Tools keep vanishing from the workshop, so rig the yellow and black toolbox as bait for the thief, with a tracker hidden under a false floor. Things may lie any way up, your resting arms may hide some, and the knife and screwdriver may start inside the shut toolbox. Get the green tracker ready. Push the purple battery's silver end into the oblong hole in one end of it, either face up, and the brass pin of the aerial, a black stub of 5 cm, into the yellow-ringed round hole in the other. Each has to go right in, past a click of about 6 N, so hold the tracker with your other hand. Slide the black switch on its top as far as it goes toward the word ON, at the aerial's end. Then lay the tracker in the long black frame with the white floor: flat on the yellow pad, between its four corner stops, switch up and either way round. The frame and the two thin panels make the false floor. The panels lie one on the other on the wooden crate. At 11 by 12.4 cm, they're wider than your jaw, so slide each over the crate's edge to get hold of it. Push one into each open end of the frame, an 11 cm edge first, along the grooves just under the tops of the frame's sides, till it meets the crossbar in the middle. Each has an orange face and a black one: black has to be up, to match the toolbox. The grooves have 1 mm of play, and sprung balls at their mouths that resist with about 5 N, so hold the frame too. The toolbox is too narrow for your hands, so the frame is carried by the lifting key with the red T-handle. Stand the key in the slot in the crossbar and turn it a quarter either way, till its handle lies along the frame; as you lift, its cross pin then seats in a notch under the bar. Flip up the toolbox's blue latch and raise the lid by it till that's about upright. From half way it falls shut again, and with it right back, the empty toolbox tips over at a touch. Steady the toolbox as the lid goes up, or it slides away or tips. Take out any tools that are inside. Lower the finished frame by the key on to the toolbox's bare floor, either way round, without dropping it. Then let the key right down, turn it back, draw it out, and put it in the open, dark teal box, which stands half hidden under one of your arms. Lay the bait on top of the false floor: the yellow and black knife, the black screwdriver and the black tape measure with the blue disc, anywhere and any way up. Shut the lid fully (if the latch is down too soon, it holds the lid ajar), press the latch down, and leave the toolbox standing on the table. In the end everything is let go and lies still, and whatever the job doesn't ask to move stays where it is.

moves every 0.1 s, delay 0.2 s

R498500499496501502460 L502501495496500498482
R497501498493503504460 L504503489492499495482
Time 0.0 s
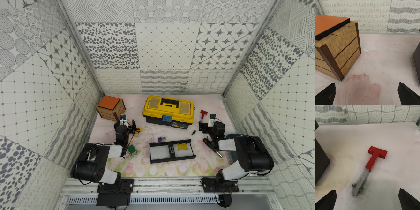C551 R591710377500544590600502499088 L444699374488529595599505511089

R493499496484507508465 L508504475482498489491
R489493497478510512486 L513505463474496483500
R487493494470514516492 L517510452465495479500
R488502486463517518500 L517521443458493478500
R488514476456519519500 L516534433450489479500
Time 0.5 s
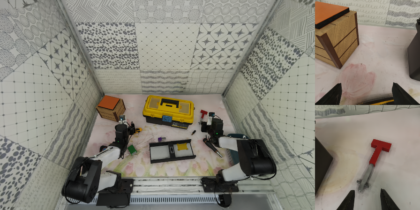C551 R587710378499557582599510494035 L446698367491542590599495512071

R487520469453519519500 L516539426447487481500
R486523466451518519500 L516534423447482485500
R484521463450518519500 L514528422448479488500
R481515462451517520500 L512524423450477492500
R480510462452517520500 L509519425452475495500
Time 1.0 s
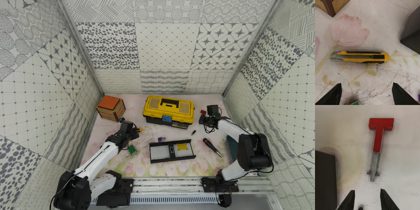C551 R583709378497587550592523467035 L455703348499582557594481529071

R481507461454517520500 L506512438462479497500
R481504462456516519500 L503506451471482499500
R486501465463514516500 L500501467482488500500
R488498469471511512500 L499498479489492500500
R491496474480507508500 L499496488493496500500
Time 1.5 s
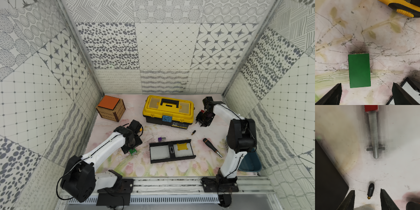C551 R576713373481598505578519441035 L459709329496599513583496555071

R494494480487504505500 L500496492495498500500
R496495487491503503500 L500496494496499500500
R498496491494502502500 L499496495497499501500
R499496493495502502500 L499497496
R499497493495501501500 L499498497
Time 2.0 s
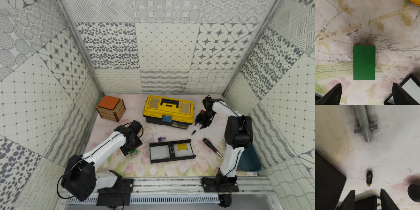C551 R574713367473596490573514433035 L459709326497600508581498559071

R499497494496501501500 L500500498
R500499496497501501500
R500500497
hold
hold
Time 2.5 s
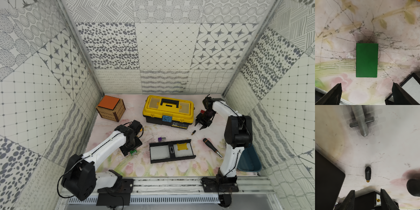C551 R573712366472595487572512431035 L459709325496600506580500559071

hold
hold
R494513497501500499495 L499514501
R489526494501500500495 L498529501500502500500
R488531492 L498534500
R488527495 L498532501
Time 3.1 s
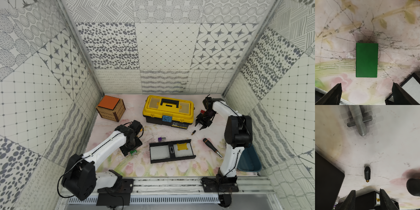C551 R573713365471595486571511431032 L459710325496600505581500559071

R489521501503499500500 L500523505503502499500
R491520502 L500520506503501498500
R493516500 L499515505
R495511499 L498510503
R496507499 L499506502
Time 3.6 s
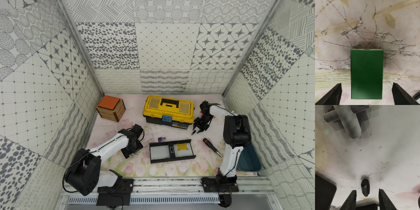C551 R571722363471595486571511430031 L459720324495600505581501558071

R497505498 L498505500
R497505497 L497505498
R497504497 L497505498
R498502499 L497504498
L499502499
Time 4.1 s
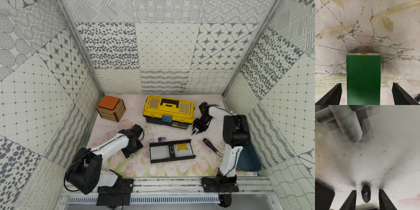C551 R570724363471595487571512431031 L459721325496600506581500558071

hold
hold
hold
R500500499500500500469 L500500499500500500460
R500500499500500500469 L500500499500500500460
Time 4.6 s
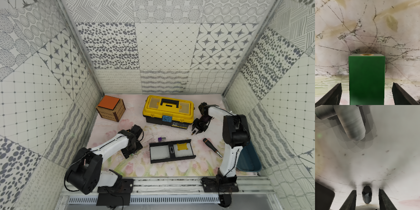C551 R569724363471595487571512431031 L459722325496600505582500557071

R500499499500500500488 L500500500500500500460
R500499499500500500488 L500500500500500500461
R500499500500500500488 L500500500500500500461
R501500499 L500500500500500500461
R501499500
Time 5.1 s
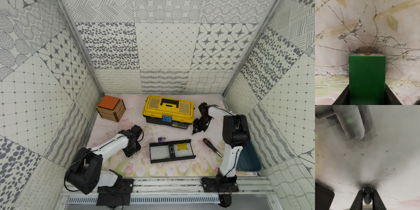C551 R569724363471595487571512431012 L459722325496600505582500557040

R500499500
hold
R500500500
R502494500 L500494500
R503488501 L500488500
R505471500500499501490 L505473501502501498490
R507455500502499502490 L510458503503502496490
R499440492506495507490 L531448509509507486490
R491432481509492512490 L550446509513512479490
R480430474509488516490 L564450507514516473490
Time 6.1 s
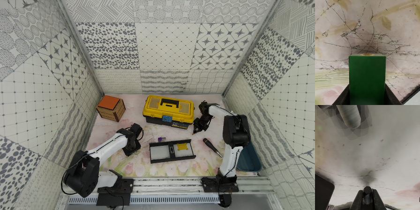C551 R570719362471594485572511431012 L460715326499600508582497557040

R473435471509486519490 L571452508515518470490
R465442474507485520490 L575451513517518467490
R458444478508484521490 L579447518520519464490
R450444488511482524490 L582441520522519462490
R446442499514481527490 L585436522523519461490
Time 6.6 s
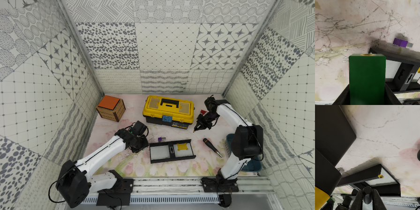C551 R563697354456589491575531442012 L481701327531593519586464537040

R444442509517480530490 L584433521524519461490
R443444513518479532490 L582433521524519461490
R440459519517479533490 L567441519520515467490
R437475523516478534490 L553448516517512473490
R437488523516479533490 L535456511514508480490
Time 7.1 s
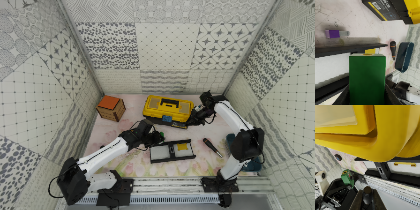C551 R543679355433573490571561466012 L507688331567570524570429510040

R439492524519480533490 L525463508511506485490
R455488510517486527490 L518469506509504489490
R471484497515491520490 L514473505508503491490
R485485494511495513490 L513475504507503492490
R492483496509497509490 L512476504507503493490
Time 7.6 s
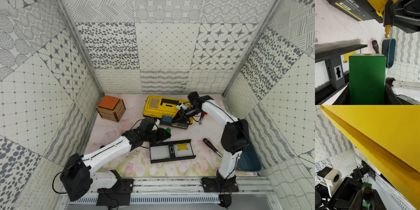C551 R523680359416551481554583487012 L515682334578558525560420500040

R494482500507498507490 L511478504506502493490
R496483501506499506490 L508483504505501495490
R496484501505499506490 L504491503503501497490
R497484500505499505490 L501497501
R497485500505499505490
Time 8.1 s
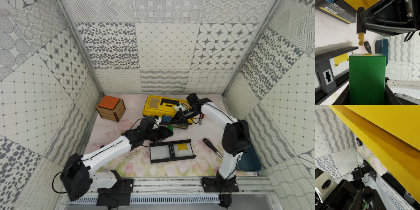C551 R521680358414547481549587491012 L518676335582552526555416494040

R498489500504499503490
R498494500 L499502501
L499502501
hold
hold
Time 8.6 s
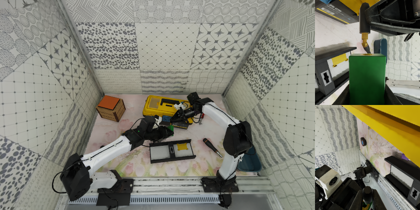C551 R520676357412544482546589495012 L519676335582551526554416493040

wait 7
R499498499499499500490
R498497497499497499490
R498498496498498499490
R499503496497498499490
R500509494495499498490
R500509493496500498490
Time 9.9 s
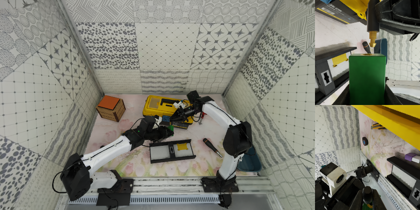C551 R519672357412544481545589499012 L519676335582551526554416493040

R501509492496500499490
R502510491496500499490
R501506491497500499490
R500501492
R500500493
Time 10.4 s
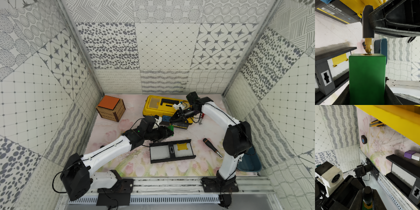C551 R519674356413544480546589497012 L519676335582551526554416493040

R501501493
R502503494497501499490
R502503494497501499490
R502503494497501499490
R502503494497501499490
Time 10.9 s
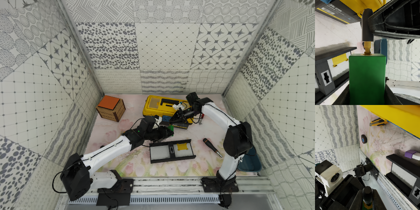C551 R519674355413544480545589499012 L519676335582551526554416493040

R501502495497501499490
R501501496
R500501498
hold
hold
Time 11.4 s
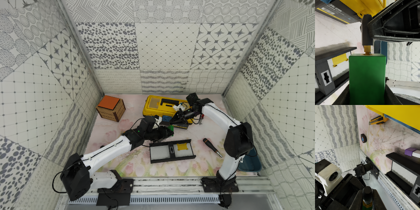C551 R519675354413544479546589496012 L519676335582551526554416493040

hold
hold
R500500497 L499500501
R499500494501501500490 L499499503500498500490
R499499492501500500490 L499498504501498500490
R498498492500498500490 L499498505502497500490
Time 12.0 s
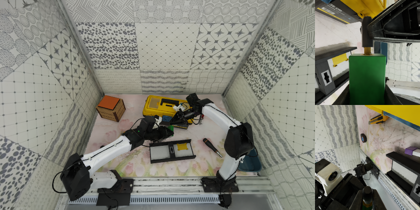C551 R519675353413544479546589495012 L519676335582551526554416493040

R497498492498497500490 L498497508502496500490
R497498489496496500490 L498496509503496500490
R497498489495497501490 L498496510503496500490
R497498488495498501490 L498495512504495500490
R497498489496499501490 L498495512504495500490
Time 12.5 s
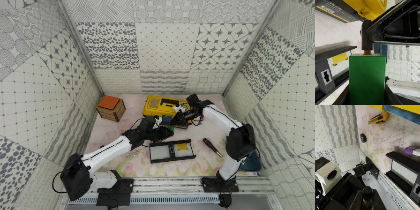C551 R519675352413545480546589497012 L519676334582551525554416493040

R497497489497500501490 L498495512504495500490
R497497489497499501490 L498494512504495499490
R497497491496497501490 L498494512504495499490
R498497493496497501490 L499494511504495499490
R498497493496497501490 L499494510504496499490
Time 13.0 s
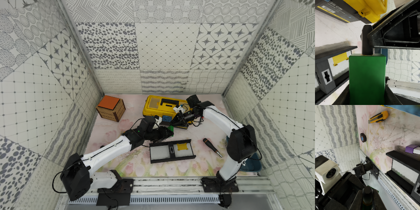C551 R519675351413545481546589496012 L519676334582551525554416493040

R498498496497498500490 L499496506502497500490
R499499498498498500490 L500498502501499500490
R500500500 L500500499500500500490
R500502501499499500490 L501502496499501500490
R500502501 L501502496
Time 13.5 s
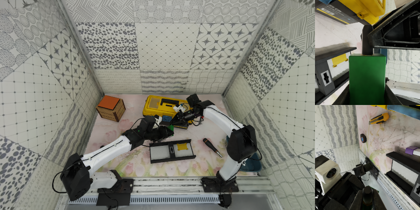C551 R519674351413545481547588498012 L519676335582551526554416493040

R500502501 L501502496
R500502501 L501502496
R500502501 L501502496
R500502501 L501502496
R500502501 L500502496
R500502501 L500502496
R500502501 L500502496
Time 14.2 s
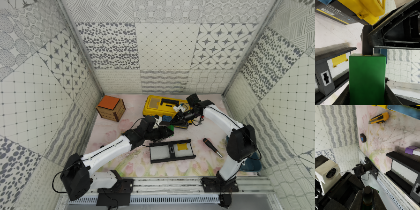C551 R519674351413546481547588498012 L519676335582551526554416493040

L500502496
L500501497
L500501497
L500501497
L500501497
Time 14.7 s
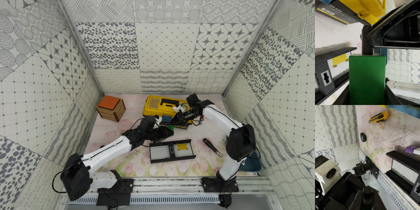C551 R519674351413545480546589497012 L519676335582551526554416493040

L500501497
L500501497
L500500498
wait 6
R500500500500501500522
R500500500500501500522
R500500500500501500519
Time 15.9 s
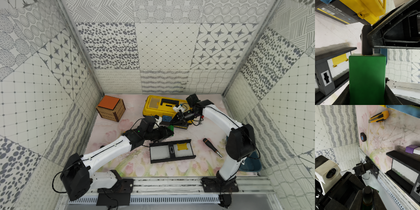C551 R519675351413545479546589497013 L519676335582551526554416493040

hold
hold
hold
R505497503
R510494503
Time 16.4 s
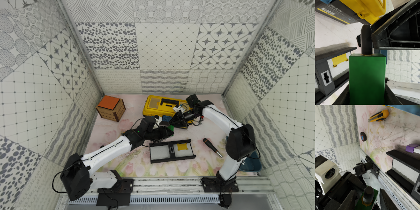C551 R519675351413544479546589495033 L519676335582551526554416493040

R522487503506499500500
R532480502512497501500
R533475494526494503500
R528475483537490504500
R522476474545487505528 L500478497502511495490
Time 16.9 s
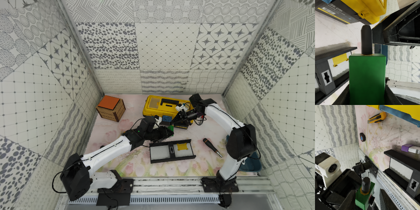C551 R524673352413545481546589499033 L519676335582551526554416493040

R519481474549486504528 L499457495505521491490
R517487483552488502516 L499436494508529487490
R516490489553490501500 L502424491511535484490
R514490494554491500500 L503430485510539484490
R512488498555492500500 L502441481508541486490
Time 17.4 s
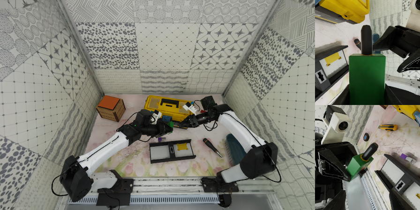C551 R532663341411544492535579550061 L517663336589543516545413482040

R510488501556493499500 L501466481504531491490
R509488503556494498500 L500485482501521495490
R507487505556495498500 L499501484498512498490
R506486506556496498500 L500503492497507500490
R505486508556497498500 L501502497499505499490
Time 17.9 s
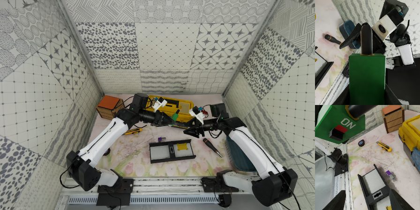C551 R536659335409540510525535590061 L518643333595529488523411461040

R504484508556498498500 L502501500499503499490
R504482509556499498500 L502500501
R503481509557499499500 L501499502
R502480509557500499500 L501498502
R501479508557500499500 L500498502
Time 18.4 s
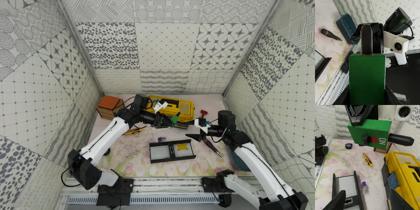C551 R537655333407528526519474595061 L518644331594529482520410462040

R499477508558502499500
R498476507558502500500
R497477508558504500500
R497476508558506501500
R495475509559508502500
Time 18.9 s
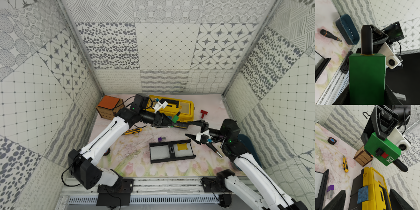C551 R537652332406508533515423562061 L518644331594528482520410462040

R494475510559510504500
R492475511559512505500
R492477513559514506500
R488472513551514507500
R484467514543514508500
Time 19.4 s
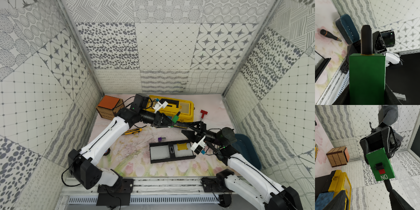C551 R532651332406487531516401505061 L518644331594528482520410462040

R491465509531512508500
R499469510521511507500
R506472510514510506500
R506478510509508505500
R505483510506507504500
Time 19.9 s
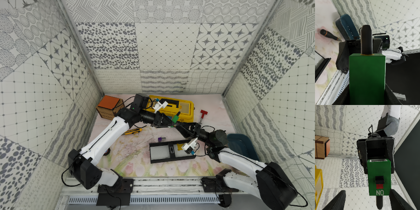C551 R526649334408473529518407469061 L518644331594528482520410462040

R504485510505507504500
R504488509503506503500
R503494507501504502500
R501499505
R500501503
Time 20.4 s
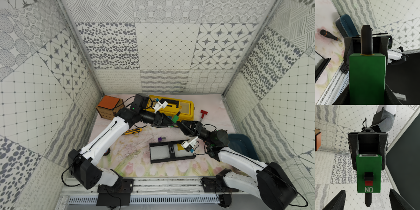C551 R527644335411468531519410462061 L518644331594528482520410462040

hold
hold
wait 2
R492495502
R485490505
R480490508
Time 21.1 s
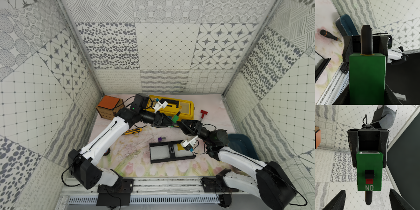C551 R527644336411467532519410461061 L518644331594528482520410462040

R479495509499500499500
R486503507
R492506505498501498500
R497506502
R497505501
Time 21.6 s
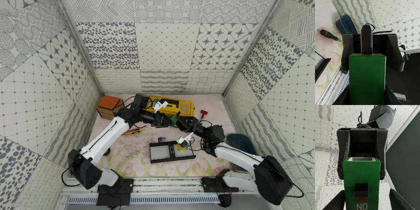C551 R521639339411465531521411460061 L518644331594528482520410462040

R497505501
R497505500
R497504500
R498503500
R499502501
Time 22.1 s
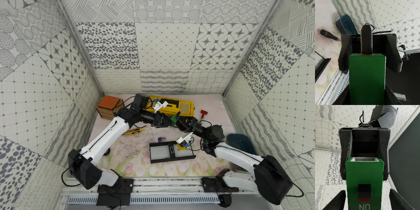C551 R520640339411466532520411460061 L518644331594528482520410462040

hold
hold
hold
R501499499500500500460
R501499499500500500460
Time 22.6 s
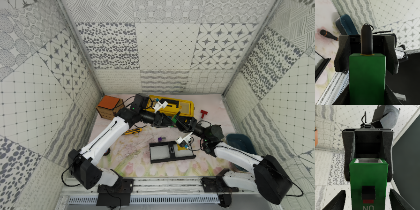C551 R520641339411467532519410461061 L518644331594528482520410462040

R501499499500500500460
R501499499500500500461
R501499499500500500461
R501499499500500500461
hold
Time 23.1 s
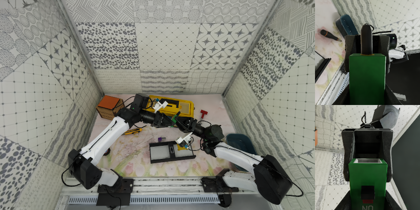C551 R520640339411467532519410461039 L518644332594528483520410462040

hold
hold
hold
hold
L500500500500500501521
L500500499500500501521
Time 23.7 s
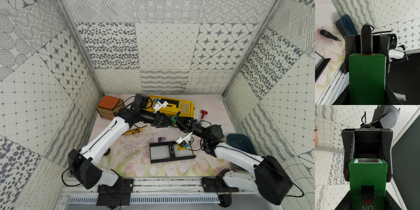C551 R520640339411468532519410461039 L518644331594528482520410462040

L500500500500500501519
hold
hold
L500502499
L496502500
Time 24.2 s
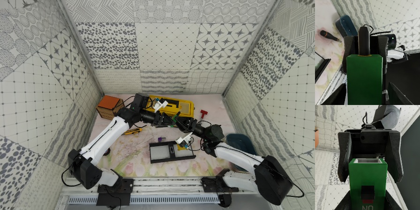C551 R520641339411468532519409462039 L518643332594528483520410461059

L491500501
L479498503501501501500
L469495503502502501500
L462514497510506509500
L459535489517510518500
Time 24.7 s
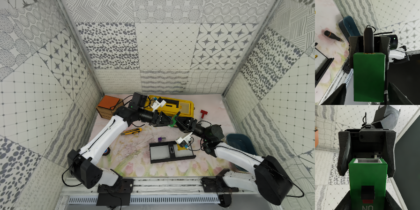C551 R520641339411468532519410462039 L514643334594530485522411460059

L461556484522514526500
L462568485526516531500
L468574493527520532488
L473579501527523533488
L482584512525526534493
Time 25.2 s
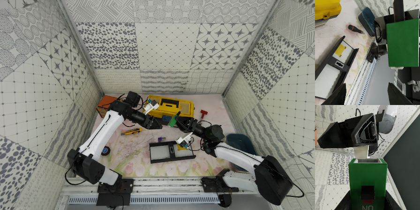C551 R520640339411467532519410461040 L501655334583554487535431437057

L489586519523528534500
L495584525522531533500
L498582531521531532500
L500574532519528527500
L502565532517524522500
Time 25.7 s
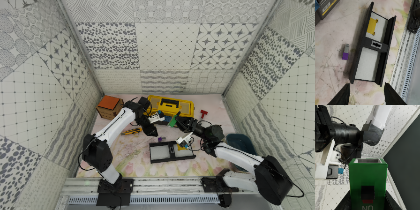C551 R520640339411467532519410461040 L497685340550586485530467411048

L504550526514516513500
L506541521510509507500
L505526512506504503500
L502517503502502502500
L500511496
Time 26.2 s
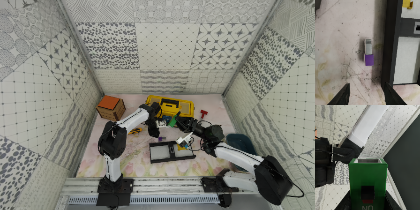C551 R520640339411467532519410461040 L499707351527596491512487402048

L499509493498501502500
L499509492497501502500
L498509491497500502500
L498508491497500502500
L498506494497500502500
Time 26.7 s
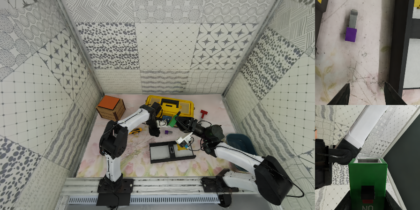C551 R520640339411467532519410461040 L499709353526596494511491401048

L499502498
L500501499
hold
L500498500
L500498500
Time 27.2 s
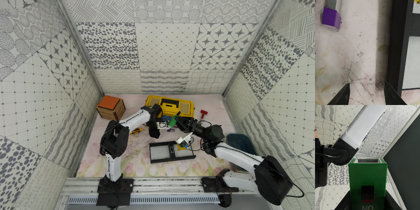C551 R520640339411467532519410461040 L499711351524597491511488401048

L500498501
L500498501
L500498501
L500498501
L501498501
L500495499502499496500
L498492497504498493500
L495484491507496484500
L494474488511494476500
L502471496516493468500
L511474507519493463500
L527491523520495462500
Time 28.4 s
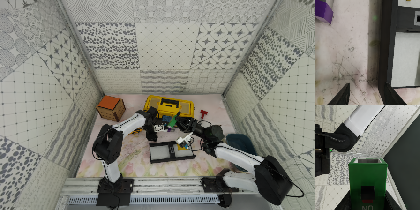C551 R520640339411467532519410461040 L495709345534594495513490401048

L538505535520497462500
L545511545520499464500
L547513550520500466500
L539506543518500472500
L530496535517501477500
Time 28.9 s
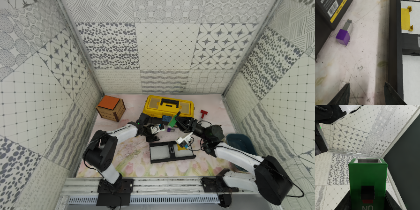C551 R520640339411467532519410461040 L503714350565575513519500402048

L519485524514501482500
L512483516511501487500
L506487508507501491500
L502492504505501494500
L500495501503501496500
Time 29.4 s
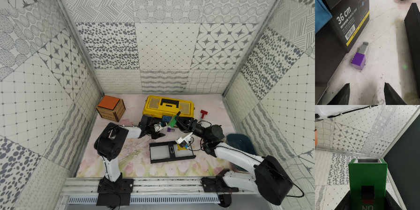C551 R520640339411467532519410461040 L511717360578559522521508403048

L500497500502501496500
L499498500502501497500
hold
hold
hold
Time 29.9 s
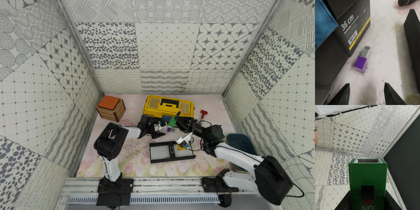C551 R520640339411467532519410461040 L512716361580555523521510403048

hold
hold
hold
L506507503500498501500
L512512507501497501500
L516514510501496501500
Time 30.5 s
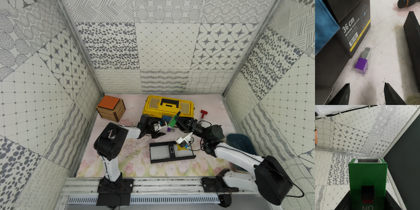C551 R520640339411467532519410461040 L512715361581554523520511403048

L519512511502496501500
L520504514504496500500
L520498517505497499500
L519497517505497499500
L519499515504497499500
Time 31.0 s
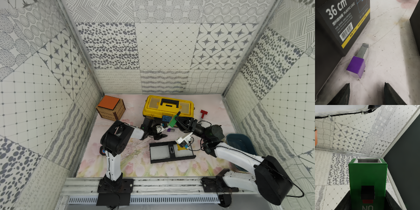C551 R520640339411467532519410461040 L516723362580556523522509403048

L514498512503497500500
L510497509503498500500
L505497507502498501500
L504497507
L505497506
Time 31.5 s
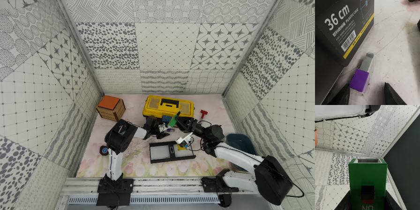C551 R520640339411467532519410461040 L520723364580554525523511403048

L504497507
L504497505
L503499503
L501500500
hold
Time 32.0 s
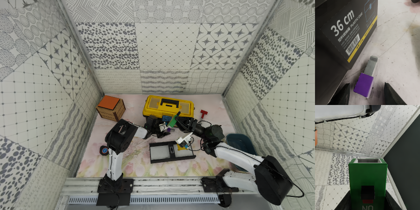C551 R520640339411467532519410461040 L521723366580554527524513404048

hold
hold
L500501499499500500460
L500501499499500500460
L500500499500500500471
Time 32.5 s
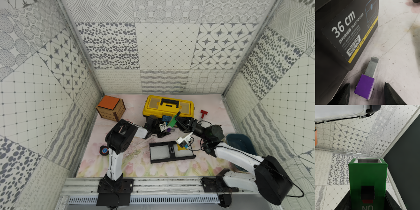C551 R520640339411467532519410461040 L521723366579554527524513404039

L500500499500500499482
L500500500500500499482
L500500500500500499482
hold
hold
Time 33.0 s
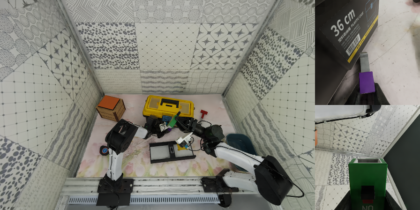C551 R520640339411467532519410461040 L521723366579555527525512404018

hold
hold
L500499499501501500514
L500499499500501500512
L500500499500501500511
hold
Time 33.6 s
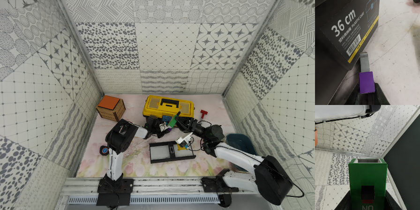C551 R520640339411467532519410461040 L521723366579555527525512404024

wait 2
L501500500
L503501501
L506501502
L508501503
L508500504
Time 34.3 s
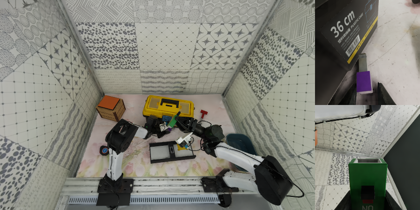C551 R520640339411467532519410461040 L522723366580554527524512404029

L506498504
L504497504
L503498503
L503498503
L503498503
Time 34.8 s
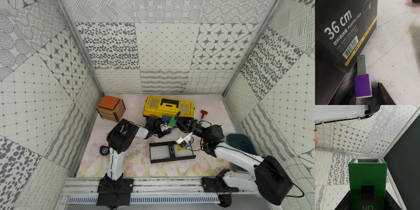C551 R520640339411467532519410461040 L523724366580554526524512404029

L502498503
hold
L499502500
L499503500
L499502500
hold
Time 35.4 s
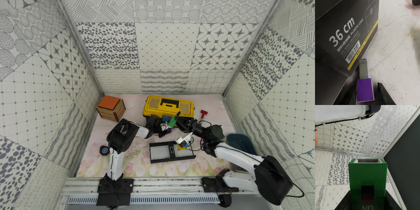C551 R520640339411467532519410461040 L524723367580554527524513404029

hold
hold
hold
L500500500500499500470
L500500500500500500470
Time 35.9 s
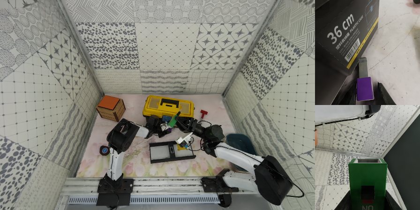C551 R520640339411467532519410461040 L523723367579555527524512404029

L500500500500500500482
L500500500500500499483
L500499500500500499483
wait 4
R501503505497502499490 L494492494
R503506509495505498490 L488485489
R508514522488512494490 L482474483
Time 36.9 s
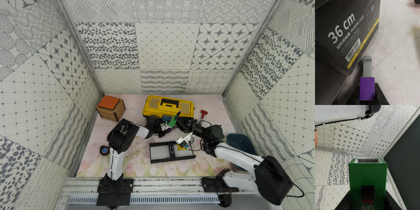C551 R520640339411467532519410461040 L523723367579555527525512404018

R513520533482518491490 L480464480
R517535542478523487490 L481450480
R519548548476526484490 L481443480502500498490
R518557547478526483490 L478438474499495494490
R517559543481524484490 L475437468495490491490
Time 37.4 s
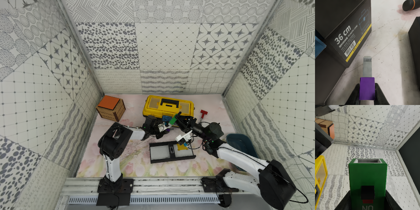C551 R523649347414484549506403477040 L518713361579554527525512404018

R513546534486519487490 L473435465491484486490
R511532526491514490490 L473433466490480483490
R508511516498509495490 L476434472489477482490
R505498510501505498490 L481439474488477483490
R502491507503503499490 L494461490489483489490
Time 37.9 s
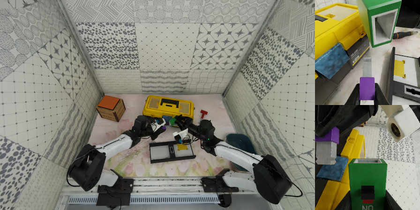C551 R527671358428513568485401503040 L510686349583541538540505409018

R501490506503502500490 L504484504491488495490
R500489505504501500490 L505500511493492499490
R500487505504501501490 L503499509496494500490
R499488504504500501490 L498491505500496499490
R500491503503500501490 L498487504502497498490
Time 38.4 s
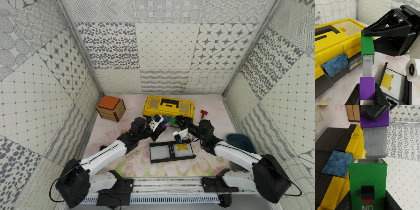C551 R528672359430516570483402505040 L510675346581536546553490416018

R500495502 L499486503503498498490
R500498501 L499487503503498499490
R499498500 L499487502503498499490
R499498500 L499490501503499499490
R499498500 L499494499
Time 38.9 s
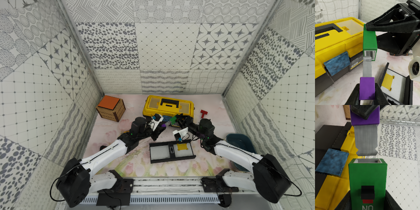C551 R529670360430514571483401503040 L510675347580537548555489417018

L499497499
hold
hold
hold
hold
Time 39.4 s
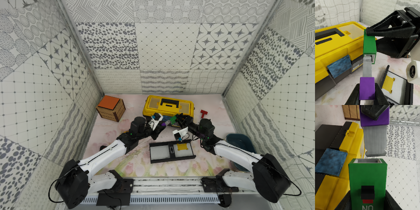C551 R528669360430513571484401502040 L509672347580535550556490417018

L502503499499500500490
L504505498499499501490
L504505498
L502505500
L501504503
L502504504
L504503504
L507501505
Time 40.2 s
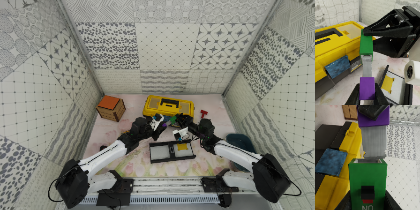C551 R528669361430513571484401502040 L510673346579535550556491417018

L508503507
L508504507
L507504507
L507501507
L506497506
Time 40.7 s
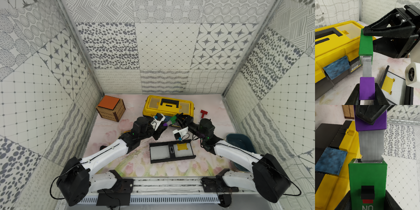C551 R529669361431513571484401502040 L512673347579537550556491418018

L505497505
L504498504
L504498504
L504498503
L504498503
L503498503
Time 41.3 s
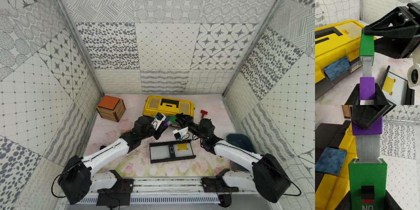C551 R529669361431513571484401502040 L512674348578537550557491418018

L502498502
L501498501
L501498501
L501498500
hold
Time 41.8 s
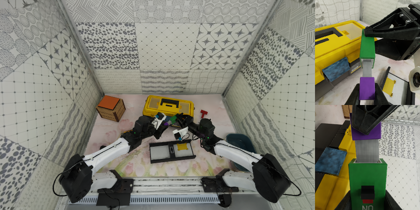C551 R529669361431513571484401502040 L513674348578537550557490418018

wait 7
L503499502498499502490
L506498504496498504490
L507499506497499504490
R500503500 L507502506499500503490
R499504498 L505502504499502502490
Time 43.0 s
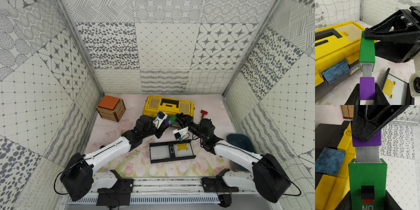C551 R529668361431511571484401501040 L515672349578538550557490418018

R498505497498499499490 L504501504500503502490
R496505495498497499490 L504499503500502502490
R493504493499495499490 L504497502500501502490
R491505491498494499490 L505496502501499500490
R489505489498493499490 L506495503502498499490
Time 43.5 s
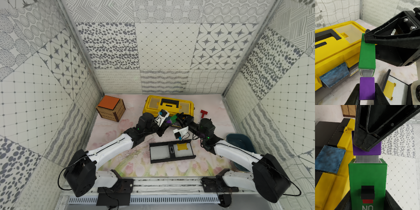C551 R530669362432512572484401501040 L517672351577540549557490418018

R488505488498492499490 L505494503503499498490
R486505487498491499490 L505493503504501497490
R486505487498491499490 L505492503504503497490
R487505487498491499490 L505492504504504498490
R487504487499491499490 L505492503504503498490
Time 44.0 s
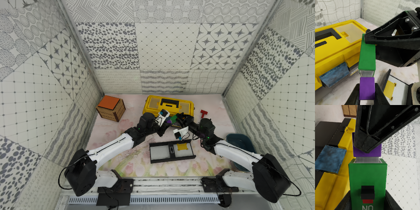C551 R530669362432512572484401502040 L517673351577541549558490419018

R487503487499491500490 L505491503504501498490
R486503487499491500490 L504490502504501498490
R487503488499492500490 L504491503504501498490
R493502494500496500490 L502495502503500499490
R498501497500499500490 L500497501501500499490
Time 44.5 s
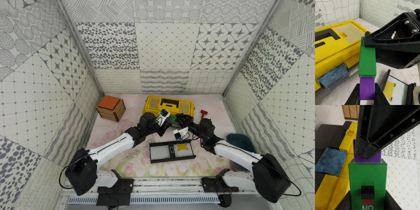C551 R529669361430513571484401502040 L518673351577541548557490418018

R500500500500500500490 L500499501
R502500502501502500490 L499501500500500500490
R502500501
R502500501
R502499501
R502500501
R502500501
R502500501
R502500501
hold
L499502500
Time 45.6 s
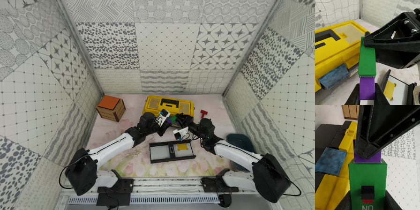C551 R529669361431513571484401502040 L518673352577541549557490418018

L499502500
R501501500 L499502499
R501502500 L500502499
R501502501 L500502499
R501502501499500499514 L499502499
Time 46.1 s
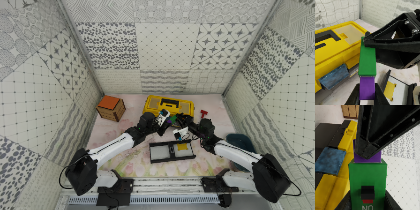C551 R529669361431512571484401501040 L518672352578540549556490418018

R501502501499500499512 L499502499
R501502500499500499511 L499502499
R503501502 L498505499
R504500503 L498506499498499502490
R504500503 L498506499498499502490
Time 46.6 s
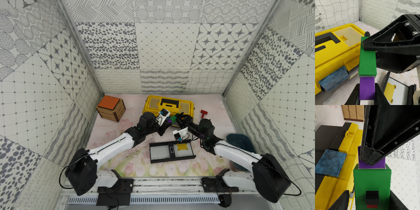C551 R528669360430512570484401501051 L518671352578539549556491418018

R504500497500506500500 L498506499
R503499491501509501500 L498506499
R503498488502511501500 L498505499
R504498493501510501500 L498505500
R507497498501511502500 L498504500
R508497499501512502500 L499504499
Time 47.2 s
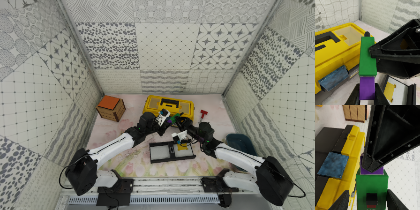C551 R527670356432513572483402501051 L518672352578539548556490418018

R506497496501511503500 L499503499
R506495496502511503500 L499502499
R507494496502512504500
R507494498502511504500
R507492501502509504500
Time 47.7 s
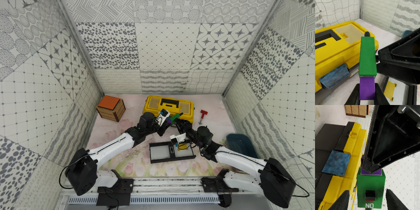C551 R527671353438513578481402501051 L518673352577541549557490418018

R508491504502507505500
R507491504502505505500
R505491503502504505500
R504490502502503505500
R503490502502503505500
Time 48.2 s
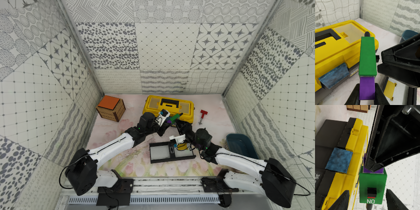C551 R528671352443513581481402502051 L518673352577541549557490418018

R502493501501502503500
R501496500
hold
hold
hold
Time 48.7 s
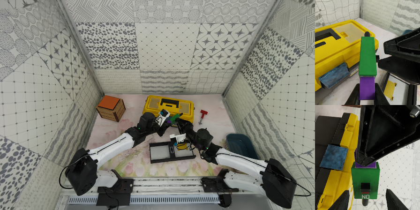C551 R529669353446509583485401501051 L518673352577541549557490418018

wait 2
R497503504500499501500
R495505507501498502500
R495505507
R497504505
R499500502
hold
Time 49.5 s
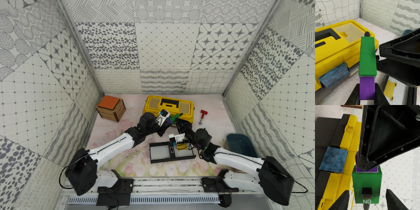C551 R528670354445509583486401501051 L518673352577541549557490418018

R500503501
R500504501
R499504501
R499503501
R499502500
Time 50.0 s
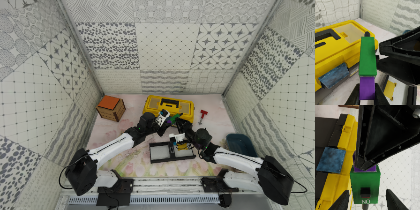C551 R528669354444507583487401499051 L518673351577541549557490418018

hold
hold
hold
R500501500499500499460
R500501500499500499460
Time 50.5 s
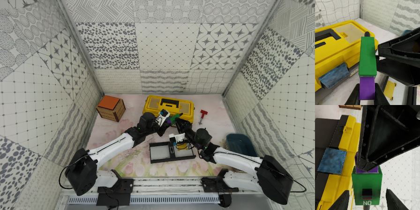C551 R527670354444507582487401500051 L518673351577541549557490418018

R500501500500500499467
R500501500500500499486
R500501500500500499487
R500501500500500499487
R500500500500500499487
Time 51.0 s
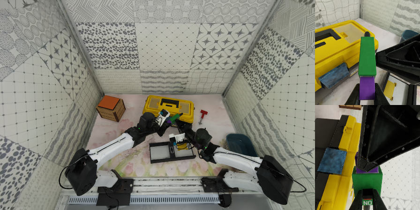C551 R527670354444507582487401500013 L518673351577541549557490418018

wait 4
R503500502
R505499504
R507499505
R508499505
R510499507
R511498507
R509499506
R507499504
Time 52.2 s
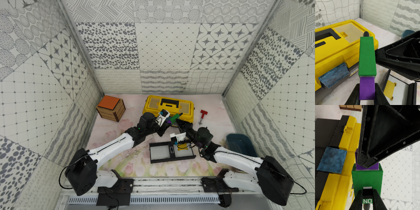C551 R529670355442507581487401499013 L518673351577541549557490418018

R505499503
R505499503
R503500501
R501500500
hold
R501500501499503500490
R503500502499503500490
R503500502499503500490
R503500502499503500490
R503500502500503500490
R503500502500503500490
R502500502
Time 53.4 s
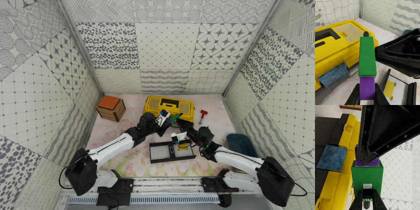C551 R530669356442508581486401499013 L518673351577541548557490418018

R502500502
R502500502
hold
hold
hold
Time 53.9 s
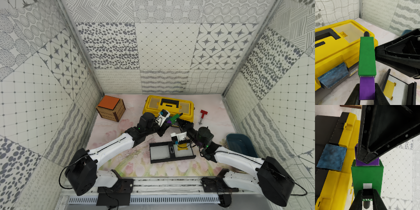C551 R530669356443508582486401500013 L518673351577541548557490418018

L500499501500500500518
L500499501500500500518
L500500501500500500516
R497494498502498502490
R496490498503497503490 L500502500
R495490498503497503490 L500503499
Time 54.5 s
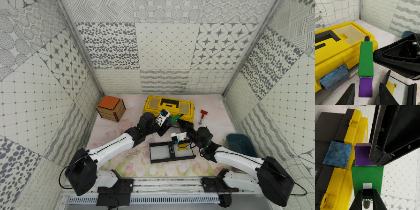C551 R531672356446511583483401503013 L518672352578540549556490418034

R496490498503497503490 L496501497
R496491498503498503490 L492499494
R497492498502498503490 L478494490499499502500
R498495499 L466493486498499504500
R501501497496501500490 L446503503495496515500
R502505495491503498490 L433518519491494525500
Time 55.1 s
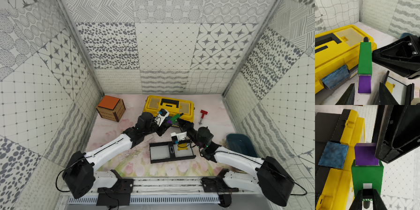C551 R530670356445508583486401500013 L515668350578537550557491418034

R508514490478507494490 L427530532487493534500
R513521485468511490490 L426536533485494537500
R519532480459515486490 L426542530482495538540
R525547476452517482490 L424545527481495539540
R530562472446518478490 L421542527481495539535
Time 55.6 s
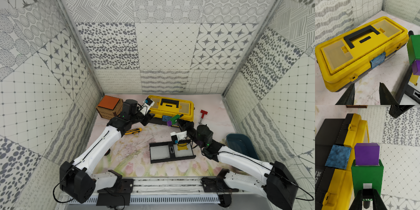C551 R530668354447522582486402516013 L489663365558555559569505428043

R534567468444518476490 L420538527482494538515
R536567463443518476490 L419535527483493538508
R538563459444518476490 L419533527483493538500
R539556455444517477490 L418531527482492538500
R539551453445516478490 L417529528482492538500
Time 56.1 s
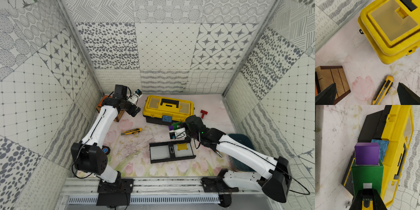C551 R534680349468571563479430568013 L459669383522580556572525435087

R538549451447515480490 L418528527482491536500
R536548449450513481490 L420528524482491535500
R529546455462509485490 L435525515483493529500
R522542463473505489490 L450523506484494523500
R517527470483502493490 L471520495486497515500
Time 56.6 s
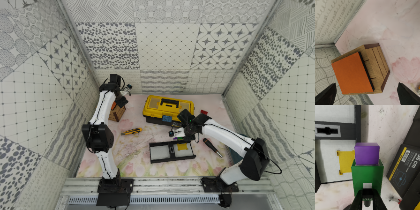C551 R542697342493598518488481597013 L430673401481586548566547441087

R516518474487500494490 L484517490488498510500
R514511479490500494490 L491518488489499506500
R514508481491499494490 L493517490491499504500
R515508480490499493490 L495517492491500503500
R515508479490499493490 L495517492492500503500
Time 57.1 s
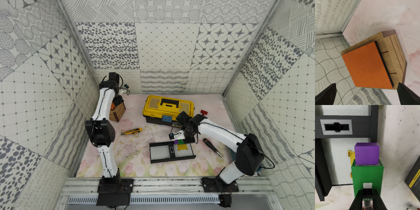C551 R543703338495600508491492599013 L422674403468585543561553441087

R514508480491499494490 L496517493492500502500
R513507483492499494490 L497513495494500501500
R510504487494499495490 L498510496496499501500
R506501493496499497490 L499505498
R503500496
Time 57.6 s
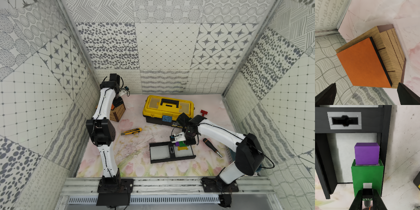C551 R545705335499600503490497599013 L421677401466586537559550437087

R501499499
hold
R499499501
R499499502
R499499502
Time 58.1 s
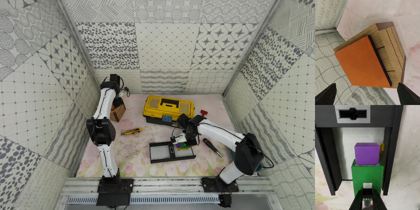C551 R547706333501600499490501600013 L420678401465587536559550437087

R499499502
R498499502
R498499501
R498499501
R498499501
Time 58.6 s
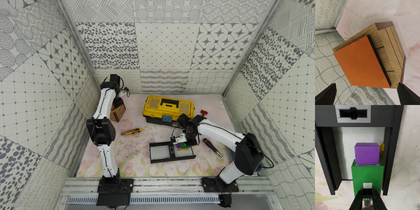C551 R547706333501600499490501599013 L420678401465587536560550437087

R497505503501501501490
R496510505
R496511505501501502490
R497513503
R499514501
R500514501
R500512500
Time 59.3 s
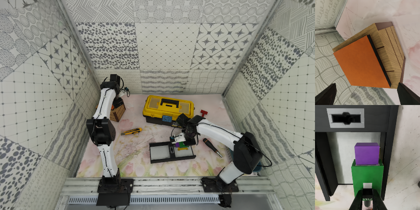C551 R545708335499600501490499599013 L420678401465587536560550437087

R501511500
R501512500
R501513499
R501513499
R502509499
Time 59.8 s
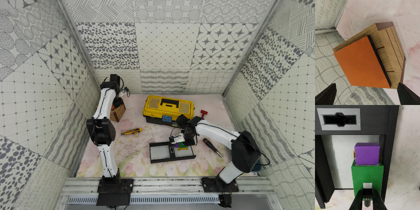C551 R545711336499600501490499599013 L420678401465587536560550437087

R502507498
R502505498
R502505497
R502505497
R502505498
R502504498
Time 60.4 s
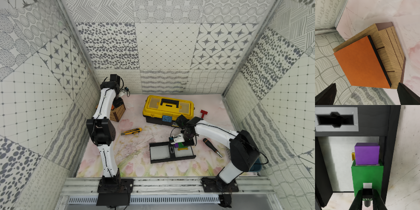C551 R545712336499600501490499600013 L420678401465587536560550437087

R502502499
hold
hold
hold
hold
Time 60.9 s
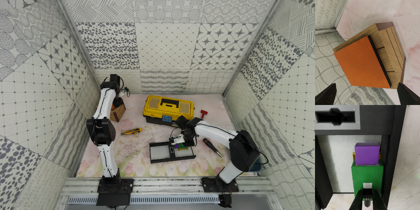C551 R545713335499600500490500600013 L420678401465587536560550437087

R500501500
R500501500500500501490
R500504500
R499506500
R498507501
R498508501
R498509501
R498510501
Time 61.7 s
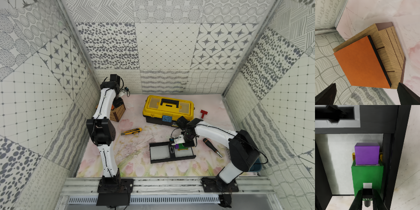C551 R546715335499600500491500600013 L420678401465587536560550437087

R499507501
R500504501
R500503500
R500503500
R501503500
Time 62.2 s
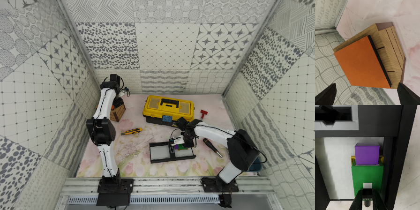C551 R545717335498600500490500600013 L420678401465587536560550437087

R501503500
R501503500
R501503500
R500503500
R501503500
R501503500
R500503500
R500503500
R503503500
R506503500
R508503501
R508503500
R508503500
R504503500
R501502499
R501502500501501497490
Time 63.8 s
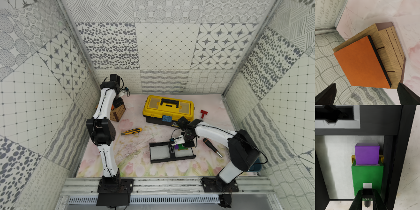C551 R545717335496600499490500599013 L420678401465587536560550437087

R501502500501501497514
R502502500501502497508
R502502500501502497506
R502499500
R502499500
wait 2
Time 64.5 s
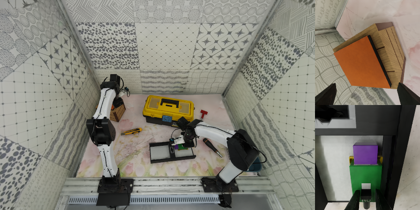C551 R545718336497600500490500600021 L420678401465587536560550437087

hold
hold
hold
hold
hold
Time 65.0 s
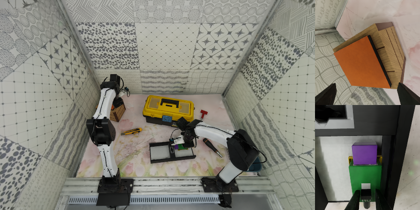C551 R545718336498600501492499600021 L420678401465587536560550437087

R501488499
R501477499
R497466499499505501500
R491457500501511503500
R484464497501524503500
R480474492501535503500
R478483490501543503500
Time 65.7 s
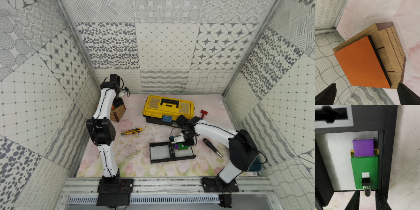C551 R545712336501600500498500600021 L420678401465587536560550437087

R477487491501547503500
R476488494501550504534
R475490496501551504534
R474491496501551504519
R474491496501551503500
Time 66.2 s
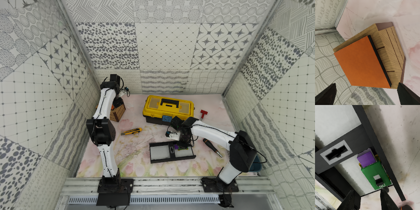C551 R538708331501600499544500590045 L420678401465587536560550437087

R473490496501552504500
R473490497501552504500
R475491497501550504500
R475491497501548503500
R480491498501539503500
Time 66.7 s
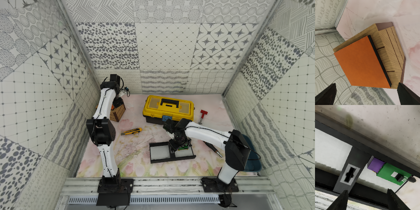C551 R530707328502600499586499550054 L420678401465587536560550437087

R483491499501530503500
R489492501502520503500
R492492502502512503500
R493493503502506503500
R494493504502503504500
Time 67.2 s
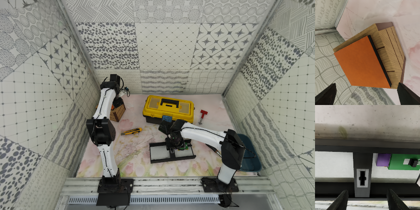C551 R525707326503600499599498513054 L420678401465587536560550437087

R494493504502501503500
R494493504502501503500
R494493504502500503500
R495494503501500503500
R497496501
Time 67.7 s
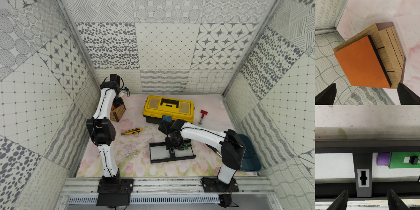C551 R524706326502600499600498509054 L420678401465587536560550437087

R498497501
R498498500
R498498500
R498498500
R498498500
R499498500
R499498500
R499498500
R500498501
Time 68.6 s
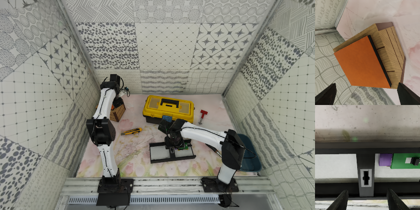C551 R524706327500600500600500509054 L420678401465587536560550437087

R500498501
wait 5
R500512498
R499525497500499499500
R501531496
R501532496
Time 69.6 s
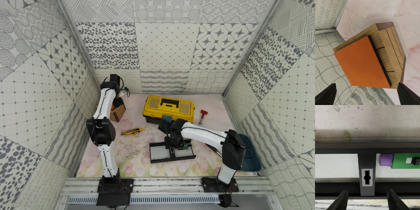C551 R523706327499600500600501509054 L420678401465587536560550437087

R501531497
R500531497
R502528496499499497500
R503523496498499496500
R503518495498499496500
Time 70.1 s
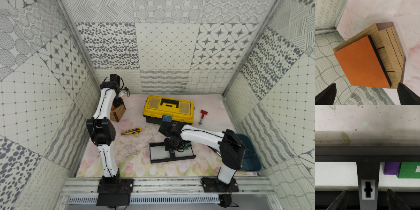C551 R523712327497600502600503509054 L420678401465587536560550437087

R504516495498499496500
R505516494498499495500
R505516494497499495500
R505514494498499495500
R504509496499500497500
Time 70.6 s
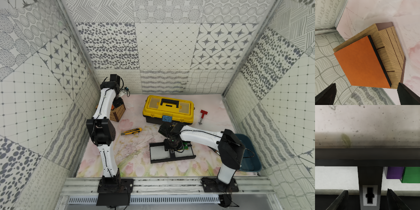C551 R522714327497600502600503509054 L420678401465587536560550437087

R503503498
hold
R501499502
R500499502
R500499501
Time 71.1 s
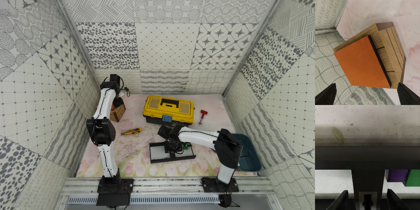C551 R523718326500600500599500510054 L420678401465587536560550437087

hold
hold
hold
R500499500500500500460
R500499500500500500460
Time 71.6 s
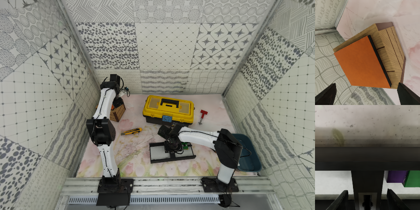C551 R523718326500600500599500510054 L420678401465587536560550437087

R500499500500500500463
R500499500500500500471
R500499500500500500471
R500499500500500500471
hold
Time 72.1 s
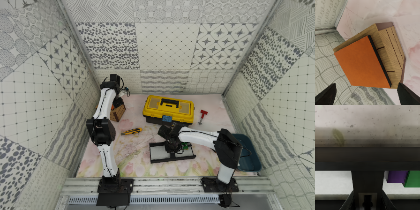C551 R523718326500600501599500510030 L420678401465587536560550437087

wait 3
L501512500
L502525501
L501533501
L500531506
L500521509504500500500
L500513510505500500500
L500509509505500500500
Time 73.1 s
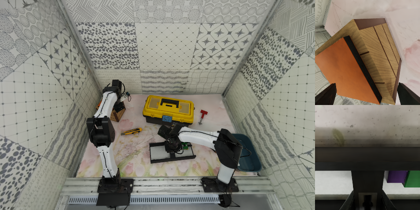C551 R523718326500600501599500510030 L421690399465588532560547435087

L500509507504500500500
L500506505503500500500
L500505504
L500506503
L500509502
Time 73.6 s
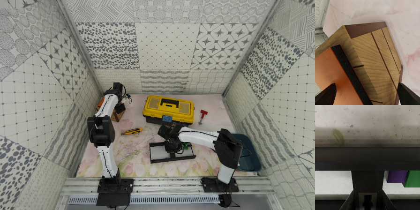C551 R523718326500600501599500510030 L421694401465587535560549437087

L500512501
L500514501
L500513500
L501513499
L501513499
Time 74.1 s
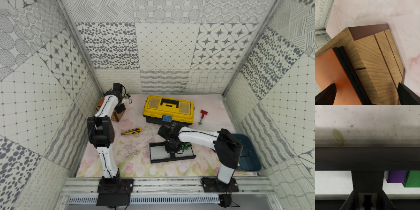C551 R523718326500600500599500510030 L420695401464586538560552439087

L501512498497501499500
L501512498497501499500
L502512498497501499500
L502512498497501499500
L502512497497501499500
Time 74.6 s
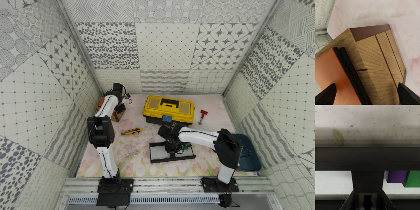C551 R523718326500600500600500510030 L420695402464585539560553439087

L502512497496501499500
L502511496496501499500
L502511496496501499500
L502511496496501499500
L502511496496501499500
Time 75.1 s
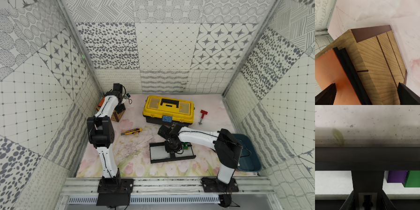C551 R523718326500600500600500510030 L420695402464585539559553440087

L502511497496500499500
L502510497496500499500
L502510497496500499500
L502510497496500499500
L502510497496501499500
L502510497496501499500
L500511490496500499500
L498511483496500499500
L496511477496500499500
L495510472495500499500
L493510466493499498500
L491510463492499498500
L492510468491498499500
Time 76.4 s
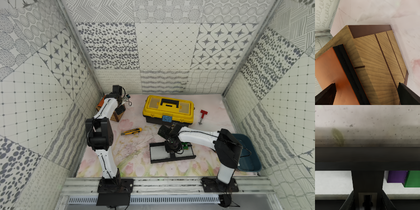C551 R523718326500600500600500510030 L420695400464583544558556441088

L492509469491498499500
L492510470491497499500
L491510468491497499500
L492510471491497499500
L492510472491497499500
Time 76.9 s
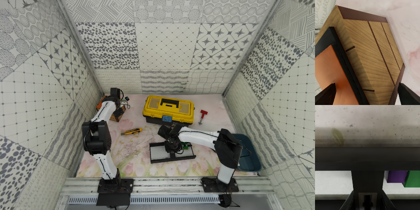C551 R523718326500600500600500510030 L419695395466583545557556440088

L492510472491497499500
L492509470491496500500
L491510469491496500500
L492510470491496500500
L492510473491496500500
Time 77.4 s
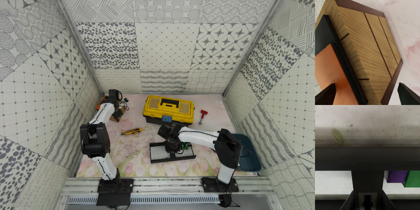C551 R523718326500600500600500510030 L418695392466583545557556440088

L493510476490496500500
L493509478490496500500
L493509478490496500500
L494509478490496500500
L494509478490496500500
L494509479491496500500
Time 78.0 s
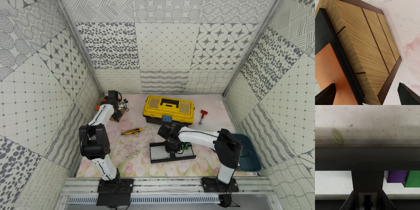C551 R523718326500600500600500510030 L417695391466583545557556440088

L495510480491497500500
L496509481492497500500
L497510483492497500500
L497510484492498500500
L499509487493499499500
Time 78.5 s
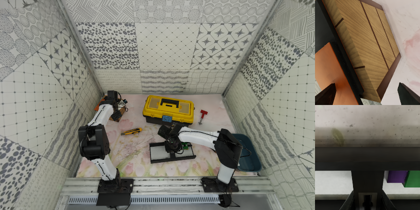C551 R523718326500600500600500510030 L416695389465583543558555440088

L499509488494499499500
L500509489494499499500
L500509489494499499500
L500510489494499499500
L500510489494499499500
L500510489494499499500
L500509489494499499500
L500510489494499499500
L500509489494499499500
L500509489494500499500
L500509490494500499500
L501494491494500499500
L502479493494500499500
L502470495496500500500
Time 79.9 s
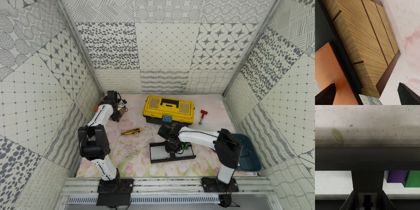C551 R523718326500600500600500510030 L416695388465584541559554440088

L503461504503502501500
L500447510521509508500
L497431516538516514500
L494417517551522520500
L491399527561525523500
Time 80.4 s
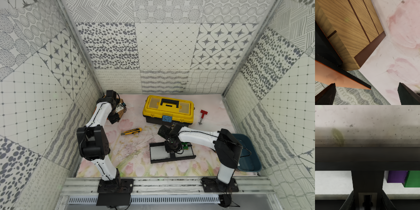C551 R523718326500600500600500510030 L416694376465590527559544432088

L490392536566526526460
L492391537566527527460
L494399532567528529460
L496402525569529530476
L499430522565527529486
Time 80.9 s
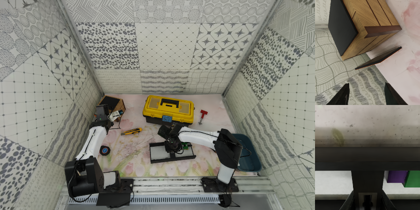C551 R523718326500600500600500510030 L411685370464565567534576445045

L501457518562525528500
L504481515556520525500
L505503514550516523500
L506505510545513521500
L506500507542511519500
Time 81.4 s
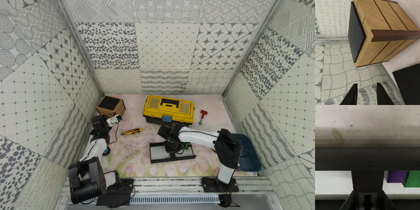C551 R523718326500600500600500510030 L409689374472540587519591464026

L505483504541509518500
L505467504540507518500
L505453505538506517500
L504441507536505517500
L503429511534505516500
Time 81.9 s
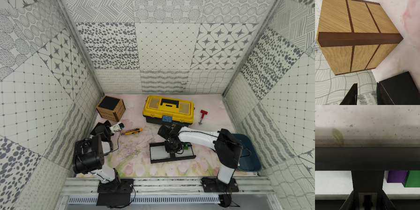C551 R523718326500600500600500510030 L410707373477533592514594470026

L501421516533504515500
L501424516530503514500
L501433514526503512500
L501438513524502512500
L502441513523502511500
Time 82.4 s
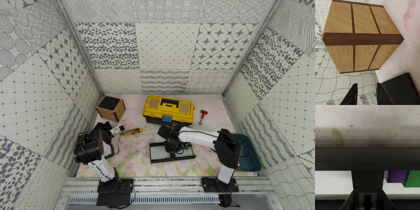C551 R523718326500600500600500510030 L410706373478522595510597480026

L501443512522502510500
L500449510520501509500
L500457506517501507500
L501466503513500505500
L501475501510500503500
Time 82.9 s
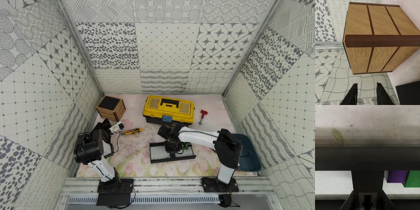C551 R523718326500600500600500510030 L410699375478511597504599490026

L501482501507500502500
L499490500505500501500
L499495500
hold
L500503500
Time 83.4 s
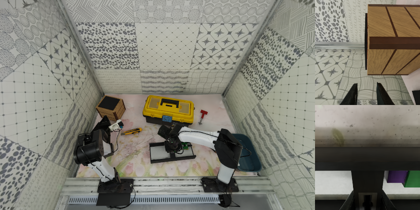C551 R523718326500600500600500510030 L410691376478500598500600500026

L499504500
L499505500
L500505500
L500505500
L500505500
L499505500
L499504500
L500503500
L500502500
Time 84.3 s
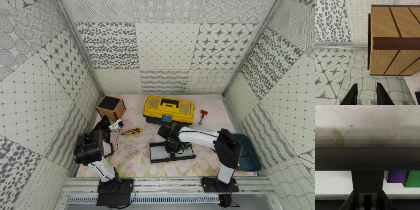C551 R523718326500600500600500510030 L410691376479499598500600501026

L500502500
L501506497494500500538
L502511495490500500538
L504520487478501500520
L505528479469501500500
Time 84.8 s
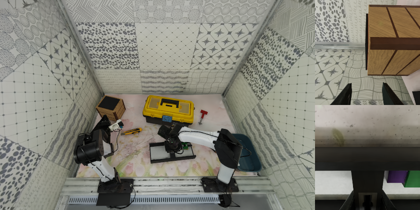C551 R523718326500600500600500510030 L410692376479502598501600498053

L507541473458502500500
L509556470450503498500
L508565470443504497500
L508566467441505497500
L509559466440507497500
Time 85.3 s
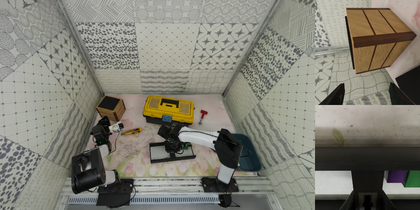C551 R523718326500600500600500510030 L412696371481533592502594466063

L510551466441509497500
L510545468441511496500
L509537468442512495500
L509529468444513495500
L510522467446514495500
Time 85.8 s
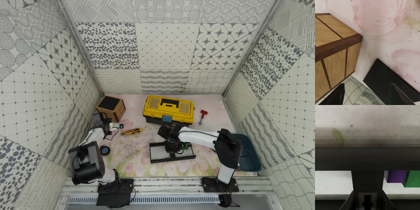C551 R523718326500600500600500510030 L412710369489582556501556417063

L510516465455512495500
L510512463463510496500
L509507463474507497500
L508503469482506498500
L507501476488505499500
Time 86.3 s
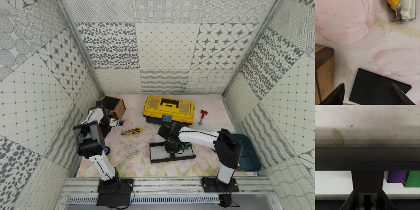C551 R523718326500600500600500510030 L412716368497599513493513401063

L505500482492505499500
L505500486493504499500
L504500488494504499500
L504500490495503500500
L502500493497502500500
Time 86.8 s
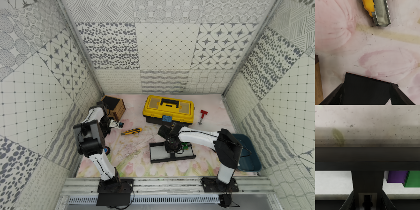C551 R523718326500600500600500510030 L413716364499600504491504400063

L501500496
L500500498
hold
hold
hold
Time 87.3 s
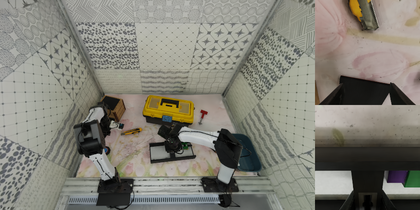C551 R523718326500600500600500510030 L414716361499600500489500401063

L498509500
L496519500
L496527500
L496531500
L494526503
L492519506
L488511509
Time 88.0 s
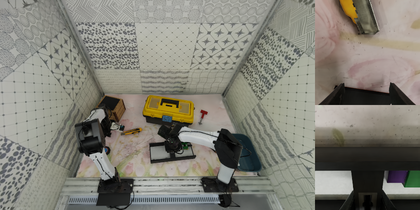C551 R523718326500600500600500510030 L414722361499600499488499401063

L486507510
L484504512
L483502514501498500500
L484502512
L485502509
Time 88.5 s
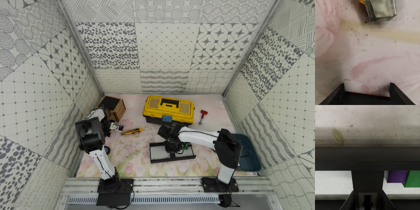C551 R523718326500600500600500510030 L411725364499600500488500401063

L487503506
L488503504
L490503504499499500500
L490502504
L490502504
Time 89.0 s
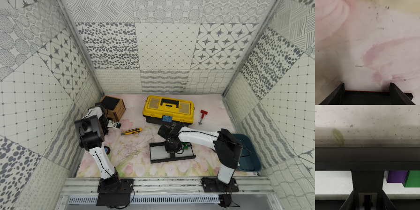C551 R523718326500600500600500510030 L406725368499600501489501401063

L489503504500498500500
L490503502
L493503501
L495503500
L496503500
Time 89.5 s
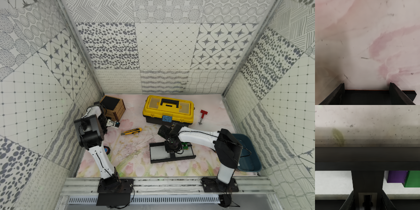C551 R523718326500600500600500510030 L404725370499600501490501401063

L496503500
L496503500
L496503500
L498502500
L499502500
L500502500
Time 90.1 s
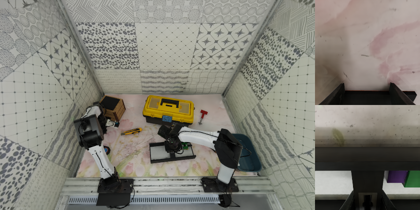C551 R523718326500600500600500510030 L403725370499600501490501400063

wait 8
L496502502500499499500
L493502504500498499500
L491501505
L491501505500497500500
L493501504
L493501504
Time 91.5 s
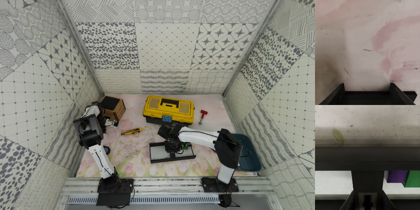C551 R523718326500600500600500510030 L401726371500600500492500400063

L493501504500498501500
L493501503
L495501502
L497501501
L497501501
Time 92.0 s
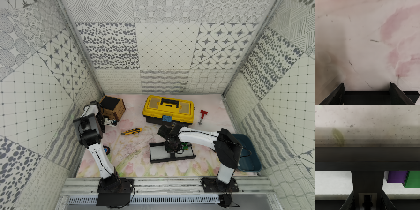C551 R523718326500600500600500510030 L399726372500600500494500400063

L497501501
L497501501
L498501500
L498501500
L498501500
L498501500
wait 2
L504494499
L509487497
L507475491503498500468
L505463485506498501468
L494460479515496504483
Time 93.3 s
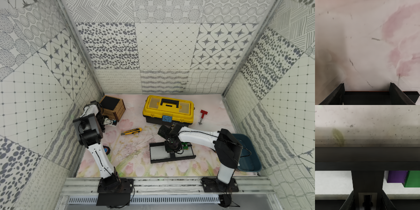C551 R523718326500600500600500510030 L398726372499600500495500400056

L482458478525493506500
L472462483533492508500
L469465492537492510500
L469470501539495511500
L469473507540497511500
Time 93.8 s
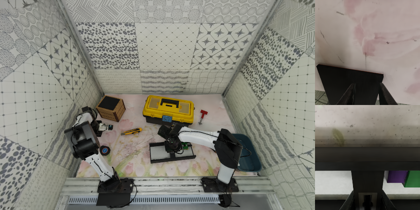C551 R523718326500600500600500510030 L392720359492599514507515401032

L467475511539498511500
L467475514538498512500
L468476517537499513500
L469476517536500514500
L467475517536500515500
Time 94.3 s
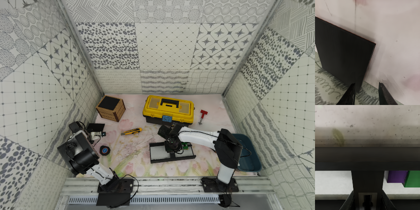C551 R523718326500600500600500510030 L379722352479587545518548414032

L467479515534500514500
L478479517526502511500
L489474519520504509500
L498469520515505507500
L502473517511505505500
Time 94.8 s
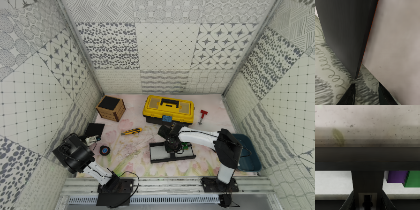C551 R523718326500600500600500510030 L367725350466568565517572433032

L505479513508505503500
L506482511507505502500
L505484508506504502500
L504486506504502502500
L502489505503501502500
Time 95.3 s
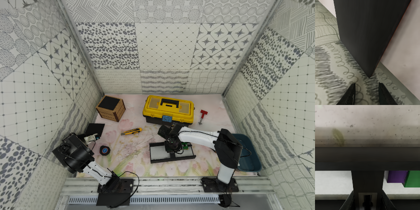C551 R523718326500600500600500510030 L366721353465561571513578439032

L501494503
hold
L500502499
hold
hold
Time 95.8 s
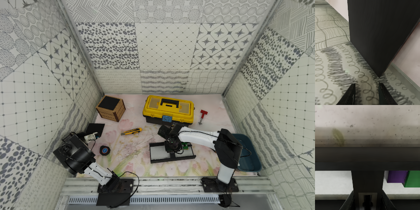C551 R523718326500600500600500510030 L366717355465557574510581442032

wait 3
L500505500
L500509500498499499500
L500511501
L499514501
L498516500498498499500
L498517500498497499500
L498515500498497500500
L498512500498498500500
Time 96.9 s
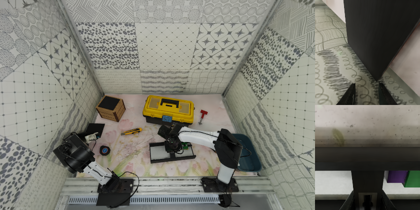C551 R523718326500600500600500510030 L367719356465558574511580442032

L497509499
L497507498
L498507498
L498507498
L498507498
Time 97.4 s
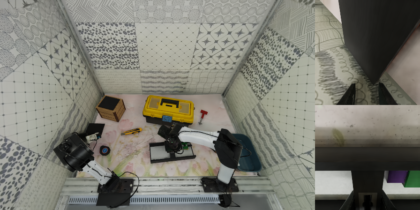C551 R523718326500600500600500510030 L367721356464558573511580441032

L498507498
L499505499
L499502500
hold
hold
hold
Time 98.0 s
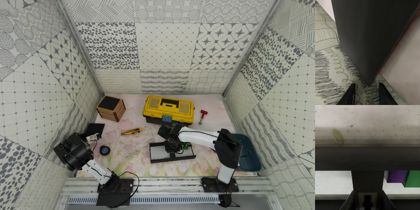C551 R523718326500600500600500510030 L367723356464560572512579440032

hold
L498501503
L497502506
L497501506
L496498509
L495498510
L495498510
L496498510502500500500
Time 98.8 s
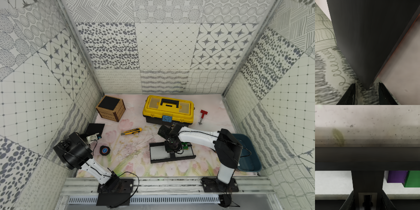C551 R523718326500600500600500510030 L366724356464560571512579440032

L497498511
L498498509
L498498507
L499498504
L499498503
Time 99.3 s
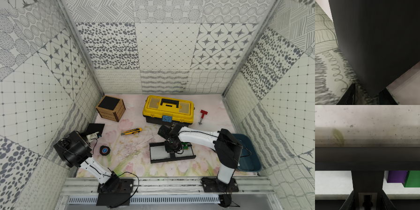C551 R523718326500600500600500510030 L365725359464559572512579440032

L499498503
L499498503
L499498503
L499498502
hold
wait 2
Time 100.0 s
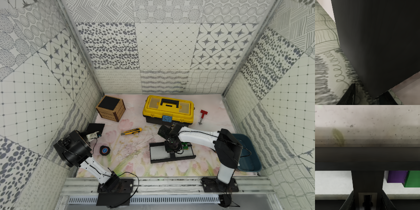C551 R523718326500600500600500510030 L365724360464559572512580441032

L500498501500501499500
L501496502500502497500
L501494502501503498500
L501491501502503499500
L502488501504502501500
L503485501505502501500
L504483501505503502500
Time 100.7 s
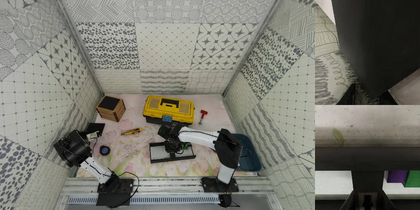C551 R523718326500600500600500510030 L366725361467560573513579440032

L505481500506503503500
L505482500506502503500
L505486499505502502500
L503489499504502502500
L503489499503502501500
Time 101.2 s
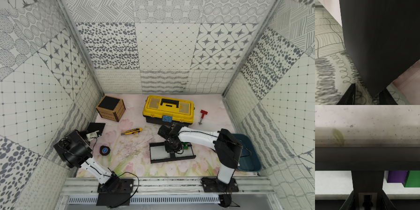C551 R523718326500600500600500510030 L366722361467558574512581442032

L503489499503501502500
L502489499503501502500
L502491499503501501500
L501495500
hold
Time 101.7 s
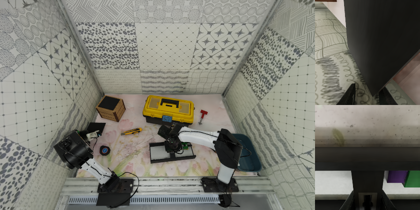C551 R523718326500600500600500510030 L367721361467557576511582443032

hold
hold
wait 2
L500499500502501501500
L500498500505503501500
L501497500507504501500
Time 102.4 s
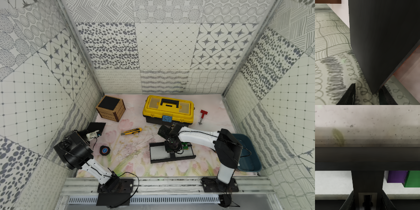C551 R523718326500600500600500510030 L367720361468555577510583445032

L501497501509505501500
L503499503509505501500
L505501504509505501500
L507502503508505500500
L507501502509505500500
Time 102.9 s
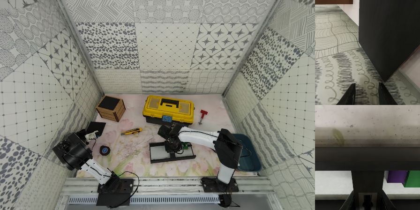C551 R523718326500600500600500510030 L367716361469546583506588454032

L507499501508503500500
L508499500508501500500
L509498500506500500500
L509498500506499500500
L506500502504499500500
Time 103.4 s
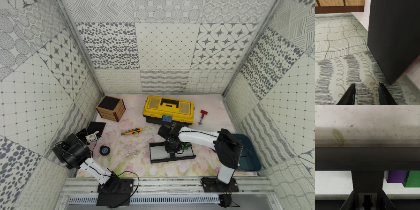C551 R523718326500600500600500510030 L369714361472535589502593464032

L503502502
L501505502
L502508502
L502510501498500498500
L503510501497500497500
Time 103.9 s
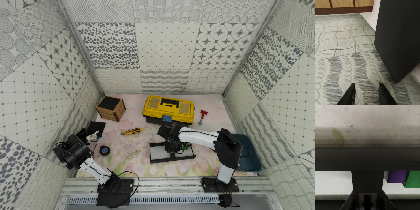C551 R523718326500600500600500510030 L370711360470529591501595470032

L501508500498499498500
L500506500
L500506499
L499503499
hold
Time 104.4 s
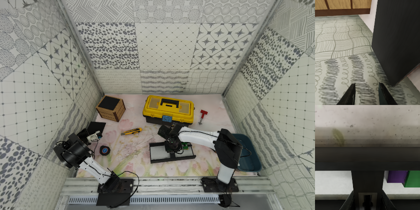C551 R523718326500600500600500510030 L371713361470531590502595469032

hold
L497495501498500501508
L494490503498500502508
L492490503494499502505
L489488503493498504500
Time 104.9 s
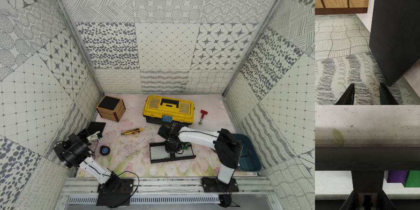C551 R523718326500600500600500510030 L371714360470533589505594467037

L489491502490498504500
L490498500488498503500
L491502499486498502500
L491502498486498502500
L493506497488499501500
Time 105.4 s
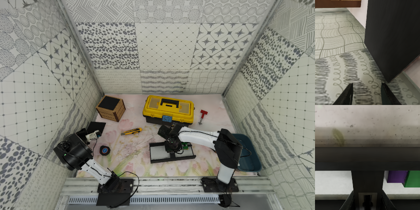C551 R523718326500600500600500510030 L368715361468543584506590457039

L495508497490499500500
L497510497492500500500
L498508499494500501500
L497507501496501501500
L497506503497501502500
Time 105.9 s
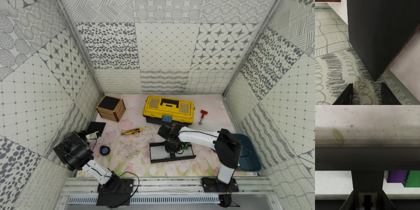C551 R523718326500600500600500510030 L367720359467555577510583445039

L496506504498501502500
L495504505499501502500
L493498506501501504500
L494496506501501504500
L495495505501502504500
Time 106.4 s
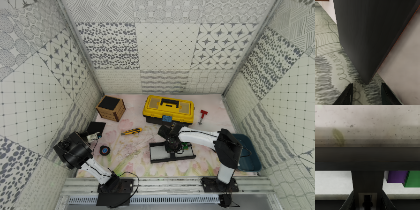C551 R523718326500600500600500510030 L367723358467558574512581442039

L496495505501502503500
L496495505501502503500
L496495505501502503500
L496495505501502503500
L496495505501502503500
L497495504501502503500
L498495503
L499496502
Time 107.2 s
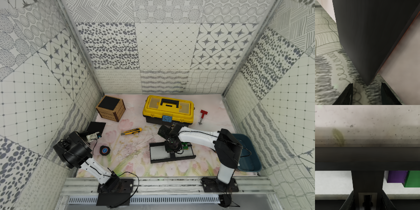C551 R523718326500600500600500510030 L366723359467558574510581442039

L499497502
L500497502
L500498501
hold
hold
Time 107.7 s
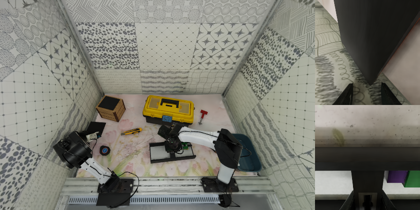C551 R523718326500600500600500510030 L366723360466557575508581442039

hold
hold
L499502504
L499505508
L498506511
L498506512
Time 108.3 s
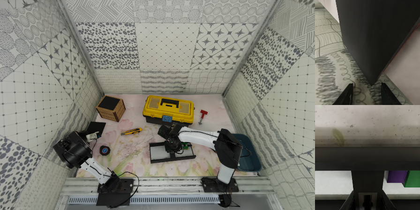C551 R523718326500600500600500510030 L366722360467556576508581442039

L497502509
L496500507501498500500
L497499504
L497499503502498499500
L499498503503498499500
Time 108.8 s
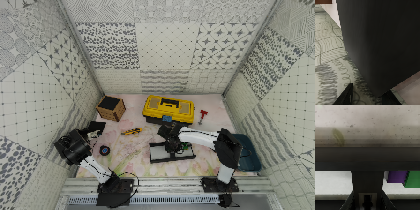C551 R523718326500600500600500510030 L366723365468556577506582443039

L501498504504499499500
L503497504505500499500
L505497504506502499500
L507498504507502498500
L509499503506503498500
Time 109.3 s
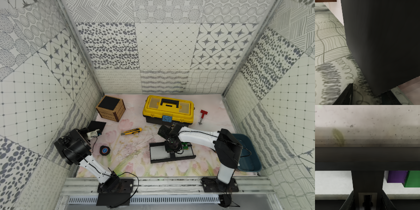C551 R523718326500600500600500510030 L365722366468552579505584446039

L510500501506502497500
L511500501506503498500
L511500501507503498500
L511500500507503498500
L511499500507502498500
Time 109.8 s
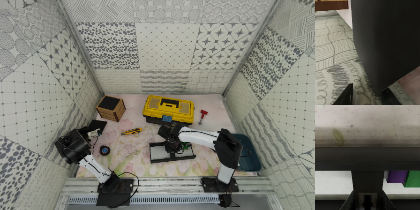C551 R523718326500600500600500510030 L367720368470546584502588452039

L510497501507502498500
L510497501507502498500
L511498501507503498500
L513498500507503498460
L513497501506503498460
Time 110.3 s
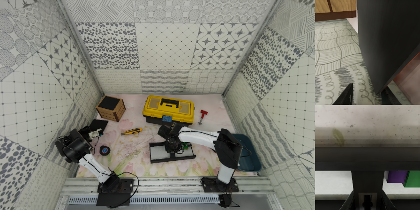C551 R523718326500600500600500510030 L370719369473539588500591459039

L512495501506502499482
L512495502505502498494
L509496501504501498494
L506496500503500498494
L504498499
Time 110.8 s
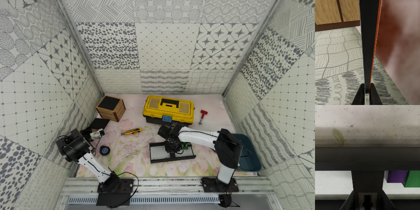C551 R523718326500600500600500510030 L373717370477533591498594466006

L504500498
L504501498
L504501498
L503501499
hold
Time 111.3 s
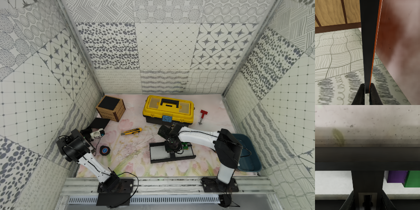C551 R523718326500600500600500510030 L374716370477531592498594467006

hold
hold
hold
L500495495
L501491491
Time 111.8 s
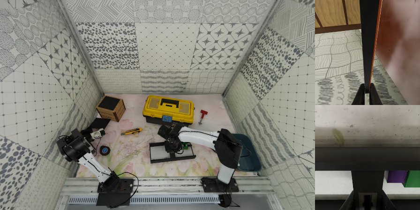C551 R523718326500600500600500510030 L374716370477531592500595468006

L501486487
L501479487
L500474487503501502495
L501473487503502501495
L505469492505503500495
L508463497508505499495
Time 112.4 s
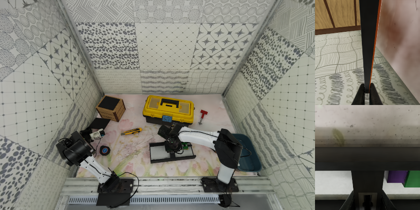C551 R523718326500600500600500510030 L376711366477529593499595470006

L509459500510505498495
L510459500511506497495
L510458500511505497495
L510456500512505498495
L511457506512505499495
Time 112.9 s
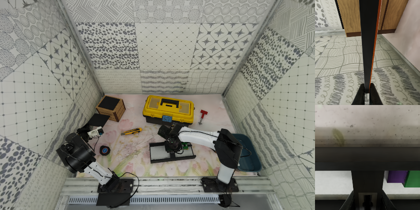C551 R523718326500600500600500510030 L379698366483519597498598480006

L512460512512505499495
L512472520509503499495
L511479528507502500495
L506484532506500502495
L501491533505497502495
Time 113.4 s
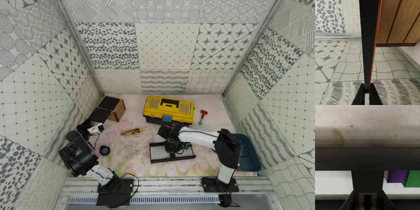C551 R523718326500600500600500510030 L385687370490508599501600492006

L499496532503496501495
L499496532503495501495
L498494533504495502495
L498494533504495502495
L494494522503495502495
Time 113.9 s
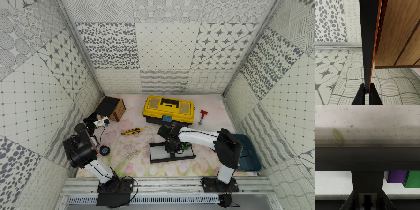C551 R523718326500600500600500510030 L391687383494505600501600495006

L491493512503495502495
L488491504503495502495
L489491503503496502495
L489492503502496501495
L490492503502496501495
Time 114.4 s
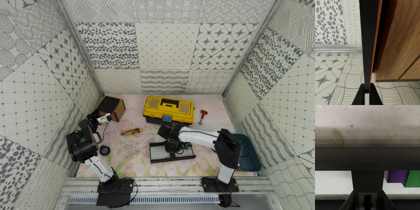C551 R523718326500600500600500510030 L393688389493504600501600496006

L492493502502497501495
L495497501
L497499500
hold
hold
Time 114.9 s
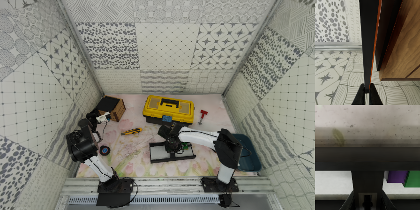C551 R523718326500600500600500510030 L391686390490502599500600498006

hold
L500503500
L500506499
L500507499
L500508499
L501509498
L501509497
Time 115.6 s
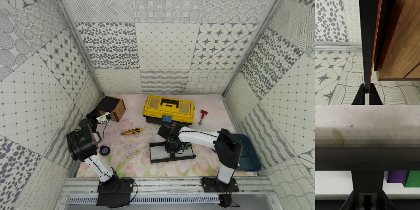C551 R523718326500600500600500510030 L390687391490502599500600498006

L501507497500500500521
L501504497499500500521
L501504497499500500516
L501506497
L501506497
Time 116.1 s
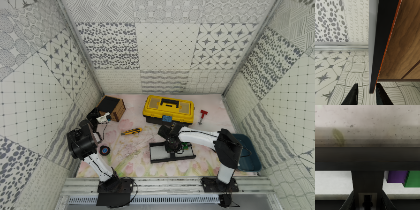C551 R523718326500600500600500510030 L390688391490500599499600500025

L501506497
L501506497
L501505497
L500503498
L500502499
hold
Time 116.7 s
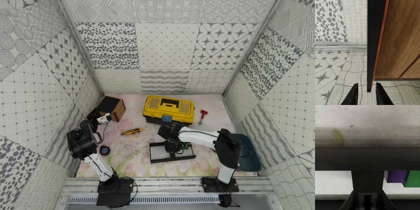C551 R523718326500600500600500510030 L391689390490501599500600499025

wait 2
L509501492500499500500
L518501485500497500500
L529499483501495500500
L534487488505494502500
L536480493507493503500
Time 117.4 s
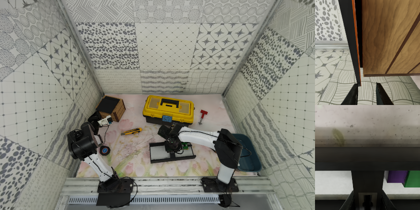C551 R523718326500600500600500510030 L393694386488506599503600494025

L530480494507492503500
L518481495507492502500
L513481497507492502500
L510483498507492502500
L512484499507494501500
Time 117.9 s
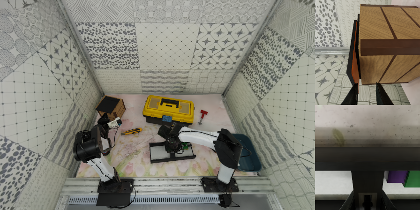C551 R523718326500600500600500510030 L408694383484506599501600494025

L511483499507494501500
L506483500506495501500
L503483503506496501500
L499483506506497501500
L499483508506498501500
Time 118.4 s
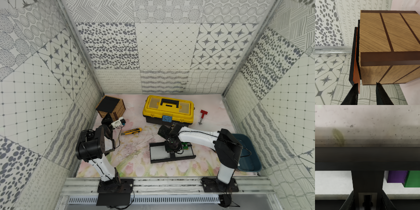C551 R523718326500600500600500510030 L412694383479506598501600494025

L499483512506499501500
L500484512506500500500
L501488510505500500500
L502493506503500500500
L502495505
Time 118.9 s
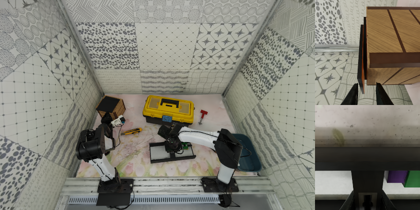C551 R523718326500600500600500510030 L411692384477502597500600497025

L502494505
L502494505
L502494505
L501496503
L500497501
L500498500
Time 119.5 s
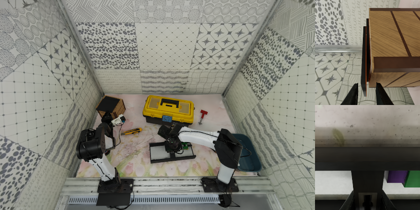C551 R523718326500600500600500510030 L412691386477501597500600499025

L500498500
hold
hold
hold
hold
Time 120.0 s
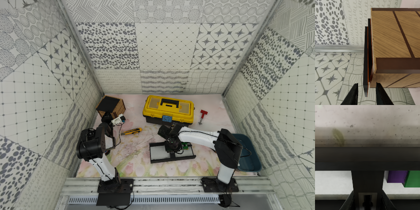C551 R523718326500600500600500510030 L412690386477500597500600500025

hold
L500500500500500500475
L500500500500500500475
L500500500500500500490
L500501500500500500495
L500500500500500500495
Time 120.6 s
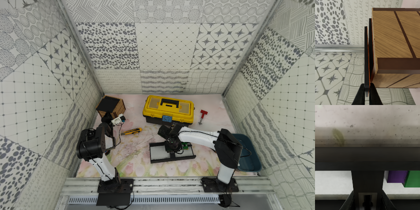C551 R523718326500600500600500510030 L412690386477500597500600500005

L500500500500500500495
L499500497500502500495
L498500495500504500495
L498500494500504500495
L498500492499505500495
L498499490499506500495
L499499490499506500495
L500499491499504500517
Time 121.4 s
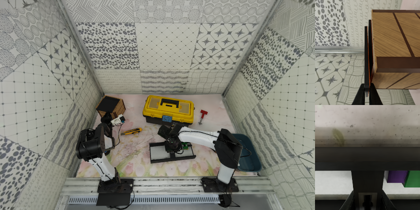C551 R523718326500600500600500510030 L411690386480500598500600500005

L502499494499503500517
L502499494499502500514
L501499494
L500500494
L499500496
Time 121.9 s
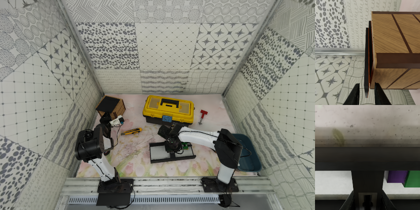C551 R523718326500600500600500510030 L411690384484500599500600500021

L499502498
L500502499
hold
hold
hold
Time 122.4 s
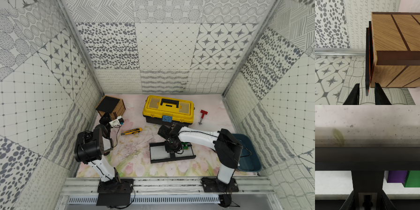C551 R523718326500600500600500510030 L411690383484501599500600499021

hold
L501500503501498501500
L501500505501496500500
L502500508501494500500
L502500510501492500500
L502500512501492500500
L498500510501493500500
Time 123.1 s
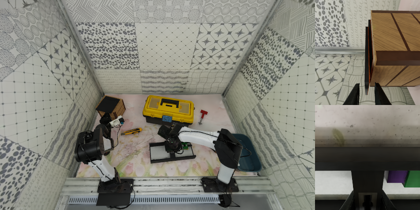C551 R523718326500600500600500510030 L412690384482501598500600499021

L496501508501494500500
L496502505500496500500
L498503506
L500502506
L500502506
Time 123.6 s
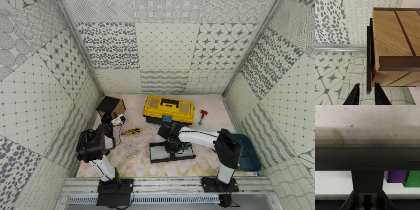C551 R523718326500600500600500510030 L412689385476500597500600500021

L501502505
L500500502
hold
hold
hold
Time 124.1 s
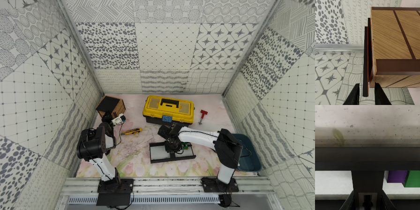C551 R523718326500600500600500510030 L412690386475501597500600499021

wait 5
L501499500501500500479
L501499500501500500479
L500500500500500500492
L500501500500500500495
L500500500500500500495
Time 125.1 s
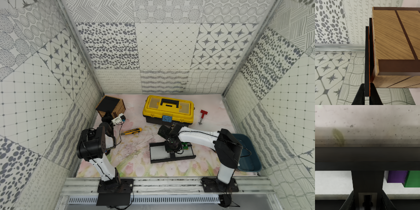C551 R523718326500600500600500510030 L412690386475500597500600500006

L500500500500500500495
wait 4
R501493500 L499494499
R501487500 L499487498
R508470497499497501490 L497479492
R515454495499495502490 L495471486
R536446488498488504490 L494468479
R555446480496481505490 L494475473
R572454478494473505490 L507489465494508500495
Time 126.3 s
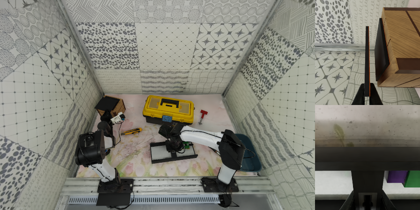C551 R525711325500600500599500513030 L412682385475497597500600503006

R580463474492467504490 L522498460491516500495
R564478490493459506490 L540506457489525500495
R546487506494453509490 L551511457488531501495
R523497513495457510490 L559518457487534501495
R506500514496462511490 L562523456486536500495
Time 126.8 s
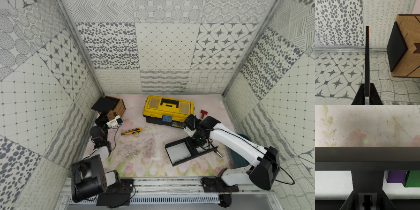C551 R552692323492600497592509538030 L416671370487496599498600504006

R494498509498473510490 L564525455485537500495
R490497504499482508490 L564525453485537500495
R491497500499490506490 L565526452485538499495
R492497500499494505490 L565527451484538499495
R493497500498497505490 L564527451484539498495
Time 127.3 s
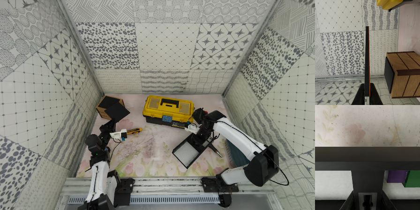C551 R558692327487599491574516565030 L437669354527501596493600500006

R493497501498498505490 L564522450485539498495
R494498500498499504490 L563514448487539498495
R496499500 L562508445490539498495
L558507441491538498495
L555508439491537498495
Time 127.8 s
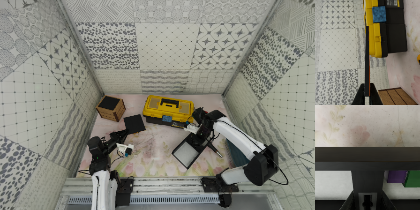C551 R556692327484598489571519568030 L459673338566512574490599493006

L551507436491537498495
L546506435491537498495
L542504434491536498495
L539503433491536498495
L537500433491536498495
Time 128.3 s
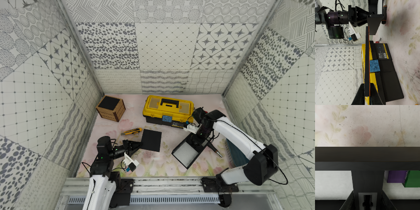C551 R556692327483598488570520568030 L480675317593516534486599492006

L534499437490535498495
L533500451490530498495
R492500509503504503490 L535499453490532497495
R483500516506507507490 L531500472492525496495
R477500516506507510490 L525500491495516496495
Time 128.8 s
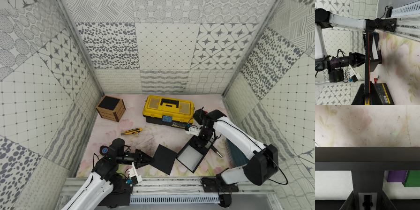C551 R561692323493598482568518571030 L496675296598518491481598492006

R471499514505508514490 L514497499499509495495
R465498511503507517490 L507494496501506494495
R462498508502507519490 L502492492503506494495
R469498506502504515490 L500496491501505496495
R488499502501502506490 L498501493498504499495
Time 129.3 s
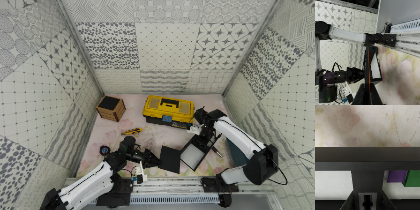C551 R561692326493599487570514570030 L504676294596515477482598489006

L497503493497503500495
R505501499 L497505493497503501495
R506501498500499497490 L498506495497502502495
R506501498500499497490 L498506496497501502495
R506501498 L499505497497500502495
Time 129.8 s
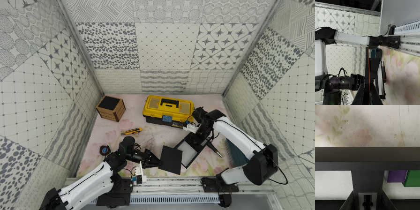C551 R555691328481598489571521567030 L504674293596512474485599492006

R505501498 L499505498497500502495
R504501498 L499504499497500502495
R503501499 L500504500498500502495
R502501499 L500503501
L500503501
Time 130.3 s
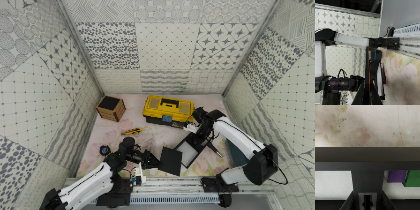C551 R556692328483598489571520567030 L504675292595512473485598491006

L500503501
hold
L501496502502499499495
L501494503504499498495
L501494503504499498495
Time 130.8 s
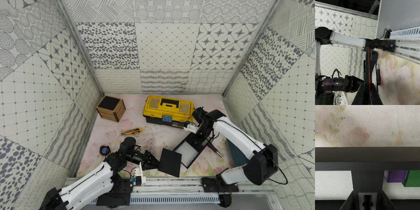C551 R556692328484598489571519568030 L504677291595514472481597487006

L503496504503499497495
L504498504503498497495
L506500505503498497495
L505501505503498498495
L504500505502498498495
L503500504
L502500504
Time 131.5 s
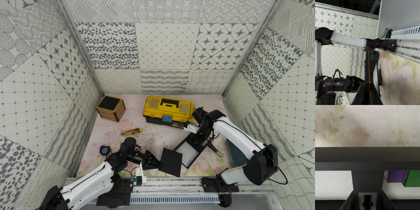C551 R556692328484598489571519568030 L504677291595513472483598488006

L502499504
L502499504
L502499504
L501499503
L501499503
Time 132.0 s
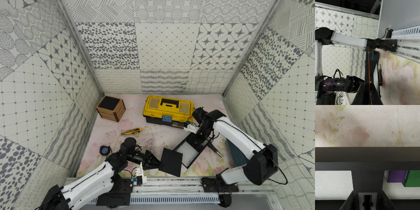C551 R556692328484598489571519568030 L505677292595512471484598488006

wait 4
L501501502
L502501505
L504502506
L505502506
L505501506
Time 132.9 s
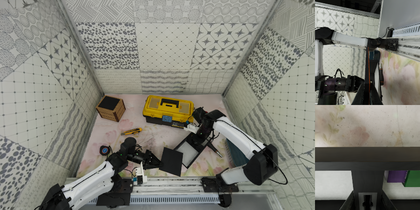C551 R556692328484598489571519568030 L505677292595512472485598488006

R499499498 L505501507
R499499498 L504500507
R498499498 L503500507
R498499498 L502499506
R498499498 L502499507501497501495
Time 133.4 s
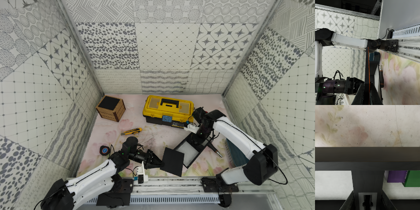C551 R557692328485598490572518567030 L507678292595511469485598488006

R498499498 L502499506501497501495
R498499498 L502499507501497501495
R498499498 L502499506501497501495
R498499498 L502499506
R498499498 L502499506
R499499498 L501500506
R499499498 L501500506
R499499498 L501500505
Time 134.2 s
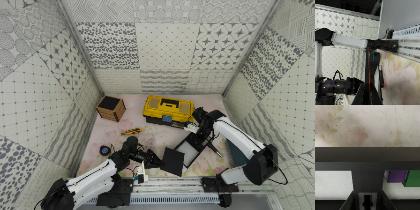C551 R557692328485598490572518567030 L507677293594511469484598488006

R499499498 L501500505
R499499497 L501500505
R499499497 L501500505
R499499497 L501500504
R499499497 L501500504
R499499497 L501500504
R499499497 L501500504
R499499497 L501500504
R499499497 L501500504
R499499497 L498498495
R499499497 L495496485
R508497507501494499490 L495498486
R520496517505490496490 L495501489
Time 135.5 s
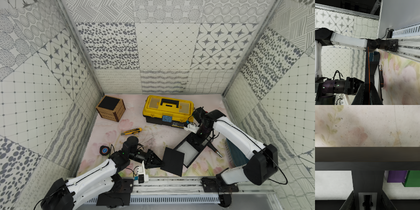C551 R556692328484598490572519567030 L507677292595512471484598489006

R533497529509486491490 L510509491499504499495
R542499534510484488490 L524516490500508498495
R544500537511482486490 L534520487500511497495
R544500540511483486490 L535520485501512496495
R541498541512483488490 L533516482501513495495
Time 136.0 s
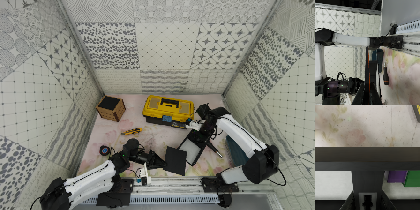C551 R561689333482598492562517577030 L512676292596512474487599495006

R539495543513484489490 L532513480501514495495
R530497534510490491490 L530513478500515495495
R521499526508496492490 L525512476500516496495
R515502520505501493490 L516509475499515497495
R514504517504504493490 L512495482501514493495
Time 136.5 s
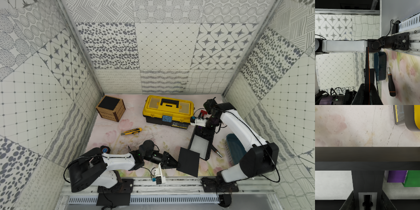C551 R571687342489599499543505590030 L529684292594510469490599502006

R514504517504505493490 L509489487502513492495
R514504516503506493490 L507489490501513493495
R513504514503506493490 L503488488501512494495
R511503510503505494490 L499488489501512494495
R509501507503504495490 L496490490501511495495
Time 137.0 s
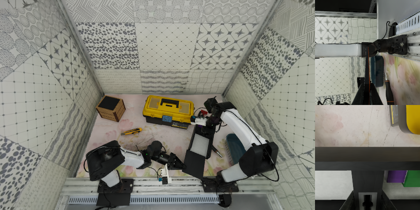C551 R572688344491600501541503591030 L537688292593510464490599502006

R507501506502503496490 L496493490500511495495
R505500503501502497490 L495493490500512496495
R503500501 L496492490500512496495
L495490488501512495495
L494491486501512496495
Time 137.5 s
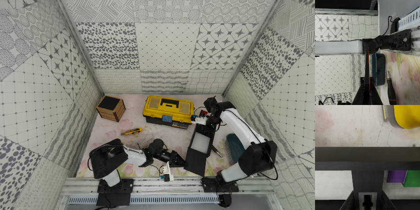C551 R575688347495600504545499589030 L539688295593510465491600503006

R498500498 L493493484500512496495
R498500498 L492493484500512496495
R498501498 L492494484500511497495
R498500498 L492493484500511497495
R498500498 L493494484500511497495
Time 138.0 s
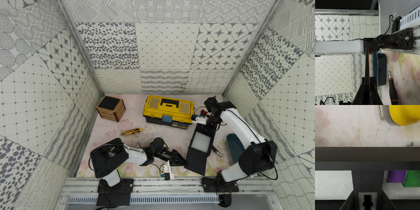C551 R575688347497600504546498589030 L539687296593509464492600503006

R498500499 L493494485500510497495
R498500501 L494495487500509497495
R498500502 L495497488499507498495
R499500503 L496499490499506500495
R499500504 L496501492499504501495
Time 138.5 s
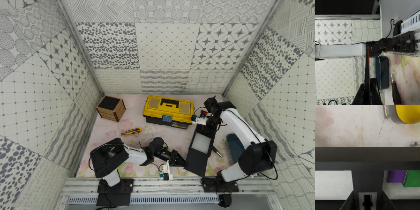C551 R575688346496600502545500589030 L538686294591507460495600504006

R500500503 L497502495498502501495
R500500503 L498502497
R500500502 L499502499
L499502500
L499503500
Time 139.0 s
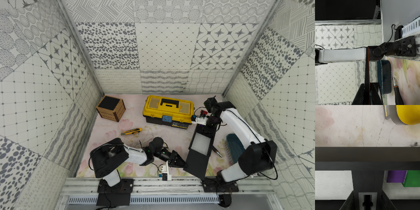C551 R575688346496600502545500589030 L537685293589505456496600505006

L499503500
L499502500
hold
hold
hold
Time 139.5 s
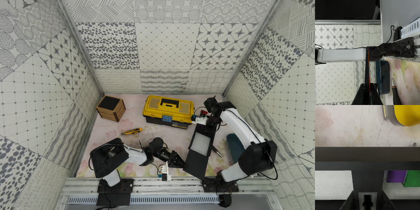C551 R575688346496600503545500589030 L537685292589506456495600503006

hold
L502500504500501500495
L502500506499502499495
L503500506
L504500506
L505499506
L505498506
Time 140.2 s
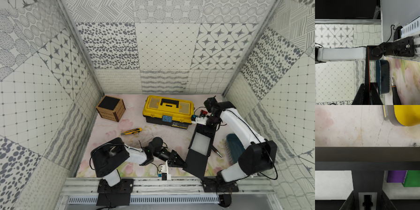C551 R575688346496600503545500589030 L537686293590505456495600502006

L506499507
L505500505
L504501503
L503502501
L503502501
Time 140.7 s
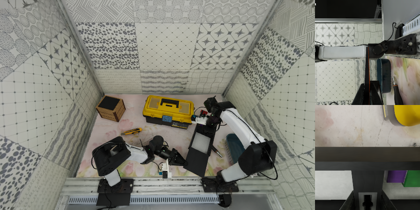C551 R575688346496600503545500589030 L538685295589504455496600503006

L503502502
L502501502
L501501501
hold
hold
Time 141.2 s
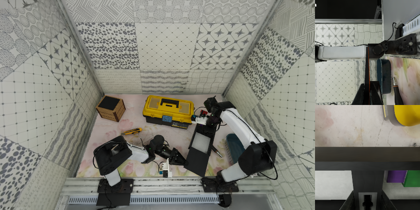C551 R575688346496600503545500589030 L539685296589504454497600502006

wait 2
L500501501501499500495
R500500499 L501500502501498500495
R500500498499499501490 L501500504501497499495
R499501497 L502499506502496499495
R499501496 L502500507502497499495
R499501495498500501490 L501500509503497498495
R498501494 L502499509502496499495
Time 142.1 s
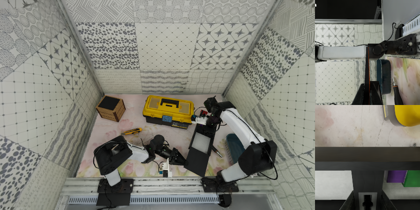C551 R575688346496600503544500590030 L539685296589504454496600502006

R498500494497500501490 L503498508502495499495
R498501492497500502490 L504499507502493499495
R497501492496500502490 L505500507503492498495
R497501492496500502490 L504501509504494498495
R497500492496500502490 L504502512505495498495
R498500493497500502490 L503501512503497499495
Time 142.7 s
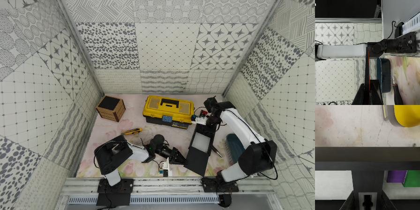C551 R575688346496600503544499590030 L539686297589504455496600503006

R498500494 L503499511501499500495
R499500496498500501490 L504497511499498500495
R499500497499501501490 L505497510
R500499499 L506498511499498500495
R500499500500502500490 L507498512
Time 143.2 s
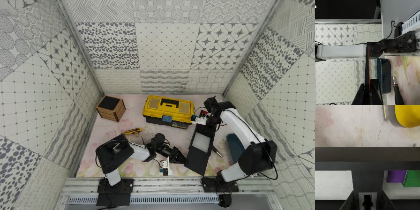C551 R575688346496600503543499590030 L539686298588504453497600503006

L506498511
L504498509
L503498507
L503498507500497500495
L503498508501497500495
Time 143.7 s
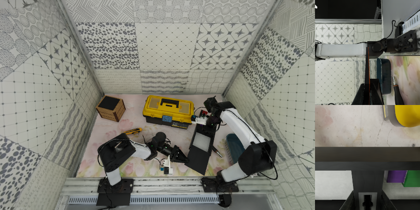C551 R575688346496600503543499590030 L540686299588504452497600502006

L503498508501497500495
L503498506501497500495
L502499504
L502499503
L502499502
L501499501
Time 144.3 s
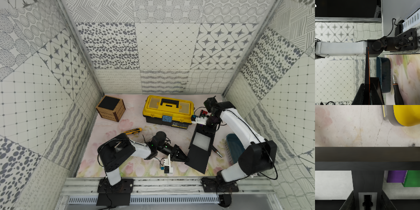C551 R575688346496600503544499590030 L541686300588505453496600502006

hold
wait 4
L500501499502500498495
L501504499504499497495
L500506500506500496495
L499508501508501496495
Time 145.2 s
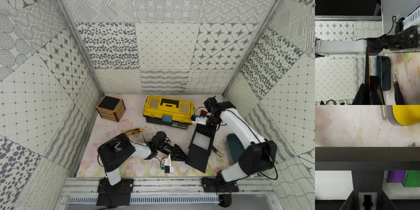C551 R575688346496600503545499589030 L541686301589505455496600503006

L500505506505502497495
L502502510502504499495
L505499513499502500495
L508497515497500501495
R499501498 L509499515499497500495
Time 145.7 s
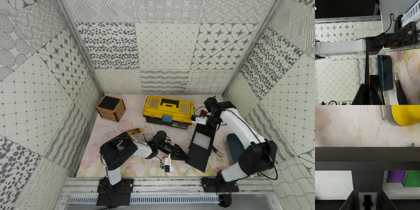C551 R575688347497600504544498590030 L542687303588504453499600507006

R499501499 L510500515502496499495
L509502517504498498495
R498501499 L509502521505499498495
R498501498 L510501524503501499495
R497501497 L509498523501501499495
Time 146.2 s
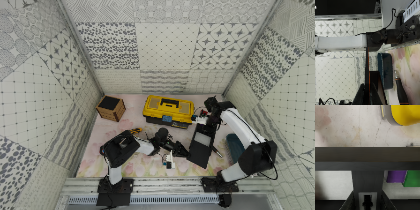C551 R576688347497600504544497590030 L544687307588504453498600506006

R497501496 L507497515499500500495
R497501496 L504497506498498501495
R497501497 L501498501498498501495
R497501498 L501498501498498501495
R498501498 L501498502498498501495
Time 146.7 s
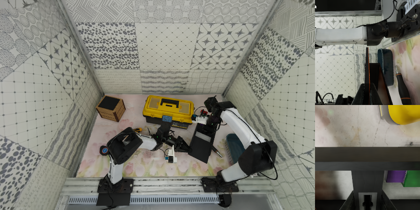C551 R576688347497600504545497589030 L547686313588504453498600505006

R498501498 L500498502
R498501499 L500499502
R498501499
hold
hold
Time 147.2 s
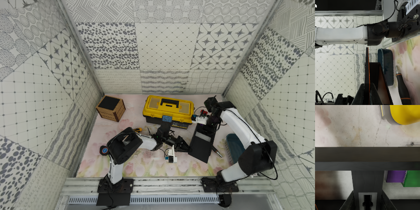C551 R575688347497600504545498589030 L547686313588504453498600504006

hold
hold
hold
hold
hold
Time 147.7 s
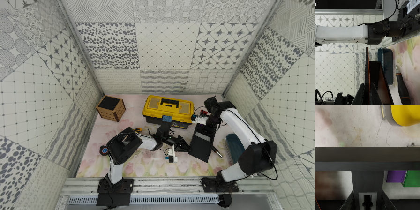C551 R575688347496600503545499589030 L547685314589504454497600503006

L500501499500500500514
L500501499500500500512
L499501499500500500509
R503501501 L499502498
R503501501 L499502498
R503501501 L499502498
R503500501 L499502499
R503500501 L499502499
R503500501 L499501498
R503500501 L499501498
R503500501 L499501498
R503500501
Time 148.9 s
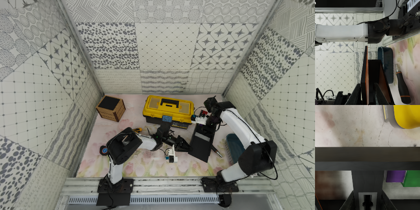C551 R574688346494600503545500589030 L547686314589504455497600503017

R503500501
R503500501
R503500501
R503500501
R503500501
R503500501
R503500502
R503500502 L498500495
R502500502 L495500490
R502500503 L487500479499500500500
R501500503 L480498467497500501500
R501500503 L468495481485493503500
R500499503 L460492502473486504500
R500500503 L456489523465480505500
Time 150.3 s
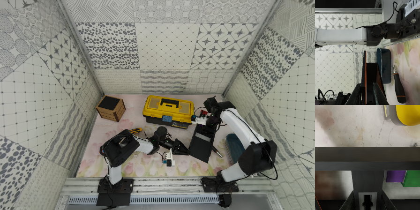C551 R575688346496600502545500589030 L542687309591504458496600501017

R500500503 L456482536462477504500
R501498501501503501490 L456476537461476502540
R503497499501506501490 L456476536460476502540
R506494495501515502490 L455482535458477503540
R508491491500522502490 L456486536457477504533
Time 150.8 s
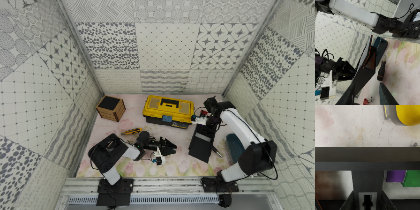C551 R575688346496600502545500589030 L524685317599499484494591459044

R512488488500529503490 L455493536454477506523
R513484485500533503490 L455500534451478507508
R513484483500535503490 L454507533449478508500
R512485482499536504490 L455511533447478508500
R513487483499536504490 L455510534447478506500
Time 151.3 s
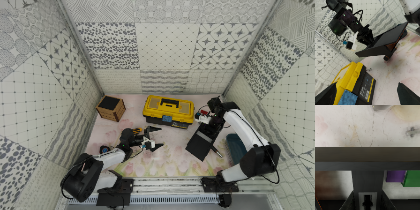C551 R579686344496600503566500575030 L504675332598500519514565425087

R513488485498536504490 L454508533448477503500
R513489486499536504490 L452511530449476500500
R513489488499536505490 L452511528451475498500
R512488490500536505490 L452508527454474495500
R512487491499536504490 L452505528456473492500
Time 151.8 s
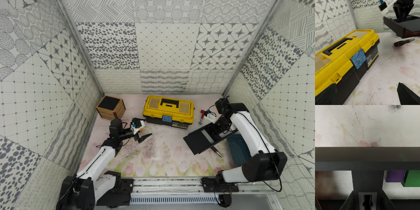C551 R585682339496600503591503541030 L484675348587521545542519411087

R510486494499535504490 L452506529458471490500
R510484496500535504490 L452506529460469488500
R509482500502536504490 L453505529463468486500
R508482503502536504490 L452503530466466485500
R504482505501536504490 L452503531469464484500
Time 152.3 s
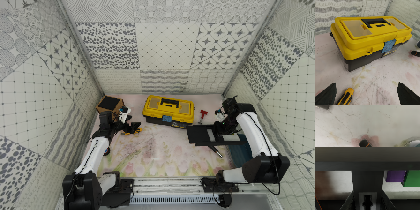C551 R591680337494600502600506501030 L464676361568540561572474436087

R502483507501536504490 L451502531471463483500
R499485511500536504490 L451501532473462483500
R498488512499537505490 L450501533474461482500
R496489515499537504490 L450501533475460482500
R494489516499537504490 L450501532475460482500
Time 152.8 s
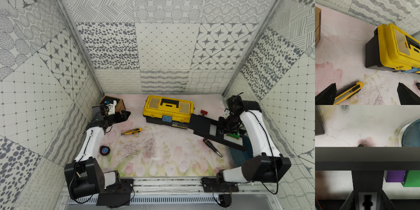C551 R592675339493600505592508461030 L445677373546554570582445489087

R493490517499537504490 L449502531475460483500
R492491517499537504490 L449503530475459483500
R491493517499537504490 L449505528474459483500
R491494517499537504490 L450507526473459482500
R490495517499537504490 L452509523473460483500
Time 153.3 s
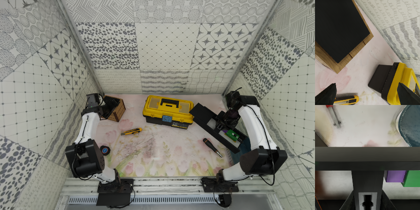C551 R591673345492600505568509427030 L425677388523568570562435543087

R490496517499537504490 L454511518473461483500
R488497518500537504490 L466512509477469486500
R487499518500537504490 L476513501481475488500
R485500518500537504490 L489513491485485492500
R484501520500537504490 L496510490490491494500
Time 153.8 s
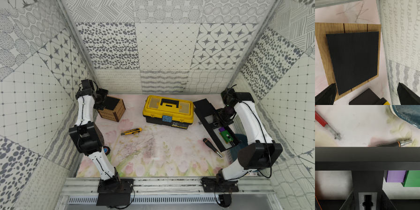C551 R587674349491599504532507406030 L407676401506581558523442578087

R483502520500537504490 L499508492493496496500
R483502520501536504490 L499506495495498498500
R486501517501530503490 L498505497497499499500
R489499514502524502490 L498504499497499499500
R494497510502517501490 L499504499
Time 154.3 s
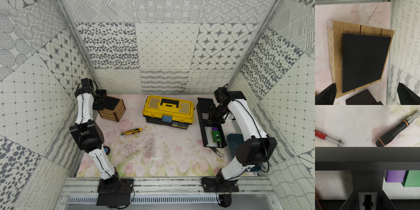C551 R581677355490599505493505400030 L406678399506586551512448585087

R497495508503511501490 L499504500
R499495506502507501490 L500502499
R499495505502504500490
R499495505502503500490
R499495505502502500490
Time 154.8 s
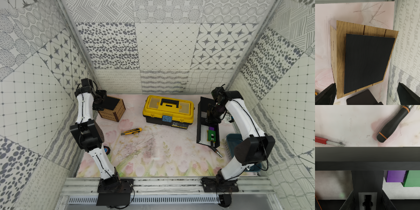C551 R579677356489599507477504403030 L406679399506587549511450586087

R499496504
R499497502
hold
hold
hold
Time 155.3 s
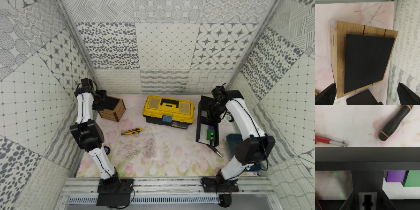C551 R579676357489599509475506403030 L406679399506587549511450586087

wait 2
L498512500
L496525499
L496536499
L497533499
L498518504505501502500
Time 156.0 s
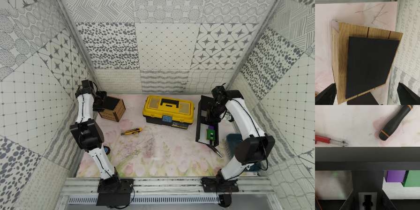C551 R579676358489599509475506403030 L405685398507588547510452587087

L498510506506501503500
L499506505506501503500
L499504504505501502500
L500501502504501502500
L501503500503501501500
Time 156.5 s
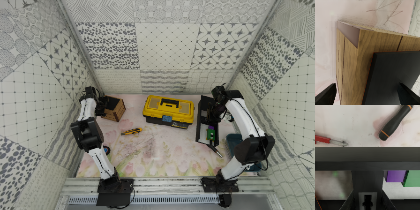C551 R579676358489599509475506403030 L404696398507588547509453588087

L501506498
L502508496
L503511495
L503513494
L503513493
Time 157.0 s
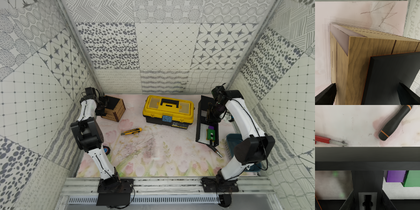C551 R579676358489599508475506403030 L404696400506586551510449585087

L503512493
L503512493497501500500
L503512493497501500500
L503512493497501500500
L503512493497501500500
L503512494497501500500
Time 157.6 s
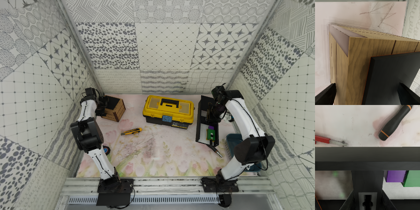C551 R579676358489599508475506403030 L404696400506585552510447585087

L503511494496501500500
L503511494496501500500
L503511494496501500500
L503511494496501500500
L502511493495501499500
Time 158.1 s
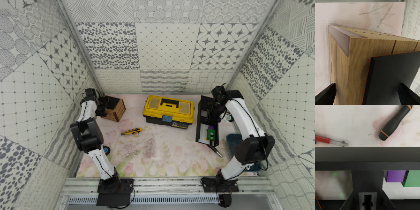C551 R579676358489599508475506403030 L404696400506584553510446584088

L502511493495501499500
L503511494495501499500
L503510494495501499500
L503510494496500499500
L502509495496500499500
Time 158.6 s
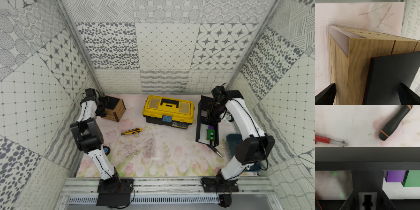C551 R579676358489599508475506403030 L404696400505584554511446584088

L502509495496500499500
L501509495496500499500
L501509495496500499500
L501509495496500499500
L502509495496500499500
L502509495496500499500
L502509495496500499500
L501509495496500499500
L501509495496500499500
L507509493496500499500
L514509491496500499500
L519509489496499499500
L524509487496499499500
L530509485495500498500
L535509483494501496500
L534509484493502494500
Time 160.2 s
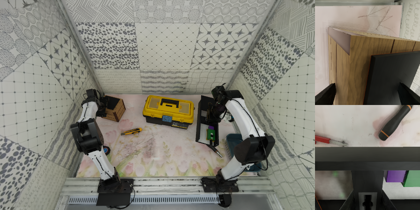C551 R579676358489599508475506403030 L404697400501583556511445582088

L536509483492504494500
L536509483492504493500
L538509483493505493500
L536509483493505493500
L536509483493506493500
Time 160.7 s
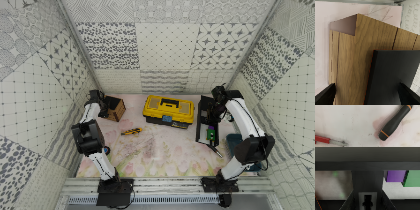C551 R579676358489599508475506403030 L407697399497583556509444583088

L535509484493506493500
L536509483492506493500
L537509483492506493500
L536509483492506493500
L534509484493507493500
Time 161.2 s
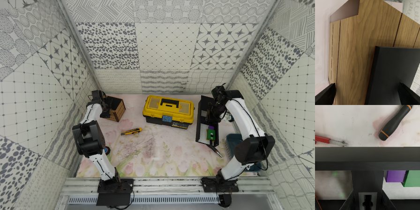C551 R579676358489599508475506403030 L410697398497583556509444583088

L532509485493507492500
L530509485493507492500
L530509485493507492500
L530509485493507492500
L530509485493507492500
L529509485493507492500
L530509485493507492500
L530509485493507492500
L529509485493507492500
L530509485493507492500
L530509485493507492500
L530509485493507492500
L500500500500500500500
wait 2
L503500500
L503503497499501499500
L503507494497501499500
L506507492497501499500
L509508489497501498500
L513508487497501498500
L517508485496501498500
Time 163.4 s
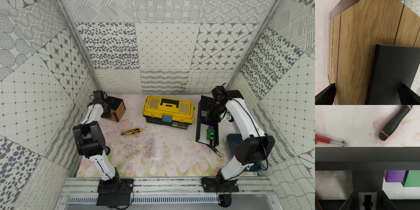C551 R579676358489599508475506403030 L411697398496582557509444582088

L519508484495501498500
L522508483494501497500
L523508481493501496500
L525508480493502495500
L527508479493503495500
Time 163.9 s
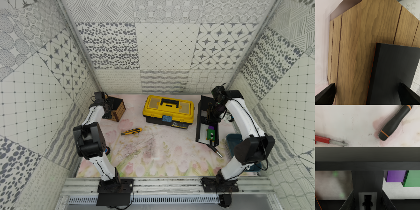C551 R579676358489599508475506403030 L411697397492580559509442581089

L528508478492504494500
L526508480492504494500
L524508482492504494500
L523508482492504494500
L523508482492505494500
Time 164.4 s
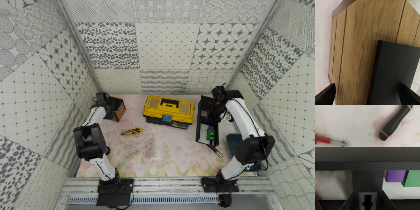C551 R579676358489599508475506403030 L413697396490580559508442581089

L523508482492505494500
L523508483492505494500
L523508482492505494500
L523508482492505494500
L523508482492505494500
L523508482492505494500
L523508483493505494500
L523508482492505494500
L523508482492505494500
L500500500500500500500
hold
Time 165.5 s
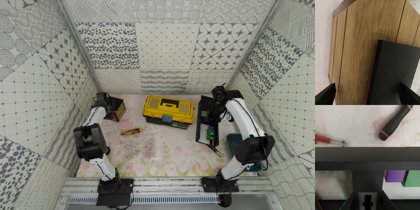C551 R579676358489599508475506403030 L413697396489580559508442581089

hold
L502500500
L504503497499501499500
L505506495498501499500
L509506493498501499500
L514506491497501498500
L518506490497502498500
L522506488496502497500
L521506488496503496500
L521506487495503496500
L517505489495503496500
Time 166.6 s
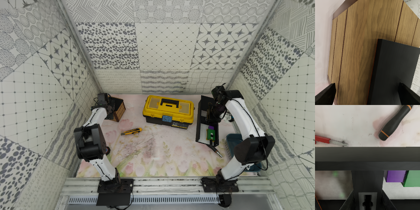C551 R579676358489599508475506403030 L413697396486579560508440580089

L514503490496503496500
L514503490496503495500
L514503490496503495500
L515503490496503495500
L515503490496503495500
L514503490496503495500
L514503490496503495500
L514503491496504496500
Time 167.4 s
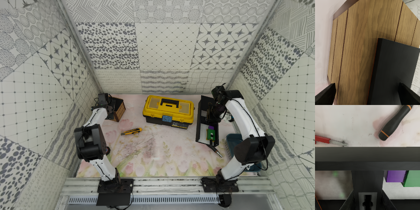C551 R579676358489599508475506403030 L413697396485578560508440580089

L511503492496503497500
L509503494497503498500
L508503495498503498500
L507503496498503498500
L506503496498502498500
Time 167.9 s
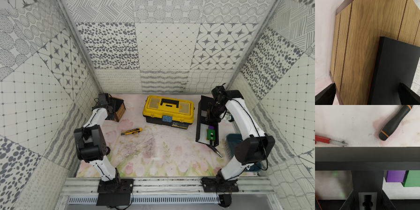C551 R579676358489599508475506403030 L415697395487580559507441581089

L506503497498502499500
L505503497498502499500
L505503497
L505503497
L505503497
L505503497
L505503497
L505503497
L505503497
L505503497
L510504496
L514504494
L518505493
L519506494
L514506496
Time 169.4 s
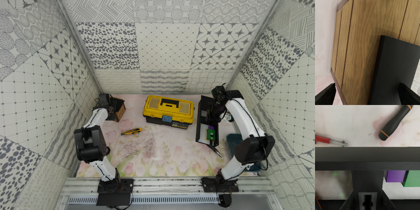C551 R579676358489599508475506403030 L417697394488580559507442581089

L509505498
L499504501
L492502504
L492487503
L493472503
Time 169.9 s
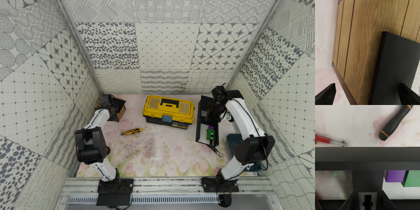C551 R579676358489599508475506403030 L420697392488580559507442581089

L493464502
L491457506505498503500
L496463492520492510500
L502468477535486517500
L508471466545481522500
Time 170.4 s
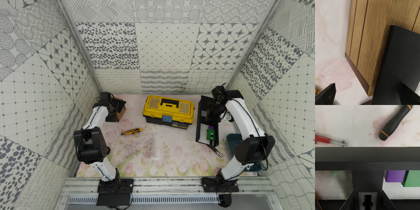C551 R579676358489599508475506403030 L422696387494587548508452587089

L504469471550476523500
L494448512563470520460
L491429536574466516460
L493422556580463510460
L497424563583460505476
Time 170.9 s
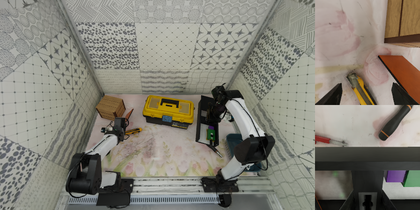C551 R579676358489599508475506403030 L433711360473576559517444581060

L499429570584458500485
L502431575587457496500
L502430571585459493500
L501430565582461491500
L500429555576465489500
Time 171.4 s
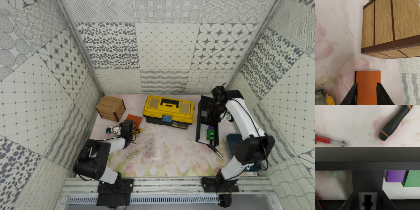C551 R579676358489599508475506403030 L434710371455550574517423562026

L499428546571469488500
L496430534564473487500
L493433523556477487500
L491435515548481487500
L488434510541485488500
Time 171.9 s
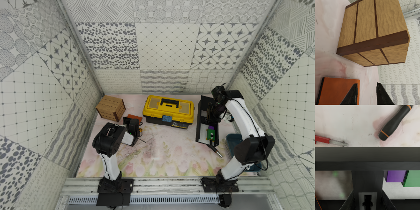C551 R579676358489599508475506403030 L437709383442524578512408537026

L487434508536488489500
L489440509532490490500
L490444509529491490500
L490447509528492491500
L491452507526493491500
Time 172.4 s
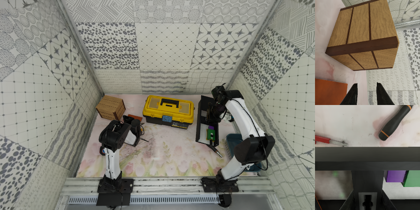C551 R579676358489599508475506403030 L436705385437513576507403523026

L493460503522496492500
L495468501518497494500
L496473500515498495500
L498478501513499495500
L499484501510500497500
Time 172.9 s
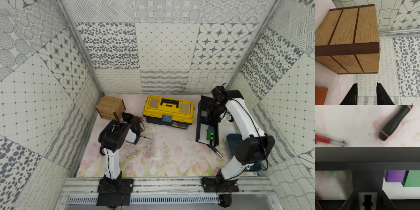C551 R579676358489599508475506403030 L435697386433506574503401510026

L500489501507501497500
L501494501505501498500
L501497501
hold
L502501501
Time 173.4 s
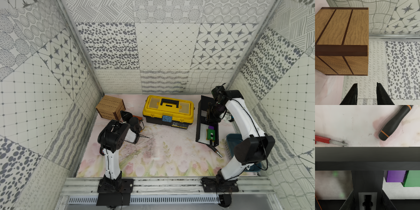C551 R579676358489599508475506403030 L434692386432501573499400500026

L501502501
L501502501
L501502501
L501502500
hold
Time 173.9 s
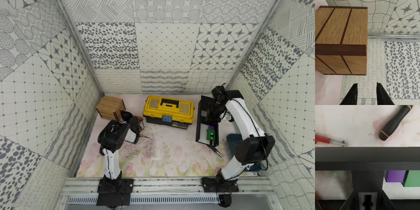C551 R579676358489599508475506403030 L434692386432500573499400499026

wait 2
L504498497
L508494495500502500500
L515476488502503499500
L520460482503505497500
L518456485497506498500
L510461491489505499500
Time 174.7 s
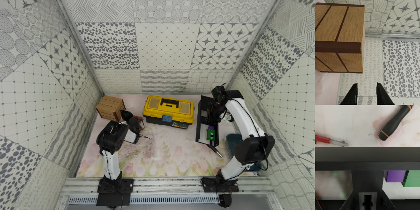C551 R579676358489599508475506403030 L436687385434499575497400496026

L507487501474508504500
L511508509463512507500
L514526513456516508536
L515537511451518508536
L513545506449518507520
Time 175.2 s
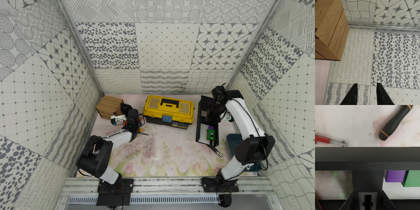C551 R579676358489599508475506403030 L441668384442508581494400506034

L512547501449518504500
L511553497450516501500
L510562495449514499500
L509570490448513497500
L509571486448511495500
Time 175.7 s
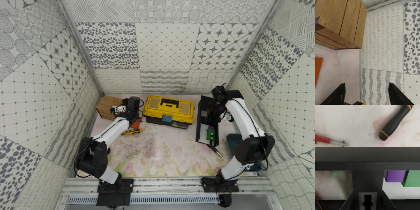C551 R579676358489599508475506403030 L446674391460547579503415552061

L508568483450509492500
L509565482452507490500
L509565480453506489500
L509565479454505488500
L509558466457505490500
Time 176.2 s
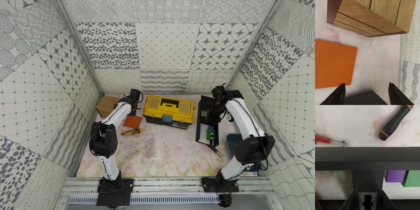C551 R579676358489599508475506403030 L450694394475585547505453588061

L508551453459506491500
L506541454468506495500
L503533465476505497500
L501524481486503500500
L499517490491502501500
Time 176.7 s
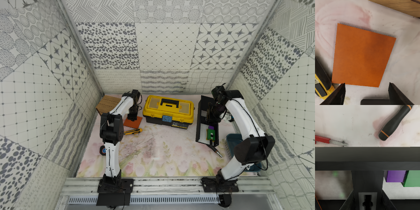C551 R579676358489599508475506403030 L454712387489599510506491599061

L498512493494502502500
L497510493494502502500
L496510493494502502500
L496510493494502503500
L496510493494502503500
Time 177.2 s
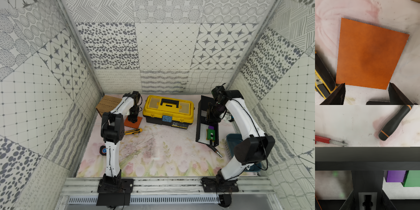C551 R579676358489599508475506403030 L455715386492600505507495600061

L496510493494502503500
L495509492495501503500
L495506493496501503500
L496502495498500502500
L497501496
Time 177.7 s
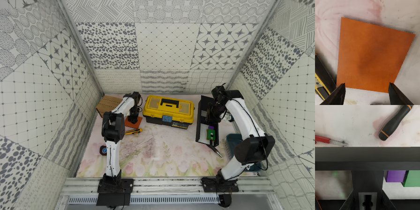C551 R579676358489599508475506403030 L455717385491600502508498600061

L498501497
L499501498
hold
hold
hold
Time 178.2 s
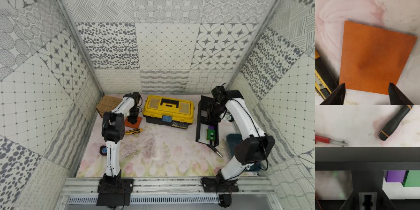C551 R579676358489599508475506403030 L454717384490599501508500600061

hold
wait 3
L500506502
L500512504
L501517506
L501521508
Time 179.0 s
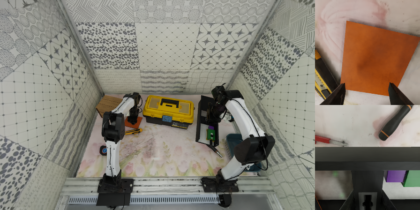C551 R579676358489599508475506403030 L454718384489599500508501600061

L502519506501501500500
L501515505
L501510505501501499500
L501509505
L501508504
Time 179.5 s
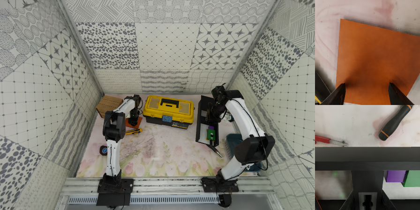C551 R579676358489599508475506403030 L454723384489599499508502600061

L502507503
L499507499500496500500
L496507495499492500500
L493507490499489500500
L490507486498486501500
L486507483497484502500
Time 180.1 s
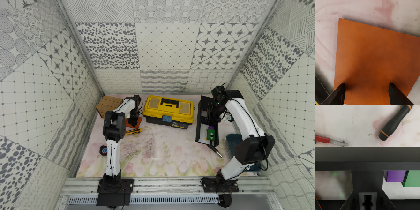C551 R579676358489599508475506403030 L454724384490599500506501600061

L484507481496484503500
L488507484496488503500
L488507484496489503500
L488507484496490503500
L487507483496490503500
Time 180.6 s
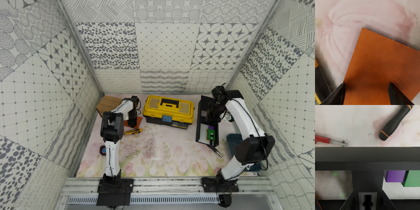C551 R579676358489599508475506403030 L451724381489599499490500600061

L486507482495490504500
L487507483495490504500
L487506483495490504500
L486506483495491504500
L487506483495493504500
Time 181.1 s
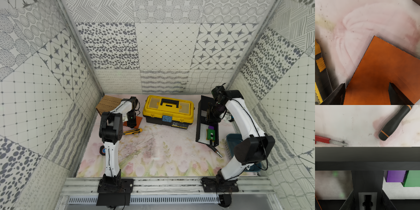C551 R579676358489599508475506403030 L449724380489599499481499598061

L488506485494495503500
L490506486494496503500
L490506486494497503500
L491506486494497503500
L491505486494498503500
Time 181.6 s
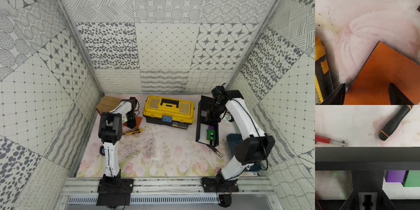C551 R579676358489599508475506403030 L448724379488599499476498597061

L492506487494498503500
L494506488494499502500
L495505489495499502500
L497505490495500501500
L498506490495500501500
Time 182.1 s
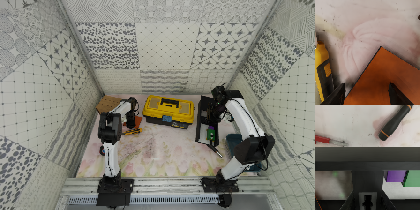C551 R579676358489599508475506403030 L446724378487599498474499597061

L498505490495500501500
L498505491495500500500
L499505491495500500500
L499505491496500500500
L499505491496500500500
L499505491496500500500
L500506492496500500500
L500506492496500500500
L500505492496500500500
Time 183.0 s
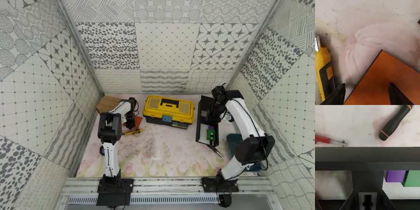C551 R579676358489599508475506403030 L445724377485599497473499596061

L501505492496501500500
L500506492496501500500
L500505492496501500500
L501505492496501500500
L501497497498501499500
L501489502501500499500
L504481494500505499500
L508474487500509498500
L516471486502519495500
L522469489504527492500
L524470501507535490500
L527474509509542489500
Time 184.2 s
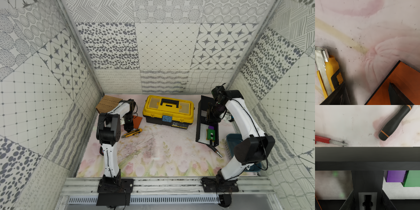C551 R579676358489599508475506403030 L443723369483598489478507597061

L526479514509547490500
L524481517510550490500
L523481524511552490500
L522480528512553490500
L521480536514554490500
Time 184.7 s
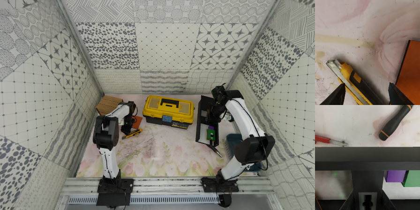C551 R579676358489599508475506403030 L445720363485598489523514596061

L520480541514554491500
L517480548515554491500
L516480552515554491500
L516480561516554492500
L516484565516554492500
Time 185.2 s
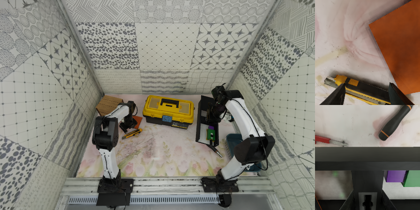C551 R579676358489599508475506403030 L446720366488599494573512567061

L520489575516554493500
L524491582516553493500
L528490591517550494500
L531489591517547494500
L530493572513539494500
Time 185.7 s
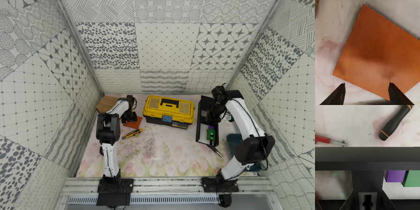C551 R579676358489599508475506403030 L447721384493600503598506517061

L528498551509532494500
L524495529506523494500
L521492519506517494500
L520492517507512494500
L520492518508509494500
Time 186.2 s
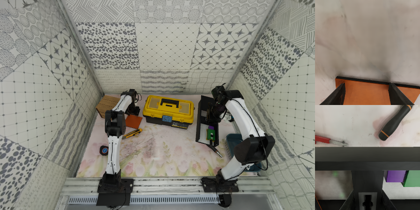C551 R579676358489599508475506403030 L450724400497600507598505482061

L520492518508507494500
L520492518508507494500
L519492518508506494500
L519492518508506494500
L516492518508505494500
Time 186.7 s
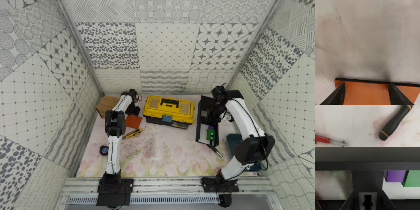C551 R579676358489599508475506403030 L450724400497600507597504477061

L513492516507503496500
L510492514506502497500
L507492510505501499500
L503495506503500499500
L500498502
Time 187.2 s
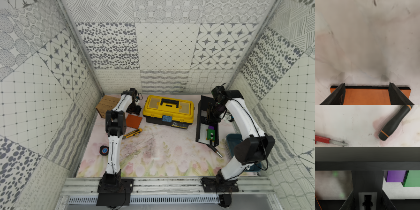C551 R579676358489599508475506403030 L454723404503599511596500473061

L498498500
L498498500
L498499500
L498498500
L498499500
L498499500
L498499499
L499499499
L499499499
L499505499
L499511498
L498513494
L496512490499499501500
L493504488499495501500
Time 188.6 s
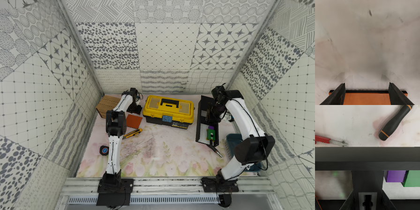C551 R579676358489599508475506403030 L455724404504599513596500473061

L490502485498492501500
L487502481496490501500
L485502478495488502500
L483502477494487502500
L482502476493487501500
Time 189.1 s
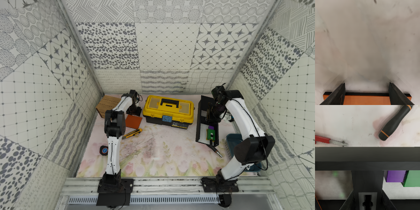C551 R579676358489599508475506403030 L454726402503599514597500478061

L482503476493486501500
L482503474493486501500
L486503477494489501500
L487503478494490501500
L488503480494491501500
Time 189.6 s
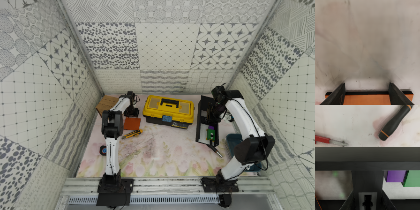C551 R579676358489599508475506403030 L449725397502599511600499491061

L488503479494491501500
L489503481494492501500
L489503481494492501500
L490503481494492501500
L489503479493492501500
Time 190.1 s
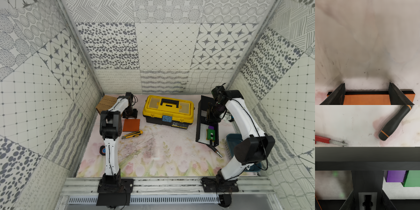C551 R579676358489599508475506403030 L447725395501600510600499500061

L488503478493492501500
L490503480493494501500
L492503481494495501500
L494503483494497501500
L494503483494497501500
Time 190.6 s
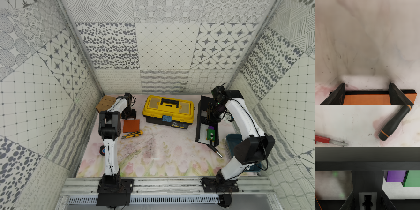C551 R579676358489599508475506403030 L445725393501600508600499506061

L494503484494498501500
L495503484494498501500
L495503485495498501500
L497503488496499501500
L498502492497500501500
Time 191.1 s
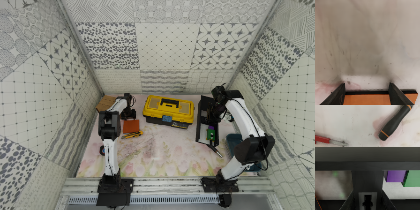C551 R579676358489599508475506403030 L444725391500600507600499508061

L499502496
L500502498
hold
hold
hold
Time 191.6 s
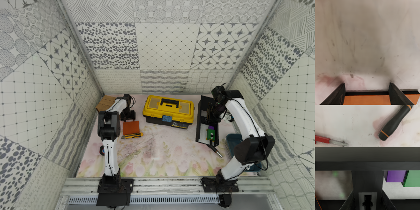C551 R579676358489599508475506403030 L444726389500600504600500509061

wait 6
L503491505502500500500
L505481510504500500500
L511472489501497500492
L516463468499493500492
L518463461500482499495
L519464463501472499500
L516471477504461499500
L513480483505454499500
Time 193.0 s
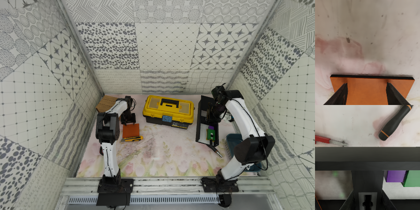C551 R579676358489599508475506403030 L447721376498600496599502517054

L512485490505449498500
L511484499506447497500
L511484511506446495500
L511485515506446493500
L513486516504446491500
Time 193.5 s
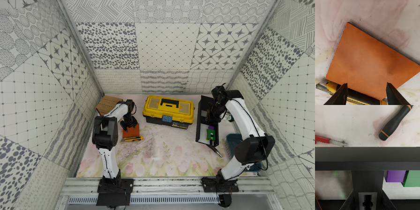C551 R579676358489599508475506403030 L449719366498600492577507564054

L514487516503447490500
L520493517502450488500
L526499518501453487500
L535505521502460486500
L540510523502466486500
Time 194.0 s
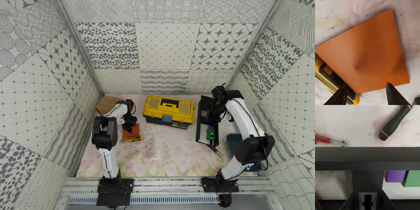C551 R579676358489599508475506403030 L453719366509599492528505596054

L540510525503475487500
L541508526504482489500
L530502524505487491500
L520497522506490493500
L514496519505493495500
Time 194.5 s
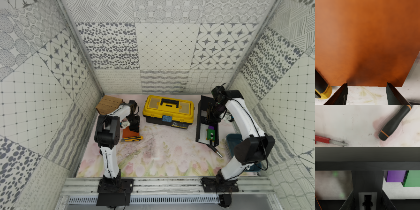C551 R579676358489599508475506403030 L463723370522598497494505600054

L511496515504496496500
L510496513504497497500
L509496512504498497500
L509496512504499497500
L509496510503499497500
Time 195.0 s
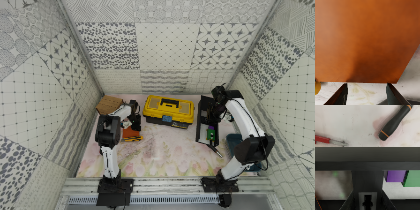C551 R579676358489599508475506403030 L465724372524597500488503599054

L508496509503499497500
L506496508502500498500
L504495508
L502496506
L500498502
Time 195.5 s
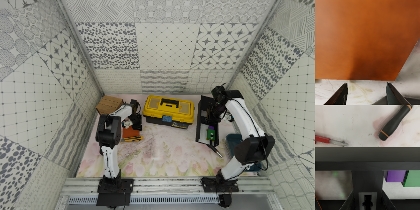C551 R579676358489599508475506403030 L467723374526597502487501599054

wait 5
L503501491
L506501482
L507505478
L506503479
L500500489503498500500
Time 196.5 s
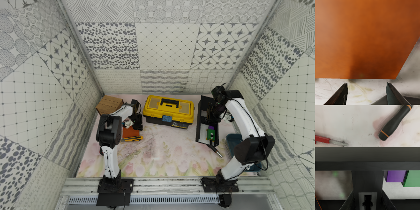C551 R579676358489599508475506403030 L469725373526596502488502599054

L494502493
L488502494501499501500
L484502493500500503500
L480502491499502505500
L476502490499504507500
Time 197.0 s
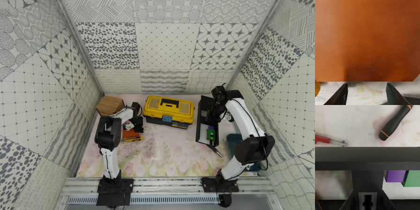C551 R579676358489599508475506403030 L470725370527596503488500599054

L470502488499505509500
L466502487499505511500
L461503486498506513500
L457503485498508515500
L453503485498508516500
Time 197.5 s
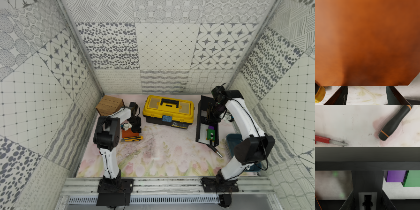C551 R579676358489599508475506403030 L466725369525597503492499600054

L451503485498508516500
L449503486498508516500
L449503486498507515500
L449503487499507515500
L450503487499506514500
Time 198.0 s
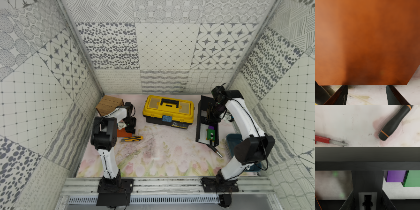C551 R579676358489599508475506403030 L454725368515599501499499600054

L450503488499506513500
L451503490498505512500
L451503491498505512500
L452503492498504511500
L455502493498504510500
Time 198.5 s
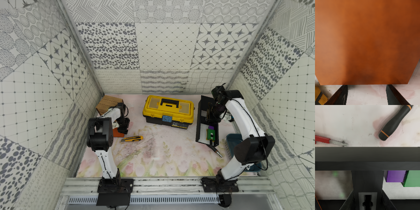C551 R579676358489599508475506403030 L439725367506600501503499600054

L457502494499504509500
L459502496499503509500
L460502497499503508500
L462501499499502508500
L463501501499502508500
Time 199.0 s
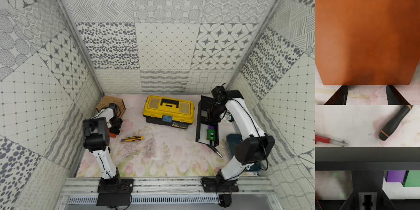C551 R579676358489599508475506403030 L424725366498600501505499600054

L465501501499501508500
L466501501499501508500
L474501499500501506500
L474501499500501506500
L476501500500501506500
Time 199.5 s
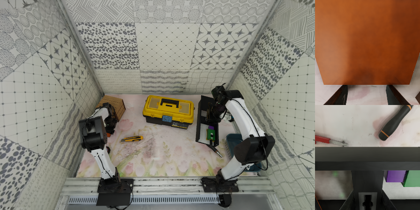C551 R579676358489599508475506403030 L414725367494600501505500600054

L476501500500501506500
L480501501500500506500
L481501500499500505500
L481501500499500505500
L480501500499500505500
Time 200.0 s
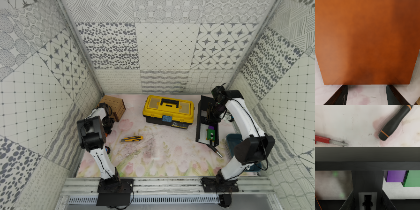C551 R579676358489599508475506403030 L409725368491600501505500600054

L480501498499500505500
L480501498499500505500
L483501498499500505500
L485501498500500505500
L488501498500500505500
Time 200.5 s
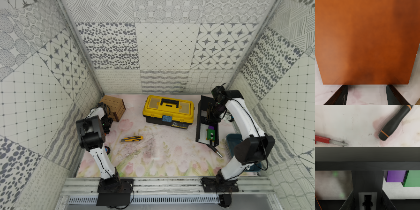C551 R579676358489599508475506403030 L405725368490599501505500600054

L489501498500500504500
L490501497499500504500
L490501497499500504500
L491501498499500503500
L494502498
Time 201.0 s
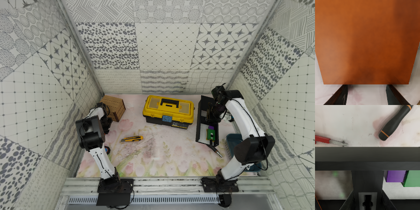C551 R579676358489599508475506403030 L404725368488599500505500600054

L497502498
L500501499
hold
L501501499
L502501499
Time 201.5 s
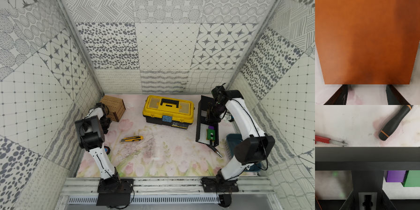C551 R579676358489599508475506403030 L402725368486599500505501600054

L502501499
L501501499
L501501499
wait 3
L498501500500500500500
L496501500500501501500
L493501499
L491501499500501502500
L488501499500500503500
L486501499500500504500
L489501499500500503500
L492501499
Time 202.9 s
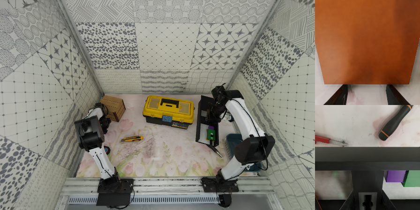C551 R579676358489599508475506403030 L400725368485599501506500600054

L494501499
L494501499
L494501499
L495501499
L495501499
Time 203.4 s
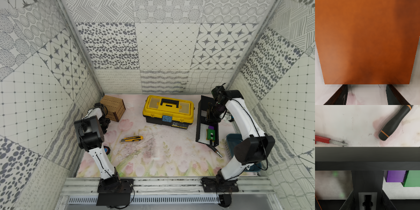C551 R579676358489599508475506403030 L399725368484599501506500600054

L495501499
L495501499
L495501499
L496501499
L497501500
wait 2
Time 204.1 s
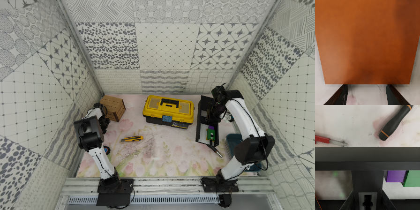C551 R579676358489599508475506403030 L398725368483599501506500600054

L497501500
L495501500
L495501500
L497501500
L505499501
L512497502500502500500
L517488500
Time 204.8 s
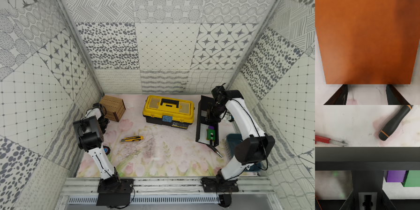C551 R579676358489599508475506403030 L397725367483598501505500600054

L521480498502501500500
L524470490503504500486
L525460482504506500486
L514459477504514503492
L503464475503522504500
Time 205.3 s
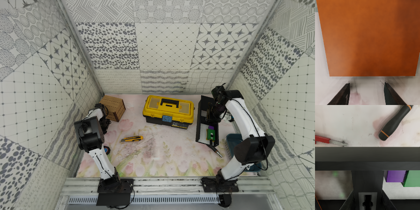C551 R579676358489599508475506403030 L400724365481598500508502600045

L494473480503532507500
L487478488504540509500
L480477496507545511500
L478474503510549513500
L478472508511551514500
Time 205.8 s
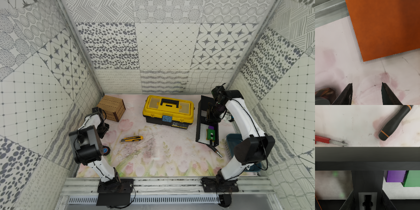C551 R579676358489599508475506403030 L400717353478597505536503593041

L481472512511553514500
L484474515510554514500
L488475516509555515500
L491477517508555518500
L494479517507555520500
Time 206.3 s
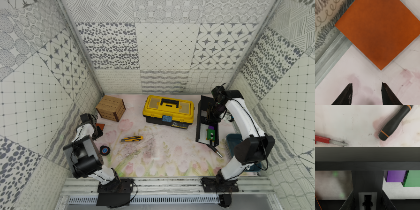C551 R579676358489599508475506403030 L390714348473594522579508561041

L494480517506553523500
L494481517506551526500
L491482517506547529500
L488481518506545531500
L483479519507543533500
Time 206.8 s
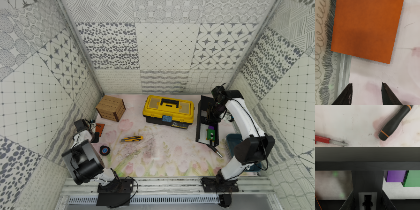C551 R579676358489599508475506403030 L387716346473590535596527507041

L480476521507542534500
L479474521508542535500
L479473523508542535500
L479472523508542536500
L479473524508543536500
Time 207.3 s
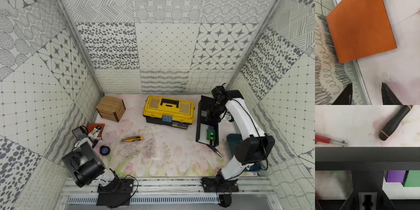C551 R579676358489599508475506403030 L381719345465582545576553463041

L481478528507541533500
L483484531507539530500
L487486533508533525500
L488485533509527520500
L487485531510520515500
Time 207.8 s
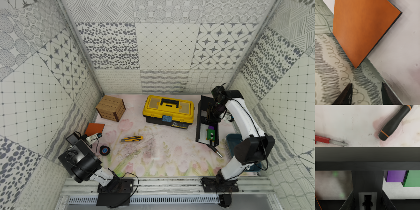C551 R579676358489599508475506403030 L372720347462571560535571438041

L485487529511514511500
L488481526511511509500
L493476524511509508500
L498474522510508506500
L499475520510507505500
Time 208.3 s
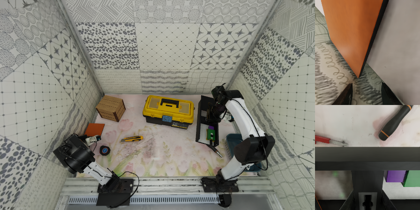C551 R579676358489599508475506403030 L367724351463565566516575436040

L499476519509507504500
L500478518509506503500
L500479517508506503500
L500479517508506502500
L500481515507505502500
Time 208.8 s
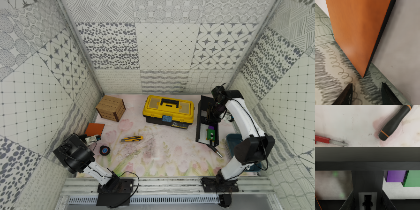C551 R579676358489599508475506403030 L367722352463563569513577437040

L500484512505504502500
L501490506503502501500
L500494502
L500495501
L499496501
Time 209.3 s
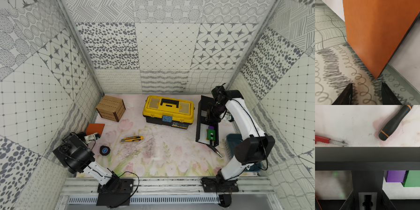C551 R579676358489599508475506403030 L366719355465558574509580441040

L499496500
L500498500
hold
hold
hold
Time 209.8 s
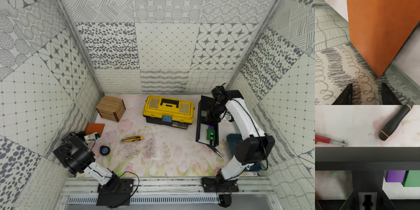C551 R579676358489599508475506403030 L366717356465557574508581442040

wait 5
L500502499
L499505499500500500500
L498508498501500500500
L498509498
L499513498
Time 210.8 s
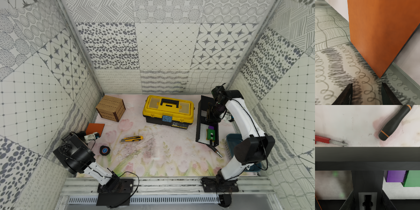C551 R579676358489599508475506403030 L366717356465557574508581442040

L501517499
L502519499
L503519499
L503516499
L503513498
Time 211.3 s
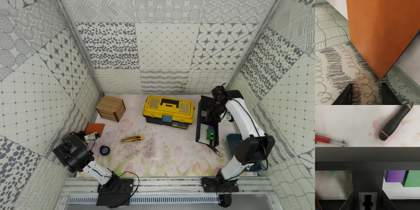C551 R579676358489599508475506403030 L365718357464555575507582443040

L503512497
L503512496
L503512496
L503512496
L504511497
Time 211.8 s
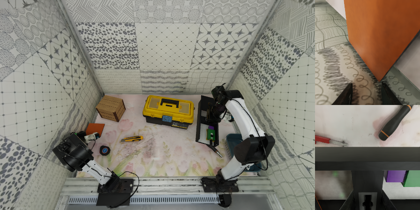C551 R579676358489599508475506403030 L365719357464555575507582443040

L503506499
L502501500
hold
hold
hold
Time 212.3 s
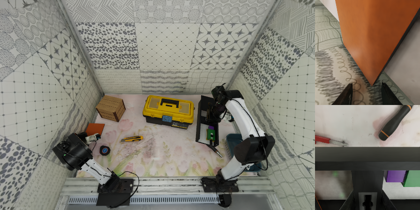C551 R579676358489599508475506403030 L366722356465556575508581442040

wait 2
L500502502
L499503504501501500500
L498504506
L497504507
L496501510
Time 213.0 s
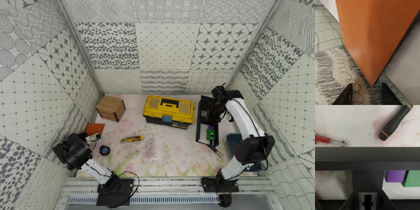C551 R579676358489599508475506403030 L366723356466556575508582443040

L496502510
L496501511
L498500511
L498499510
L497497508501499500500
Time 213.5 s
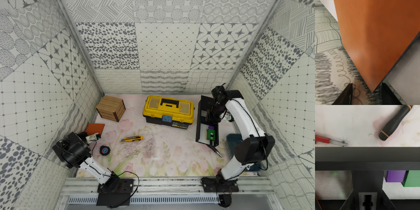C551 R579676358489599508475506403030 L365723358466555576508582444040

L498497507501500500500
L498497507502500501500
L499496508504501501500
L501494509505502501500
L504493509506503501500
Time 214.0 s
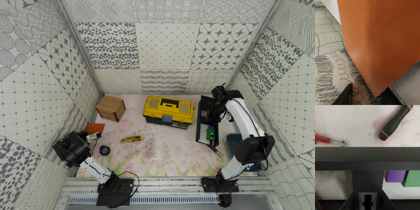C551 R579676358489599508475506403030 L365723360467554577508583445040

L505492509507503501500
L507493508507504502500
L508494508508504501500
L509493508508504502500
L508492509508504502500
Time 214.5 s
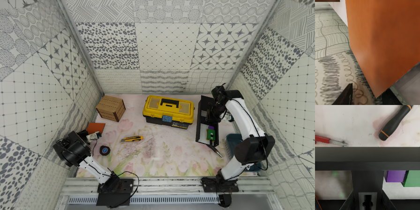C551 R579676358489599508475506403030 L366722361468549581507586450040

L508490509508504502500
L508490509508504502500
L509491508508504502500
L509492507507504502500
L509491507507504502460
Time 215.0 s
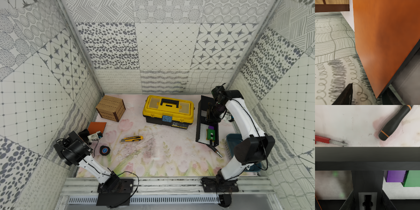C551 R579676358489599508475506403030 L369720363470542586505590457040

L509490508507504502460
L509489508507503503482
L511495506504503501494
L509499505503502500495
L505498504502501500495
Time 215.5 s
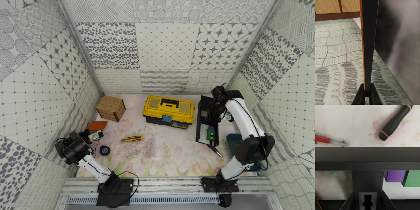C551 R579676358489599508475506403030 L371717364472534590501594465006

L503498504
L503498503
L502498503
L501498503
L501498503
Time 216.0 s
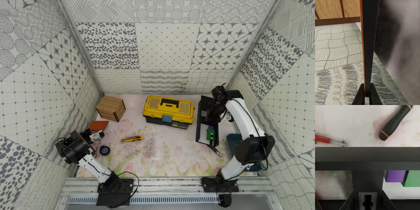C551 R579676358489599508475506403030 L373717365473533591501594466006

L501498503
L500498502
L498498501
L498499500
L498500500
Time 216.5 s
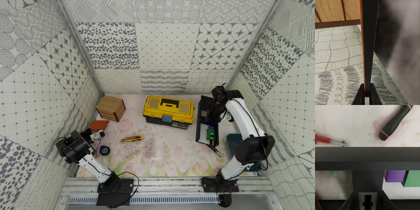C551 R579676358489599508475506403030 L374716366474532591500594467006

L498499500
hold
L498499500
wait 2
L498494497
L498489494501500501495
L500484491
L503480489502500501495
L505474485504499501495
L507473483505499500495
L508469485506498500495
L507464488508498500495
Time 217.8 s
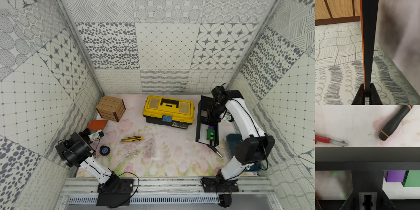C551 R579676358489599508475506403030 L374711363471529591499595469006

L508460492510497501495
L507458494510496500495
L506457496511495500495
L504454498511494500495
L512461504510495499495
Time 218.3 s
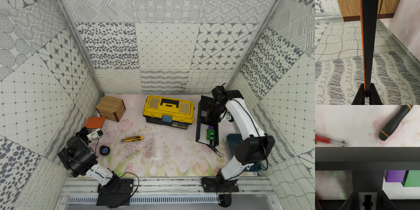C551 R579676358489599508475506403030 L375697359467518593498598480006

L518468509509495498495
L525485516506496496495
L526496521504495495495
L525501523504494496495
L522500523504493498495
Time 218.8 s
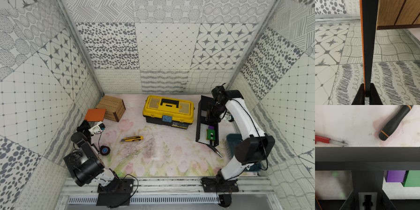C551 R579676358489599508475506403030 L383684365465507593498600492006

L519501523505492500495
L517497523505491501495
L511493521507491502495
L505488518508490502495
L501490516507491502495
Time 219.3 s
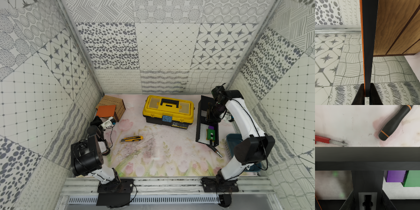C551 R579676358489599508475506403030 L397689376464509593502600492006

L502491515506493502495
L504494516506495502495
L506496517505496502495
L503494511505496501495
L499492505504496501495
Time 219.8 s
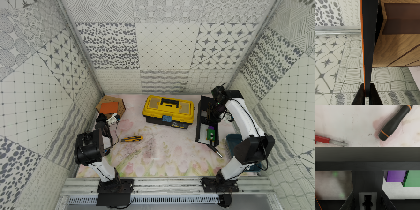C551 R579676358489599508475506403030 L400690383458505591501600495006

L496492500503496501495
L496492500503497501495
L497492501503498501495
L499492501503499501495
L499492502503499501495
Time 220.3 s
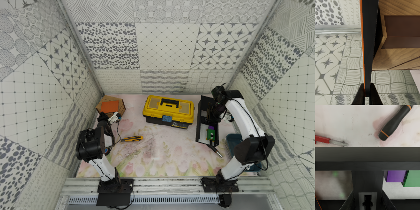C551 R579676358489599508475506403030 L401690384455504589501600496006

L499492502503500501495
L500493502
L500495501
hold
hold
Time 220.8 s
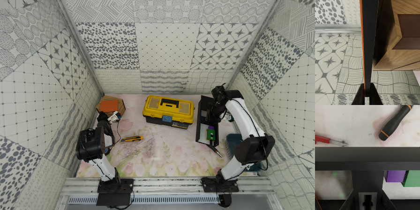C551 R579676358489599508475506403030 L400689385455501589500600499006

hold
L500503500
L500506500
L500506500
L500508500
L500507499
L500506499
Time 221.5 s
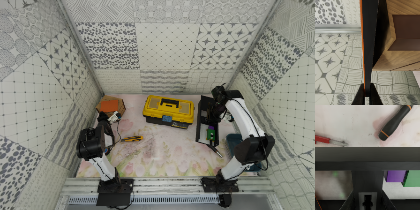C551 R579676358489599508475506403030 L400690385455501589500600499006

L500505499500500500521
L500503498500500500521
L500503498500500500516
L500506498
L500508498
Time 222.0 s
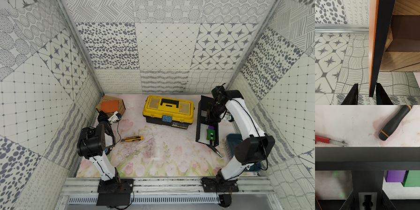C551 R579676358489599508475506403030 L400690385455499589499600501025

L501508498497500499500
L501507498497500499500
L501507498497500499500
L500507498497500499500
L500507499
L500505499
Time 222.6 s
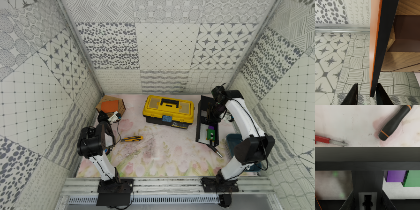C551 R579676358489599508475506403030 L400690385455498589499600501025

L500503499
hold
hold
L500498500
L500497500
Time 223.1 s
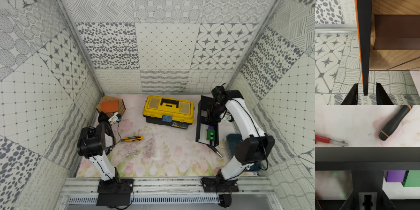C551 R579676358489599508475506403030 L400692385455501589500600499025

L500497500
L500497500
L500497500
L500497500
L500497500
L503498495
L506499490500500500500
L508499485
L510495483
L497493483503501501500
L483490483504502501500
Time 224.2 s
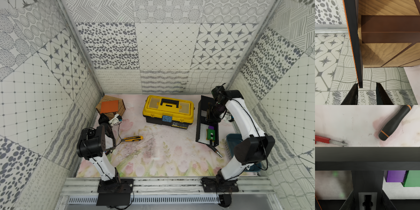C551 R579676358489599508475506403030 L402694381455504589501600496025

L481488492505511502500
L484486498505518502500
L497487506505527502500
L506488511504532502500
L509489514504535503500
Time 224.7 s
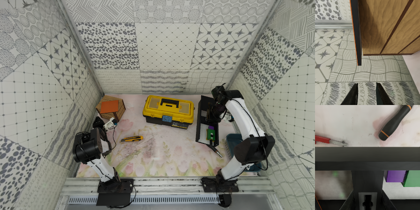C551 R579676358489599508475506403030 L395694375460504592501600496025

L511497513501536502500
L512505511499536501500
L512509508497536500500
L512509506497536500500
L510510505497536500500
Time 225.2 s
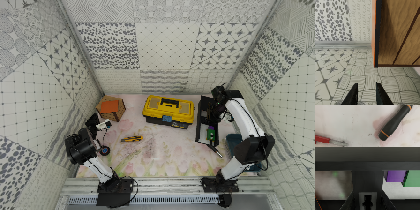C551 R579676358489599508475506403030 L393688379495497600498600503025

L510511503496536500500
L509513501496535499500
L516514495495530498500
L522517490494526496500
L520516490494518496500
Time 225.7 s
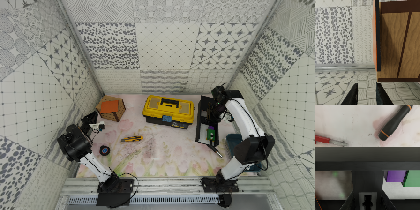C551 R579676358489599508475506403030 L393687382533497594496600504025

L511513494495511497500
L504511497497505498500
L500508499498503499500
L499507500
L498507501
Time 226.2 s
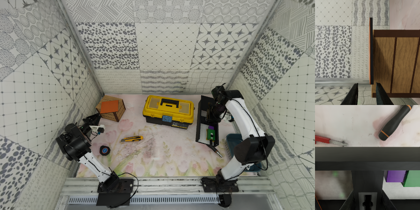C551 R579676358489599508475506403030 L399689379549500587499600501025

L497507501
L498506501
L498504500
hold
hold
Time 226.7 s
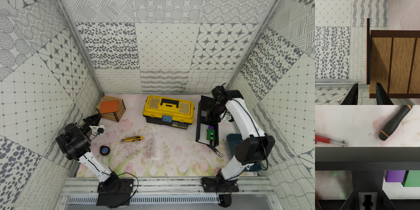C551 R579676358489599508475506403030 L398691379551501586500600500025

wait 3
L503500505
L505499510
L507499515
L508499518
L507500514
L506501513
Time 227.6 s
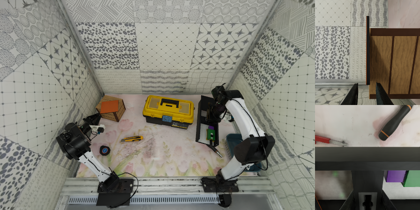C551 R579676358489599508475506403030 L399691381551500586499600500025

L504501512
L505501513
L505500510
L504500509
L504500510
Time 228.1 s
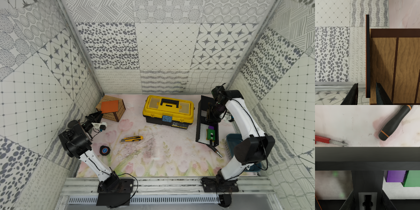C551 R579676358489599508475506403030 L400691385551501586499600500025

L505500512
L506501512
L505501508
L503500505
L502500504
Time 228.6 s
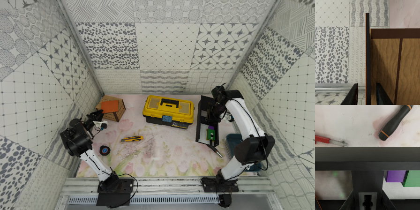C551 R579676358489599508475506403030 L402691388551501586498600500025

L502500504
L502500503
L502499503
L502499503
L502500502
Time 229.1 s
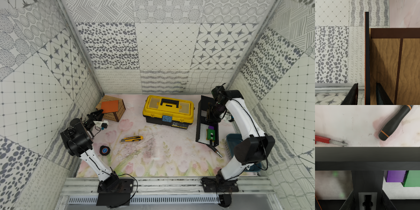C551 R579676358489599508475506403030 L402691388550501586499600500025

hold
hold
hold
hold
L500500500500500500475
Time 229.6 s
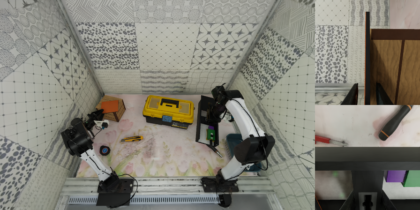C551 R579676358489599508475506403030 L402691389550501587500600499025

L500499500500500500475
L500499500500500500490
L500499500500500500495
L500500500500500500495
L500500500500500500495
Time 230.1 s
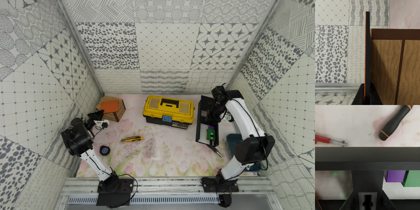C551 R579676358489599508475506403030 L402691389550501587500600499006

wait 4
R508503499499503500490 L500492499501500501495
R516505499498507501490 L500485499502500502495
R522507498497509501490 L500479497502500502495
R525508497497511502490 L500472495502500502495
R523508496496511503490 L501463488504499503495
R521508496496511504490 L502457482504499504495
R521507496496511504490 L507457476503499503495
R520508495496511505490 L510461472501500501495
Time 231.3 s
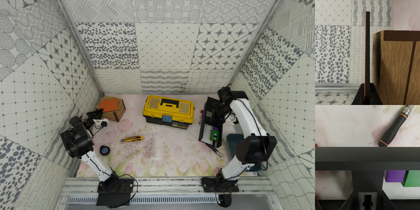C551 R587678357490599507464503407030 L403685388550501587500600499006

R519510494495511505490 L525462467497503498495
R519511494494511505490 L539461464494506494495
R519511495494512505490 L552470462485510486495
R519512495494512505490 L559482463477512479495
R519512494493512506490 L564499465468513470495
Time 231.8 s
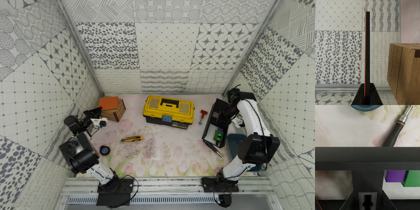C551 R597679356487599506452500412030 L410668378550501586501600499006

R518512494493512506490 L564512463461513465495
R510510494494508506490 L565516460458512463495
R502507494495505505490 L565513458457512463495
R496504495496503504490 L568509454457512464495
R495504495496502504490 L568506453457512464495
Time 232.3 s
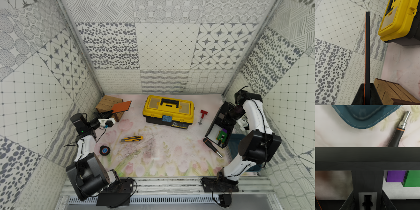C551 R605682356485599505441495420030 L434664366565510575529588463006

R495504494496502504490 L567504453456512466495
R496503494496502504490 L566502454456511468495
R496504495496501503490 L565499455455510471495
R497504496497501502490 L564498455454509473495
R498503497 L562498457452507477495
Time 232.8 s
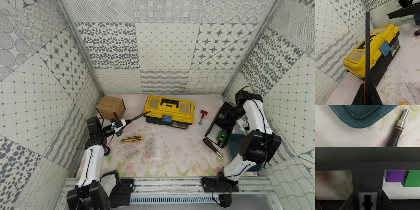C551 R605682355483598504440493421030 L463664348583514555545543422006

R500501498 L560499460450506479495
L557502464448503484495
L555505467447501487495
L553508472447497491495
L552509476448495494495
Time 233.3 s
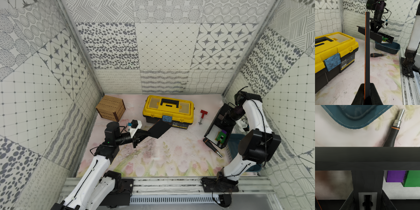C551 R604683354482598502439490421030 L492664328594517528531479407006

L552509481450493496495
L552505484452491497495
L554497486455490494495
L556488486458490491495
L560481487462490488495
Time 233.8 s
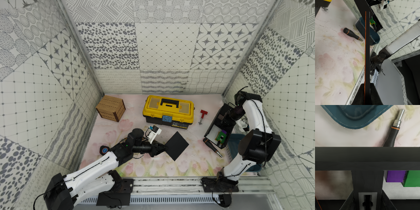C551 R604683354482598502439490421030 L514676312594534507532424443006

L563478487464491487495
L561470493472491484495
L558464499479491481495
L555462504489491481495
L554464504496493482495
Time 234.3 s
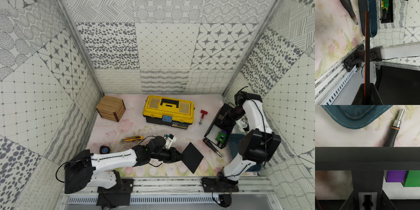C551 R604683354482598502439490421030 L537682303593537496537407490006

L546465512501493484495
L538466520503492485495
L528468527505493486495
L523470528505494487495
L515472520505497489495
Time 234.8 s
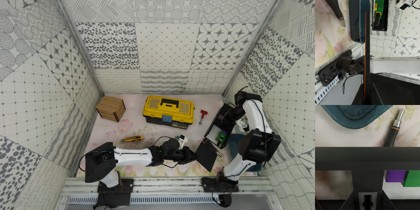C551 R604683354482598502439490421030 L554680304595530500530405502006

L509474513505499490495
L505474508505500490495
L504476506505500491495
L504476506505500491495
L504477506505500491495
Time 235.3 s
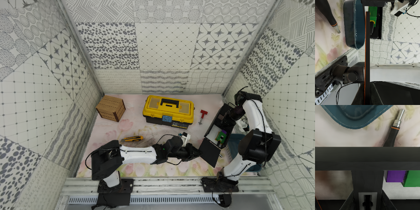C551 R604683354482598502439490421030 L558678308596527503527404503006

L504477506505500491495
L503479505505500492495
L502484503504501494495
L501490501503501496495
L500495500
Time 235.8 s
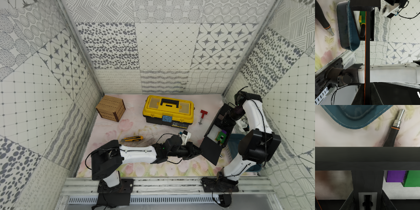C551 R604683354482598502439490421030 L559674309598522504522402501006

L500498499
hold
hold
hold
L501503501
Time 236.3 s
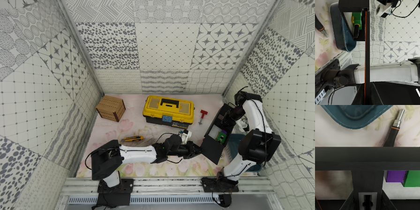C551 R604683354482598502439490421030 L560672309598519504519402498006

L502504502499502500495
L502504501
L502504501
L502503500
L501502500
L501503500
L501502501
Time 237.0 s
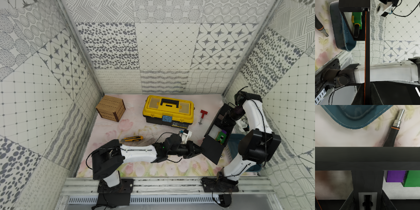C551 R604683354482598502439490421030 L560673309598518502518402498006

L501502501
hold
hold
hold
hold
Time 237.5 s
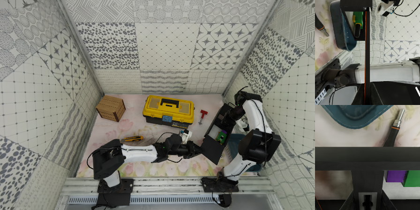C551 R604683354482598502439490421030 L560673310598519501519402498006

L501500502
L503501504
L504501505
L504502504
L503502502
L501502501
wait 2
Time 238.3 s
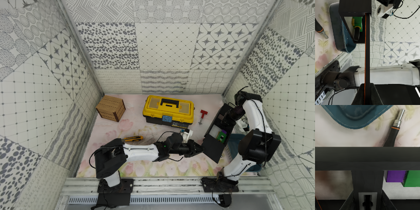C551 R604683354482598502439490421030 L562673311598518502518402498006

hold
R499500500 L500500500
R499500499 L500499501500499500495
R498500498499500501490 L500499502
R498500498 L501499504501498500495
R497500497 L500499506501498499495
R496500496498499502490 L499500507502499499495
R495500495498499502490 L500499508501497499495
R495500494497499502490 L500499508501496500495
R494500493497500503490 L501500507502494499495
R494500492496500503490 L501502507503493499495
R494500492496499503490 L501503509503495498495
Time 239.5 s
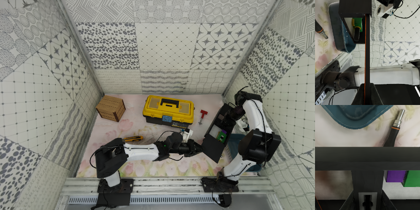C551 R604683354482598502439490421030 L562673312598518501518402498006

R494500492496499503490 L500504512504496498495
R494501493497500503490 L501503512502497499495
R495501494497500502490 L501501511500499501495
R496501495498500502490 L503500510499498502495
R497501497 L506500509498498503495
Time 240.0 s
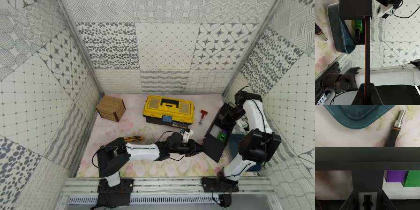C551 R604683355482598502440491421030 L563674312599517501517401496006

R498501499499501501490 L507501509498498502495
R499501500 L507502508
R499501500 L505502507
R499501500 L502502505
R497502500 L501502504
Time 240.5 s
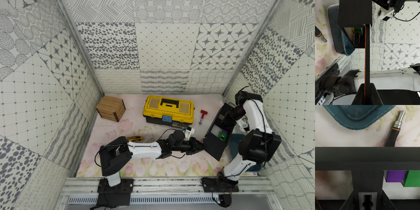C551 R605683354482598502440491421030 L565674315598518501518402498006

R497502500 L500502503
R497502500 L500502503
R498502500 L500502503
R498502500 L500502503
R499502500 L500502503
R498502500 L500501502
R498501500
R499501499
R499500499
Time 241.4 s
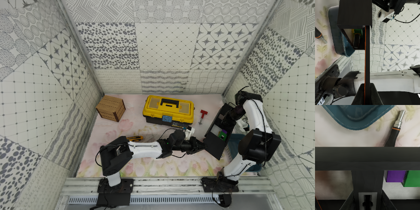C551 R605683355482598502439490422030 L565674315598518502518402499006

hold
L500503500502500500495
L501504500503499498495
L500506501505500497495
L499508501507502495495
L501506505504503497495
L503503509502504499495
L506501510500502501495
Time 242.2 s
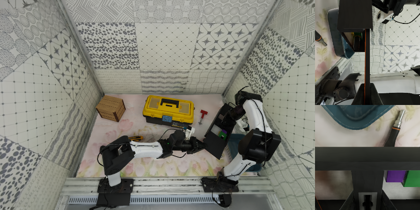C551 R605683355482598502439490422030 L566675317599516502516401496006

R498500498 L510499511498499502495
R498500498 L511501510500498500495
R498500498 L511503510502497499495
L510504512503499497495
R498500498 L510505515504501497495
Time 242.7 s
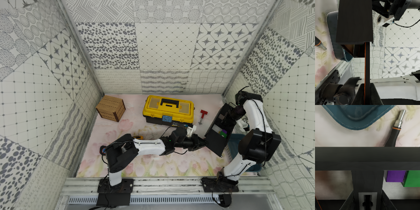C551 R605683355482598502439490422030 L569675320599517501517401496006

R497500498 L511503519503502498495
R496500496 L513500520501503500495
R496500495 L512498517499501501495
R496500495 L511498513499499502495
R497500497 L506499506
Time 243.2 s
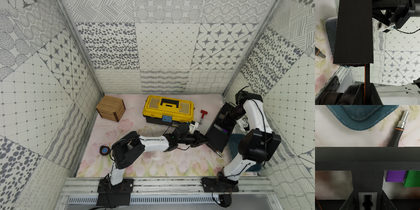C551 R606683356483599503438492422030 L574677327599516501516401496006

R498500498 L503500503
L501500501500499501495
L501500501499499501495
hold
hold
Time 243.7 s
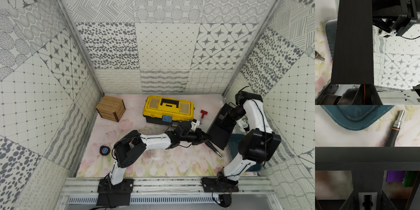C551 R605683354482598501438490422030 L576676329598518501518402498006

hold
hold
L500501501500499501514
L500501501500499501512
L500501501500500501509
R505501503502499497490 L499503498
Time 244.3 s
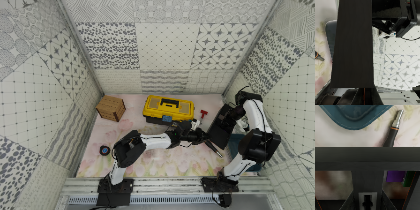C551 R604683354480598501438488422030 L576675330598518502518402498012

R506501503502499496490 L499503498
R506501503502499496490 L500503497
R506500503502499496490 L500502497
R506500503502499496490 L500502498
R506500503502499497490
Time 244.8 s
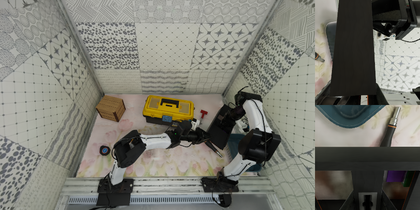C551 R603683354479598500438487422030 L576675330598518503518402499017

R505500503502499497490
R504499503502499498490
R504499503
R502499503
R502499503
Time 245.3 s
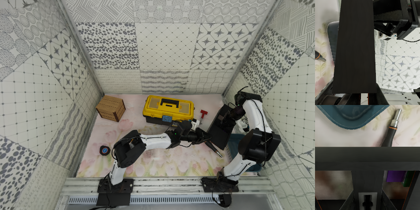C551 R604683354480598500439488422030 L576676330598519502519402499017

R501498503
R501499502
hold
hold
hold
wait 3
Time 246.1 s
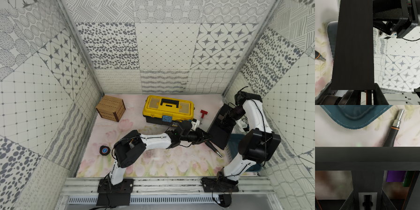C551 R604683354481598501439489421030 L576676330598519502519402499017

L493500491
L487500482499501501500
L480499476
L476493473
L459492481503499502500
L445491492506498503500
L429493501512501506500
L422492506517504509500
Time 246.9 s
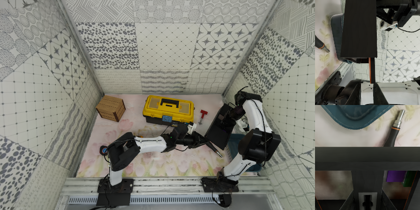C551 R604684354481598501439489421030 L567677323598521501521402498017

R493497498501498500490 L419500503521510513500
R487494496502495500490 L418513494522514518500
R471487492505487499490 L417527487521518522483
R456481488508479499490 L415537483520519525483
R444478484511471499490 L411543480518520527495
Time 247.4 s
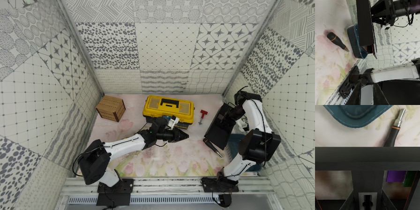C551 R603682355482598502441491420030 L538672329595530504530408474011

R440479482511466499490 L408545476516520528500
R440482481511464499490 L405546471514521529500
R440484482510463498490 L404543467513522528500
R440485482510463498490 L403537464513523527500
R441484481510463497490 L403530462513523526500
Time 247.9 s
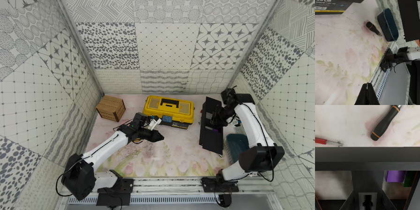C551 R580671349481598511477506403030 L504684331581558502550431448000

R442485481510464497490 L404526461514524525500
R443485481511464497490 L406523460514524525500
R447495481509466496490 L408522459513526525500
R450505482507466494490 L411521457512527525500
R453519486505467493490 L416521456510529524500
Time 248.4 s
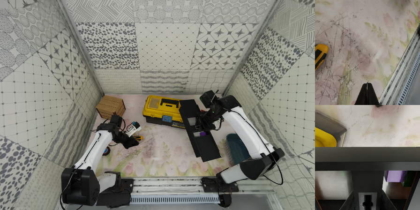C551 R554666338477597508527514405030 L466694327560580505558461429000

R453530491505467493490 L422520456509530522500
R450541498504467494490 L441518460508534519500
R448549502505466495490 L458516465506538516500
R444551505505465497490 L481513472502535511500
R441550506507464499490 L493510477500528507500
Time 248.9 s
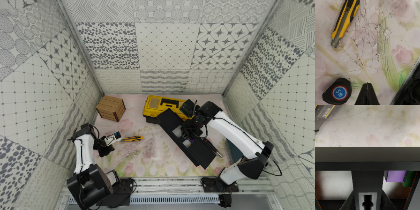C551 R536672328482598501567513427030 L431700320534593513548495412000

R439548506507463501490 L502507481498518503500
R438548505507462501490 L506506482496510500500
R437549504507462501490 L508505483495505498500
R435546504507463501490 L509505483494502497500
R433541506508465501490 L509505483494501497500
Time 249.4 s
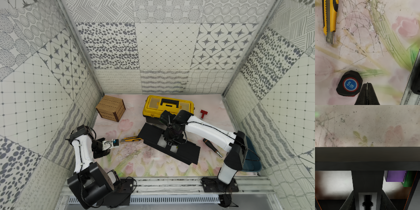C551 R516690326487599494593510463030 L425701318527596511521505402000

R433538507509466500490 L509505483493500497500
R446539507509470496490 L509503485494500497500
R459541505509474493490 L507500489496500498500
R484536504507481490490 L505499492497499499500
R503530504505486489490 L503499495
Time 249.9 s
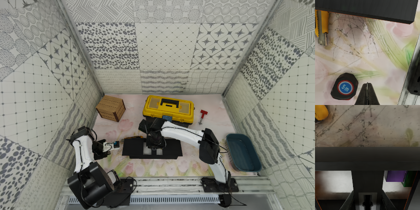C551 R492706326491599494599509504030 L427703316528596507519501402000

R510524504504491491490 L502500498
R509522505504494493490
R503521505504497496490
R500520506504498498490
R498518506503498499490
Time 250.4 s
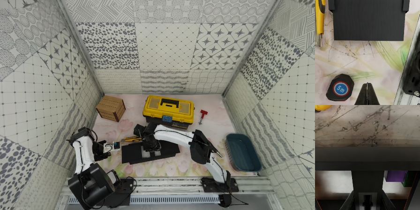C551 R490713326499600497598502518030 L428703314529596505520499402000

R498516505503498499490
R500515504503498498490
R501515503502498497490
R502515503502499497490
R502515503502499497490
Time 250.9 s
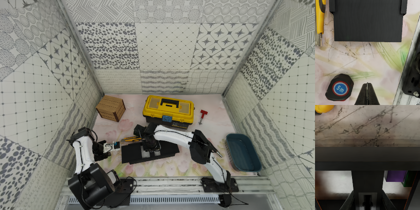C551 R489714326498600498598503518030 L428703314529596505521499402000

R502514502502499497490
R501510502
R500504501
hold
hold
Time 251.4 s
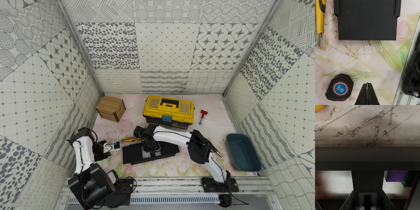C551 R490718327500600500598500519030 L428703314529596505521499402000

hold
hold
R500501499500500500514
R500501499500500500507
R500501499499500500506
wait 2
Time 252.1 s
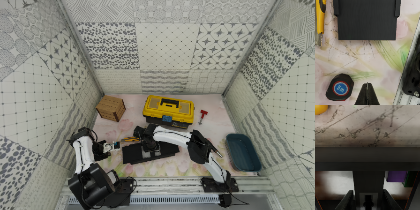C551 R490718327500600501598500520038 L428703314529596505521499402000

hold
hold
hold
hold
hold
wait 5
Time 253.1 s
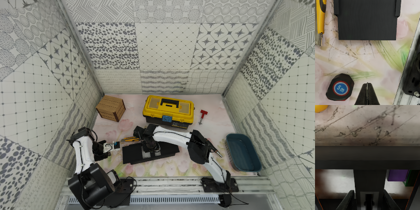C551 R490718327500600500598500520037 L427703314529596505521499402000

hold
R495489502502500502500 L510504498500504499500
R489477505503500505500 L521509497499507498500
R492466505503499505500 L527513499499506499500
R496460505503499504500 L527512503
R517469500500496500500 L515507510503494501500
R535478495499493496500 L504502515505489501500
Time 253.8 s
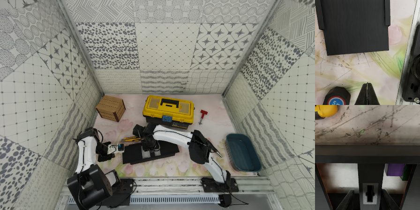C551 R488713328498600501598502520037 L434706312531595499511495401000

R540483496500487497500 L498499515505489500500
R534483502502482502500 L499498511504492500500
R523483508504478507500 L500497507503495499500
R518486510505476510500 L501497505502496499500
R514488510506475511500 L501497504502497499500
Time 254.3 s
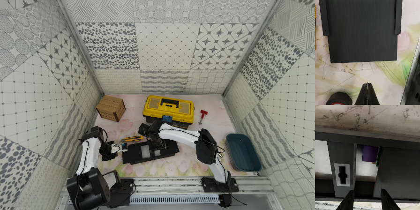C551 R501710326504600497595497532037 L436708315528596502517497402000

R513489510506474511500 L501497504502498499500
R522490512506472512463 L501497503503498499500
R532491513506470512463 L501497503
R537491516507463514484 L500498502
R533489519509457516500
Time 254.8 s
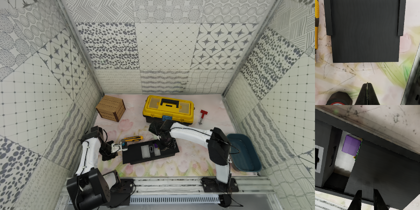C551 R513710328499600499582502558008 L436708316529596504520498402000

R528490521510452517500
R526491520511449517500
R525492518511447517500
R525492516511446516500
R515491510511447515500
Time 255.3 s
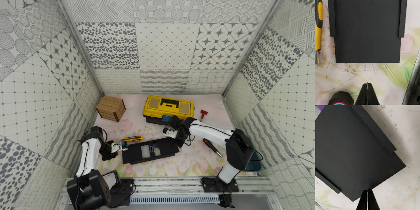C551 R532710334487599498547508588000 L437708316529595506520500402000

R506490504510449514500
R497490498508459512500
R492490494506468511500
R492491494505480508500
R494491495503488507500
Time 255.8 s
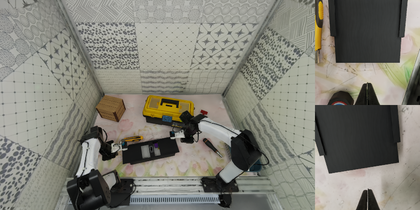C551 R540710338476597494494504600000 L436708316529595506520500402000

R495492496502494505500
R496492498502497505500
R496492498502498504500
R496492498502499504500
R496493499501500504500
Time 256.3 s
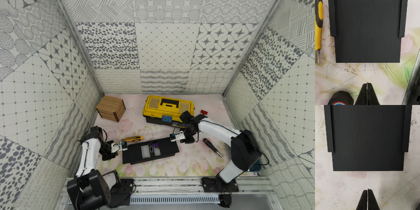C551 R539710337474596493480502598000 L436708316529595506520500402000

R497495499
R498499500
hold
hold
hold
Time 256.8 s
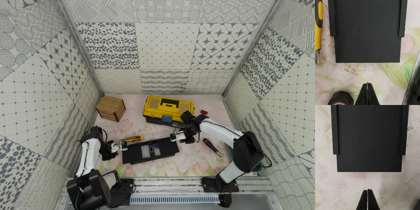C551 R538708337470595493480501598000 L436708316529595506520500402000

hold
L503513500
L506527500500499500500
R500513502 L509531501
R499525504 L509526505
R496530503 L509513511503498501500
R492530503 L510506512503497501500
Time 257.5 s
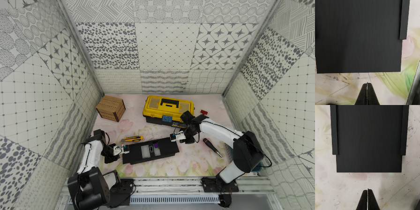C551 R538709337470595493480500598000 L439715314530595503520497402000

R488520503 L512501511502497501500
R486512503 L513500508501497500500
R484506501 L514499507501497500500
R484505499 L514499506501497500500
R485504499 L515498506501497500500
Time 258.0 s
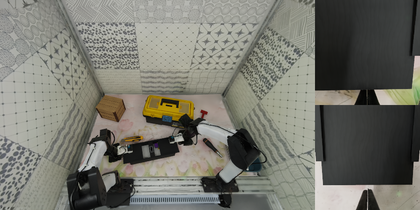C551 R536716337470595494480500598000 L443718316529596504519499402000

R484503500 L515498506502496499500
R482502501 L515497507502496499500
R480501502 L515497507502496499500
R484500504 L512497507502497499500
R484499505 L511497507502497499500
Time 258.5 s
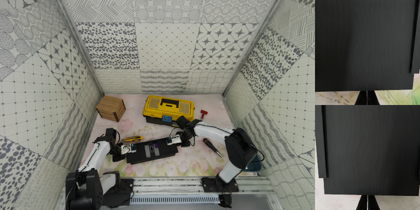C551 R533718335471595492480502598000 L448719317528596504519498402000

R484499505 L511497507502497499500
R482499505 L511497507502498499500
R482499505 L512497507502498499500
R482499505 L512497508503498499500
R482499505 L512497508503498499500
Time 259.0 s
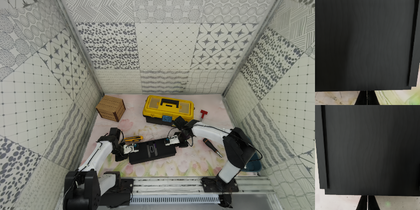C551 R530718334471595492481503598000 L451719317528596503520497402000

R484499505 L509497507503498498500
R487499505 L506497507502498498500
R488499506 L505497507502498498500
R489499506 L505497506502499499500
R489499506 L505496507503499499500
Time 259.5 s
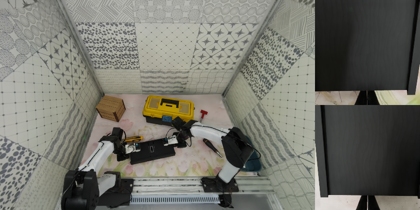C551 R528718334471595492481503598000 L453719318528596503521497402000

R489499506 L505496507503499499500
R491499506 L503497506503499499500
R495500504 L502497505
R496500503 L502497504
R497499502 L501497504
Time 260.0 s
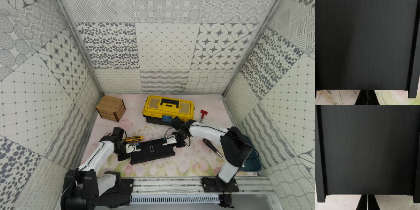C551 R526718335471596493481502598000 L454719318528596504522498402000

R497499502 L501497504
R497499502 L502497504
R497499502 L502498504
R497499501 L501498503
R497499501 L501498503
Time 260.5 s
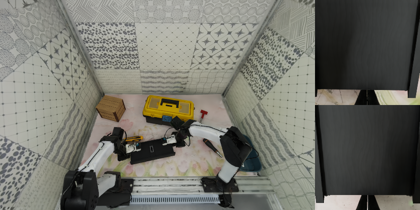C551 R526718335472596493481502598000 L454719319528596505522498403000

R497499501 L502498503
R497499501 L502498503
R497499501 L501498503
R497499501 L501498503
R497499501 L501498503
R497499501 L501498503
R498499501 L501498503
R498499500 L502499502
R498499500 L502499501
R498499500
R498499500
R498499500
R498499500
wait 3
L493490507503497499500
L485479514506494499500
L485456518508497499500
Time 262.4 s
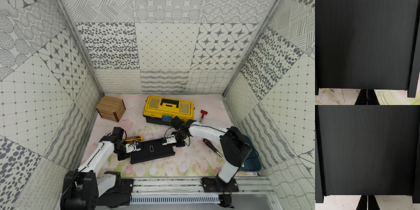C551 R526718335472596494481501598000 L454718319527596506522500403000

R501500498 L487440514508502501500
R509504495498501496500 L494446490500504502540
R515506495497502494500 L499460468491503503540
R520498500499503495500 L513490454485499499486
R524489505500504496500 L524509454484495495462
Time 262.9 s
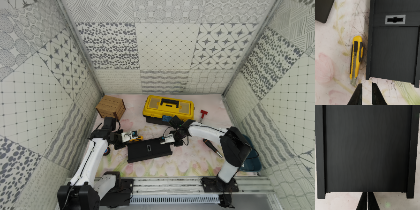C551 R521716337466594496479497598000 L454694333535589529523522405026

R519465510503503499500 L532520470489488491482
R513442514507501502500 L534524488494481488500
R517429503507499501500 L535522510499475487500
R529431487504499498500 L535520525503470486500
R559461455499499493500 L534518537506466487540
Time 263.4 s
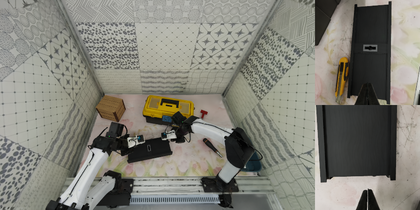C551 R523706341463593500482493598000 L470690322551582527525516404000

R582487433496499490500 L532517545509463488540
R590503431504499492500 L530514553513459488540
R584506441512498495500 L529512559515457488540
R565506465522494496500 L527509564518455487538
R551508483527491495500 L525503568521454485519
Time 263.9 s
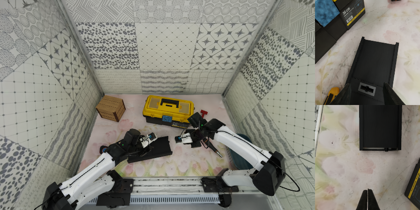C551 R542691325461592506482486597000 L492693329561566544547514413055

R532514510527488490500 L525493569525454481500
R518518533527488488500 L525483569528454478500
R498512560527489488500 L523481566530454476500
R486507578528491489500 L521476565531455474500
R478497588529494492500 L499479553528458474500
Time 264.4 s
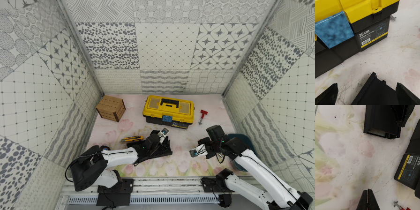C551 R555692322458586529471457585000 L513700346551546573575517436082

R475487591530497495500 L476485539524461476500
R479474581531499499500 L462502524517468482500
R484468569529501501500 L463518515511474488500
R493473547523502500500 L467513510507480491500
R500479532517503499500 L469500507506483491500
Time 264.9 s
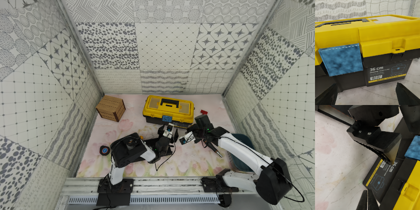C551 R545695349459579545460440569000 L522698360534512593593507465082

R505485520512504498500 L471493506504485493500
R507491513508504497500 L472500506502485497500
R508494510506504497500 L473510505499486501500
R509495508504504497500 L473515505497486503500
R509496508504504496500 L474518505496487504500
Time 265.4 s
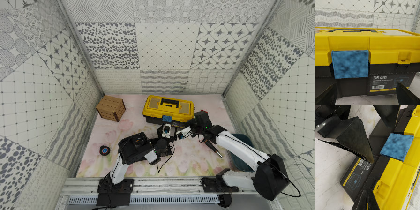C551 R542690357456571555461430560000 L520695361530499595595497470082

R509497507504504496500 L474520505496487505500
R508497506503504497500 L476519504496488505500
R506498505502503498500 L479517503496490505500
R504498503 L484512502497492504500
R502498502 L489506502498494502500
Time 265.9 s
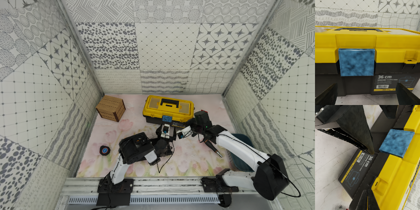C551 R543689358459571558461429558000 L518697361525500597597498475082

R500498500 L493504502499496502500
L496504501
L499503501
L500502500
hold
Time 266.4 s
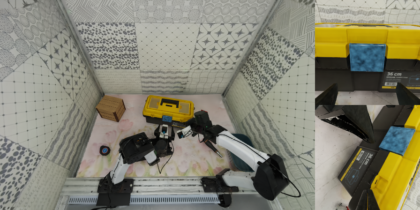C551 R544689359461570559460429558000 L514699362519502598598499481082

hold
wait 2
L503500509
L504501517
L506501521500502499500
L509499516501503499500
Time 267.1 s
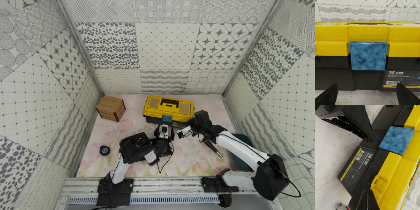C551 R544689359461570559460429558000 L513700363518503598598500482082

L510497512501504499495
L511497510501504499495
L510496511501503498500
L509496510
L508497509
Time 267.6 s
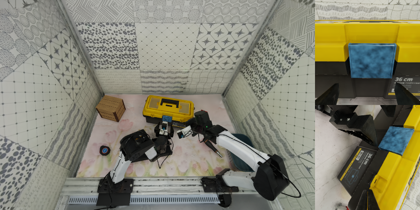C551 R544689359461570559461429558000 L514701369519503598598501481079

L508497509
L508496510
L508496509
L507496506
L506496504
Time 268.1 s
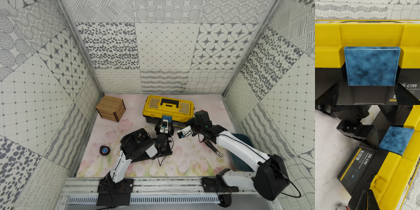C551 R544689359461570559461429558000 L515701372519503598598501481079

L506495503
L506494502
L506494502
L505494502
L505493502
L504493501
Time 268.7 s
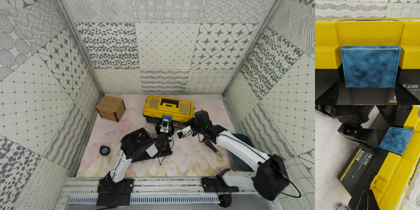C551 R544689359461570559461429558000 L515702373520504598598501480079

L503494501
L502494500
L502494500
L502494500
L501494500
L501495500
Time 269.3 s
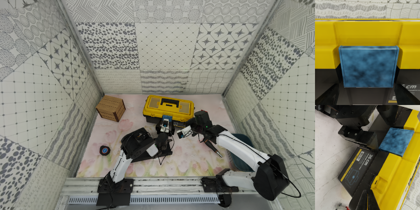C551 R544689359460570559461429558000 L516701373520504598598501480079

L500496500
L500496500
L499497500
L499498500
L499498500
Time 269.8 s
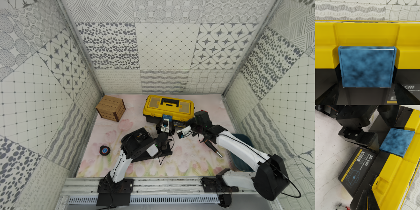C551 R544689359460570559461429558000 L517701373521503598598500479079

hold
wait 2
L499499500500499500495
L499499500500499500495
L499499500500499500495
L498499500500499500495
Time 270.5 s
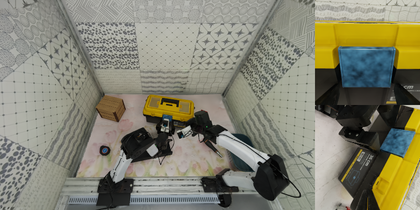C551 R544689359460570559461429558000 L517700373521502598598500479076

L498500500500499501495
L498500500500499501495
L498500500500499500495
L499500500500499500495
L499501500499499501495
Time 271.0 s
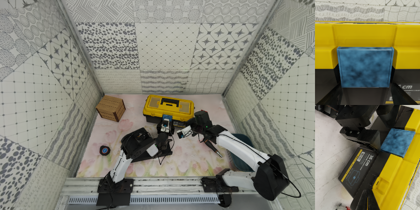C551 R544689359460570559461429558000 L517700373522502598598499478067

L499503500499500502495
L499503500499500502495
L500503500499500502495
L500503500499500502508
L500503500
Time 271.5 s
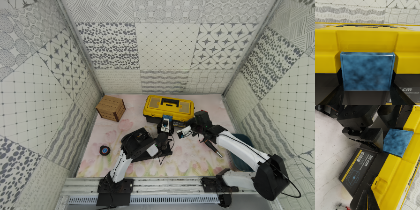C551 R544689359460570559461429558000 L517699373521501598598499479064

L500503500
L500503500
L500503500
L500503500
L500503500
L500503500
L500503499
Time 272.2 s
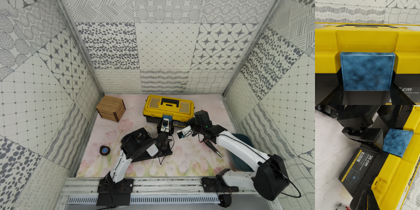C551 R544689359460570559461429558000 L517699373521501598598499479064

L500503499
L500503500
L499503500
L499503500
L499502497494500502500
L499502495488500503500
L498502494483500504500
L496502493482500504500
L497501492481500503500
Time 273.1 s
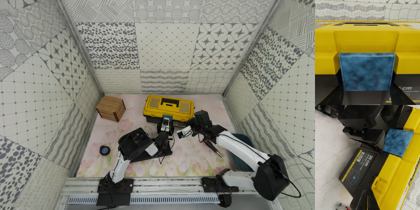C551 R544689359460570559461429558000 L517699373521508597598500479064

L498501492481499503500
L499501492481499503500
L499500492481499503500
L499500492481499503500
L499499492481499503500
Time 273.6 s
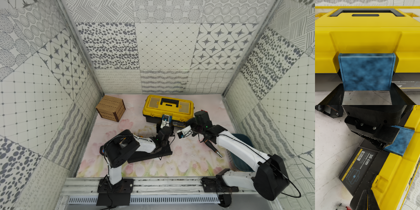C551 R544689359460570559461429558000 L515698371520532593598501479064

L499499492480499503500
L499498492480500503500
L499499494486500501500
L500500494492501500500
L500501496496501499500
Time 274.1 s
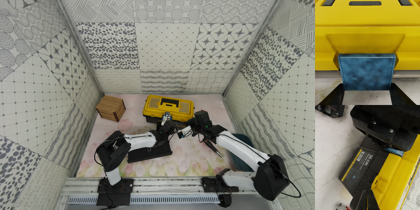C551 R544689359460570559461429558000 L515697368517554583598501479064

L501501497
L501502498
L501502498
L501502499
L501502499
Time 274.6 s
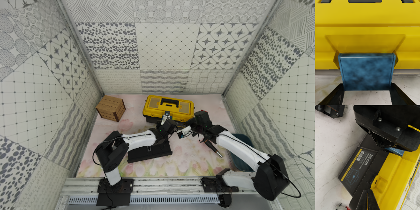C551 R544689359460570559461429558000 L515697367517557580598501479064

L501502499
hold
L500501499499499499515
L500501499499499499515
L500500501500499499509
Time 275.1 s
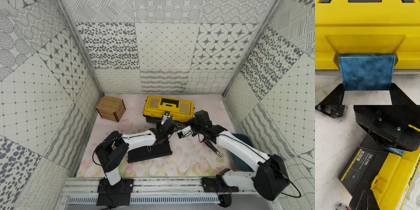C551 R544689359460570559461429558000 L515697367517558580598501478067

L502496503502499498500
L503495504503499498500
L502495504503499498500
L502495504503499498500
L501496504
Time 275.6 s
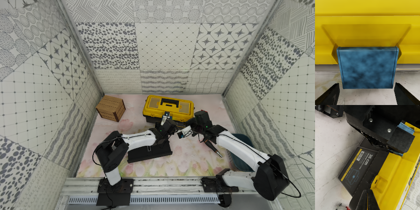C551 R544689359460570559461429558000 L515698366517560578598501478078

L501497502
L500499502
hold
hold
hold
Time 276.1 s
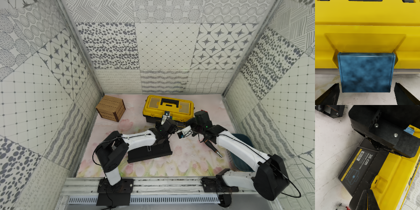C551 R544689359460570559461429558000 L515697367518558580598499479078

L499502499
L499502499
L500502499
L500502499
L499502499
L499502500
L500502501506500499500
L500502502513500498500
L500502504520500497500
L503497505524500495500
L508491508526500493500
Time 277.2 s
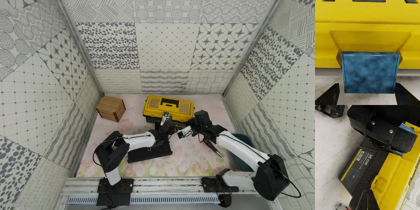C551 R544689359460570559461429558000 L514698368517553583598500480078

L508487508527500493500
L508483508528500492500
L507482507529501491500
L506481505522501492500
L504480502516501494500
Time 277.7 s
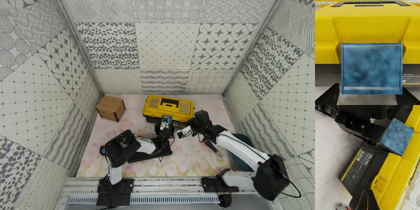C551 R544689359460570559461429558000 L514701370518528594598502480078

L503478500510501495500
L503484499506501496500
L503493498503501499500
L503497498
L503499497
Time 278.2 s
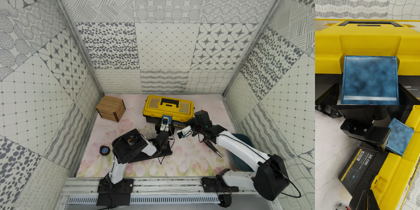C551 R544689359460570559461429558000 L515697371519512597598500481078

L502501498
L501502498
L500503499
L500502499
L500502500
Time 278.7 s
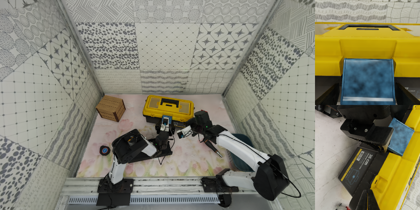C551 R544689359460570559461429558000 L515696371519511598598500481078

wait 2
L500501500500500500495
L500501500500500500495
L500501500500500500495
L500501500500500500495
L500501500500500500495
L500501500500500500495
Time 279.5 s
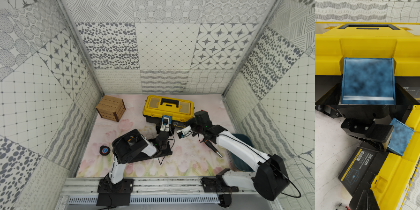C551 R544689359460570559461429558000 L515696371519511598598500481072

L500501500500500500495
L500501500500500500495
L500501500500500500495
L500501500500500500495
L499501500499500500495
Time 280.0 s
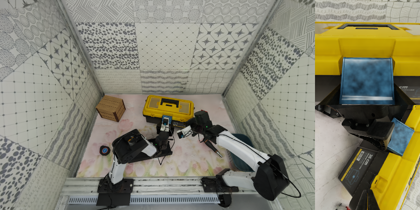C551 R544689359460570559461429558000 L516696371520511597598500480064

L500501500499500500495
L500501500499500500508
hold
hold
hold
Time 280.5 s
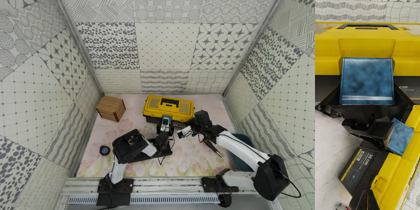C551 R544689359460570559461429558000 L516696371520510597598500480064

L499495501
L500489502
L500482503
L500475505
L501467508
L502459510
L505452513504500499500
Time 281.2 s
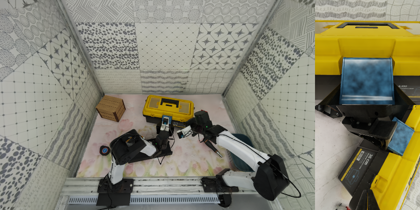C551 R544689359460570559461429558000 L515696370520514597598500480064

L505447515506500498500
L504446517506500498500
L504446518506500498500
L504449516507501498500
L503453514507501498500
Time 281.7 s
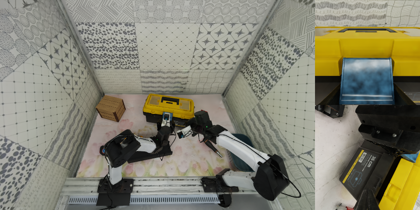C551 R544689359460570559461429558000 L517689373519517597598501480064

R501499507 L502458510507501497500
R503498514 L501460508507500497500
R503496519 L501461507508500497500
R503499522 L501461506508500497500
R502501520 L501461506508500497500
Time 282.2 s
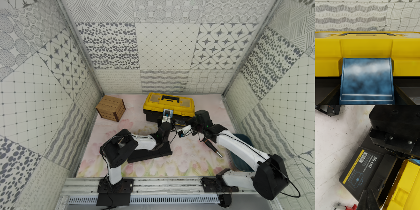C551 R544687361461569560462428558000 L517686376520518596598501480064

R502501520499499499500 L501461507508500497500
R500502513 L501461507508500497500
R499503507 L501463506508500497500
R499505501 L500472504506500498500
R499506501 L500484502504500498500
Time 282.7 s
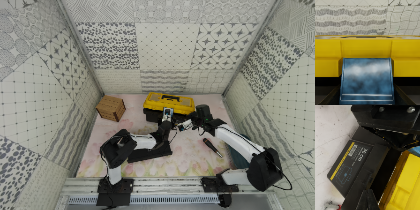C551 R546685368461569561463428558000 L517682377520516597598501480064

R499506501 L500494501
R499506501
R499505501 L501504501
R500503501 L501503501
L501503501
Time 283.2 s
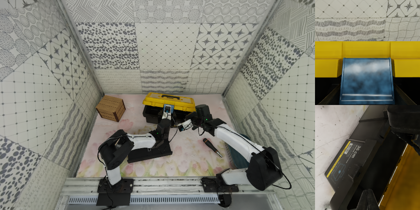C551 R545686368461570560462428558000 L518675378520511597598501480064

L500503501
L501502501
L501502501
L501496505
L502490509
L503484513
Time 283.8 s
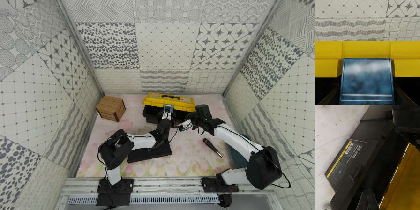C551 R545687369461570560461429558000 L518675378520511597598501480064

L504482513
L504482513497500500500
L504481513
L503489509497500501500
L502497504
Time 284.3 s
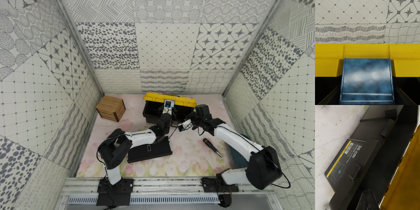C551 R545687369461570560461429558000 L519668383520510597598500480064

L501502500
L501503499
L501503499
L501503499
L501503499
L501503499
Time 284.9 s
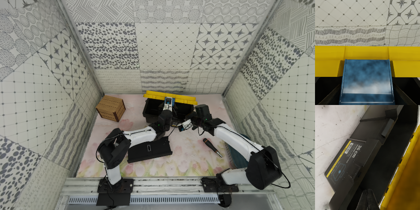C551 R545687369461570560461429558000 L519665385520511597598500480064

L501503499
L501503498
L500503498
L500503499
L499503499
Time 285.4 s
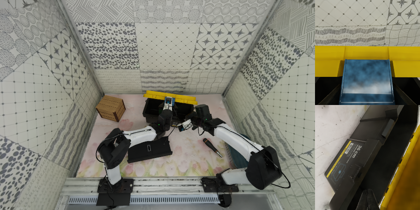C551 R545687369461570560461429558000 L519665385520512597598500480064

R502506508 L499503499
R503512516 L499503499
R503518515 L499503499
R500518511 L499503499
R498508505504498501500 L500498503
R498506501503498501500 L501493507
R499506500 L502488511
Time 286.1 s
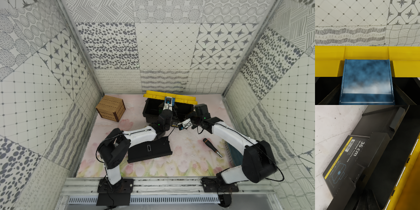C551 R547692373462571559462430560000 L519665385520512597598500480064

R500506499 L504485513499501500500
R500507498 L504482515
R501508498 L505481516
R501506498 L505480518
R500503499 L505481519503500499500
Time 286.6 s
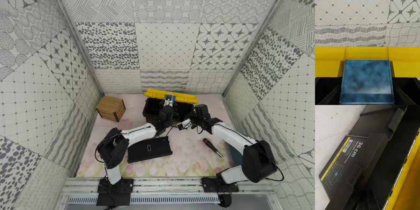C551 R546692373461570560462428558000 L519663388520517597598500480064

R500502499 L505481519503500499500
R500502498 L505482519503500499500
R500502498 L505483519503499499500
R500502498 L505483519503499499500
R500502498 L506484519503500499500
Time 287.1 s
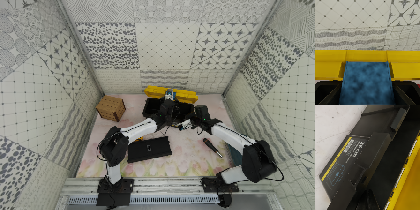C551 R546693373460569560462428558000 L520658393520519596598500479064

R500502498 L505485519504500499500
R500502498 L505485519504500499500
R501502498 L505485519504500499500
R501502499 L506486520504499499500
R501502499 L506486520504499499500
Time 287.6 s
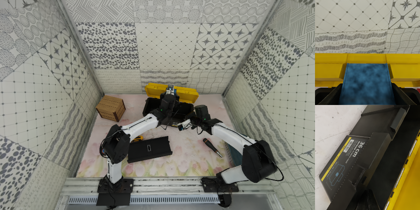C551 R546693373460569560462428558000 L521655398520520596598500479064

R500502498 L505487519504499499500
R500502498 L505488518504500499500
R501502499 L505488518504500499500
R501502499 L506488519504500499500
R501502499 L506488520504500499500
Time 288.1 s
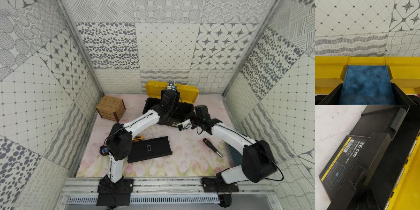C551 R546693373460569560462428558000 L523652403520521596598500479064

R500502498 L506489519504500499500
R500502498 L505491515504500499500
R500502499 L504492510504499499500
R501502499 L503493508505499499500
R501502499 L503493507505499499500
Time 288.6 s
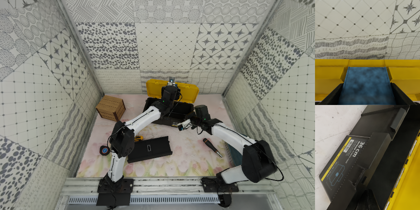C551 R546693373460569560462428558000 L524651408520522595598500479064

R500502499 L503493507505500498500
R500502499 L503493507505500498500
R500502499 L503493507505500499500
R501502499 L502493506504499499500
L502494503503500499500
L502495500
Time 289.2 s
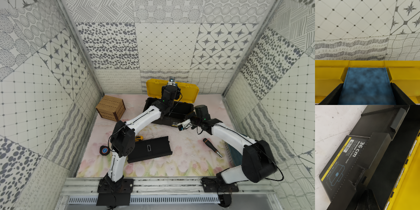C551 R546693373460569560462428558000 L524650409520520596598500480064

L501496500
L500496500
L500496500
L500496499
L500496499
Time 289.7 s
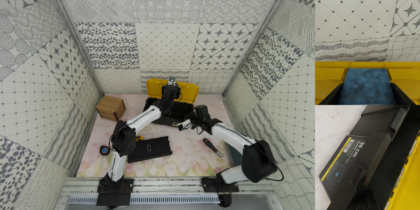C551 R546693373460569560462428558000 L524650410520519596598500480064

L499496499
L499496500
L499496500
L499496499
L500496499
L499496499501500499520
L499497500501500499520
L499501499499500500512
L498509498496500502500
L498512497495500503500
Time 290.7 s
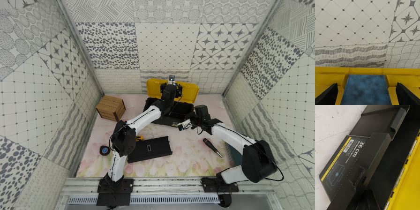C551 R546693373460569561462428557000 L524647411520514597598498480083

L498511498495500503500
L498511498496500503500
L498508498497500502500
L499505498
L499503498
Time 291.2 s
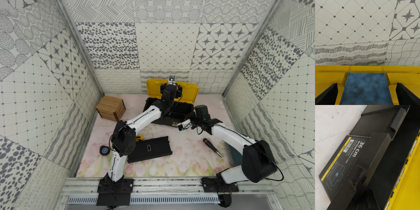C551 R546693373460569561462428557000 L524648411520516597598499480083

L499502499
L499502499
L500504500
L501504500
L501503501
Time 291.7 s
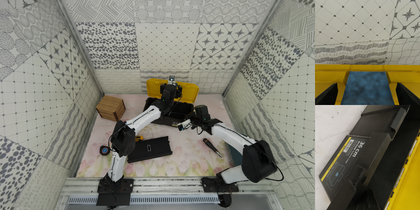C551 R546693373460569561462428557000 L524648410520517596598500480083

L501502501
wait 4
L499504489499500501500
L498506478498501502500
L495504466
L496491458
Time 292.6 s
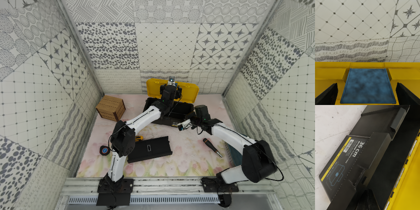C551 R546693373460569561462428557000 L523651409520519596598501479083

R497484500503500501500 L476487456501502497500
R494469500505500502500 L455490458499502497500
R495467491504500502500 L456499465496508497500
R496465484502500501500 L469503473494514496500
R494464481503501502500 L483511478491519497500
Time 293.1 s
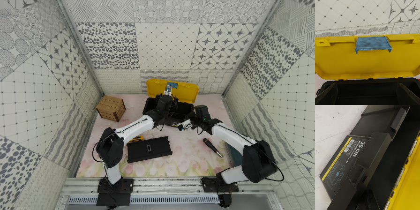C551 R547692372461570560461428558000 L514655392522525594597503476083

R494460486505503504500 L490523476488521499500
R505451504506511507500 L477531472485522501505
R516443519506519510500 L463533468484522502500
R526445529501527513500 L459537462481528503500
R533450530497532515500 L466539456480534503500
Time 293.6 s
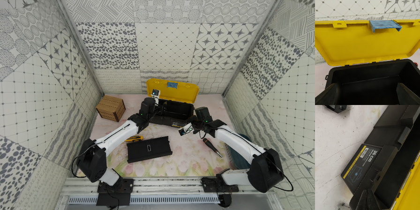C551 R547690362462577552460436566000 L500660383538535586592495461086

R538466527492535515540 L476547449476541503500
R539480523488535515540 L481554443473544503500
R539489521487535515533 L481558437471547502500
R539491521489535516508 L480559433469548500500
R536492522491535516500 L481555427469548497500
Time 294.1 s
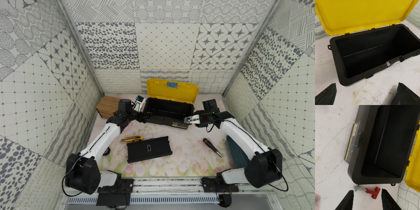C551 R561685367474583549496448585040 L480673371559555559576485437087

R534493525493534516500 L481548419470548493500
R532494528494534515500 L488528415476545491500
R531496530495534514500 L493511417481541490500
R528496533497535513500 L500494434489532490500
R526495536498535512500 L502486452493524491500
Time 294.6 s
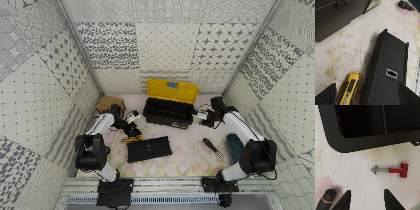C551 R578693369482592535540475588046 L468696349572569502541460418087

R523494540499535511500 L503487471495515492500
R522493544500535510500 L503489482495508494500
R519493547500536509500 L503492488494504495500
R517493548500536509500 L503493491494502496500
R514492551500537508500 L503494492493501496500
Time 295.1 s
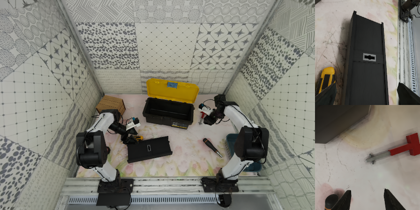C551 R588701375485596524575496566046 L468695337573565482518456412087

R513493553500538507500 L502494493493501496500
R511493553499539506500 L502494494494501496500
R511495552498540505500 L502495495495500497500
R512497548497541504500 L503495496497500498500
R512498545497541503500 L502497497
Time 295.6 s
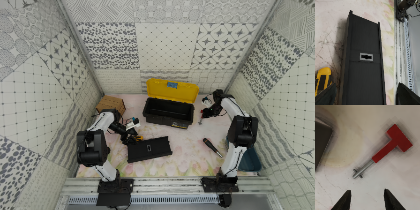C551 R591706388485598516595510529046 L468694335574564479515453413087

R512499541497541502500 L501498499
R512499539497540502500
R511497528496537501500
R510495517495533500500
R508492506496525499500
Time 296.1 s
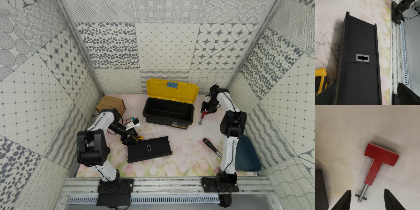C551 R593712400485599509597516482046 L468693334575562477514451414087

R507489503499519498500
R508489506502512498500
R508489513506508497500
R508489516508505497500
R508489519509503496500
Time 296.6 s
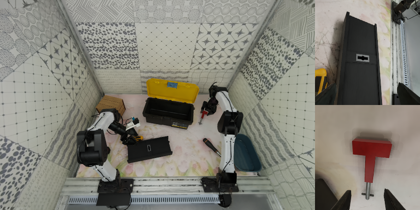C551 R593713397484599498590514458046 L468693334575562477514451414087

R508489519510503496500
R508489520510502496500
R507489519510502496500
R506489516508501497500
R504491511506501498500
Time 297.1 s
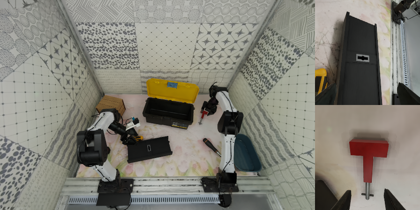C551 R594713398485599499588513455046 L468693334575562477514451414087

R503492507504500499500
R501497502
R500498500
R499498500
R499498500
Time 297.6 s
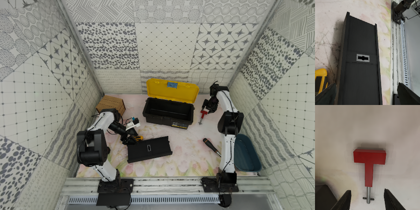C551 R595711401488599505588513455046 L468693335575562477514451414087

R499498500
R499499499
hold
R499500498
R499500498
hold
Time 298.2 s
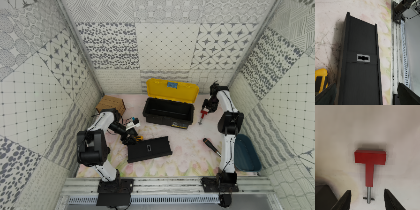C551 R595710402488599506588514455046 L468693335575562477514451414087

R498515497500501500500
R498530496
R497534496
R498526505503502500500
R498515512506502500500
R498512512506502500500
R498509507504501500500
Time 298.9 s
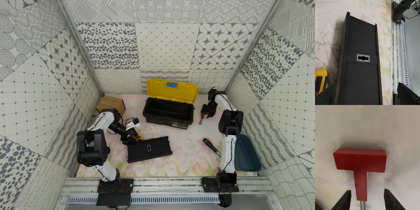C551 R595722398487599501588512454046 L468693335575562477514451414087

R498504504
R498501503
R498501502
R498501501
R498501501
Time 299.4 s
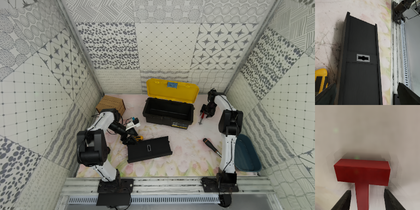C551 R595724400488599505588513454046 L468693335575562477515451414087

R498501501
R498501501
hold
hold
hold
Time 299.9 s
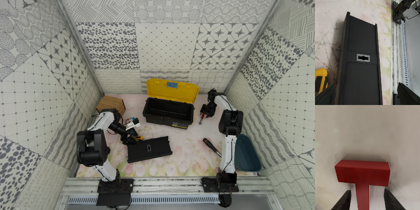C551 R595724400488599506587514453046 L468693335575562477515451414087

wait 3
R499501499500500500460
R499501499499500500460
R500500499499500500473
R501499499499500500484
R501499500500500500484
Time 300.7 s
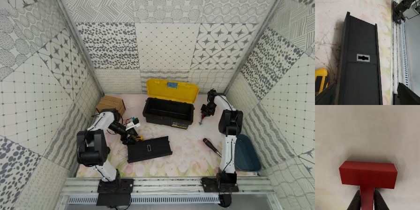C551 R595724400488599506587514454017 L468693335575562477515451414087

R501499500500500500484
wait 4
R501492504501500500490
R501485507503500500490
R501482502
R500484492500500501490
R499482488
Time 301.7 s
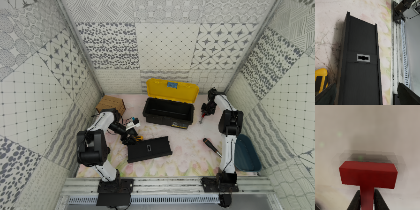C551 R595722402488599508588514454017 L468693335575562477515451414087

R499477488501499501490
R499474490503498501490
R498474491503497502490
R497475479502496503490
R496477466501495504490
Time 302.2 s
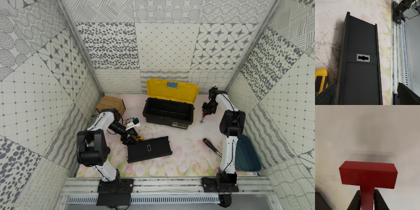C551 R595716399488599509588515454017 L468693335575562477515451414087

R494476464505492505490
R492472474511490506490
R490467473517488507490
R487465465519486508490
R479463461522482510490
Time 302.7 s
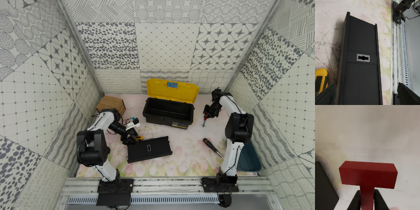C551 R592708386483598509590519461017 L468693335575562477515451414087

R472461467527478512490
R463463472529475513490
R457466474529473514490
R451468475529471514490
R445468475528470515490
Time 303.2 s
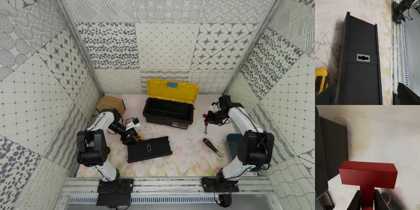C551 R584695367468591527592536486017 L468693335575562477515451414087

R439470473528469516490
R436471473527469517490
R434477471526469518490
R433480470525469518490
R433486470524469519490
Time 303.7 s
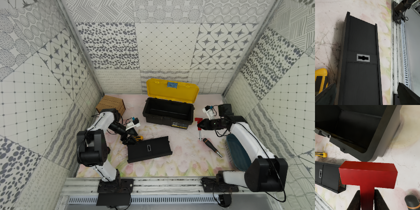C551 R564685354443574536582549529017 L468693335575562477515451414087

R433488471524469519490
R433490474524470520490
R432490477525471520490
R432489481526473521490
R431488485526474522490
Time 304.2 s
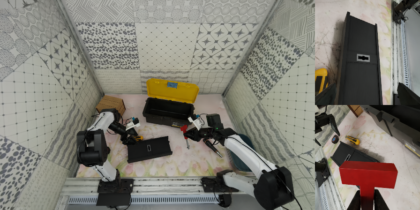C551 R538686339420555523554552566017 L468693335575562477515451414087

R430490490525475523490
R430489492526476524490
R428485493528476526490
R428480493530476529490
R436477494531478530490
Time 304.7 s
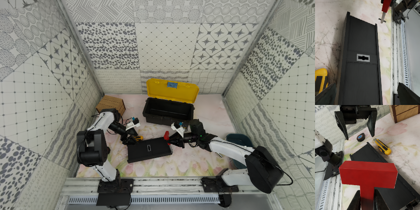C551 R512690331406535502518542589017 L468693335575562477515451414087

R445473496532480531490
R467480495529486526485
R484487494525490522485
R496485494520494518485
R499482495517496515490
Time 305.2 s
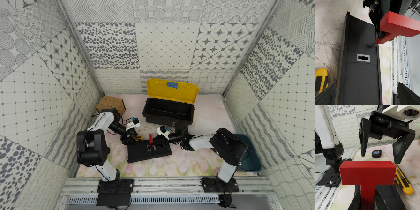C551 R490691329402512485487519597016 L468693335575562477515451414087

R501484495513497511490
R502489495510497508490
R502494495507498505490
R502497495505498504490
R502498496505498503490
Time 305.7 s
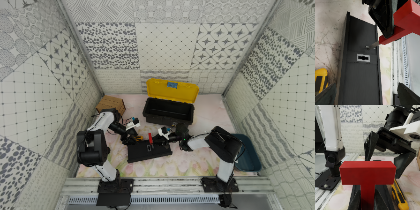C551 R489687329402503483483505598016 L468693335575562477515451414087

R502498496505498503490
R502500496504499503490
R501501497
R501503499
hold
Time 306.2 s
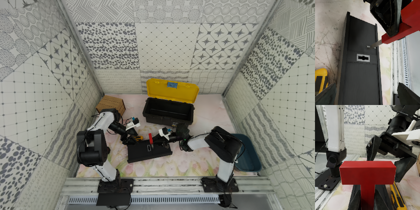C551 R489686328402500481481500598016 L468693335575562477515451414087

hold
hold
hold
hold
R496503501499500500490
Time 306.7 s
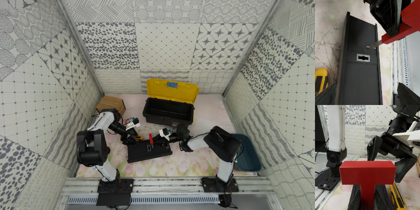C551 R489686328402499481481499598016 L468693335575562477515451414087

R493504501499500501490
R491504502499501503490
R490500503499501504490
R489495505500502505490
R488493506500502506490
R488494506500502505490
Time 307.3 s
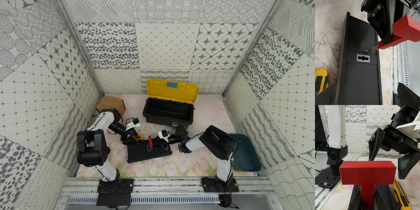C551 R488690327402499480480500598016 L468693335575562477515451414087

R491495506500502503490
R493495506499503502490
R494496506499503501490
R494496505499503501490
R494496505499503501490
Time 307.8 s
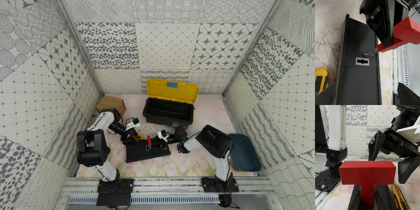C551 R486689327402495479479498598016 L468693335575562477515451414087

R495496505
R498497505
R500498504
R501499502
hold
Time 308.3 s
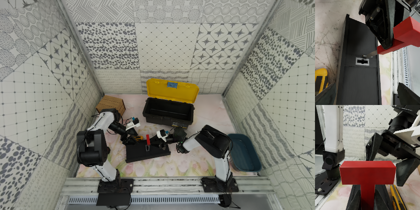C551 R484689328402494482482498598016 L468693335575562477515451414087

hold
R499500502
R496499504
R495500504
R497502503
R499504501
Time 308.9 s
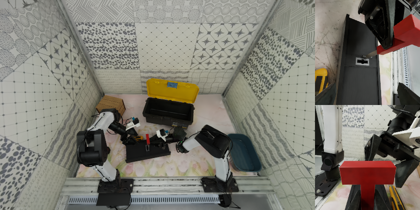C551 R484688329402493482482498598016 L468693335575562477515451414087

R500504500
R500504500
R500504500
R500503500
R500502500
hold
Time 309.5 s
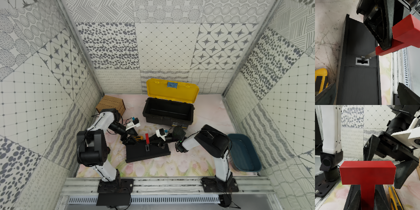C551 R483688330402494482482498598016 L468693335575562477515451414087

hold
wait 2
R497500499
R495500499
R495500499
R496499498
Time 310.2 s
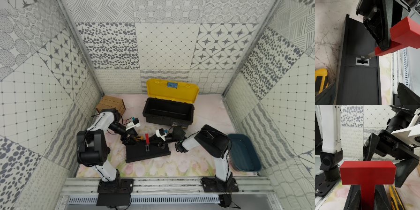C551 R483688330402494482482499598016 L468693335575562477515451414087

R497499497
R497499497
R497499497
R497499497
R498499498
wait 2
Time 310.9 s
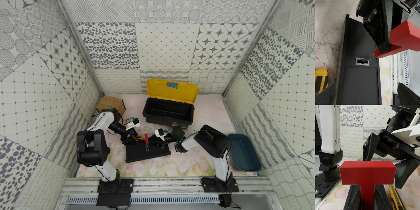C551 R482689329402494482482499598016 L468693335575562477515451414087

hold
R500502500
R500505500
R502506499
R503505498
R503505499
R502507499
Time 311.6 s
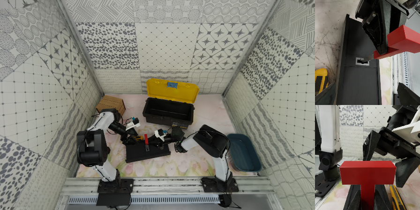C551 R482690329402495482482500598016 L468693335575562477515451414087

R501508500
R499509501
R500507501
R500504501
hold
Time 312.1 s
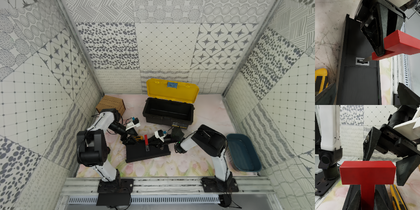C551 R481692329402495482482500598016 L468693335575562477515451414087

hold
hold
hold
hold
hold
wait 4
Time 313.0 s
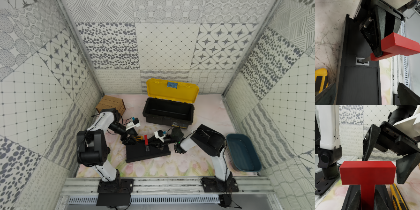C551 R481692329402494482482499598016 L468693335575562477515451414087

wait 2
R501505500
R501509500
R501512500
R501512500
R501509501
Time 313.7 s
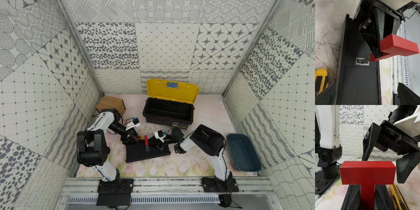C551 R481694329402494482482499598016 L468693335575562477515451414087

R501507501
R500507501
R500507500
R500505500
hold
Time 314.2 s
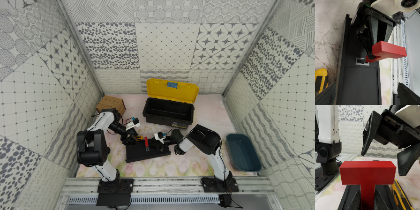C551 R481698329402495482482499598016 L468693335575562477515451414087

hold
hold
hold
R500500500500501500526
R500500500500501500526
R501500500499501500522
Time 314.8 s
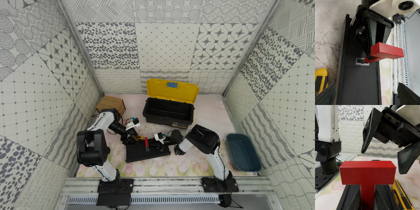C551 R481699329402494482482499598017 L468693335575562477515451414087

hold
hold
R501502500
R501502500
R501502499
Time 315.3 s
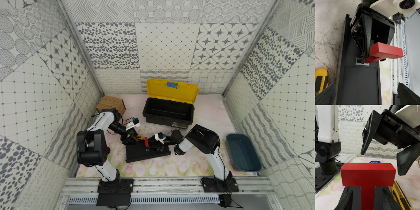C551 R481699330402493483483498598040 L468693335575562477515451414087

R501502499
R501502499
hold
hold
hold
R511497505500501499540
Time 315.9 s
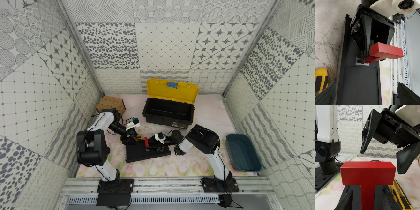C551 R481699330402494483483499599040 L468693335575562477515451414087

R522494510500503499540
R524483506502501500527
R520469502505498502506
R512466497507496501500
R509474494506495498500
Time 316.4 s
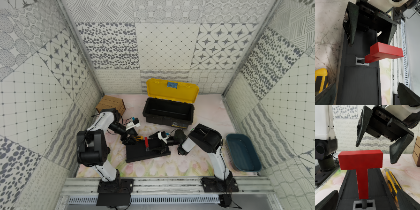C551 R487700333401496488488502599084 L468693335575562477515451414087

R506476495507496495500
R502474495508496494500
R499477497507497490500
R496483499506497487500
R494490500504497483500
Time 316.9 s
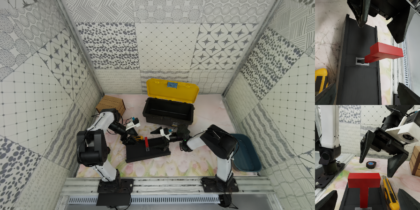C551 R490688332401499486486495599085 L468693335575562477515451414087

R494496501503498481500
R496500499502499480500
R496500496502499480500
R497499494502498480500
R498496494502498480500
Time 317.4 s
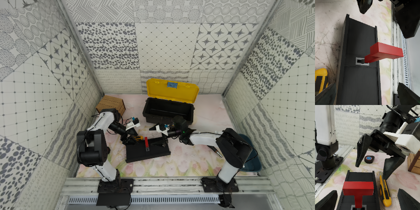C551 R488683334403518486485494599085 L468693335575562477515451414087

R499493494503498480500
R501492493503498481500
R508503489501498481500
R515514487498499481500
R515514487498499486500
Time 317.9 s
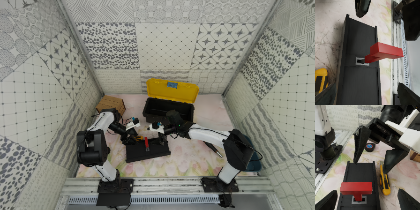C551 R486682335410541487484496599085 L468693335575562477515451414087

R509504490499498492500
R503493492502497498500
R500488494503497501500
R498485495503497503500
R497484495503496503500
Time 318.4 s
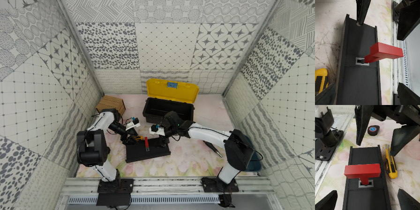C551 R490689333418555486486504599085 L468693335575562477515451414087

R497485496503497504500
R497487497502497503500
R499492497501498502500
R499496498
R499499498
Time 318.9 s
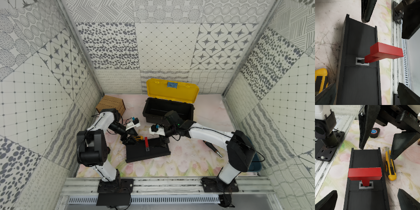C551 R490686332417554486484501599085 L468693335575562477515451414087

hold
hold
hold
hold
hold
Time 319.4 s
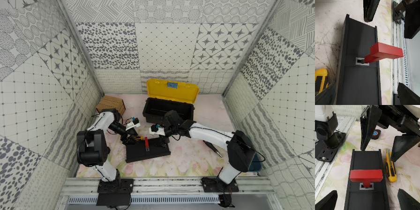C551 R490685332417553485482500598085 L468693335575562477515451414087

hold
R490507498
R479514495
R476516496
R478519502
R483518508500505498500
R484515509501505499500
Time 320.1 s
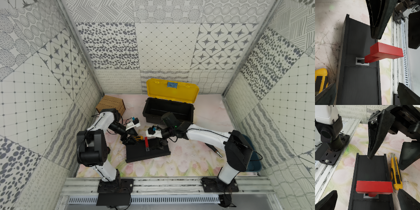C551 R485687327417552481478501598085 L468693335575562477515451414087

R488512509501505499500
R492511509501504499500
R496510510500504499500
R497510509500504498500
R498510509500504498500
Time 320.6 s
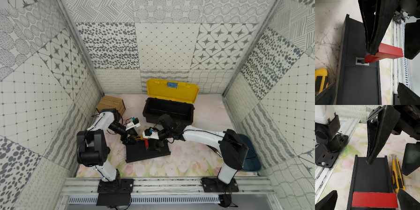C551 R481689327417552482479500598085 L468693335575562477515451414087

R498511509500504498500
R499510507500503498500
R500506505
R500502503
R500500502
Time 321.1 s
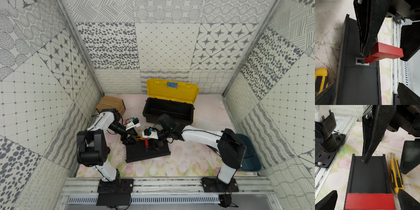C551 R480691329417553484481501598085 L468693335575562477515451414087

hold
hold
R501500501500500500460
R500500500500500500460
R500500500500500500460
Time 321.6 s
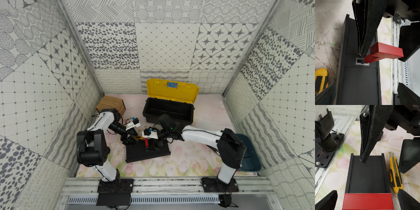C551 R480691329417554485482500598076 L468693335575562477515451414087

R500500499500500500460
R500500500500500500460
R500500500500500500460
hold
hold
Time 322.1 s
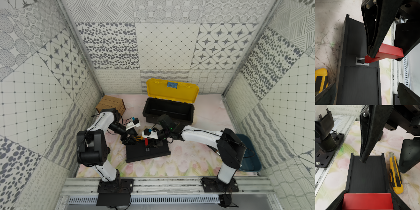C551 R480691329417554485482500598055 L468693335575562477515451414087

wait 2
L498495501
L495490501
R500499500500507500490 L489477503499499500500
R500499501500515500490 L483467504
R501499501500514500490 L485472501
R501498500501518500490 L483483496494494502500
R501498502500521500490 L481493490489488504500
R502498501501525501490 L478499490487482507500
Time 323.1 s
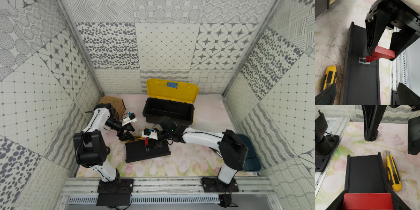C551 R480691330416554492492501600055 L464684338576563482517454413087

R502498503501527501490 L479504490486479508500
R502498504500528501490 L482508490486478508500
R503498504499528501490 L481513493487476509500
R503498504500528501490 L480515497488476509500
R504498504500528502490 L479515499489476510500
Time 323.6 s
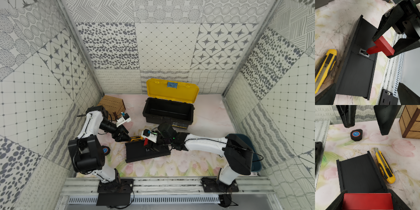C551 R480691330418555517520500598055 L456684335575566491539445426087

R505498503500528502490 L479515501489476510500
R506498503500529502490 L478515500489475510500
R507498503499529502490 L478515500489475510500
R507499504499529502490 L477515500489475510500
R506499504499529502490 L477516500490475510500
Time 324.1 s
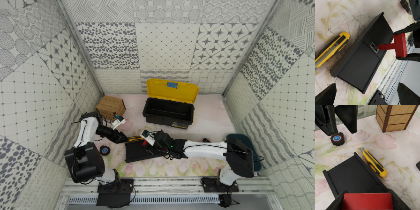C551 R479691330428555543550499587055 L449688333569573503564442449087

R505499504499529501490 L477516500490475510500
R505499503499529501490 L477516500490475511500
R506499503499529501490 L476515501490474511500
R507499502499529502490 L475516501490474511500
R507498502499529502490 L474516500489474510500
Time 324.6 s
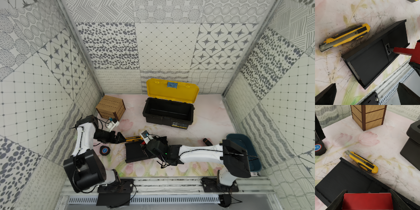C551 R480691331445555564575498566055 L442692332558580512581445478087

R507499501500529502490 L474516500490474510500
R508499501500528502490 L474516500490474511500
R509499500500528501490 L474515500490474511500
R511499500500528501490 L474514500490474511500
R511499499501521501490 L473515500490473511500
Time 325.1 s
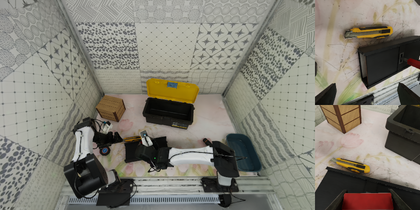C551 R480691332469555577592499538055 L435696331545588516588453510087

R512499498501514501490 L473516499490473512500
R512499498502508500490 L472515499490473512500
R509499497502504498490 L471514499491473512500
R508499498502503497490 L470514500491472512500
R508499499502502497490 L471515499491473512500
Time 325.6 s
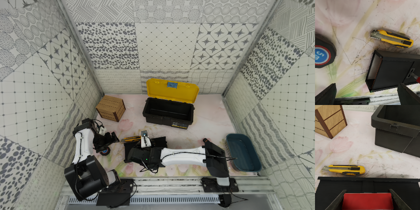C551 R480691332482555582598502520055 L428700329531594514584466541087

R507499499502502497490 L471515499490473512500
R506499500502501497490 L471515498490473512500
R505499501502501497490 L471516497490473512500
R504499501501500497490 L473516497490475511500
R503499501501500497490 L477514498492479510500
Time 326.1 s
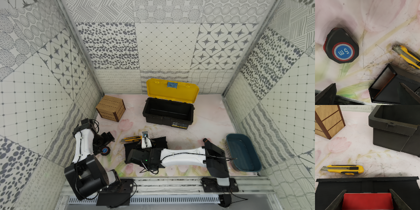C551 R481691331484555582598502517055 L421704328517598510571481568087

R503499501 L479512499493482509500
R502499501 L481511499494484508500
R501499501 L482511499494485508500
R501499502 L482510499495486507500
L483509499495487507500
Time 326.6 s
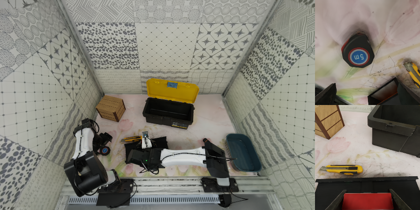C551 R482691331485555582599501517055 L416707327508600504556492582087

L483508499496488507500
L486507500497491506500
L488505501498493506500
L490505501498495505500
L491505502499497504500
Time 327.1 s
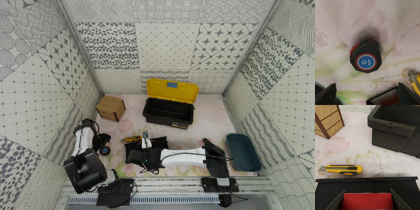C551 R482691331485554583598500517055 L413708326504600500546498589087

L491505502499498504500
L492504502499498504500
L493504501499498503500
L495502501
L497501500
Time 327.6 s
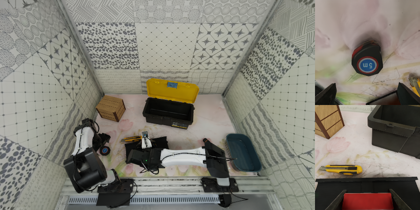C551 R482691331485554583598500517055 L411709326502600500544500590087

hold
hold
hold
hold
hold
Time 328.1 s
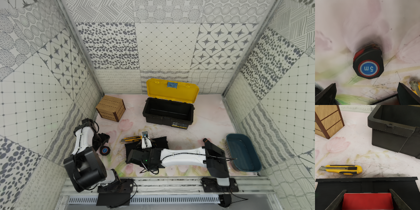C551 R482691331485554583598500518055 L410709327500600499543501590087

R500496499
R500493499
R500490500
R500487500
R500482500
R499477500
R497469501501500504490
R496463501501500505490
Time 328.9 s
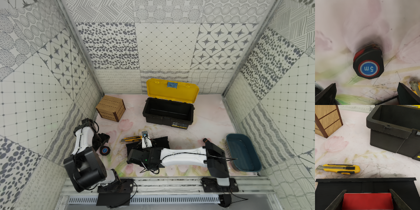C551 R483689331488555582598496518055 L410709326500600499543501590087

R494465501501500507490
R492469502501501509490
R492476502501501510490
R492478501501501510490
R491479501502501511490
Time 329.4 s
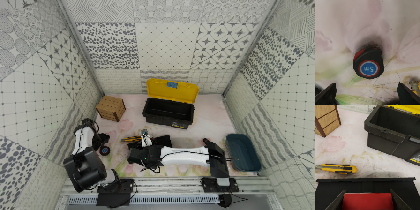C551 R484685331490556582598491518055 L410709326500600499543501590087

R490479502502501512490
R490479502502501511490
R491481502502501511490
R494484501501501509490
R497489500501500506490
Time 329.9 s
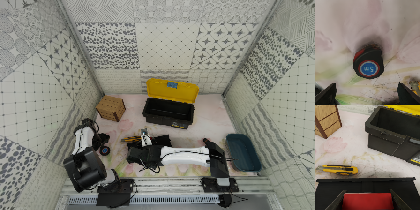C551 R483683331489556582598493518055 L410709326500600499543501590087

R500491500501500503490
R501493500
R501496500
hold
hold
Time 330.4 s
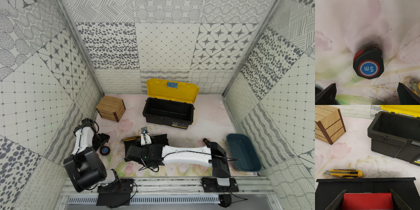C551 R482680332486554583598499518055 L410709326500600499543501590087

R501502500
hold
R501502500
hold
R501502500
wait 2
R501502500
R501497500
R501491499
R501476499
R501461500
R501447500
R502445500
R508452506499501497490
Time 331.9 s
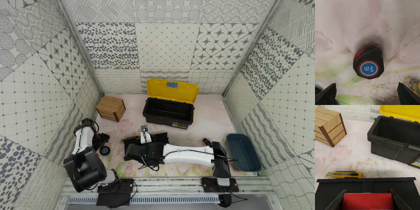C551 R482672332485554583598501517055 L410709326500600499543501590087

R513461511499503493490
R518478523499505491490
R522493533498506488490
R526509543498508487490
R526513547498508488490
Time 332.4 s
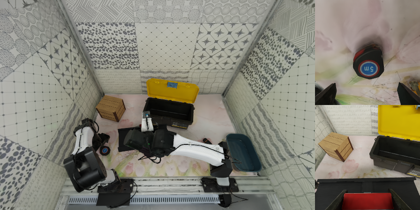C551 R484647335482551584598510515055 L410709326500600499543501590087

R522515545498507491490
R519515544498506493490
R517514543498505495490
R516513544498505497490
R515511544498505499490
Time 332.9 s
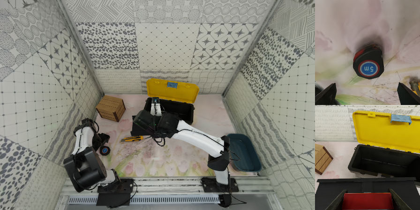C551 R498646354499552586600500501055 L410709326500600499543501590087

R515509544498505500490
R515510545498504500490
R513511546497504500490
R510511548497504500490
R509512549498504500490
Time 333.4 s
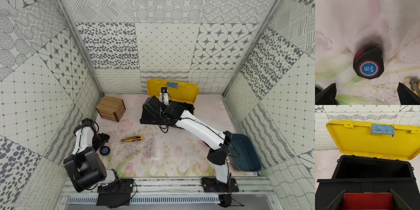C551 R510646371511551585599497489055 L410709326500600499543501590087

R510515548497503500490
R512516547496503499490
R507518541497502500490
R503522534497501500490
R497529520496498499490
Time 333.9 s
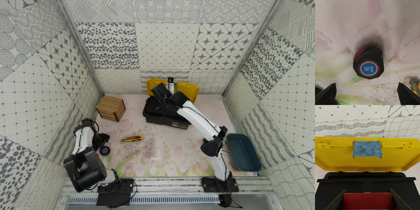C551 R520645389521549584597498477055 L410709326500600499543501590087

R489532513496496500490
R485529509496496501490
R487512505498496504490
R490497505502497506490
R490497505502497506490
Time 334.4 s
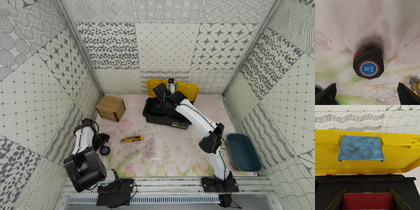C551 R523655395526552581596491475055 L410709326500600499543501590087

R491497504501497505490
R492498503500497504490
R493499502500497504490
R495498502500498503490
R496498502
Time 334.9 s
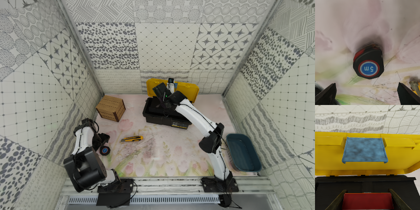C551 R522655396524552582597494476055 L410709326500600499543501590087

R498498501
hold
R500502501
R500503501
R500503501
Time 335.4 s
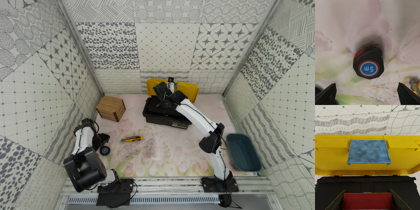C551 R521653396521552583597497477055 L410709326500600499543501590087

R500503501
R500505501
R500506501
R500506501
R499511500500500499490
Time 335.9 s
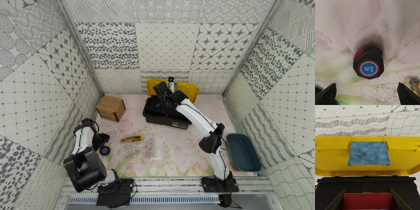C551 R521652396521552583597498477055 L410709326500600499543501590087

R498516500
R499522500
R501516498
R501507498505501504490
R502499498507501505490
R502494498507501506490
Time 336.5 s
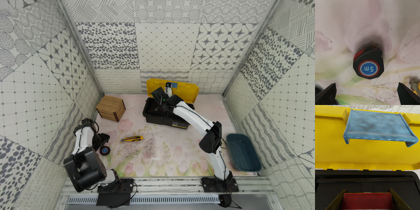C551 R520667397524555580597491478055 L410709326500600499543501590087

R502494498507501506490
R502497498507501506490
R503501498506501505490
R503501498505501504490
R502498498506501504490
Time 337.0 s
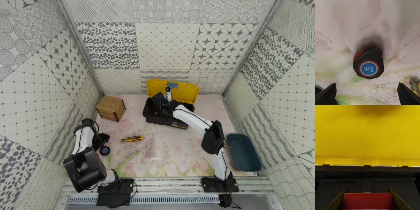C551 R519675397523554581597492477055 L410709326500600499543501590087

R503494498506501505490
R503489498506501505490
R504486498505501504490
R503484498505501504490
R504486497505501504490
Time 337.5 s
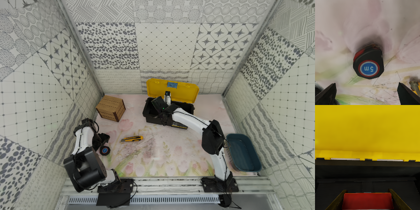C551 R519682397523554581597493477055 L410709326500600499543501590087

R505490496504501503490
R505492496504501503490
R505489497504501503490
R504485497504501503490
R504482497504501503490
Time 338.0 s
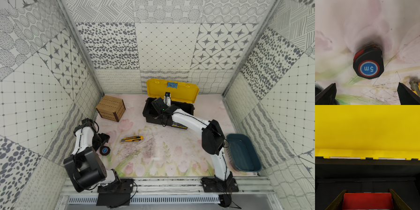C551 R519684397523554581597493477055 L410709326500600499543501590087

R504482497504501503490
R504482497504501503490
R504482497504501503490
R504484497504501503490
R503488498503501502490
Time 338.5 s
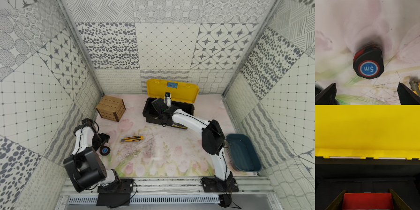C551 R519684397522553582597494477055 L410709326500600499543501590087

R502494499
hold
R501504500
R501504500
R501503500
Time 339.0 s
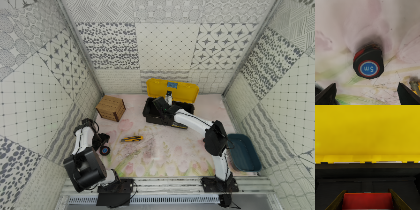C551 R520680396521552583597498477055 L410709326500600499543501590087

R501503500
R500503500
R500503500
R499503500
R499503500
R499503500
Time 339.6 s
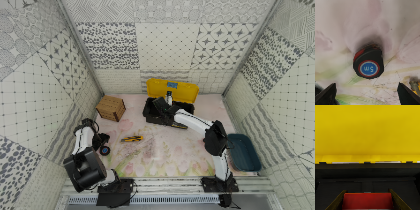C551 R520680396522551583597497476055 L410709326500600499543501590087

R499508500500500500490
R500514499501499501490
R500517498
R499516498
R497506500502499503490
R496501503504499504490
R496499502503499503490
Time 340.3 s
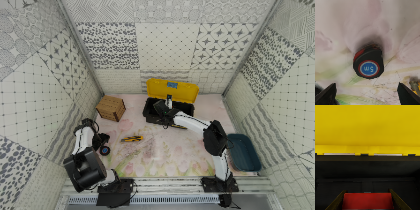C551 R522687395523552582597495476055 L410709326500600499543501590087

R497500502501499503490
R498501503
R498502503
R498505504498499502490
R499508505496499502490
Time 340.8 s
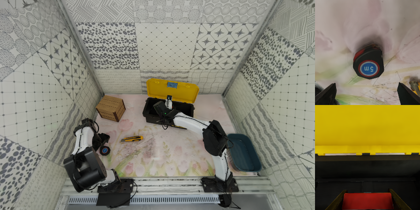C551 R521688396522550584597498476055 L410709326500600499543501590087

R499510505495499502490
R498509504496498502490
R496508504496498502490
R495508504496498502490
R495508504496498502490
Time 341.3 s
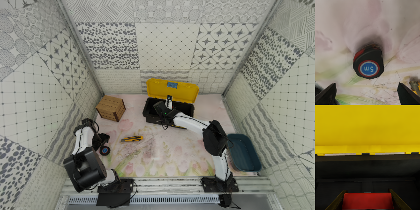C551 R521688395522551583597498475055 L410709326500600499543501590087

R495508504496497502490
R496508503497498501490
R496508501497498501490
R496508500497498500490
R497508499
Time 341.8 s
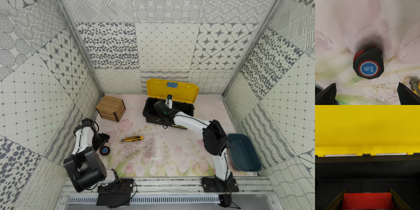C551 R521688397521552583597500476055 L410709326500600499543501590087

R497507499
R498507499
R498507499
R498507499
R498507499
R499507499
R499506499
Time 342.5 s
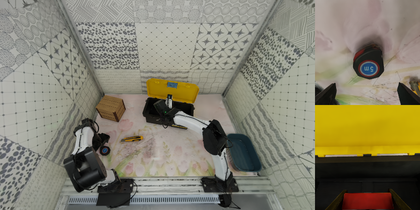C551 R521688397520553582597500476055 L410709326500600499543501590087

R500505499
R500504499
R500503499
R501502499
R501502499
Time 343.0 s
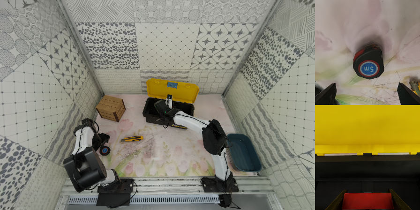C551 R521689397520554582597499477055 L410709326500600499543501590087

hold
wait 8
R500501499500500500533
R500501499500500500533
R501501499500500500529
R501498499
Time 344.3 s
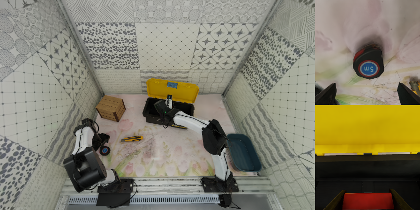C551 R521690397519554582597500477072 L410709326500600499543501590087

R502498499
R502498499
R502498499
R502498499
R502498499
R501498499
R501498499
R501497500
R501497500
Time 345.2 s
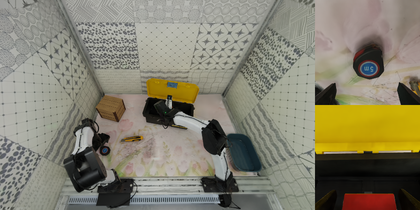C551 R521691397519554582597500477087 L410709326500600499543501590087

R500496500
R500496500
R500496500
R500496501
R500496501
R500496501
R500496501
R499495500503491500500
R499493500506482500500
R498492500506473500500
R493489504507468502500
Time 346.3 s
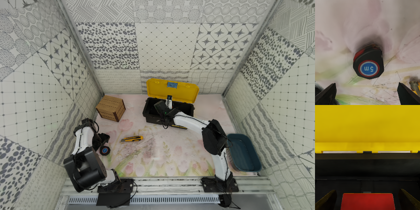C551 R521691396518553583598498480087 L410709326500600499543501590087

R489487509507465504500
R486490507505463504500
R482492504504461503500
R481493500504460502500
R482494498503460502500
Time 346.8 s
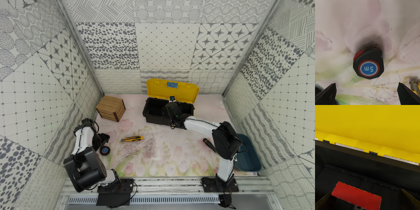C551 R524690396490551585599498512087 L410709326500600499543501590087

R483495496503460502500
R483495494503459502500
R484497491503459502500
R484497489502468502500
R484497489502477503500
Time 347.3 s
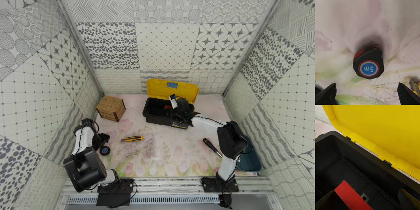C551 R523690399458551575587498549087 L410709326500600499543501590087

R486497491501485503460
R488498493501489503460
R491498495501492502460
R493498496501494502473
R495498498500496502482
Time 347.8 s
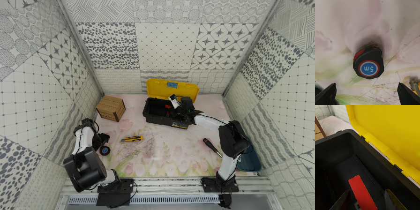C551 R521689397444550566576499565044 L410709326500600499543501590087

R497499499500497502495
hold
hold
hold
hold
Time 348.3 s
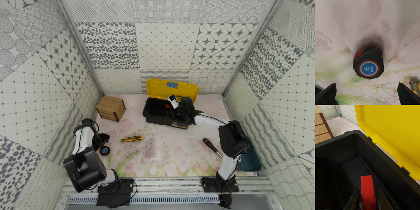C551 R519689396440549563572500569022 L410709326500600499543501590087

hold
hold
R501502501
R501502501
R500502501
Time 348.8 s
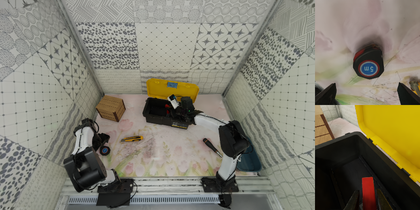C551 R519688396439548563572500569022 L410709326500600499543501590087

R501502501500509500500
R501502501500517500500
R504502502499525500500
R504504499498528501500
R508504500498531501500
R512504501498533501500
R511504500498533501500
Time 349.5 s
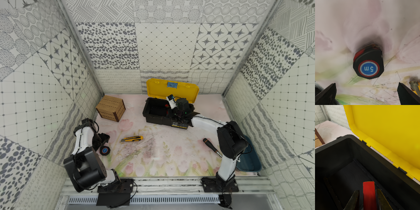C551 R517688397452548574584499555022 L410709326500600499543501590087

R511504500498533501500
R510504501498533501500
R510505501498533501500
R510505499498533501500
R511506497498532501500
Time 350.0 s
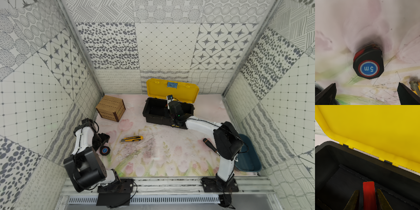C551 R518687397481548586598500522022 L410709326500600499543501590087

R511507496498532500500
R511507495498532500500
R510507494499524499500
R509507492499516499500
R508507491499509498500
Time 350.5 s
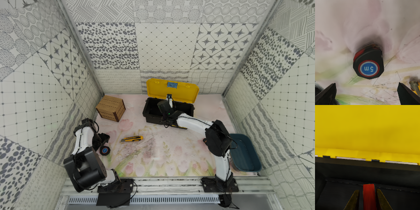C551 R519687399511548587599501487022 L410709326500600499543501590087

R507507493499506498500
R507506495499505497500
R506506495499504496500
R505506496499503496500
R502504497499501497500
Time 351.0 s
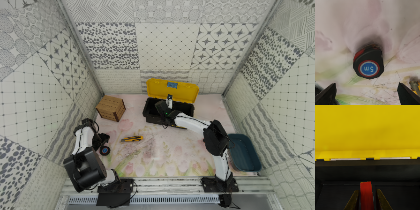C551 R520687398518548586598503478022 L410709326500600499543501590087

R501502499
hold
hold
hold
R500499500500500500495
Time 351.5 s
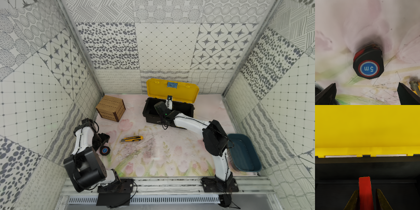C551 R521689397521548585597500476022 L410709326500600499543501590087

R500499500500500500495
R500499500500500500495
R500499500500500501495
R500499500500500501495
R500500500500500500495
R500500500500500500509
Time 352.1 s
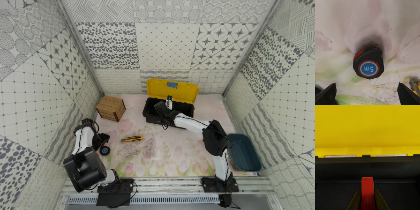C551 R521689397521548585597500476016 L410709326500600499543501590087

hold
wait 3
R500496500
R500493500
R500489500
R500488500
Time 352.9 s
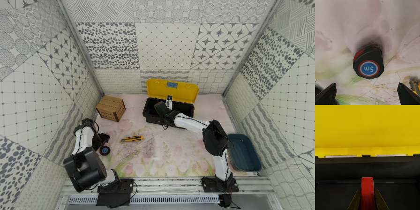C551 R521688397521548585597500476016 L410709326500600499543501590087

R501485500
R501483499
R501480499
R502477499
R502473498
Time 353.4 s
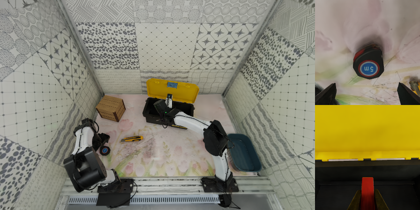C551 R521685397521549585597500476016 L410709326500600499543501590087

R502470498
R502475498
R502481498
R503488497
R503490497
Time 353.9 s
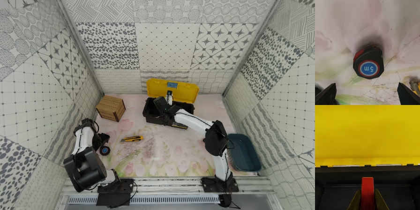C551 R520679397521549585597499476016 L410709326500600499543501590087

R502489498
R502488498
R502488498
R502488498
R501490499
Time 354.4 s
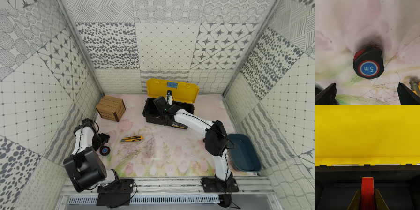C551 R521679397521550584597498476016 L410709326500600499543501590087

R501494499
hold
R500502500
R500502500
R500503500
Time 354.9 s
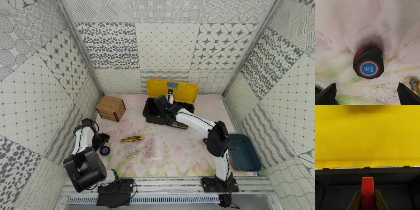C551 R521675397521548585597500476016 L410709326500600499543501590087

R500502500
R500502500
R500502500
R500502500
R500502500
R499502500
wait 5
R499494501501500501490
R498487502502500502490
R495468502503500504490
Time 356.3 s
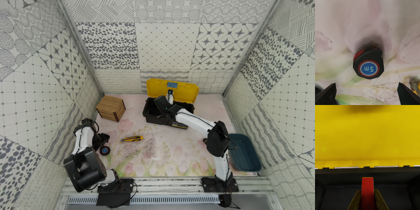C551 R521675397521548585597500476016 L410709326500600499543501590087

R492450502505499506490
R493437500505500506490
R496440497503500504490
R513453490497501497490
R528469486491502492490
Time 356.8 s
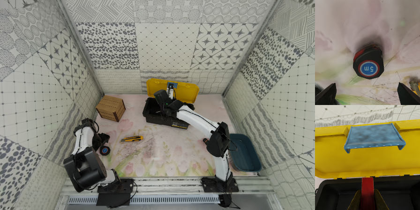C551 R518659398517543588597509477016 L410709326500600499543501590087

R546495480482503483490
R559507475476503478490
R570516470471502476490
R576517465469502475490
R577518458467500478490
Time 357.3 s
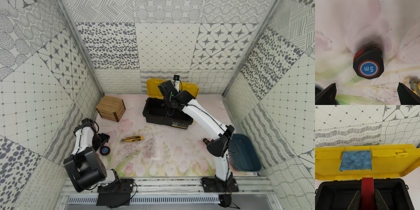C551 R529646392523549584597498474016 L410709326500600499543501590087

R576519454465498480490
R573526452464497483490
R571534453462497485490
R564539455463497489490
R559540458464496493490
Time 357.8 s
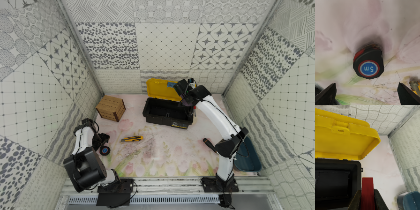C551 R558651380542567562591465477016 L410709326500600499543501590087

R555540459467496497490
R552538461469496500490
R549537462470495503490
R546537464471495506490
R545537465472495509490
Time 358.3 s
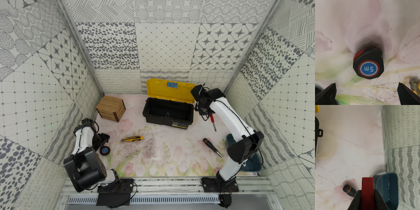C551 R584665367549581532586450492016 L410709326500600499543501590087

R544536466474495512490
R543533466476495515490
R542531467477495517490
R541530467479494519490
R540531467480493520490
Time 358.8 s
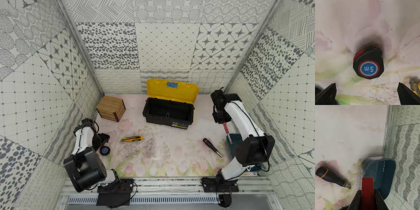C551 R606679355543590505590457504016 L410709326500600499543501590087

R538532467481492522490
R537533468482491524490
R528540471483489526490
R519548471483488527490
R501552476485486525490
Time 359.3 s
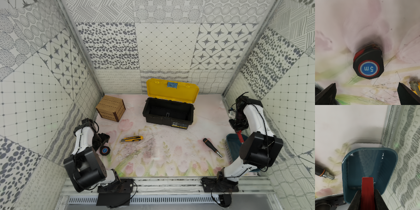C551 R628688344526596488596476510016 L410709326500600499543501590087

R490551482488486522490
R486548490493489517490
R488545496497492513490
R492537501500496509490
R494531505501498507490
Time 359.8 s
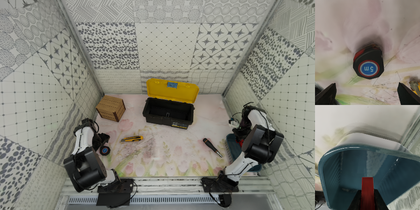C551 R633706337511596476597495524016 L410709326500600499543501590087

R496521506502499506490
R495515504501499506490
R493511499499500507490
R490510496497500508490
R489509492496500509490
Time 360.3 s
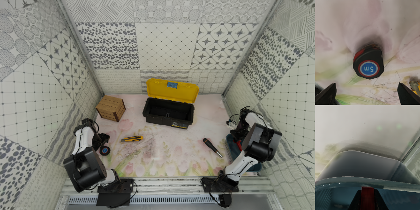C551 R635713341513597482596492526016 L410709326500600499543501590087

R488509491495500509490
R488509490495500509490
R487509490495500509490
R488507490495500508490
R490506491496501507490
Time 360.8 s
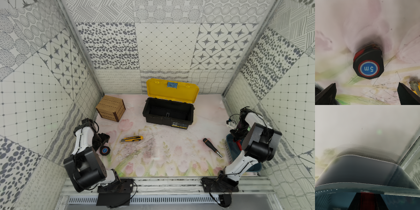C551 R635714342513598483596492527016 L410709326500600499543501590087

R492505494497501506490
R494503497499501504490
R496502499
R497501501
R498501502
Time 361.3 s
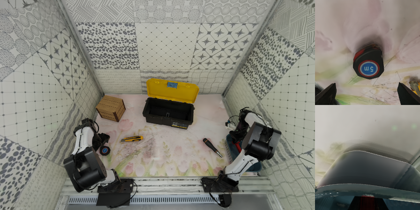C551 R633715339508597478596499528016 L410709326500600499543501590087

R499501503
R499501503
R499501503
R499501503
R500500503
R500500503
R500500503
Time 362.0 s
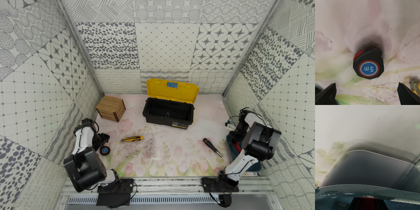C551 R632716338507597477596500527016 L410709326500600499543501590087

R500500503
R500500503501500500530
R501499503501500500530
R503498500500500498522
R507497496497499496500
R507496494496499495500
R507496494496499496500
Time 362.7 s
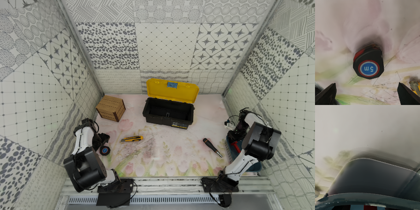C551 R631717341502598482596503526044 L410709326500600499543501590087

R506497495497499496500
R504497496497499497500
R503497498
R501497499
R501498501
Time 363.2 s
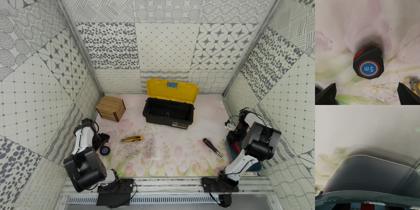C551 R632716339505598480596501527044 L410709326500600499543501590087

R500499502
hold
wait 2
R501495503502501500500
R503490506503501499500
R505475510505500498500
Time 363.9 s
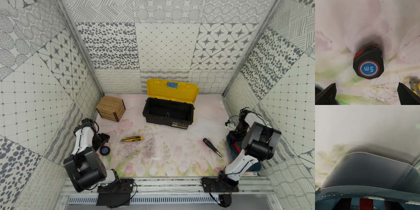C551 R632715339506598479596500527044 L410709326500600499543501590087

R506462513507500497500
R502449508506500498500
R497442502505499499500
R466460474502495505500
R437483448500490512500
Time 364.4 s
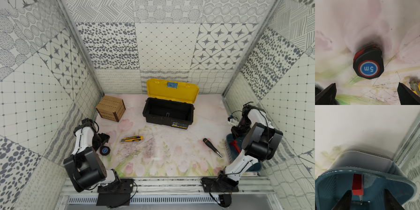C551 R635705344509598484596495527044 L410709326500600499543501590087

R418511447507485517500
R415526467517480520500
R423533495528479519515
R429534513535479519515
R444522530537483516509
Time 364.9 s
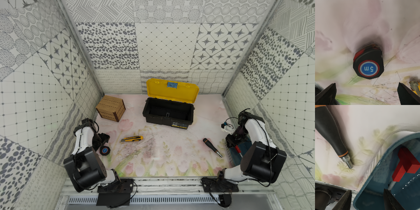C551 R613703327498599490592506539047 L410709326500600499543501590087

R457510541537486515500
R474498544531491511500
R484493540525494508500
R490492528518495505500
R492494518513496504500
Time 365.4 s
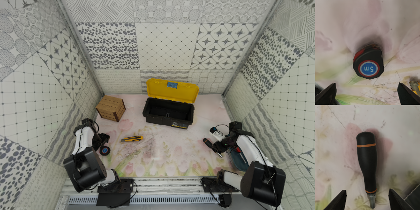C551 R595711331481596520584505555059 L410709326500600499543501590087

R492496511509497503500
R493498507507497502500
R493498505506497502500
R493498504505497502500
R495498504505498502500
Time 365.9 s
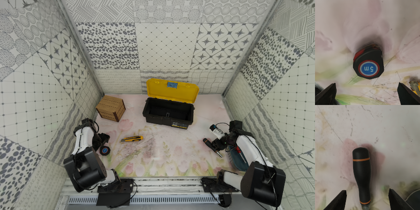C551 R595710336479594529583501556059 L410709327500600499543501590087

R497498504503498501500
R498500502
hold
hold
hold
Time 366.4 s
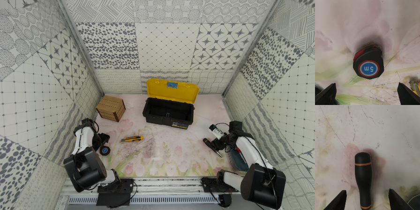C551 R593710337477592532582500558059 L410709327500600499543501590087

hold
R501513494500498500500
R502525488500497500500
R500532492
R498529503
R498521514503499499500
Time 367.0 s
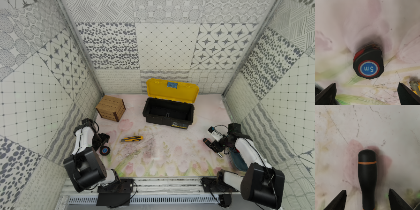C551 R592715334475592530580502560059 L410709327500600499543501590087

R498519516503500499500
R500511512503501499500
R502505508502503499500
R503501506501503499500
R503501503500503500500
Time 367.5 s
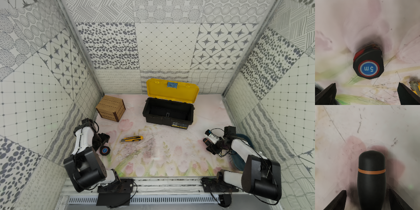C551 R591723336474592530578501563059 L410709327500600499543501590087

R503501501499503500500
R503502500499503500500
R502502500498503500500
R502501500
R502501500
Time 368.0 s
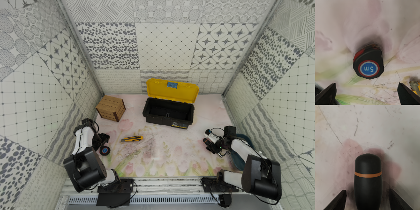C551 R591723337475591532579500562059 L410709327500600499543501590087

R503499501
R502499501
R502499501
hold
hold
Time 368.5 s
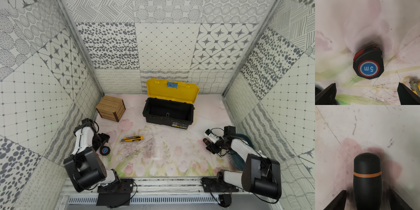C551 R591724337475592531580501561059 L410709327500600499543501590087

hold
hold
hold
hold
hold
hold
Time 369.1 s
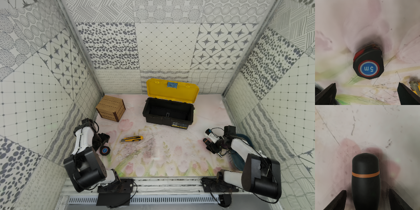C551 R591723337476592531580501560059 L410709327500600499543501590087

R500500500500499500460
R500500500501499500460
R500500500501499500460
R499500501501499500466
R499500501501499500466
R499500500501500500466
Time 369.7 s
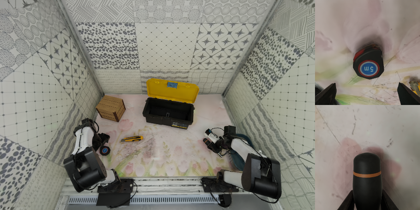C551 R591723337475592531580501561034 L410709327500600499543501590087

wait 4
R502487507504500499490 L508502497501501503500
R503475513507500498490 L516503494502502505500
R503467512506500498490 L518503494504498510500
R502462510504500499490 L513502497506494514500
R500476497498500501490 L498500502506487515500
R497491485492500502490 L486499505506482515500
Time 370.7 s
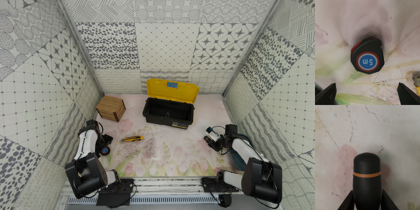C551 R592717340477590536579496561034 L416710325496600502545500589087

R495500483491500502490 L484499505504485511500
R496500489494500502490 L489500502502490507500
R499497495497500501490 L494501500501495504500
R500496498 L497501499500497503500
R500496499 L497502499500498503500
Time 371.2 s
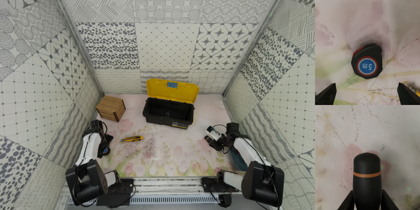C551 R591714337476592532579500561034 L414710326483598506533500594087

R499496500 L498502498
R500496501 L499501499
R500496502
R500497502
hold
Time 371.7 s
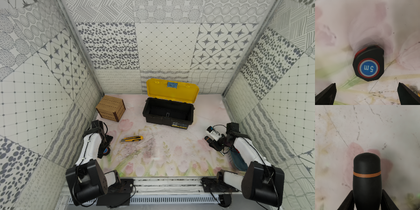C551 R591714337475592531579501561034 L413710326481598505531501595087

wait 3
L499504500
L498509501500499499500
L496520502500497499500
L494531503499495499500
L493533504499495499500
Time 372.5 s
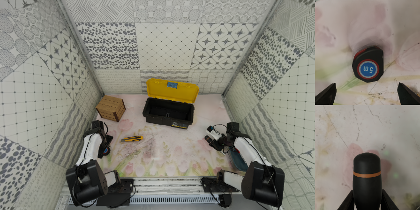C551 R591713337476592531579501561034 L413711326480598506531500595087

L492530505500496500500
L491522507502497501500
L492520507503498501500
L493514504
L495508503
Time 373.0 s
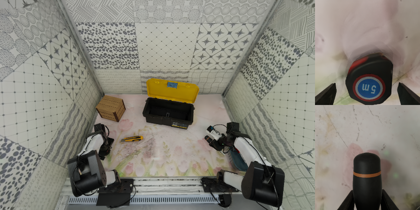C551 R591713337476592531579501561034 L412722326480598504527502596087

L496504502
L497503501
L498503499
L498504498
L499503498
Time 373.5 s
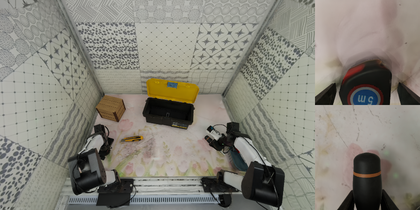C551 R591713337476592531579501561034 L410724328479598506526499596087

L500502499
hold
hold
hold
L499492504502500500500
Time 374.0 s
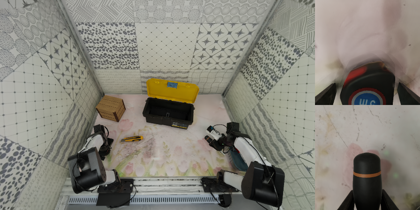C551 R591713337476592531579501561034 L410725327480598505526500597087

L498484509504500501500
L499478508504500501500
L500471508504500501500
L504460510505501501500
L508451511506502502500
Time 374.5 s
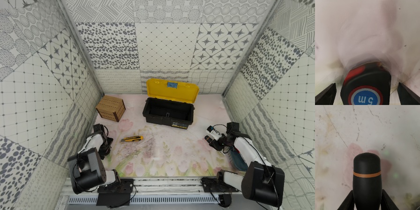C551 R591713337476592531579501561034 L410722328479598506526499597087

L511463498500500500500
L513480482494498497500
L510495477491496496500
L508498482493497497500
L504496492497498499500
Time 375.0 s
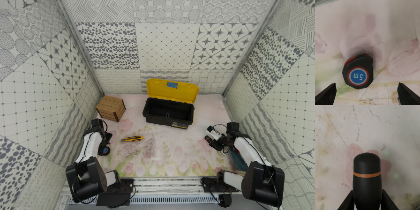C551 R591713337476592531579501561034 L411711330479597509528497596087

L503495497
L502495499
L501495500
L501495501
L500495502
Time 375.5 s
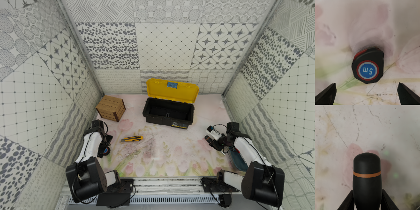C551 R591713337476592531579500561034 L413711326481598504526502596087

L500495502
L499497501
hold
hold
hold
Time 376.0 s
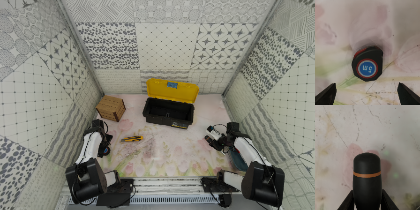C551 R591713337476592531579500561034 L413710326480598505526501597087

L499504501
L498509501
L496521501500502500500
L494533500
L494539498498503499500
L493536500499503500500
L493528504501503500500
L494525505502503500500
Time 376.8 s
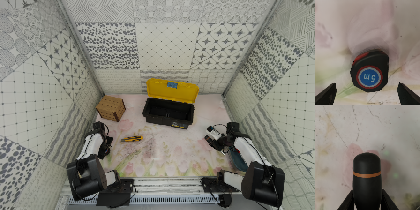C551 R591713337476592531579500561034 L412717326480598503526502596087

L496519503
L498514501
L500509500
L501509498
L502509496
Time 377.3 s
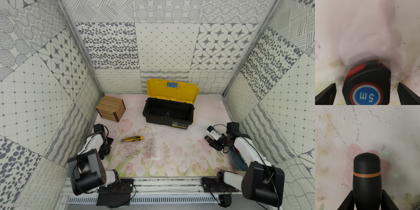C551 R591713337476592531579500561034 L410723328479598506528500596087

L502509496
L502508496
L502505498
L501502499
hold
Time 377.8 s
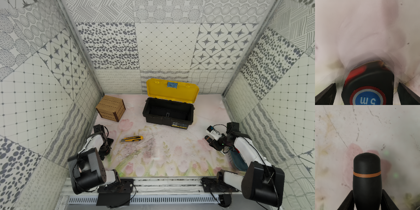C551 R591713337476592531579500561034 L410724327480598505529501596087

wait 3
L499493503502500501500
L498487507503500502500
L499481507503500502500
L500475506503500501500
L497465509504499502500
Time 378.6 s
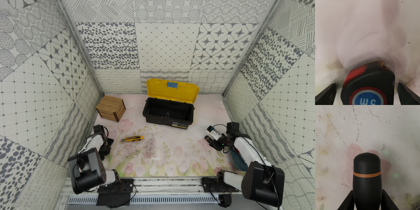C551 R591713337476592531579500561034 L410724327480598506529500596087

L496458511505498501500
L486462507500493495500
L477470500494488488500
L493484490490493482500
L519496482489503478500
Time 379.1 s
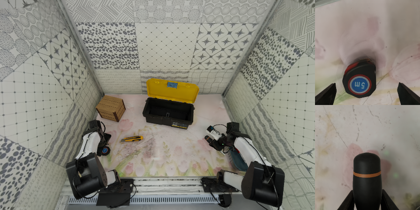C551 R591713337476592531579500561034 L407712331480598509526496597087

L530500483492507483500
L523498488495506488500
L512497494497503494500
L507496497498502497500
L505496499
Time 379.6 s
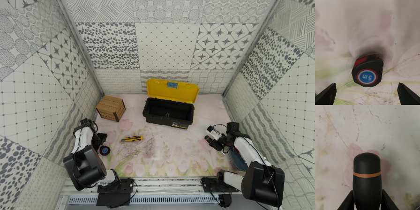C551 R591713337476592531579500561034 L407711328498600501523500597087

L504496499
L503496501
L501497502
L500497502
hold
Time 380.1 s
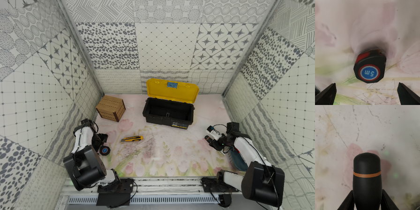C551 R591713337476592531579500561034 L409711327500600499524501597087

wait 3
L500504501
L500509501
L501521501
L503534500500501500500
L504538498
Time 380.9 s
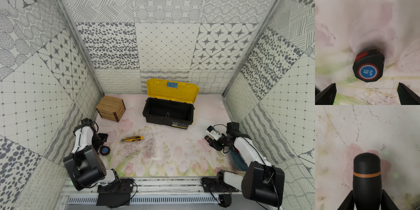C551 R591713337476592531579500561034 L409710327499600499525501597087

L502535500
L498527504
L498525504503500501500
L499518503
L499513501
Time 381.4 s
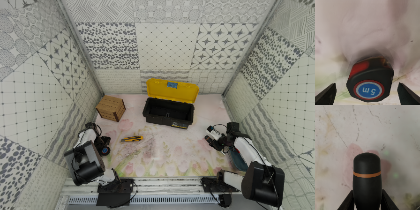C551 R591713337476592531579500561034 L410721327500600498525502597087

L499508500
L500507498
L501507496
L501507496
L501505496
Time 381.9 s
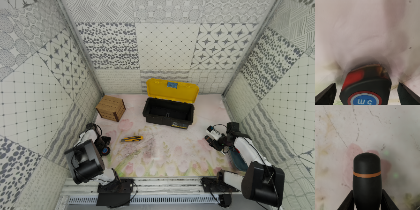C551 R591713337476592531579500561034 L410724328499600500525500597087

L500503498
hold
hold
hold
hold
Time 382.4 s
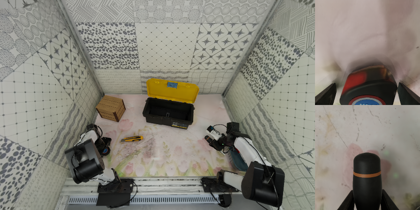C551 R591713337476592531579500561034 L410725327500600500526501597087

hold
L501500499499500500460
L501500499499500500460
L500500499500500500460
L500500499500499500460
L500500500500500500460
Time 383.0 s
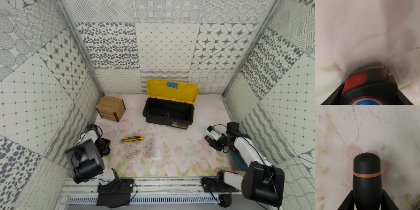C551 R591713337476592531579500561034 L410725327500600500526501597060

L501500500500500500460
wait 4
L498493503501500501490
L496487507503500502490
L499469517506504503490
L502451526509508505490
L518441535509520506490
L534441536507529505490
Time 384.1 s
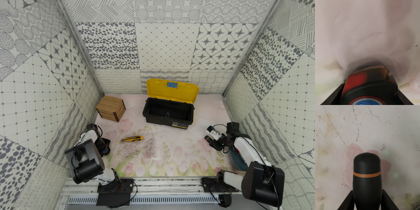C551 R591713337476592531579500561034 L410723328499600500527500596060

L545447532503537505490
L545451529501541506490
L540451531503542509490
L538452533504543510490
L537455534504544511490
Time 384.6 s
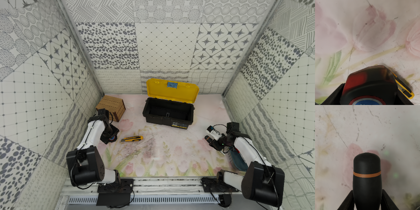C551 R591713337476592531579500561034 L426703343497599511565494576060

L536457535504544511490
L536461535504545511490
L536464535504546512490
L536470534505546513490
L537473535505547513490
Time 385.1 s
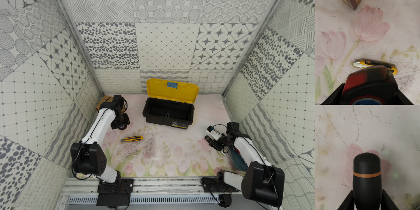C551 R591713337476592531579500561034 L443687358495598518596499529060

L536478536506547513490
L537480538507547513490
L537485540508548514490
L538487541509548514490
L539491543510548514490
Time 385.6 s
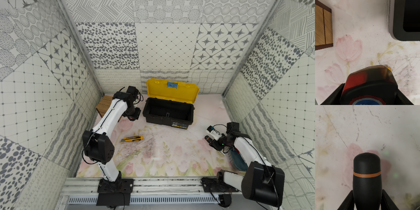C551 R591713337476592531579500561034 L459681371496597525595512471060

L540494545511548514490
L543495549514549513490
L545494553515549512490
L547492557517549511490
L549490560518549511490
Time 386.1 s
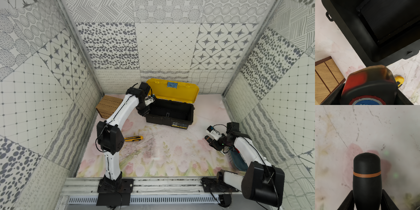C551 R591713337476592531579500561034 L475683384498595531560526424060

L548493557518548511490
L547496553517548511490
L534509533509541510490
L522519516503534509490
L512527504498523506490
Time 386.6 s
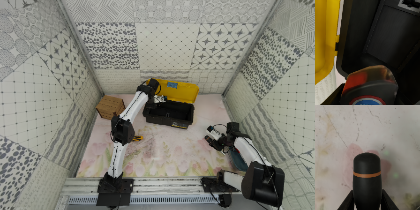C551 R591713337476592531579500561034 L490687402505591542506542409060

L510530504497515502490
L510532507497508500490
L510533510498505498490
L509527510499503497490
L509521510500502497490
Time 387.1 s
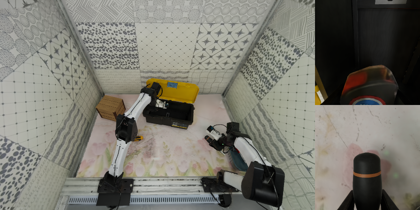C551 R591713337476592531579500561034 L493700403506594533481534408060

L509509511502502496490
L509502511503501496490
L508496510504501496490
L507494510504501496490
L507494511504501496490
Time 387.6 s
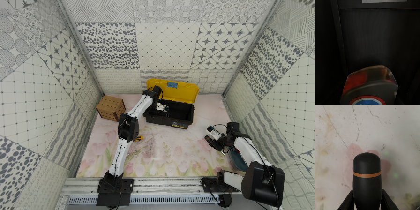C551 R591713337476592531579500561034 L494708402505596529479529407060

L507494510504501496490
L506494510504501496490
L504494508504500497490
L502495505503500498490
L500496503
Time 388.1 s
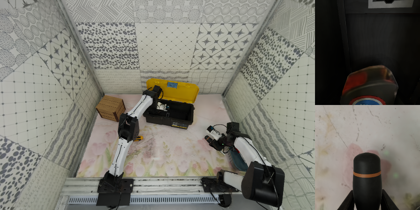C551 R591713337476592531579500561034 L495708404508595531479532408060

L500497501
L499498499
L499498499
L499498499
L499498499
L499498499
L499498499
L499498499
L499499499
L499498499
L499499499499500500514
L499499499500500500510
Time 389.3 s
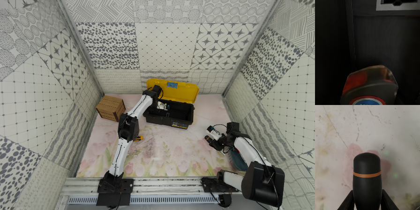C551 R591713337476592531579500561034 L496707405509594533480534408060

L499499499500500500508
L500498499
hold
hold
hold
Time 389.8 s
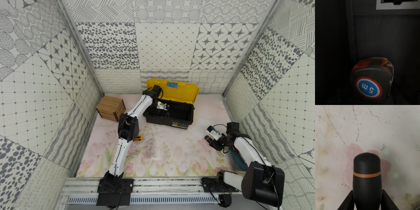C551 R591713337476592531579500561034 L495707405509594533480534408069

hold
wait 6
L501495500
L501488501502500499500
L502470503506500498500
L504454506509500497500
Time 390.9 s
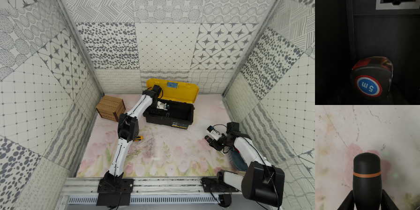C551 R591713337476592531579500561034 L495707405509594533480534408069

L504439507512500496500
L503431508513500496500
L491441490507499499491
L481454474501498502491
L475479463495498504504
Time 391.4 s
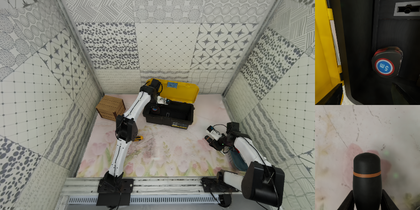C551 R591713337476592531579500561034 L496689408514589544482546413067

L475496464493497504508
L479509472493497503505
L483512479494496502500
L484510484496496500500
L484505486498495498500
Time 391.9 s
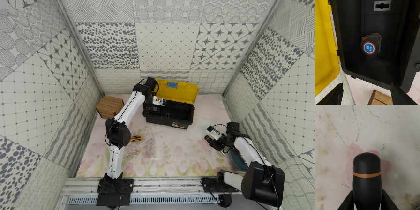C551 R591713337476592531579500561034 L488680394512591539481541411067

L482502482498494497500
L481501478498494497500
L480503475496494497500
L480506474496494496500
L470514463492492496500
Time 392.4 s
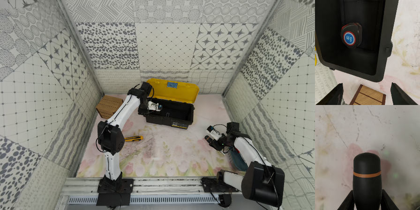C551 R591713337476592531579500561034 L480683383509594533485534407067

L461523451489490496500
L456535444484488496492
L458542444482487494492
L466552450481486493495
L471559454480486491500
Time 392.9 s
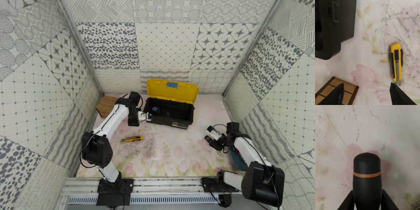C551 R591713337476592531579500561034 L464690363509598520496521402063

L484548470485489491500
L494534485491492490500
L504515501498496491500
L508508506501499493500
L507504505500500495500
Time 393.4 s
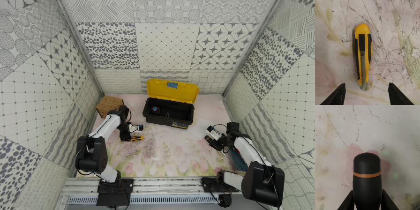C551 R591713337476592531579500561034 L452708347514599501513500401061

L505505502499500497500
L503505500498500498500
L502505499497500498500
L502505498497500499500
L501505498497500499500
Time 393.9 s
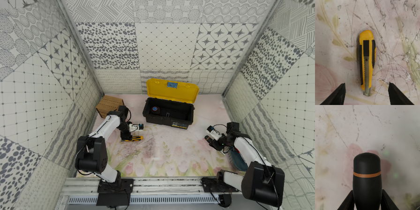C551 R591713337476592531579500561034 L454708348519598504513502401061

L501505498497500499500
L501505498
L500505498
L500504499
hold
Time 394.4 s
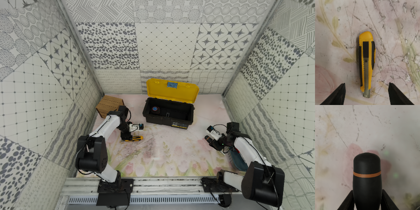C551 R591713337476592531579500561034 L454709348520598503513501401061

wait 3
L501504501
L502508501
L504520501
L506530501500502500500
L507531502
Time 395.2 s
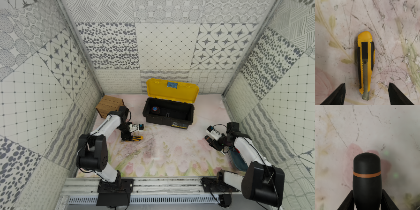C551 R591713337476592531579500561034 L454711348520598502513499401061

L507527505
L508520507504501500500
L509517507504501500500
L507511505
L505506504
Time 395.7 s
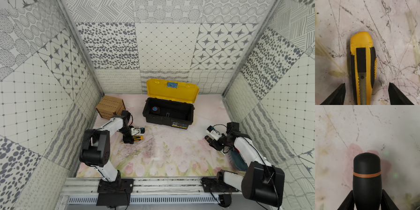C551 R591713337476592531579500561034 L456722348520598500512498401061

L503502503
L503501502
L502501500
hold
L499501498
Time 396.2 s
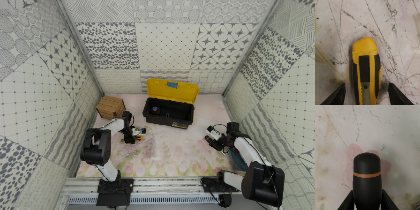C551 R591713337476592531579500561034 L457724349520598502511500401061

L499501498
hold
hold
hold
L499500500500500501460
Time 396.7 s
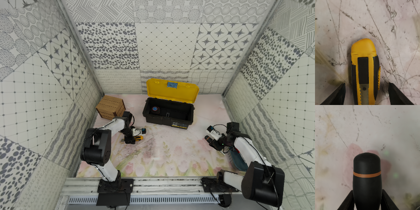C551 R591713337476592531579500561034 L457724349520598502512500401061

L499500500500500500460
L499500500500500500460
L500500500500500500465
L500500500500500500465
L499500500500500500465
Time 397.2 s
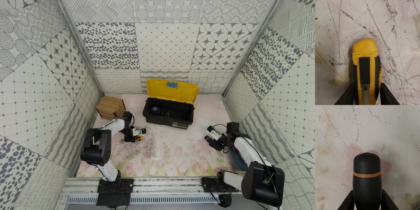C551 R591713337476592531579500561034 L457724349520598502512500401036

L500500500
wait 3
L500493504502500500490
L501486508503500500490
L507467514507501499490
L514449519511503499490
L528438517513507499490
L539435510512509499490
L544439509512509499490
L543443511512506500490
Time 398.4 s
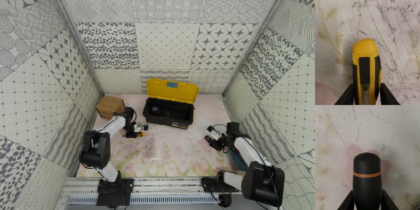C551 R591713337476592531579500561034 L463713353521597510506509401036

L541445519514504500490
L540444526515502499490
L541449532515502499490
L541457535514501499490
L543466537512502499490
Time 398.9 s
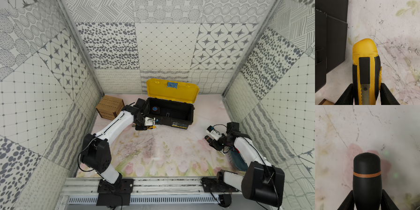C551 R591713337476592531579500561034 L482692359524595523494525403036

L544469537512502499490
L546474540513502498490
L547479542513502497490
L547488544513502497490
L548492549514502496490
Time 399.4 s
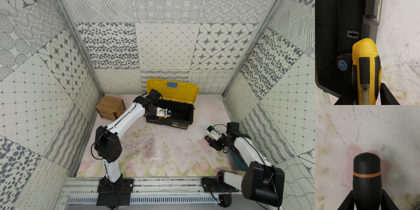C551 R591713337476592531579500561034 L500682373526590534489538408036

L552493551516503494490
L556492553518504492490
L556491552518504491490
L556492550518504491490
L539500537514503493490
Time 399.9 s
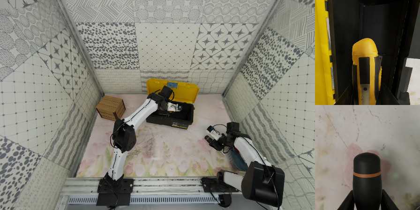C551 R591713337476592531579500561034 L519686389530586542486547413036

L524509525509502496490
L511517515504501498490
L507523513501500498490
L506529511499500498490
L506532510498500498490
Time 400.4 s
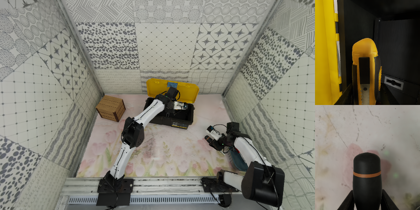C551 R591713337476592531579500561034 L530693398534582546485554417036

L508526509498501497490
L508518509499500496490
L507506510501500495490
L507496511503500494490
L506492511503499494490
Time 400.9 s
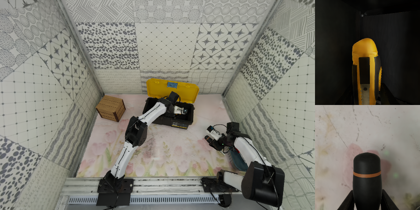C551 R591713337476592531579500561034 L531707397531586540482547414036

L505492511503499494490
L505492510503499495490
L505492510503499495490
L504493509503499496490
L504494507503500497490
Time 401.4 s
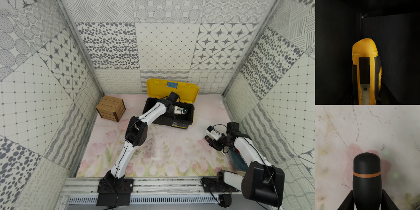C551 R591713337476592531579500561034 L532707398533585540483547414036

L503495505502500498490
L502496503
L501497501
hold
hold
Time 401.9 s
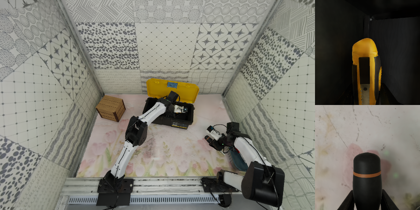C551 R591713337476592531579500561034 L533706400536583542485550415036

hold
L500499500500500500514
L499499500500500500509
L500499500500500500508
L499501499
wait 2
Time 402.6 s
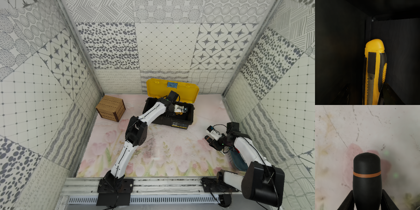C551 R591713337476592531579500561034 L533706400536583543485550415045

hold
L499501499
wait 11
R500495506501498500490 L500495499501500500500
R499490513502497499490 L500489499
R497475531504493499490 L502471500505500498500
R494463545507488498490 L503453501508500496500
R489453551508484497490 L504434503511500495500
R485450548507481497490 L503416504514500494500
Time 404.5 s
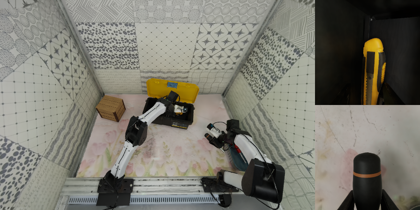C551 R591709343475591532578499563034 L532706400536583542485550415045

R476451538505478498490 L485418497512497495500
R470454531503477499490 L468431485508494497500
R458465522500476500490 L448453477504488493500
R449475517497475500490 L440469479504482487500
R445484519496478500490 L442468494508476475500
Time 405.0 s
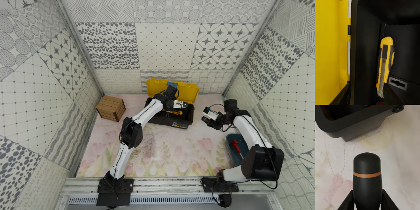C551 R585688364471588537560487579034 L528687397538578549489556418045

R446486524497481500490 L453455509514473465500
R448484531500484500490 L464441516518472458500
R449481535503485500490 L469432515520472455500
R446489529502485500490 L467429513520472454500
R444498520499486500490 L463429511519472454500
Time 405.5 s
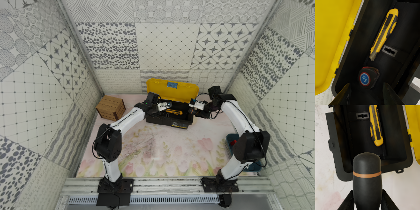C551 R563680377462588529537486592034 L503683390539568562529555422045

R441509513497487499490 L459430509519473454500
R440515512497488499490 L456431507518473454500
R445520512498491499490 L456431504517473455500
R451523513498494498490 L455431503517473456500
R473531504496498497490 L461437503516476461500
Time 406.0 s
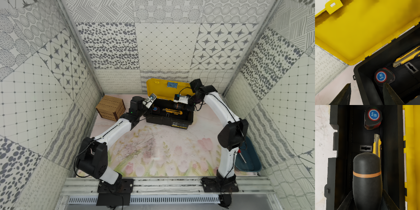C551 R539680387457587522518484597034 L486668391538537585577538449045

R491538497494501496490 L465445503514479465500
R503544494495503496490 L476458504511485474500
R504545498498503497490 L483468503508489481500
R502536506503503499490 L489475501507493488500
R498526513507502501490 L492479500506495492500
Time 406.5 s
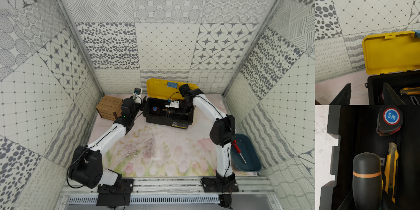C551 R530695385459590512513493599034 L475654392526515596596508473045

R496516516509502503490 L493481499506496495500
R496512516509502503490 L494482499506496497500
R496505516509502503490 L494483499506496498500
R496497516509502503490 L494483499506497498500
R497494513507501502490 L495485498505498498500
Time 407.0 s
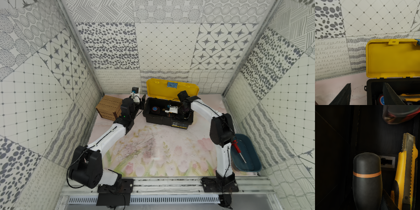C551 R530707386459590514514491599034 L473652393524512596597501476045

R499495509505501501490 L497489498504498499500
R501497505503501500490 L498494499
R501497504
R501497503 L501503500
R501497503 L502503500
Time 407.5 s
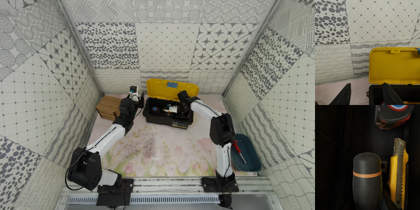C551 R528707389457588519514486598034 L472647392521506598598500479045

R501498503 L502503500
R502498502 L501503501
R501498501 L501503501
L501502501
R500498499 L501502500
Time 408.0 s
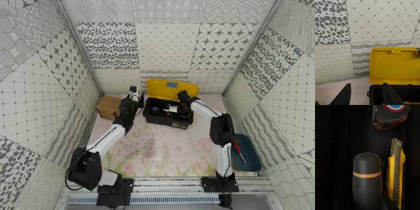C551 R528707390457588520515485598034 L472648392520506598598500480045

R501498499 L501502501
R501498499 L501502501
R500497500 L501502501
R499496500 L500502501
R499496500 L500502501
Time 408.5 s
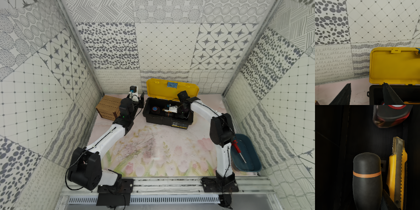C551 R529708390458588520515485598034 L472648392520506598598500480045

R500496501 L501502500
R500498501 L501502500
L501502500
L500502501
L501502501
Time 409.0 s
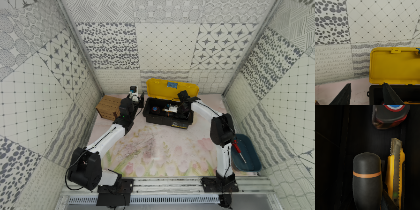C551 R529707390458588521515484598034 L472648392520506598598500480045

R500500500500500500514
R500500500500500500509
R500500500500500500509
hold
hold
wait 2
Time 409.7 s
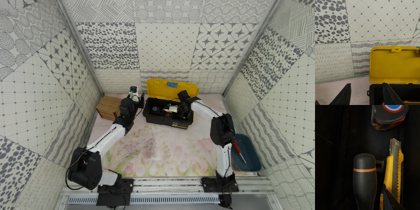C551 R529706390457588521515484598043 L472648393520507598598501480045

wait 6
R499496501500500500500
R498490503501500501500
R497476506503500502500
R496463508505500502500
R496454506504500502500
R497450502503500502500
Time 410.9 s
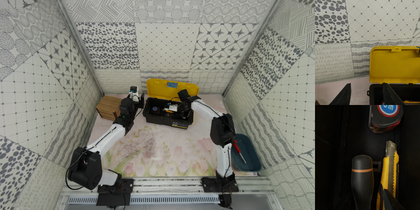C551 R528703391457587523515482597043 L472648393520507598598501480045

R499451496
R502455490
R514473472492503498500 L504499500500501500540
R525491455487506496500 L509499500500502500540
R530501453487509497500 L511499500500502500525
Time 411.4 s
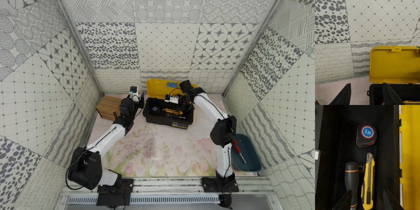C551 R527683394454584529517476596043 L472648393520507598598501480054

R529498463491512499500 L514499499
R538495463495518501500 L534500499500504500500
R549496456496523502500 L553500500499505499500
R556492455499530504500 L565500501500504499500
R555483464504534507500 L563499503
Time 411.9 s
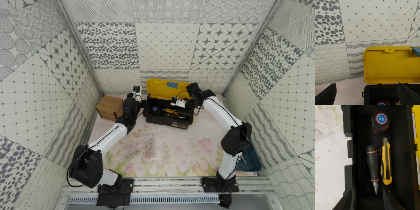C551 R538679376458588524528487595043 L479648393524507597597501476087

R553481471506537508500 L556497504501496498500
R554484473505538508500 L553494506501494498500
R556487472503539508500 L545493507502492497500
R558489469501540508500 L538494508501492497500
R559491467499539508500 L532497509500492497500
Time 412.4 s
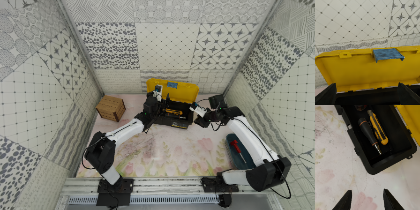C551 R562671357466583544566488574043 L508649394530508595595502469087

R558495464497538508500 L532498509500493497500
R545503468493531507500 L518502506499493498500
R531511471490523506500 L504507502498493500500
R515516481489513504500 L494509500497494500500
R506518487489507503500 L494506500498495500500
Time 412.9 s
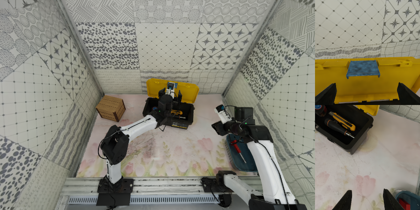C551 R584663343483577561594494534043 L523646397526505597597501474087

R502515494492504502500 L496505500498497499500
R502512498494502501500 L498505500
R502510500496502500500 L499504499
R502509501496501500500 L499504499
R502509502497501500500 L499504499
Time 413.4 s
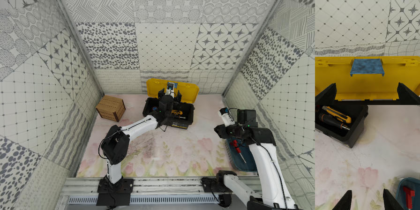C551 R586665339484581557596499527043 L521647397521506598598501478087

R502509502497501500500 L500503499
R502508502 L501502499
R501505503 L501502499
R501502502 L501502499
R501500502
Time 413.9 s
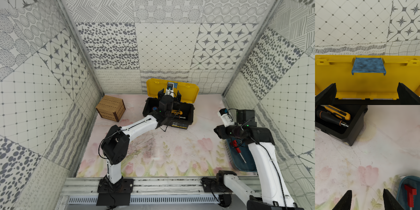C551 R586667339485582554596500527043 L521648397520506598598500480087

R501499502
R501499502
R500499502
hold
hold
hold
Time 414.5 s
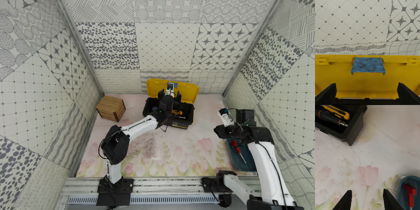C551 R586668339485583554597500526043 L521648397520507598598500480087

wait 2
L502503508
L504504516
L504503515
L505499518
L502493518
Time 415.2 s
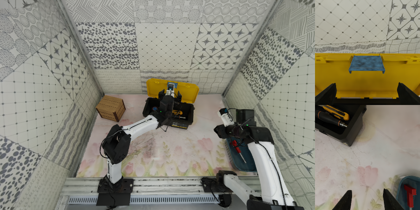C551 R586667339485582555597500526043 L522650398521508598598501479087

L501490520
L499491516
L500495514
L500495513
L500494514
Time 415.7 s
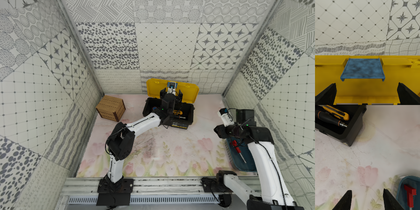C551 R586667339485582555597500526043 L524651403521508598598501479087

L500495515
L500495515
L500495513
L499494510
L498494508
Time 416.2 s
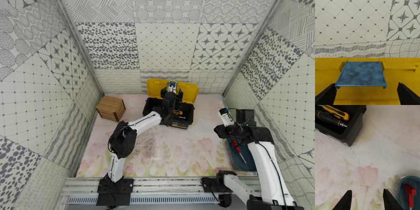C551 R586667339485582555597500526043 L525652406521508597598501479087

L497492507
L497493507
L497493506
L497493506
L497494505
L499496503
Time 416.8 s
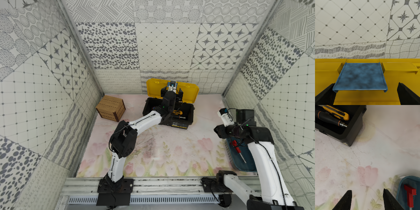C551 R586667339485582555597500526043 L525652407521508597598501479087

hold
hold
hold
hold
hold
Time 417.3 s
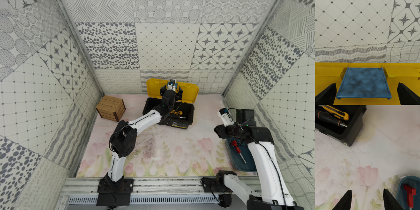C551 R586667339485582555597500526043 L525650409521507598598500479087

hold
L500500500500500499495
L500500500500500499495
L500500500500500500495
L500500500500500500495
L500500500500500500495
L500500500500500500495
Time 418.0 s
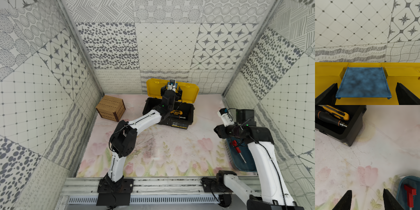C551 R586667339485582555597500526043 L525650409521507598598500479081

L500500500500500500495
L500500500500500500495
L500500500500500500495
L500500500500500500495
L500500500500500500495
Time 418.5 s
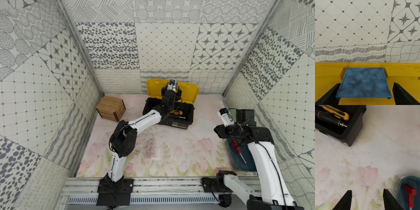C551 R586667339485582555597500526043 L525650409521507598598500479073

L500500500500501500495
L500500500500501500495
L500500500500501500495
L501500499500501500495
L501500499500501500495
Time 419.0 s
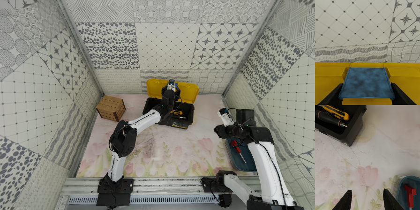C551 R586667339485582555597500526043 L524650409520507598598500480065

L501500499500501500495
L501500499500501500508
hold
hold
hold
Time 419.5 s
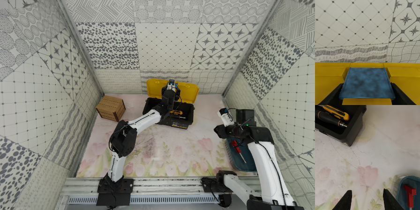C551 R586667339485582555597500526043 L524650409520507598598500480064

hold
L499501490
L497501480
L494503472
L493503467
L492504466
L492505466
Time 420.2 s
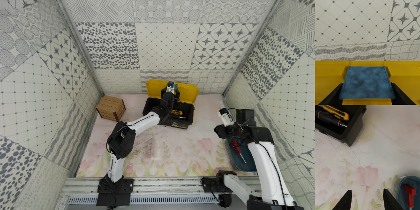C551 R586667339485582555597500526043 L523651405522506597598500478064

L492507466
L492509467
L492511468
L493514468
L493517469
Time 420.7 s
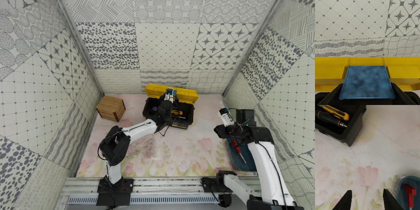C551 R586667339485582555597500526043 L520654393522506597598500478064

L493518469499498500500
L493521471
L493523472
L494525473
L494527474
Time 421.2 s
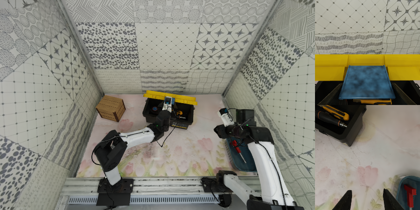C551 R586667339485582555597500526043 L518661382522506597598500478064

L495529477
L495530478
L496530481
L496531483
L497529487
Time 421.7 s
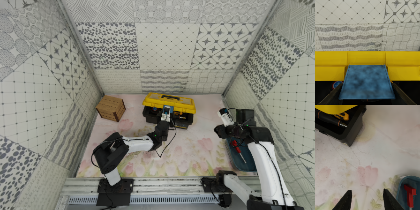C551 R586667339485582555597500526043 L516672372522507597598500478064

L498528489
L498525492
L499522495
L499519496
L499518497
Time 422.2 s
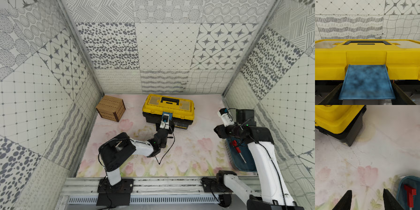C551 R586667339485582555597500526043 L515683368522508597598501478064

L499518497
L499517497
L499510498
L499505498
L499505498
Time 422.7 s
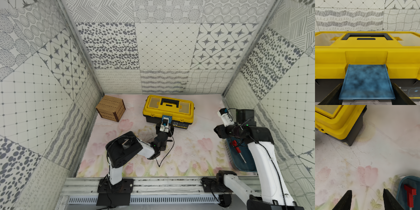C551 R586667339485582555597500526043 L515690367521507597598500478064

L499505498
L499505498
L499505498
L499505498
L499505498
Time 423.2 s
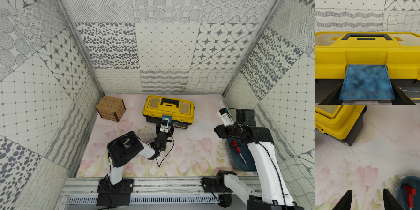C551 R586667339485582555597500526043 L515690367521506597598500479064

L499504498
L499504498
L499504498
L499504499
L499504499
L499504498498500500514
L500504498498500500513
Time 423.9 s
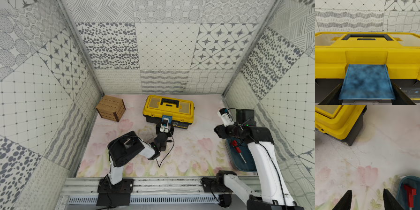C551 R586667339485582555597500526043 L515690367521506598598500479064

L499501501499500501508
L497495505
L497492506
L498492505
L499492504
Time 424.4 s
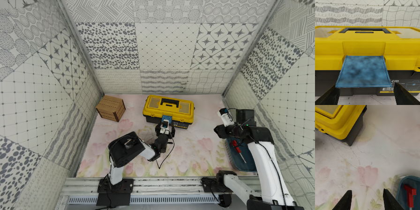C551 R586667339485582555597500526043 L515693365522509597597500478076

L499492504
L500492503
L501493502
L501494501
L501495500
L500496500
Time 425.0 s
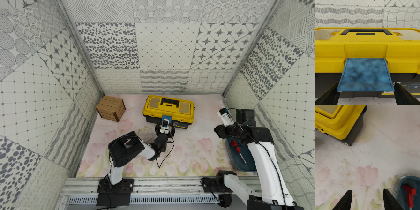C551 R586667339485582555597500526043 L515692366521509597598500479076

L500496500
L500496500
L500496500
L500497500
L500497500
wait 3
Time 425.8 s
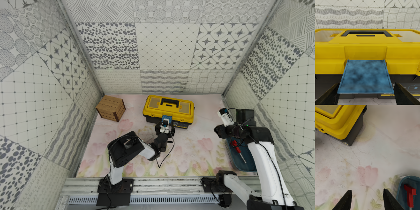C551 R586667339485582555597500526043 L515692366521508597598500478076

L500488497498500500500
L499477495495500501500
L500475497486500503500
L500484500477500506500
L501504501468500510500
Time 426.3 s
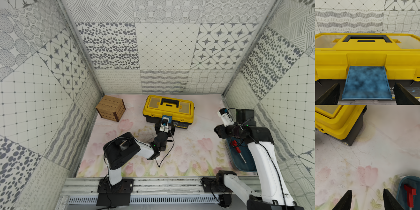C551 R586667339485582555597500526043 L515685366522508597598498478076

L500524498461502515500
L496540494467501516460
L492545490475501515460
L491543487484500512475
L493530491490500508500
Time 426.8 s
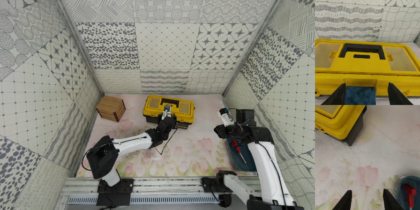C551 R586667339485582555597500526043 L517673368523532592597494478049

L495520494494499505500
L496516496496499504500
L497513497497499503500
L498510498498499502500
L498508499
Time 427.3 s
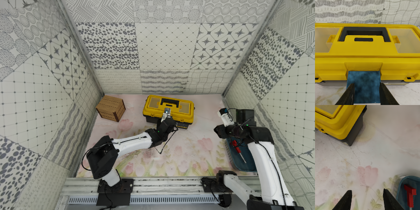C551 R586667339485582555597500526043 L516680366521543588597498477035

L499507500
L499505500
L500504501
L500502501
hold
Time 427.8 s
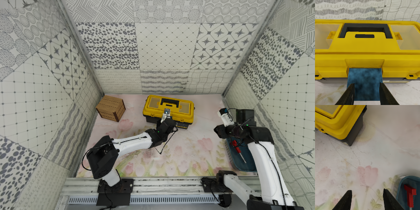C551 R586667339485582555597500526043 L515682366520544587598499478035

hold
hold
hold
L499508501
L498517503
L499522503
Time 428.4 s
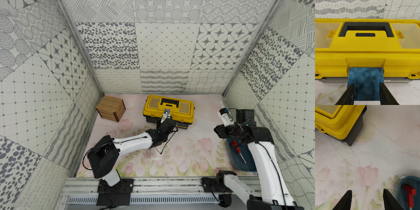C551 R586667339485582555597500526043 L515682366519545587598500478035

L501521505
L503515506
L504514507502500497500
L505514509
L506514511
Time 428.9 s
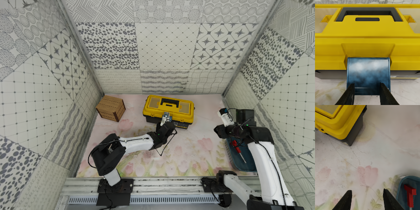C551 R586667339485582555597500526043 L514692366518546587598501479035

L505510514
L505509515
L505506515
L506502514
L508495511502503498500
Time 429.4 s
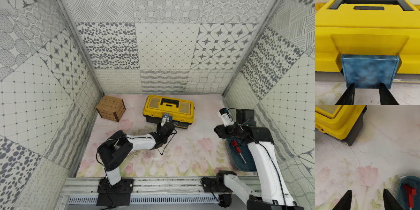C551 R586667339485582555597500526043 L515699370517546587598500481034

L510488508503503497500
L510486507503503497500
L509486506503503497500
L507487498503502497500
L506488492503502497500
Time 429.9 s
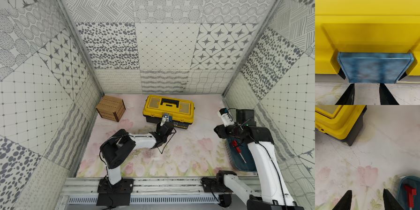C551 R586667339485582555597500526043 L514701371516547587598502481034

L504488488502502497500
L501488489502501497500
L499488487502500497500
L498487488503500497500
L498488488502500497500
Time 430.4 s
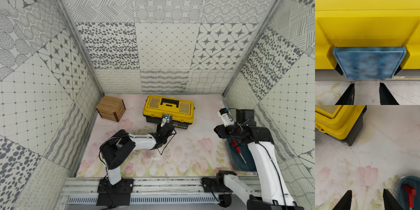C551 R586667339485582555597500526043 L515701370518547587598502479034

L498488488502499497500
L498488489502499496500
L497489488502499497500
L497490490502499497500
L498489493502499497500
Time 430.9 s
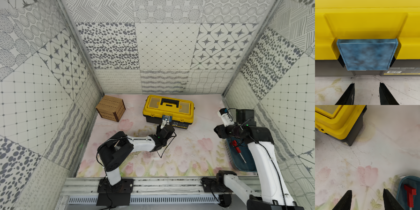C551 R586667339485582555597500526043 L514701366518546587598502478034

L499489495502499497500
L499489497502499497500
L499490497501500497500
L499490497501500497500
L500491497501500497500
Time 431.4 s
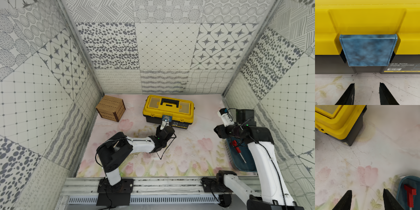C551 R586667339485582555597500526043 L514701365518546587598502479034

L500495497
hold
L499502499
hold
hold
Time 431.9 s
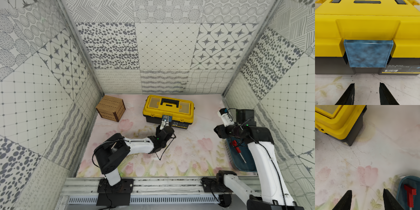C551 R586667339485582555597500526043 L514698364519544588598499479034

hold
L502485487502502498540
L504471473503504496540
L502462461503504495536
L498461458501502496515
L487486471498497503508
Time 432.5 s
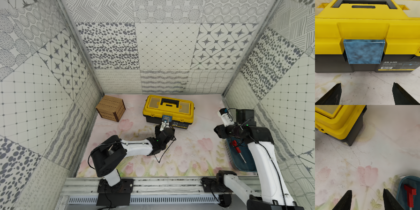C551 R586667339485582555597500526043 L515693358523542588597497476076

L478511485495493510500
L480523496494493511500
L486521499495495509500
L492514499497498506500
L495511500498499505500
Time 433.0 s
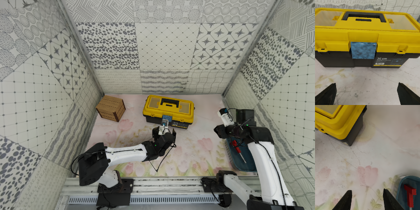C551 R586667339485582555597500526043 L512685349522541588597496478087

L496510500498499504500
L497509501499499504500
L498508501499499503500
L499507501
L499505500
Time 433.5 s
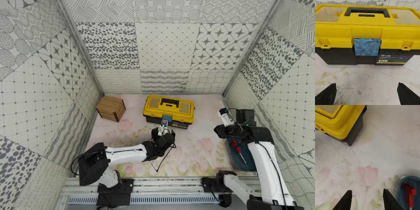C551 R586667339485582555597500526043 L511687349520543588598498479087

L499502500
hold
hold
hold
hold
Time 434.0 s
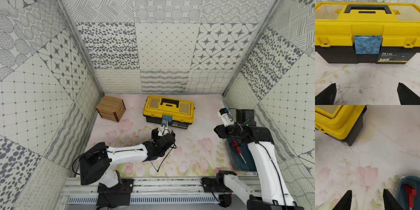C551 R586667339485582555597500526043 L511688349519544588598500479087

hold
hold
hold
hold
hold
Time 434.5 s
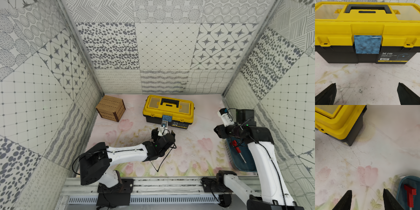C551 R586667339485582555597500526043 L511688349519544588598500479087

hold
hold
hold
hold
hold
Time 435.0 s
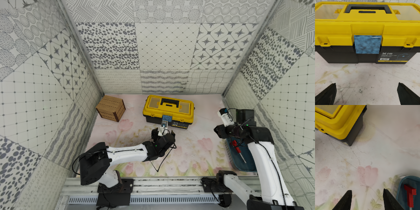C551 R586667339485582555597500526043 L511688349519544588598500479087

done
